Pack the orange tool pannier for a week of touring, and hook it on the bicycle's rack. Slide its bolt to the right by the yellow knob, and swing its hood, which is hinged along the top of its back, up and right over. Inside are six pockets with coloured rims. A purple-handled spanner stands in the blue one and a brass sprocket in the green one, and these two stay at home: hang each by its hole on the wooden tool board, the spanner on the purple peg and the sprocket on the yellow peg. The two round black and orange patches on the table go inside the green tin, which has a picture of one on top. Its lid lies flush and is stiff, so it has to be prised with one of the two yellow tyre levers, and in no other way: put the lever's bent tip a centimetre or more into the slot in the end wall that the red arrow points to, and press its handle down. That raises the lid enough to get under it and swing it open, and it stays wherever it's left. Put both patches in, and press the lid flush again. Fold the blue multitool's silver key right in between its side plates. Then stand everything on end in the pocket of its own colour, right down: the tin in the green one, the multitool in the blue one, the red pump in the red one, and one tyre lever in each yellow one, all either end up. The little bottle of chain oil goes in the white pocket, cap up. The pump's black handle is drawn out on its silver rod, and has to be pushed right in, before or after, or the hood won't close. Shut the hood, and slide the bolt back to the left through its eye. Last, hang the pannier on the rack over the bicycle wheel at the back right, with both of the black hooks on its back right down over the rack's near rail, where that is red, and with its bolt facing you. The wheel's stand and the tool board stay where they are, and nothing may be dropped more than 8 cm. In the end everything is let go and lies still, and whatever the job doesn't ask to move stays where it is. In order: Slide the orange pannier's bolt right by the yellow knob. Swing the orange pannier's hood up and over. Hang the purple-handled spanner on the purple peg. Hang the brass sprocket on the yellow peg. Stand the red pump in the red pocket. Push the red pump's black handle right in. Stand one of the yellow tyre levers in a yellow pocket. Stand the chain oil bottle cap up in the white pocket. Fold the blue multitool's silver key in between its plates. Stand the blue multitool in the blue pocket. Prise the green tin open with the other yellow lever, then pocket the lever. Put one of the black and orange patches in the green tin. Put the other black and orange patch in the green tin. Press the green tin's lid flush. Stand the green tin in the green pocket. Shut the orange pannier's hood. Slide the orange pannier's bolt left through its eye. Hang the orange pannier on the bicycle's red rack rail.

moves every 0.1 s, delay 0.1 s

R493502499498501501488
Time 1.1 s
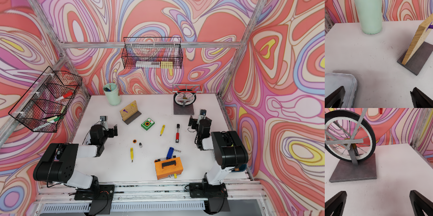C551 R563694387509529595599503490097 L412701374497543590600507500096

R486504498496501502488
R475507497493502503473
R469507497492504504479
R469506496491507505469
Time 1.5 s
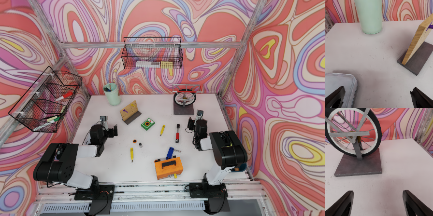C551 R557698386507535593600504491070 L412701374497543590600507500096

R472507495490510506479
R473511492488513505489
R473515489486515505500
R482512491489513503500
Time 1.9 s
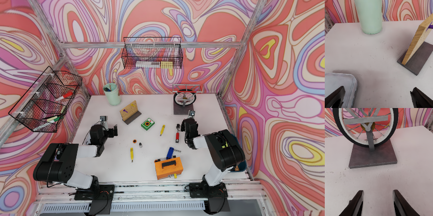C551 R542701384508547588599508486045 L412701374497543590600507500096

R483515489489514501500
R480519488489514499500
R474519488489513498500
R470515490492510497500
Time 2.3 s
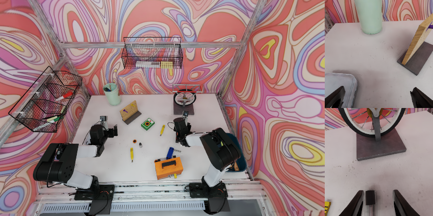C551 R534705382513554583597509479045 L412701374497543590600507500096

R472512493494509496500
R469511494496507495500
R480507496497506495500
R482506495498506494491
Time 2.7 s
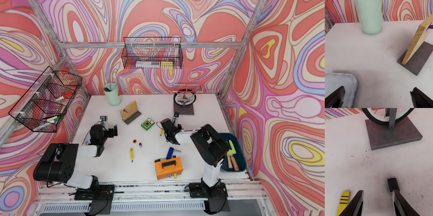C551 R521708380516559579597506476045 L412701374497543590600507500096

R483506496498507494491
R486505497499506494495
R484506496498504494500
R489505496499505494500
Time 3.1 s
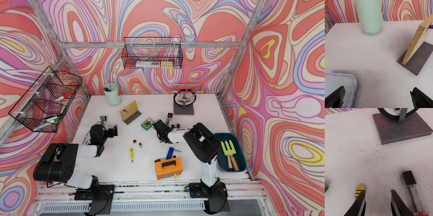C551 R513710379519560578596504474036 L412701374497543590600507500096

R487504498499504495500
R488503497499504495500
R495502497500503495500
R497501498500503495500
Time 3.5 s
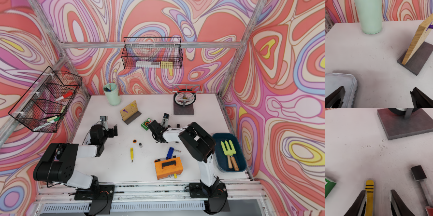C551 R507711379520561576596502473036 L412701374497543590600507500096

R498501499501503495500
R495501500501502496500
R494500500501502496500
R494500500501502496500
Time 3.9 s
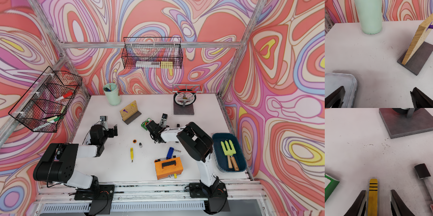C551 R505712379521561576596502473036 L412701374497543590600507500096

R494499501501502496500
R497499500501502496500
R500500500501502496500
R503500499501502496500
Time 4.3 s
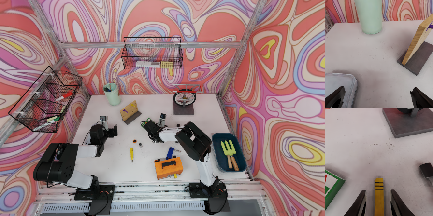C551 R503712379520561576596502473036 L412701374497543590600507500096

R503500500501502496500
R503500499501502496500
R503500500501502496500
R502500499501502496500
R501499500501501497500
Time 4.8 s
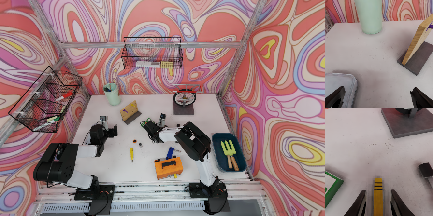C551 R503712379522561576596500472036 L412701374497543590600507500096

hold
hold
hold
hold
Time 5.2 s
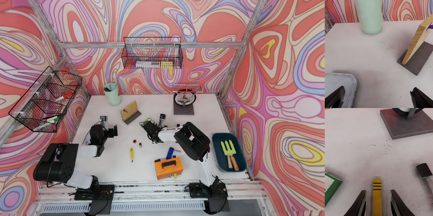C551 R503712379524560577596499471036 L412701374497543590600507500096

hold
R499504500
R498508500
R498512500
R498512500
R497510501
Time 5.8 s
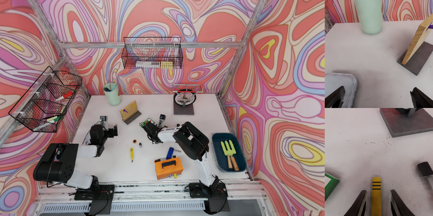C551 R504714379525560576596497471036 L412701374497543590600507500096

R497507501
R498508500
R499509500
R499509499
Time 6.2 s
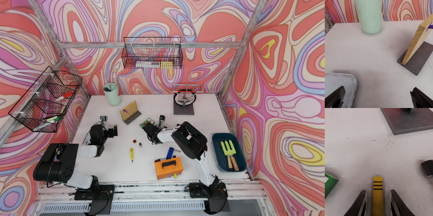C551 R503717379524560576596498471036 L412701374497543590600507500096

R500507499
R501506498
R501504498
R501504497
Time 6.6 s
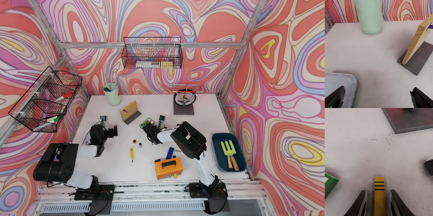C551 R503717380524560577596498471036 L412701374497543590600507500096

R502505497500500500495
R502505497500500500495
R502505497500500500491
R501503498500500500491
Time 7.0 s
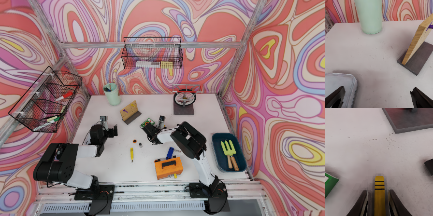C551 R503718379524560577596499471031 L412701374497543590600507500096

R501502499500500500491
R500500500500500500491
R500500500500500500491
R500500500500500500491
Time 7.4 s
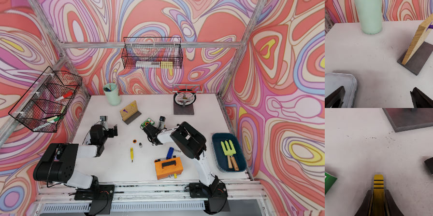C551 R503718379524559577596499472017 L412701374497543590600507500096

R500500500500500500493
R500500500500500500493
R500500500500500500495
R500500500500500500506
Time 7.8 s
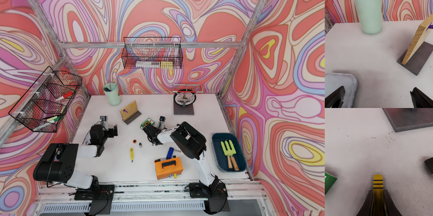C551 R503718379524559577596499472015 L412701374497543590600507500096

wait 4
R500493500
R500486500
R503479500
R505471500499499500500
R511467501498497501500
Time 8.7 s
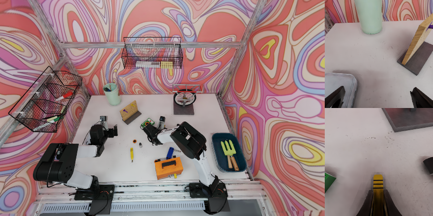C551 R503718379524560576596497471015 L412701374497543590600507500096

R515464503498496503500
R522468502497492503500
R529473503496489503500
R534476501497484503500
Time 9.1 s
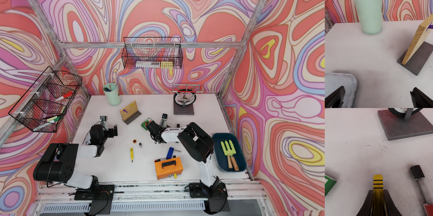C551 R511710378522562576597497475015 L412701374497543590600507500096

R532474501500480505500
R517475503502482506500
R514476502504483506500
R515480500506484505500
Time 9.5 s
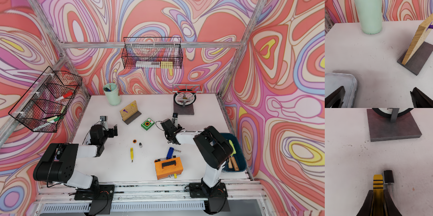C551 R523708376514564575599497484015 L412701374497543590600507500096

R523484495505484504500
R528484495507487504500
R526483497509487505500
R515483499509488504500
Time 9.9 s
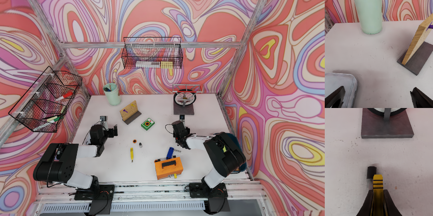C551 R536708371507564576600498493015 L412701374497543590600507500096

R512487498510489504500
R511489498511490504500
R512494497511492504500
R511495500511494503500
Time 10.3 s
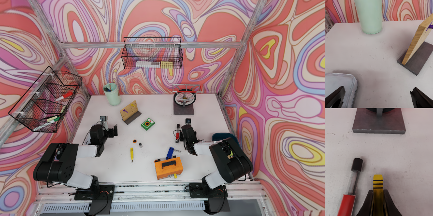C551 R543711367503563578600498497015 L412701374497543590600507500096

R500494506510494504500
R495496509509495504500
R493497510507495503500
R495498508505496503500
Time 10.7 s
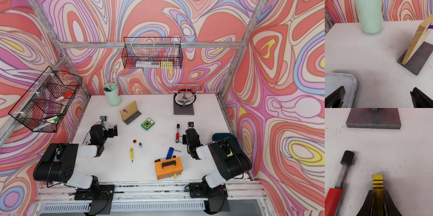C551 R546716365502561580600498499015 L412701374497543590600507500096

R495496507505496503500
R496496506504497503500
R496498504503497502500
R496498504502497502500
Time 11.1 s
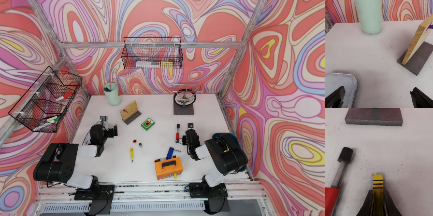C551 R546717365502560580600499499015 L412701374497543590600507500096

R496499503502497502500
R496498503502497502500
R496497503502497502500
R497497503501497502500
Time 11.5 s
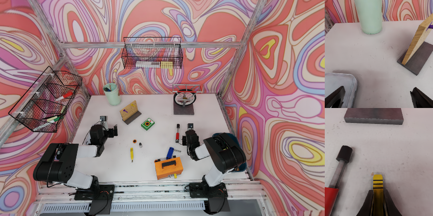C551 R546718365502560580600499499015 L412701374497543590600507500096

R497497502501497502500
R497497502501497502500
R497497502501497501500
R497497502501497501500
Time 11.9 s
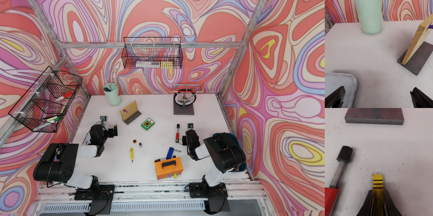C551 R546718366500560580600499500015 L412701374497543590600507500096

R497497502
R498497501
R499498501
R500498501
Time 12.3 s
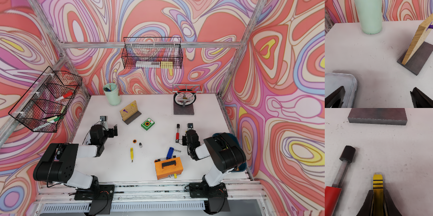C551 R545718366498560580600500502015 L412701374497543590600507500096

R500498501
R501498501
R501498501
R501498501
R501498501
R500498501
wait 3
R500499501500501500515
R500499501500501500515
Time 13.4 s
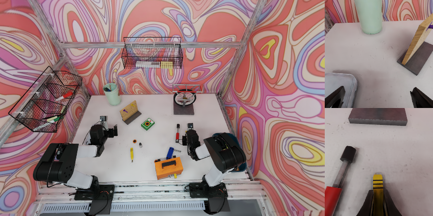C551 R545718366498560580600500502020 L412701374497543590600507500096

R500499501500501500510
hold
hold
hold
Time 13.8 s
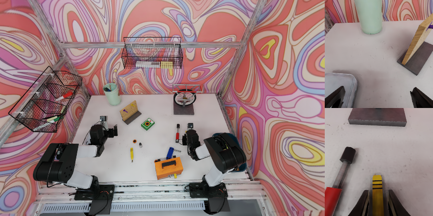C551 R546718366499559580600500502029 L412701374497543590600507500096

L507500499
L514501497
R500493500 L525501496499504500500
R500486500 L530502494498506500500
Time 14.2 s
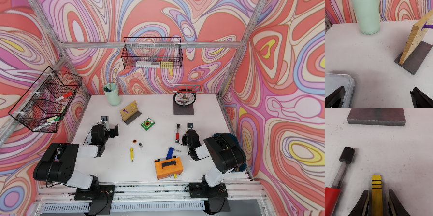C551 R546718366499560580600500502029 L416701374498543590600508498096

R500479498 L535504493495511500494
R500477494 L539505492493516500494
R501489492 L528502495495513499500
R501499488495499498500 L533497500496515499500
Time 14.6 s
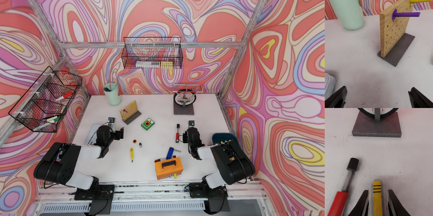C551 R546709366499556583600501501029 L426705371508548587599507486091

R501505486494499498500 L539496503496518499500
R500506488495499498500 L535494503497516500500
R496501484496493499500 L537498504496517500492
R493501479495487499500 L540505504493517501492
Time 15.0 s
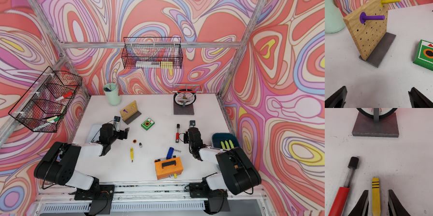C551 R547707364499558581600500501029 L436703372521551584596505472089

R493503479495487499500 L534505504494515501500
R492504476495482499500 L537504506495515500500
R493506474494479499500 L538504507495516500500
R494507473494479499500 L538504508495516500500
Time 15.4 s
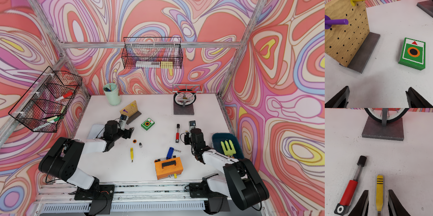C551 R545702360489557581599501513029 L447705374534556576590503457083

R490503473496476499500 L542502510495517500500
R488503471496474500500 L543501510494518500500
R489506471495475500500 L542502510494517500500
R487502469496473501500 L541500513496516500500
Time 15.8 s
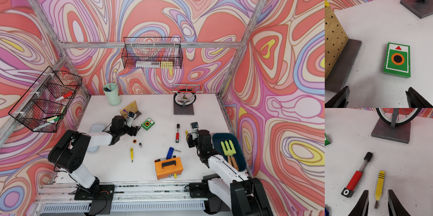C551 R546697355475555580596501529029 L459705379545558567583501444083

R485501466496470502500 L539498515498514500500
R485502471496474502500 L530498511499511500500
R484496470498472503500 L529501511500507500500
R483490470500470504500 L526506510499504500500
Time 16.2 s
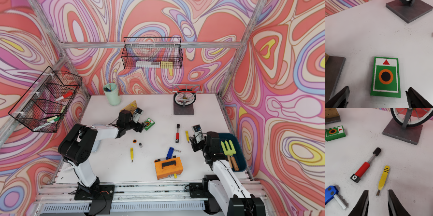C551 R546697348460556572588502547029 L469704384552559562577500436083

R485488475501474504500 L522507509
R486486477503476503500 L517508509
R487488478502478503500 L511507508
R491488479502480503500 L510506510
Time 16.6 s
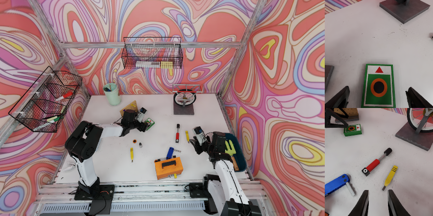C551 R546692343448554566579502561029 L474708386553560560575500433083

R492490484502484503500 L508504508
R491492488501487503500 L507500507
R492494491500490504500 L505496506
R496492495501493504500 L506494506
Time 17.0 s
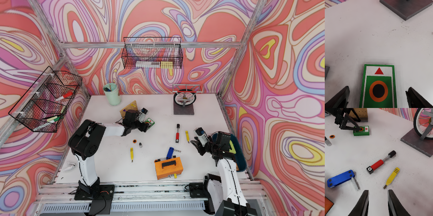C551 R546689341443553563574499567029 L475710386553561559575500433083

R498492497501495504500 L506495506
R498492498501495504500 L506495506
R498492498500495504500 L504496505
R496494498500495504500 L502498503
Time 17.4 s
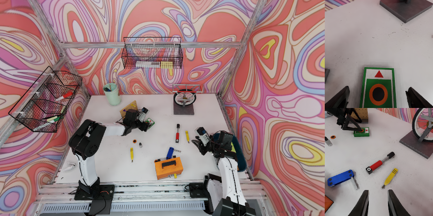C551 R548687341443552564573498568029 L476709387553560560575500434083

R494496496499495504500
R493498495499495504500
R493498496499496504500
R493497497500496504500
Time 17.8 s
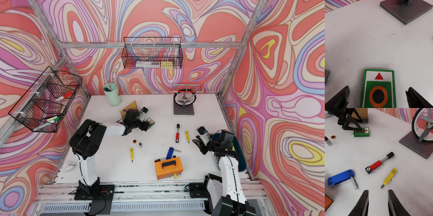C551 R548687341443552563573498568029 L476709388553559560575500434083

R494497497500496504500
R494498497500496504500
R496499498500497503500
R498499499
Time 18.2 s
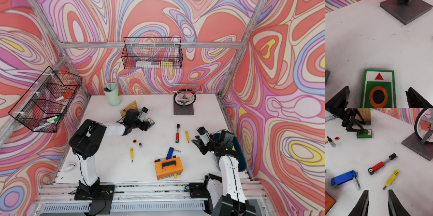C551 R547686340439551561571500570029 L476709388553559560575500434083

hold
hold
hold
hold
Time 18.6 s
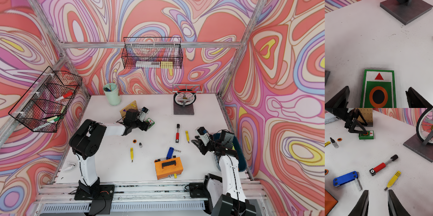C551 R547686340438550561570500571029 L476709388553559560575500434083

hold
L501505499500502500500
L501511499
L501515498
L501515497500503500500
L500513497501503500500
L500511496501503500500
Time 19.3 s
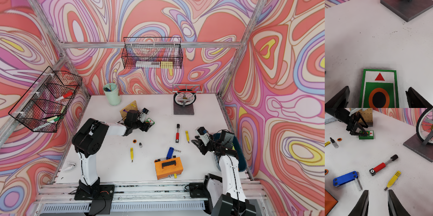C551 R547686340438550561570500571029 L477713389554559560575500434083

L499512495
L498514493
L498516492
L497515492498502501500
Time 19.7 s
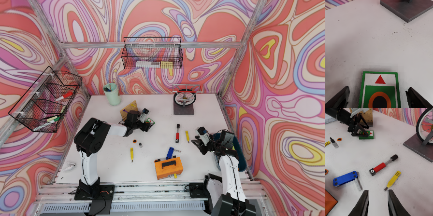C551 R547686340438550561570500571029 L477714389554558561575500433083

L497512492498502501500
L497509492
L497508492
L497508492498502501491
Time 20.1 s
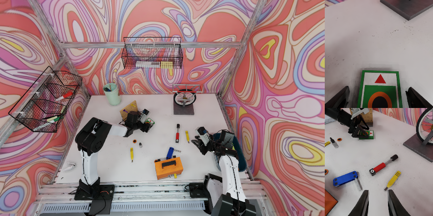C551 R547686340438550561570500571029 L477715389554558561575500433083

L498507493498502501491
L499504496499502500482
L500502498500501500482
L500501498500501500482
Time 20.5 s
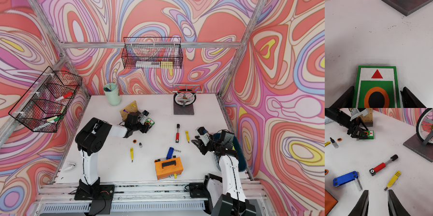C551 R547686340438550561570500571029 L477717387555559559573500432064

L499501500500500500482
L499501500500500500491
L499501500500500500491
L499501500500500500491
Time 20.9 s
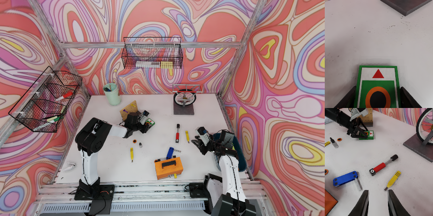C551 R547686340438550561570500571029 L477717387556559559573500431060

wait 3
L499493500
L499486500
L496479499499497501490
L493472498498495501490
L484469497497487501490
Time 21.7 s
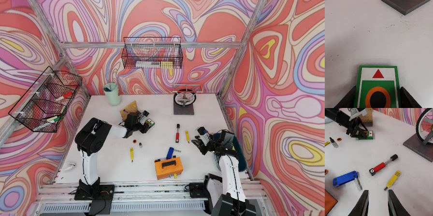C551 R547686340438550561570500571029 L477717386555560558573499431060

L477468498497480501490
L471471496496474501490
L467475494495470501490
L465477492495469501490
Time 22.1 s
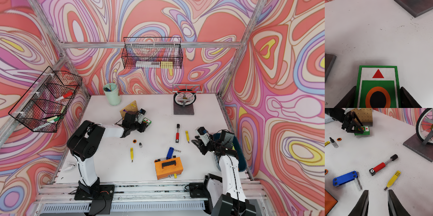C551 R547686340438550561570500571029 L470711385544564563583499444060

L465477491496468501490
L464478491497467501490
L462478491498467501490
L460480489500466501490
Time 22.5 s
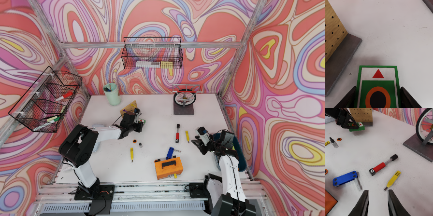C551 R547686340438550561570500571029 L461708382525568569595498468060

L459482488501466501490
L459483488503466501490
L459483489505466501490
L459484489507466502490
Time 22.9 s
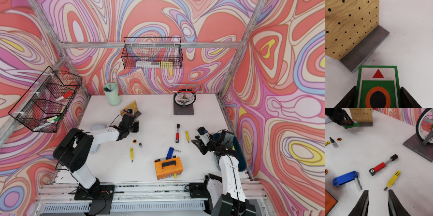C551 R547686340438550561570500571029 L450707378503570571600500496060

L458484488509466502490
L459484488511467503490
L458484488512467503490
L462487489512471503490
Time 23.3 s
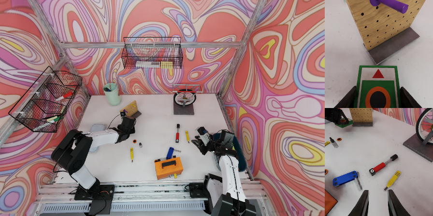C551 R547686340438550561570500571029 L439707375478567571596503528060

L465490489510474503490
L468494495511480501490
L470497501512485500490
L477503502510489500490
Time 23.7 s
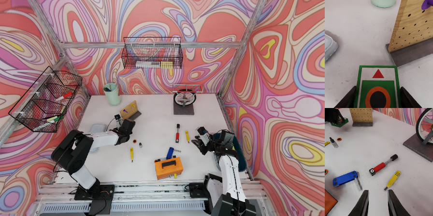C551 R547686340438550561570500571029 L432709372466563570590502543060

L483504504508491500490
L491504505507494501490
L493501504506495501490
L493500502505495502490
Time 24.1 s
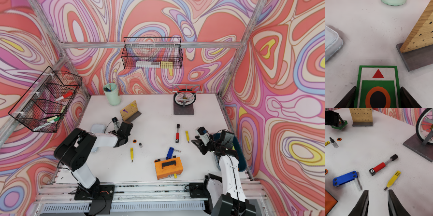C551 R547686340438550561570500571029 L428714372463561570588500547060

L493498501504495502490
L493498500503495502490
L492499499502495503490
L492501498502495503490
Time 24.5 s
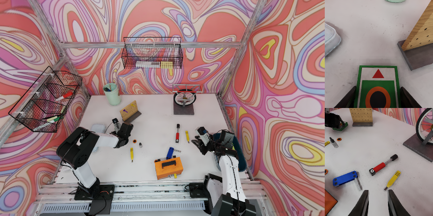C551 R547686340438550561570500571029 L427716372463561570588500547060

L492499499502495503490
L492497499503496503490
L492497498502496503490
L492496498502496503490
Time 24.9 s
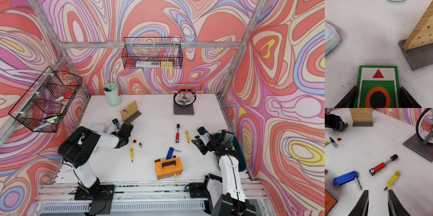C551 R547686340438550561570500571029 L427717372462560570588500547060

L492496498501496503490
L492496498501496503490
L493497498501496503490
L495497498501497502490
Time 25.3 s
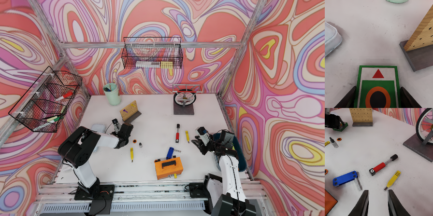C551 R547686340438550561570500571029 L426717372461560570587501548060

L497498499
hold
hold
hold
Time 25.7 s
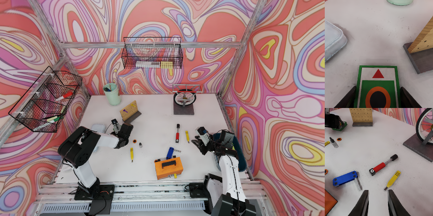C551 R547686340438550561570500571029 L425716371458558569586502551060

hold
hold
L501499501500500500514
L501499501500500500514
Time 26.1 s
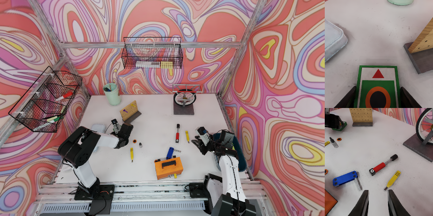C551 R547686340438550561570500571029 L425716371458559569586502551061

L501499501500500500511
hold
L501499501
L501499501
R497497497499502500500 L501499501
R494495494498503499500 L501499501
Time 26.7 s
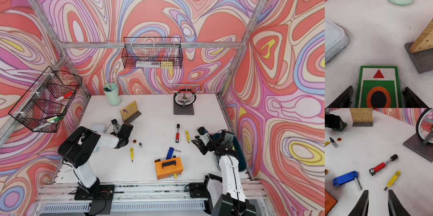C551 R547686340438550561570501571029 L425716371457559569586503551073

R489491489495506498508 L501491502
R485488484493508497508 L501483502
R483486479488514497511 L502474500
R485487476484520496507 L503467498
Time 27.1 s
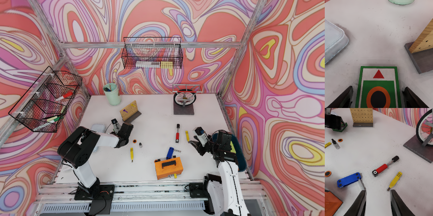C551 R542681337442552562572498569038 L425715371457559568586503551073

R486488474482525496500 L505470490
R490490474481530495500 L507476482499500500500
R501496483484530495500 L507486481497501501500
R508497486486535494500 L510483477498503501500
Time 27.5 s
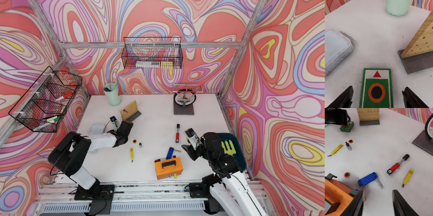C551 R530673326447561558575502566043 L427706369458558570586501551073

R512499489486540493500 L513477475500506500500
R510501492490532494500 L511479480502505500500
R511500495493530494500 L506484483502511500500
R511501494495528495500 L500495485499517502500
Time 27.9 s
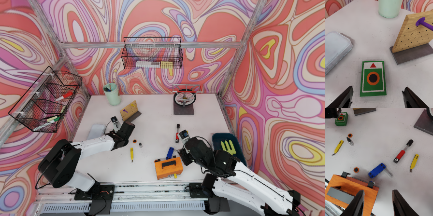C551 R526672319463573557587506549043 L432698364463557573589499546073

R500496489496520496514 L501498485499524502500
R496496490497516496514 L507493491501529500500
R500498493498515496529 L511490496502531499500
R500497493499513497522 L514491497503533500500
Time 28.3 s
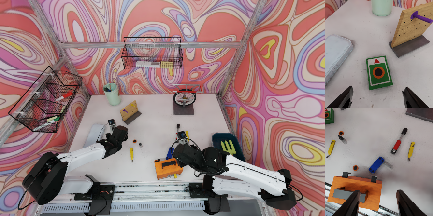C551 R523671315476580555594505534067 L429697358478557579596500527073

R499497493499513497527 L516491496503534500500
R499497493499513498516 L517492494503535500500
R491500489499514498508 L518490494503536499500
R485503486499513499500 L519490493504536499500
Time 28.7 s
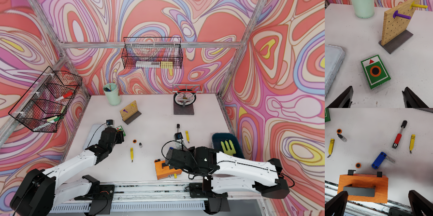C551 R520671311481583553596504527093 L429695357496557582600500505073

R482510484500509499500 L520491492504536499500
R485515487502507499500 L521494491503534500500
R489515490504504500500 L521495491503530500500
R494515492505502499500 L521496488503531500500
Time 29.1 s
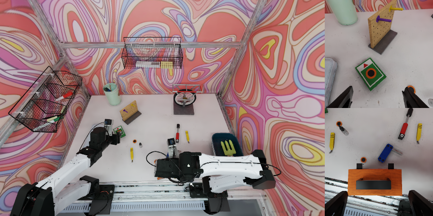C551 R512675305486585550598503522093 L430691356517555582598499480073

R498516495505501496500 L519495487503530499500
R501515498505500495500 L516494488503527499500
R503510501505500496500 L518492488504529499500
R505506503506500497500 L518489488505531498500
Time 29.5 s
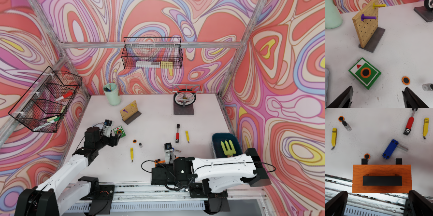C551 R509679301486586550598503522093 L431692353535556576591499459073

R506504504506501497500 L517486491505527498500
R507504505506501496500 L518485491506527498500
R507504505505501496500 L519485489506528498500
R507504505505500496500 L517487489505527497500
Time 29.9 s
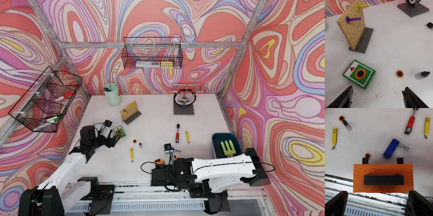C551 R509679301486585551598503521093 L432690351549555568582499442073

R506503505505500496500 L514487490505526497500
R505501503504500497500 L514487489504525497500
R503500502 L513489490504520497500
R503500501 L513490491504515496500
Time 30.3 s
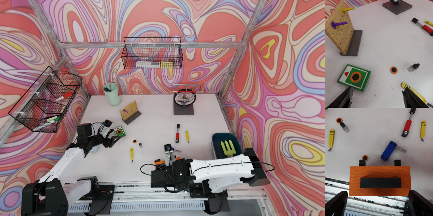C551 R510680302488583554598500521093 L433689350559555559571499430073

R503501501 L512492492504511496500
R502501500 L510492495504508496500
L508492497504507496500
L508492497504506496500
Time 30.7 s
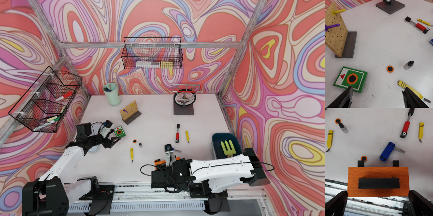C551 R510680302489583555598499521093 L434689349562554557568499427073

L506493498503505497500
L505494499503504498500
L503496500502502499500
L501497501
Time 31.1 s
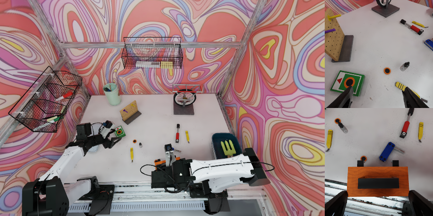C551 R510680302489583555598499521093 L436687348566551555564499424073

L500498501
L500498501
L500498502
L499498502
L499498502
L499499501
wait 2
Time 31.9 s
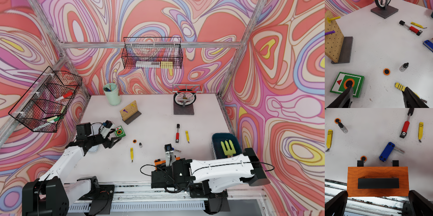C551 R510680302489583555598499521093 L436687348567550555564499423073

hold
R499505502
R499510505
R498514506500499501500
R497514506
R494511505500499503500
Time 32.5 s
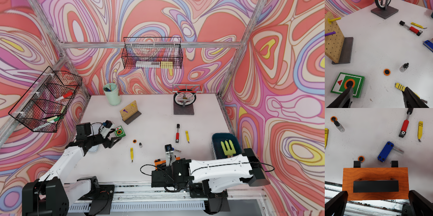C551 R511684304491583555598497521093 L436686348567550555564500423073

R493507504499499504500
R493506504499499505500
R494506504499499504500
R495507503500498504500
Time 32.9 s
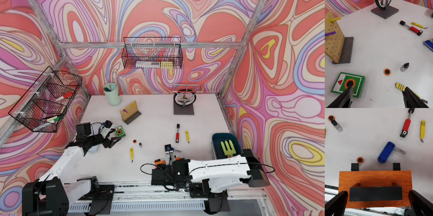C551 R511686305491583555598497521093 L436687348566550555564500423073

R494505503500498504500
R495503502500499504500
R495500502499499504500
R495498501499499504500
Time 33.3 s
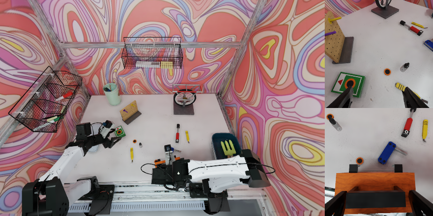C551 R510689306490583555598498521093 L436687348566550555564500423073

R496499500499499503500
R497499499499499503491
R497499499499499503491
R498499500499499502482
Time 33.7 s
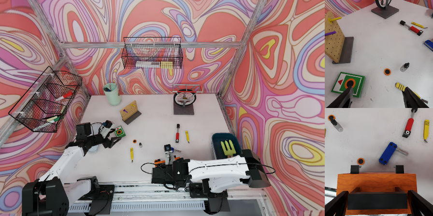C551 R510689306489583555598499522088 L436687348566550555564500423073

R498499500500500501482
R499500500500500500482
R500500500500500500482
R500500500500500500491
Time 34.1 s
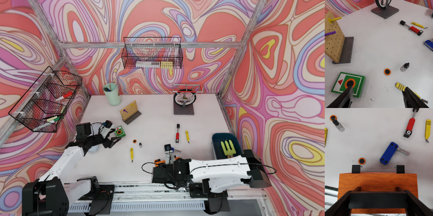C551 R510688306487583554597500522075 L436687348566550555564500423073

R500500500500500500491
R500500500500500500491
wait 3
R500493500
R500485500
R499478502
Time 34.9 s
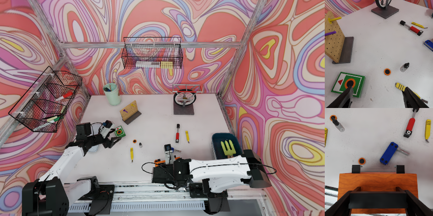C551 R510688306487583554597500522075 L436687348566550555564500423073

R497471505
R493469515
R488468523504501502490
R482469534505500503490
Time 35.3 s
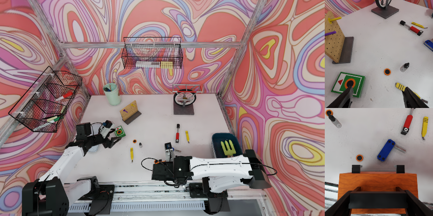C551 R511686306491586550598498522075 L436687348566550555564500423073

R477469540505499504490
R479473533505498505490
R475474536506497506490
R472475540506498507490
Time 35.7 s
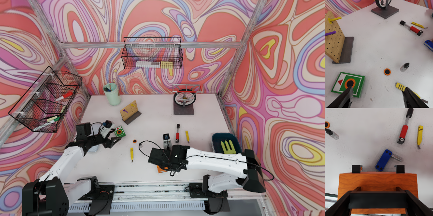C551 R509683316495587549598495519075 L436687348566550555564500423073

R468475547506499508490
R471474541508499509490
R471475542509499509490
R472476544509501509490
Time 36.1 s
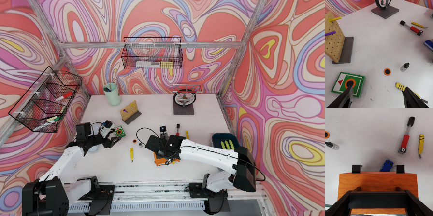C551 R506683326496588548598495518075 L436687348566550555564500423073

R471478551508503508490
R474477545509503509490
R475476546509502509490
R475476548509502509490
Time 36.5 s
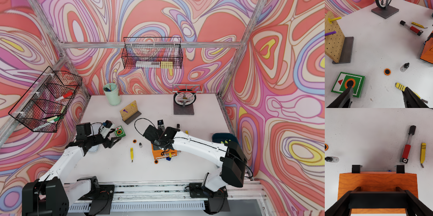C551 R503684336498588547599494515075 L436687348566550555564500423073

R474478554509503508490
R476478546510503508490
R476478546510503508490
R476477548510503507490
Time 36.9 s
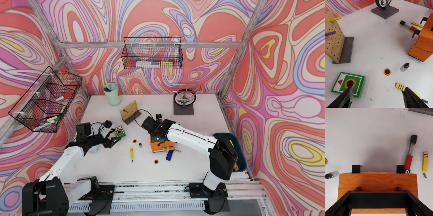C551 R500686347500589546599494511075 L436687348566550555564500423073

R475478555510504507490
R476479559510505507490
R477479559510505507490
R480479547510504506490
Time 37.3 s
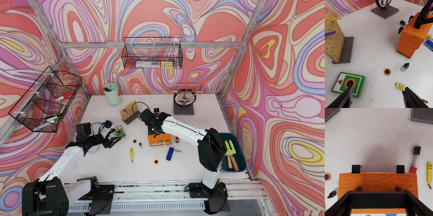C551 R495687359501589546600495507075 L436687348566551555564500423073

R482481541510503505490
R484482536509502504490
R487482530509502504490
R488484528509502505490
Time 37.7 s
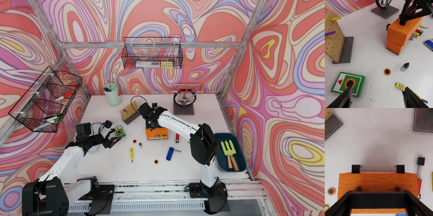C551 R491687369501588547600497503075 L436687348566551555564500423073

R489487525510502505490
R489491523509502505490
R489495523510501505490
R489497521509501504490
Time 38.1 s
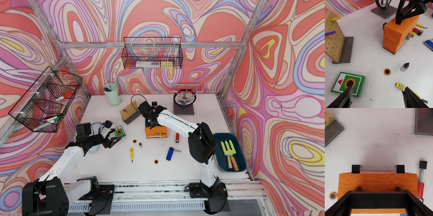C551 R491688371500588548600498503075 L436687348566551555564500423073

R491499518508501503490
R494501514507501502490
R496504512506501501490
R497506510505501500490
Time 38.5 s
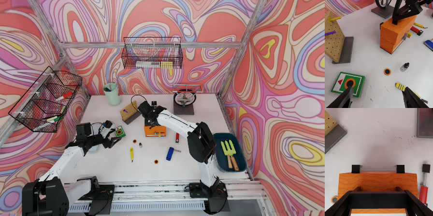C551 R490688373499586551600500503075 L436687348566551555564500423073

R498507508504501500490
R498507507503501500490
R498507507
R498507507
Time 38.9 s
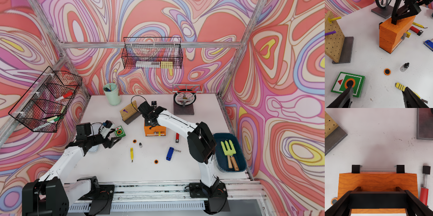C551 R489688374499585552600500503075 L436687348566551555564500423073

R498507507
R498507507
R498507507
R498507506
R498507506
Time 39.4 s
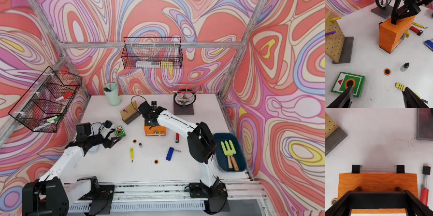C551 R489688374499585553600500503075 L436687348566551555564500423073

R498507505
R498507505
R498507505
R498506504
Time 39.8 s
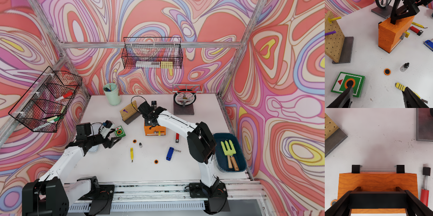C551 R489688375499584554600500502075 L436687348566551555564500423073

R499506503
R499506502
R499506502
R499506501
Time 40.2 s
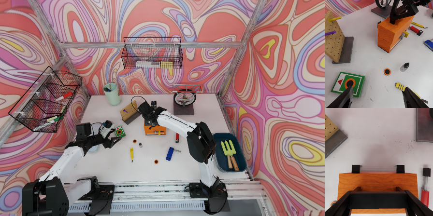C551 R489688375499584554600500502075 L436687348566551555564500423073

R499506501
R499506500
R499505499
R499505499
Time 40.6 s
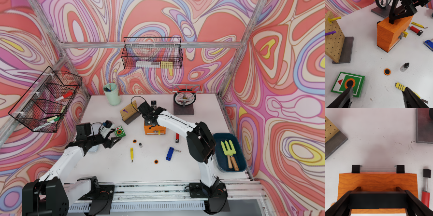C551 R489689376499583555600500502075 L436687348566551555564500423073

R499505499
R499505499
R499505499
R500505499
R500505499498500500514
R499505498498500500514
R500505498498500500511
R500495495
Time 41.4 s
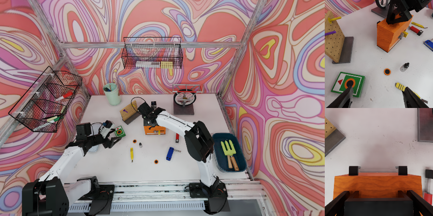C551 R489692377500584554600499501087 L436687348566551555564500423073

R501493495
R501493495
R501493495
R501493495
R501487491
R501481488
R502475485
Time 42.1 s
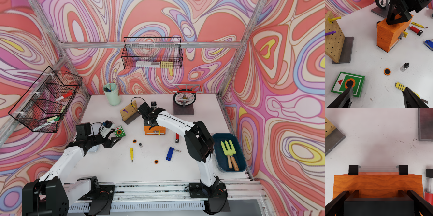C551 R489692376500585553600499501088 L436687348566551555564500423073

R502470484
R499470484506500502500
R498472485508501503500
R500479486510501502495
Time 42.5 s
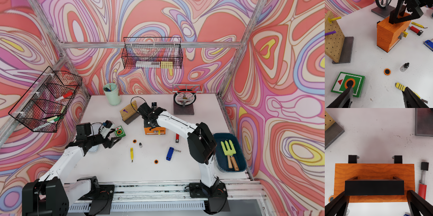C551 R490688370500586551600499502088 L436687348566551555564500423073

R501484489512503502495
R501487492513503502492
R500485495515504503492
R499482496516504505492
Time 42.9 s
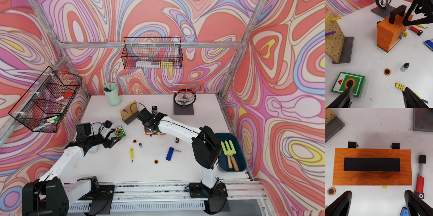C551 R492689364501584554600497502079 L436687348566551555564500423073

R499481496517504505492
R498481494520503506492
R497482493522503506492
R496487495524503508492
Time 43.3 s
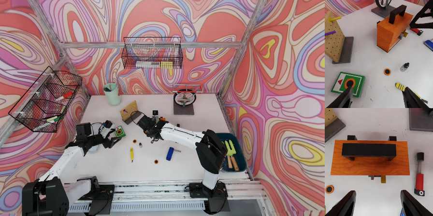C551 R493690357500578563600498502066 L436687348566551555564500423073

R494490499526504510492
R496499507527504510492
R496504513526503509492
R495495516522502508492
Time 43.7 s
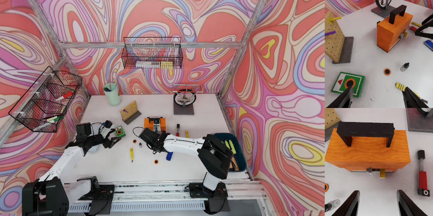C551 R494696354498568573600500503056 L436687348566551555564500423073

R494492516518502506492
R494493514515502505492
R498501511512502502492
R501505508510502499492
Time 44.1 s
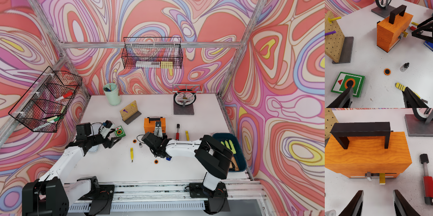C551 R495699356496559581600504503044 L436687348566551555564500423073

R501504507508502499492
R501500507507502499492
R501499506506502499492
R502500506506502498492
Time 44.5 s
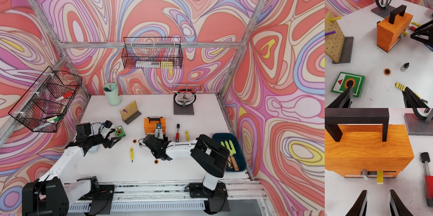C551 R496703356496557582600503503032 L436687348566551555564500423073

R503502505505502498493
R504503505505502497500
R503500505505502498500
R502497505505502499500
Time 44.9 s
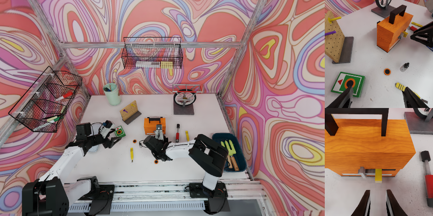C551 R497705356497557582600500503025 L436687348566551555564500423073

R501495505505502499500
R500494506505502499500
R500494506505502499500
R500494506505502500500
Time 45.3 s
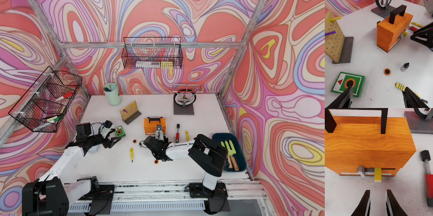C551 R497706356497557582600500503025 L436687348566551555564500423073

R500495505504502500500
R500496503503502500500
R500497502
R500498501
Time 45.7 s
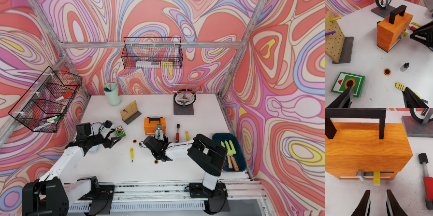C551 R497705357499554584600499502025 L436687348566551555564500423073

R499498501
R498499501
R498499501
R498499501
R498498500
R498498500
R498499500
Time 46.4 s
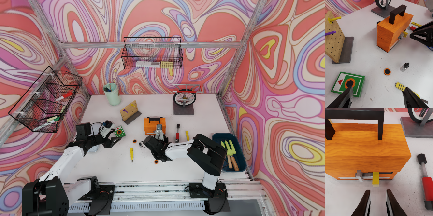C551 R497704357500553585600499501025 L436687348566551555564500423073

hold
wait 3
R499505505
R498509510500499501500
R498512515
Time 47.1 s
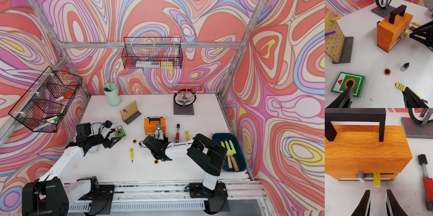C551 R497705358500553585600499501025 L436687348566551555564500423073

R496513517501498502500
R496507513501498502500
R494502508501497502500
R500498504501497503500
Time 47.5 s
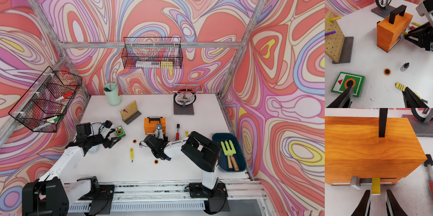C551 R497709362500553585600499501025 L436687348566551555564500423073

R506498503501498502500
R513500502
R515500500
R513498499
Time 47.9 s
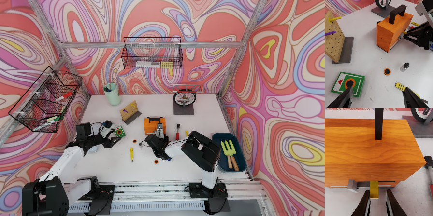C551 R499710363500553585600499501025 L436687348566551555564500423073

R510495499
R510495499
R511495499
R512495499
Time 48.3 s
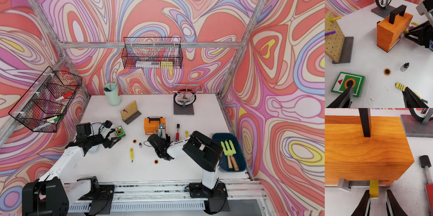C551 R501710363499553585600500502024 L436687348566551555564500423073

R512495499
R508495499
R506495500
R504495500
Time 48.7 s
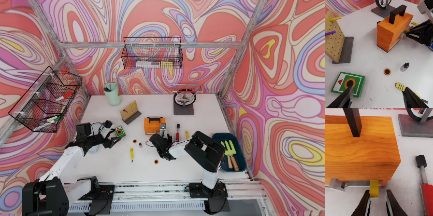C551 R503710363499553585600499502024 L436687348566551555564500423073

R504495499
R504496499
R504496499
R503496499
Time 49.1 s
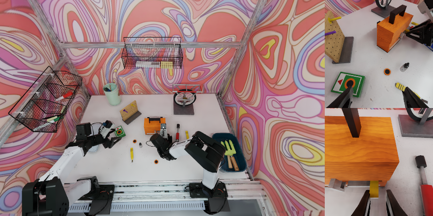C551 R504709363498553585600500502024 L436687348566551555564500423073

R501497500
hold
hold
hold
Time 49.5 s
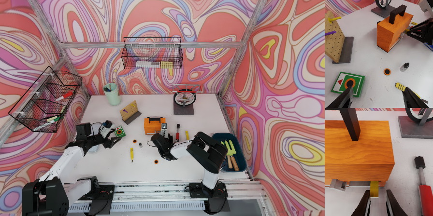C551 R504708362497552585600501503024 L436687348566551555564500423073

hold
R500496494 L504500501500501503500
R500492488 L507500501500502506500
R500489483 L513499502501503512500
R501488480 L515498503502503517500
R504493482 L516495507504502523500
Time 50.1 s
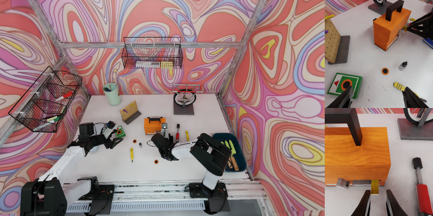C551 R504705361496551586600503503024 L439688347565555552561502421073

R507498485498501498500 L513495509506501527500
R512502490498501497500 L511497510508500529500
R513502492498500497500 L509499511509498530500
R518501495499497497500 L508500512510498530500
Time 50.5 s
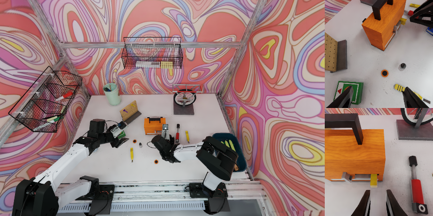C551 R505702357496552586600503503024 L448687348555565552553520418073

R522500496498494498500 L507499513512498530500
R524499495497487497500 L506497515513498530500
R520497493497480497500 L507494515515499529500
R515492491499474498500 L508492515515499529500
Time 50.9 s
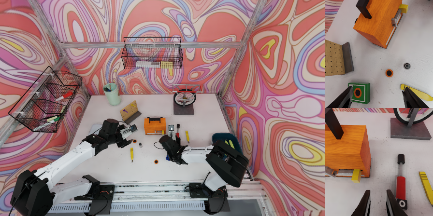C551 R515702356494553584600500507024 L454688349539573556541541418073

R511488491501469499500 L509491515516500529500
R508485490501466500500 L510490515516500528500
R506485489501464500500 L511489514516501528500
R504487485501462500500 L512488513516502527506
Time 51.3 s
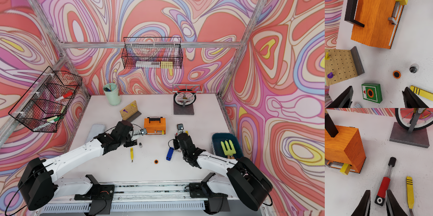C551 R526697355477551583596501527024 L460687350523574564523559423073

R504493480499460498500 L514488512516502527506
R503498475497459499500 L515488511516502526508
R501498472496458500500 L517488511516503526505
R502496472495460501500 L518488510516503525506
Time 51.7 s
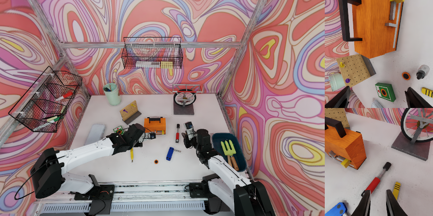C551 R536693353458550576587499549024 L467686351511569571501572430082

R503489474496461502500 L521487511516504524500
R505487480498467503500 L526492513514504519500
R504489483497472504500 L529496515512503514500
R496493483497478505500 L522496514510501508500
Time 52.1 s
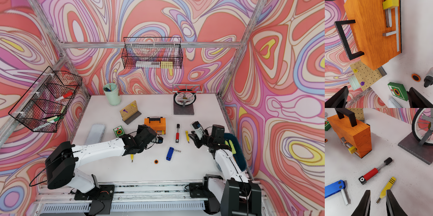C551 R545690351442553562572498569024 L475687353503563578480577439086

R494492489498484505500 L517500515508500505500
R494491493499489505500 L513501515507499502500
R498490499499493505500 L514503516506498501500
R499490501499495505500 L513504515505498501500
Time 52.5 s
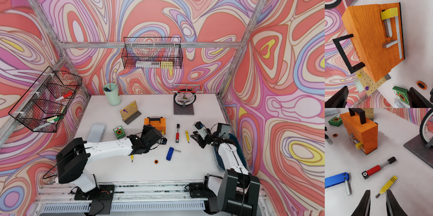C551 R547689350436553555564498577024 L480690355501560580474577442086

R497491501498495506500 L511501514504498500500
R495493499498495506500 L508499513504498500500
R493494498497496506500 L506499512504498500500
R493494498498496506500 L506501511503498501500
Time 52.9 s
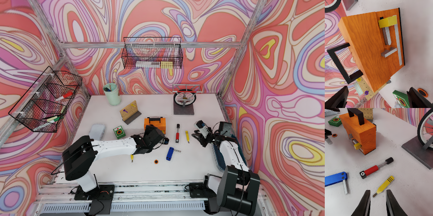C551 R548688350435553555563497577024 L483693357501560580474578443086

R492494498498496506500 L505503511503498502500
R492494498498496506500 L505503511503497502500
R494495498498497505500 L504500510503497501500
R495497498498498503500 L503497509503497501500
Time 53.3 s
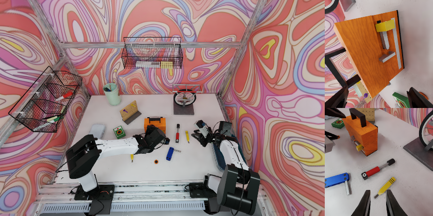C551 R547687350433551553562500578024 L484695358500560580472577442086

R497499499 L501495508503498500500
L501495508503497500500
L500496507503498501500
L501496507503498501500
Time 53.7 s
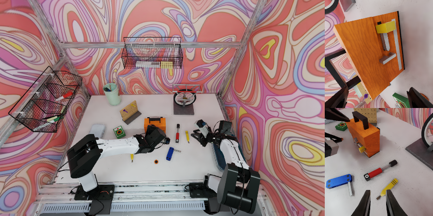C551 R547687350431551552561503579024 L484695358500560580473577442086

L500497506503498501500
L500498505
L499499503
hold
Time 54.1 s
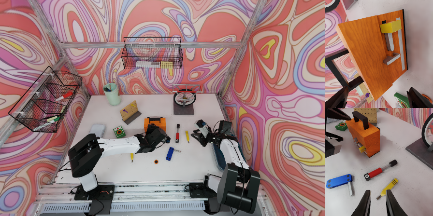C551 R547687350431551552561503579024 L484695360498558581473578444086

hold
hold
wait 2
L500505505499500499500
L500510510498499498500
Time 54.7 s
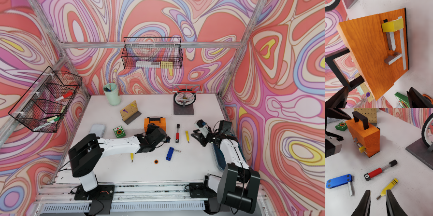C551 R547687350431551552561503579024 L484694360498558582473578444086

L501514515497499497500
L502516515496500496500
L504511509497501496500
L506505503498502497500
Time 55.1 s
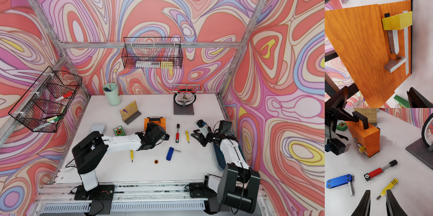C551 R547687350431551552561503579024 L482699366495559581476578442086

L507498502498502497500
L507494504498502498500
L505492507498502498500
L502493508
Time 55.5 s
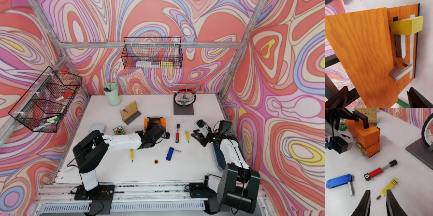C551 R547687350431551552561503579024 L484697368497559581478579442086

L501494509498502500500
L500495508497502501500
L500496505497502501495
L499497501497502501495
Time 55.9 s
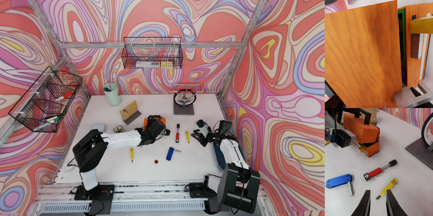C551 R547687350431551552561502579024 L484694371498559581478578442085

L498496498497501501492
L497493497497501501492
L497488497497500500492
L496485496498499498492
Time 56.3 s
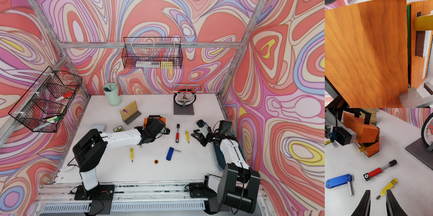C551 R547687350431551552561502579024 L484693371497560580476577441075

L496479498499497495492
L496473499500495491495
L497470501501495489492
L497469502501495488492
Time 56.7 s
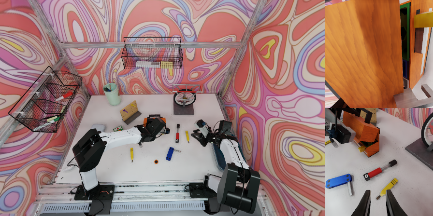C551 R547687350431551552561502579024 L483691371495562578478576439063

L497469504501494487492
L497470504501493486495
L497471505501494487492
L498472506501495487492
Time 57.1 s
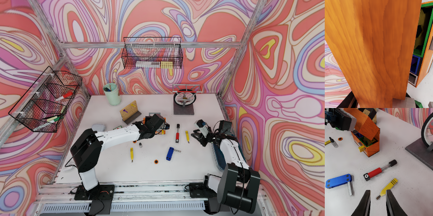C551 R547687350431551552561502579024 L482686373495562579488578438053

L499473507501496489492
L500473508502496489492
L500472513503497491492
L500471518505497491492
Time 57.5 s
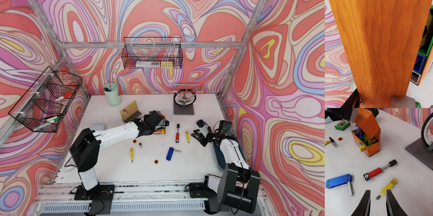C551 R547687350431551552561502579024 L482684375497564577493577436048

L500473520505497493492
L501479519504499495492
L503489515502501497492
L503498513500501499492
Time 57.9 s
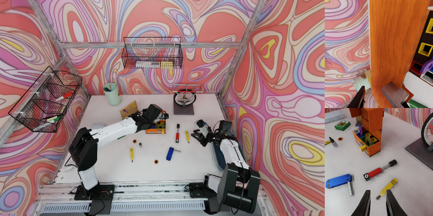C551 R547687350431551552561502579024 L481676381498560580500580440036

L504505513498502499492
L505506514498502498492
L503511512492503499492
L501515510488503500492
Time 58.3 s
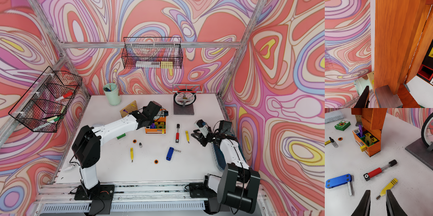C551 R547687350431551552561502579024 L481677387497561579501580439023

L502513512486503500492
L502514511486503500500
L502514507487503500508
L501516502489502500510
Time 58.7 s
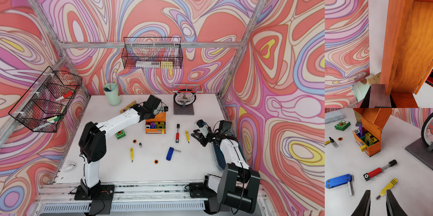C551 R547687350431551552561502579024 L481677393498566575502575434017

L501514498490502500506
L502512498492502500500
L502509497493502500500
L501507496494502500500
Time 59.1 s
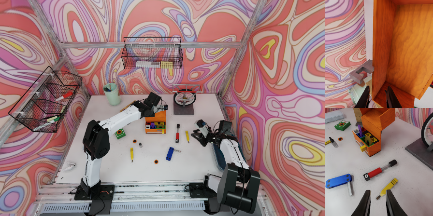C551 R547687350431551552561502579024 L481679395498570572502572430025

L500506494494501500500
L500506493494501500500
L500502490494501500505
L499498488494501501505
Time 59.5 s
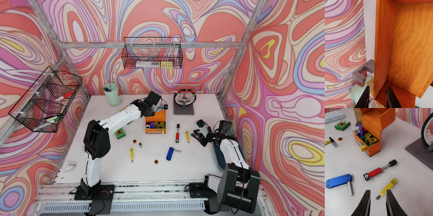C551 R547687350431551552561502579024 L480679395497571570501570429026

L501490487496501499510
L504483488497501498508
L503487489498501498505
L503490490498501498500
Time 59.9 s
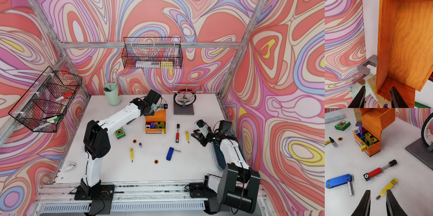C551 R547687350431551552561502579024 L480676395497572569501570428037

L502496490497501498500
L502497490497501498500
L503496491498501498500
L504495491498501497500
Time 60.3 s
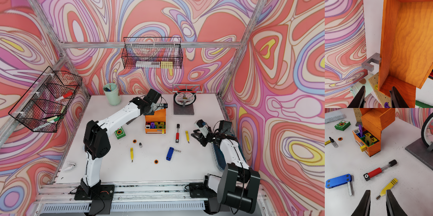C551 R547687350431551552561502579024 L480675394496572569501569428037

L504495492499501497500
L503494494
L501493496
L499494498
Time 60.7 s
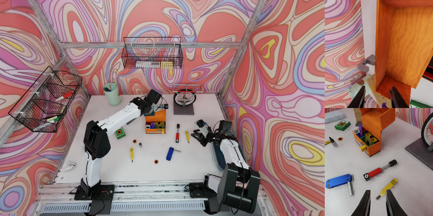C551 R547687350431551552561502579024 L481675393498574568501568426037

L498497499
L499502499
L499505500
L499506500
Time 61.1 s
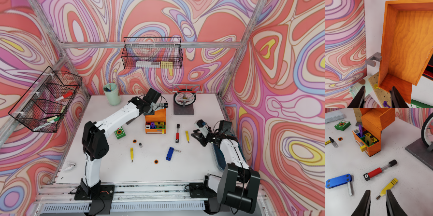C551 R547687350431551552561502579024 L481673392500573569502569427037

L499505500
L499504500
L500502501
hold
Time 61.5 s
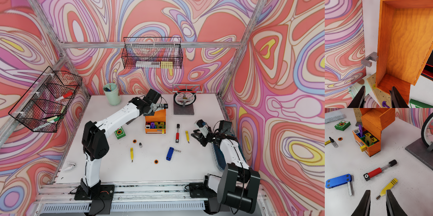C551 R547687350431551552561502579024 L481674392499573568502568427037

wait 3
L501493499
L501487496
L501484493500499499500
L501482490500498498500
L501484485501495495500
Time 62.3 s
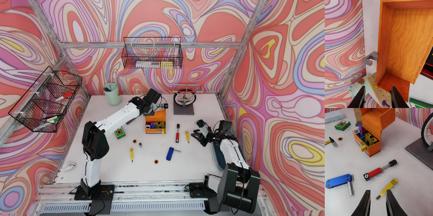C551 R547687350431551552561502579024 L481673391499574568502568426037

L500486480502492491500
L500490473503487486500
L500496468504483482500
L502500471504481479500
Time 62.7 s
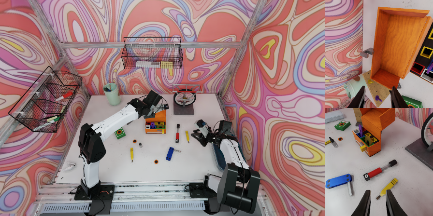C551 R547687350431551552561502579024 L482671383501574568515567427037

L503502475505479477500
L503501482505478476500
L502501486506478476500
L503500490506478475500
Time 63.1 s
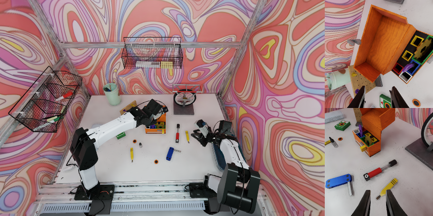C551 R547687350431551552561502579024 L483674374502573569537563432037

L503500492506478475500
L503500495506478474500
L503500496506478474500
L503501497505478475500
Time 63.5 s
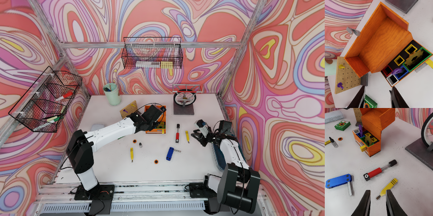C551 R547687350431551552561502579024 L484678370504570572565552445037

L503501498505478476500
L503501498505479476500
L501502498505479477500
L501502498505479477500
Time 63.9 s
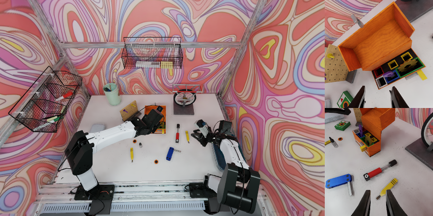C551 R547687350431551552561502579024 L485681368505567574584537460037

L501501499506479477500
L501501498506479477506
L500502498505479477506
L501501499505480477505
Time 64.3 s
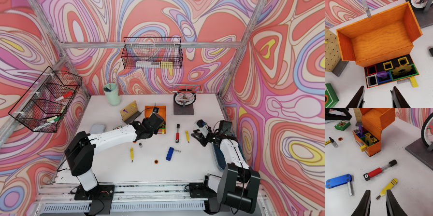C551 R547687350431551552561502579024 L486684367505565576595520478043

L501501499505481478500
L501505502505484482500
L502507504505488487500
L501508505504491491500
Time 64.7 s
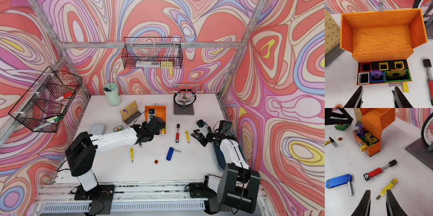C551 R547687350431551552561502579024 L487686366505562578600501492044

L499510505503494496500
L498513504502496500500
L496516504500497503500
L495518504500498504500
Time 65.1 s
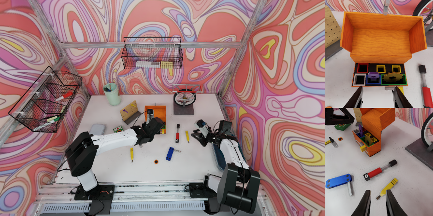C551 R547687350431551552561502579024 L488687367506560580600495496044

L494520504499498505500
L494520503499498506500
L495517503499498505500
L495515503499498505500
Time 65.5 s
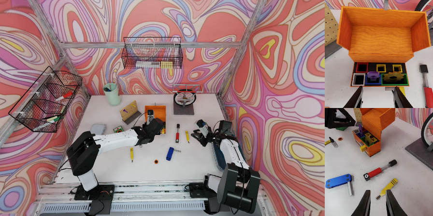C551 R547687350431551552561502579024 L488689367506560579600496496044

L495512503500498505500
L495512503500498504500
L495512503500498504500
L494511502500498504500
L494511502499499504500
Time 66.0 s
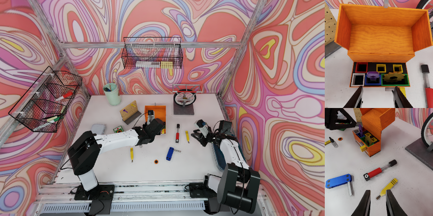C551 R547687350431551552561502579024 L488691368505561579600497496044

L495507501500499503500
L497502502
hold
hold
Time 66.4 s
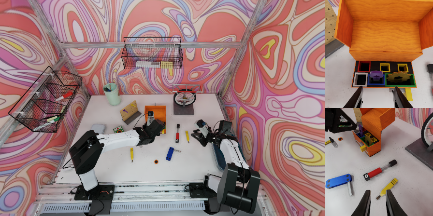C551 R547687350431551552561502579024 L486692368503561579600499498044

hold
hold
L499504505
L499508510
L499508509
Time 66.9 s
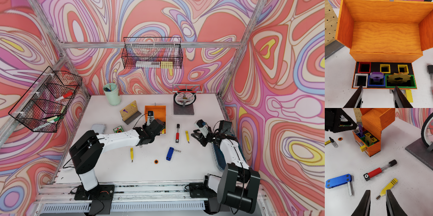C551 R547687350431551552561502579024 L486692369502560580600499498044

L501509508
L504507507
L505506508
L504506506499502500500
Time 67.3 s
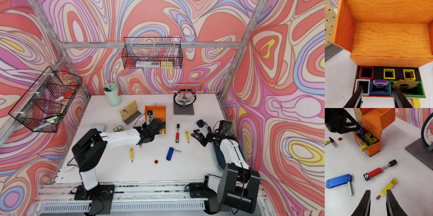C551 R547687350431551552561502579024 L485695372500560580600501499044

L505505506499503499500
L507504506499503498500
L508504507499503498500
L507504507499502498500
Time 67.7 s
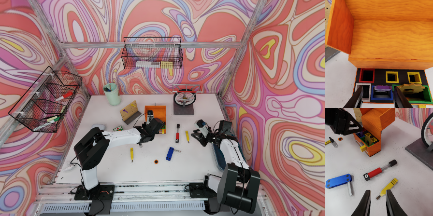C551 R547687350431551552561502579024 L484698374499560580600502499044

L508501505499503498500
L509497503500503497500
L510494502500503496500
L509494502500502496500
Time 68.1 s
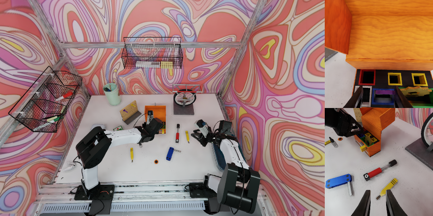C551 R547687350431551552561502579024 L484700375499561579600503499044

L509495501500502497494
L508495501500502497494
L508494502500502497488
L507495502500501497488
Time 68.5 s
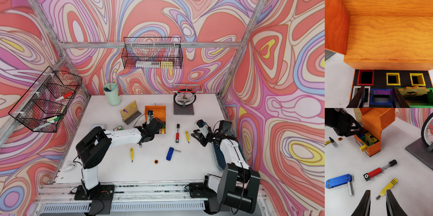C551 R547687350431551552561502579024 L484700375500561579600502498037

L505496501501501498488
L502498500500500499488
L500500499500500500488
L499501499500500500488
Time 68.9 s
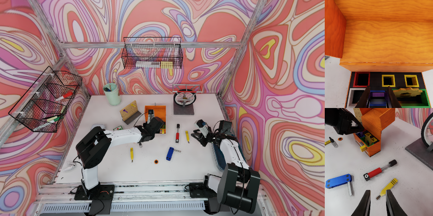C551 R547687350431551552561502579024 L486698376502561579600500497024

L499501499500500500494
L499501500500500500494
L499501499500500500494
L499501499500500500504
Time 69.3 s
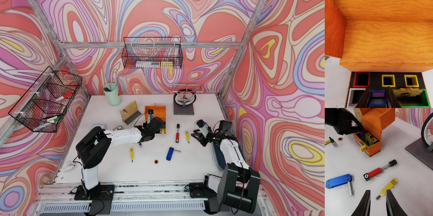C551 R547687350431551552561502579024 L486698376502561579600500497023

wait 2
L499493500
L499485501
L499473502
L499461503
L498452503
L496448502500500501500
L493452499
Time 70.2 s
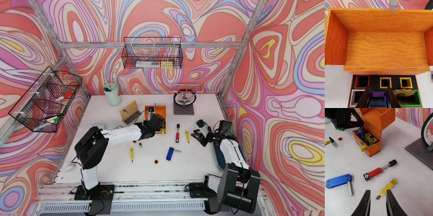C551 R547687350431551552561502579024 L487690377502561579600500497023

L492459497
L484467491498497502500
L476471486498494502500
L466473485498486502500
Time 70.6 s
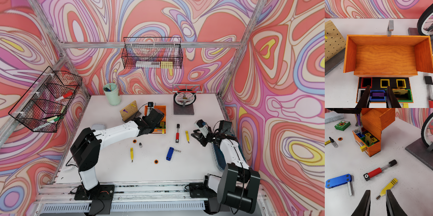C551 R547687350431551552561502579024 L485682376501562578600501497023

L458472485500478501500
L454474487501472501500
L452476488501469501500
L451478487501468502500
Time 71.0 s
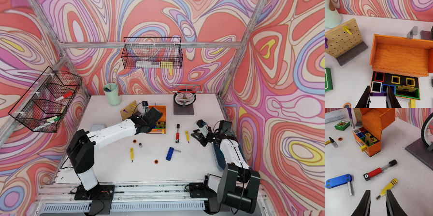C551 R547687350431551552561502579024 L477678373488564576599501514023

L451481487500468502500
L451489491499468503500
L452496495497469505500
L456501503497471506500
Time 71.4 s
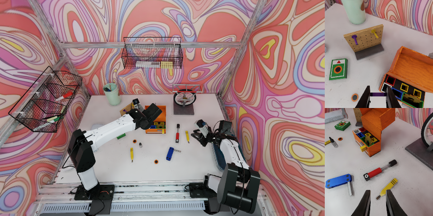C551 R547687350431551552561502579024 L466671372468565569590497544023

L459501510498474506500
L464503518499477505500
L468505524500480505500
L470510527499483505500
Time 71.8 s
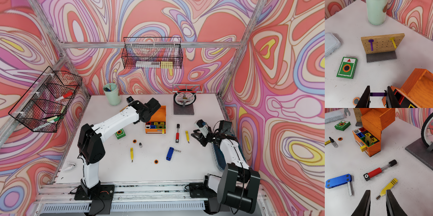C551 R547687350431551552561502579024 L459673378455566560578497562023

L471513524498487506500
L474512517498490507500
L479509513499494506500
L484506511500497505500
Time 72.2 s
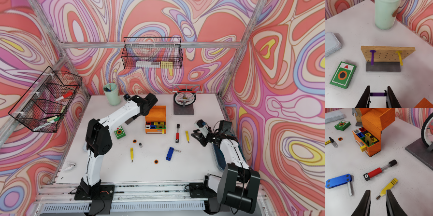C551 R547687350431551552561502579024 L451679388447567552569498573023

L486505511500499505500
L487506510500501505500
L487507506499501506500
L487508502497500507500
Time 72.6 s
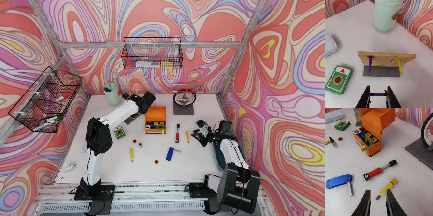C551 R547687350431551552561502579024 L449681391447566553568496573023

L487503500498500506500
L486502500498499506500
L484504499497498506500
L483503499497498506500
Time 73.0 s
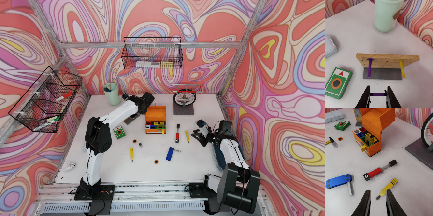C551 R547687350431551552561502579024 L448682392446566553568496573023

L486503497497499506500
L489503496497499506500
L491502495497500506500
L492500495497500506500
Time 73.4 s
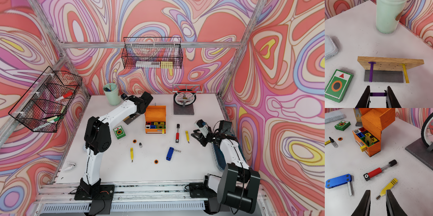C551 R547687350431551552561502579024 L446683393446566552568497574023

L491500495497500506500
L491499495497499506500
L491499495497499505500
L493499496498499504500
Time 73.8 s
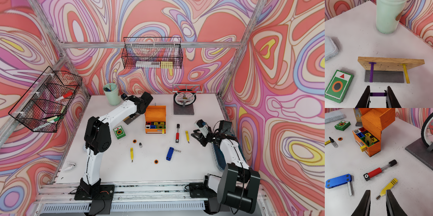C551 R547687350431551552561502579024 L446683393445565552568498573023

L495500498499499503500
L497500499
hold
hold
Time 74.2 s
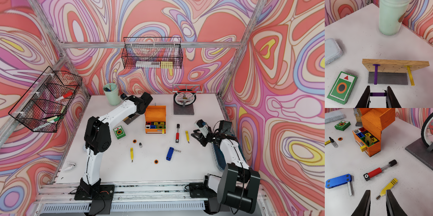C551 R547687350431551552561502579024 L444682392443564551567501574023

hold
hold
L497504500500502498500
L494506498500503497500
L494506499500503497500
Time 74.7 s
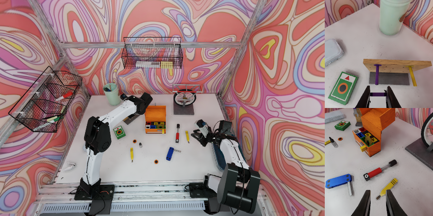C551 R547687350431551552561502579024 L443684391442564550567504574023

L498494503503503495500
L504485506505503493500
L504488505504502493500
L504490503504502493500
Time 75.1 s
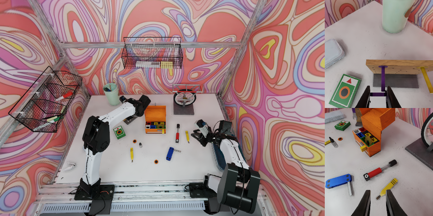C551 R547687350431551552561502579024 L440688391441564549568507573023

L504492503503502494500
L503492502503502494500
L502491503503501494500
L501491504504501494500
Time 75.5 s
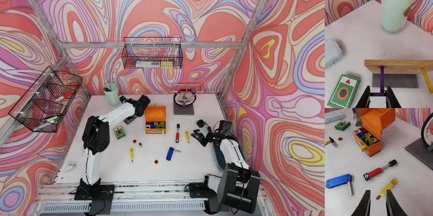C551 R547687350431551552561502579024 L440689392442565550569506572023

L501491504504501494500
L500492504504501495500
L499491505504500495500
L498491505504500495500
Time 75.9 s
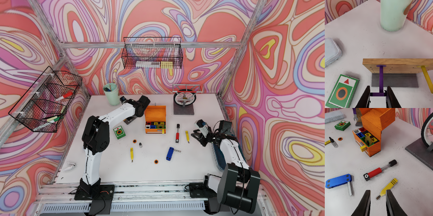C551 R547687350431551552561502579024 L441690392443565550569506572023

L498491506504500495500
L497491506503500495500
L497491507503500495500
L498491506503500495500
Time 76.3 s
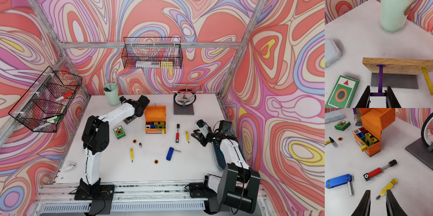C551 R547687350431551552561502579024 L440690392443565550569506572023

L499490505504500495500
L501491505504501495500
L501491504504501495500
L501490504504501495500
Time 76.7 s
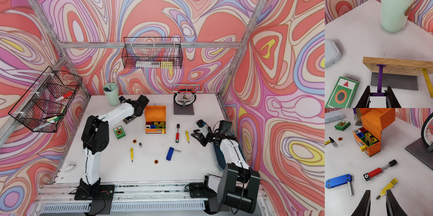C551 R547687350431551552561502579024 L439691393443565550569506572023

L501489504503500495500
L501489503503500496500
L501489503503500497500
L502490503503500498500
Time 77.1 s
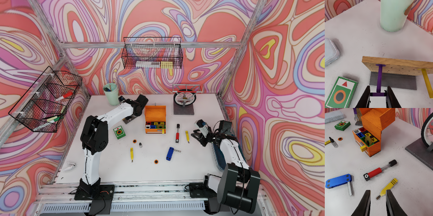C551 R547687350431551552561502579024 L439690393445566550569503572023

L502493502
L502497501
L502499500
L502499500
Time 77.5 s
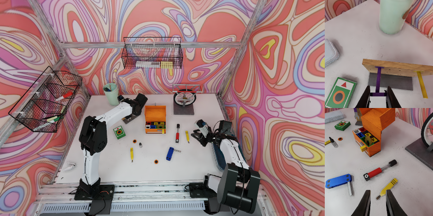C551 R547687350431551552561502579024 L439688394445566552569501572023

hold
hold
hold
L501502499
L500502499
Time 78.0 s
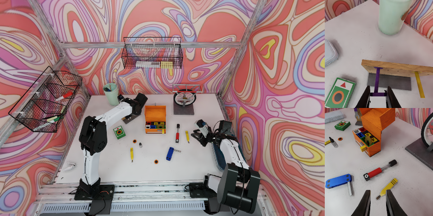C551 R547687350431551552561502579024 L439688394446566552569500572023

L500502499
L499502499
L499502499
L499502499
L500502499
L500499498500502500500
L501495496500504500500
L501492494500505500500
L502489493501507500500
L504488493501507499500
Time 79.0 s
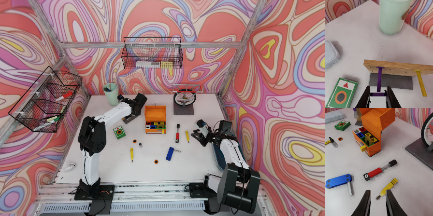C551 R547687350431551552561502579024 L438687393446566553571501571023

L506489493501508499500
L507494496501507499500
L507499497500505499500
L506502499499504498500
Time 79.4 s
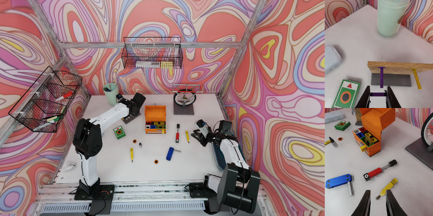C551 R547687350431551552561502579024 L438682392448564557574501567023

L505503499499503498500
L505503499499503498500
L505503499
L504503498
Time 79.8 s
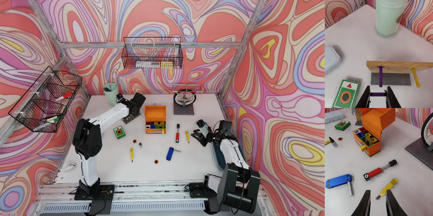C551 R547687350431551552561502579024 L439683392449565557575501566023

L503501498
L502499499
L501498500
hold
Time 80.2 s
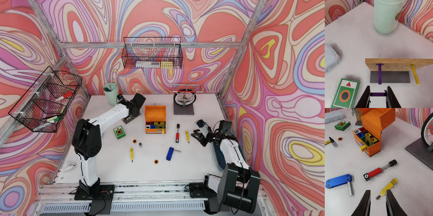C551 R547687350431551552561502579024 L440683391451566557576500565023

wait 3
L499503501
L498504502
L497505503
L496506503
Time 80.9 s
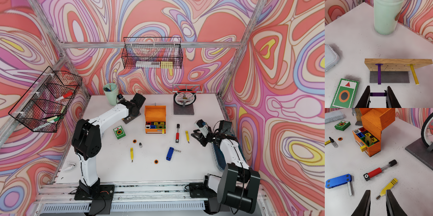C551 R547687350431551552561502579024 L440683391451566558576500565023

L496506504
L496506504
L496506504
L495507504
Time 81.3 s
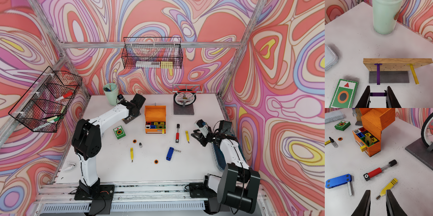C551 R547687350431551552561502579024 L440684392452566558577499564023

L494507505
L494507505
L494508505
L494510504
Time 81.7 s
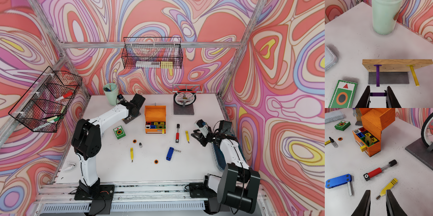C551 R547687350431551552561502579024 L440684392452565559577499564023

L494510504
L494510504
L494510505
L494510505
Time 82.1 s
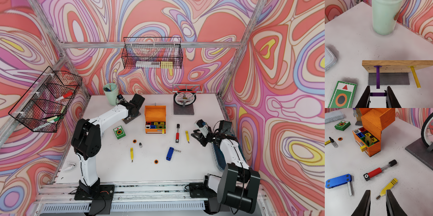C551 R547687350431551552561502579024 L439685393452565559577499564023

L493510506
L493511506
L494511505
L495511504
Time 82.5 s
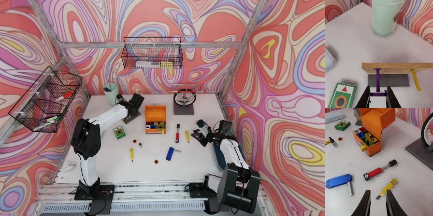C551 R547687350431551552561502579024 L438685394452565559577498564023

L496511503
L496511503
L496511503
L496510503
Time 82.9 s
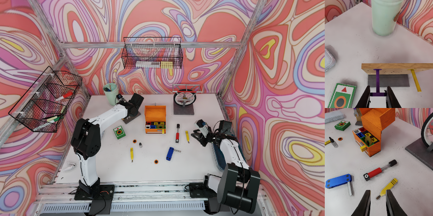C551 R547687350431551552561502579024 L438685394453565559577498564023

L496508503
L497503502
hold
L501498498
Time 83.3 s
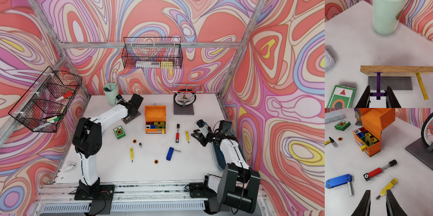C551 R547687350431551552561502579024 L437688395452566558576499565023

L501498498
L501499498
L501499498
L500499498
L499499498
L499499498
L499499498
L499499498
L497499501
L495500504
L494500506
L494501508
L494501508
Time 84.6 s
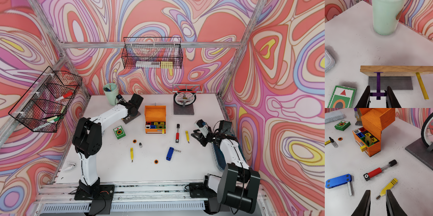C551 R547687350431551552561502579024 L437688395452566558577500564023

L495501507
L497501506501499499514
L498502506501499499514
L499502506501499499510
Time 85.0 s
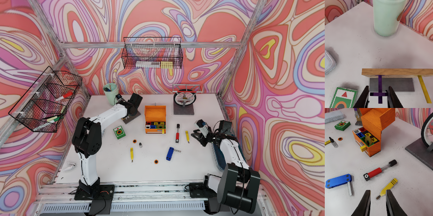C551 R547687350431551552561502579024 L435688396451566557577501564036

L500501506
L501499506
L502497505
L502497505
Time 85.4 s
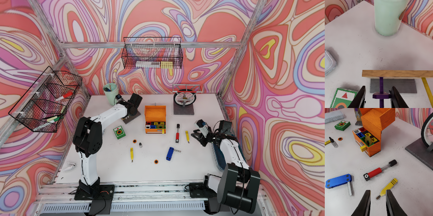C551 R547687350431551552561502579024 L435689396450566556576502565036

L502498504
L501499502
hold
L504495496
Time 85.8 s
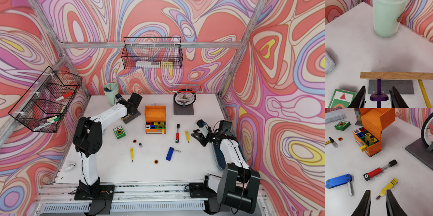C551 R547687350431551552561502579024 L435688397451565557576500565036

L508490491
L513481484
L517473477
L522468473499504501500
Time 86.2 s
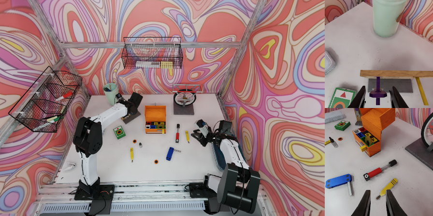C551 R547687350431551552561502579024 L438686396452566557577500564036

L521463471498508502500
L517461476497514503500
L515460481497519503500
L516464486496524503500
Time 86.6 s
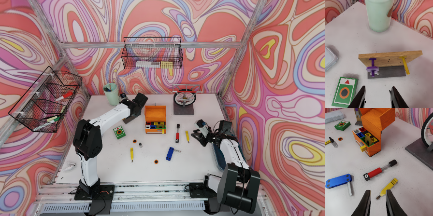C551 R547687350431551552561502579024 L445680390456567560582504557036

L520470487494528503500
L523477487493530504500
L525483486492531504500
L525488486492532504500
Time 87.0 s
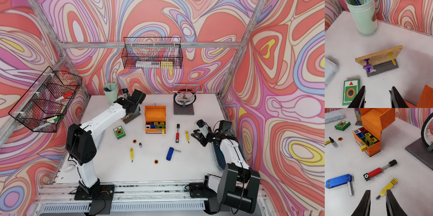C551 R547687350431551552561502579024 L449672389468569565593508536036

L526489486493532503500
L526489486494532503500
L527489486494532502500
L528489486494532502500
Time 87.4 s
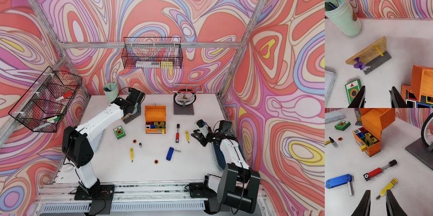C551 R547687350431551552561502579024 L455670387484573566599515508036

L528490485494533501500
L528490485495533501500
L527487485495533500500
L526486484495532500500
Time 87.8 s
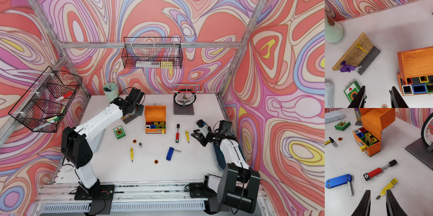C551 R547687350431551552561502579024 L462672384500579562596517478036

L525485483495532500500
L525488482494532500500
L523493481493532501500
L522498482493531501500
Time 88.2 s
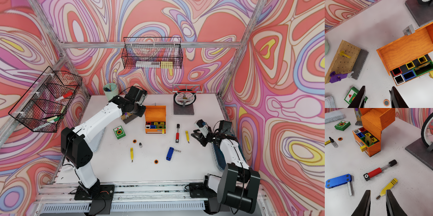C551 R547687350431551552561502579024 L469669381516582555585517451036

L522503483492530502500
L522508483491530503500
L522508483491531503500
L521508482491531502500
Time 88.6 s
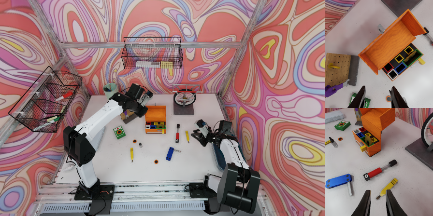C551 R547687350431551552561502579024 L474669379526585545569516429036

L520507481491531502500
L520509481490530502500
L520510481490530502500
L519514479490530501500
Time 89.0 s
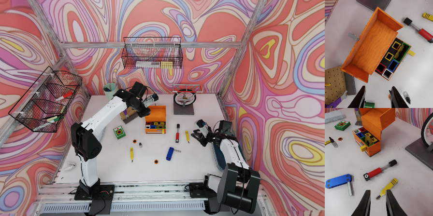C551 R547687350431551552561502579024 L480672377534589530544513411036

L519516477490530501500
L520517478490530501500
L521517481491530501500
L522521485491526500500
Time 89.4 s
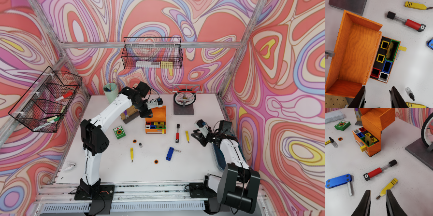C551 R547687350431551552561502579024 L484676376536592517522509403036

L524526485491523500500
L522528486493516499500
L520526487495511498500
L517521488497508496500
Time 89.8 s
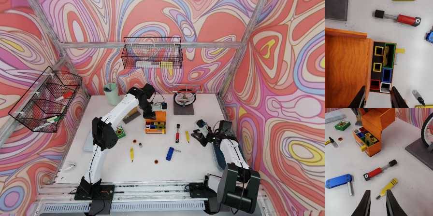C551 R547687350431551552561502579024 L489685377536593506504505400036

L516517493499506495500
L514512494499504495500
L512507492498503495500
L510506489497503496500
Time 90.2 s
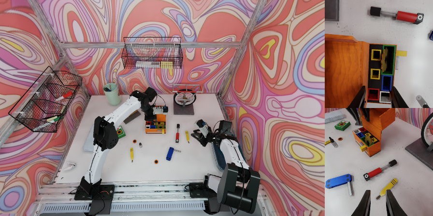C551 R547687350431551552561502579024 L491691377536593505501505400036

L509507486496503497500
L508506485495503498500
L508505484495503498500
L507506484495503498500
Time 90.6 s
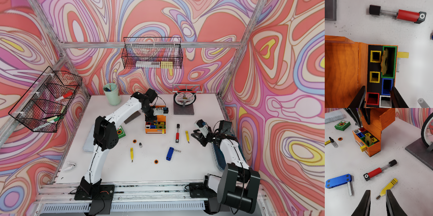C551 R547687350431551552561502579024 L492694376536593504500505400037

L506506485495502498500
L506504486495502498500
L507500487496502497500
L507499488496502497500
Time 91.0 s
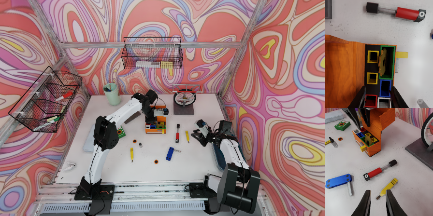C551 R547687350431551552561502579024 L491695376535594503500503400037

L507499488496502497500
L507499487496502497500
L506500488497502497500
L504498491498501498500
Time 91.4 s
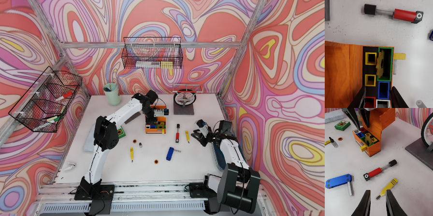C551 R547687350431551552561502579024 L493697373536593500499501400037

L502494497
L501490501
L500490502
L500491502
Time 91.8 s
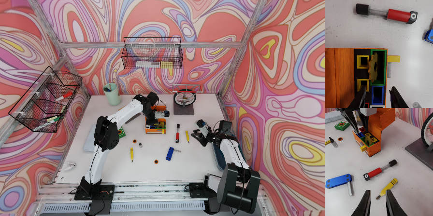C551 R547687350431551552561502579024 L493698372537593498498499400037

L499492502
L499496502
hold
hold
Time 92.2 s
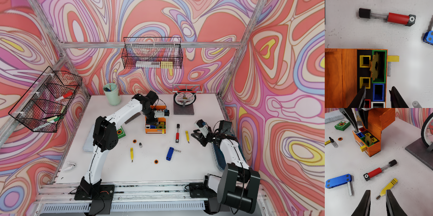C551 R547687350431551552561502579024 L493695372538593500498501400037

hold
L502506501
L506510501499500500500
L507514501
L508517501
L508520500
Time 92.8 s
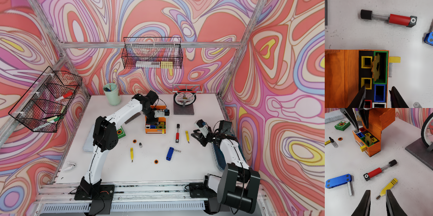C551 R547687350431551552561502579024 L494695373539592501498502400037

L507522498
L507525497497501501500
L506528497496501502500
L505530496496500502500
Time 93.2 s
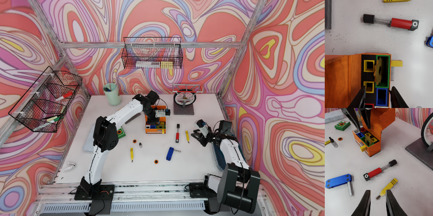C551 R547687350431551552561502579024 L496695374540591503498504400037

L505529496495500502500
L503529495495500503500
L503525496495501503500
L502525496495501503500
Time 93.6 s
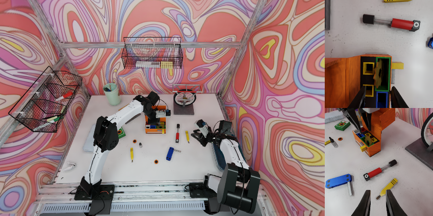C551 R547687350431551552561502579024 L496697374541591503499504400037

L502525496495501503500
L502523496496501503494
L502519496497501502494
L501511497498500501488
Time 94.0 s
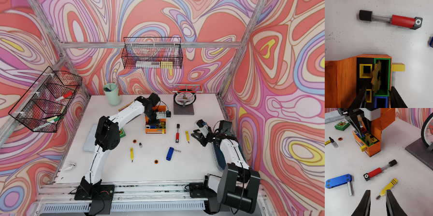C551 R547687350431551552561502579024 L497701373539592500498501400033

L500504499499500500488
L499502500499500500488
L499502500499500500488
L499502500499500501490
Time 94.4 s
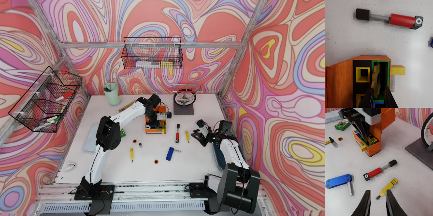C551 R547687350431551552561502579024 L497702373539592499498500400015

L498501500500500501492
L499500500500500500494
L499498500500500500495
L499498501
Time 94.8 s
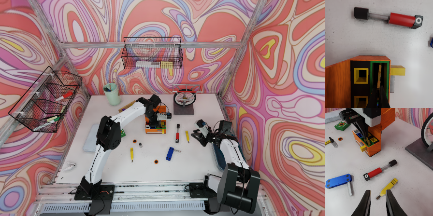C551 R547687350431551552561502579024 L497703372539592498497498400004

L499498503
L499498503502499501504
L499498503
L499498503
L499498503
L499499503
L499498503
L499498503
L500498503
L499498503
L500498502
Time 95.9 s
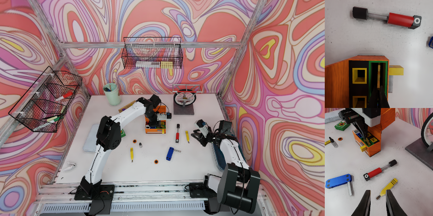C551 R547687350431551552561502579024 L497703372538592498498498400003

hold
hold
L500491500
L500484500
L501473499
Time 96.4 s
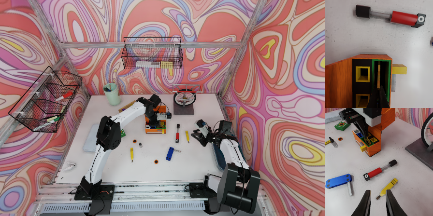C551 R547687350431551552561502579024 L497702373537593500499501400003

L501467495498501498500
L499468491495501499500
L498472489494502500500
L495478489494502500500
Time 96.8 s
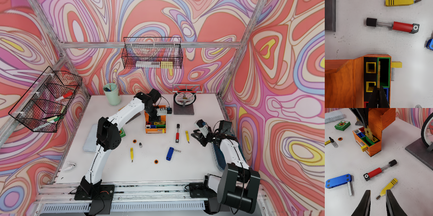C551 R547687350431551552561502579024 L498690375539592504499505400003

L490487487493502501500
L482495487493503501500
L477493490495504500500
L468492492497502497500
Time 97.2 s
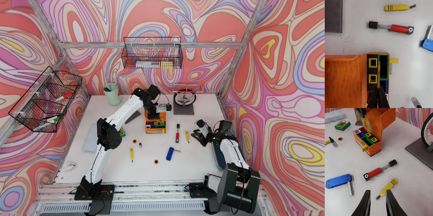C551 R547687350431551552561502579024 L495685375538592504499505400003

L462487490499500495500
L459481488500495491500
L464477490501492488500
L471480491501491487500
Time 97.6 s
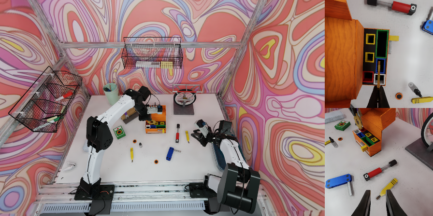C551 R547687350431551552561502579024 L478686373536593504506501400003

L472486492499491488500
L471491492498490489500
L473492491497491490500
L473491494497490490500
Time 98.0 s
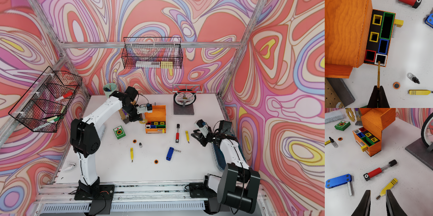C551 R547687350431551552561502579024 L467685372540592508517501402003

L474489497498490489500
L480489502498489489500
L486490505498489489500
L497490511498488488500
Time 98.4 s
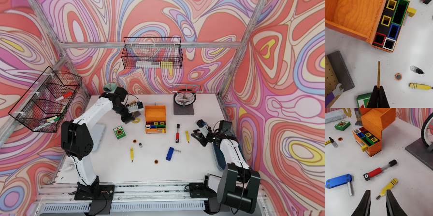C551 R547687350431551552561502579024 L455684375542590514533499406003

L503491513498487487500
L506492522498483485500
L507493531498480484500
L507496533497478484500
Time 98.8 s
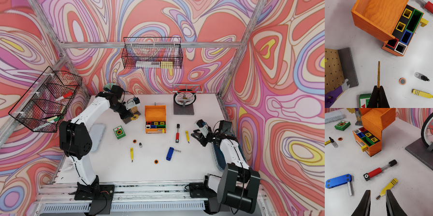C551 R547687350431551552561502579024 L454683380545587520545497411003

L508499533497479484500
L510500529497484486500
L511499527498490488500
L511497521499495490500
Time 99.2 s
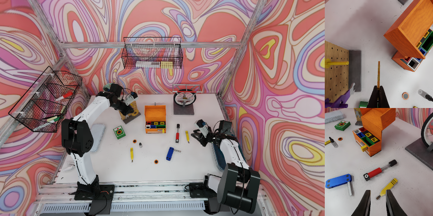C551 R547687350431551552561502579024 L454684391547583529564491423003

L507498516499498492500
L504499512499501493500
L503500511499502494500
L503501508498502494500
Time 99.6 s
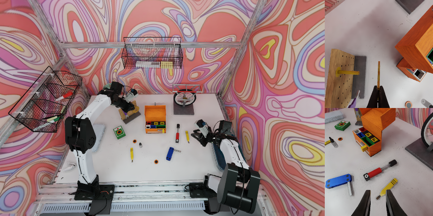C551 R547687350431551552561502579024 L454684396547582532566491426003

L503502504498503495500
L503502503498503495500
L502502503498503495500
L501502503498503495500
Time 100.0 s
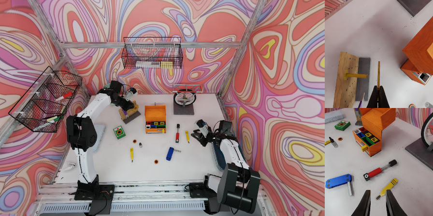C551 R547687350431551552561502579024 L452684399547582533567491427003

L503502501498504495500
L505501498498504495500
L507501497498504495500
L507500496498504495500
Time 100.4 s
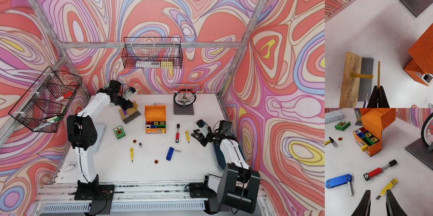C551 R547687350431551552561502579024 L451685400547582533568491427003

L507501496498504495500
L507501496498504495500
L506500497498504496500
L504501498499503497500
L502500499
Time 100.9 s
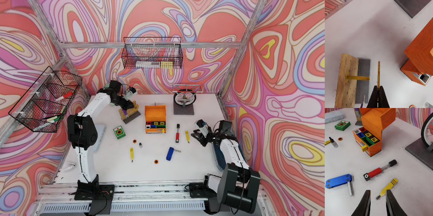C551 R547687350431551552561502579024 L452685400551580531566487426003

hold
hold
hold
hold
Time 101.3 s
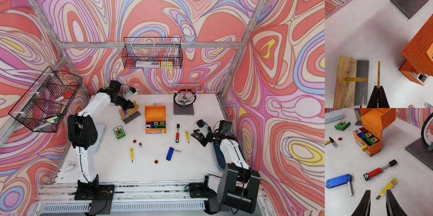C551 R547687350431551552561502579024 L453685400552580530564486425003

hold
L497501501501499500500
L494501504502498498500
L492502506503498498500
L491500508504498497500
L493496509505498497500
L497495507505499497500
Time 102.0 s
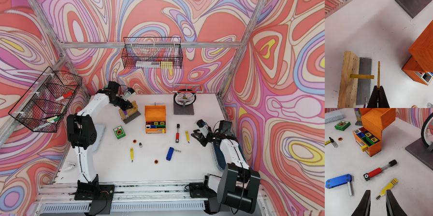C551 R547687350431551552561502579024 L450687401553579532566486426003

L499495507504500498500
L499495507503500499500
L498495508503500499500
L498496507503500499500
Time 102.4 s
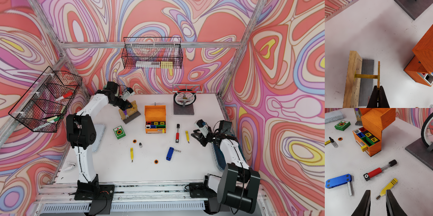C551 R547687350431551552561502579024 L449687402554578533566486426003

L499496507503500499500
L501497506
L502497506
L502497506
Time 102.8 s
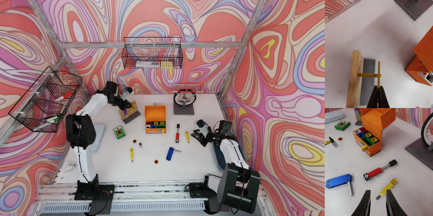C551 R547687350431551552561502579024 L448686402554577534566486427003

L502497506
L501497505
L501497504
L501498502
hold
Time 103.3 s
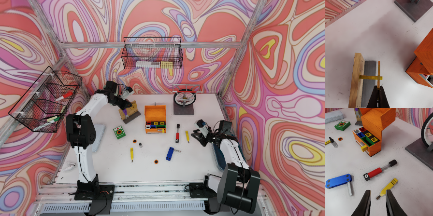C551 R547687350431551552561502579024 L448686403554576535566487426003

hold
hold
hold
R498502501496503499500 L498502501
R496504502493505497500 L497503503
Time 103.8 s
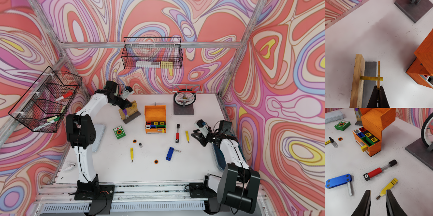C551 R547687350432551552562503579024 L448686404554576535566487426003

R494507505487510494500 L495504505
R495507507483513492500 L493505505
R497507510481517490500 L494503503
R500507512480519490500 L496502501
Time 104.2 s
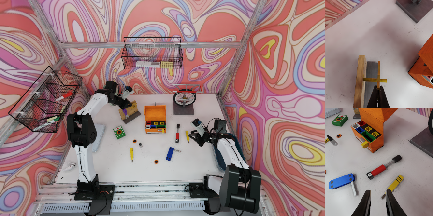C551 R543689350436560548565509575024 L447687405554576535566487426003

R500510510478521489506 L498500500500501500515
R501514509476522489506 L499500499500501499515
R501514508476522489505 L499500499499500500510
R502513508477522489500 L498502498
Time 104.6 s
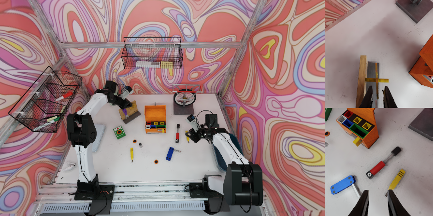C551 R540691353449575542576516563030 L447687406555576536565488425017

R502512507477521488500 L497502499
R502512506477521488500 L497503498
R501512505477521488500 L494497496
R501512504478520488500 L491492493
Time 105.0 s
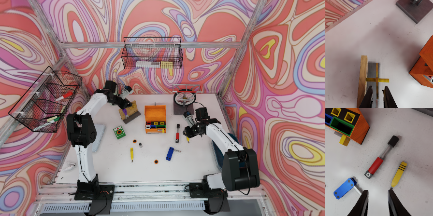C551 R538695356463588530587521545031 L447686406555575536565487425017

R500511503478520488506 L488484490
R500511502478519488506 L486477487
R499511501477519487505 L489473482503501499500
R499511499477519487500 L493469477506501498500
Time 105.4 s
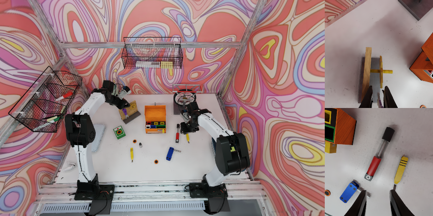C551 R535698359476596515595520526036 L443686404554577534567486427017

R499511498476518487500 L497465468509502496500
R499510496476518487500 L500464465513502495500
R500509495477517487500 L500465463515502494500
R500509492478516487500 L500467462517502493500
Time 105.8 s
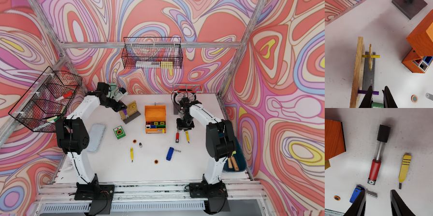C551 R532701363485599498599515506038 L441680394556574537566487426017

R502506490481513489500 L500470470516502494500
R501507491483511490500 L499476469516502494500
R499508493485509491500 L499482467516502495500
R497510495486508491500 L498489460514502495500
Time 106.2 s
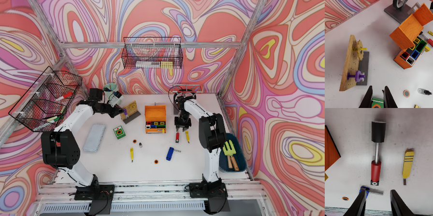C551 R530704364491598484599508492038 L440675383560566544565491424017

R496512496489505493500 L498494460514502495500
R497511496491503494500 L498497462514501495500
R497510497494501495500 L498503462513501495500
R498507497495500496500 L498508463511501496500
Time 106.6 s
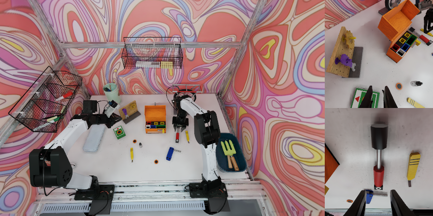C551 R528708365493597477599504486038 L438677368563560549565495424017

R500505495496500496500 L499509467510501496500
R502503494496500496500 L499508471509502497500
R503502494497500496500 L501503482508502498500
R503502494497499496500 L500502485507502499500
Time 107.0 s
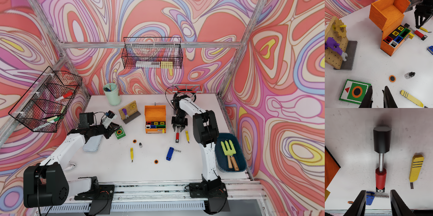C551 R527709366493597476599503486038 L437682357565555552565496424017

R503502494497499496500 L501503486506501499500
R502501494497499497500 L500506483505501499500
R502501496497499497500 L500505484505501499500
R502500498 L500502488505501499500
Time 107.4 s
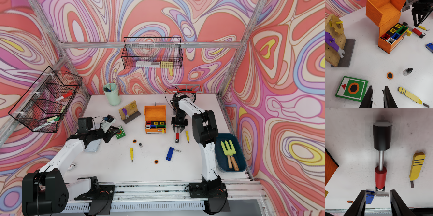C551 R527709364495596474599501486038 L436684353566553554564497424017

R502500500 L501502490504500499500
L501502491503500499500
L501503490503500499500
L500504490
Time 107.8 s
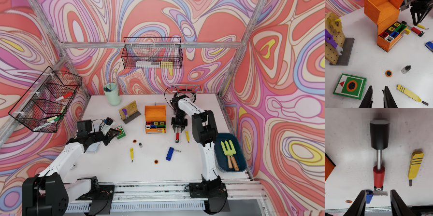C551 R528709364497596473599500487038 L436685351566552554565498424017

L500504490
L501502493
L501500495
L501499496
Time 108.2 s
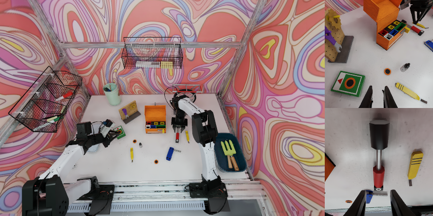C551 R528709364497596473599499487038 L435687349566552555565498424017

L501499496
L502499496
L502499496
L502499497
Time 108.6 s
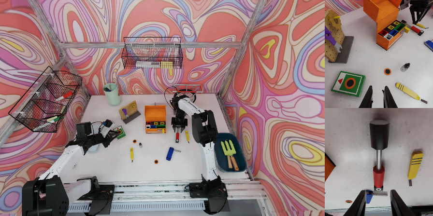C551 R528709364497596473599499487038 L435687349566551555565498424017

L501499498
hold
hold
hold
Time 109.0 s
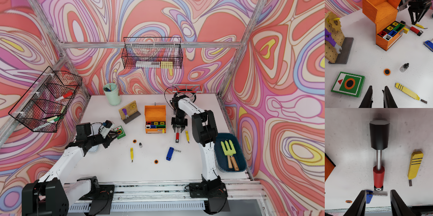C551 R528709364497596473599499487038 L436686348566550556565499424017

hold
R500508500501501501500
R501515500502501501500
R501515500
R501516500
R500514503
R500515502
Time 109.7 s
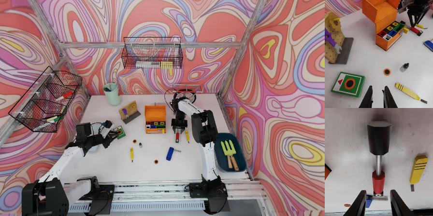C551 R528713364497596474599500487038 L436686348566550556565500424017

R501515501
R501513500
R501513499
R501513499
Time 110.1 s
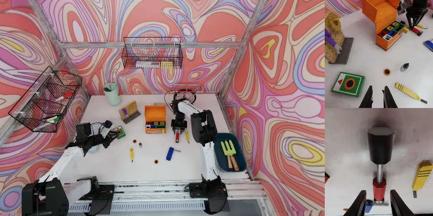C551 R528716365496597475599500487038 L436686348566550556565500424017

R501514499
R502513499
R502510498
R502507498
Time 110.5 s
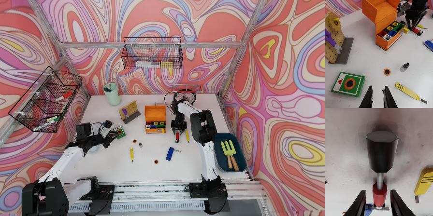C551 R528718365496597475599500487038 L436686348566550556565500424017

R502506498
R502505498
R502505498500501500492
R501504499500501500492
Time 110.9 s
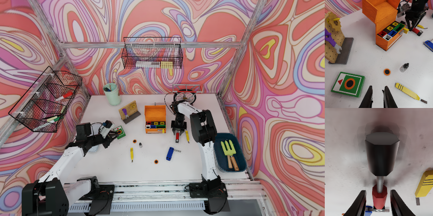C551 R528719364496597474599500487035 L436686348566550556565500424017

R500502500501501500484
R500500501501500500484
R500499500501500500485
R500499500500500500486
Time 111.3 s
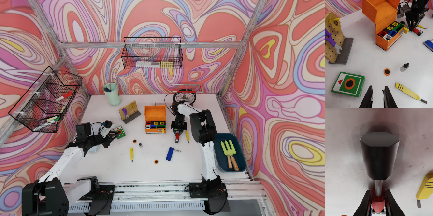C551 R528720364496597475599500486022 L436686348566550556565500424017

R500499500500500500492
R500499500500500500492
R500499500501500500492
hold
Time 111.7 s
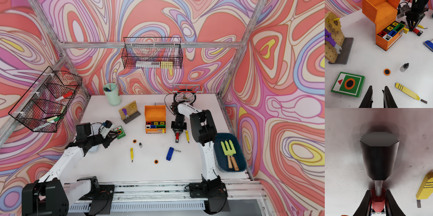C551 R528720364496597475599500486021 L436686348566550556565500424017

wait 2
R500492501
R500485501
R503474503
R505463506
R506460508
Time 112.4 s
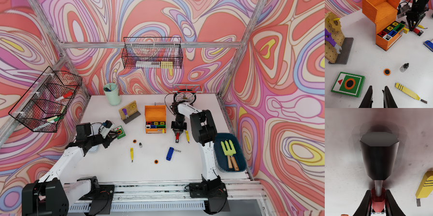C551 R528719364496597474599500486021 L436686348566550556565500424017

R508463508503499500490
R508469504505499499490
R505472503508499498490
R500471504514498498490
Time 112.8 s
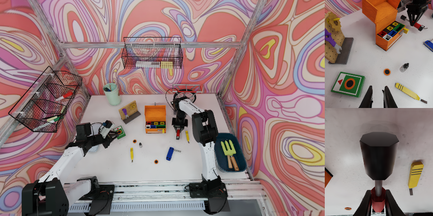C551 R529712367496597477599500485021 L436686348566550556565500424017

R497472504518499497490
R492471502523499497490
R486470502527498496490
R484468499529498496490
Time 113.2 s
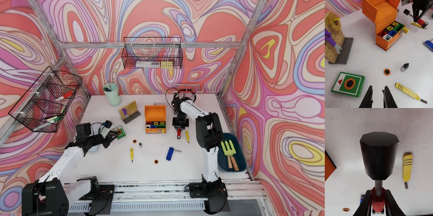C551 R529706364500600490599499486021 L436686348566550556565500424017

R484466500531499496490
R484465502532499496490
R484465503532500496490
R481466507533500497490
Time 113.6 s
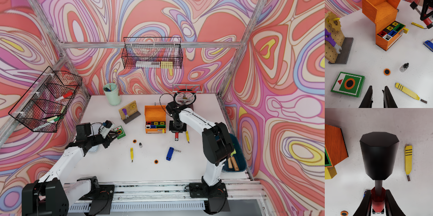C551 R524698358505598518600497492021 L436686348566550556565499424017

R480467509533500497490
R478467513534500497490
R476465515534500498490
R473465518535500499490
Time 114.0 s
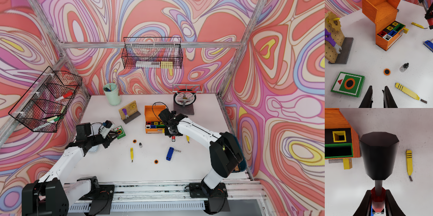C551 R518694356507591540600495495021 L436686348566550556565499424017

R471464520535500500490
R468463523536500500490
R466462525536500501490
R464461527536500501490
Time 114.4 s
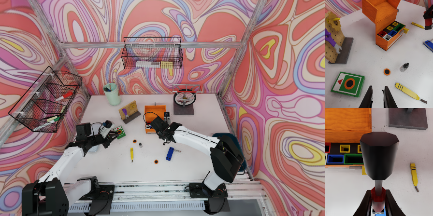C551 R509689357507577563600492499021 L436686348566550556565499424017

R462464528536500501490
R460467528535500500490
R460469527534500499490
R460475524530499498490
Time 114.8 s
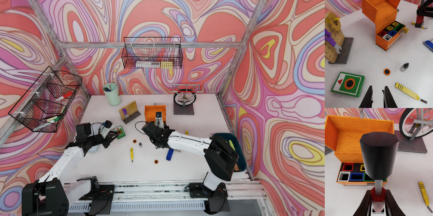C551 R498684363504556583600491501021 L436686348566550556565499424017

R460481521527497497490
R461487525520499498490
R463490528515500499490
R471485526512502502490
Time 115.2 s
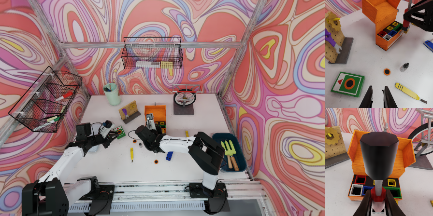C551 R487686368503540591599484504021 L436686348566550556565499424017

R473478525511502505490
R477476523509502506490
R479478521508502506490
R483486519507502506490
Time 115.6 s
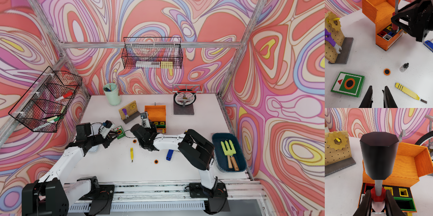C551 R479686373502536593598483505021 L436686348566550556565499424017

R489491517506503505490
R491491515506503505490
R493491513506502505490
R493489511506502505490
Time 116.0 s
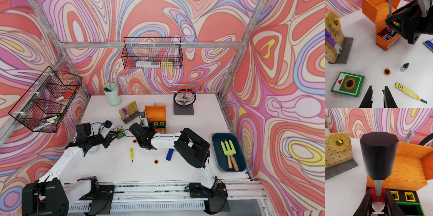C551 R477689375502535593599483504021 L436686348566550556565499424017

R494490511505502504490
R495494511504502503490
R496497510504502503490
R496493510505502503490
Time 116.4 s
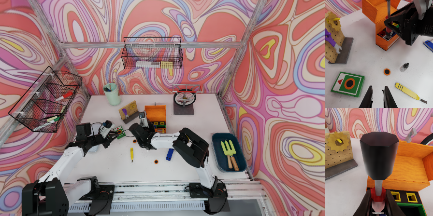C551 R477690376502535594599484504021 L436686348566550556565499424017

R495490509505502504490
R495489508505502504490
R495489508504502504490
R496489508504502504490
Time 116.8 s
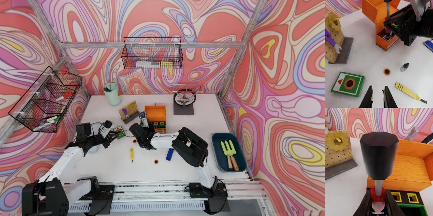C551 R477690377502535594599484504021 L436686348566550556565499424017

R496489508504502503490
R496490507504502503490
R497490505504501503490
R498493503503501502490
R500496501
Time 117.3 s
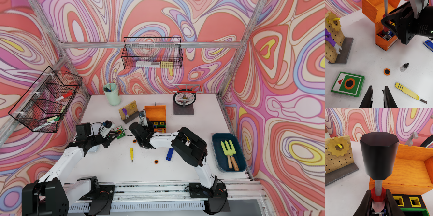C551 R476688378502532595599487502021 L436686348566550556565499424017

hold
hold
hold
hold
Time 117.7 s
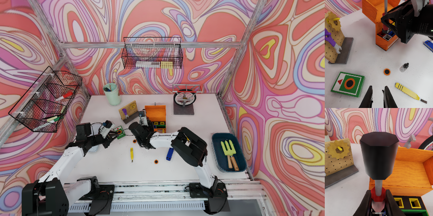C551 R476687379503531595599487501021 L436686348566550556565499424017

R500501503
R501501506498499499490
R501501506
R500502504
R498505501498498499490
R497508500497498498490
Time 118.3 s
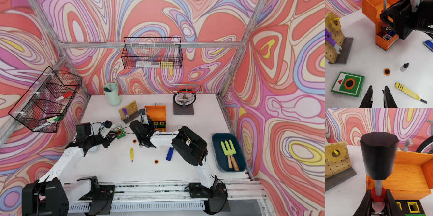C551 R477686381504530595599487500021 L436686348566550556565499424017

R497510500498498499490
R497509500498498499490
R498508500498498499490
R498505500498498500490
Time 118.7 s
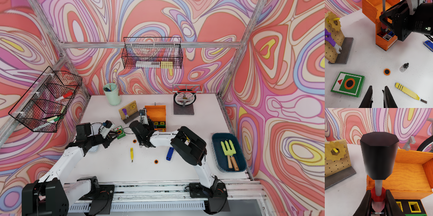C551 R477688381505531595599486500021 L436686348566550556565499424017

R498504499
R498504499498498500490
R497504499498497500490
R497504499
R498503499
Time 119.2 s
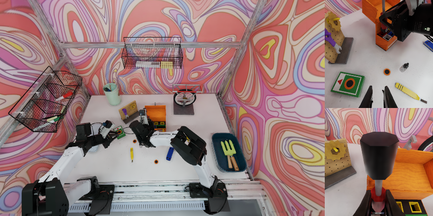C551 R476688381503532595599486501021 L436686348566550556565499424017

R500502499
R501502499
R501502499
R502501499
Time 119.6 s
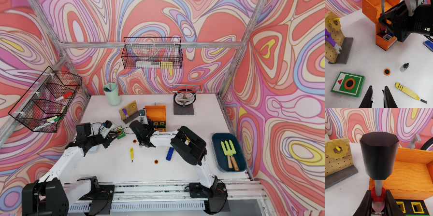C551 R476689381502532595599487503021 L436686348566550556565499424017

R502501499
R502501499
R502501499
R502501499
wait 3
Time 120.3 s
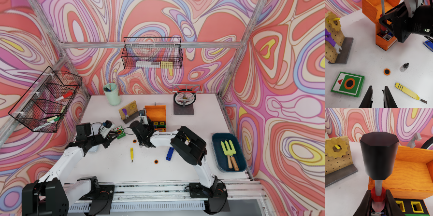C551 R476689381502533594599486503021 L436686348566550556565499424017

hold
R502499502501501500490
R503500504
R503502504
R502503503
R499505501
R498506501
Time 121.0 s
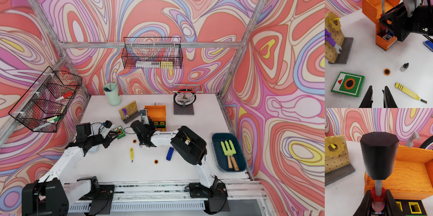C551 R478690382503533594599485502021 L436686348566550556565499424017

R497507501
R497509501
R497510501
R496511501
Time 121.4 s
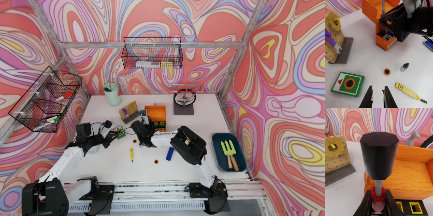C551 R478691382503532595599485502021 L436686348566550556565499424017

R494509502
R493508503
R492509504
R491509505
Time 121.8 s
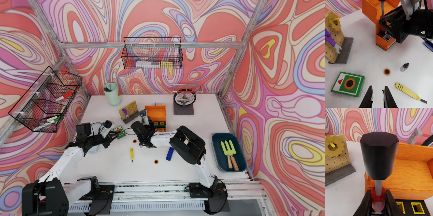C551 R477691382503532595599486501021 L436686348566550556565499424017

R491510505
R492509504
R495510503500500502490
R496511502501499505490
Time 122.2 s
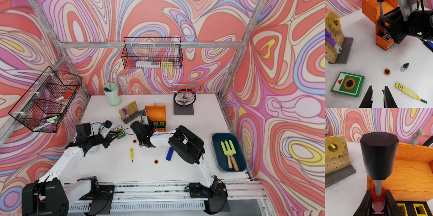C551 R477692383504531595599486501021 L436686348566550556565499424017

R498513500503499507490
R501514499504499510490
R503513499505499511490
R504511499505500511490
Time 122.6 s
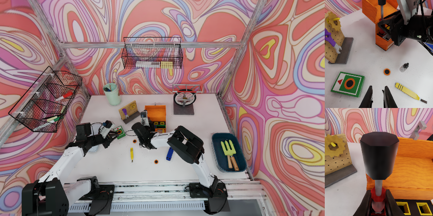C551 R477694382501529596600491502021 L436686348566550556565499424017

R502512500503500509490
R501514501502501506490
R500515502501501503490
R499515502
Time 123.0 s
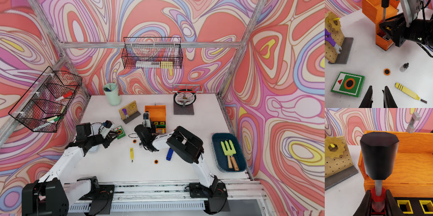C551 R478696382499526597600497502021 L436686348566550556565499424017

R499514501
R499512501
R500509501
R500506501
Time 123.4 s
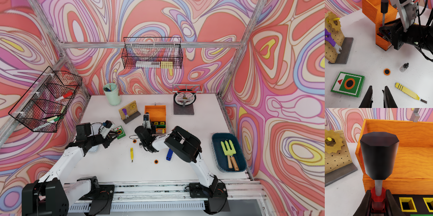C551 R478699382499526596600497502021 L436686348566550556565499424017

R500504501501501503490
R500504501
R499504501
R500504501
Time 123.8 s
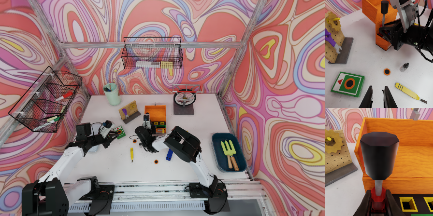C551 R478700382499526597600498502021 L436686348566550556565499424017

R500503501
hold
hold
hold
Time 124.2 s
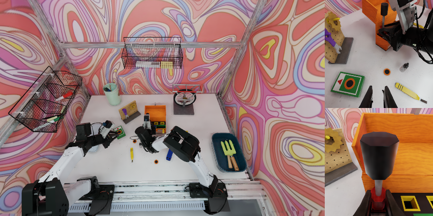C551 R478701382499526597600500501021 L436686348566550556565499424017

hold
hold
R500499500500500499514
R500499500500500500514
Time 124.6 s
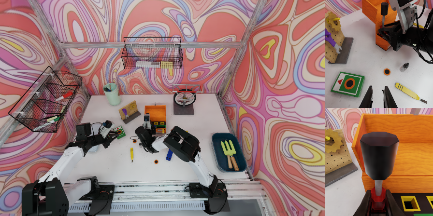C551 R478701382499526597600500501022 L436686348566550556565499424017

R500499500500500500510
hold
hold
hold
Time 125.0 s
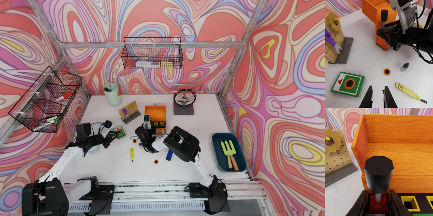C551 R478701382499525597600500501034 L436686348566550556565499424017

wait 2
R500494500499500499500
R500488500498499500500
R500477500497499500500
R499464500496499501500
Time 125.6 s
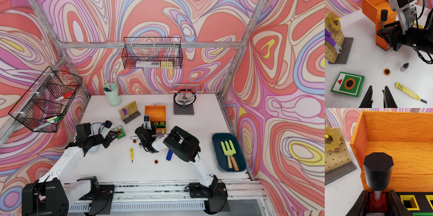C551 R479702382500528596600497501034 L436686348566550556565499424017

R498449499495499501500
R498443498493498501500
R499448497492498500500
R501457495491498499500
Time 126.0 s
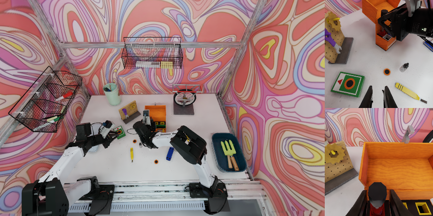C551 R478686383500530595600500500034 L436686348566550556565499424017

R501469496492498499500
R500473496494498500500
R500479497496498501500
R500481497498498501500
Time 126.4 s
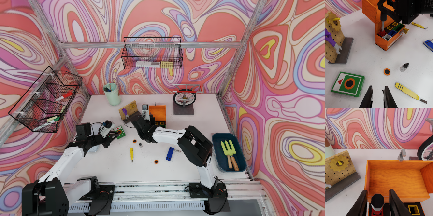C551 R478679382501536593600498500034 L436686348566550556565499424017

R499485498499498502492
R499487499500498503492
R498487499501498504484
R497488500501498505484
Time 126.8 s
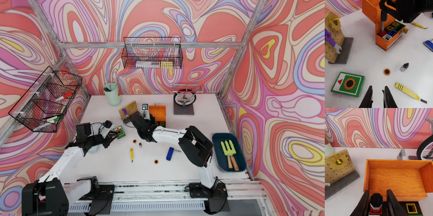C551 R478680382501537593600497500024 L436686348566550556565499424017

R497493500502498505487
R496498500502498505494
R497505500502498505500
R497512499501498504500
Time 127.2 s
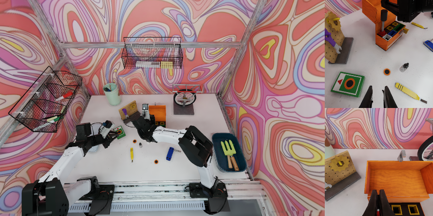C551 R478679383500535594600500500005 L436686348566550556565499424017

R497519499500498503500
R496523500
R496527500
R497526500
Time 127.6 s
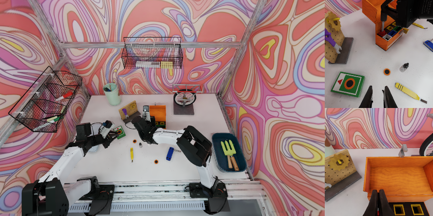C551 R478682383499534594600503500005 L436686348566550556565499424017

R499529498497498498500
R500529498496498497500
R501529497495498495500
R501529496495498495500
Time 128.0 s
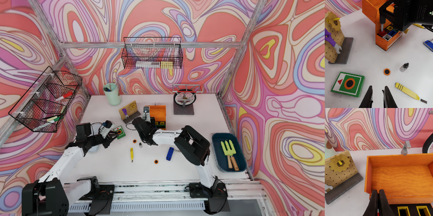C551 R477684383498531595600506500005 L436686348566550556565499424017

R502530495495498494500
R502532495494498494500
R503533495494498493500
R503531495494498493500
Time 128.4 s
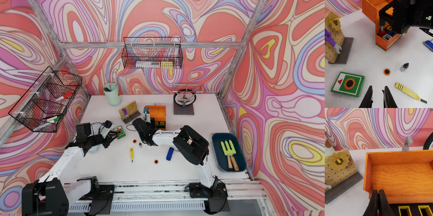C551 R477687384498531595600506500005 L436686348566550556565499424017

R503527495494498494500
R503525495494498494500
R502523495494498494500
R502523495494498494500
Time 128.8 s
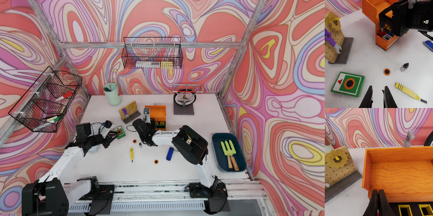C551 R477688383498532595600505500005 L436686348566550556565499424017

R503523495494498494500
R502522495495498495500
R502517495495498496500
R501510497497498497500
R500503498
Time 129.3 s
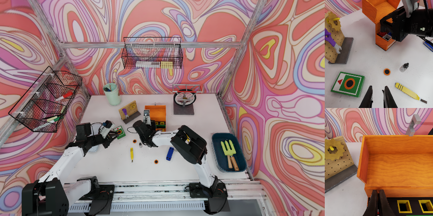C551 R478693382499536593600501501005 L436686348566550556565499424017

hold
hold
R500495495 L501502500496497501500
R500489491 L502504499492494503500
R501482486 L503507499486490505500
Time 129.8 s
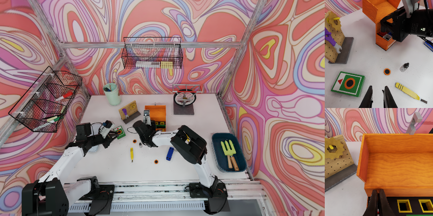C551 R478693382498536593600501501005 L436687348565552555566498424017

R503474483 L503506500482486507500
R506474480 L501505501480483508505
R507471480502501503500 L498508501478480509505
R513469479505502506500 L496513499476479509505
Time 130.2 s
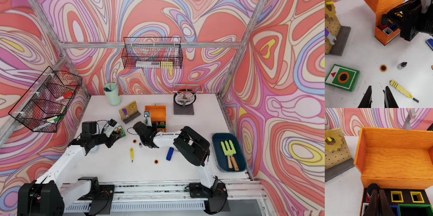C551 R481694378499541591600495503005 L439688347558563552571492430020

R516464478507502508500 L495516498475478509500
R517459477508496510500 L494515498475478510500
R515456479508490511500 L495513497476478510500
R518458483506483510500 L495512497476478510500
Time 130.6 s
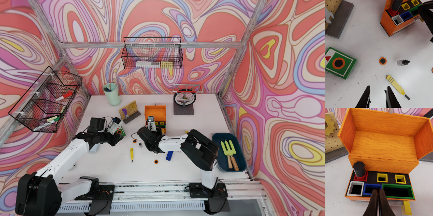C551 R489695368499545589599491506005 L440692347544579543582484445023

R519461488506477510500 L495511495476478510500
R522462492506476509500 L495511494477479510505
R523461494507475510500 L495510493478480510505
R511460496509478510500 L495509492482484509500
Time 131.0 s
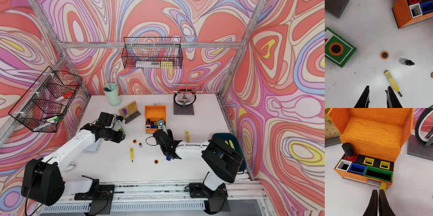C551 R502695361482551584597492525005 L441694346531590531591481464027

R510461495509477509500 L495508492483484509500
R512463493509475508500 L496508492482485509500
R513465494509478507500 L497507493484486508500
R516466491509477507500 L497507493483486508500
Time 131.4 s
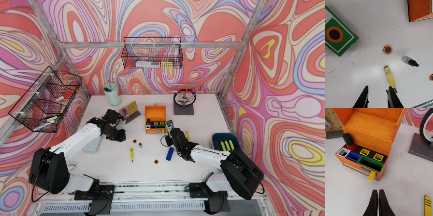C551 R514693357464552577590498544005 L442697345522596517596482480028

R516470488508474505500 L497507490482486509500
R515474488507475504500 L498506492484488509500
R517475486507474504500 L498506490483487509506
R516477482507472504500 L497506488481486510506
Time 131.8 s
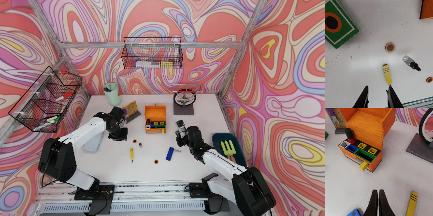C551 R523692355452552570583502556005 L443698344516598507598484492029

R514479482507474503500 L497505489483487509500
R516481482507475502500 L499506489482487509500
R519483483507476500500 L500506487480486509500
R516479489508480500500 L500504488482488508500
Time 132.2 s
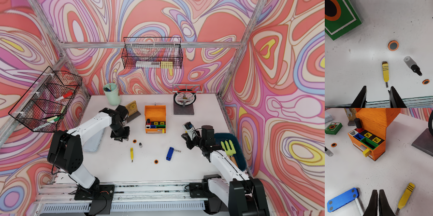C551 R535694348438555556571509570005 L445700344511599493599490507033

R518475497510484499500 L504510489483488508500
R519474501511485499500 L508513489483487508500
R513475504512489499500 L507511490486490507500
R511475508512492499500 L509515488490494505500
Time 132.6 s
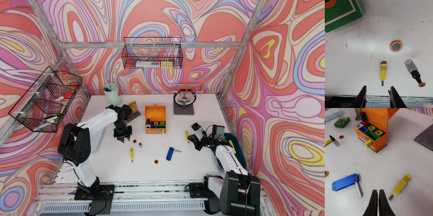C551 R544693347433555550565511575005 L448703344507598481598496518033

R506476508512494498500 L508515485494497504500
R508475513512496498500 L509516485496498503500
R510475516512498498500 L507519485496499503500
R508477515511498498500 L504516489496498503500
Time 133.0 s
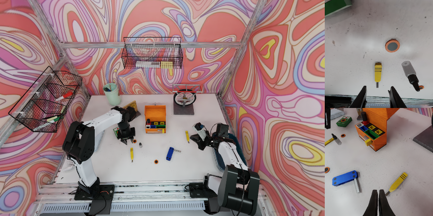C551 R545692346431554548563511577005 L451706342507598480598497518033

R505477513511498498500 L502514489496499503500
R502478512511497498500 L500512488495499503500
R501478512511498498500 L499513484494500504500
R502478513512498498500 L498512483494500505500
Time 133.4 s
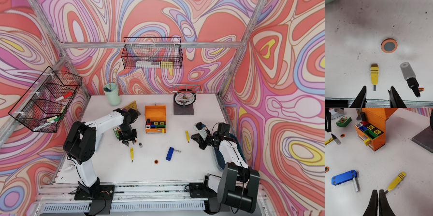C551 R546692347431554548563511577005 L453708341508598480598496518033

R502478513512498498500 L498512483494500505500
R502480511511498498500 L497511485494500505500
R502485508508499498500 L496509487495499505500
R501491505505500499500 L496508489495499504500
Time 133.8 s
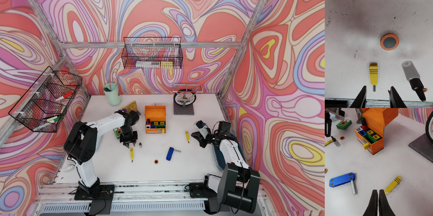C551 R546687349431551551561504579005 L454710339507598479598497517033

R501496502 L495507490495499504500
L495506490495499504500
L495506490495499504500
L495506490495499504500
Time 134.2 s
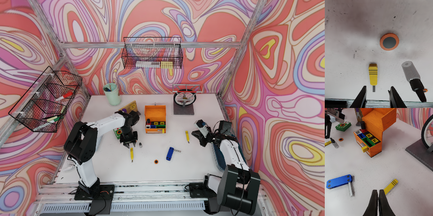C551 R546686350431550552561502579005 L454710339507597479598497517033

L495506491495499504500
L495504492496500504500
L496501494497500503500
L497499496
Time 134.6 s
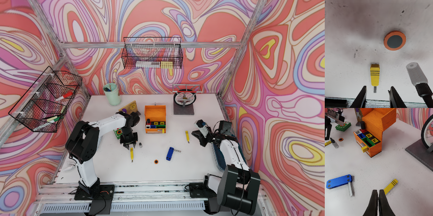C551 R546686350431550552561502579005 L453712337505597475598500518033

L498499498
hold
hold
hold
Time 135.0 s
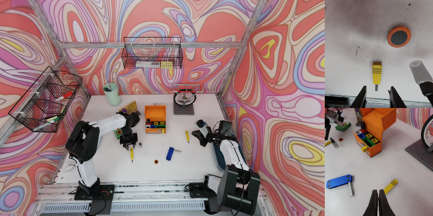C551 R546686350431550552561502579005 L453712336504596474598501518033

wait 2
L499505501
L499509501
L499513501501501499500
L500514502
L501513504503501499500
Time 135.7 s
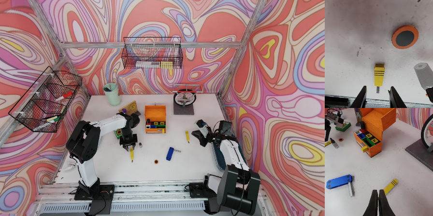C551 R546686350431550552561502579005 L452714335503596473598502518033

L501511505503501498500
L501511505503501498500
L502512505
L502511505
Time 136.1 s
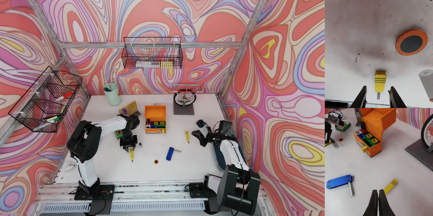C551 R546686350431550552561502579005 L452717335503596473598502518033

L502508505
L502504505
L501503505
L501502504
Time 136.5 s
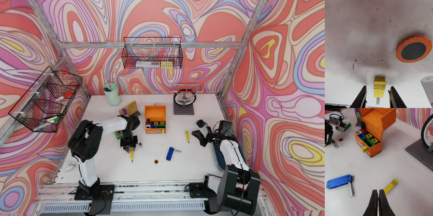C551 R546686350431550552561502579005 L452719335504596474598501518033

L501502503501501499495
L500501502501501499495
L500501501500500500491
L500500500500500500491
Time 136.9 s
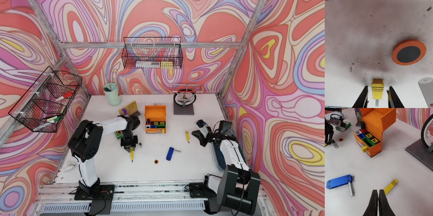C551 R546686350431550552561502579005 L452719336504597475598500517026

L500500500500500500491
L500500500500500500491
L500500500500500500491
L500500500500500500492
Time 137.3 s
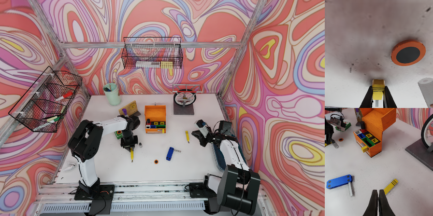C551 R546686350431550552561502579005 L452719336504597475599500517015

L500500500500500500493
L500500500500500500495
L500500500500500500506
hold
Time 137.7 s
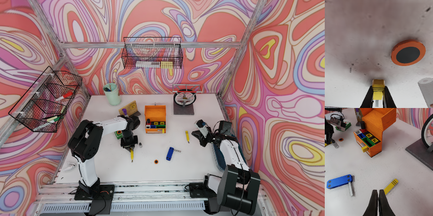C551 R546686350431550552561502579005 L452719336504597475599500517015

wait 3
L500492500
L500484500
L497473503
L495463506
L493458510
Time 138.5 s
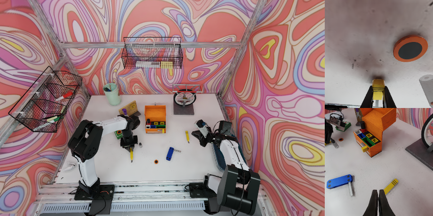C551 R546686350431550552561502579005 L452717336503596474599501517015

L491457510501500500500
L497455511503501501500
L504452513505503502500
L508452513512506503500
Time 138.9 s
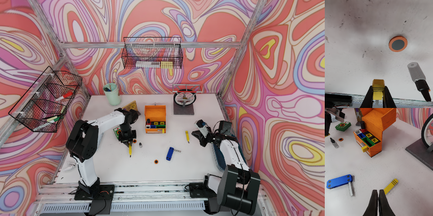C551 R546686350431550552561502579005 L451706341503597476598501518015

L510454512518509504500
L510459508522511505500
L510459512526511504500
L512461519528510503500
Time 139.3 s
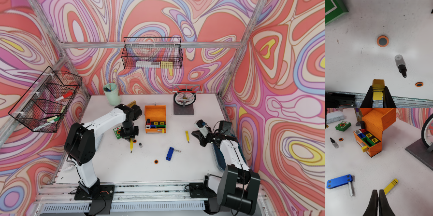C551 R546686350431550552561502579005 L455698343498599489600503508015

L515463525530509502500
L518466527532509501500
L521467529533508501500
L522467530534507499500
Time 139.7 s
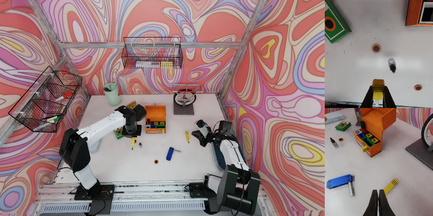C551 R546686350431550552561502579005 L460690348494598517600507496015

L522469530534506499500
L522470530534505499500
L524468531535505498500
L525466532537504496500
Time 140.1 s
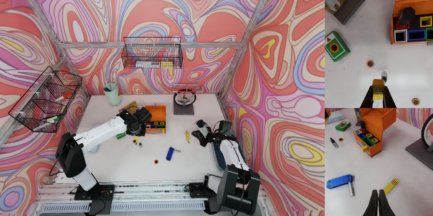C551 R546686350431550552561502579005 L466687352494592539599511490015

L526463532538503494500
L526462533538501492500
L528460533538500491500
L528460532539498489500
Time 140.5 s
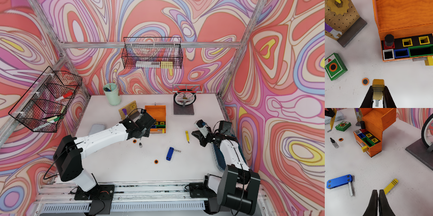C551 R546686350431550552561502579005 L472685358497577563598514487015

L528460530539497488500
L527459528538495486500
L526457527538494484500
L526461525536494483500
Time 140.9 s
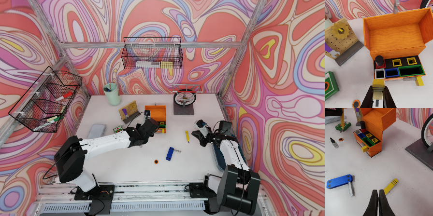C551 R546686350431550552561502579005 L480681365501552585599512491015

L526469522533494483500
L526477520525495487500
L525481518519496490500
L521479519513498491500
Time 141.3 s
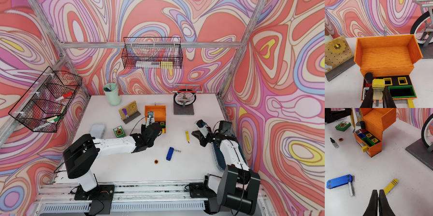C551 R546686350431550552561502579005 L486682369501535594600508495015

L520474522510499491500
L516470525510499489500
L512471526509499489500
L506477521508499490500
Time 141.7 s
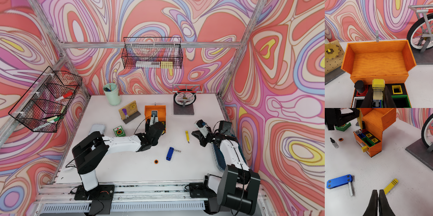C551 R546686350431550552561502579005 L490681375501530596600506497015

L506483516507500492500
L509486512506500492500
L509488510506501492500
L508490508505501493500
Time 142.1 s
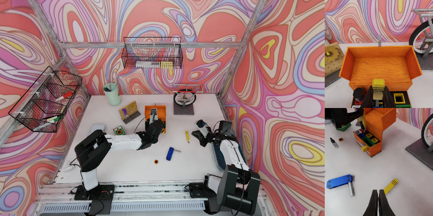C551 R546686350431550552561502579005 L490682377500529596600506498015

L507489507505500493500
L506490506505500493500
L505493505504500494500
L505492505504500494500
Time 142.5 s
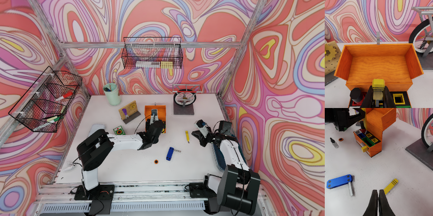C551 R546686350431550552561502579005 L490684378501528596600505498015

L504490505504500494500
L504489504504500494500
L504488504504500494500
L504488504504500494500
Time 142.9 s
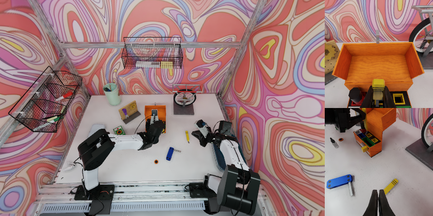C551 R546686350431550552561502579005 L490685378501528596600505498015

L504489504504500494500
L503490504504500495500
L502492503503500496500
L501495502
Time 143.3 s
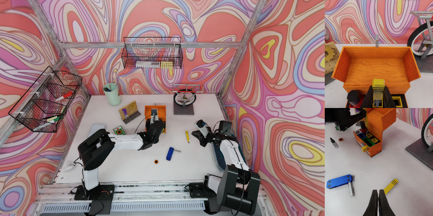C551 R546686350431550552561502579005 L491683379501526597600501498015

L501498501
hold
hold
hold
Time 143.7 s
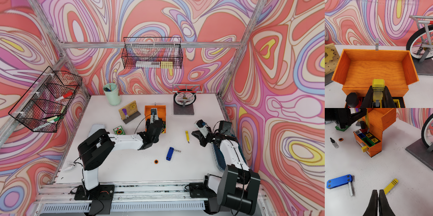C551 R546686350431550552561502579005 L491682379502524597600500498015

L499504500499499501500
L497508501500498501500
L497510501
L497509501
L496508500
L496507499
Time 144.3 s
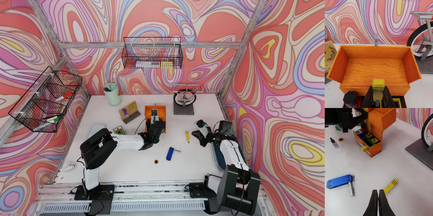C551 R546686350431550552561502579005 L492684380502525597600500498015

L495509499
L495512499
L495516499
L496520500
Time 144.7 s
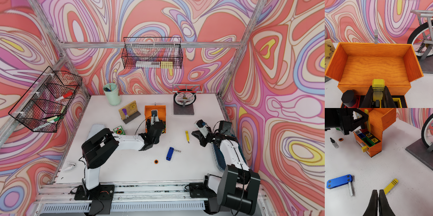C551 R546686350431550552561502579005 L492687380502524597600500498015

L496522500
L496520500
L496516500
L497511500
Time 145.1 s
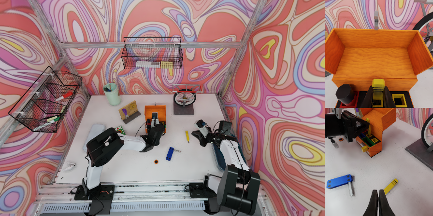C551 R546686350431550552561502579005 L492693380501525597600501499015

L498510499
L498511499
L498513498
L498514498
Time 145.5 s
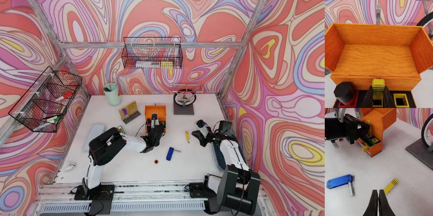C551 R546686350431550552561502579005 L491696380500524597600500500015

L498512498
L498508498
L498504498
L498503498
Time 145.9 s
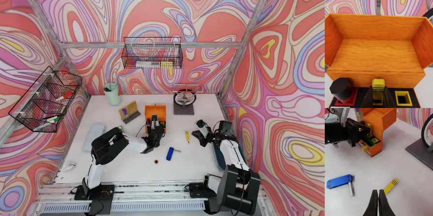C551 R546686350431550552561502579005 L491698380500524597600500500015

L498504498
L498504498
L498503498
L498503499
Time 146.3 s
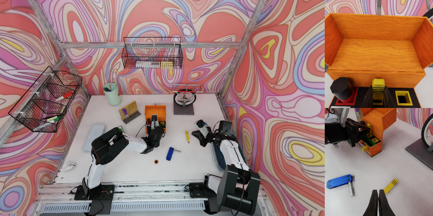C551 R546686350431550552561502579005 L491698380500524597600500500015

hold
hold
hold
hold
L500500500499500500514
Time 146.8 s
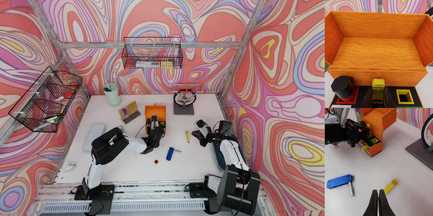C551 R546686350431550552561502579005 L491699380500524597600500500015

L500500500500500500509
hold
hold
hold
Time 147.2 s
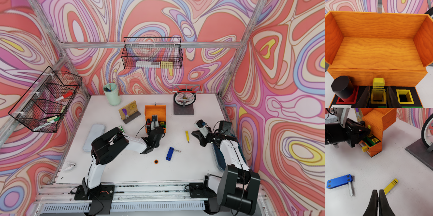C551 R546686350431550552561502579005 L491699380500524597600500500024

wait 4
L500496493
L500492487
L499485479499499500500
L499476473
L493473469493499499500
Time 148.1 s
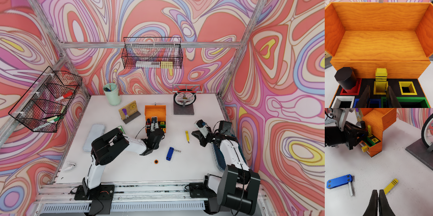C551 R546686350431550552561502579005 L490700375500527596600503499024

L485478469486498500500
L475486469479497501505
L470495467474497502505
L470500464470498503508
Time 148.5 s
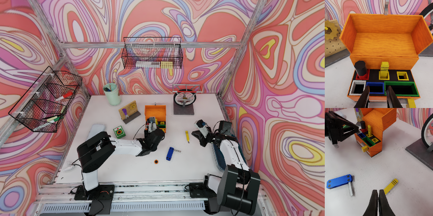C551 R546686350431550552561502579005 L486694367499540592600502501028

L470498464469499503505
L470495463469499502506
L469494462468499501500
L471494466474499499500
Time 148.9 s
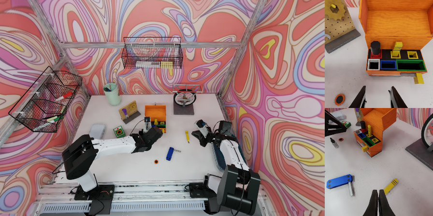C551 R546686350431550552561502579005 L480693359498561579600503500035

L474493471480499498500
L478500474487499497500
L482505478493500497500
L484510480496500498500
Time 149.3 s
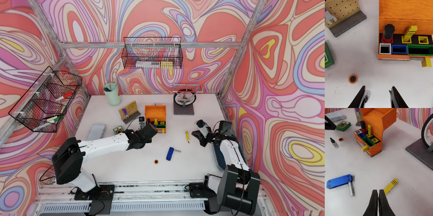C551 R546686350431550552561502579005 L472694351499575566600501501036

L488507486
L494500492
L496495495501499497500
L496494494501499497500
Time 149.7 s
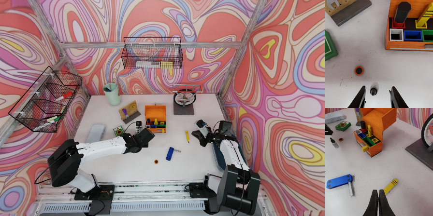C551 R546686350431550552561502579005 L469699347497577564600503501036

L495495494
L494496493501500498500
L494497493
L497495495501500499500
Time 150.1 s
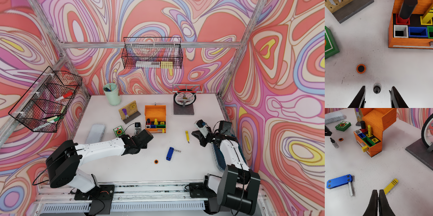C551 R546686350431550552561502579005 L466700346497577563600503501036

L499493497
L501491498
L501491498
L501491498
L500491498
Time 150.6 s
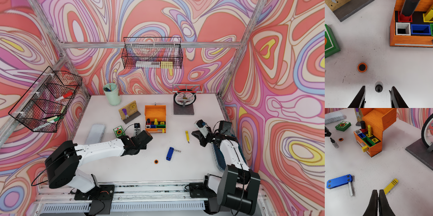C551 R546686350431550552561502579005 L466700345497577563600503501036

L499493499
L498496499
hold
hold
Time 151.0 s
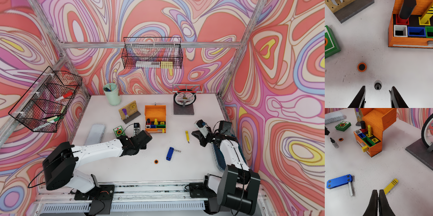C551 R546686350431550552561502579005 L466699345498577564600502501036

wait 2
L501499501
L501498501
L501498502
L501499502
L501499502
hold
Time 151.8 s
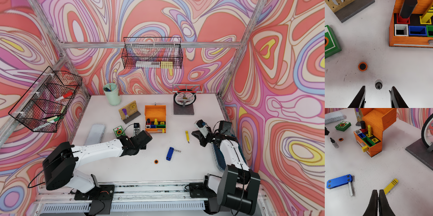C551 R546686350431550552561502579005 L466699345498577564600502501036

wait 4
L500506499
L500512498
L501519497
L500525495499500500500
L498527494
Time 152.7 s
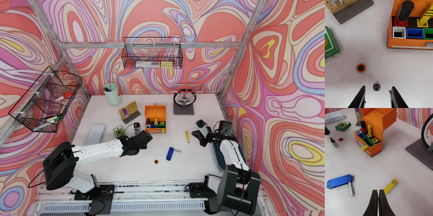C551 R546686350431550552561502579005 L467699345499576565600501501036

L498525496
L500521497
L500520498499500499500
L499518497
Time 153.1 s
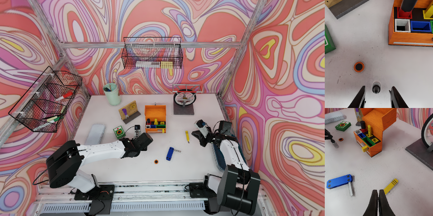C551 R546686350431550552561502579005 L467704345499576565600501501036

L498518496
L497518496
L496520495
L496518495498501502500
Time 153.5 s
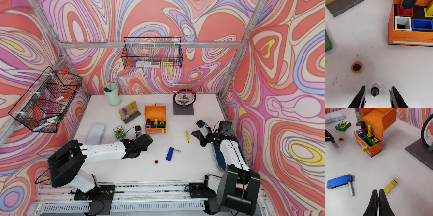C551 R546686350431550552561502579005 L468706345499576565600500502036

L496515495
L496513495
L496512495
L496512495498501502500
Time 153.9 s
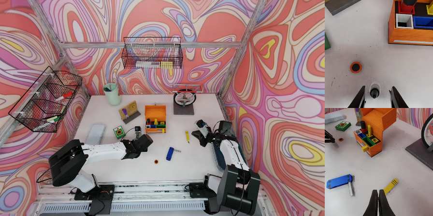C551 R546686350431550552561502579005 L468707345500576565600499502036

L495512495497501502495
L496511495498500502495
L498507496498500501492
L500503498499500500492
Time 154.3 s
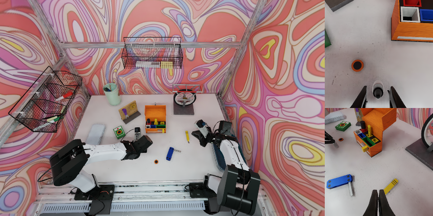C551 R546686350431550552561502579005 L466710344498577564600502501030

L501501499499500500492
L501500499499500499492
L501500499499500499492
L501500499500500500492
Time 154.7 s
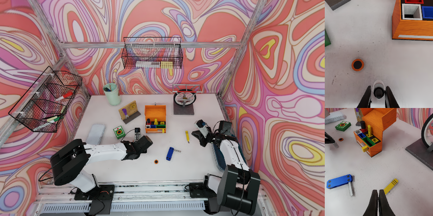C551 R546686350431550552561502579005 L466710344498577564600502501019

L501500499500500500492
L500500500500500500493
L500500500500500500495
L500500500500500500495
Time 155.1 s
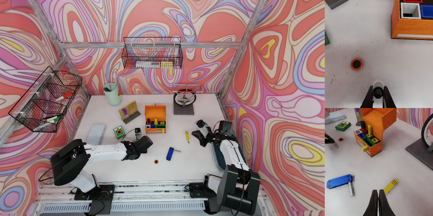C551 R546686350431550552561502579004 L467710344498577564600501501014

L500500500500500500506
hold
hold
hold
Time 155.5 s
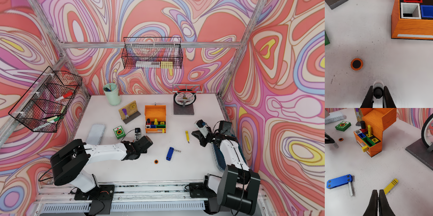C551 R546686350431550552561502579004 L467710344498577564600501501014

L500493500
L500485500
L501477503
L503469506
L507466514499501500500
L508468520498501502500
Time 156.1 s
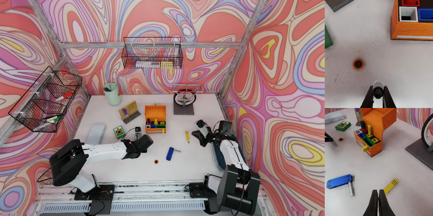C551 R546686350431550552561502579004 L467707344497578563600502501014

L508471527495502506500
L508476530493503510500
L508480532491504511500
L507480531490504511500
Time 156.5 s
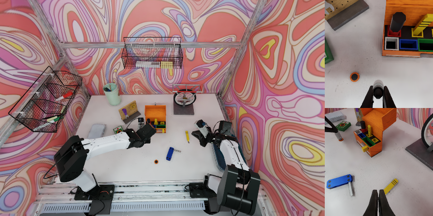C551 R546686350431550552561502579004 L472697354496579561600504502014

L502486520492503509500
L503486519494503507500
L503487518495502506500
L504489516497502504500
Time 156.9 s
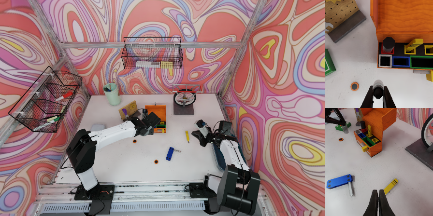C551 R546686350431550552561502579004 L475692363492582557600510500014

L502489516498501503500
L499492512498502503500
L501491515498501502500
L502491517
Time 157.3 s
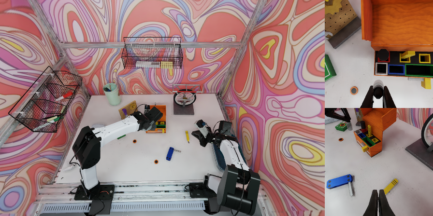C551 R546686350431550552561502579004 L478689368491583556599511500014

L501493512
L499497509
L498500506
L500501508
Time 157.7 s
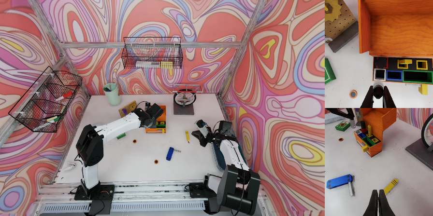C551 R546686350431550552561502579004 L478688371491583555599511500014

L502502509501501500500
L501503508
L500503506
L499506505500501501500
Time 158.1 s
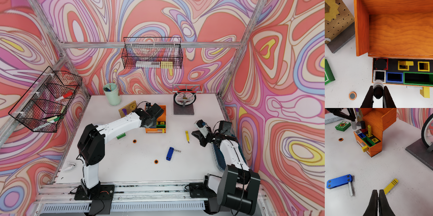C551 R546686350431550552561502579004 L478690372491583555599511500014

L497509503
L497508503
L497507503
L498505503
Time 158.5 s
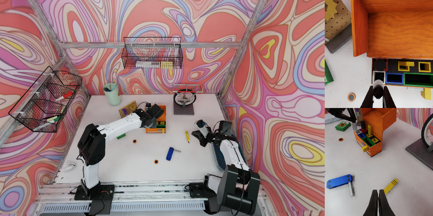C551 R546686350431550552561502579004 L478691372490583555599512500014

L498503503
L498503503
L498503503
L498503503
L498503502
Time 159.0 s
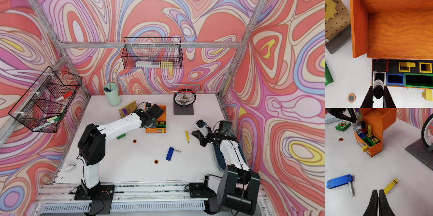C551 R546686350431550552561502579004 L478692372490583555599512500014

hold
hold
hold
hold
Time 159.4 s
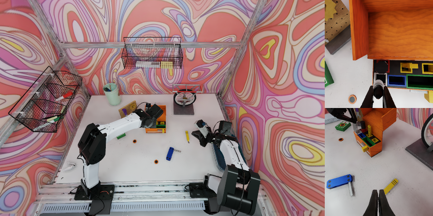C551 R546686350431550552561502579004 L478692373490583555599513499014

L501501501501501500500
L501502502
L500504502
L500504502
L500505501
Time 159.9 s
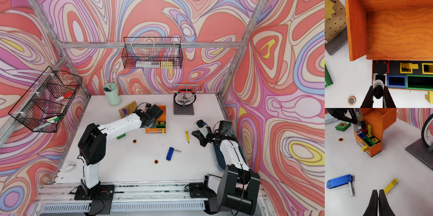C551 R546686350431550552561502579004 L478694373490583555599513498014

L500505501
L501505501
L501506501
L501506501
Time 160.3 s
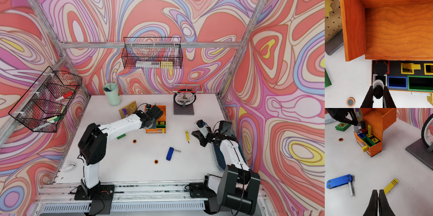C551 R546686350431550552561502579004 L478695373491583555599513498014

L502506501
L502507501
L503507501
L503507502
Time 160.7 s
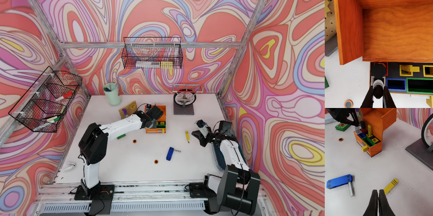C551 R546686350431550552561502579004 L479696374491582556599512498014

L504505502
L503502502502500499500
L502500502505501496500
L500500501508501493500
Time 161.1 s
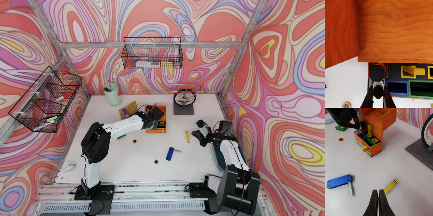C551 R546686350431550552561502579004 L479700374490583555599513498014

L498498500509501491500
L499494499510501490500
L498496499509500490500
L499496500507500492500
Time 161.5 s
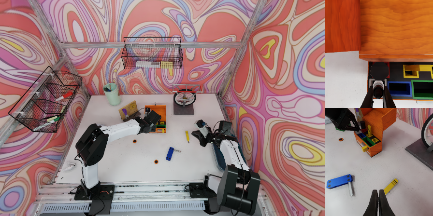C551 R546686350431550552561502579004 L478701373496579562600507498015

L500495501504500495500
L501495502502500497500
L500495501
L500495501
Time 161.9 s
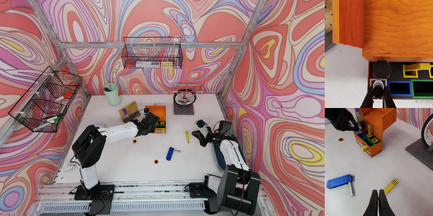C551 R546686350431550552561502579004 L477701373499576565600503498015

L500495501
L500496500
L500496500
L500496500
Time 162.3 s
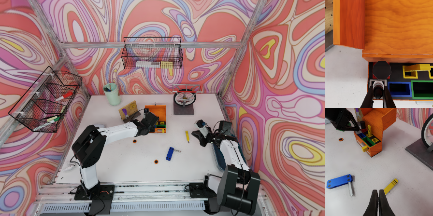C551 R546686350431550552561502579004 L477701374499576565600502498015

L500496500
L500496500
L500496500
L500496500
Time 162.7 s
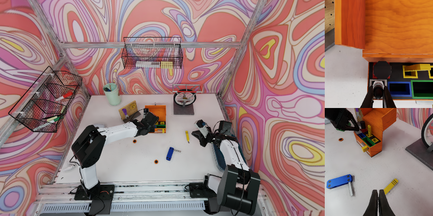C551 R546686350431550552561502579004 L477701373500576565600502498015

L500496500
L500496500
L500497500
hold
hold
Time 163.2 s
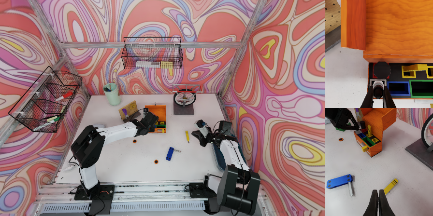C551 R546686350431550552561502579004 L477700374500576565600501498015

hold
L500500500500500500514
L500500500500500500508
hold
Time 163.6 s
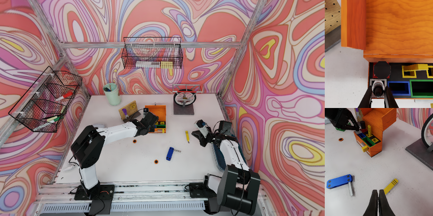C551 R546686350431550552561502579004 L477700373500576565600501498022

hold
hold
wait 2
R498502499497502499505
R496505498493505497505
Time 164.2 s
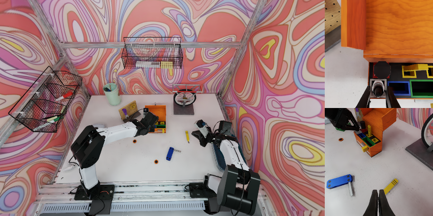C551 R546686350431551552562502579005 L477700373500576565600501498023

R494508497488509495511 L500494497
R491511495483513494509 L500487493
R493515494479516493513 L500478488
R496517494476520492509 L500472485
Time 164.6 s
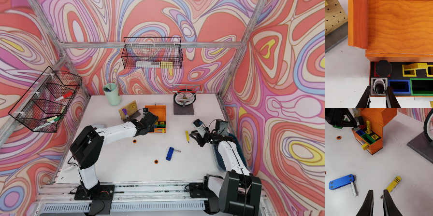C551 R543687349437558551566506575018 L477699373500576565600501498023

R499518494475522492513 L500474484
R500514496476523491509 L498477485
R501510498478523490513 L494485487
R501510498479523490508 L491491489
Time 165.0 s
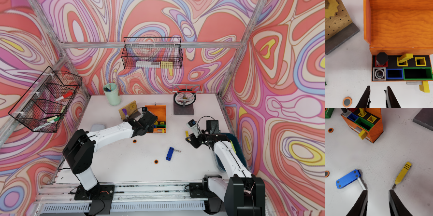C551 R540693345449574543577517561035 L476691368502576565600501497023

R501512497478523490513 L492495490502502500500
R501513495478523490509 L492498490503506500500
R501512495478523489513 L491499490505512499500
R500511494479523489508 L493495493507518497500
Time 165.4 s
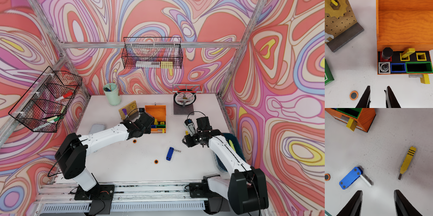C551 R537696343463587533588521543051 L473689364503575566600501494023

R499510493478523490513 L489493493509523495500
R498510491478522490509 L485491494510526494500
R497509490478521490513 L483491492511529494500
R495509489479520490509 L485491490512531494500
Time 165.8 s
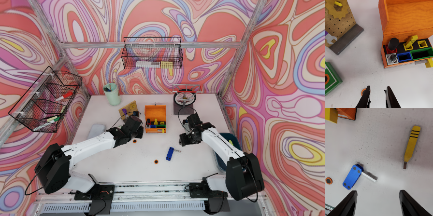C551 R535700341475595518595521521067 L464688359517571568597499477023

R495508490479519490513 L487492488512533494500
R495508490479518490509 L487493486512534495500
R494507491480517490513 L488492485512535494500
R494508488479517489509 L488492483513536494500
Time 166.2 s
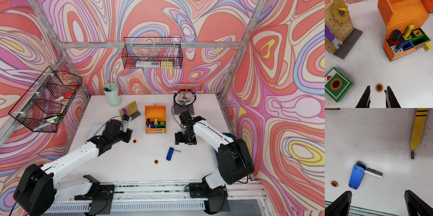C551 R531703340483599501599517502083 L452688355536564568589498455023

R492508490480516490511 L489494479511535493500
R492508492482515491506 L492497477509533493500
R494506493486512493500 L500498479507529494500
R493507493488509494500 L501501482504524495500
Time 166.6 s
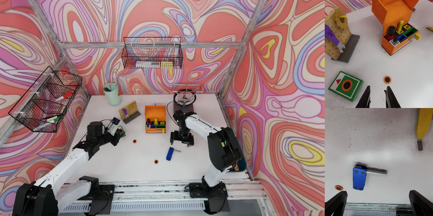C551 R528706339490598484598507484095 L441686351555555563575500434023

R492507493490506494500 L500502485503518496500
R491509494491504495500 L498503488502514496500
R492508495492503495500 L497503490501511497500
R494507495494502496500 L499504492500509497500
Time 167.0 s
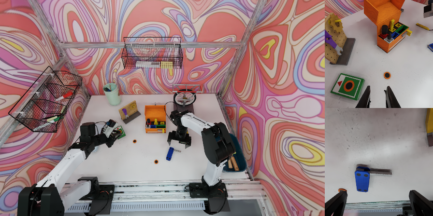C551 R525708338492597478598503479095 L439685349562552559568502427023

R495505496496501497500 L500504495499507497500
R496505495497500497500 L500503497499505496500
R495506496497499497500 L498503499498504496500
R495508497498498497500 L497501500499503496500
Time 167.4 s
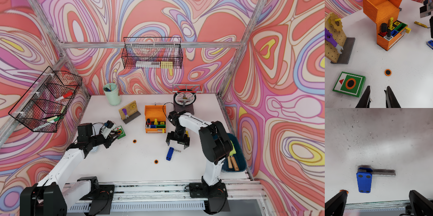C551 R524710338492597476597502477095 L436686348563551558567502425023

R495508498498498498500 L500501500498503496500
R497505500 L503499500499504497500
R498504500 L505499499499504497500
R499503499 L505498500500504497500
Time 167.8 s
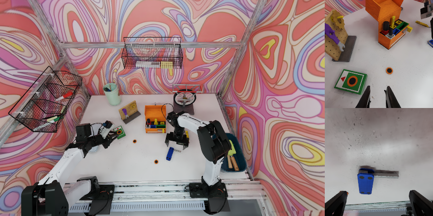C551 R522711337493597475598502478095 L435687348563552558567501426023

R499503499 L505497501500504496500
R500503499 L505497501500504496500
R500503499 L504497501500503497500
R500502499 L503495502
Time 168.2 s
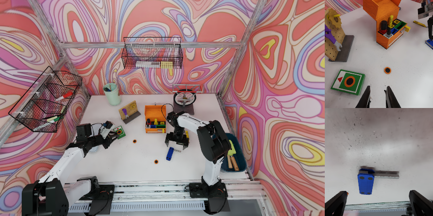C551 R522711337493597475598501478095 L435688348565552556566499425023

L501495502
L500497501
hold
R502500498
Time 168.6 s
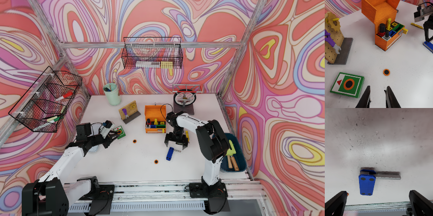C551 R522712338493596475598501479095 L436686348567550555564499423023

R502500498
R502500498
hold
hold
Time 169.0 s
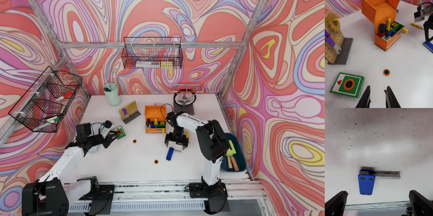C551 R522711337494596474598501479095 L436686348567550555564499423023

hold
hold
R500506498501501499500
R500512497
R500518496
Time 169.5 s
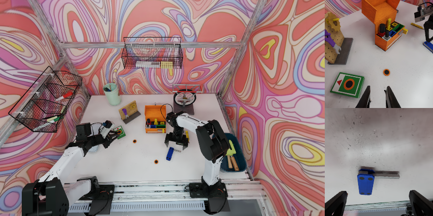C551 R522712337494596474598500479095 L436686348567550555564499423023

R501522497
R500519500
R499517502
R498515503503500501500
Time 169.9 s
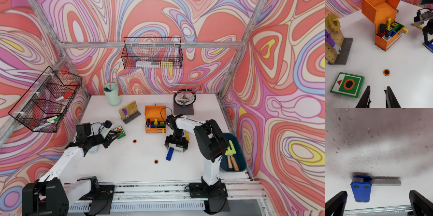C551 R522716335496596473598498478095 L436686348567550555564499423023

R499513502503500501500
R499510499502494501500
R499507497502488501500
R499506495501483501500
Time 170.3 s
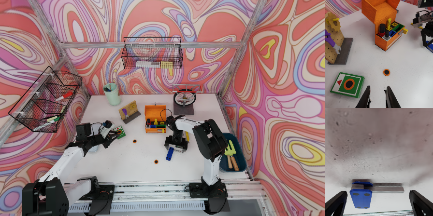C551 R522719336496597474598499480095 L436686348567550555564499423023

R499505494501481501500
R499505494500482500500
R499505494500484500500
R500504495500489500500
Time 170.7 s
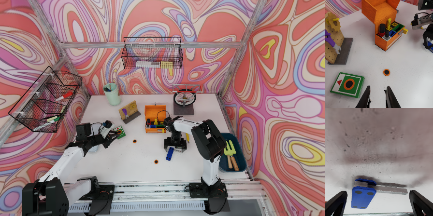C551 R521719334499597475600500495095 L436686348567550555564499423023

R501503497500493500500
R502502498500496500500
R502502498
R502502498499498500491
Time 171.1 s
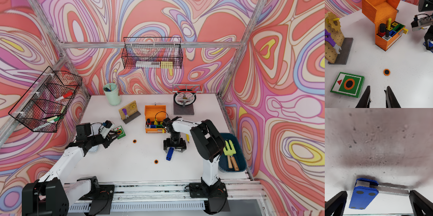C551 R521720334501597475600499501095 L436686348566550555564499424023

R502502498499498501491
R502502498499498500482
R501502498499499500482
R501502498500500500482
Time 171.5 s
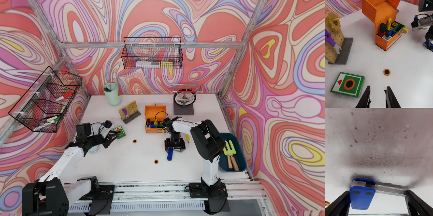C551 R521720334501597475600500503078 L436686348566550556564499424023

R501502499500500500482
R501502500500500500482
R499501503501500501482
R499500504502500501482
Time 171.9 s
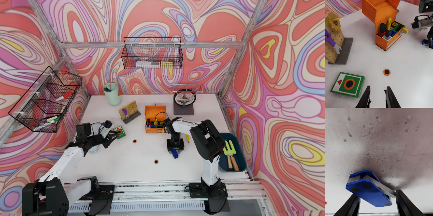C551 R521720332502596473600499503048 L436686348566550556564499424023

R499500504502501501482
R500500503501501500482
R501500503501501499482
R502500502501500499482
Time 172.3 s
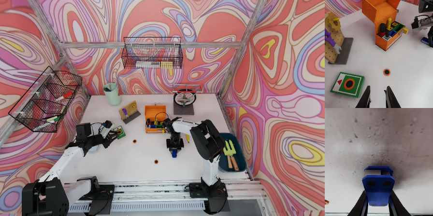C551 R520720332500596474600501503031 L436686348566550556564499424023

R502500502501500499491
R502500502501500499491
R501500502501500499491
R501500502
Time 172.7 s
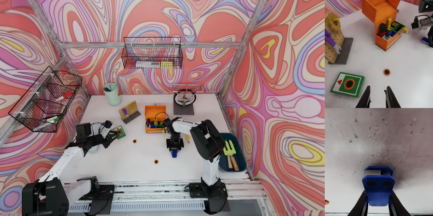C551 R520720333500597474600501503030 L436686348566550555564499424023

R501500502
R501500502
R501500502
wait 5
R501500501501500499516
R501500501501500499516
R499500501501500500512
R494501501500501503500
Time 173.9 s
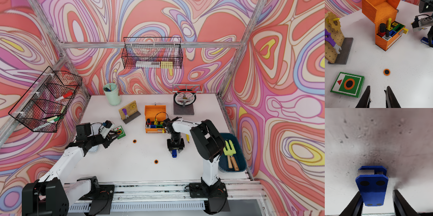C551 R522720333504597475600497504045 L436686348566550555564499424023

R494501501500501503500
R494501501500501503500
R494501501500501503500
R495501501500501503500
R495494501500501503500
R495487501500501503500
R495480502500501503500
R495474500500501503500
R498474499500501502500
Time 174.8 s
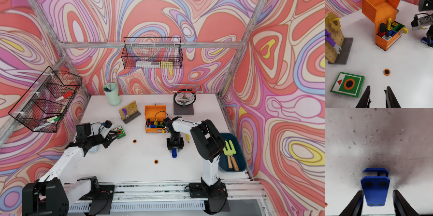C551 R521719335503597477600498504045 L436686348566550555564499424023

R501476496
R502479499500501501500
R501482501502501501500
R501484502502501501500
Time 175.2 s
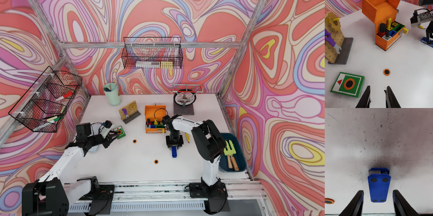C551 R520716338503598480600498504045 L436686348566550555564499424023

R500484502502501502500
R499485504503501503505
R498485505503501503505
R498485507503501503500
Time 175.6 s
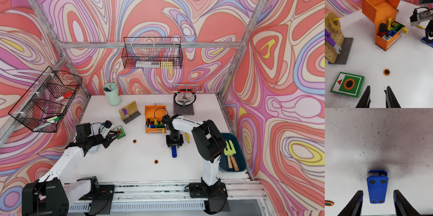C551 R521716340504599484600497504050 L436686348566550555564499424023

R498485506503501503500
R498486503502501503500
R499487500501501503500
R499487498500501503500
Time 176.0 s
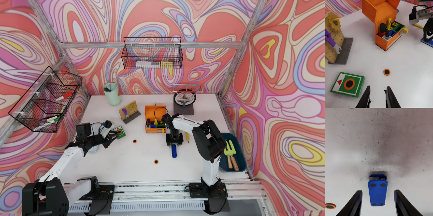C551 R520716342503599487600497504050 L436686348566550555564499424023

R499487497499501503500
R499487496499501503500
R499487496499500503500
R499487496499500503500
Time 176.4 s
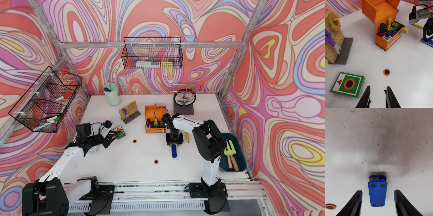C551 R520715342503599488600498503050 L436686348566550555564499424023

R499490495
R499496495
R500500495
R500501497
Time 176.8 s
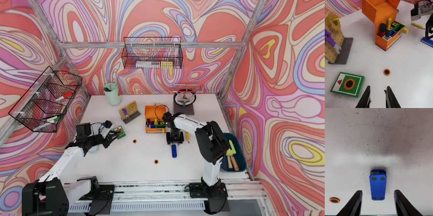C551 R520712342501599488600499503050 L436686348566550555564499424023

R500502498
hold
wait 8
R500507500
R500512500
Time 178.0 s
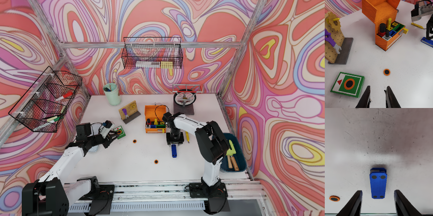C551 R520712341501599487600500503050 L436686348566550555564499424023

R501515500
R501517499
R501516500
R501515500
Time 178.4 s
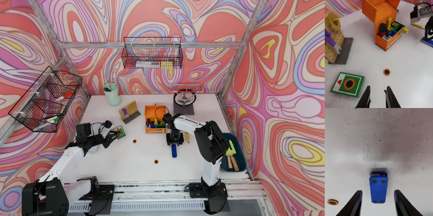C551 R520715341500599488600500503050 L436686348566550555564499424023

R501514500
R501514499
R501514499
R501511499
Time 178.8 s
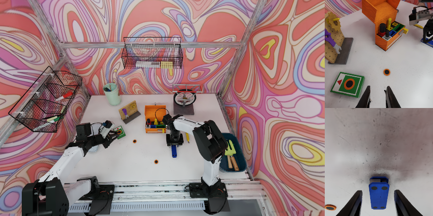C551 R520717342500599488600500504050 L436686348566550555564499424023

R501509499
R502507498
R502506498
R502506497498501499493
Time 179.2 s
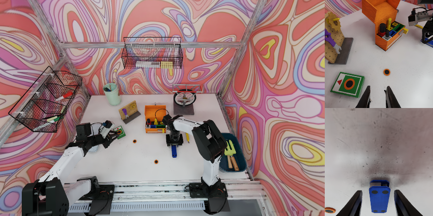C551 R520718342500599488600501504050 L436686348566550555564499424023

R502506498498501499493
R502505498499501499486
R502504498499501499486
R501501499500501500486
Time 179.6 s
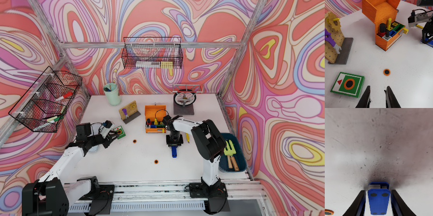C551 R520720341501599487600500504032 L436686348566550555564499424023

R500500501500501500486
R500500501500501500486
R500500501500500500493
R500500501500500500493
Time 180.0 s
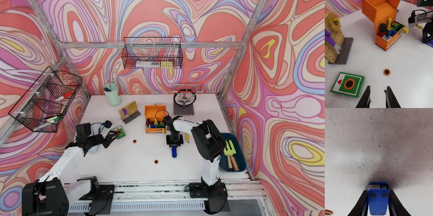C551 R520720341501599487600500503030 L436686348566550555564499424023

R500500501500500500493
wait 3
R500493500
R500485501
R500472501
R499460502
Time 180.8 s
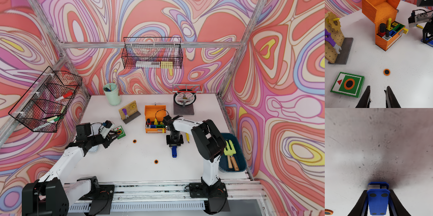C551 R520719341501599486600500503030 L436686348566550555564499424023

R497454505505500500490
R497453506509500499490
R493454510517501499490
R489457515523501498490
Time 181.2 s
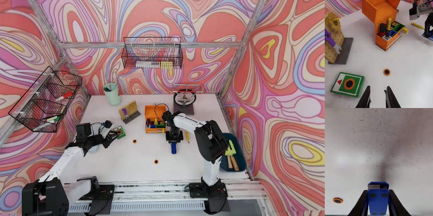C551 R519709345500600492600500502030 L436686348566550555564499424023

R483459518527500498490
R480460524531501499490
R479460528533501500490
R479459531535502501490
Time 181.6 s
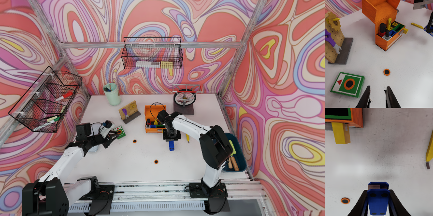C551 R515702347503599510600497503030 L436686348566550555564499424023

R479459531535502501490
R480460530535502501490
R481462529535502502490
R481462529536503502490
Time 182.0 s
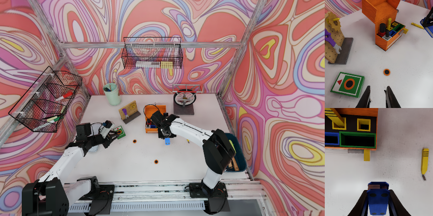C551 R508695354504593537600494504030 L436686348566550555564499424023

R480461530537503503490
R478457531538503504490
R478456530539503505490
R477454530539502505490
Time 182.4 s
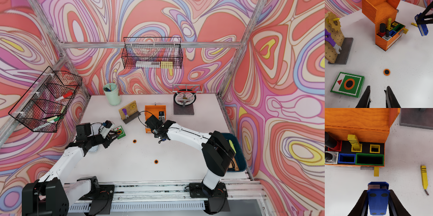C551 R502691360505578563600492503030 L436686348566550555564499424023

R476453529539502505490
R475452528540502505490
R474455526539501505490
R474460524537501505490
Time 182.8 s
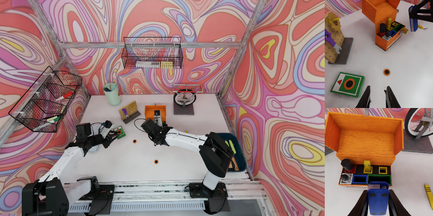C551 R496685366502559581600493502030 L436686348566550555564499424023

R476474521529501503490
R478482519522501502490
R484482513516501502490
R486481511512502504490
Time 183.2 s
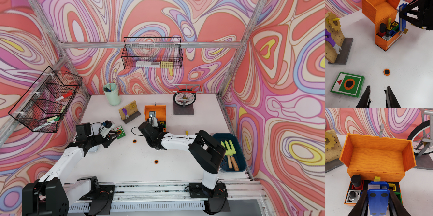C551 R490686372501541591599490503030 L436686348566550555564499424023

R486479511510502505490
R488478509509502506490
R488480508509502506490
R490481507509502507490
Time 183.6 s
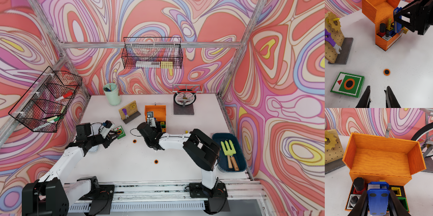C551 R487688374501539592599488504030 L436686348566550555564499424023

R491480506509502507490
R492482505508502506490
R494482504508502506490
R495484504507502505490
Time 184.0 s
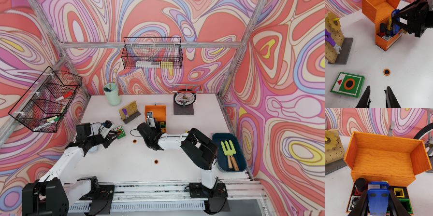C551 R486689375501538593599489504030 L436686348566550555564499424023

R496487503507502505490
R497490502506502504490
R498488502506502504490
R498488501506502504490
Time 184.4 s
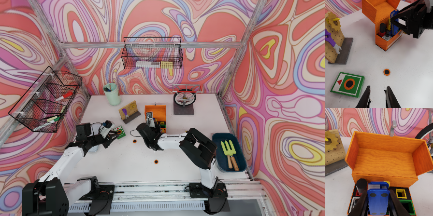C551 R486690375500537593599490504030 L436686348566550555564499424023

R499488501505502503490
R499488501505502503490
R499487500505502503490
R499487500505502503490
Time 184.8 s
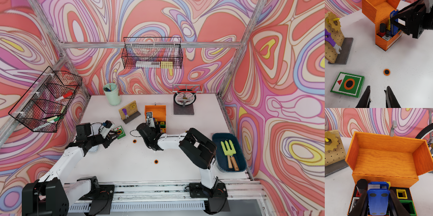C551 R485690376500536593599490503030 L436686348566550555564499424023

R499488500505502503490
R499490500504502503490
R499493499503501502490
R499496499
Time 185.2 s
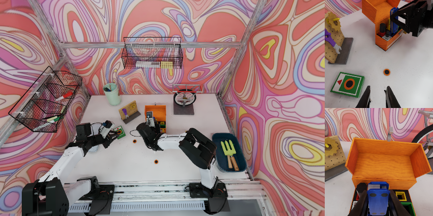C551 R486687376502533595600492501030 L436686348566550555564499424023

R499497499
R499498499
hold
R498500499501499500490
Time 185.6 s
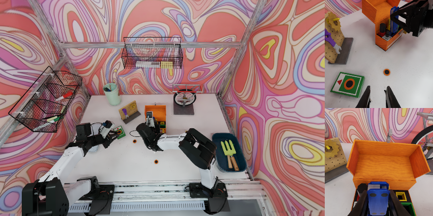C551 R485687376502532595600493501030 L436686348566550555564499424023

R498501499503499500490
R498503500503499500490
R498505500
R498507501
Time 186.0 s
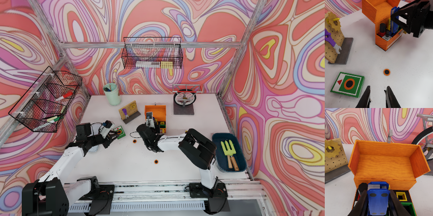C551 R485687375501530595600493501030 L436686348566550555564499424023

R498510501
R499513501
R499514501
R499513500
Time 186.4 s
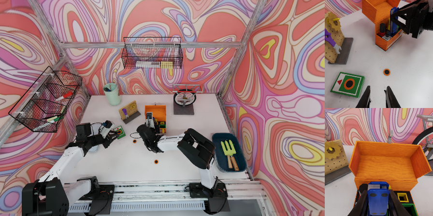C551 R485688376501528596600494501030 L436686348566550555564499424023

R498512500
R496511501
R495511502
R495510503
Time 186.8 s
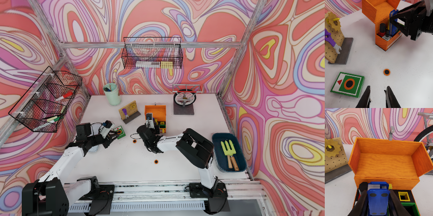C551 R485689376501528596600493501030 L436686348566550555564499424023

R495509505
R496510503502499500490
R497511501505499501490
R500511499508499502490
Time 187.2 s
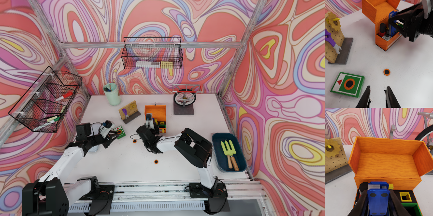C551 R484690376501525597600494500030 L436686348566550555564499424023

R501512496510498503490
R501513495511498503490
R502515495511498503490
R501518497507498501490
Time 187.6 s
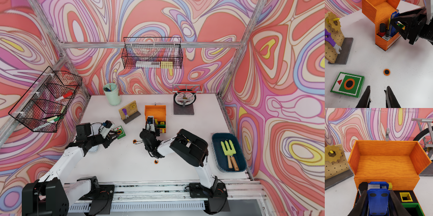C551 R485690374501514599600500499030 L436686348566550555564499424023

R499521500503497499490
R498523501499497496490
R497518502499497497490
R497513502
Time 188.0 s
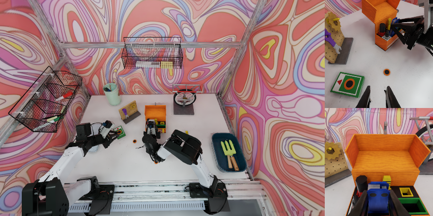C551 R486695374501510600600500499030 L436686348566550555564499424023

R497514502
R497513502
R497511502
R497508502
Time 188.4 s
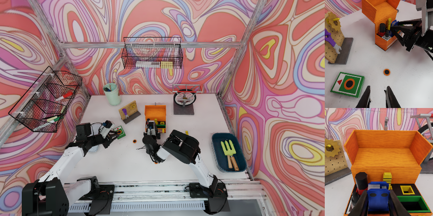C551 R486697374501509600600499499030 L436686348566550555564499424023

R497507502
R497507502
R498508502
R498507502
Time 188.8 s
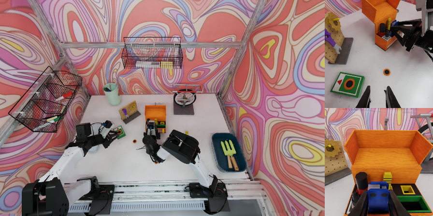C551 R486697374500509600600500500030 L436686348566550555564499424023

R498504502
R498501501
hold
hold
R499501500500499500514
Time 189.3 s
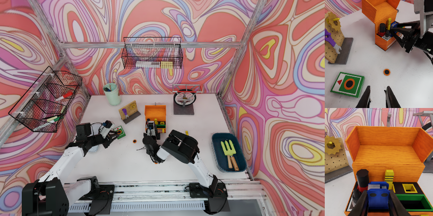C551 R485698373499510600600499501030 L436686348566550555564499424023

R499500500500499500509
R499501500500500500505
hold
R502502500
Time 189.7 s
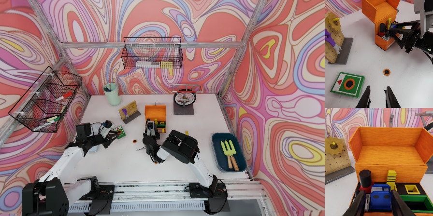C551 R484698373497510600600500503038 L436686348566550555564499424023

R502501500
R502501500
hold
R502501500
R502498494
R501494487
R502490478
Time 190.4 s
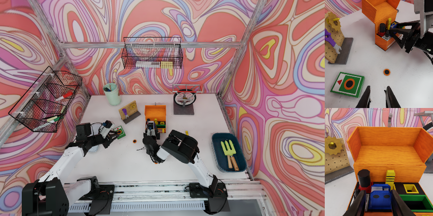C551 R485698373499509600600499501038 L436686348566550555564499424023

R502485470
R505480471
R509477477501501505500
R516487483498501503500
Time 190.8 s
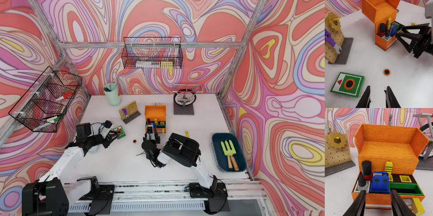C551 R485697365498511599600496503038 L436686348566550555564499424023

R518497485494501500500
R522502487487500498500
R524505488481500498500
R528502490475500499500
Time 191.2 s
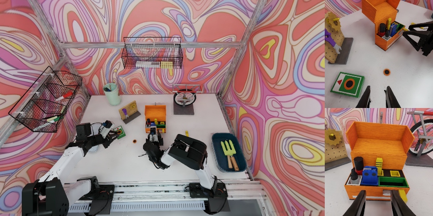C551 R491697362499518598600494502038 L436686348566550555564499424023

R531504492471500499500
R536508493468501498500
R534508492467501498500
R531507489466499498500
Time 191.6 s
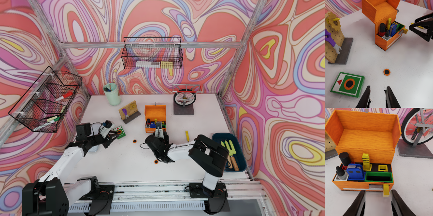C551 R500695362501543590600495501038 L436686348566550556564499424023

R529506487466498498500
R525504487467496499500
R522502487468495501500
R521501487469495502500
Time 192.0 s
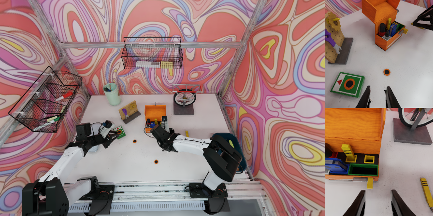C551 R509696362502568573600494503038 L436686348566550556564499424023

R522499487470495502500
R523499487471495501500
R523500487471495501500
R523504487471496501500
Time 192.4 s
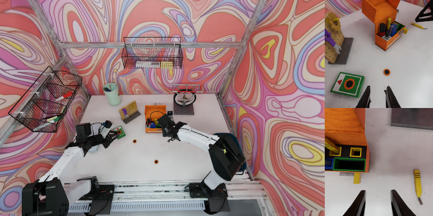C551 R515696363500583556600497504038 L436686348566550556564499424023

R523509487470496500500
R524514485469495499500
R525514485469495500500
R525514485469496500500
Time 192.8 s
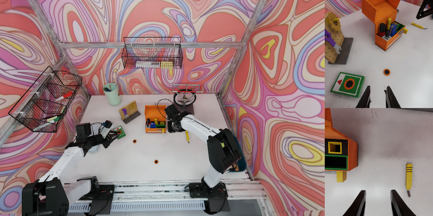C551 R523698364501594533600498504038 L436686348566550556564499424023

R525513485469496500500
R524513484469496500500
R524513483469496500500
R525513486471496500500
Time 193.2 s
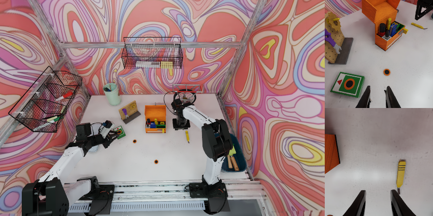C551 R532704366502600504600498505038 L436686348566550556564499424023

R523512489474497501500
R516506488480497501500
R513504488484498502500
R510502488488498502500
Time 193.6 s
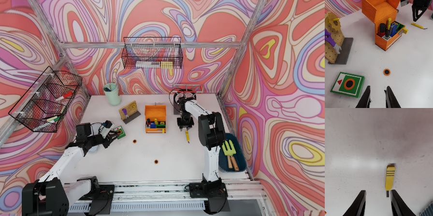C551 R539710368503599488600498505038 L436686348566550556564499424023

R510502490489499502500
R509503491490500501500
R507500490491500501500
R505499489493500501500
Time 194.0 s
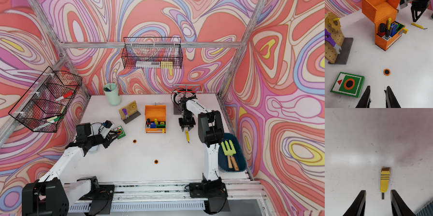C551 R542713369503598482600498506038 L436686348566550556564499424023

R505499487494500501500
R506500488494501501500
R508502488494501501500
R508504487494501501500
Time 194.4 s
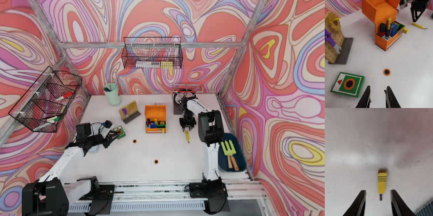C551 R543713369503598481600498506038 L436686348566550556564499424023

R505504487494501501500
R503503486494500501500
R501501487495500501500
R501501487495500501500
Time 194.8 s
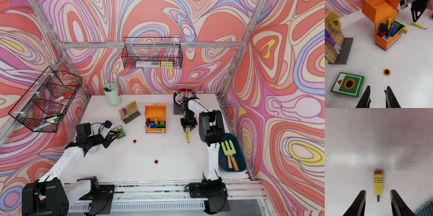C551 R545714369502598481600499505038 L436686348566550556564499424023

R501500487495500501500
R500499488495500501500
R500498489495500501500
R500498491496500501500
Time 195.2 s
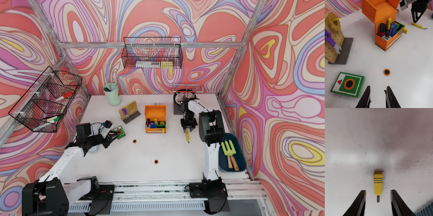C551 R545714368502598480600499505038 L436686348566550556564499424023

R501498492497500501500
R501498495
R500498497
R499497500
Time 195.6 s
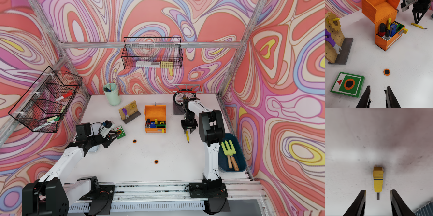C551 R545714365501597476600500505038 L436686348566550556564499424023

R499497501
R499498501
R500498502
R500498502
R500498502
R500498502
R499498502
R500498502
R499503502
R499506502
R499509502
R500510503502500500500
R500512503
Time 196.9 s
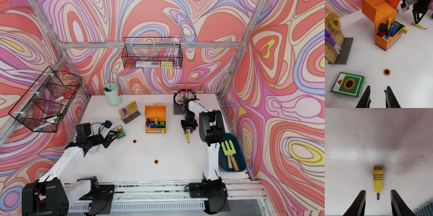C551 R545715365501597476600500505038 L436686348566550556564499424023

R500513503
R499513503
R499513504
R499510503
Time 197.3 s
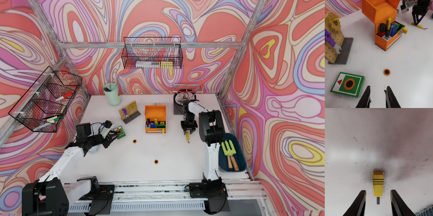C551 R545717365501597477600500505038 L436686348566550556564499424023

R500509503
R500509501
R500508501
R500508501500500499495
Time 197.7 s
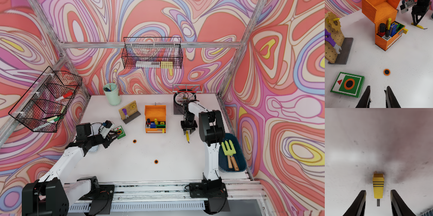C551 R545718366501598478600500505038 L436686348566550556564499424023

R500508501500500499495
R500507500500500499491
R500506500499500499491
R500505500499500499491
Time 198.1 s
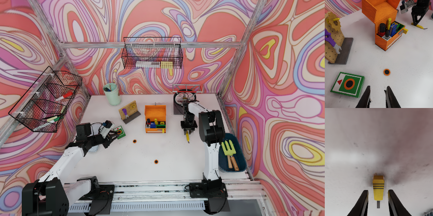C551 R545718366501598479600500505029 L436686348566550556564499424023

R501504500499501500491
R501503500499501500491
R500501500500501500491
R499500500500500500492
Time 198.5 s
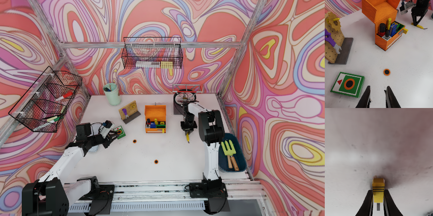C551 R545719366501597478600500505016 L436686348566550556564499424023

R500500500500500500493
R500500500500500500495
R500500500500500500495
R500500500500500500506
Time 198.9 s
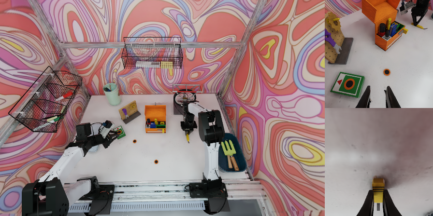C551 R545720366501597478600500505015 L436686348566550556564499424023

hold
hold
hold
R500492500 L500502502500495500500
R500485500 L499504504499490500500
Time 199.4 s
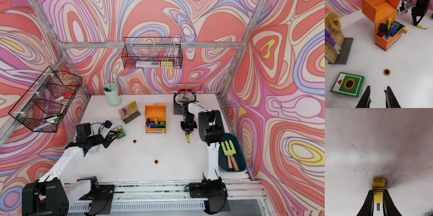C551 R545720366501597478600500505015 L436686348566550556565499424023

R498475501504503499500 L497507506499482500510
R496466502508505499500 L496510508499477501510
R493465502515509498500 L493510511499473501512
R490463503521512497500 L489509515499469500506
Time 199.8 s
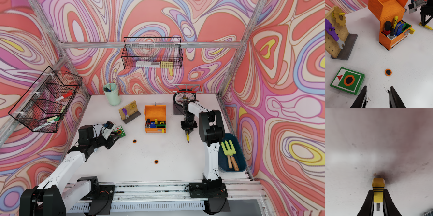C551 R545716366501598481600499501015 L437689348557552564575499434035

R488468504525514496500 L486508517500467500510
R487473510527515496500 L484507518500465500507
R489476514528517496500 L482506518501465500510
R490476516529517496500 L481505517502464500506
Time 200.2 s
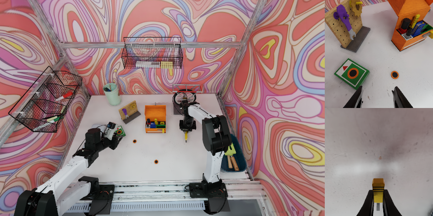C551 R541710364503600498599496490015 L436693350540555573588498453046

R490474517531518497500 L480507516502463500509
R490473518531518497500 L480508514502463500507
R492474516527515498500 L479507513503463500510
R493476514523512498500 L479505513504463499507
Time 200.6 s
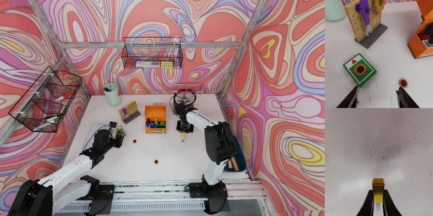C551 R538706364509598518597496476015 L435696353518557580598499479057

R497481512517509499500 L479502512504463499510
R499483510513506499500 L480498513505463499507
R501485510510504500500 L482494513507463499509
R501485508509502500500 L482497510506463500506
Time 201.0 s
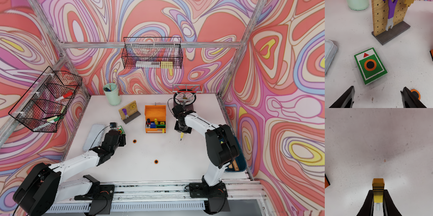C551 R537705366512595528595497468015 L432700357490558581599500512071

R500485507508501500500 L482503506504464500508
R500486506507501500500 L483506504502465500505
R499487506507501500500 L487507506502472501500
R499492504504500500500 L490507506501480503500
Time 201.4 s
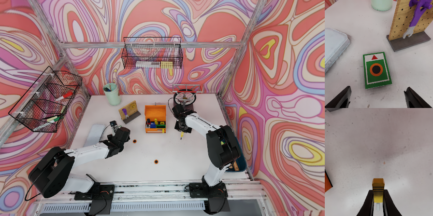C551 R537703367513594531594498467015 L431703359471559575593499537078

R500497502 L491507505501486504500
L492505504501490505500
L493504505501493504500
L493503505501494504500
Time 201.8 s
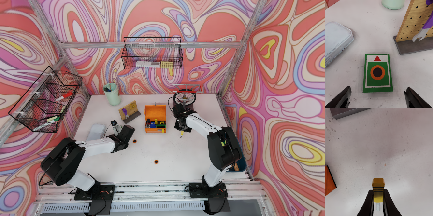C551 R537701368513593534594499467015 L431706362462560571588500547078

L493503505502495504500
L494503507502496504500
L494503507503496504500
L494500507503496503500
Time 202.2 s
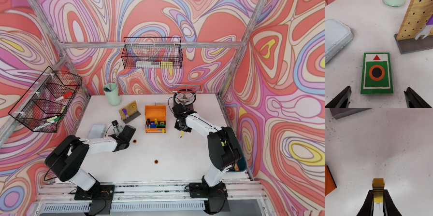C551 R537701368513593534594499467015 L431708363461561569588501548078

L494497506503497503500
L494495505503497503500
L495495504503497503500
L495496503503497504500
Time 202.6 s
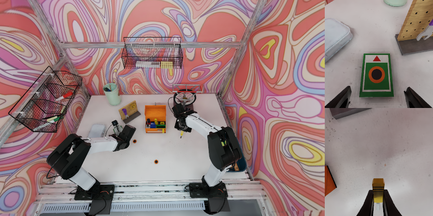C551 R537701368513593534594499467015 L430709363461560569587500549078

L496496503503498504500
L496497502502498503500
L497498501501498503500
L498498500
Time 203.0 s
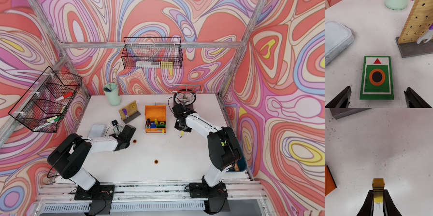C551 R537701368513593534594499467015 L430708364459558570586501550078

hold
L498501498
L499502498
L499502498
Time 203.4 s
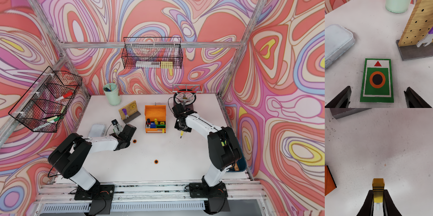C551 R537701368513593534594499467015 L429707365457557570586502552078

L499502498
L499502498
L500502499
hold
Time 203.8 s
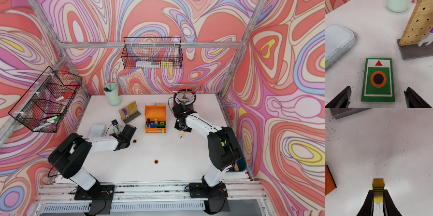C551 R537701368513593534594499467015 L429708364456557570586502552078

hold
L501508499
L502515498500501499500
L501513498
L501514498
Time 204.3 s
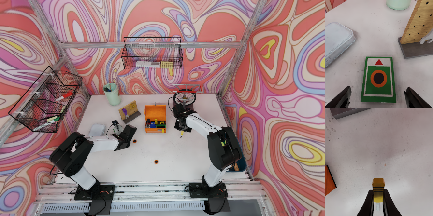C551 R537701368513593534594499467015 L429710364456558569586504551078

L502512500502501498500
L502514500502501498500
L502514499
L502509500
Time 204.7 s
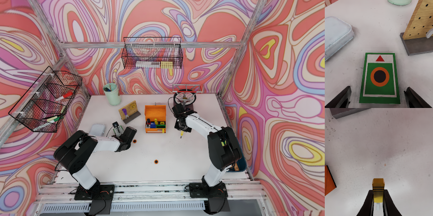C551 R537701368513593534594499467015 L429714364456557569586504552078

L503507500
L502508500
L502510499
L501510498
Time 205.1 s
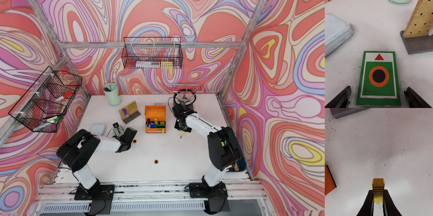C551 R537701368513593534594499467015 L429716364456557570586503552078

L501507498
L501504499
L502503499
L501503498
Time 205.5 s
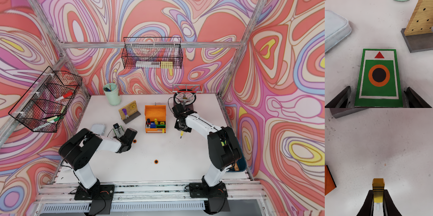C551 R537701367513593534594499467015 L429717364456557570586502552078

L501503498500501499494
L501503498500501499494
L501503498500501499488
L502502499500501499488
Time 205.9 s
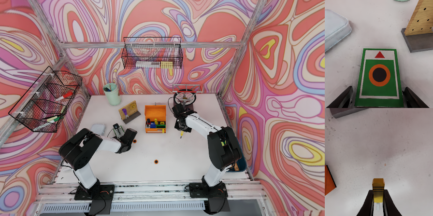C551 R537701367513593534594499467015 L429718364457557570586502552071

L502501499500501500488
L502501500500501500488
L501501499500500500488
L501501499499500500494
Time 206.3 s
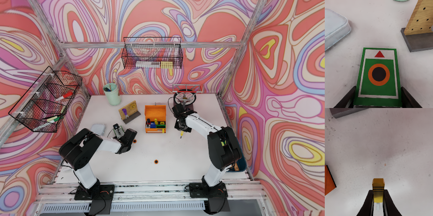C551 R537701367513593534594499467015 L429718364457557570586501551061

L500501499499500500494
L500501499499500500494
L500501499499500500504
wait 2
L500494500
L500486499
L501480498
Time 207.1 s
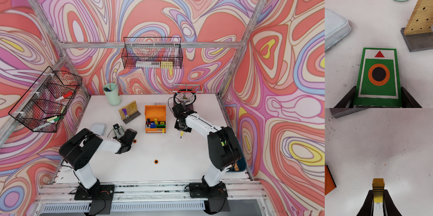C551 R537701367513593534594499467015 L429718364457557570586502551060

L503475497
L506475498
L508477497504498499500
L512481492504498499500
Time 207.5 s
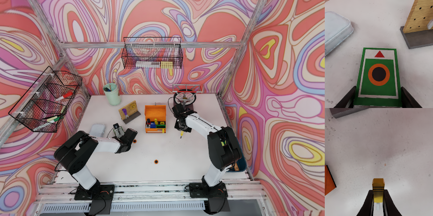C551 R537701367513593534594499467015 L430715361458559569587505549060

L514482487504498499500
L521480484505500500500
L526477482506502500500
L520478488507501500500
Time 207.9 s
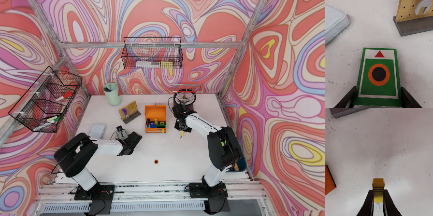C551 R537701367513593534594499467015 L439714354462561569590506544060

L521478488507502499500
L523477488507503499500
L531476486507505499500
L524477492507503499500
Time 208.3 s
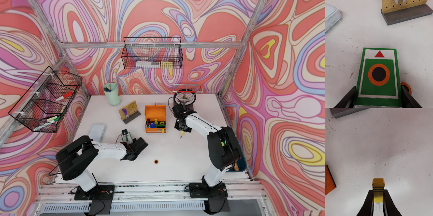C551 R537701367513593534594499467015 L447713348467562571592507537060

L523478494507503498500
L525479493507505499500
L532479490506507499500
L530481493506507499500
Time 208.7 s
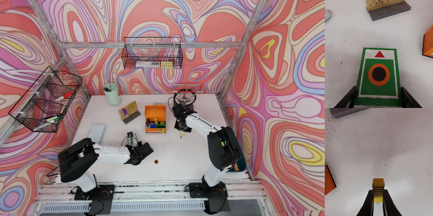C551 R537701367513593534594499467015 L456711343474561575596505529060

L530483494506506499500
L530487493506506500500
L537487491506508500500
L531486495506506499500
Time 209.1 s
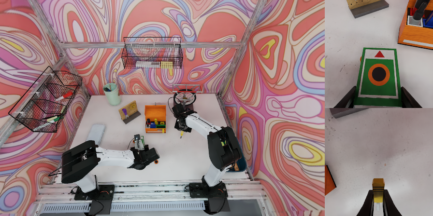C551 R537701367513593534594499467015 L468709338484561578598503518060

L531486497506506499500
L533487497505507499500
L541488495505510500500
L535488497505508500500
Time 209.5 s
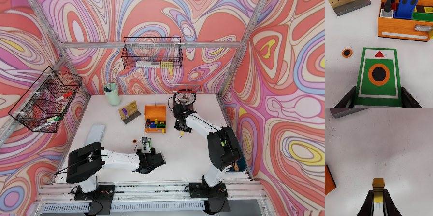C551 R537701367513593534594499467015 L481709334493561579600502507060

L537489499505509499500
L540490501504510499500
L547491500504512498500
L542491501504510498500
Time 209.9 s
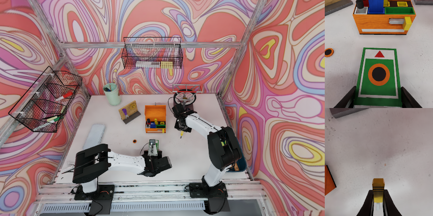C551 R537701367513593534594499467015 L490709332500560580600503498060

L543492501503511497500
L545494502503512498500
L552494502503514497500
L545493502503512497500
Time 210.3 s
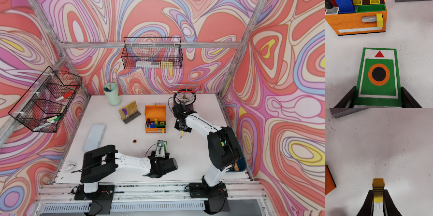C551 R537701367513593534594499467015 L503710331510560580599504484060

L546493501502512496500
L547494502502511496500
L542493503502509496500
L538494503502508496500
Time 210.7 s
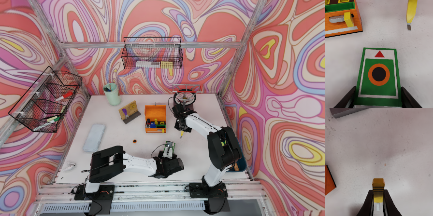C551 R537701367513593534594499467015 L513712331518560578597504475060

L534493503503507495500
L527491504503505495500
L523492504503503494500
L520494504503502494500
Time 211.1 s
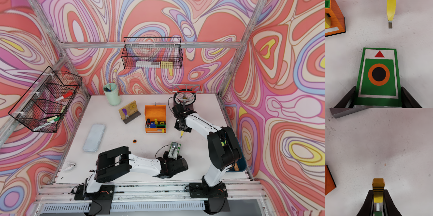C551 R537701367513593534594499467015 L520714330523560576595504468060

L518497505503501494500
L515500504503501495500
L513499504503501495500
L511498504502500495500
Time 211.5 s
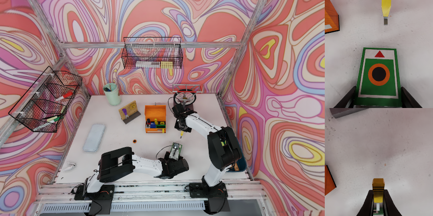C551 R537701367513593534594499467015 L522717330525559577594502467060

L508500504502500497500
L506503503
L504505503
L503506502501500500500
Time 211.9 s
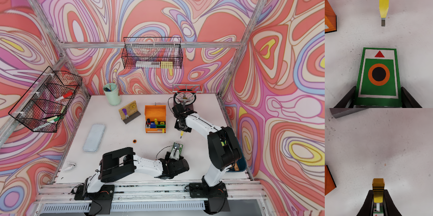C551 R537701367513593534594499467015 L523717331526558577595501468060

L503505502
L502505501
L502505501
L502505501
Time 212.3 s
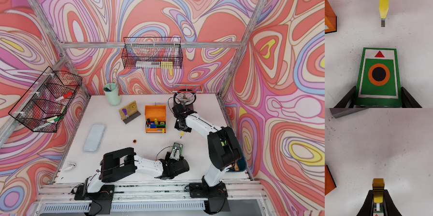C551 R537701367513593534594499467015 L524717331526557578595501468060

L502505501
L502504501
L501504500
L500504500
L500504500
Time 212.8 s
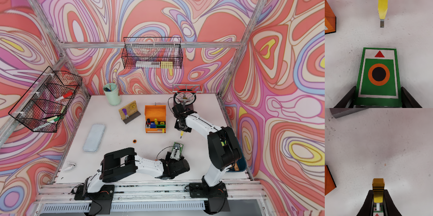C551 R537701367513593534594499467015 L524717331526556578595501468060

L500504500
L499503500
L499503499
L499503499
L499503499
L499503499
L499503499
R499507498 L499503499
R498512497 L499503499
R498513496 L499503499
R498516494 L499503499
R497516493501501499500 L499503499
R496515493 L499503499
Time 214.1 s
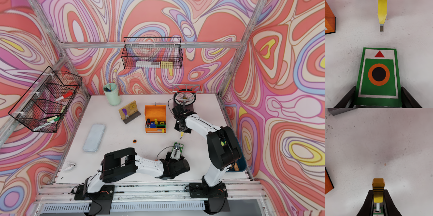C551 R537704367513593534594499467015 L524717331526556578595501468060

R497513494 L499503499
R498510494 L499503499
R499508494 L499503499
R499508492 L499503499
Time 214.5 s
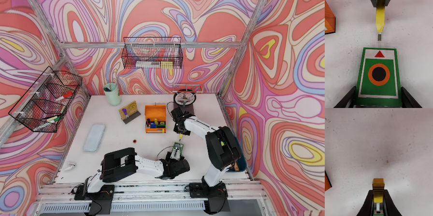C551 R535707365512593534595500467015 L524717331526556578595501468060

R500505493 L499503499
R501503496 L499503499
R502501498 L499503499
R502500499 L499503499
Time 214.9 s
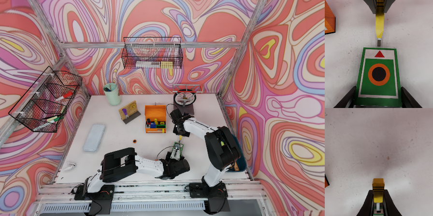C551 R535708363512594533595499467015 L524717331526556578595501468060

R502500498 L499503499
R502500498 L499503499
R502500498 L499503499
R501498499 L499503499
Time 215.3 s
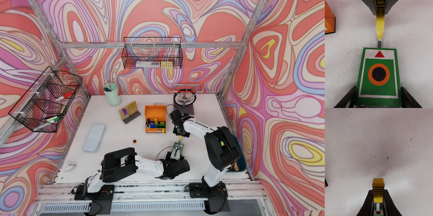C551 R535709363513593533594498467015 L524717331526556578595501468060

R500497500 L499503499
R500496501 L499503499
R500496501 L499503499
L499503499
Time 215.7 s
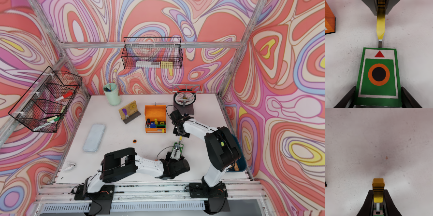C551 R535708363514593535594499466015 L524717331526556578595501468060

L499503499
L499503499
L499503499
R499501498 L499503499
R499500495 L499503499
R498500495 L499503499
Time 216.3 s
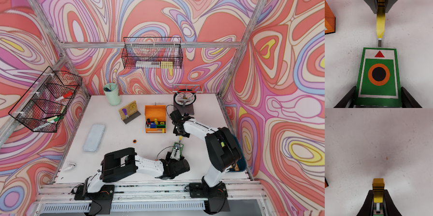C551 R535708363514593535594499466015 L524717331526556578595501468060

R498499495 L499503499
R498500496 L499503499
R499500495 L499503499
R500501495 L499502499
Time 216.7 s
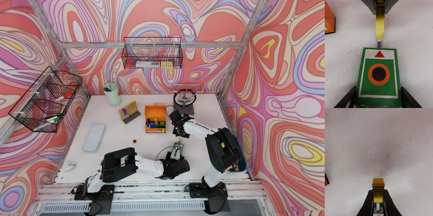C551 R534708362513593535594499467015 L524717331526556578595501468060

R501500495 L499503499
R500501495 L499503499
R497501496 L499503499
R498501496 L499503499
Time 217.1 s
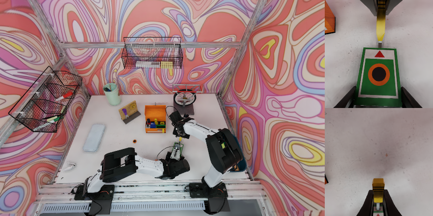C551 R534708361514592536594499466015 L525717331526556578595501468060

R499501496 L499503499
R500501496 L499503499
R500501496 L499503499
R500500497 L499503499
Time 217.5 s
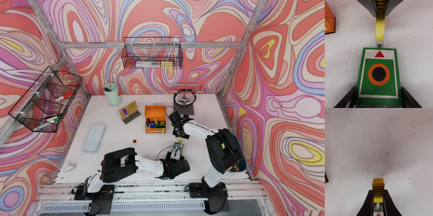C551 R534708361514592536594499466015 L525717331526556578595501468060

R499500497 L499503499
R499500497 L499503499
R500501497 L499503499
L499503499
L499502499
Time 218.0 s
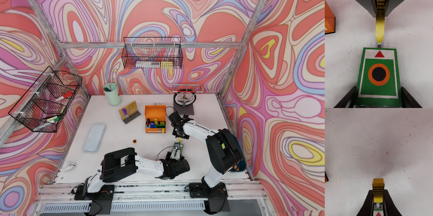C551 R534708360514592535594499466015 L525717331526556578595501468060

L499503499
L499503499
L499503499
L499503499
L499503499
L499503500
R498501498498500500500 L499503499
R497501495497501500500 L499503499
R496502493496501501500 L499503499
R496501495497501501500 L499503499
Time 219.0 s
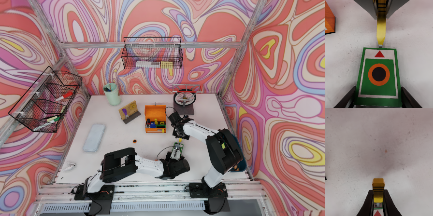C551 R534708359514593534594498466015 L525717331526556578595501468060

R497500498 L499503499
R497500500 L499502499
R497499501 L499503499
R497499501 L499503499
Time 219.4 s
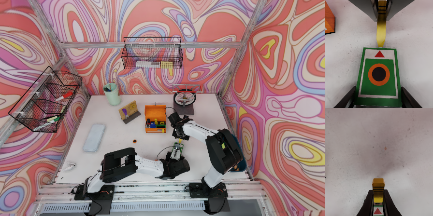C551 R534709358514593533594498465015 L525717331526556578595501468060

R497499501 L499503499
R497499502 L499503499
R497499502 L499503499
R498500503 L499502499
R498500503 L499503499
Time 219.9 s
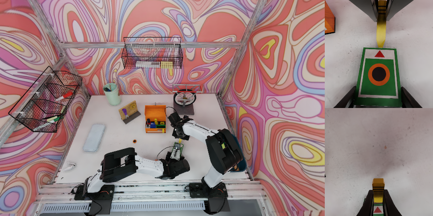C551 R534708358514594532594498465015 L525717331526556578595501468060

R498501502 L499503499
R498501502 L499503499
L498503499
L499502499
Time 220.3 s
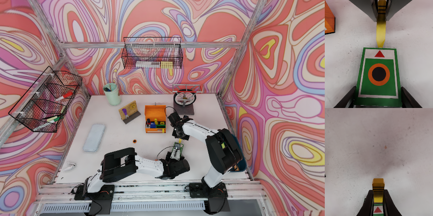C551 R533708358514594531594498465015 L525717331526556578595501468060

L499503499
L499503499
L498503500
R501502501497500501500 L498503499
R501503502494500502500 L499503499
R502505502489500504500 L499503499
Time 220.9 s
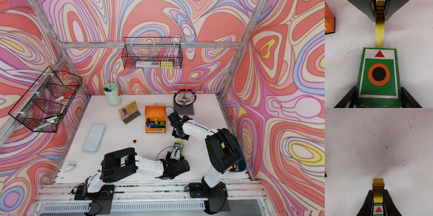C551 R533709358514594530594497466015 L525717331526556578595501468060

R501506502486500506500 L499502499
R501507500483500508500 L499503499
R500507497481499509500 L499503499
R499507494479498510500 L498503500
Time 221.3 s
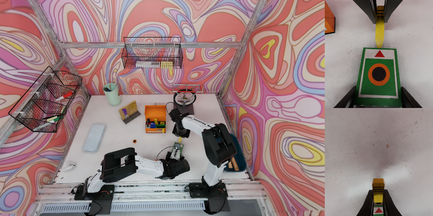C551 R534711359510598517593496465015 L525717331526556578595501468060

R498507492478498510500 L499502499
R498506489477498511500 L499502499
R498505488477498511500 L499502499
R497505489478499510500 L498503500
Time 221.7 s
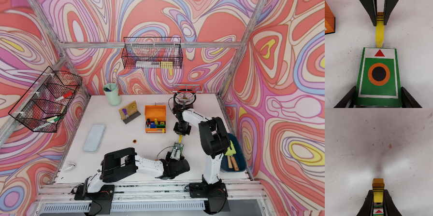C551 R534714360502600495594496466015 L525717331526556578595501468060

R497504490480499509500 L499503499
R497502490485500508500 L499502499
R498501492489500507500 L499503499
R498501495492501506500 L498503499
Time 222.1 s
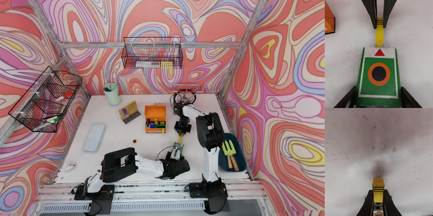C551 R534716361498598483594496467015 L525717331526556578595501468060

R498501497492501505500 L499503499
R498501497493502504500 L499502499
R498500497495501504500 L499502499
R499499496497501503500 L498503499
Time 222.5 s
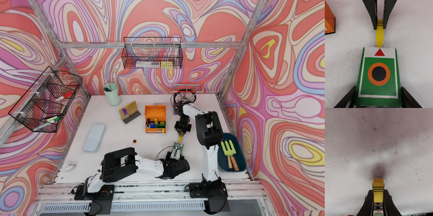C551 R534716361496597478594496467015 L525717332526556579595501468060

R499499496497501503500 L498503499
R499499496497501503500 L498503499
R499499496497501503500 L498502499
R499499496497501503500 L498502499
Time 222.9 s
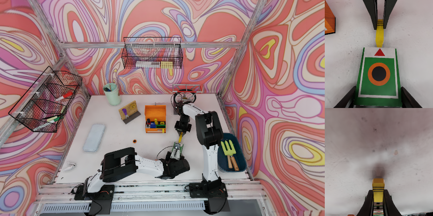C551 R534716361495597478594497466015 L524717332526556579595501468060

R498499496498500502500 L498503499
R498499496 L498503499
R499499496 L498502499
R500499497 L498502499
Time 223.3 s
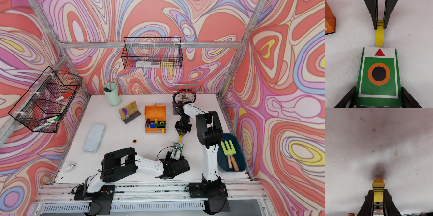C551 R534716361493597477594498466015 L524717332526556579595501468060

R500499497 L498502499
R499499497 L498503499
R500499497 L498503499
R500499497 L498503499
R500499497 L498503499
R500499497 L498502499
R500499497 L498503499
R500499497 L498503499
R500499497 L498502499
R501498498502500499500 L498503499
R501496498505500497500 L498503499
R501493498511500495500 L498502499
R501491499516500493500 L498502499
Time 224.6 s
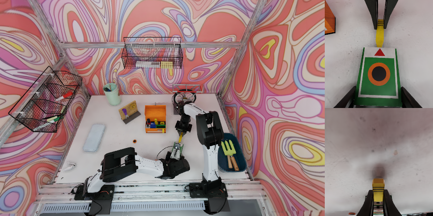C551 R534716360493597478594499465015 L524717332526556579595501468060

R502489505522500491500 L498503499
R503488510524501490500 L498502499
R504489512524501490500 L498503499
R504489513524501490500 L498502499
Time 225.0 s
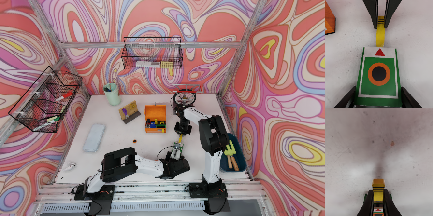C551 R534714359498600493594499466015 L525717332526556579595501468060

R504491513521501491500 L498502499
R505491514519501492500 L498503499
R505492516516501493500 L498503499
R505493519516502494500 L498502499
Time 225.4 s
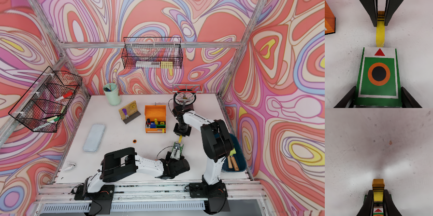C551 R533712359504600506594499466015 L525717332526556579595501468060

R507493521517502494500 L498502499
R509492523518501493500 L498503499
R509493523517501493500 L498503499
R509493523515501493500 L498502499
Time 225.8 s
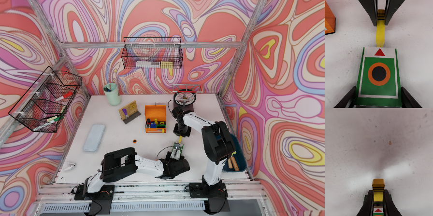C551 R533711359505599510594499467015 L525717332526556579595501468060

R509491520515502493500 L498502499
R508488519516502493500 L498502499
R508485518518502492500 L498503499
R507483518518502493500 L498503499
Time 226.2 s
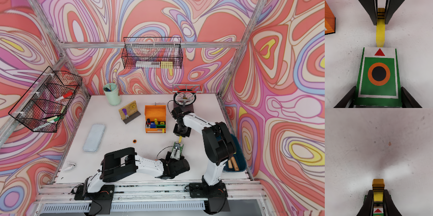C551 R534711359506599513594499467015 L525717332526556579595501468060

R506485517516502494500 L498502499
R506487518514502495500 L498503499
R506488518513502496500 L498502499
R506488518513502496500 L498502499
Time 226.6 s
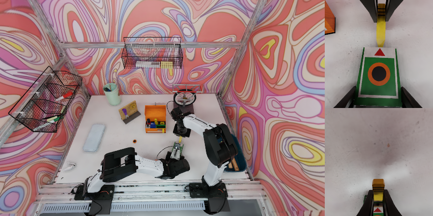C551 R534709359508598517594498467015 L525717332526556579595501468060

R506488518513502496500 L498502499
R506488518512502496500 L498502499
R506489518511502496500 L498502499
R506491517510502496500 L498502499
R505492516509502497500 L498502499
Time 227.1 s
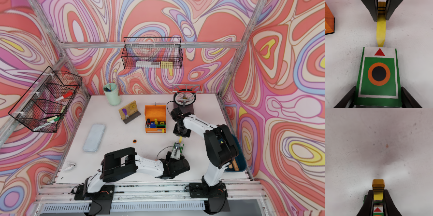C551 R534708359509598520594498467015 L525717332527556578595500468060

R503494513507502498500 L498502499
R501498506503501499500 L498502499
R500503500 L498502499
R500506496497500500500 L498502499
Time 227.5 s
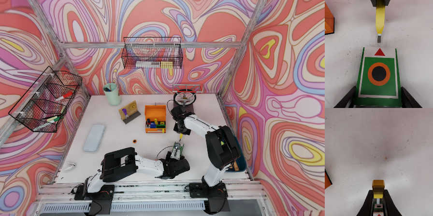C551 R535705364512595529594499465015 L525717332527556578595500468060

R499506496497500500500 L498502499
R499506496497500500500 L498502499
R499505496497500500500 L498502499
R499505496497499500500 L498502499
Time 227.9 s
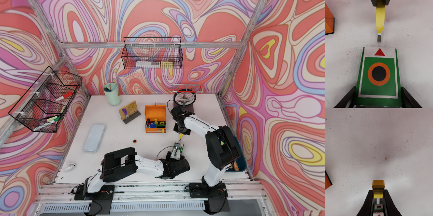C551 R535705364513595530594499465015 L525717332527556578595500467060

R499505496497499500500 L498502499
R499505496497499500500 L498502499
R499504497 L498502499
R499502498 L498502499
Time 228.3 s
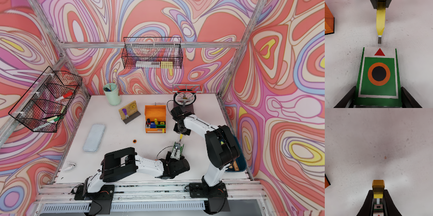C551 R535706364513595528594498465015 L525717332527556578595500467060

L498502499
L498502499
L498502499
L498502499
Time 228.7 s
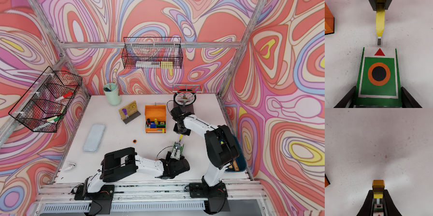C551 R535707363512595527594498465015 L525717332527556578595500467060

R500499500497500501500 L498502499
R501499500493500503500 L498502499
R501499500491499504500 L498502499
R501498500489499505500 L498502499
R503499498492499503500 L498502499
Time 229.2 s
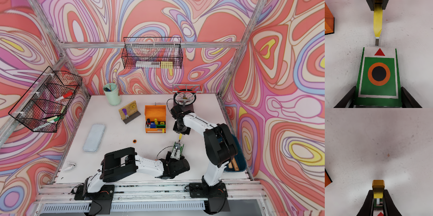C551 R534706364509597521594499466015 L525717332527556578595500467060

R502499497494499502500 L498502499
R502500496497499501500 L498502499
R502499498 L498502499
R502499500 L498502499
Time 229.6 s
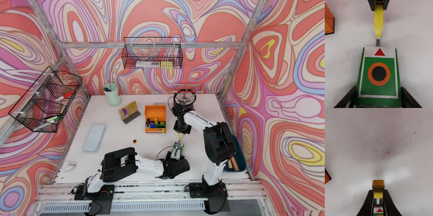C551 R534707363507598517594499466015 L525717332527556578595500467060

R502499501 L498502499
R502499501 L498502499
R501499501 L498502499
L498502499
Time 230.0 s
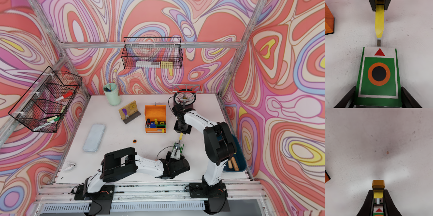C551 R535707363507598516594499466015 L525717332527556578595500467060

L498502499
L498502499
L498502499
L498502499
R500500498 L498502499
R499500497 L498502499
R498500495 L498502499
R497500493 L498502499
R497500489 L498502499
R497501486 L498502499
R497500486 L498502499
R496498490 L498502499
R498495493498501501500 L498502499
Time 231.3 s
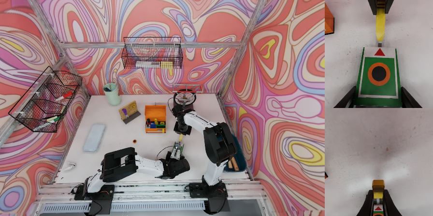C551 R534707361507599515594498467015 L525717332527556578595501467060

R500493493495502502500 L498502499
R500491493491502504500 L498502499
R499491495488501505500 L498502499
R499496493486501505500 L498502499
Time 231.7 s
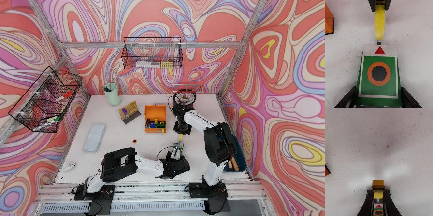C551 R534705361505599511594499466015 L525717332527556578595501467060

R499500489485500505500 L498502499
R499501484485499504500 L498502499
R499502482486499504500 L498502499
R499502480484498504500 L498502499
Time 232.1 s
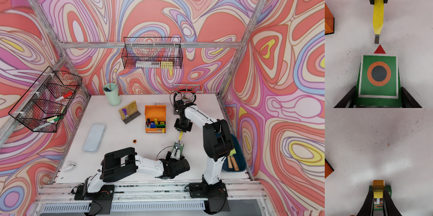C551 R534704361501600501594500465015 L525717332527556578595501467060

R498501480482498505500 L498502499
R498499481480499506500 L498502499
R497499480478499507500 L498502499
R497499479477499507500 L498502499
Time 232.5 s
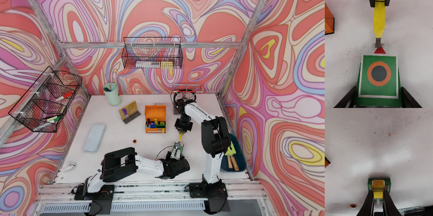C551 R533703358495599485594500466015 L525717332527556578595501467060

R496499479477499507500 L498502499
R496501481479500507500 L498502499
R496502483482501506500 L498502499
R496500482486501504500 L497502499
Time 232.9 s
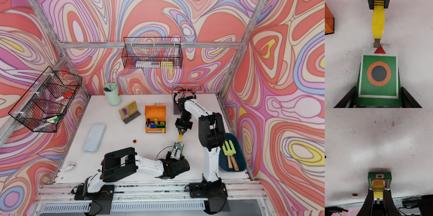C551 R532704357489595470594500466015 L525717332527556578595501467060

R496497480489500502500 L498502499
R496495479492499501500 L498502499
R497495481493499501500 L498502499
R498496484494500500500 L498502499
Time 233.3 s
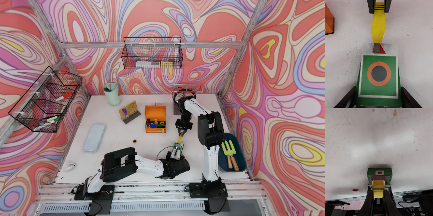C551 R532704355487593464594500465015 L525717332527556578595501467060

R499496485495500500500 L498502499
R499497486495500500500 L498502499
R499497486495500500500 L498502499
R499497486495500500500 L498502499
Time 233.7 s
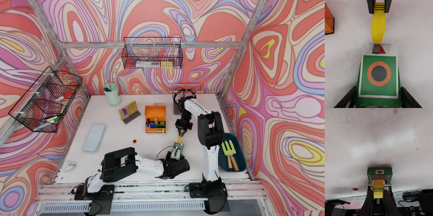C551 R532704355487592464594500465015 L525717332527556578595501467060

R499497487496500500500 L498502499
R499497491 L498502499
R499496495 L498502499
R499496499 L497502499
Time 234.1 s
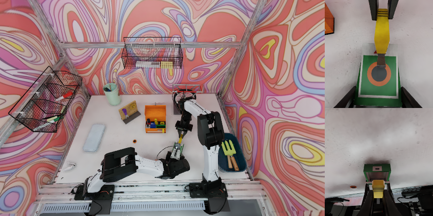C551 R532704351487590459594498465015 L525717332527556578595501467060

R500496500 L498502499
L498502499
L498502499
L498502499
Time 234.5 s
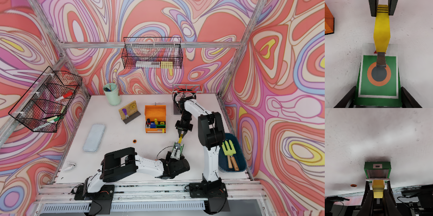C551 R532703351486591460594499465015 L525717332527556578595501467060

L498502499
R503501508502500499500 L497502499
R505500515504500498500 L498502499
R509499526507500497500 L497502499
R513498536509500496500 L498502499
R515503537510500495500 L498502499
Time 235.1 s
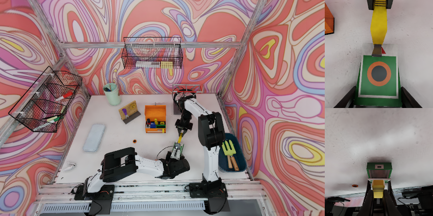C551 R531701354486592464594501465015 L525717332527556578595501467060

R517510534509499493500 L497502499
R516518529510500493500 L498502499
R512521531513500493500 L498502499
R509524527515500493500 L498502499
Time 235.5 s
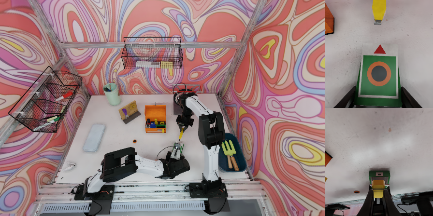C551 R534701361490596473594500465015 L525717332527556578595501467060

R508526521515500493500 L498502499
R507520516514501494500 L498502499
R505510516513501496500 L498502499
R501502516512501498500 L498502499
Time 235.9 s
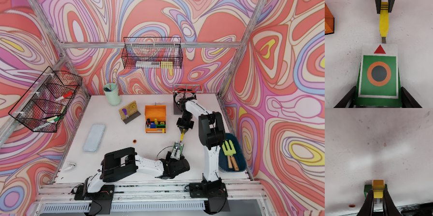C551 R537708362495598478594497465015 L525717332527556578594501467060

R500502514510501498500 L498502499
R498503508508501498500 L498502499
R497503504507501498500 L497502500
R496502498506501499500 L498502499
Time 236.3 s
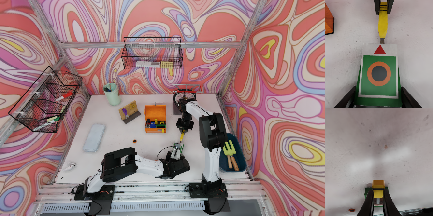C551 R536709361496598483594498465015 L525717332527556578594501467060

R495500495505501499500 L498502499
R496499495505501499500 L498502499
R495498497504500499500 L498502499
R497496495501500500500 L498502499
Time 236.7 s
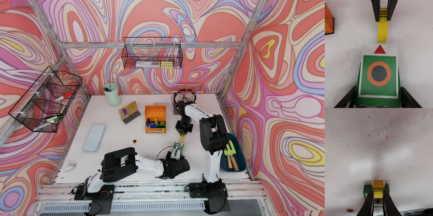C551 R535709358497599485594498466015 L525717332527556578594501467060

R498494493497500501500 L498502499
R498490488491501503500 L498502499
R496485483486501505500 L498502499
R494485485484501506500 L498502499
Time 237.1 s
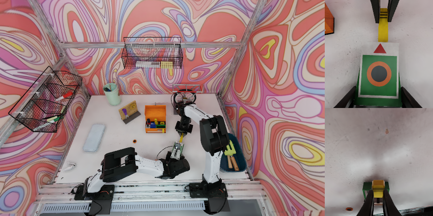C551 R534707356496598482594497466015 L525717332527556578594501467060

R492489486483502507500 L498502499
R493497486485501506500 L498502499
R494501485487501505500 L498502499
R496502486489501504500 L498502499
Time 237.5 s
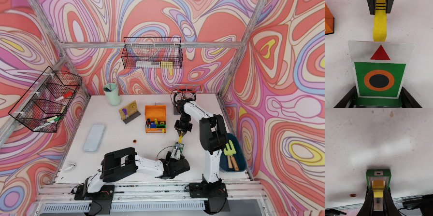C551 R532703353492596473594499466015 L525717332527556578594501467060

R497502490491500502500 L498502499
R498503493493500502500 L498502499
R499504495494500501500 L498502499
R500504496494501501500 L498502499
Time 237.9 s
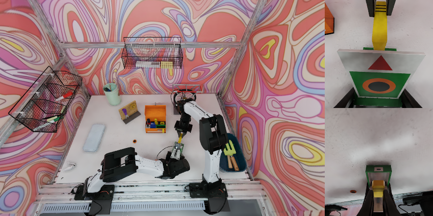C551 R531703352490595471594499466015 L525717332527556578594501467060

R501504496494501501500 L497502499
R500504496495501501500 L498502499
R500503497497500501500 L498502500
L498502499
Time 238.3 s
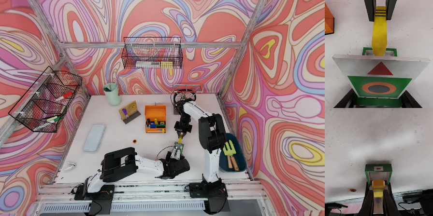C551 R531704351489594467594498466015 L525717332527556578594501467060

L498502499
L498502499
L498502499
L498502499
L498502499
L497502499499500501518
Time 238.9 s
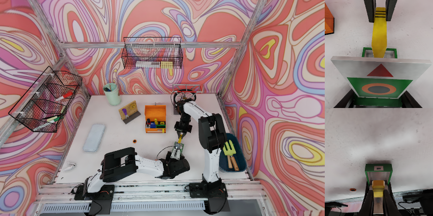C551 R531704350489593466594499466015 L525717332527556578594501467060

L498502500499500501517
L497500501501499501512
R500502505 L495499502
R500502506 L495499502
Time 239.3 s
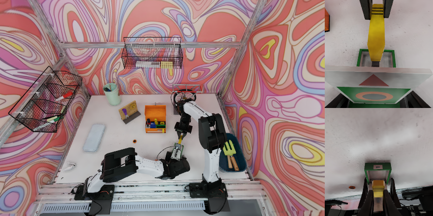C551 R531703349489592464594498465015 L526718331529557577594500465077

R500502506 L494499503
R503500513 L494499503
R506499520 L494499503
R508495528504500499500 L492494498
R510492529504499499500 L491489493
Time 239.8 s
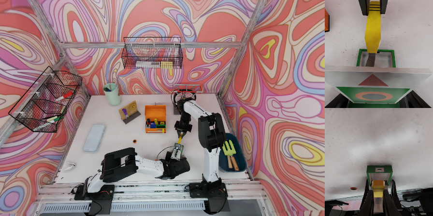C551 R531704354487593466594500465015 L526718331529557577594500465077

R507491521506498497500 L487481486501497501500
R504491514508497496500 L485474479501497501500
R500492510513497495500 L483469479502497499500
R498490514518498495500 L486464484503497496500
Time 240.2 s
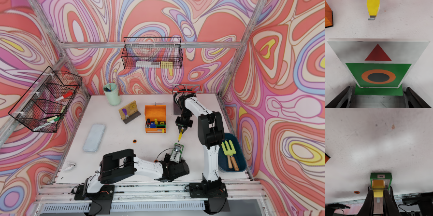C551 R533703359489595470594500465015 L523719326526561575593505464077

R492485515525497495500 L486462494504496493500
R488478517530496496500 L489460502505496491500
R486475520534497496500 L488456508507499489500
R486474522535497496500 L488452512508502488500
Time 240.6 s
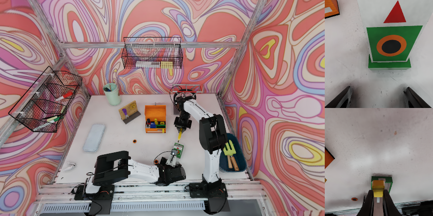C551 R531701360495599486596501471015 L516719320525565572592507462077

R486475524536498496500 L483447518509506487500
R486475525536499496500 L482443523510508486500
R487476524534499497500 L480441526511509485500
R488475525532500497500 L483439526512510485500
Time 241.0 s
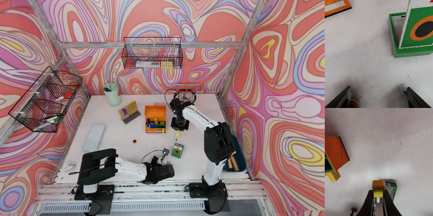C551 R527696361499599512597504478015 L502718321529568567589508454077

R489475524530501498500 L486440524512510485500
R490474523529501499500 L486442524512511485500
R490473521528501499500 L483444524512511485500
R490472520529501500500 L480446524512511486500
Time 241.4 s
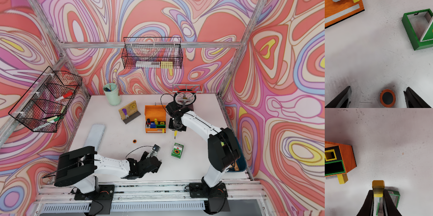C551 R524694363503594534598503483015 L488714324538570561581505442077

R491474519524501501500 L494448522512507486500
R491473518524501501500 L494448521512508486500
R490471519526501501500 L489450521512509487500
R489470517527500501500 L477452522512510487500
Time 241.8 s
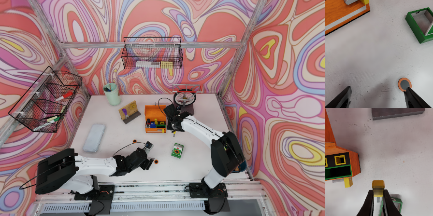C551 R522692365504589546599504485015 L481711326546570555576502435077

R488468517529500501500 L473450524512511487500
R488465519530500501500 L474451522513513488500
R488464518530500501500 L475454519513514489500
R488463518529500501500 L475455518514513490500
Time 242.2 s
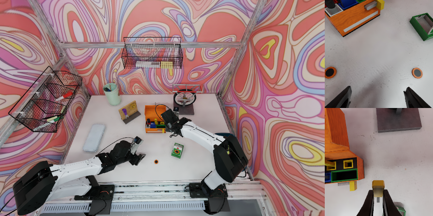C551 R519689366504580560599503489015 L468705330555566550571495429077

R489462517529500502500 L474456519515512491500
R489461516530500502500 L472455521516512491500
R491464514525500503500 L482459518517510493500
R490462514526500503500 L482458521518508495500
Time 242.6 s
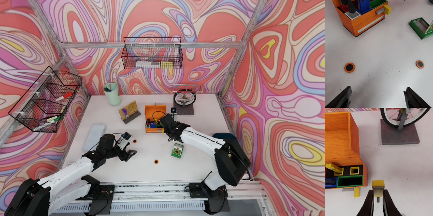C551 R517687367504568573600501494015 L456702334564563545565487425077

R489460514527500504500 L480454526521506496500
R488460512528499504500 L470450536523502497500
R484464511527498503500 L466451539523500499500
R481467512526497503500 L466455537521501501500
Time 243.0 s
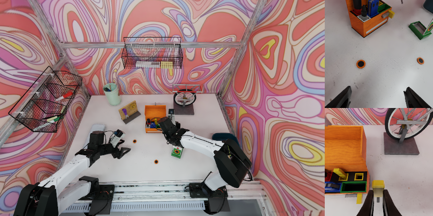C551 R514685369503556583600498498015 L447698337568558544563484424077

R484470511521498504500 L476461530520502503500
R480476518516500505500 L478463529519500504500
R477482524512501505500 L481465527518499505500
R478483522510502505500 L481466528518497505500
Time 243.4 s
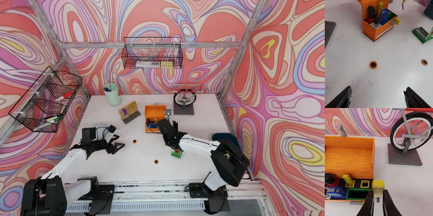C551 R509684372500546589600495502015 L439694342570554546562484424077

R477479522511502507500 L485468526518497506500
R479474521512502508500 L491471521518498506500
R481474518511502508500 L492471520517499507500
R484478514511502508500 L492472520517498507500
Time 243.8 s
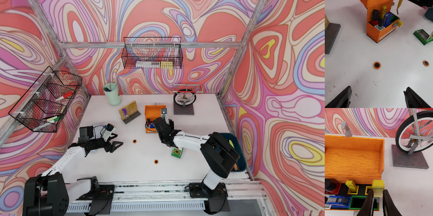C551 R505686376500546589600494503015 L438694343570553547563484424077

R487481512510502508500 L492472521517498507500
R490483510510502508500 L491472521517497507500
R491484508509502507500 L492474520516497506500
R492484507509502507500 L493481516513497505500
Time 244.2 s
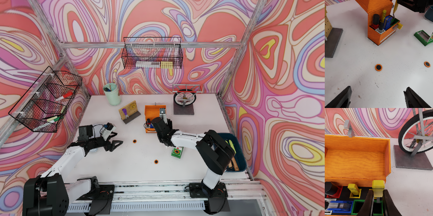C551 R503688378500545589600495503015 L437689346569551551563492423077

R494486506508502506500 L494490510507498504500
R495488505508502506500 L496498505503498503500
R495488504508502505500 L498500502
R496488504507502505500
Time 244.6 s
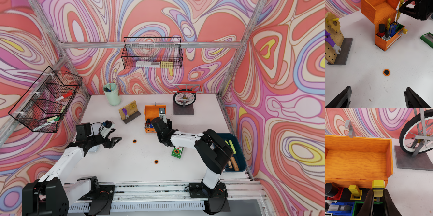C551 R503688378500544590600496502015 L436686348567550556564499424077

R496488503507502505500
R497488502506502505500 L501501498
R497488502506502505500 L501501498
R497488502506502505500 L501501498
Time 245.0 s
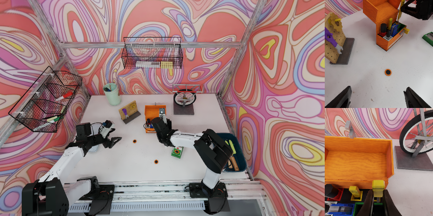C551 R502688379500543590600496502015 L435686349566550556565500424077

R497489502506501505500 L501502498
R498490502505501504500 L501502498
R499492502504501503500 L501502498
R499494502502501502500 L501502498
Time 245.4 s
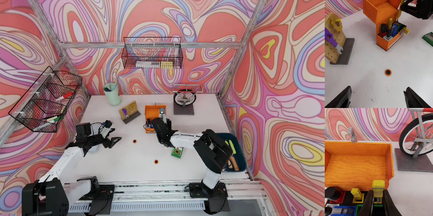C551 R502686379500539592600499501015 L435686349566550556565501424077

R499496501 L501502499
L500502499
L500502499
L501502499
L501502499
L501502499
L500502499
L501502499
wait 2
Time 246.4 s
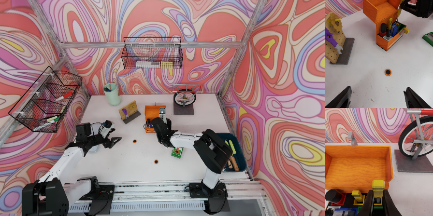C551 R502685379500539592600499500015 L436686349566550556565500424077

hold
hold
hold
hold
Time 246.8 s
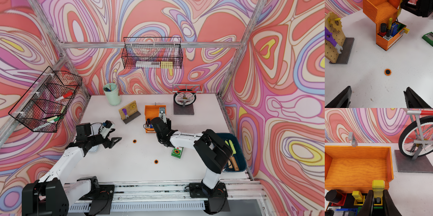C551 R502685379500539592600499500015 L436687349566550556565500424077

R499502501
R499504502500500502500
R499506502
R499509502
R499511502
R499514502
R500516501
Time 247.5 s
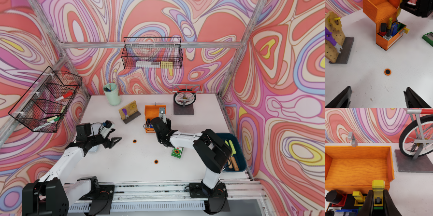C551 R501686380500539592600501500015 L436687349566550556565500424077

R500517500
R501522500
R501528500
R502532500
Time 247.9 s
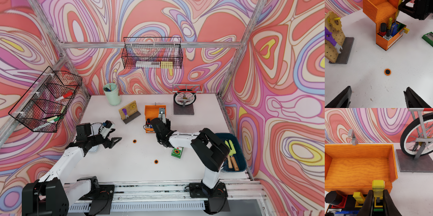C551 R501688380500538593600501500015 L436687349566550556565500424077

R502530500
R502525500
R503527498
R503530497497498498500
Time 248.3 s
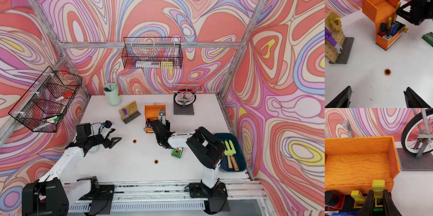C551 R500691381500535594600503499015 L436687349566550556565500424077

R503533496496498497500
R503535496495498496500
R503538495494497496500
R503539494493496495500
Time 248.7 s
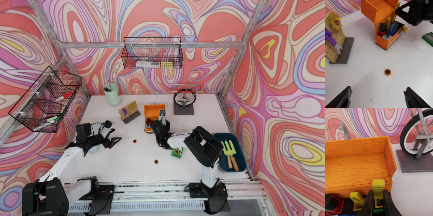C551 R500691382501532595600506497015 L436687349566550556565500424077

R503539493492496494500
R503539493491495494500
R503539492490495493500
R503539492490495493500
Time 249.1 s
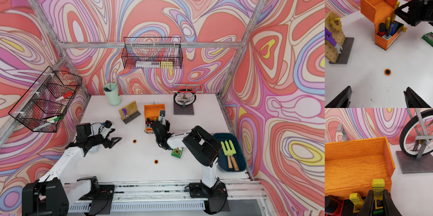C551 R500691383502530596600507496015 L436687349566550556565500424077

R503539492489495493500
R503539492489495493500
R503538491489495493500
R502538491489495493500
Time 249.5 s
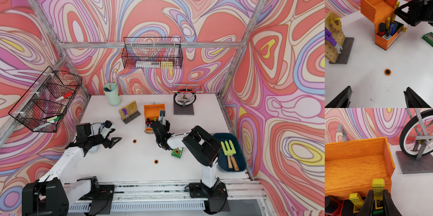C551 R500691383502529596600508496015 L436687349566550556565500424077

R502538491489495493500
R502538491489495493500
R503538491489495493500
R503538491489495493500
R503538491489495493500
R500500500500500500500
R500500500
R501492502503501502500
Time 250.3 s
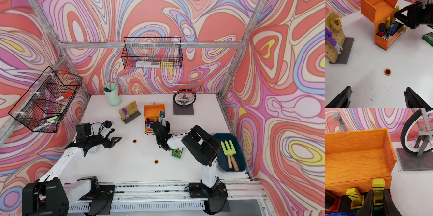C551 R501695382501532595600505497015 L436687349566550556565500424077

R500488502503501503500
R500488502503501503500
R500481502503501503500
R501475501503501503500
R502468499502500502500
R502461497501500501500
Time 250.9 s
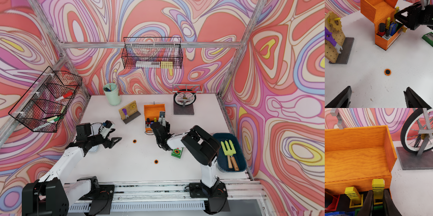C551 R501695382501533594600504497015 L436687349566550556565500424077

R503455496500500501500
R503452497501500501500
R502454498502500502500
R502458498503500503500
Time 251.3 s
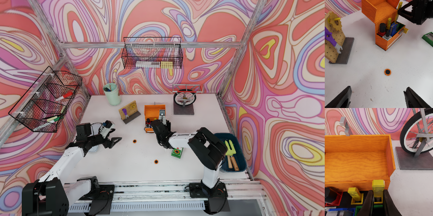C551 R501690380500538592600501499015 L436687349566550556565500424077

R501465500504501503500
R501468501505501504500
R500469503506502505500
R500469503506502505500
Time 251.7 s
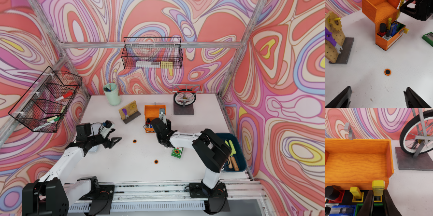C551 R502688379500541591600499501015 L436687349566550556565500424077

R500470503506502505500
R500470503507502505500
R500475504507502505500
R499484504506502505500
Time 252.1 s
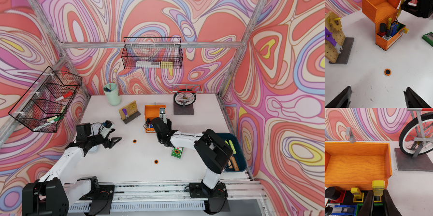C551 R502685379499540592600500501015 L436687349566550556565500424077

R499492504504502503500
R500496503503502502500
R500496503503502502500
R500496503503502502500
R500496503503502502500
R500496503503502502500
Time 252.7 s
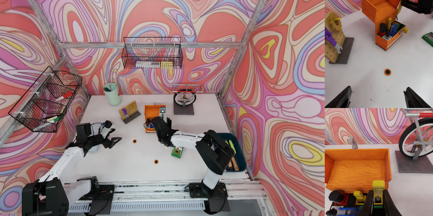C551 R502683379499538592600502501015 L436687349566550556565500424077

R500497502503502501500
R500499502
hold
R500503500
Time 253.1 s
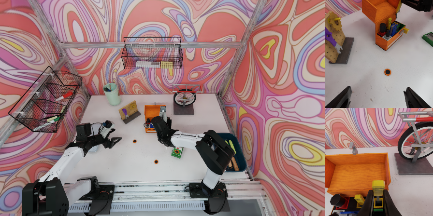C551 R502681380499535594600504499015 L436687349566550556565500424077

R500505500
R500505499
R500505499
R500503499
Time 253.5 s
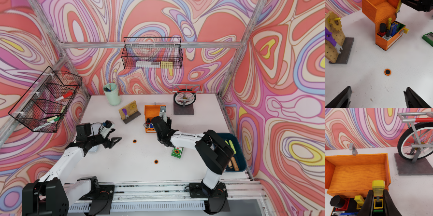C551 R502681380500535594600504498015 L436687349566550556565500424077

R500503499
R500502500
R501502500
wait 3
R500504499496499499500
R500506499493499497500
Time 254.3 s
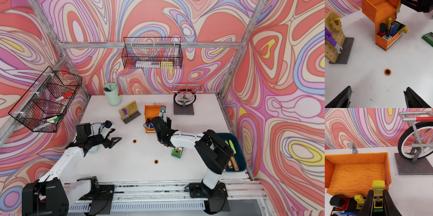C551 R502682380500535594600504499015 L436687349566550556565500424077

R499508499491498496500
R498508500491498497500
R498510500493498499500
R500512499494499499500
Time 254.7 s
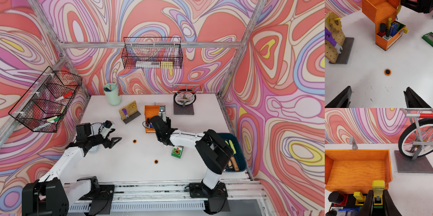C551 R501683380500541591600500500015 L436687349566550556565500424077

R500510500496499500500
R500505500
R500502501
hold
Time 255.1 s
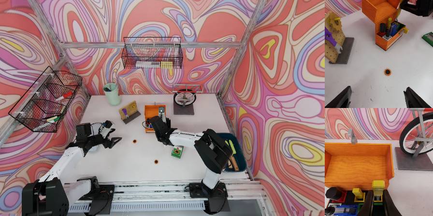C551 R501685379500543590600498500015 L436687349566550556565500424077

R500502501
hold
hold
hold
hold
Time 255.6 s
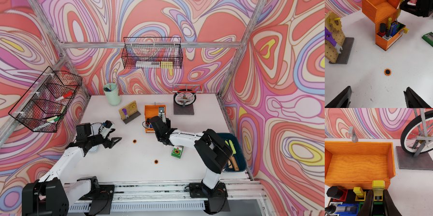C551 R501686379499544590600499501015 L436687349566550556565500424077

hold
R500498501
R500498501
R502500504500501500500
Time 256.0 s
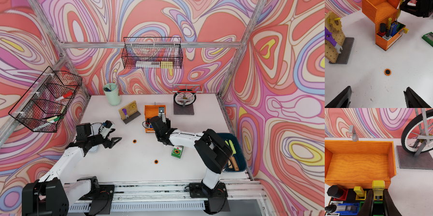C551 R500686379499545589600500501015 L436687349566550556565500424077

R503503506499502501500
R503506505
R502508502
R501508500
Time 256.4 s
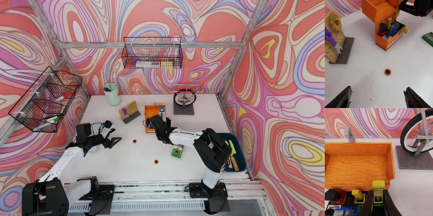C551 R501687380500545589600500500015 L436687349566550556565500424077

R500508500
R500510500
R500511500
R500515499
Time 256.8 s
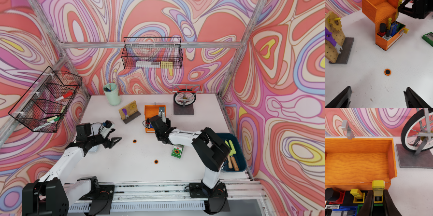C551 R501689381500546589600500500015 L436687349566550556565500424077

R501520499
R502524499
R501524498
R501519499
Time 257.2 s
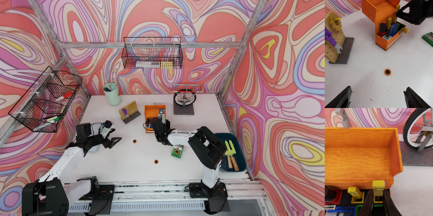C551 R501695381501547588600499500015 L436687349566550556565500424077

R501513499
R501512499
R500512498
R500514498
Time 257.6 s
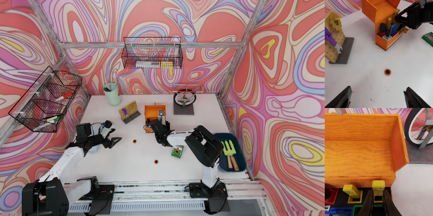C551 R501698381501546589600500499015 L436687349566550556565500424077

R500515498
R500514498
R500510497
R500507497
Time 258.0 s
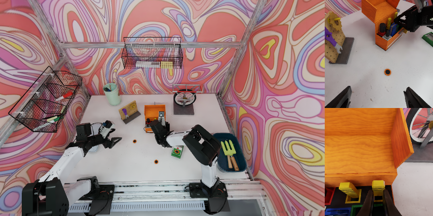C551 R501700382501546589600500499015 L436687349566550556565500424077

R501506497
R501506497
R501506497
R500506497
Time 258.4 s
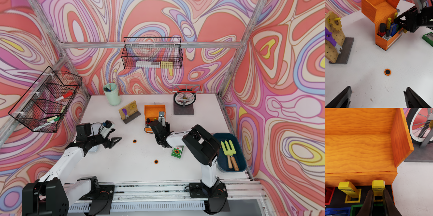C551 R501701381501545589600500499015 L436687349566550556565500424077

R500503498
hold
hold
hold
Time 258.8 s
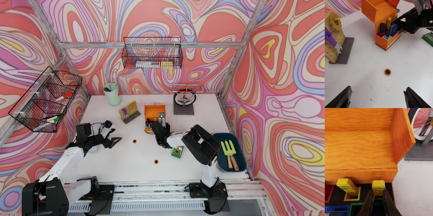C551 R501702381500545589600501499015 L436687349566550556565500424077

R500500499500500499514
R501500499500500499509
R501501500
hold
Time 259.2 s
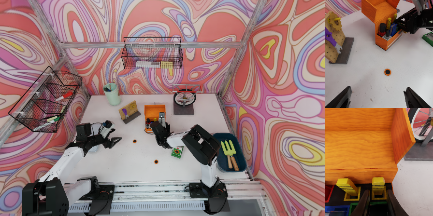C551 R501702381500546589600501499025 L436687349566550556565500424077

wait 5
R500494494
R500489489
R502481481
R502472473
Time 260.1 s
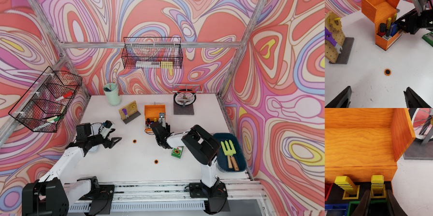C551 R501703379500547588600499500024 L436687349566550556565500424077

R502469471
R504475473501503501500
R509491472496504499500
R513503469491504496500
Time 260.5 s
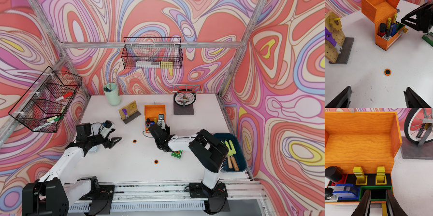C551 R500696371499546589600501501024 L436687349566550556565500424077

R512504463484504496500
R510502459479504497500
R506497458475504498500
R502495458473503500500
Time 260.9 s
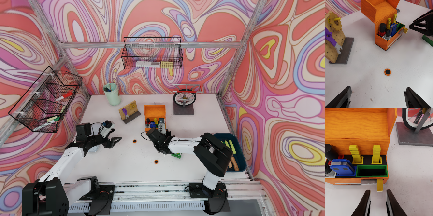C551 R501698362502558581600496500024 L436687349566550556565500424077

R502498455471503500500
R504502451469502499500
R504504449468502499500
R503505449467502499500
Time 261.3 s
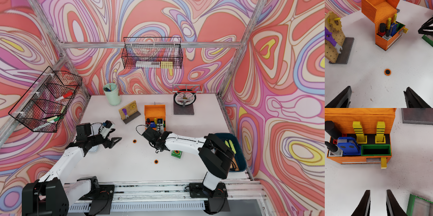C551 R499698351503579561600497499024 L436687349566550556565500424077

R499508450467501500500
R496512450466500500500
R493516449466499500506
R491517449467498501506
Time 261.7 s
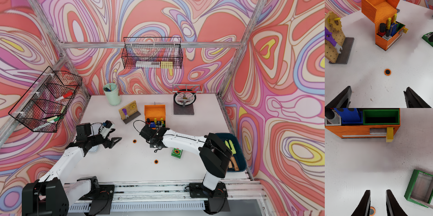C551 R497700341501592540600500500025 L436687349566550556565500424077

R489515452469498502516
R489513457471499502512
R492508467478500501506
R496507472484501500500
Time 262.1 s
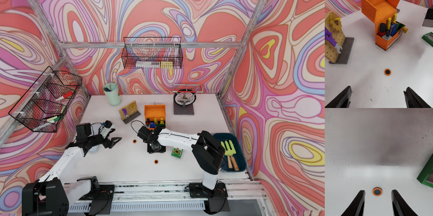C551 R492707330497599514600503502041 L436687349566550556565500424077

R500507475488501498500
R502507477490501497500
R504508479491501496500
R507507481492501496500
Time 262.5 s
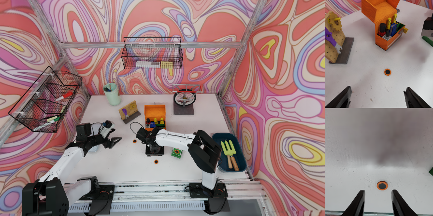C551 R490709326496600505600504501041 L436687349566550556565500424077

R508506482494501496500
R509506482495500496500
R509506482496500496500
R508506483496500496500
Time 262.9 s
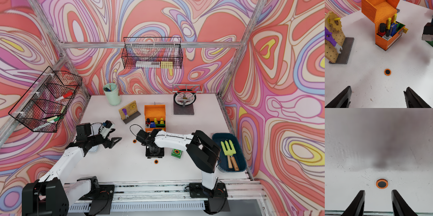C551 R490712323497600502600503501041 L436687349566550556565500424077

R507504486496500496500
R506501488497500497500
R506500490497501497500
R507500490497501497500
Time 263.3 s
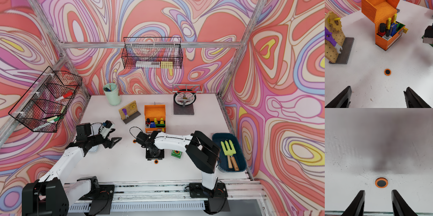C551 R491713321497600501600503502041 L436687349566550556565500424077

R507500491497501497500
R507500491497500497500
R507499492497500497500
R507499493498500497500
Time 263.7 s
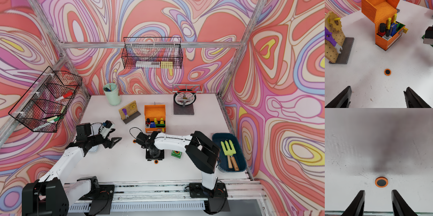C551 R491713320498600500600502501041 L436687349566550556565500424077

R506499495
R504499497
R502498500
R500498501
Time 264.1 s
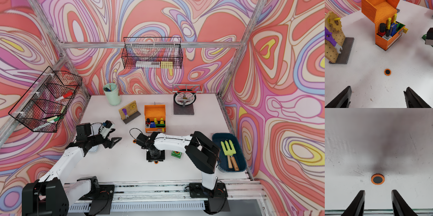C551 R493713319501600498600499501041 L436687349566550556565500424077

R499498501
R499498501
R499498501
R499498501
R499498501
R499498501
R499498501
R499498501
R498504501
R498510501
R498512501
R498514502
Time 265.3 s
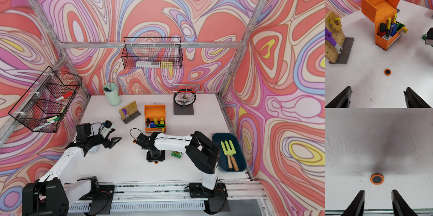C551 R493714318501600498600499501041 L436687349566550556565500424077

R497514502
R497516502
R497518501
R498516501
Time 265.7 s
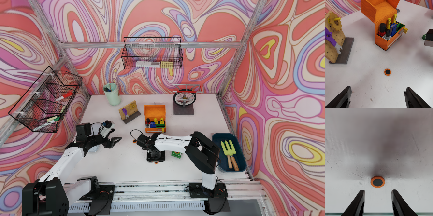C551 R492716319499600499600501501041 L436687349566550556565500424077

R499517501
R499517501
R500516500
R500515500
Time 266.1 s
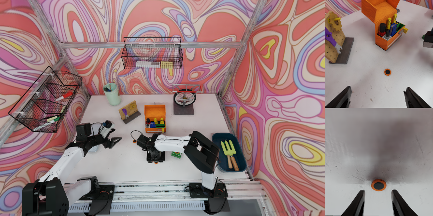C551 R492717319499600499600501501041 L436687349566550556565500424077

R500513500
R500512500
R500511500500500498495
R501512500500500498495
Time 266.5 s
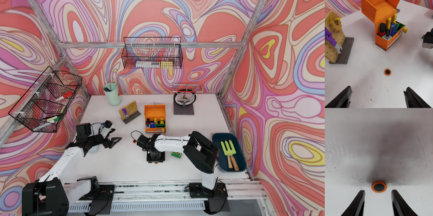C551 R492718319498600499600502501040 L436687349566550556565500424077

R501510500500500498494
R500506501500500499494
R499501501501500500494
R500500501501501500494
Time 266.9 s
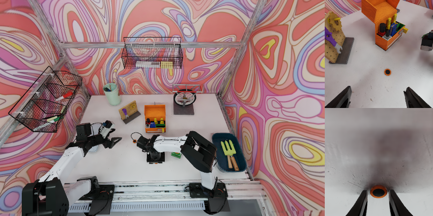C551 R492720318500600499600500502032 L436687349566550556565500424077

R501500501500501500494
R502500501500501499494
R503500501500501499494
R503500501500500499494
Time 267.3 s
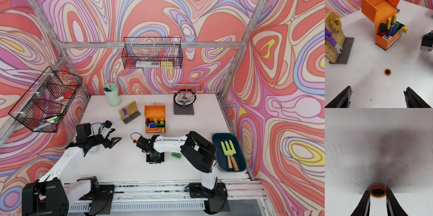C551 R491720318499600499600501501025 L436687349566550556565500424077

R503500501500500499495
R503500501500500499495
R503500501500500499507
R503500500
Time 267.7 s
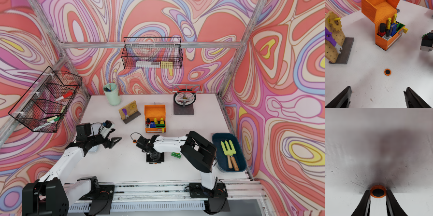C551 R491720318499600499600501501025 L436687349566550556565500424077

R502500500
R502500499
R502500500
R502500500
R502500500
R502500499
R502500500
R502500500
R502500500
R502500499
R502500499
R502494500
R502487500
R506477501
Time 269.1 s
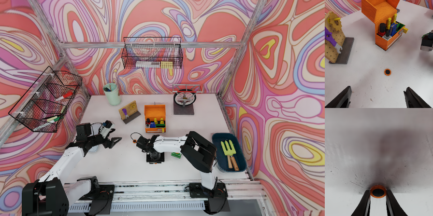C551 R493720318501600499600499501025 L436687349566550556565500424077

R505468503
R510458508500500504500
R515451512500499506500
R527446513498501505500
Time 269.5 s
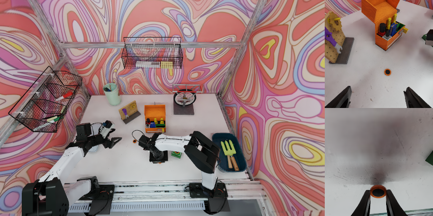C551 R499715318507600497600493501025 L436687349566550556565500424077

R536444511495503503500
R537442511492504503500
R536441510491505504500
R527450515492504506500
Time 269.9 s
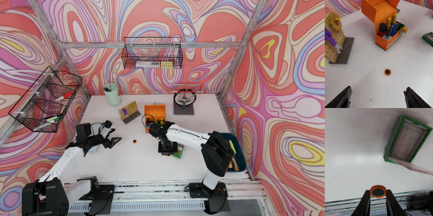C551 R514698325509599492599490493025 L436687349566550556565500424077

R520459519494504508500
R508471515496502509500
R503481522498502509500
R500488530498503509500
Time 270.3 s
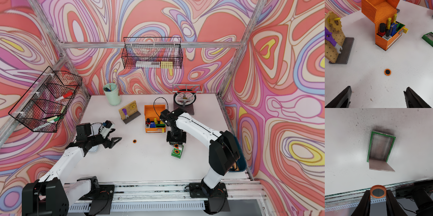C551 R523689332508599488599491487025 L436687349566550556565500424077

R497491533499503509500
R498498535500505509500
R498502532500505510500
R495509528500506511500
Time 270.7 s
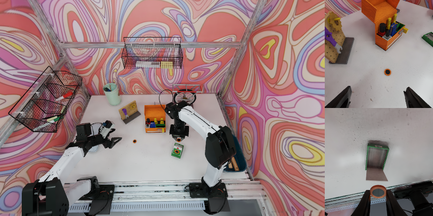C551 R526689340506599485598491482025 L436687349566550556565500424077

R493515526501506511500
R489524521502507512500
R488530517502509512500
R488525513502508511500
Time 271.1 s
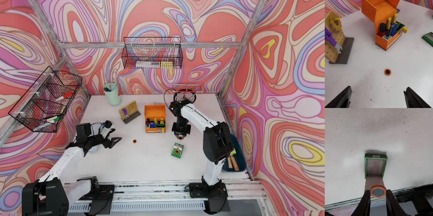C551 R530696345502598481596493474025 L436687349566550556565500424077

R487522512502507511500
R486518511503507510500
R487518509502506510500
R488516508501506509500
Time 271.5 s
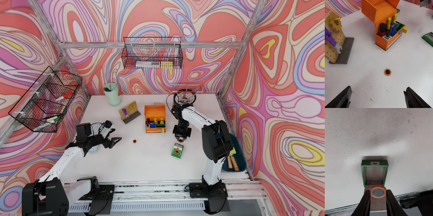C551 R531703344500598479595494470025 L436687349566550556565500424077

R487511509502505509500
R487508508502504508500
R487507506502504507500
R488507505502503507500
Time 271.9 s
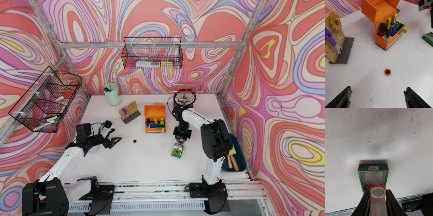C551 R531706344499597477595494468025 L436687349566550556565500424077

R489508503501503507500
R489508503501503507500
R488506505501503507500
R488503507502503507500
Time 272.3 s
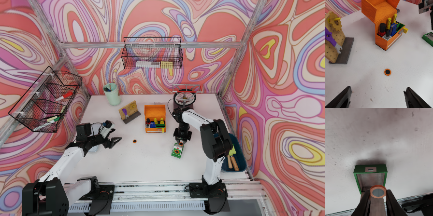C551 R532708342499597476594492468025 L436687349566550556565500424077

R487502508503503507500
R487501508503503507500
R487500508503502507500
R487500508503502507500
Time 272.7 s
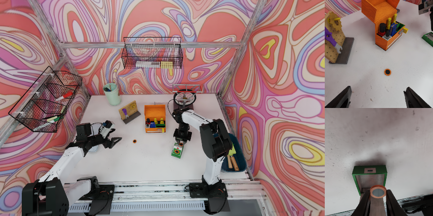C551 R532709342499597476594493467025 L436687349566550556565500424077

R489499507502502506500
R491499506502502505500
R495499504501501503500
R497499503
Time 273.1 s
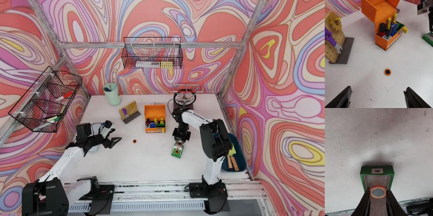C551 R529709343494597477594498466025 L436687349566550556565500424077

R499499502
hold
hold
R501499501
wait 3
R500504498
R500509496
R499513494
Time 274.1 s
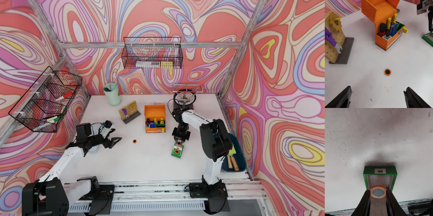C551 R528709344492597478594499465025 L436687349566550556565500424077

R499516491
R500516490500500500500
R500514492
R499512492
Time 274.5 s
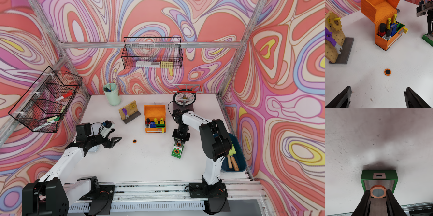C551 R529713343492597478593499464025 L436687349566550556565500424077

R498510493
R498510492
R498509492
R498508492
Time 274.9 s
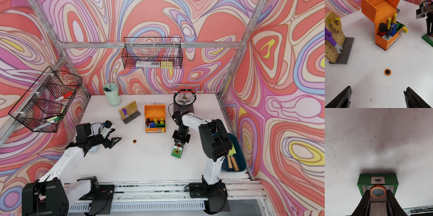C551 R529715342492597479593500463025 L436687349566550556565500424077

R498508492
R498508492
R498508492
R498508492
R498508492
R498508492
R498508492
R498508492
R498508492
R498508492
R498508492
R498508492
R498505491
R497502491
R497499490
R497496489
R497496490
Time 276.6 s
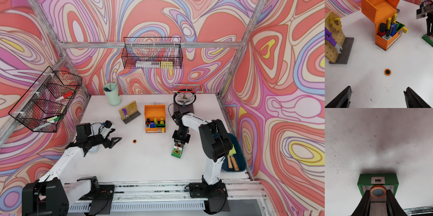C551 R528715342492597479593500463025 L436687349566550556565500424077

R499496490
R500497491
R500497491
R500497491
R500496491
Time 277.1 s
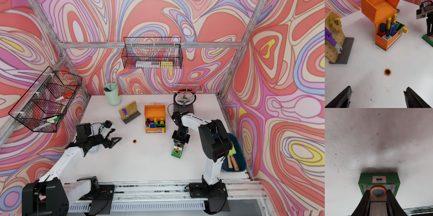C551 R528715342492597479593500464025 L436687349566550556565500424077

R500496492
R499497495
R500499497
R500500498
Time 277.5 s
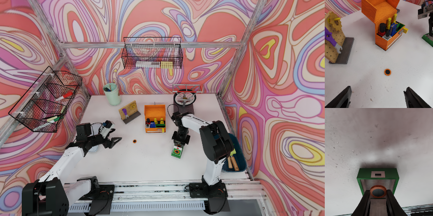C551 R528714340492598479594500465025 L436687349566550556565500424077

hold
hold
hold
hold
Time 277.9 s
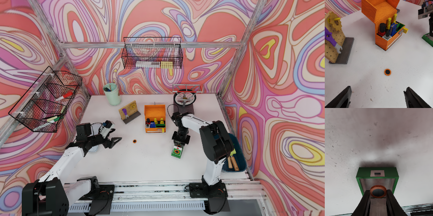C551 R528714340492597479594500465025 L436687349566550556565500424077

R499503498 L492499501497494501500
R498505496 L484498501495488502500
R497506496 L475496502492481503500
R496505500 L469494503491476504500
R496506504 L465494505490473505500
R497509506503500502500 L463495505489472505500
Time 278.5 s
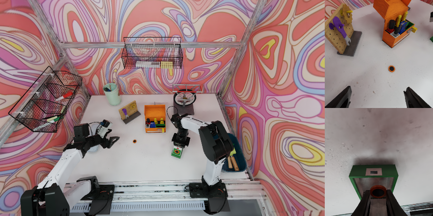C551 R528715337494597476594498465025 L430686349556555562575497434077

R497508505 L462496504488471505500
R497506506 L461497503488470505500
R497504506502500501514 L460496502488469506500
R497503506502500501510 L459496501488469506500
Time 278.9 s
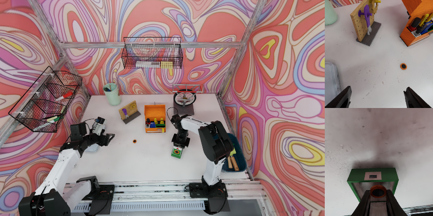C551 R528716337493597477594499465029 L420685350535565567591494459077

R498503506502500501505 L459495501489468506500
R498503506 L459495500489468506500
R499495506 L462496500489471506500
R500487506 L465496501490474505500
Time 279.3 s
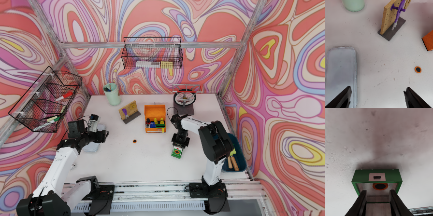C551 R527717338492597478594500465035 L412684351515572568598496482077

R501478507 L474497500493481504500
R502471509 L482498499496488503500
R502473508 L489498498498492503500
R502477504 L492496499499495502500
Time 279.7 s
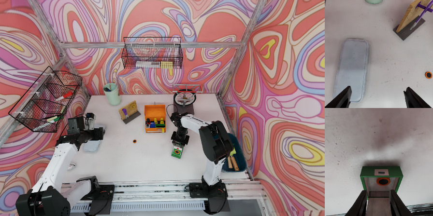C551 R526713340492597479594500465035 L406684351504577564600498497077

R500483504499500499500 L493496500500496502500
R497486506 L494495500500497502500
R490487513499501499500 L495495501500497502500
R485491518497501499500 L496496501
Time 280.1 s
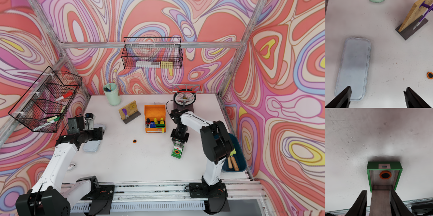C551 R525708342491598480593501465035 L405683351501577563600499500077

R482494518496501498500 L498499500
R481495514496500498500
R487493506497500498500
R492490501497500498500
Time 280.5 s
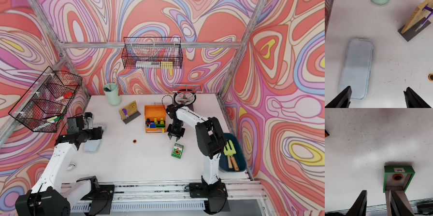C551 R518706350491598480594501465035 L404682351499577564600500502077

R497488496498500497500
R498486495500499495500
R496481493503495494500
R494475493507492493500
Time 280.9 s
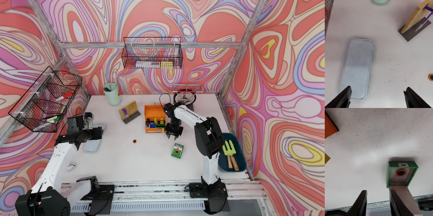C551 R516703348493598479594499466035 L404682351499577564600500502077

R492471495510492494500
R492469496512493495500
R491473500512495496500
R489478503512496497500
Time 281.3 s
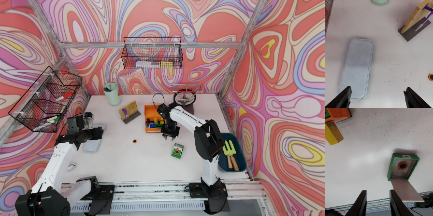C551 R512698345498599486597498474035 L404682351499577564600500502077

R481487506512496497500
R473493509513496497500
R463497512514495498500
R458503516515495498500
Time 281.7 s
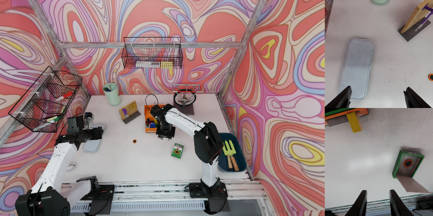C551 R503694344501600496598499482035 L404682351499577564600500502077

R464509516513496498500
R464512516512496497500
R463511517513496498500
R457510519514495499500
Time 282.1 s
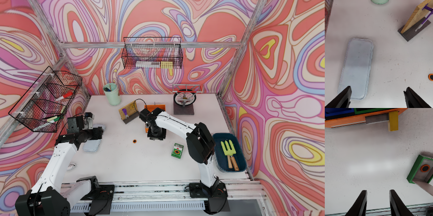C551 R493697345502600504599498488035 L404682351499577564600500502077

R468508516512496500500
R468509515511496499505
R467511514511496499505
R461513514511496499500
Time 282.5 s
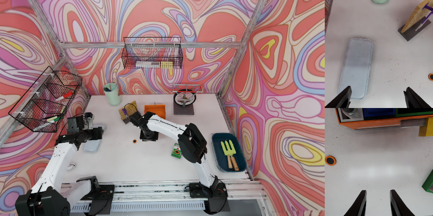C551 R482701346502599512600499494038 L404683351499577563600500502077

R458516511509496499500
R458517512508497499500
R462515513507498499500
R469514514506499499500
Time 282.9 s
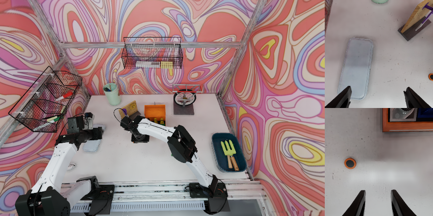C551 R468706347500598518600500500039 L404683351499577563600500502077

R477513513505500498500
R484511513504501498500
R488510512503501497500
R492509509503501497500
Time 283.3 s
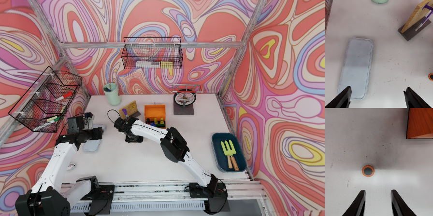C551 R459710350499598520600501501039 L404683351499577563600500502077

R494509509503501497500
R497509508502500497500
R496509509503500498500
R496509510503500498500
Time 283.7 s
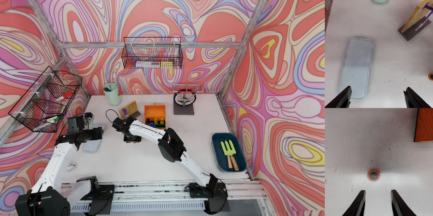C551 R456712351499598520600501501039 L404683351499577563600500502077

R496509510503500498500
R496509511503500498500
R499507509503500498500
R501506507502501497500
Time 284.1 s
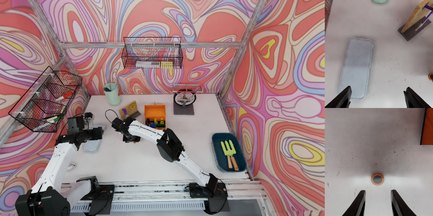C551 R455713352498598521600502501039 L404683351499577563600500502077

R502504507502501498500
R502504507503501498500
R503505506502500497500
R503505507502500497500
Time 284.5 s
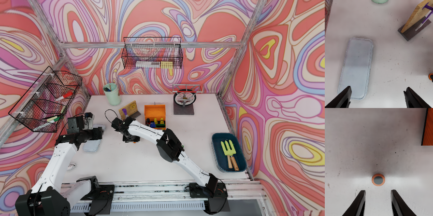C551 R454713352498598521600502501039 L404683351499577563600500502077

R503505506502500498500
R503504505
R502501503
R501501502
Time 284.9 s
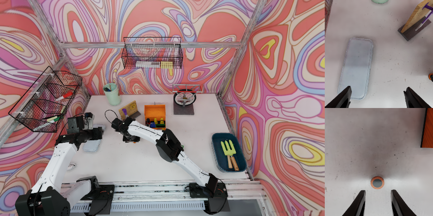C551 R455714353500598522600500501039 L404683351499577563600500502077

hold
hold
hold
hold
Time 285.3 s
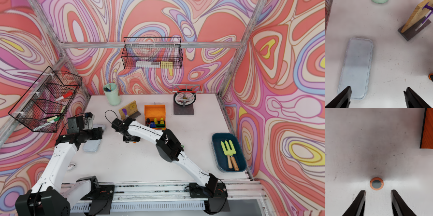C551 R455715353500597523600499501039 L404683351499577563600500502077

hold
R498503501
R497507501
R497509501
R498512501
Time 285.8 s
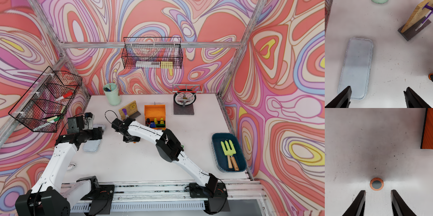C551 R455715353500597523600500501039 L404683351499577563600500502077

R500515500
R500516499
R500514499
R499511500
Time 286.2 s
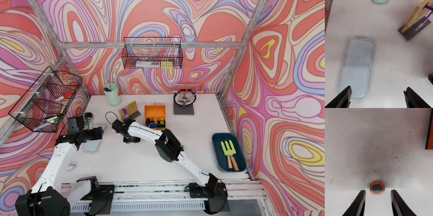C551 R455718353500597523600499502039 L404683351499577563600500502077

R499511500
R499509500
R499508500
R500506500
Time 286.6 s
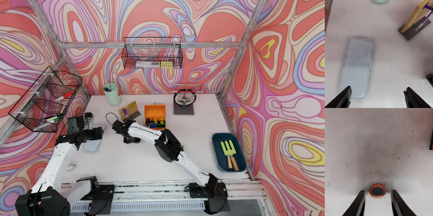C551 R455719354500597523600500502039 L404683351499577563600500502077

R500506500
R500505499500500499495
R500505499500500499495
R501504499500500499494
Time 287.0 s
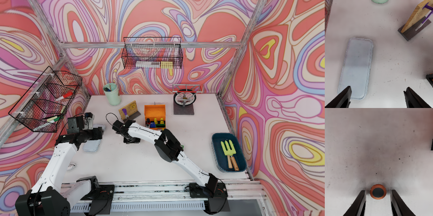C551 R454720354500597523600500502036 L404683351499577563600500502077

R501503500500501499494
R501503500500501499494
R501502500500500499494
R502502500500500499494
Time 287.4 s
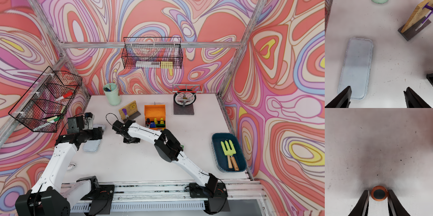C551 R454720354499597524600500501027 L404683351499577563600500502077

R502502499500500499494
R502502499499500499494
R502502499499500499495
R502502499499500499495
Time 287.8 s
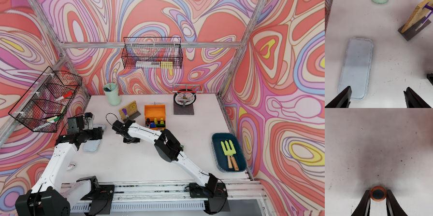C551 R454720354499597524600501501025 L404683351499577563600500502077

R502502498499500499507
R502502499
R502502499
R502502499
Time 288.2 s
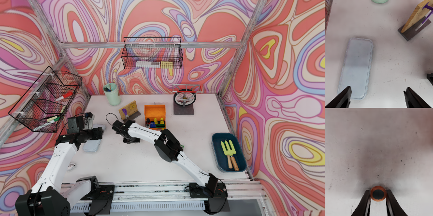C551 R454720354499597524600501501025 L404683351499577563600500502077

R501502498
R501502498
R502502498
R502502499
R502502499
R501502499
R501502498
R501502498
R502502499
R502494499
R502487499
R506477498
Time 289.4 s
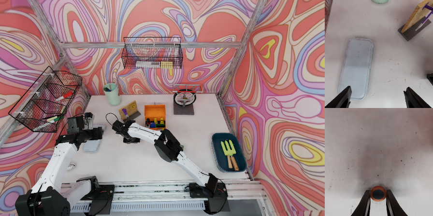C551 R454720354500597523600500501025 L404683351499577563600500502077

R510467499
R513461497
R518455494501500503500
R523450487497503504500
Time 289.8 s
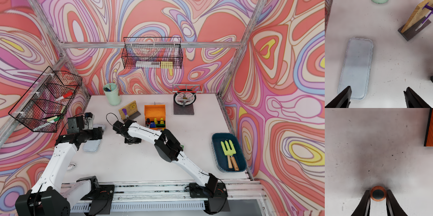C551 R459720352506598520600494502025 L404683351499577563600500502077

R521445483495507507500
R511447488496507510500
R514448487494509512500
R518451486491510513500
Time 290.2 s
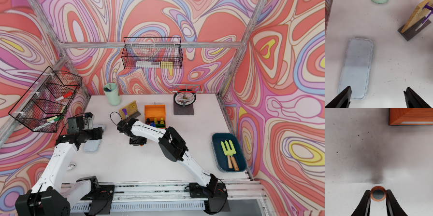C551 R468714346512599511599489498025 L404683351499577563600500502077

R521453485490511513500
R524454489491511514500
R526456492492510514500
R530459493493510514500
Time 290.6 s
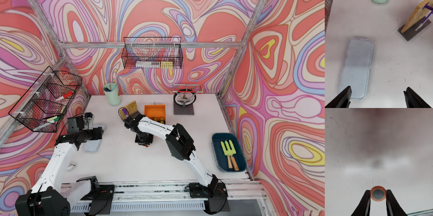C551 R479709341511599497599489489025 L404683351499577563600500502077

R518463497496507513500
R518466501497506513500
R520470504498506513500
R530472504497506513500
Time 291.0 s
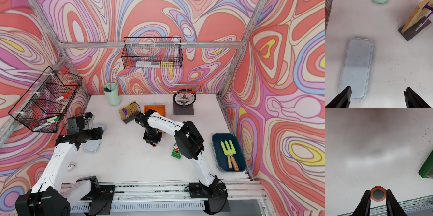C551 R492706339507599484597490479025 L404683351499577563600500502077

R523472507499505513500
R521473512501504513500
R522476513502503512500
R528480513502503511500
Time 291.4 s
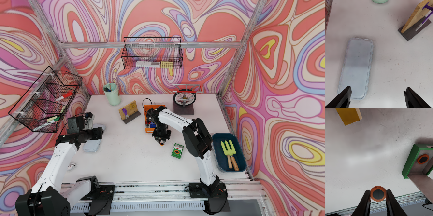C551 R502705342503597478596491472025 L404683351499577563600500502077

R531480515503503511500
R533480518506502511500
R521480516508500511500
R516484513510499511500
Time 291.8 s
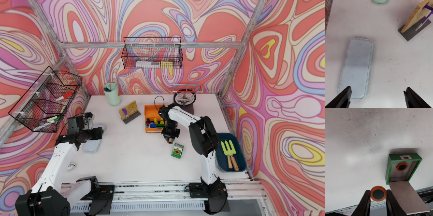C551 R516706344500596472594490467025 L404683351499577563600500502077

R514490513512499510500
R512495506512499510500
R508496505512500509500
R503495506513500509500
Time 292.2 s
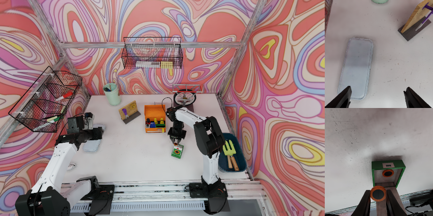C551 R524709342499596471593491466025 L404683351499577563600500502077

R498493509513499509500
R496491510512499509500
R495488511511500508500
R495487510511500507500
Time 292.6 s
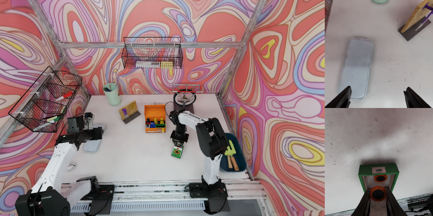C551 R527712340498596471594492466025 L404683351499577563600500502077

R496486508510500507500
R496486507510500507500
R497487508510500507500
R496486509510500507500
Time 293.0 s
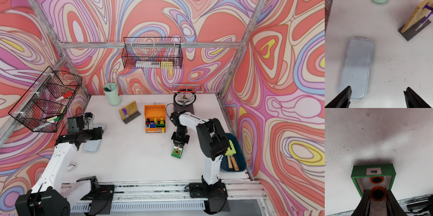C551 R529713338498595470593491466025 L404683351499577563600500502077

R494485512510500507500
R492484514511500507500
R492483514511500507500
R492483514511500507500
R492483513510500507500
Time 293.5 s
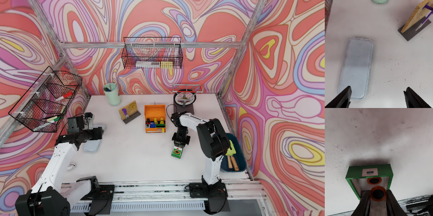C551 R529714337498596470593491465025 L404683351499577563600500502077

R493485512509500506500
R495489508506500505500
R496495505504500503500
R497498503
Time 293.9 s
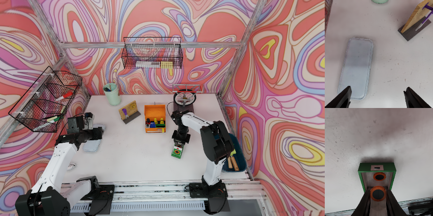C551 R528710340493597478594498465025 L404683351499577563600500502077

hold
hold
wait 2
R500504497
R500508495
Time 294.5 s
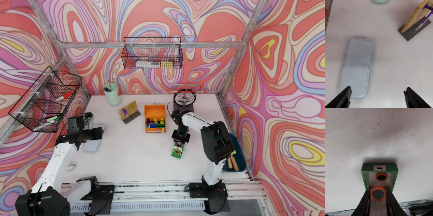C551 R527710341492598479594500465025 L404683351499577563600500502077

R500511494
R500511495
R499510498
R498507499
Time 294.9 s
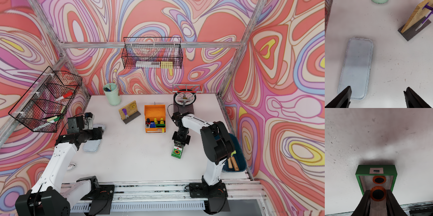C551 R528713339492597479594500465025 L404683351499577563600500502077

R498507500
R498508500
R499510499
R499510498
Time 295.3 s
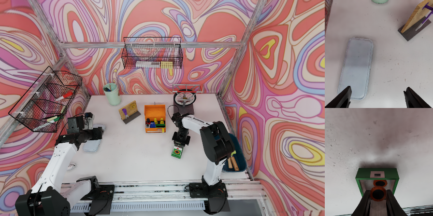C551 R528714339492598480594501465025 L404683351499577563600500502077

R499508497
R499507498
R499506497
R499506497
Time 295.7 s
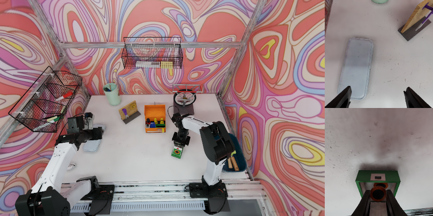C551 R528715340491598481594502465025 L404683351499577563600500502077

R500506496
R500506496
R500505497
R500504498
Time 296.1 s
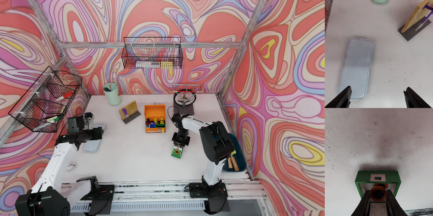C551 R528716339492598480594501465025 L404683351499577563600500502078

R500502499
hold
hold
hold
R500500500499500500514
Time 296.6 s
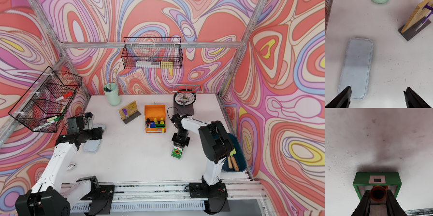C551 R528717339492598479593500464025 L404683351499577563600500502078

R500500500499500500510
R500500500500500500505
hold
R500498501
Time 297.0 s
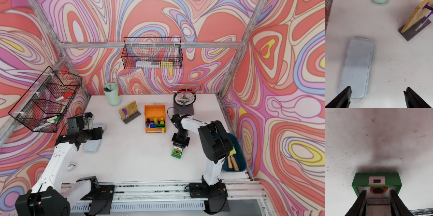C551 R528717339492597479593500464035 L404683351499577563600500502078

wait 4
R501491502
R501484503
R502473506
R503465508
R504456503501500500495
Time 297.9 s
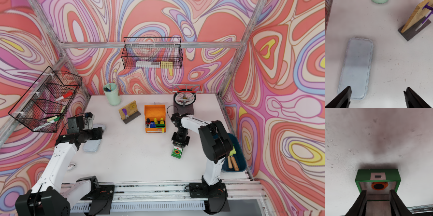C551 R527714340492597478593499464035 L404683351499577563600500502078

R505452495501500498495
R505452492503500497494
R504453491505501496494
R503464491507502495494
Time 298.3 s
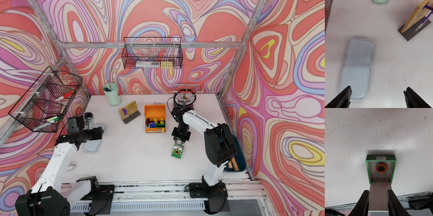C551 R527700340492598482593501464026 L404683351499577563600500502078

R502474491509502495494
R502485493509502495494
R503492495510503495494
R503500493510503494494
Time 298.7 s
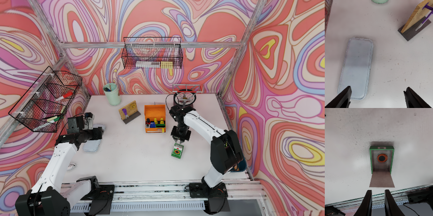C551 R525693338494599490593502464019 L404683351499577563600500502078

R502503494510502495500
R501502498510502496500
R501500501509502498500
R501500501508501498500
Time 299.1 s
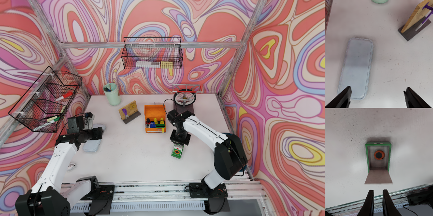C551 R525694334498600495593500464015 L404683351499577563600500502078

R501500499506500498500
R500500498505499498500
R501499500505500499500
R502499502505500499500
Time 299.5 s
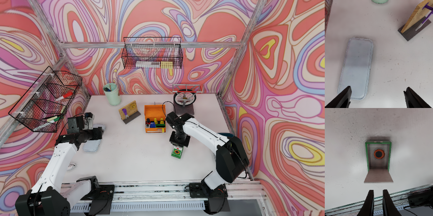C551 R525695332499600497594500465015 L404683351499577563600500502078

R503498504505501499500
R502498504504501500500
R502498504504500500500
R502498504504500500500
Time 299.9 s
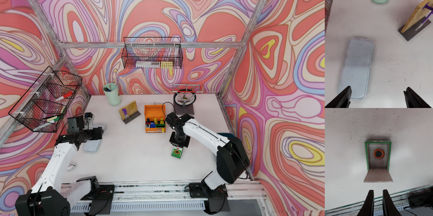C551 R525695332499600498594500465015 L404683351499577563600500502078

R502498504503500499500
R501499503
hold
hold
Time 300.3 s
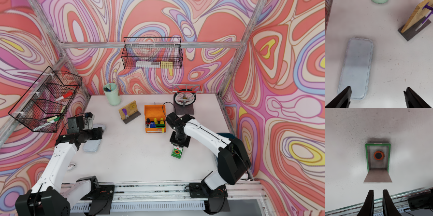C551 R525694333500600501594500465015 L404683351499577563600500502078

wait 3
R499504499
R499509499498500501500
R499514498
R499517497496500501500
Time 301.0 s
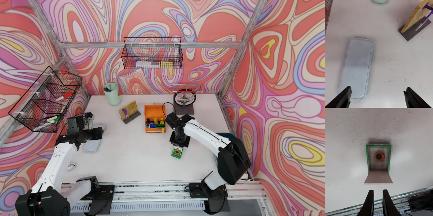C551 R525695333500600502594501465015 L404683351499577563600500502078

R498518496496500502500
R497518497495500502500
R497514497496500502500
R498511497496500501500
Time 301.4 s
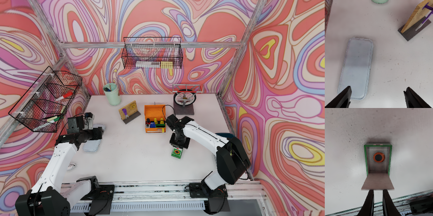C551 R525698332500600501594501465015 L404683351499577563600500502078

R500512501495500501500
R502514506495500501500
R503517511495500501500
R504519513495499501500
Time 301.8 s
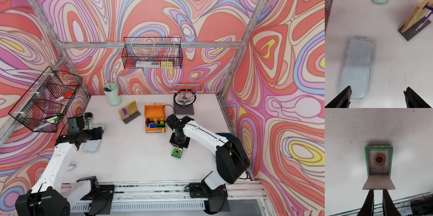C551 R525699334499600502593501464015 L404683351499577563600500502078

R504522515495498501500
R504523518497497502500
R503524520499497503500
R501523519501498503500
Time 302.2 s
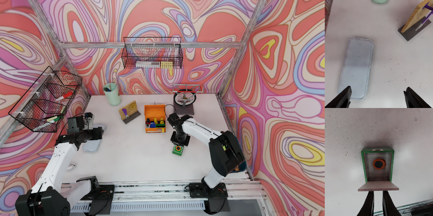C551 R527705339500600498593499464015 L404683351499577563600500502078

R500522514500498503500
R500521508
R501519504
R501517501
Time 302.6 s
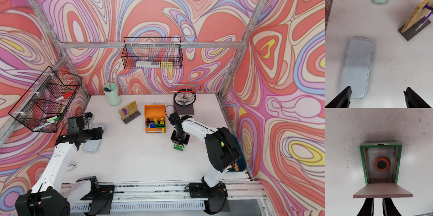C551 R528710343499600500593501464015 L404683351499577563600500502078

R501516500
R501515500
R502515499497499500500
R503515497496500500500
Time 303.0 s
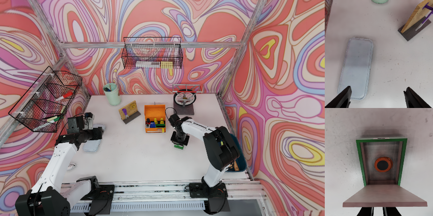C551 R527713343498600501594502465015 L404683351499577563600500502078

R503513496496500500500
R503511496496500500500
R503508497497500500500
R503507498497500500500
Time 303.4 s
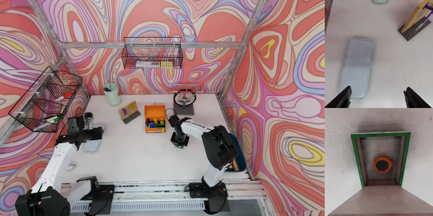C551 R528715343499600500594501465015 L404683351499577563600500502078

R503507498497500500500
R503507498497500500500
R503507497
R503507497
R503506498
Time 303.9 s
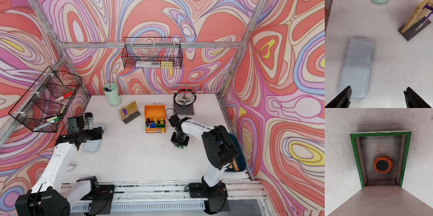C551 R528715343498600499594502465015 L404683351499577563600500502078

R502506498
R503506498
R503506498
R503506498
R503506498
R502506498
R503506498
R503499498
R503492498
R503479499
R503467500
R505459507500498499500
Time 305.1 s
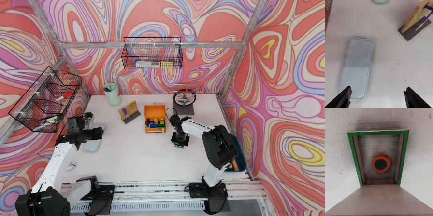C551 R528714343498600497594501465015 L404683351499577563600500502078

R507457511501497499500
R511463513501497499500
R511470512501496498500
R510477510500496498500
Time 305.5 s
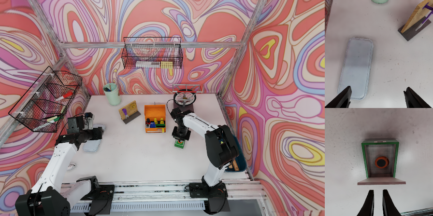C551 R529705348498600498594501466015 L404683351499577563600500502078

R507482508500496498500
R505486507500497498500
R504488507
R504487507
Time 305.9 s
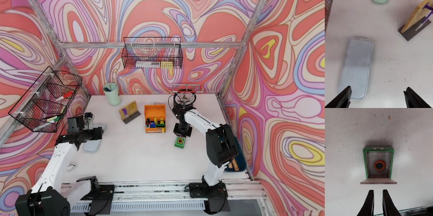C551 R531702351499600497595500468015 L404683351499577563600500502078

R503487509
R503487509502500499500
R502488507
R502489504
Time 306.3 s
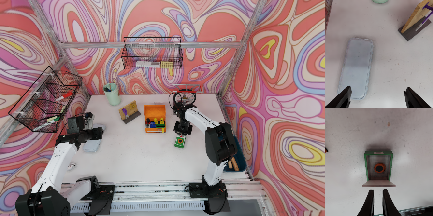C551 R532701353499600498595500468015 L404683351499577563600500502078

R501490502
R501490502
R501490502
R501490502
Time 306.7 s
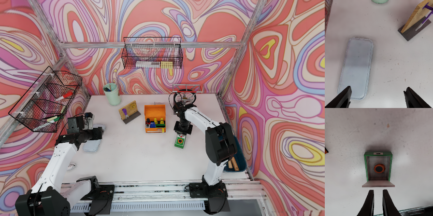C551 R532700354499600498595500468015 L404683351499577563600500502078

R501492502
R501495500
R501496499
R500497500
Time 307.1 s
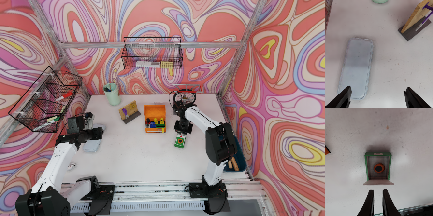C551 R532699354500600498595499468015 L404683351499577563600500502078

R499497501
R499497501
R499498501
R499498501
R499498501
R499498500
R499498501
R499498501
hold
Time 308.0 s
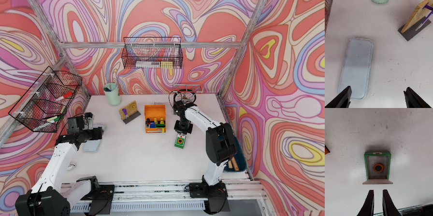C551 R533699354500600498595499468015 L404683351499577563600500502078

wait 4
R500504501500500501500
R499508501499500502500
R499510501
R500513501
R501516503
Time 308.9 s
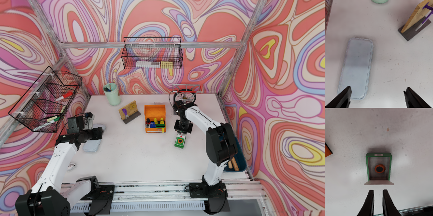C551 R532698355500600500595500468015 L404683351499577563600500502078

R502519504497499501500
R502525506497499501500
R502530507496499501500
R501533506496499501500
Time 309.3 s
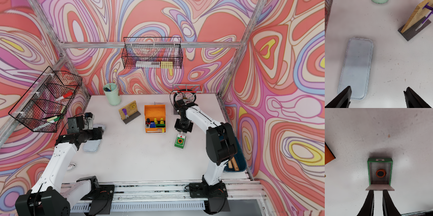C551 R533700359498600503595502468015 L404683351499577563600500502078

R500534505496499501500
R500534503496499501500
R500534502496499501500
R501532500496500501500
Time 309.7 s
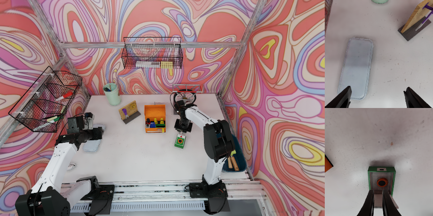C551 R533705361498600503595503469015 L404683351499577563600500502078

R501530497496500500500
R501528495495500500500
R501527493494500500500
R502527492494500500500
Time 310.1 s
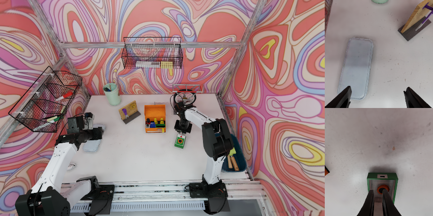C551 R533709362498600504595503469015 L404683351499577563600500502078

R502526490493500500500
R503525489493500500500
R502522490494500500500
R502521490494500500500
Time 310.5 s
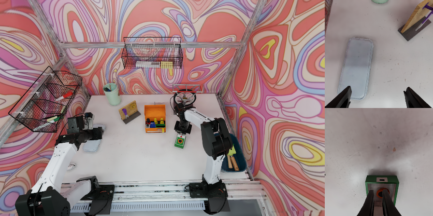C551 R534712362498600503595503468015 L404683351499577563600500502078

R501519491494500500500
R501518491494500500500
R501518491494500500500
R501518491494500500500
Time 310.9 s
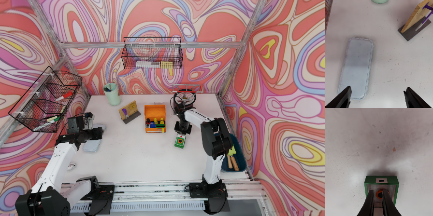C551 R534713362498600502595503468015 L404683351499577563600500502078

R501515492495500500500
R501509494496500500500
R501504497
R501504497
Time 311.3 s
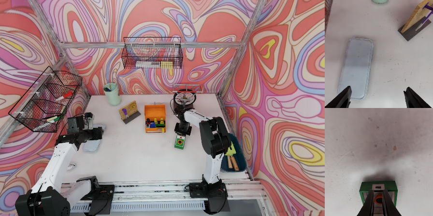C551 R534715360498600499595502468015 L404683351499577563600500502078

R501504497
R501504497
R501504497
R501504497
R501504497
R501504497
R500504497
R501504497
R500497499499497499500
R500491500500495498500
R499480500501495498500
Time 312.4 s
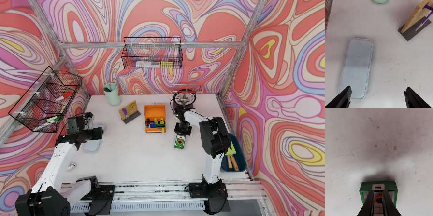C551 R534715360498600499595502469015 L404683351499577563600500502078

R500469500501495498500
R500457500502497498500
R500447501503498499500
R499449498504499499500
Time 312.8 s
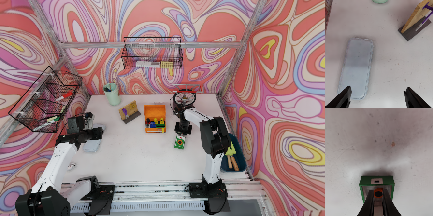C551 R534712359499600495596500472015 L404683351499577563600500502078

R498452495505499499500
R497460491506500500500
R495466489506500500500
R494473487507501500500
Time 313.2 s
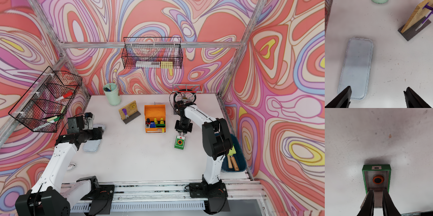C551 R534704357499600494596499473015 L404683351499577563600500502078

R494479486507501500500
R495483486506502500500
R496484492506502500500
R497485496507501500500
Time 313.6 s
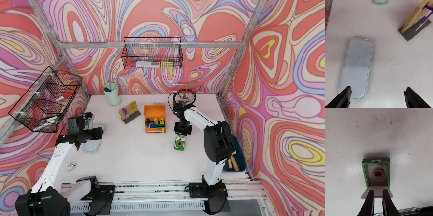C551 R532703352500600494596499474015 L404683351499577563600500502078

R497486496507501501500
R497486496507500501500
R496485497507500501500
R496484500507500501500
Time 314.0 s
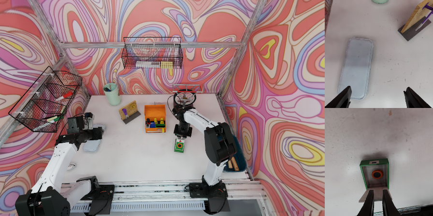C551 R532704349500600493596498474015 L404683351499577563600500502078

R496484502507501501500
R497484503508501501500
R497483504508501501500
R498483504508501501500
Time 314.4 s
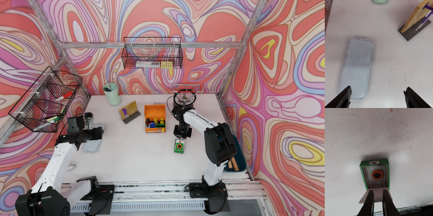C551 R532704348501600493597498474015 L404683351499577563600500502078

R498482505508501501500
R498484505507501501500
R499490504504501501500
R499497503
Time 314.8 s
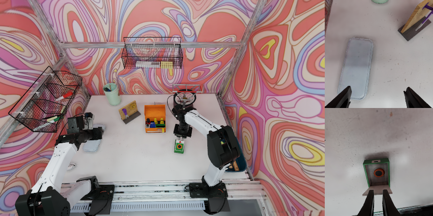C551 R531700349499600498596500473015 L404683351499577563600500502078

R500500502
R500500502
R499500502
R499500502
R499500502
R499500502
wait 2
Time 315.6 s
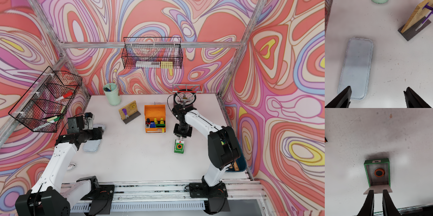C551 R531700349499600499596501473015 L404683351499577563600500502078

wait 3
R499498499499494500500
R498495497498488500500
R498495495498488500500
R499498492497490499500
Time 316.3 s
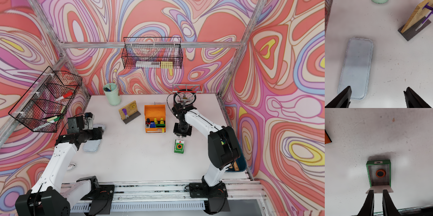C551 R530698351498600501598502478015 L404683351499577563600500502078

R499501485497493499500
R498501480497495499500
R498501475497496499500
R500500473497497500500
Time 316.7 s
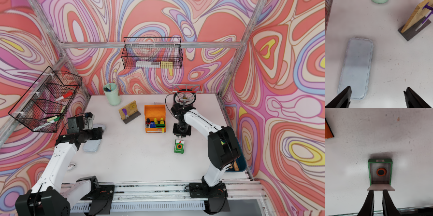C551 R529699348499600499599501483015 L404683351499577563600500502078

R501498478
R502499482
R501502484
R501506485
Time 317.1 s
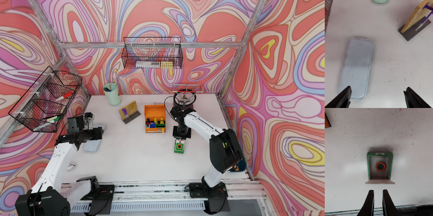C551 R529699344499600499599500485015 L404683351499577563600500502078

R500507487
R500505490
R499505492
R499506493
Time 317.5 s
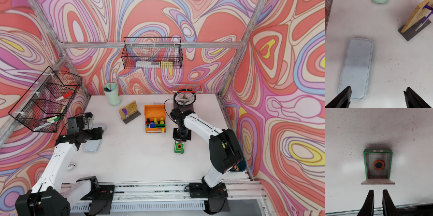C551 R529701343500600497599499484015 L404683351499577563600500502078

R499506493
R499504493
R499502493
R499501493
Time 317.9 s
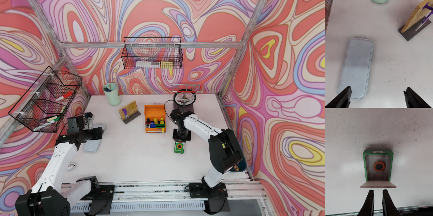C551 R529702343500600498599500484015 L404683351499577563600500502078

R500501492
R500500492
R500500492
R499500493
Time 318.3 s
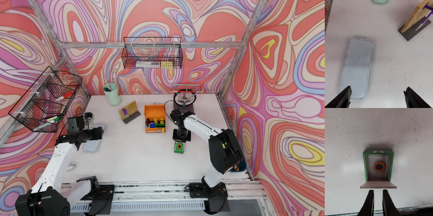C551 R529703342500600498599500485015 L404683351499577563600500502078

R499499496
R499499498
hold
hold
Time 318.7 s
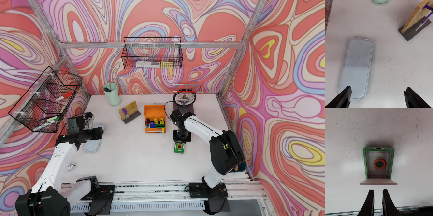C551 R529702341499600498599501485015 L404683351499577563600500502078

hold
R501503502
R501505503500501499500
R501507504
R501510505
R502512504
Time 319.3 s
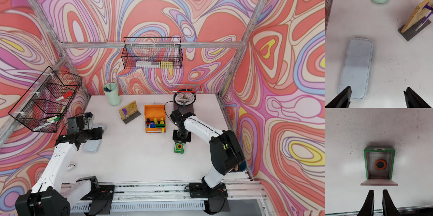C551 R529703341498600498599501484015 L404683351499577563600500502078

R502514503
R503516503
R503517504
R503515505
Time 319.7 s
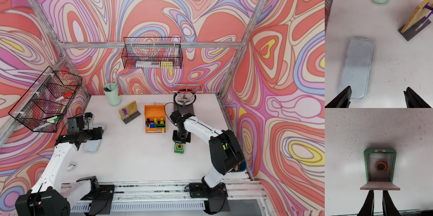C551 R529705341498600499599502484015 L404683351499577563600500502078

R502514506
R502514506
R503514506
R503513504
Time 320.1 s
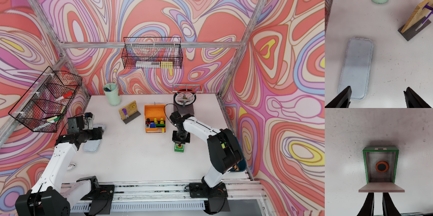C551 R528707342498600499599502484015 L404683351499577563600500502078

R503511504
R503509503
R504508503
R504508502
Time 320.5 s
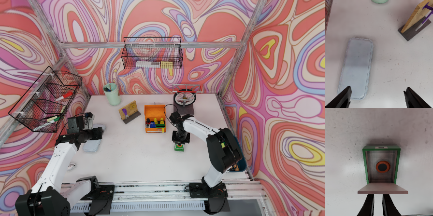C551 R528708343498600499599502484015 L404683351499577563600500502078

R504508502498500498500
R504507502
R503504502
R502501502
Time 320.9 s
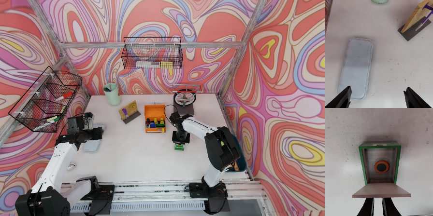C551 R529710343499600497599501484015 L404683351499577563600500502078

hold
hold
hold
hold
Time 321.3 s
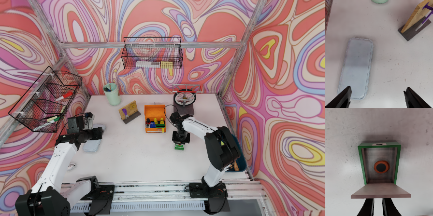C551 R529710343499600497599501484015 L404683351499577563600500502078

R501498499500499499519
R501497498501499499519
R501495497502498500517
R501493496502498500507
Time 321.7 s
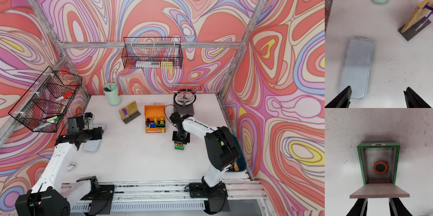C551 R529710343500600498599500485034 L404683351499577563600500502078

R500491497502498500510
R499488499503498501507
R499488499503499501525
R499488499502499501522
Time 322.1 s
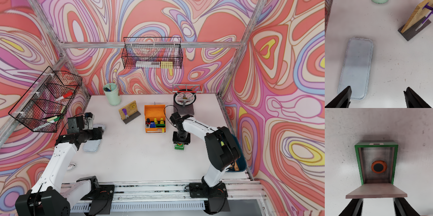C551 R530710343501600499599499486056 L404683351499577563600500502078

R499488500502499501522
R499487501502499501512
R499486504503499501506
R499485506505499501500
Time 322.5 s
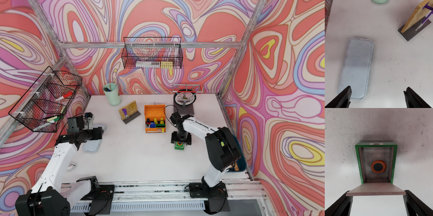C551 R530710343501600499599499487077 L404683351499577563600500502078

R499485511508500501500
R499486514511500500500
R498487516512500501500
R498489516512500501500
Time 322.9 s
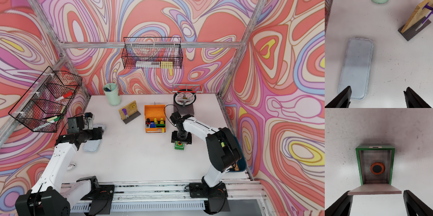C551 R531708345502600503599498487078 L404683351499577563600500502078

R499491514511500501500
R499492513510500500500
R499492512510500500500
R499492510509500501500
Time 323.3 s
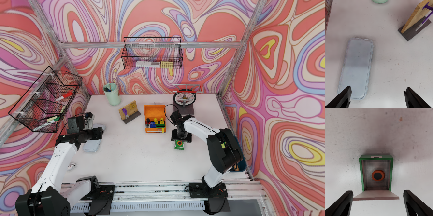C551 R531708348503599510599498487078 L404683351499577563600500502078

R499492506506500501500
R498491504505499502500
R497491503504499502500
R497491502504499502500
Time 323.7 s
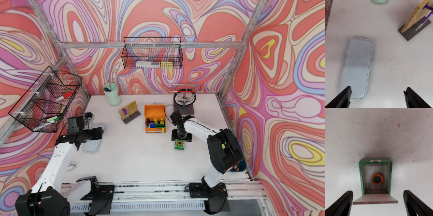C551 R531708350504599513599498487078 L404683351499577563600500502078

R498491502503500502495
R498492502503500501495
R499496501502500501494
R499499500501500500494
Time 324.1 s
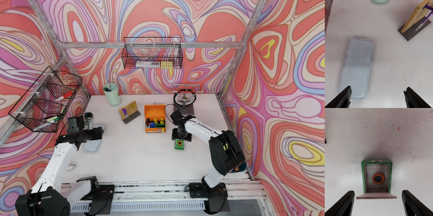C551 R531706350503599516599500487073 L404683351499577563600500502078

R500500500500500500494
R500501500500500500494
R500500500500500500494
R500500500500500500494
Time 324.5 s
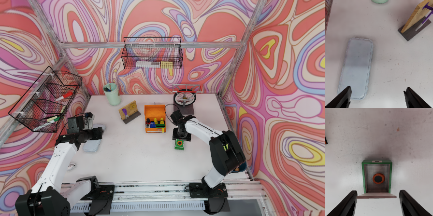C551 R531706351502599517599500487063 L404683351499577563600500502078

R500501500500500500494
R500500500500500500494
R500500500500500500494
R500500500500500500494
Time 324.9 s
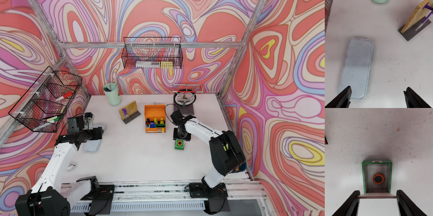C551 R531706351502599517599500487056 L404683351499577563600500502078

R500500499500500500494
R500501499499500500494
R500500499499500500494
R500500499499500500495
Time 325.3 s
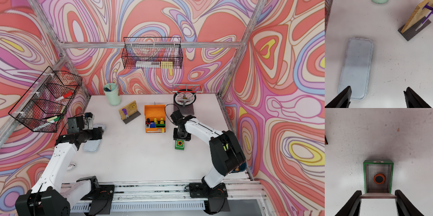C551 R531706351502599517599500487052 L404683351499577563600500502078

R500500499499500500507
hold
hold
hold
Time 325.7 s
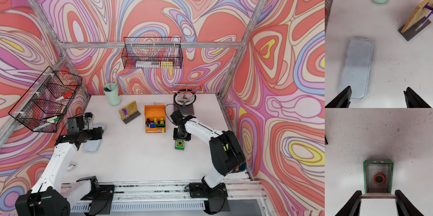C551 R531706351502599517599500487051 L404683351499577563600500502078

hold
R499501502497500501500
R499503503494500501500
R498504504489500502500
R499507505485500503500
R500509501480499503500
R500511496477498504500
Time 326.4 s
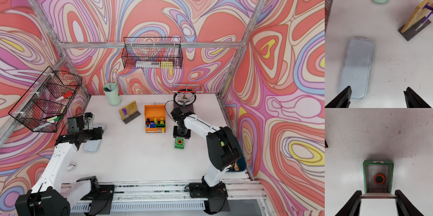C551 R531706353501600509599500486051 L404683351499577563600500502078

R499511491475498504500
R499510488475498504500
R499509486474498504500
R500508484473498504500
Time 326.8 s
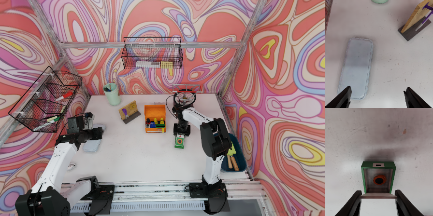C551 R531709355499600490599500486051 L404683351499577563600500502078

R500509485474498504500
R500509487475499504500
R500509491479500503500
R500509494483500503500
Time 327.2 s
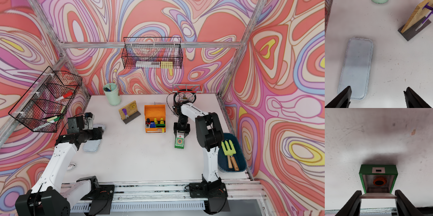C551 R531712356496595470599500487051 L404683351499577563600500502078

R500506493488500502500
R500505493491500501500
R500504493493500501515
R500504493494500501515
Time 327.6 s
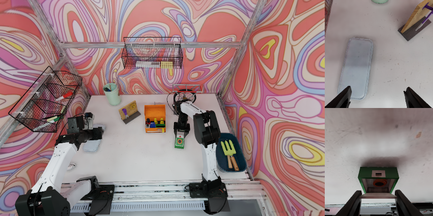C551 R531713356495594465599500487054 L404683351499577563600500502078

R500504493494500501509
R500503493494501501500
R500503493495501500500
R500501495496501500500
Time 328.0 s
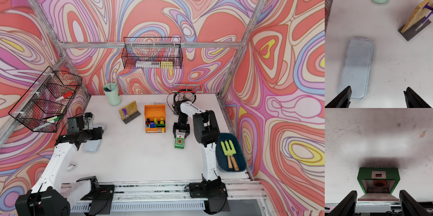C551 R531714355495592462599500487065 L404683351499577563600500502078

R500499497
hold
R500498499503500500500
R500497500506500499500
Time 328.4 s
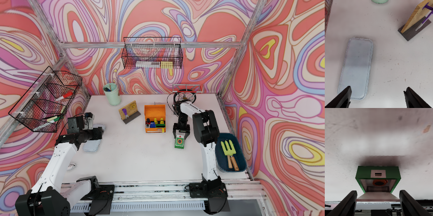C551 R531713354494591460599500487066 L404683351499577563600500502078

R501494500511500498500
R500489502517500498500
R500482509525501497500
R498480514531501496500
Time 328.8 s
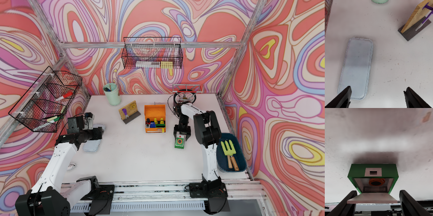C551 R532713352495593463599500486066 L404683351499577563600500502078

R497482515531502495500
R498485516530502496500
R499488514524502496500
R499489511520502497500
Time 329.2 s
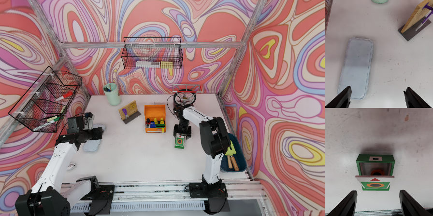C551 R532708352498599485599500487066 L404683351499577563600500502078

R498491510515502498495
R498493508512501499495
R498495509510501500494
R498497508509501500494
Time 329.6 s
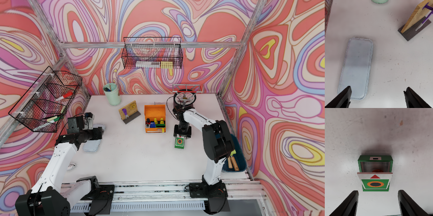C551 R532707352499600493599500486060 L404683351499577563600500502078

R498497507508501500494
R498497506508501499494
R498496506508501499494
R498496506508500499494
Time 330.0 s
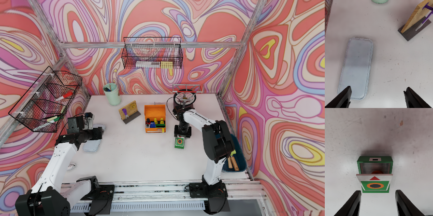C551 R532708352500600493599500486052 L404683351499577563600500502078

R498495507508500500494
R498494507508500500494
R498494507508500500494
R498494507508500500494
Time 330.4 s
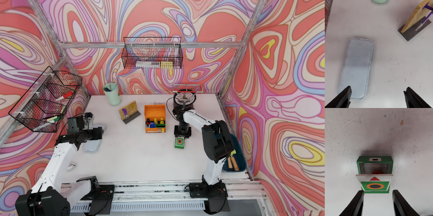C551 R532709352500600494599499486042 L404683351499577563600500502078

R498494507507501500494
R499496506505501500494
R500500503502501500494
R500501500500500500494
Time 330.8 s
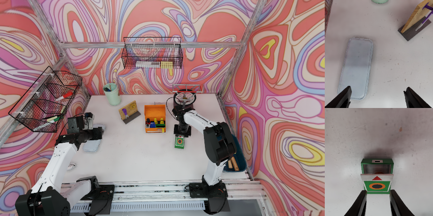C551 R532707354500600500599501486035 L404683351499577563600500502078

R500501499500500500494
R500501499500500500494
R500500499499500500494
R500500499499500500494
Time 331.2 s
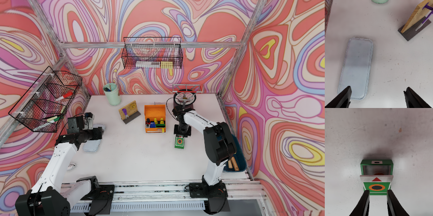C551 R532707354500600501599500485026 L404683351499577563600500502078

R500499500500500500494
R500499500500500500494
R500499500500500500494
R500499500500500500494
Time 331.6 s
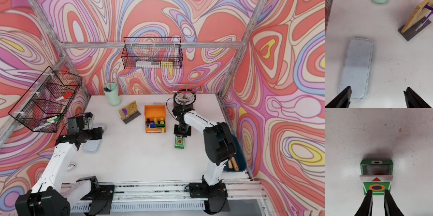C551 R532707354500600501599500485018 L404683351499577563600500502078

R500499500500500500495
hold
hold
hold
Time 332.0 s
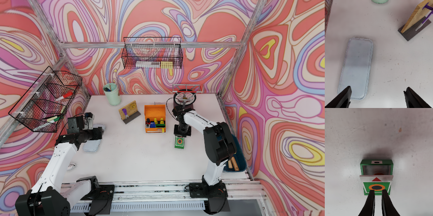C551 R532707354500600501599500485012 L404683351499577563600500502078

R499503503
R499507505
R498511507
R498516509
R499519509
R499521507
R500520506
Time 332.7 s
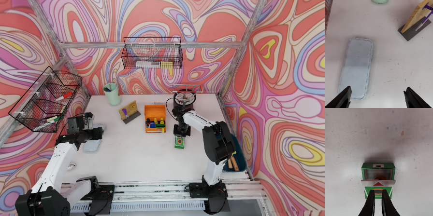C551 R531709355499600502599501485012 L404683351499577563600500502078

R501520504
R503521502
R503520501
R503520501
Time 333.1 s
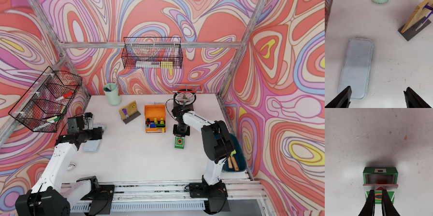C551 R531711356499600503599502485012 L404683351499577563600500502078

R503521501
R503519501
R503518500
R503516500
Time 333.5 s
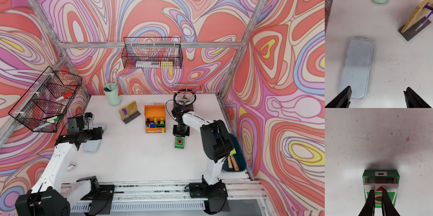C551 R530712357499600503599502485012 L404683351499577563600500502078

R503515499
R503515499
R503515499
R503512499
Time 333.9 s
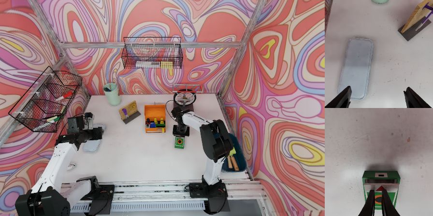C551 R530714357499600503599501485012 L404683351499577563600500502078

R502507498
R502503498
R502503498
R502503498
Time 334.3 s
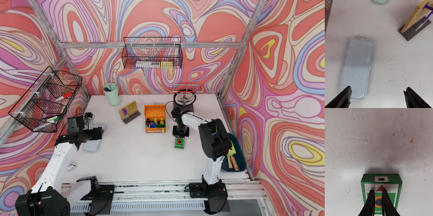C551 R530715357499600502599501485012 L404683351499577563600500502078

R502503498
R502503498
R502503498
R502503498
R502503498
R502503498
R502503498
R502495498
R502487498
R502482499498500499500
R502478499496501500500
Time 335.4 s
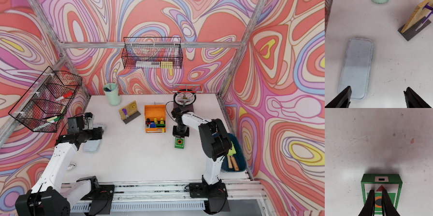C551 R531715357499600501599501486012 L404683351499577563600500502078

R501478501495500500500
R499481502495500501500
R498486499494499502506
R497488496492499503506
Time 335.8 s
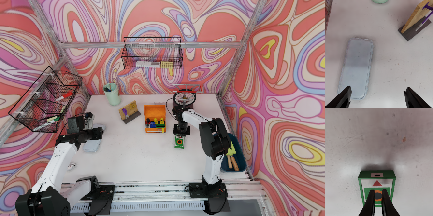C551 R532713357501600496599498485013 L404683351499577563600500502078

R496488496490499503525
R496487497489500504521
R496487498488500504533
R497487497488500504523
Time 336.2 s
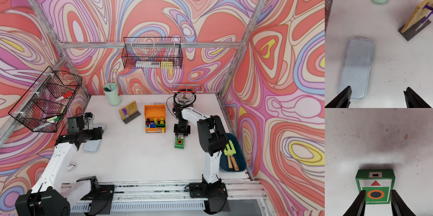C551 R532713356500599486599498486043 L404683351499577563600500502078

R496487500491500504531
R496488502494500504520
R495488504496500503510
R495487504497500503500
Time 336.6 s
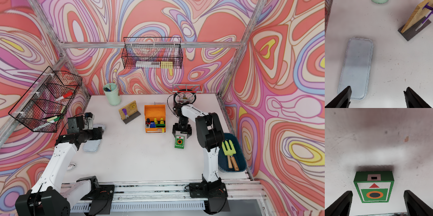C551 R533714357499597477599498486079 L404683351499577563600500502078

R495487503498500503500
R495487500
R496486500
R495487500
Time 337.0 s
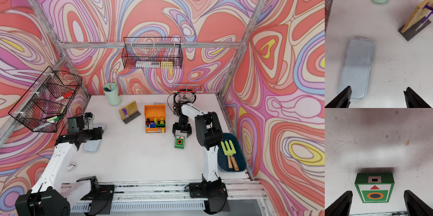C551 R533714358498597475599498486079 L404683351499577563600500502078

R495487501
R496489501
R497492499
R498495498
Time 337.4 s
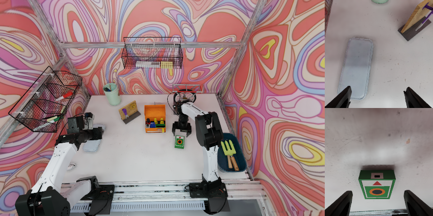C551 R532712358497597475599500486079 L404683351499577563600500502078

R499496500
R499496501
R499497502
R499497502
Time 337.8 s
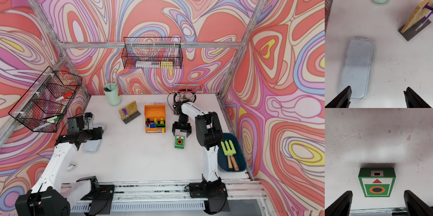C551 R532711358497596474599500485079 L404683351499577563600500502078

R500497502
R500497502
R500497502
R500497502
R500498502
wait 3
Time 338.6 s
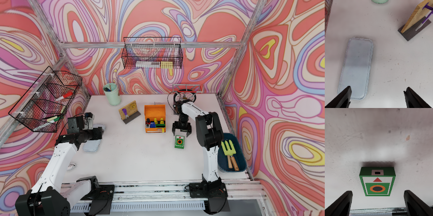C551 R532711358496597475599500485079 L404683351499577563600500502078

hold
R499506501
R498511501
R499511501
R500515499
R501518497
R501520496
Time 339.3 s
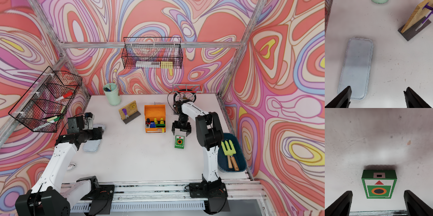C551 R531711359495597477599501485079 L404683351499577563600500502078

R501520496
R502521496
R502523495497501498500
R502524494496501498500
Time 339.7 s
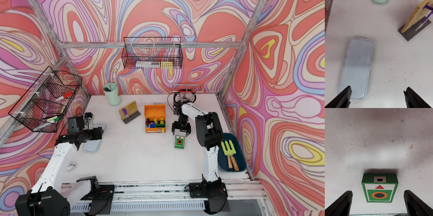C551 R531713360495598479599502485079 L404683351499577563600500502078

R502521494496501498500
R502520493496501498500
R502519492495501498500
R502518492495501498500
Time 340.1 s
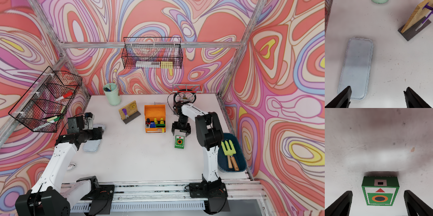C551 R531714360495598480599502485079 L404683351499577563600500502078

R502517492495501498491
R502517493495501498491
R502515493495501498482
R501510495497501499482
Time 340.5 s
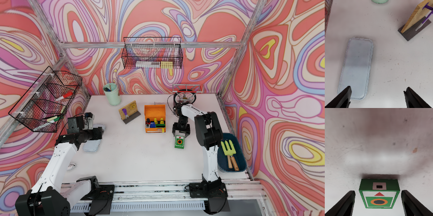C551 R531717359495597477599501485068 L404683351499577563600500502078

R501504498499500500482
R500502499500500500482
R500502499500500500491
R501502499500500500491
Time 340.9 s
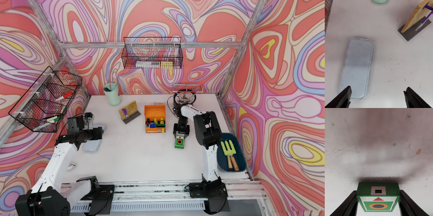C551 R532718359496597476599500485060 L404683351499577563600500502078

R500502499500500500491
R500502499
R500502499
R501502499
R500502499
R500502499
R500502499
R500502499
R500502499
R501502499
R500502499
R500502499
R500502499
R500494499 L507501500503507499500
R500487499 L515501499505513498500
R499476499503500500490 L524503498508519496500
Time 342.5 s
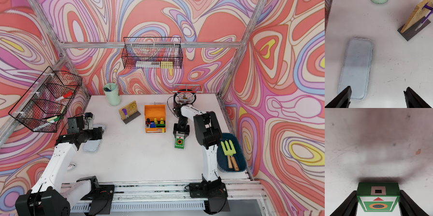C551 R532718359496597476599500485060 L405683351501577564600500500078

R497465500507500500490 L530502499510524496500
R493456503515500500490 L534501500511527495500
R489450506523500500490 L535499502513529495500
R487451509528500500490 L536498501513529495500
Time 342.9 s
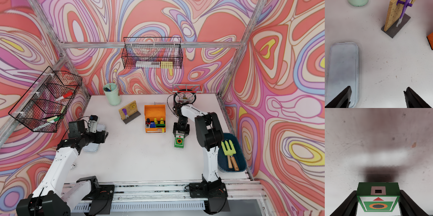C551 R531713358496598481599501484060 L413685350517573567598496479078

R486454515531501501490 L536497500514530495500
R487458518532502501490 L537495500515530495500
R488459520533502501490 L538495500516531494500
R487458521534502501490 L538496499515531494500
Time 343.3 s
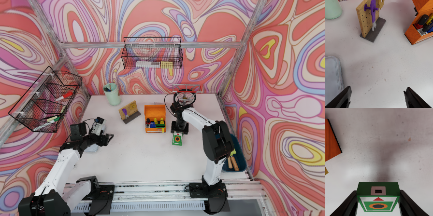C551 R526702358496599509599506486060 L423686349540563566587495452078

R486456523535502501490 L538497498515531494500
R486455524536503502490 L535498497513528494500
R486455525537503502490 L533500496511526494500
R487455524537503503490 L524498496509519496500
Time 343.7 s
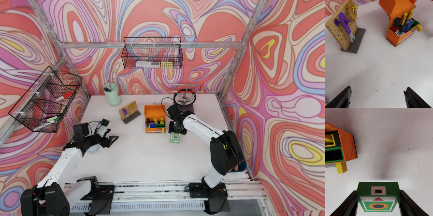C551 R523696359496595532599508489060 L430687349557556561575497434078

R486453525538503503490 L516498496506513497500
R485452525538504504490 L510496496505508497500
R485450525539504505490 L507498496503506498500
R485450524539504506490 L506499496502504498500
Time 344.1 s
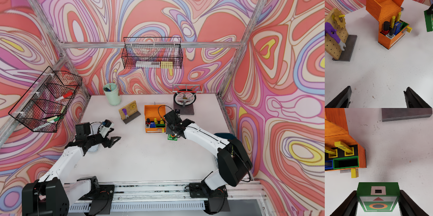C551 R518690361496581558599510493060 L434686349563552557567499426078

R486448523540505506490 L506500496501504498500
R485445523541504507490 L505500497501503498500
R484441522541504507490 L504499498
R482448522536502506490 L502500499
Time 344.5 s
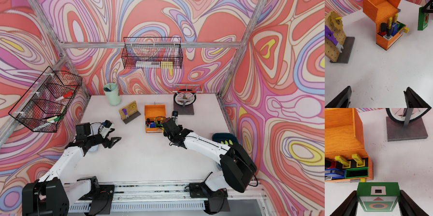C551 R515687363495565576599512496060 L435686349566550556565499424078

R479455521530501506490
R475462527523501506490
R473471530516502505490
R477474527512502504490
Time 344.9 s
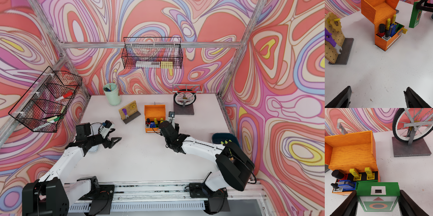C551 R509684367493549587599513501060 L436686348567550556565499424078

R477468526512502506490
R479464524513502507490
R482466520512502507490
R486471517511501506490
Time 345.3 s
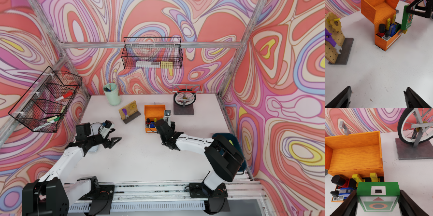C551 R505686372494548588599512500060 L436686348567550556565499424078

R488474514510501506490
R489477513510501506490
R490480512509501506490
R491483510507501505490
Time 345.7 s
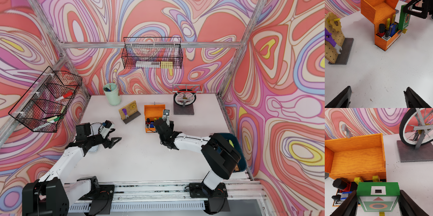C551 R503686374494545589599513500060 L436686348567550556565499424078

R493487508506501504490
R494490507505501503490
R494491506504500503490
R494491505504500503490
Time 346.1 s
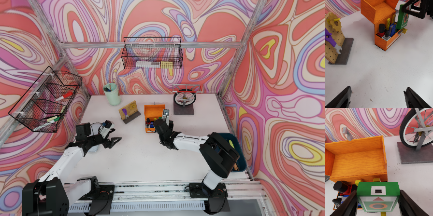C551 R503686375494543590599514500060 L436686348567550556565499424078

R494491504503500502490
R495491504503499502490
R495491504503499502490
R495491504503499502490
R495491504503500503490
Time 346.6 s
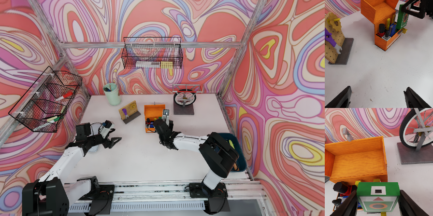C551 R503686375494543590599514500060 L436686348567550556565499424078

R495491503503500503490
R496491503502500502490
R496492502
R496492502
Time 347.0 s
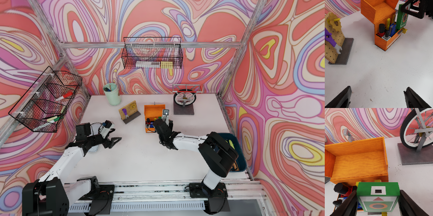C551 R502686376494542591599515500060 L436686348567550556565499424078

R497492502
R498494501
R500496500
R501498500
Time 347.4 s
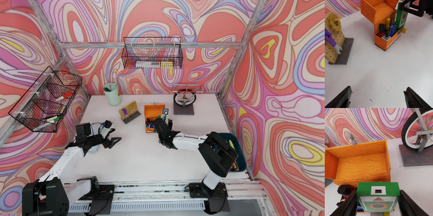C551 R501684376493541591599516500060 L436686348567550556565499424078

R501498500
R501498500
R501498500
R501498500
R501498500
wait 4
R499500500501498501490
R497501499502496501490
R497504500502496501490
R498507499502496501490
R500512499501497500490
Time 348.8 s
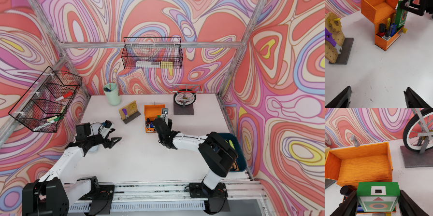C551 R500683376491539592599517502060 L435686348566550556565499424078

R500515499
R500516499
R500518499
R502520499
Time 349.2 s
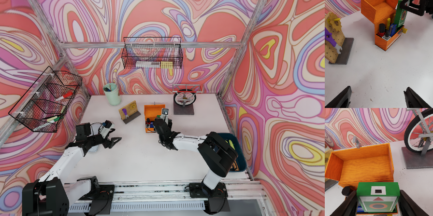C551 R500683376490537592598518503060 L435686348566550556565499424078

R502520499498498498490
R504518501498498499490
R505517503
R507517503498498498490
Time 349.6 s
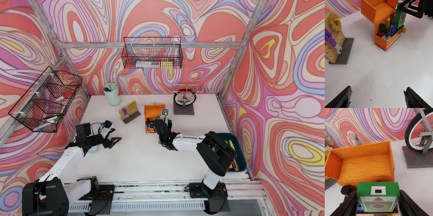C551 R500685376489537592598518504060 L435686348566550556565499424078

R508517503498498498490
R509517503498499498490
R509517503498499498490
R507516502498499498490
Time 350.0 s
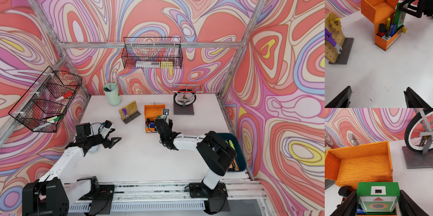C551 R501685378489537592598519504060 L435686348566550556565499424078

R506517501498498498490
R503517499499499497490
R502518498501499495490
R499518496503500493490
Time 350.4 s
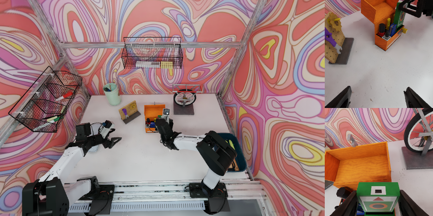C551 R501685378489537592598518504060 L435686348566550556565499424078

R499519495505501492490
R497520492506501490490
R497520492506501490490
R498521493504501491490
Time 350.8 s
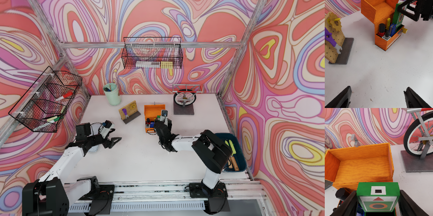C551 R500686378492530595599513504060 L435686348566550556565499424078

R498522493504500491490
R498523492504499491490
R499524492503499490490
R500525493501499492490
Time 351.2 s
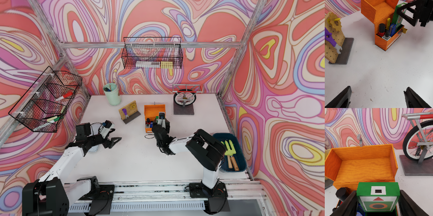C551 R498686377495522597600508503060 L435686348566550556565499424078

R501525494499498493490
R502525495497498495490
R503525495496498495490
R503525495495498495490
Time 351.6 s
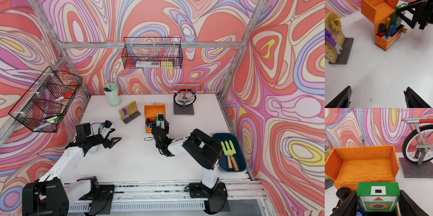C551 R498686376496518598600506503060 L435686348566550556565499424078

R503525495495498495490
R503525495495498495490
R503525495495498494490
R503524496494498494490
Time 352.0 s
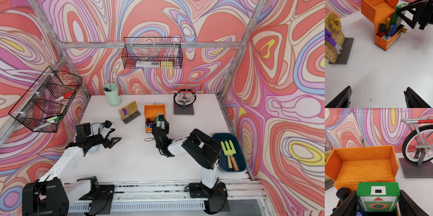C551 R498686376496517598600507503060 L435686348566550556565499424078

R503523496494498493490
R502522497493498494490
R502522497493498494490
R502522497493499493490
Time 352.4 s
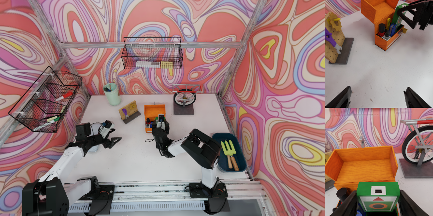C551 R498686376496516599600507503060 L435686348566550556565499424078

R502522497493499494490
R502522497493499494490
R502522497493499493490
R502522497493499494490
R502522497493498494490
R502522497493498494490
R502522497493498493490
R500500500500500500490
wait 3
R500497500
R501492500
R502491500496499500490
R503489500494499501490
R505490500489498503490
R506491500485498505490
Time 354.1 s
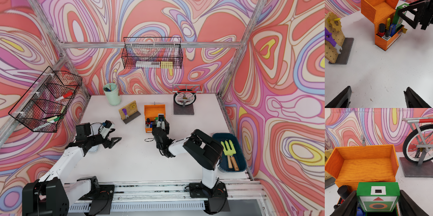C551 R498686375494521598600506505060 L435686348566550556565499424078

R506489501484498506490
R507487501484498507490
R505482501489498507490
R505480501493499507490
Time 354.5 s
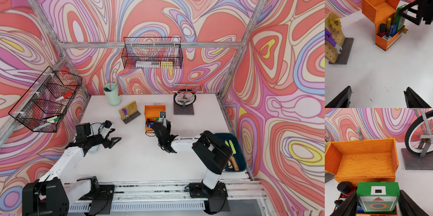C551 R499687375491537592599511506060 L435686348566550556565499424078

R503480501497500506490
R502479503499500505490
R502479503501501505490
R502479503501501504490
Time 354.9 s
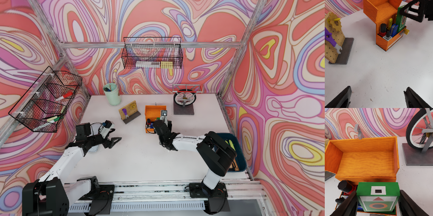C551 R500687375489542590599513506060 L435686348566550556565499424078

R502482503502501504490
R502485503502501504490
R502486502502501504490
R502486502502501504490
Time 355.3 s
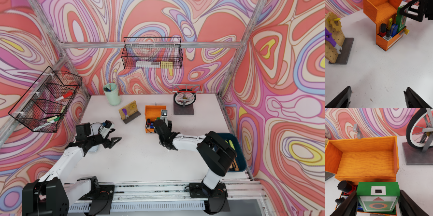C551 R500687375489542590599513506060 L435686348566550556565499424078

R502486502503501504490
R502486502503501503490
R502485502503501503490
R502486502503501503490
R502485502503501503490
R502486502503501503490
R502486502502501503490
R501486502503501503490
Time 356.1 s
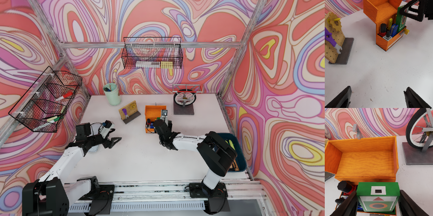C551 R500687375489543590599514505060 L435686348566550556565499424078

R500488502503501503490
R499490503503500503490
R499492503502500503490
R499493503502500502490
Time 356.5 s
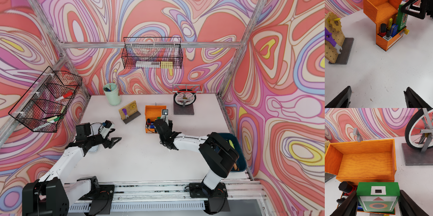C551 R501686375489542590599514505060 L435686348566550556565499424078

R498494502502500502490
R498495502
R498496502
R498496501
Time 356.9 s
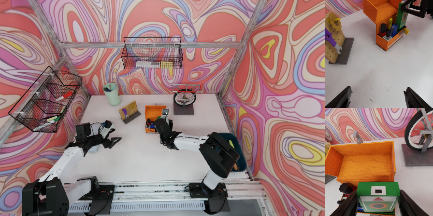C551 R501685376489541590599515505060 L435686348566550556565499424078

R499498501
hold
hold
hold
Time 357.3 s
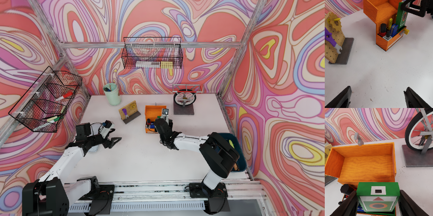C551 R501684376489541591599516505060 L435686348566550556565499424078

hold
R501497498500503500490
R502495495500505500490
R503494495500506500490
R505494495501507500490
R503497496500505499490
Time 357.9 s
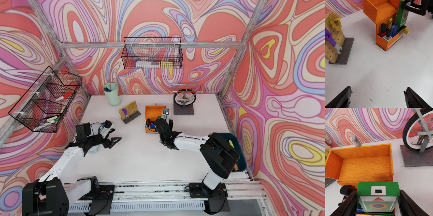C551 R502683376491540591598517502060 L435686348566550556565499424078

R502499496500504499490
R502501497500503498490
R501500497500503499490
R500502497500503498490
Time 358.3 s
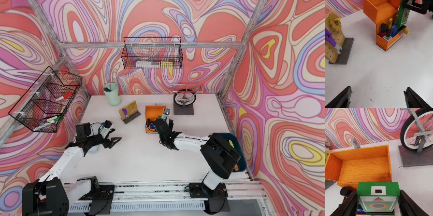C551 R502683375493539592598518500060 L435686348566550556565499424078

R500504497
R500504498
R501505499
R501505499
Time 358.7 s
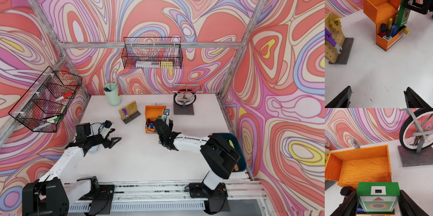C551 R502682375494539592598518499060 L435686348566550556565499424078

R500505499
R500505499
R500505499
R500505499
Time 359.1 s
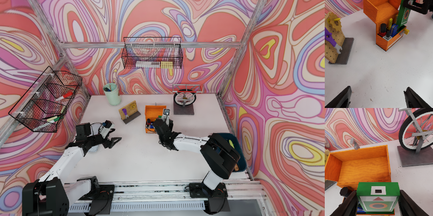C551 R502682375495539592598518498060 L435686348566550556565499424078

R500505500
R500505500
R500505500
R500504500
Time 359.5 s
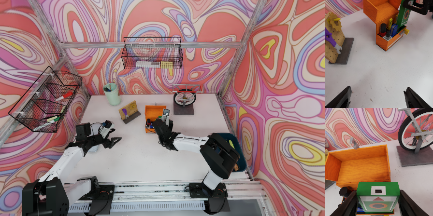C551 R502683375496539592598517497060 L435686348566550556565499424078

R500502500
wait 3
R496502498499499500490
R493503495
R494505496
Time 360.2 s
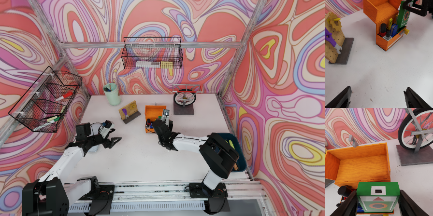C551 R502684374496540592599516498060 L435686348566550556565499424078

R497507497
R500508500
R501508500
R501508500
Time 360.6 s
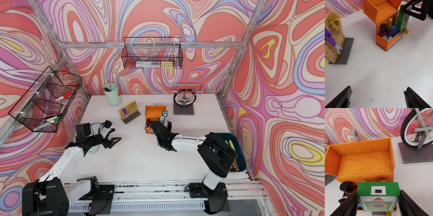C551 R500686373495541591599516498060 L435686348566550556565499424078

R501506500
R502508500
R503509500
R505509501
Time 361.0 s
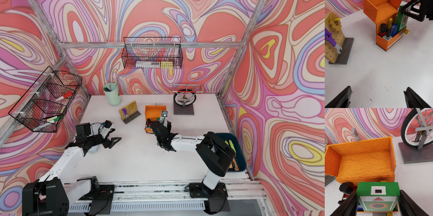C551 R500686374495540592599517498060 L435686348566550556565499424078

R508509501
R510510502
R510510502
R511510502
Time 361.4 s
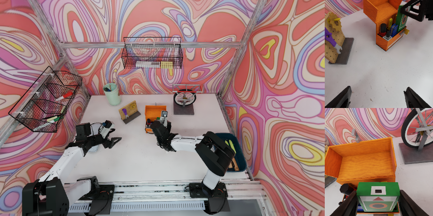C551 R500686374495539592598518498060 L435686348566550556565499424078

R511511502
R509511501499498498490
R506509501
R503508499501498498490
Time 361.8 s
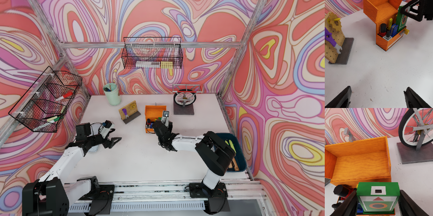C551 R502688375496539592598517497060 L435686348566550556565499424078

R501508498502498497490
R498509497504499494490
R497509496506500492490
R496510494508501491490
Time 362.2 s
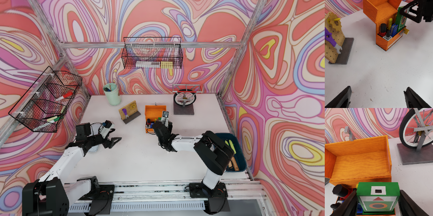C551 R501689375497537593599514498060 L435686348566550556565499424078

R495508493510501490490
R495507493511501491490
R495505494511500491490
R496503495508500494490
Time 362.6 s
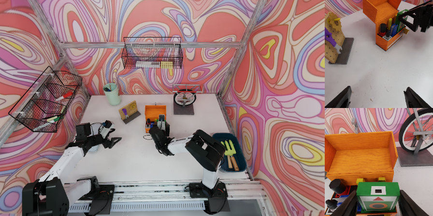C551 R499692374502528596600503497060 L435686348566550556565499424078

R498503497505499497490
R500503498504499499490
R500504498503499501490
R500507499
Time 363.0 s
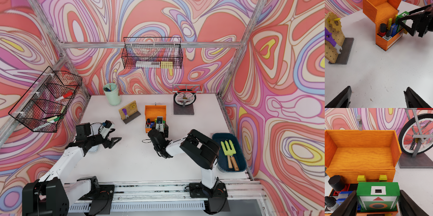C551 R498693373503525597600500497060 L435686348566550556565499424078

R501509499
R501510498
R501509498
R501507498
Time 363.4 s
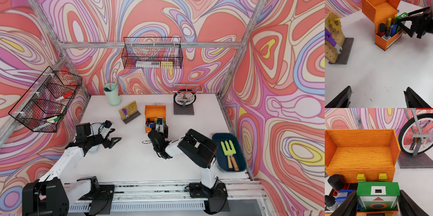C551 R498694373504523597600501496060 L435686348566550556565499424078

R501506498
R501506498
R501506498
R501505498
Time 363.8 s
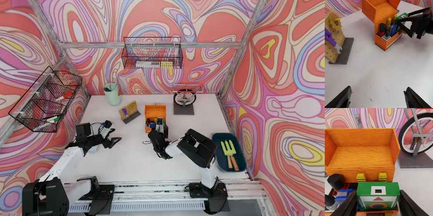C551 R498695373504523597600502496060 L435686348566550556565499424078

R501504498499498499490
R501504499498498498490
R501504499
R501503500
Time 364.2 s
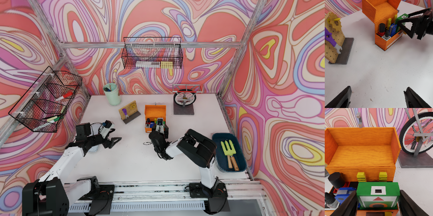C551 R498695373502523597600502498060 L435686348566550556565499424078

R501502500
hold
hold
hold
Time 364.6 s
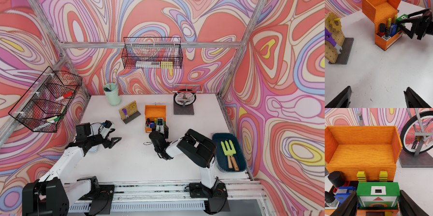C551 R498696373501523597600502498060 L435686348566550556565499424078

hold
hold
hold
hold
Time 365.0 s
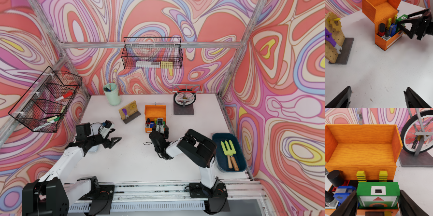C551 R498696373501524597600501499060 L435686348566550556565499424078

hold
R500498500
R500497500
R500498500501500501514
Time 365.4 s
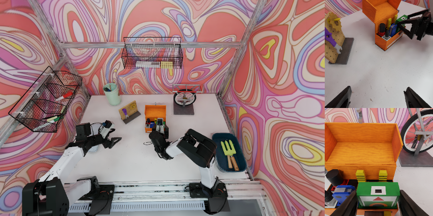C551 R499696373501524597600500498060 L435686348566550556565499424078

R500498500501500501509
R500497500501500501506
R499496500
R499496500
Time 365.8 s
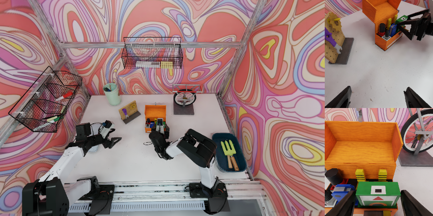C551 R499697373502525597600499499069 L435687348566550556565499424078

R500496500
R500496500
R499496500
R499496501
R499492494
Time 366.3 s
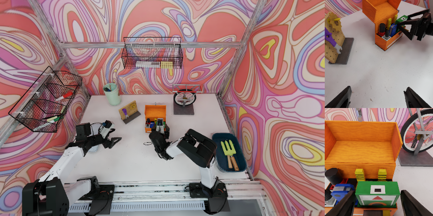C551 R499697373502525597600500499069 L435686348566550556565499424078

R499489487
R499485480
R500486477
R504492483499502498500
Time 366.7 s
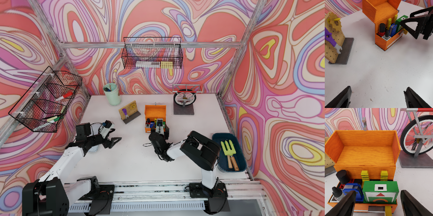C551 R497692369499522597600502501069 L435687348566550556565499424078

R508497489498503497500
R510501496497503496500
R510501500496501496500
R511497506495499494500
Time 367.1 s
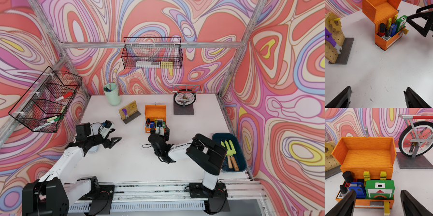C551 R498687366499522598600502500069 L435686348566550556565499424078

R513494511494496493500
R512490514492490489500
R508487515491485487500
R500489510489480484495
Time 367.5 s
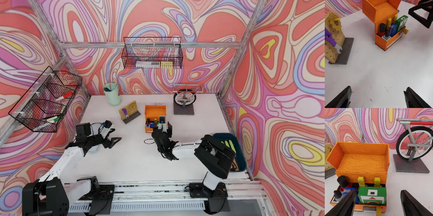C551 R502683368497525597600498503069 L435687348566550556565499424078

R493491507488476483495
R489495504488474482492
R489497503488473482492
R490500502488473483494
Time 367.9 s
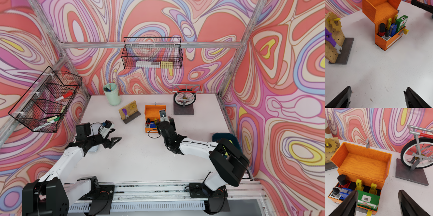C551 R503677371481535592595484525058 L435687348566550556565499424078

R490501501488473483500
R491501501488473484500
R491501500489473484500
R493502499489473484500
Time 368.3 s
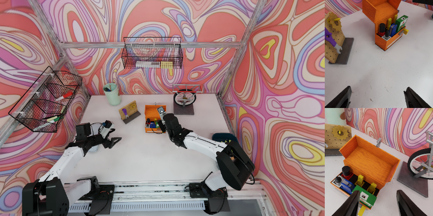C551 R503675373469545584586475545057 L435687348566550556565499424078

R493503498489473484500
R494504497488473484500
R495507497487473484500
R495513497486474484500
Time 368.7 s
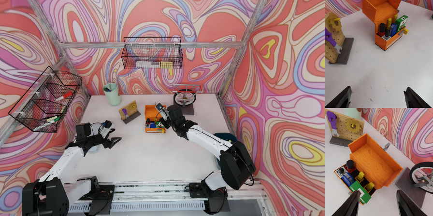C551 R503672375459555573569467564057 L435687348566550556565499424078

R497518496485474483500
R498519495484474483495
R499516494485474483495
R500515494485474484492
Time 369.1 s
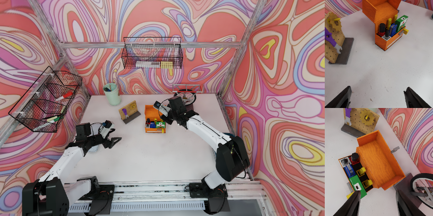C551 R502671377454569556545464581052 L435687348566550556565499424078

R501515492484474483492
R502516491483475483492
R503516490482475483492
R501515497483478486492
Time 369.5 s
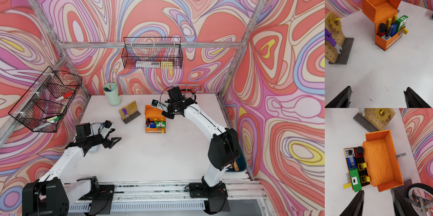C551 R502670379455578543523464590042 L435687348566550556565499424078

R500513506484481489492
R500515513487487493492
R502517514488492495495
R503518510489495497500
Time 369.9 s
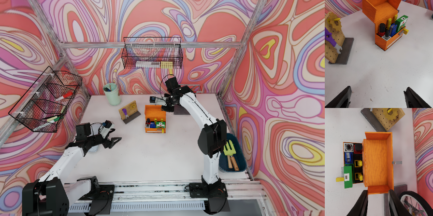C551 R501669386457585532505467594031 L435687348566550556565499424078

R501516509490497499500
R501515503491497500500
R500515503492498501500
R500514502492499501500
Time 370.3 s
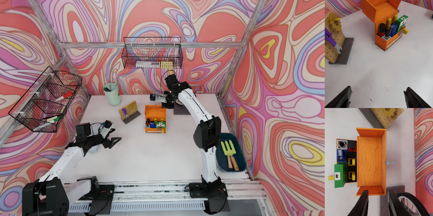C551 R501670391458586530503468595030 L435687348566550556565499424078

R499513505493499501500
R499514505493499501500
R499515505493500501500
R500515504493500501500
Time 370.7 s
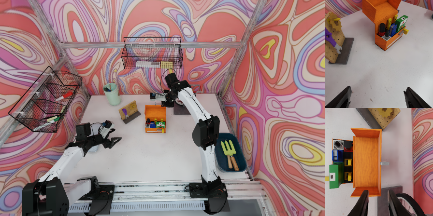C551 R501670394458585531502467594030 L435687348566550556565499424078

R500515504493500501500
R500514501493500501500
R500515499493499501500
R500516497492499501500
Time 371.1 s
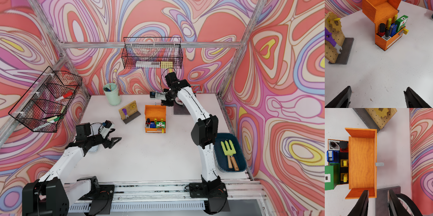C551 R501670396458585532503467594030 L435687348566550556565499424078

R500516497492499501500
R500515497492499501500
R501515497492500501500
R501514497493500501500
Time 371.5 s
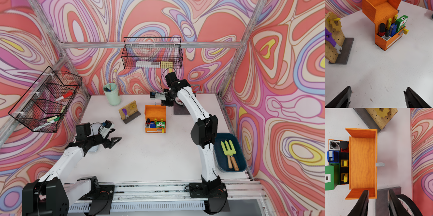C551 R500671396457586529503469595030 L435687348566550556565499424078

R501509496495500500500
R499503497
R499500498
hold
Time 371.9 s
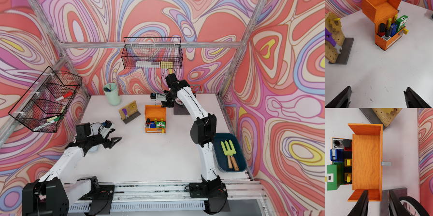C551 R501674395458587525502473596030 L435687348566550556565499424078

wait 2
R496505503
R494510506
R491517510499501500495
R490523513499501500495
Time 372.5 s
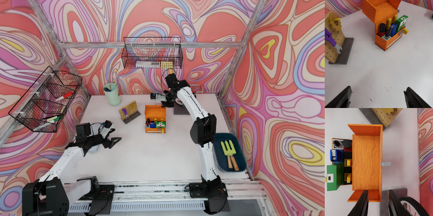C551 R501674395457587525502474596029 L435687348566550556565499424078

R488524513499502500492
R487519512500502501494
R489509509501501501492
R491502506502501501492
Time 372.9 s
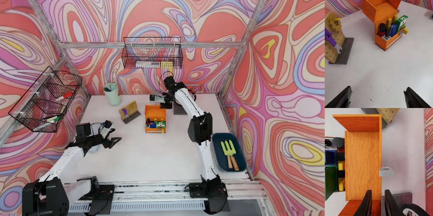C551 R499683398458588522503477597018 L435687348566550556565499424078

R493498504502501501492
R494497503502501501495
R495498502
R495498502
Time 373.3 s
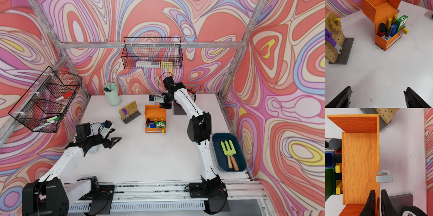C551 R498683399458588523504477597011 L435687348566550556565499424078

R496498502
R498499501
R500499501501500499495
R501500501500500499495
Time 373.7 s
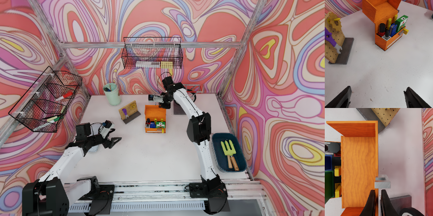C551 R497683399457587524504476597008 L435687348566550556565499424078

R501500501501500499495
hold
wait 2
R501498500504500500506
R501497499507500500500
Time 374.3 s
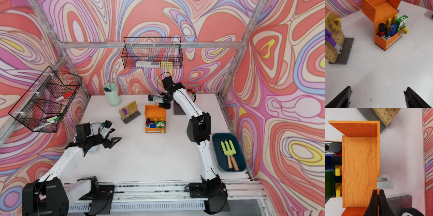C551 R497683399458587524504475597004 L435687348566550556565499424078

R501494496513501499500
R501492494517501499500
R500489495522501498500
R500486497525501499500
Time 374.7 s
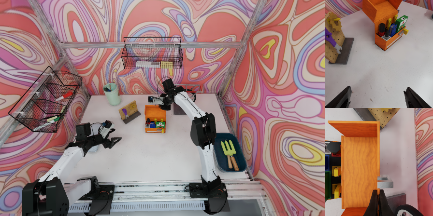C551 R497681398457583535504463593004 L435687348566550556565499424078

R499484498527501499500
R499482499529502499500
R499481499530502499500
R499479500531503500500
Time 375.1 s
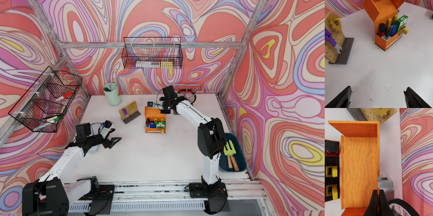C551 R497679394458573554504443582004 L435687348566550556565499424078

R499477500532503500500
R499474501533503501500
R499473499533502501500
R499472498534503501500
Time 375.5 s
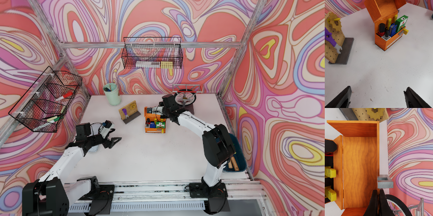C551 R496677391459558570504424565004 L435687348566550556565499424078

R500472496534503501500
R501471494534503502500
R502471493534503502500
R503470491533503502500
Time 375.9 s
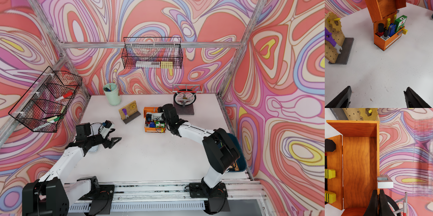C551 R496676387460536584503409540004 L435687348566550556565499424078

R504470489533503503500
R504469488534503503500
R505470487534503504500
R504471487534503504500
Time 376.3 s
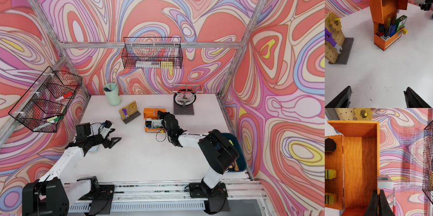C551 R496676383460518590501402521004 L435687348566550556565499424078

R504476487531502503500
R504481488527502503500
R504482490522502503500
R504485492516502502500
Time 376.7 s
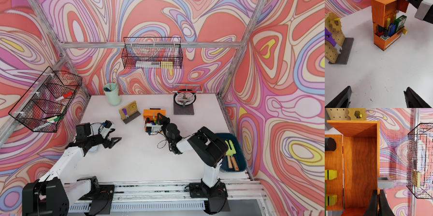C551 R495677379460499591501400499004 L435687348566550556565499424078

R504488494511501502500
R504490495508501501500
R503493495507501501500
R503496495506501500500
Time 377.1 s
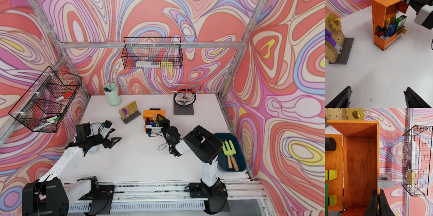C551 R495678378460493591501400493004 L435687348566550556565499424078

R503498496505501500500
R503500496504501500500
R503499496503501500500
R503499497
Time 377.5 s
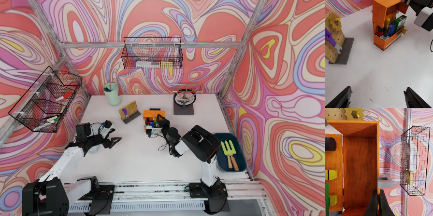C551 R495678378460491591500400490004 L435687348566550556565499424078

R503499497
R503499497
R503499497
R503499497
R503499497
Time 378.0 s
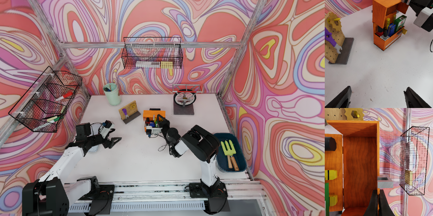C551 R495678378460490591500401490004 L435687348566550556565499424078

R503499498
R502499499
R501498500
hold
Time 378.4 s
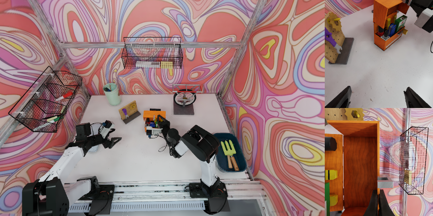C551 R495678377460490591500401489004 L435687348566550556565499424078

R501498500
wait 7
R501500501500500500514
R501502501500500500510
R500507496498500500514
R499514492495499499507
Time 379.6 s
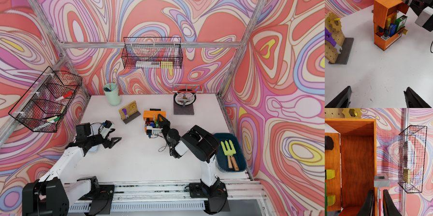C551 R496677377461488591501401488016 L435687348566550556565499424078

R498521490489501498509
R498524490484502499505
R498520492482503500507
R501516493482505500500
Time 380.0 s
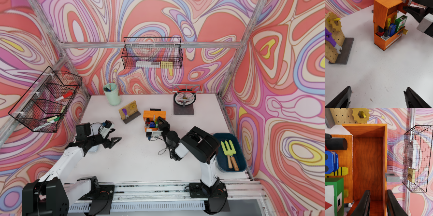C551 R496681374463495593500400495027 L435687348566550556565499424078

R502517496483505499516
R503521498484505498514
R502519499486505498509
R500512499488506499500
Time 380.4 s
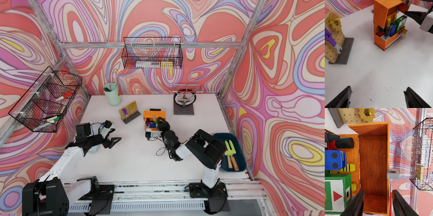C551 R497683372468506595501400506044 L435687348566550556565499424078

R499507499491505500518
R500505501493505501517
R501512501494506501509
R500516501495507501500
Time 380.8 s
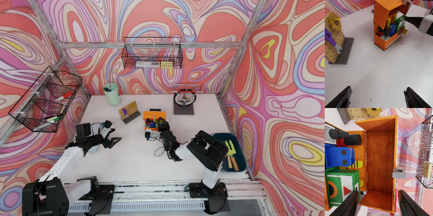C551 R498686371474512596501401513061 L435687348566550556565499424078

R498519499496506500500
R498522498496505499500
R500521494496505499500
R504521492495505498500
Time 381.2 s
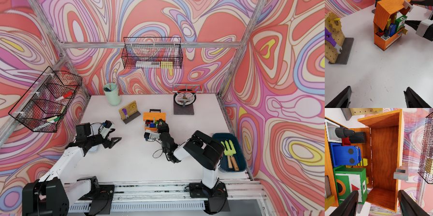C551 R498688370479513597503401513061 L435687348566550556565499424078

R506520485495505498500
R508518479495506497500
R506513474496505498500
R505507473497503499500
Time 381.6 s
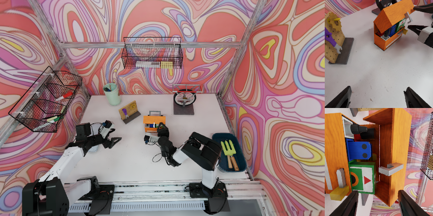C551 R499692365484515598502401515061 L435687348566550556565499424078

R511503476497503502500
R517501479496504505500
R516503486495506510500
R513507491493507513500
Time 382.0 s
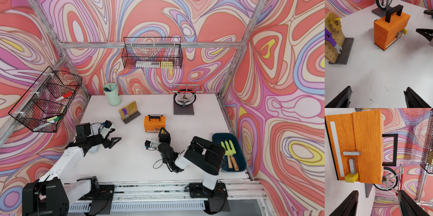C551 R502692357487516598505401516061 L435687348566550556565499424078

R508511495492508515500
R506513496491508516500
R505513497491509519495
R503511498491510522495
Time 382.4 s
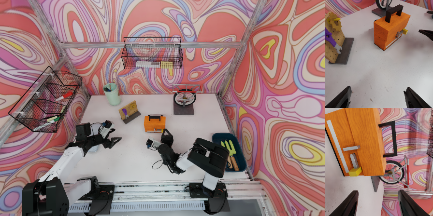C551 R505694355492519598521404520061 L435687348566550556565499424078

R502509499491511524492
R500507499491511525492
R501507499491512525492
R501507498491512525492
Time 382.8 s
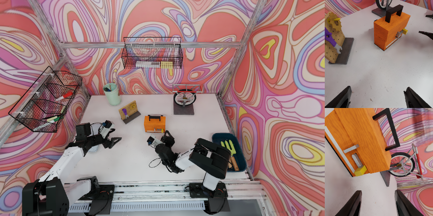C551 R506696355498525597547415523049 L435687348566550556565499424078

R502507498491512525492
R503507498491512524492
R503507498491512524492
R503507498491512524492
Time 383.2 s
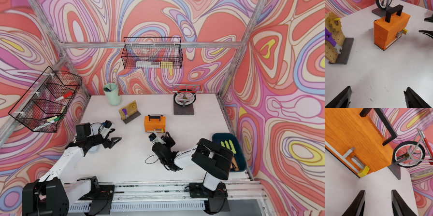C551 R506697355501531595567429522038 L435687348566550556565499424078

R502506498491512525492
R502506498491512525492
R501506498491512525492
R501506498490512525492
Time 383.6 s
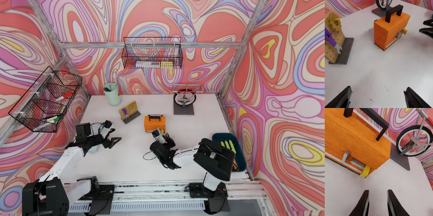C551 R507698354504536593584448516027 L435687348566550556565499424078

R502506498490511525492
R502506498489511526492
R501505498490511525492
R501505499490511525493
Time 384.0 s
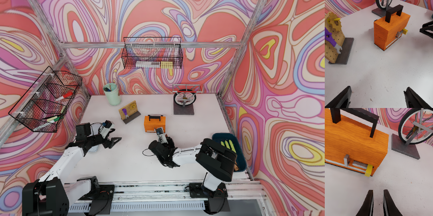C551 R506700354503544590596475509013 L435687348566550556565499424078

R500504500491509522494
R501503501491507518500
R499503506493506516500
R498502510494505514500
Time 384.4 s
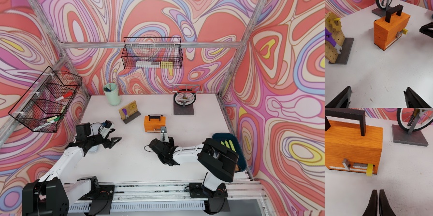C551 R506701354502549587600494501005 L435687348566550556565499424078

R498502509495503510500
R498503508496502506500
R498505507496501502500
R500507508496501500500
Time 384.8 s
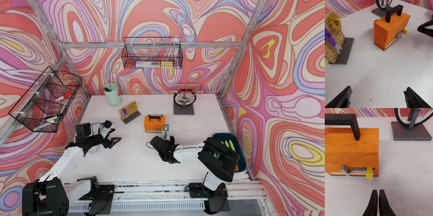C551 R506701356500550586600502498005 L435687348566550556565499424078

R501509509496501499500
R502510509496500498500
R501508507496500498500
R499506505497499498500
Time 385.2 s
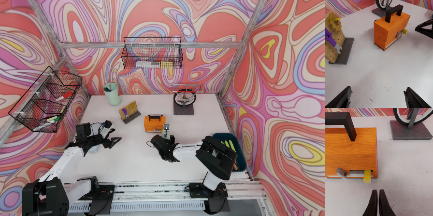C551 R507702358502551586600502496005 L435687348566550556565499424078

R499505503497499498500
R499504502497499499500
R499505502496499498500
R500505502496499498500
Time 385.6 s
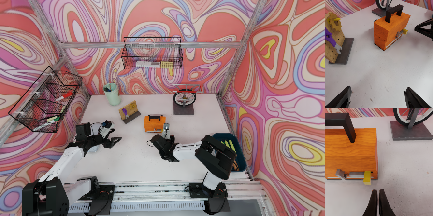C551 R507702359501550586600503497005 L435687348566550556565499424078

R500505501496499498500
R501505499497499497500
R502505498498499497500
R501503499
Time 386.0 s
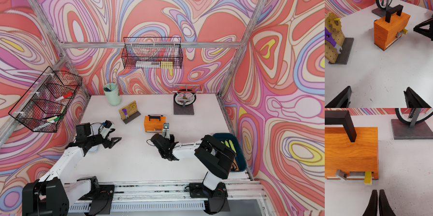C551 R507703359501552585600502497005 L435687348566550556565499424078

hold
hold
hold
hold
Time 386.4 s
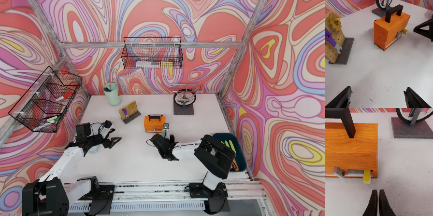C551 R507704359502553585600500498005 L435687348566550556565499424078

R500502506
R500506511501501501500
R500509517
R498509519502501503500
R495503516503501504500
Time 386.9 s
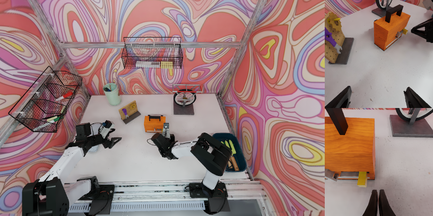C551 R508707362504554584600498496005 L435687348566550556565499424078

R493499512504500504500
R492496508504500504500
R493496506503500503500
R490497504502501502500
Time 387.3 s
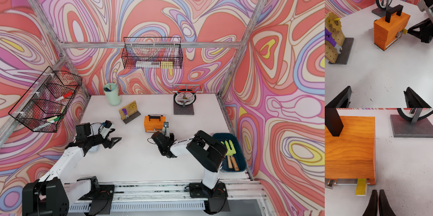C551 R507709365504553584600499496005 L435687348566550556565499424078

R487497503
R485498502
R487499500
R487499498
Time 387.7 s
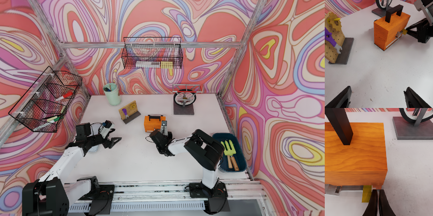C551 R504708367504553585600500495005 L435687348566550556565499424078

R488499498
R490498498
R490498498
R490497498502500502500
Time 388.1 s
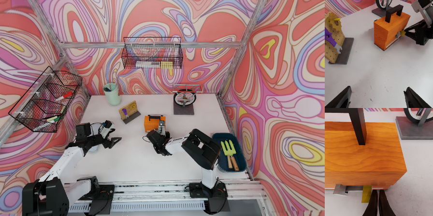C551 R501709367504553584600499495005 L435687348566550556565499424078

R490497498
R492497498
R493497499
R494497499
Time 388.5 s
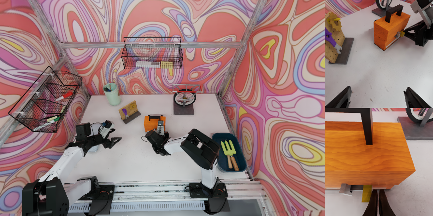C551 R500709367504553585600499496005 L435687348566550556565499424078

R494497499
R494498498
R494497498
R494497499
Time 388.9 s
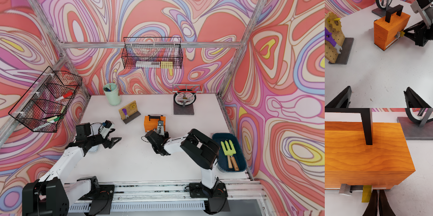C551 R500709367505553585600499495005 L435687348566550556565499424078

R495497499
R496498500
R496498500
R496499500
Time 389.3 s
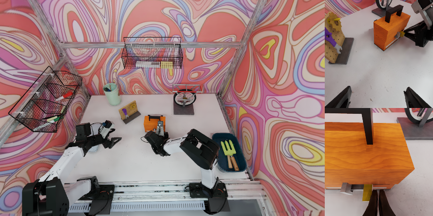C551 R499708367505552585600500495005 L435687348566550556565499424078

R497499501
R498499501
R498499501
hold
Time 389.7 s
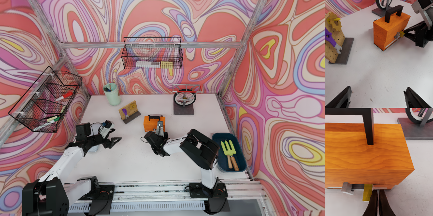C551 R498708367504552585600500495005 L435687348566550556565499424078

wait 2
R501495495
R503492489
R505487483
R508483478
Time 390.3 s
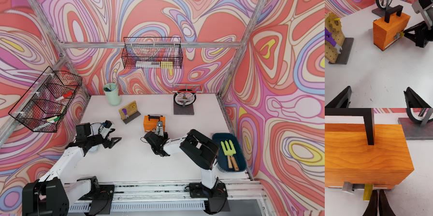C551 R497707365503551586600502496005 L435687348566550556565499424078

R511483480499501498500
R513486484498502497500
R515491490496503494513
R515492494496504492513
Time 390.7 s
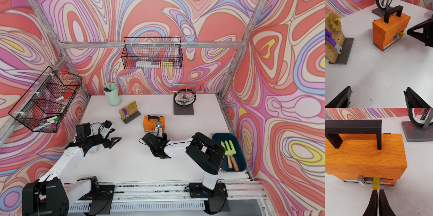C551 R495702361498551586600506498008 L435687348566550556565499424078

R511488497496504492528
R509484497497504493521
R510484497497504493531
R511484497497503493521
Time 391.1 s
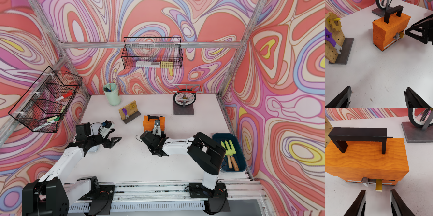C551 R493698362500553585600505497042 L435687348566550556565499424078

R511483497497503492519
R510480498497503492508
R504473502497503494500
R500469506498503495500
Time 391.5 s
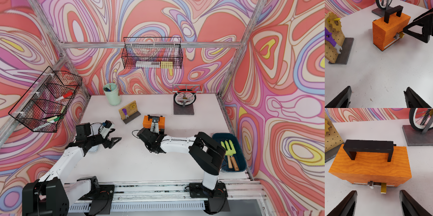C551 R490692363501554584600504497065 L435687348566550556565499424078

R500472509498503496500
R503482511498502494500
R510499510496502492510
R514510510495502490510
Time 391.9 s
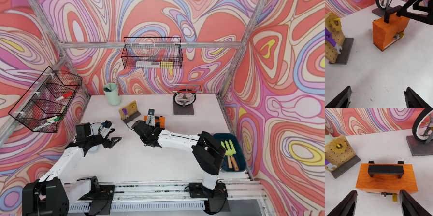C551 R483679367497552586599510497067 L435687348566550556565499424078

R517514509495502490506
R518511507496502490500
R517509506497502491519
R516508507497502492519
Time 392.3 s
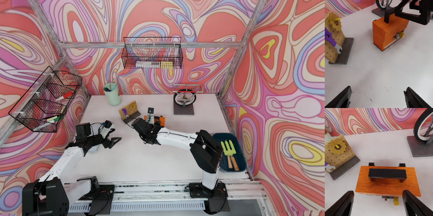C551 R483680369498553585600509496079 L435687348566550556565499424078

R517508509497502492510
R517509510497503492500
R516508507498503493500
R514507504498502493500
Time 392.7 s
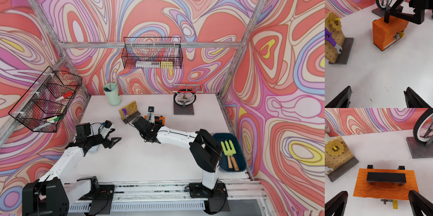C551 R484681372499553585600508496093 L435687348566550556565499424078

R514507502498502493500
R514507502498502493500
R514507502498502494500
R514507502498502494500
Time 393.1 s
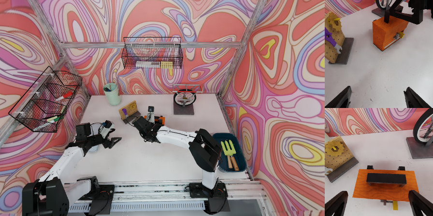C551 R484681372500553585600507496093 L435687348566550556565499424078

R514507501498502494500
R511507499498501494500
R508506498498501495500
R506505498499501497500
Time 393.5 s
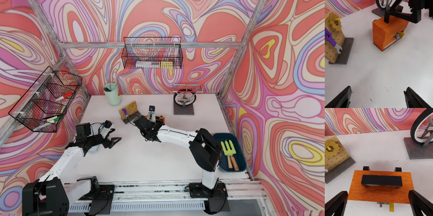C551 R486682373502554584600504495093 L435687348566550556565499424078

R505503499
R503502500
R503502500
R502502500
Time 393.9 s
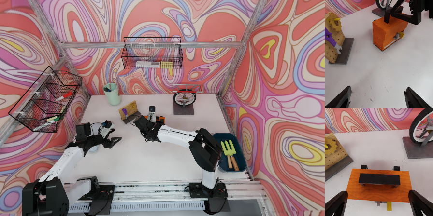C551 R487682372503555584600502495093 L435687348566550556565499424078

R502501500
hold
hold
hold
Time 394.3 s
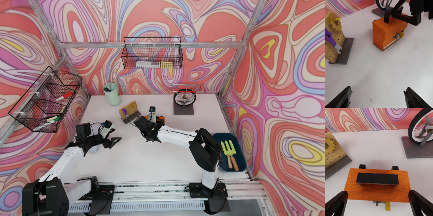C551 R488683372504555584600501494093 L435687348566550556565499424078

hold
R499502505
R499505509500502500500
R499508513
R497507515500502501500
R494500515502502502500
R492493514503501504500
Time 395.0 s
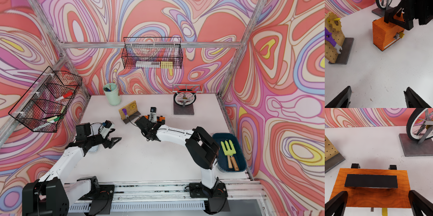C551 R490688375509557582600497491093 L435687348566550556565499424078

R491491513503501504500
R493492513503501504500
R493494513503501504500
R493495512503501503500
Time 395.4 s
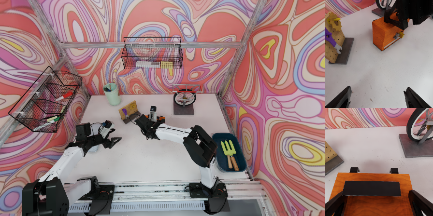C551 R490689377510556582599498490093 L435687348566550556565499424078

R492493510503500503500
R491491508503500503500
R492489506503500503500
R492489506503500504500
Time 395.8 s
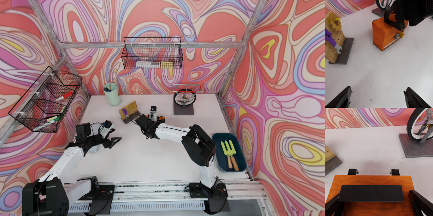C551 R490690379510556582599498489093 L435687348566550556565499424078

R493490505502500503491
R493491505502500503491
R494492504502500503482
R496496502501499502482
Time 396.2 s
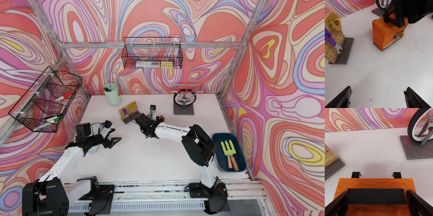C551 R488688380509555583599501489079 L435687348566550556565499424078

R498499501500499501482
R499499500500500500482
R499499500500500500491
R499500500500500500491
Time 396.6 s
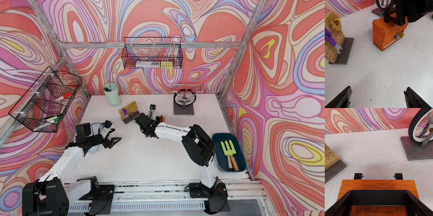C551 R488688380509555583599501489075 L435687348566550556565499424078

R499500500500500500491
R499499500
hold
hold
R499492500
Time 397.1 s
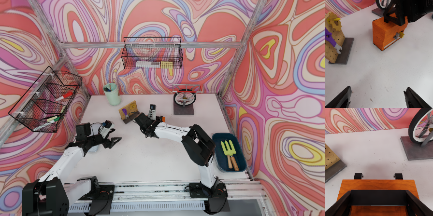C551 R488688380509555583599501489075 L435687348566550556565499424078

R500485500
R502476501
R504467502
R512463507501498501490
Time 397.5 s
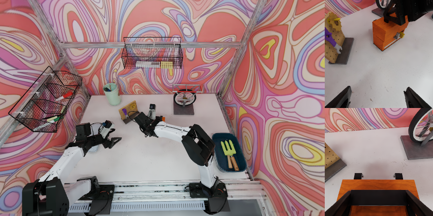C551 R488687380509558581599499489075 L435687348566550556565499424078

R519458512502498501490
R530453517502496501490
R540448520502496500490
R535448516504497499490
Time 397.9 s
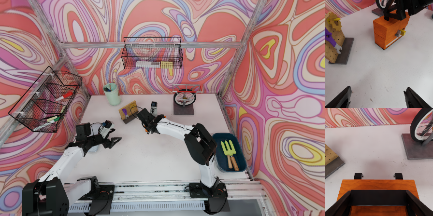C551 R491687383507563577600499492075 L435687348566550556565499424078

R535444516505496500490
R531440516506494502490
R528437516506492505490
R530433518508493506490
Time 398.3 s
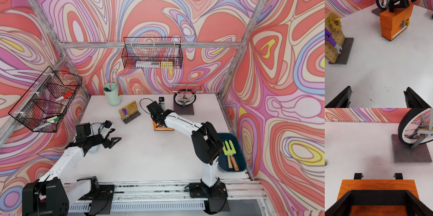C551 R504686387509569572600492495075 L435687348566550556565499424078

R521433516511496506490
R520428518513496507490
R508429515515496508490
R499429513516496510490
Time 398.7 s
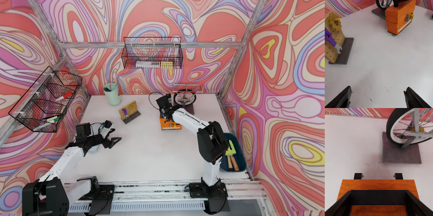C551 R515685390510574566599489497075 L435687348566550556565499424078

R505424516517496510490
R505426515517498510490
R503427514518498510490
R502429512519499509490
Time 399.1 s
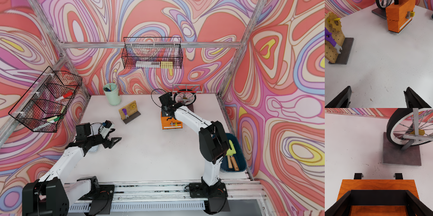C551 R517683392507576564600490500075 L435687348566550556565499424078

R510426515518499509490
R508427515518499510490
R506427515518499509490
R501428512519499508490
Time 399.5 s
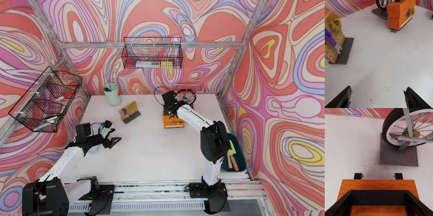C551 R520682393507577563600491500075 L435687348566550556565499424078

R508424516518498509490
R507426515518498509490
R503427514519498509490
R514425518519499508490
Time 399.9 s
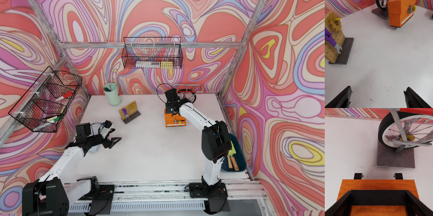C551 R523680395506578563600492501075 L435687348566550556565499424078

R509428515518498508490
R505428514519498508490
R500431512519499507490
R507428515518498508490
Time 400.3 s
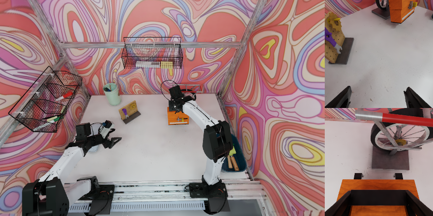C551 R528678397506578562600492500075 L435687348566550556565499424078

R506428515518498508490
R503430515519498508490
R513429519519499507490
R518430520518499507490
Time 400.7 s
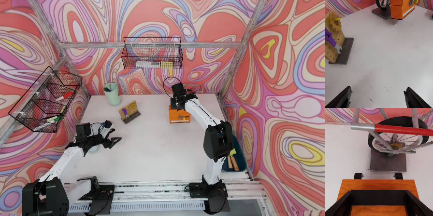C551 R530674399505578562600493500075 L435687348566550556565499424078

R514431519518499507490
R514431521519499506490
R510436520518498505490
R509439519516498505490
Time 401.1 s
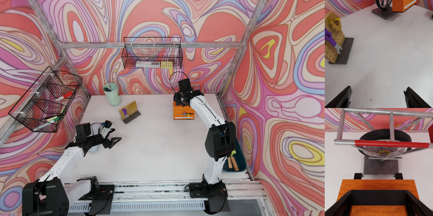C551 R538668402506577564600495497075 L435687348566550556565499424078

R505443519516498505490
R503447517516498505490
R507446519517499505490
R510442521518500505490
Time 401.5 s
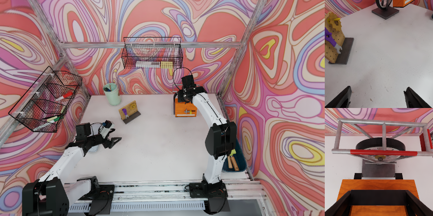C551 R541665404505577564600495497075 L435687348566550556565499424078

R507442520518499505490
R502443517519499505490
R497446513518498505490
R494449511518497505490
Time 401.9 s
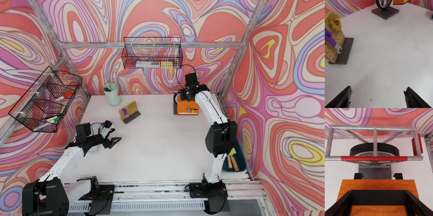C551 R545664407506577564600496495075 L435687348566550556565499424078

R494449511518497505490
R493448512518497504490
R494449512518498504490
R496451511518499504490
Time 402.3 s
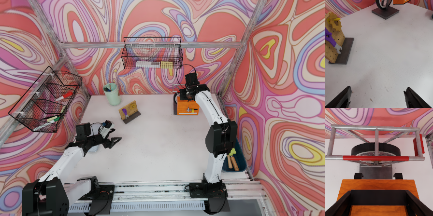C551 R544663407505576564600497497075 L435687348566550556565499424078

R498458509516500504490
R499466506512500503490
R498477506509500502490
R498489506505500501490
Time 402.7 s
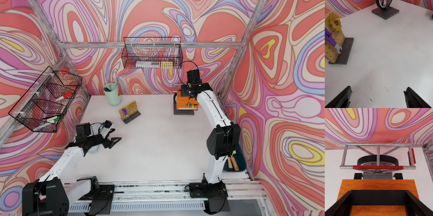C551 R543653408502569572600500497075 L435687348566550556565499424078

R499499506
R500503504
R500504503
R499504503
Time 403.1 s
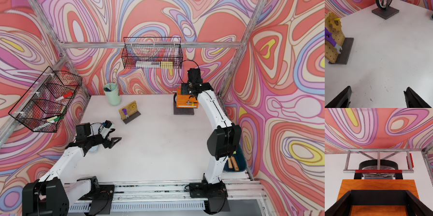C551 R543650409502566575600500497075 L435687348566550556565499424078

R499504503
R499504503
R500504502
R500505502
R500505502
R499505502
R499505501
R500506506
R501507510
R501507515498500500490
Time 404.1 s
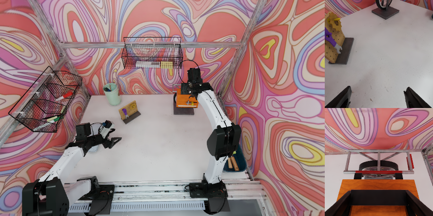C551 R543651411502566575600501497075 L435687348566550556565499424078

R501506516
R502504515
R504505510
R504505504497500499490
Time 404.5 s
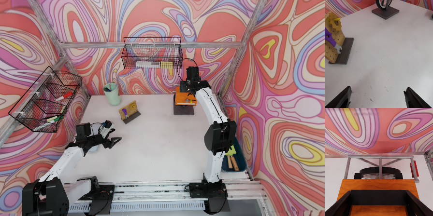C551 R542652416501565576600501498075 L435687348566550556565499424078

R503505501497500499490
R503509500
R503514500
R503519499
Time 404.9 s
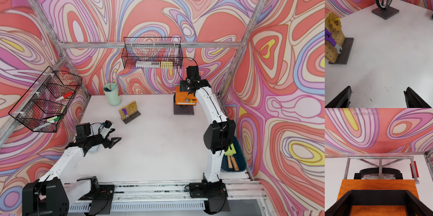C551 R542652417501566575600501498075 L435687348566550556565499424078

R503523499499500499490
R503519499
R503512498502500500490
R503504498504500500490
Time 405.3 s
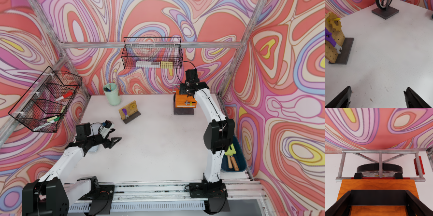C551 R542658416502569573600500498075 L435687348566550556565499424078

R503506498505500500490
R503509498504500500490
R502511498504500500490
R502512498503500499490
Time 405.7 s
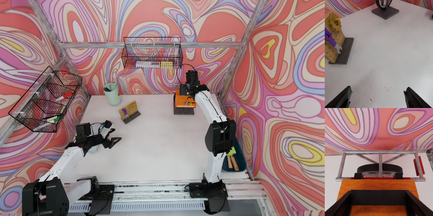C551 R543658416501565576600501498075 L435687348566550556565499424078

R502512498
R502512499
R502512499
R502512499
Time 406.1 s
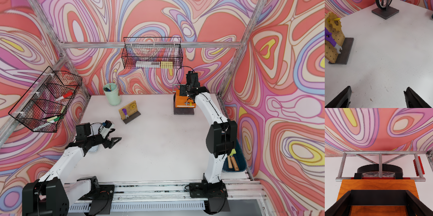C551 R543659416501563577600501498075 L435687348566550556565499424078

R502512499
R502512499
R502512499
R502512499
R502512499
R502512499
R502511499
R502512499
R502511499
R502511499
R502511499
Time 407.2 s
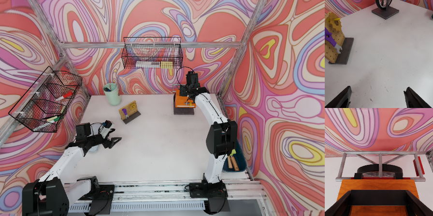C551 R543659416501563578600501498075 L435687348566550556565499424078

R502511499
R502511499499500500516
R502511499498500500516
R502514497497500499512
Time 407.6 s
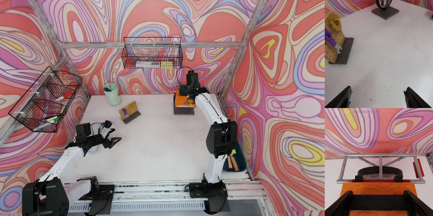C551 R542655418501557582600502498083 L435687348566550556565499424078

R504534486487500497500
R504545483482500496500
R504545482481500497500
R504538484483500497500
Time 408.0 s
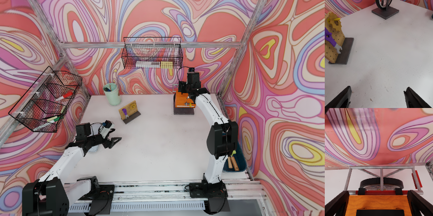C551 R542652420500552586600503498089 L435687348566550556565499424078

R503535485484500497500
R502528482486500498500
R501519479488500498500
R500510475490500498500
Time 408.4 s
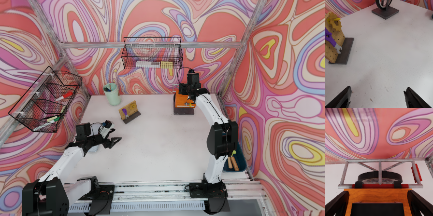C551 R543656417501557582600502498089 L435687348566550556565499424078

R499498471493500499500
R500488462495500499500
R501482457
R500484461
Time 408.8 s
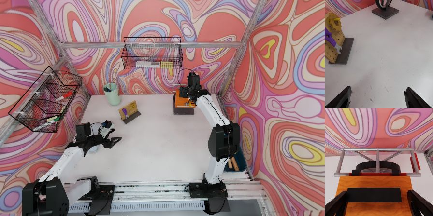C551 R544658411502562579600500498089 L435687348566550556565499424078

R499489466
R498495471496501500500
R497501472495501500500
R497501474495501500500
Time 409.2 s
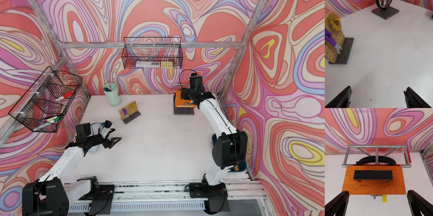C551 R545653404502560580600500498089 L435687348566550556565499424078

R498499476496501500500
R499496479
R498496480
R498497480
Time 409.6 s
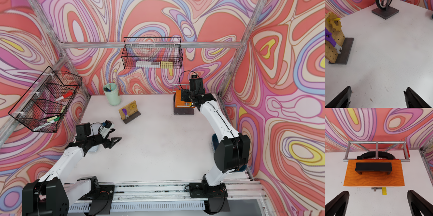C551 R545652400502561579600500497089 L435687348566550556565499424078

R497498479497500500500
R498499481
R498500485
R498500488
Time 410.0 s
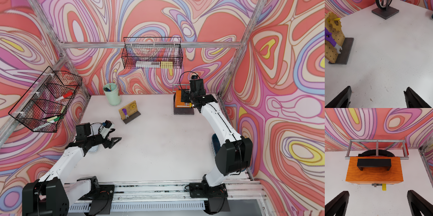C551 R544651397502561579600500498089 L435687348566550556565499424078

R498501489497500500500
R498502489497500500500
R497501489497500500500
R498500490
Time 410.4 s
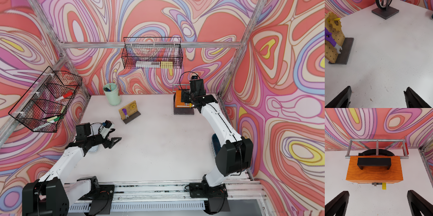C551 R544651396502561579600500498089 L435687348566550556565499424078

R499500494
R501500497
hold
hold
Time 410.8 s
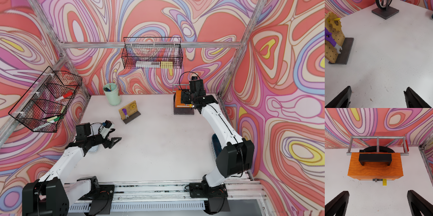C551 R544651394502563578600500498089 L435687348566550556565499424078

hold
hold
hold
hold
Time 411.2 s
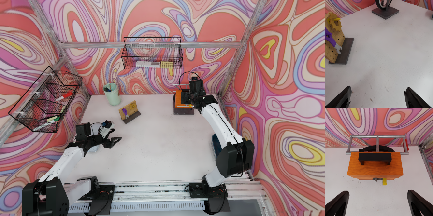C551 R544651394502563578600500498089 L435687348566550556565499424078

hold
hold
hold
hold
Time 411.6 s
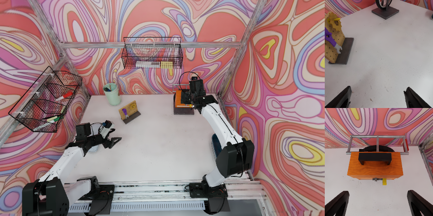C551 R544651394502563578600500498089 L435687348566550556565499424078

hold
hold
hold
hold
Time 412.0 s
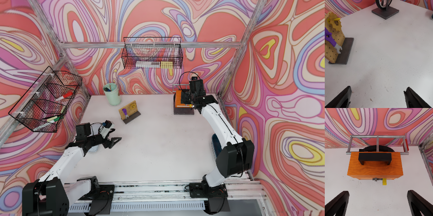C551 R544651394502563578600500498089 L435687348566550556565499424078

done
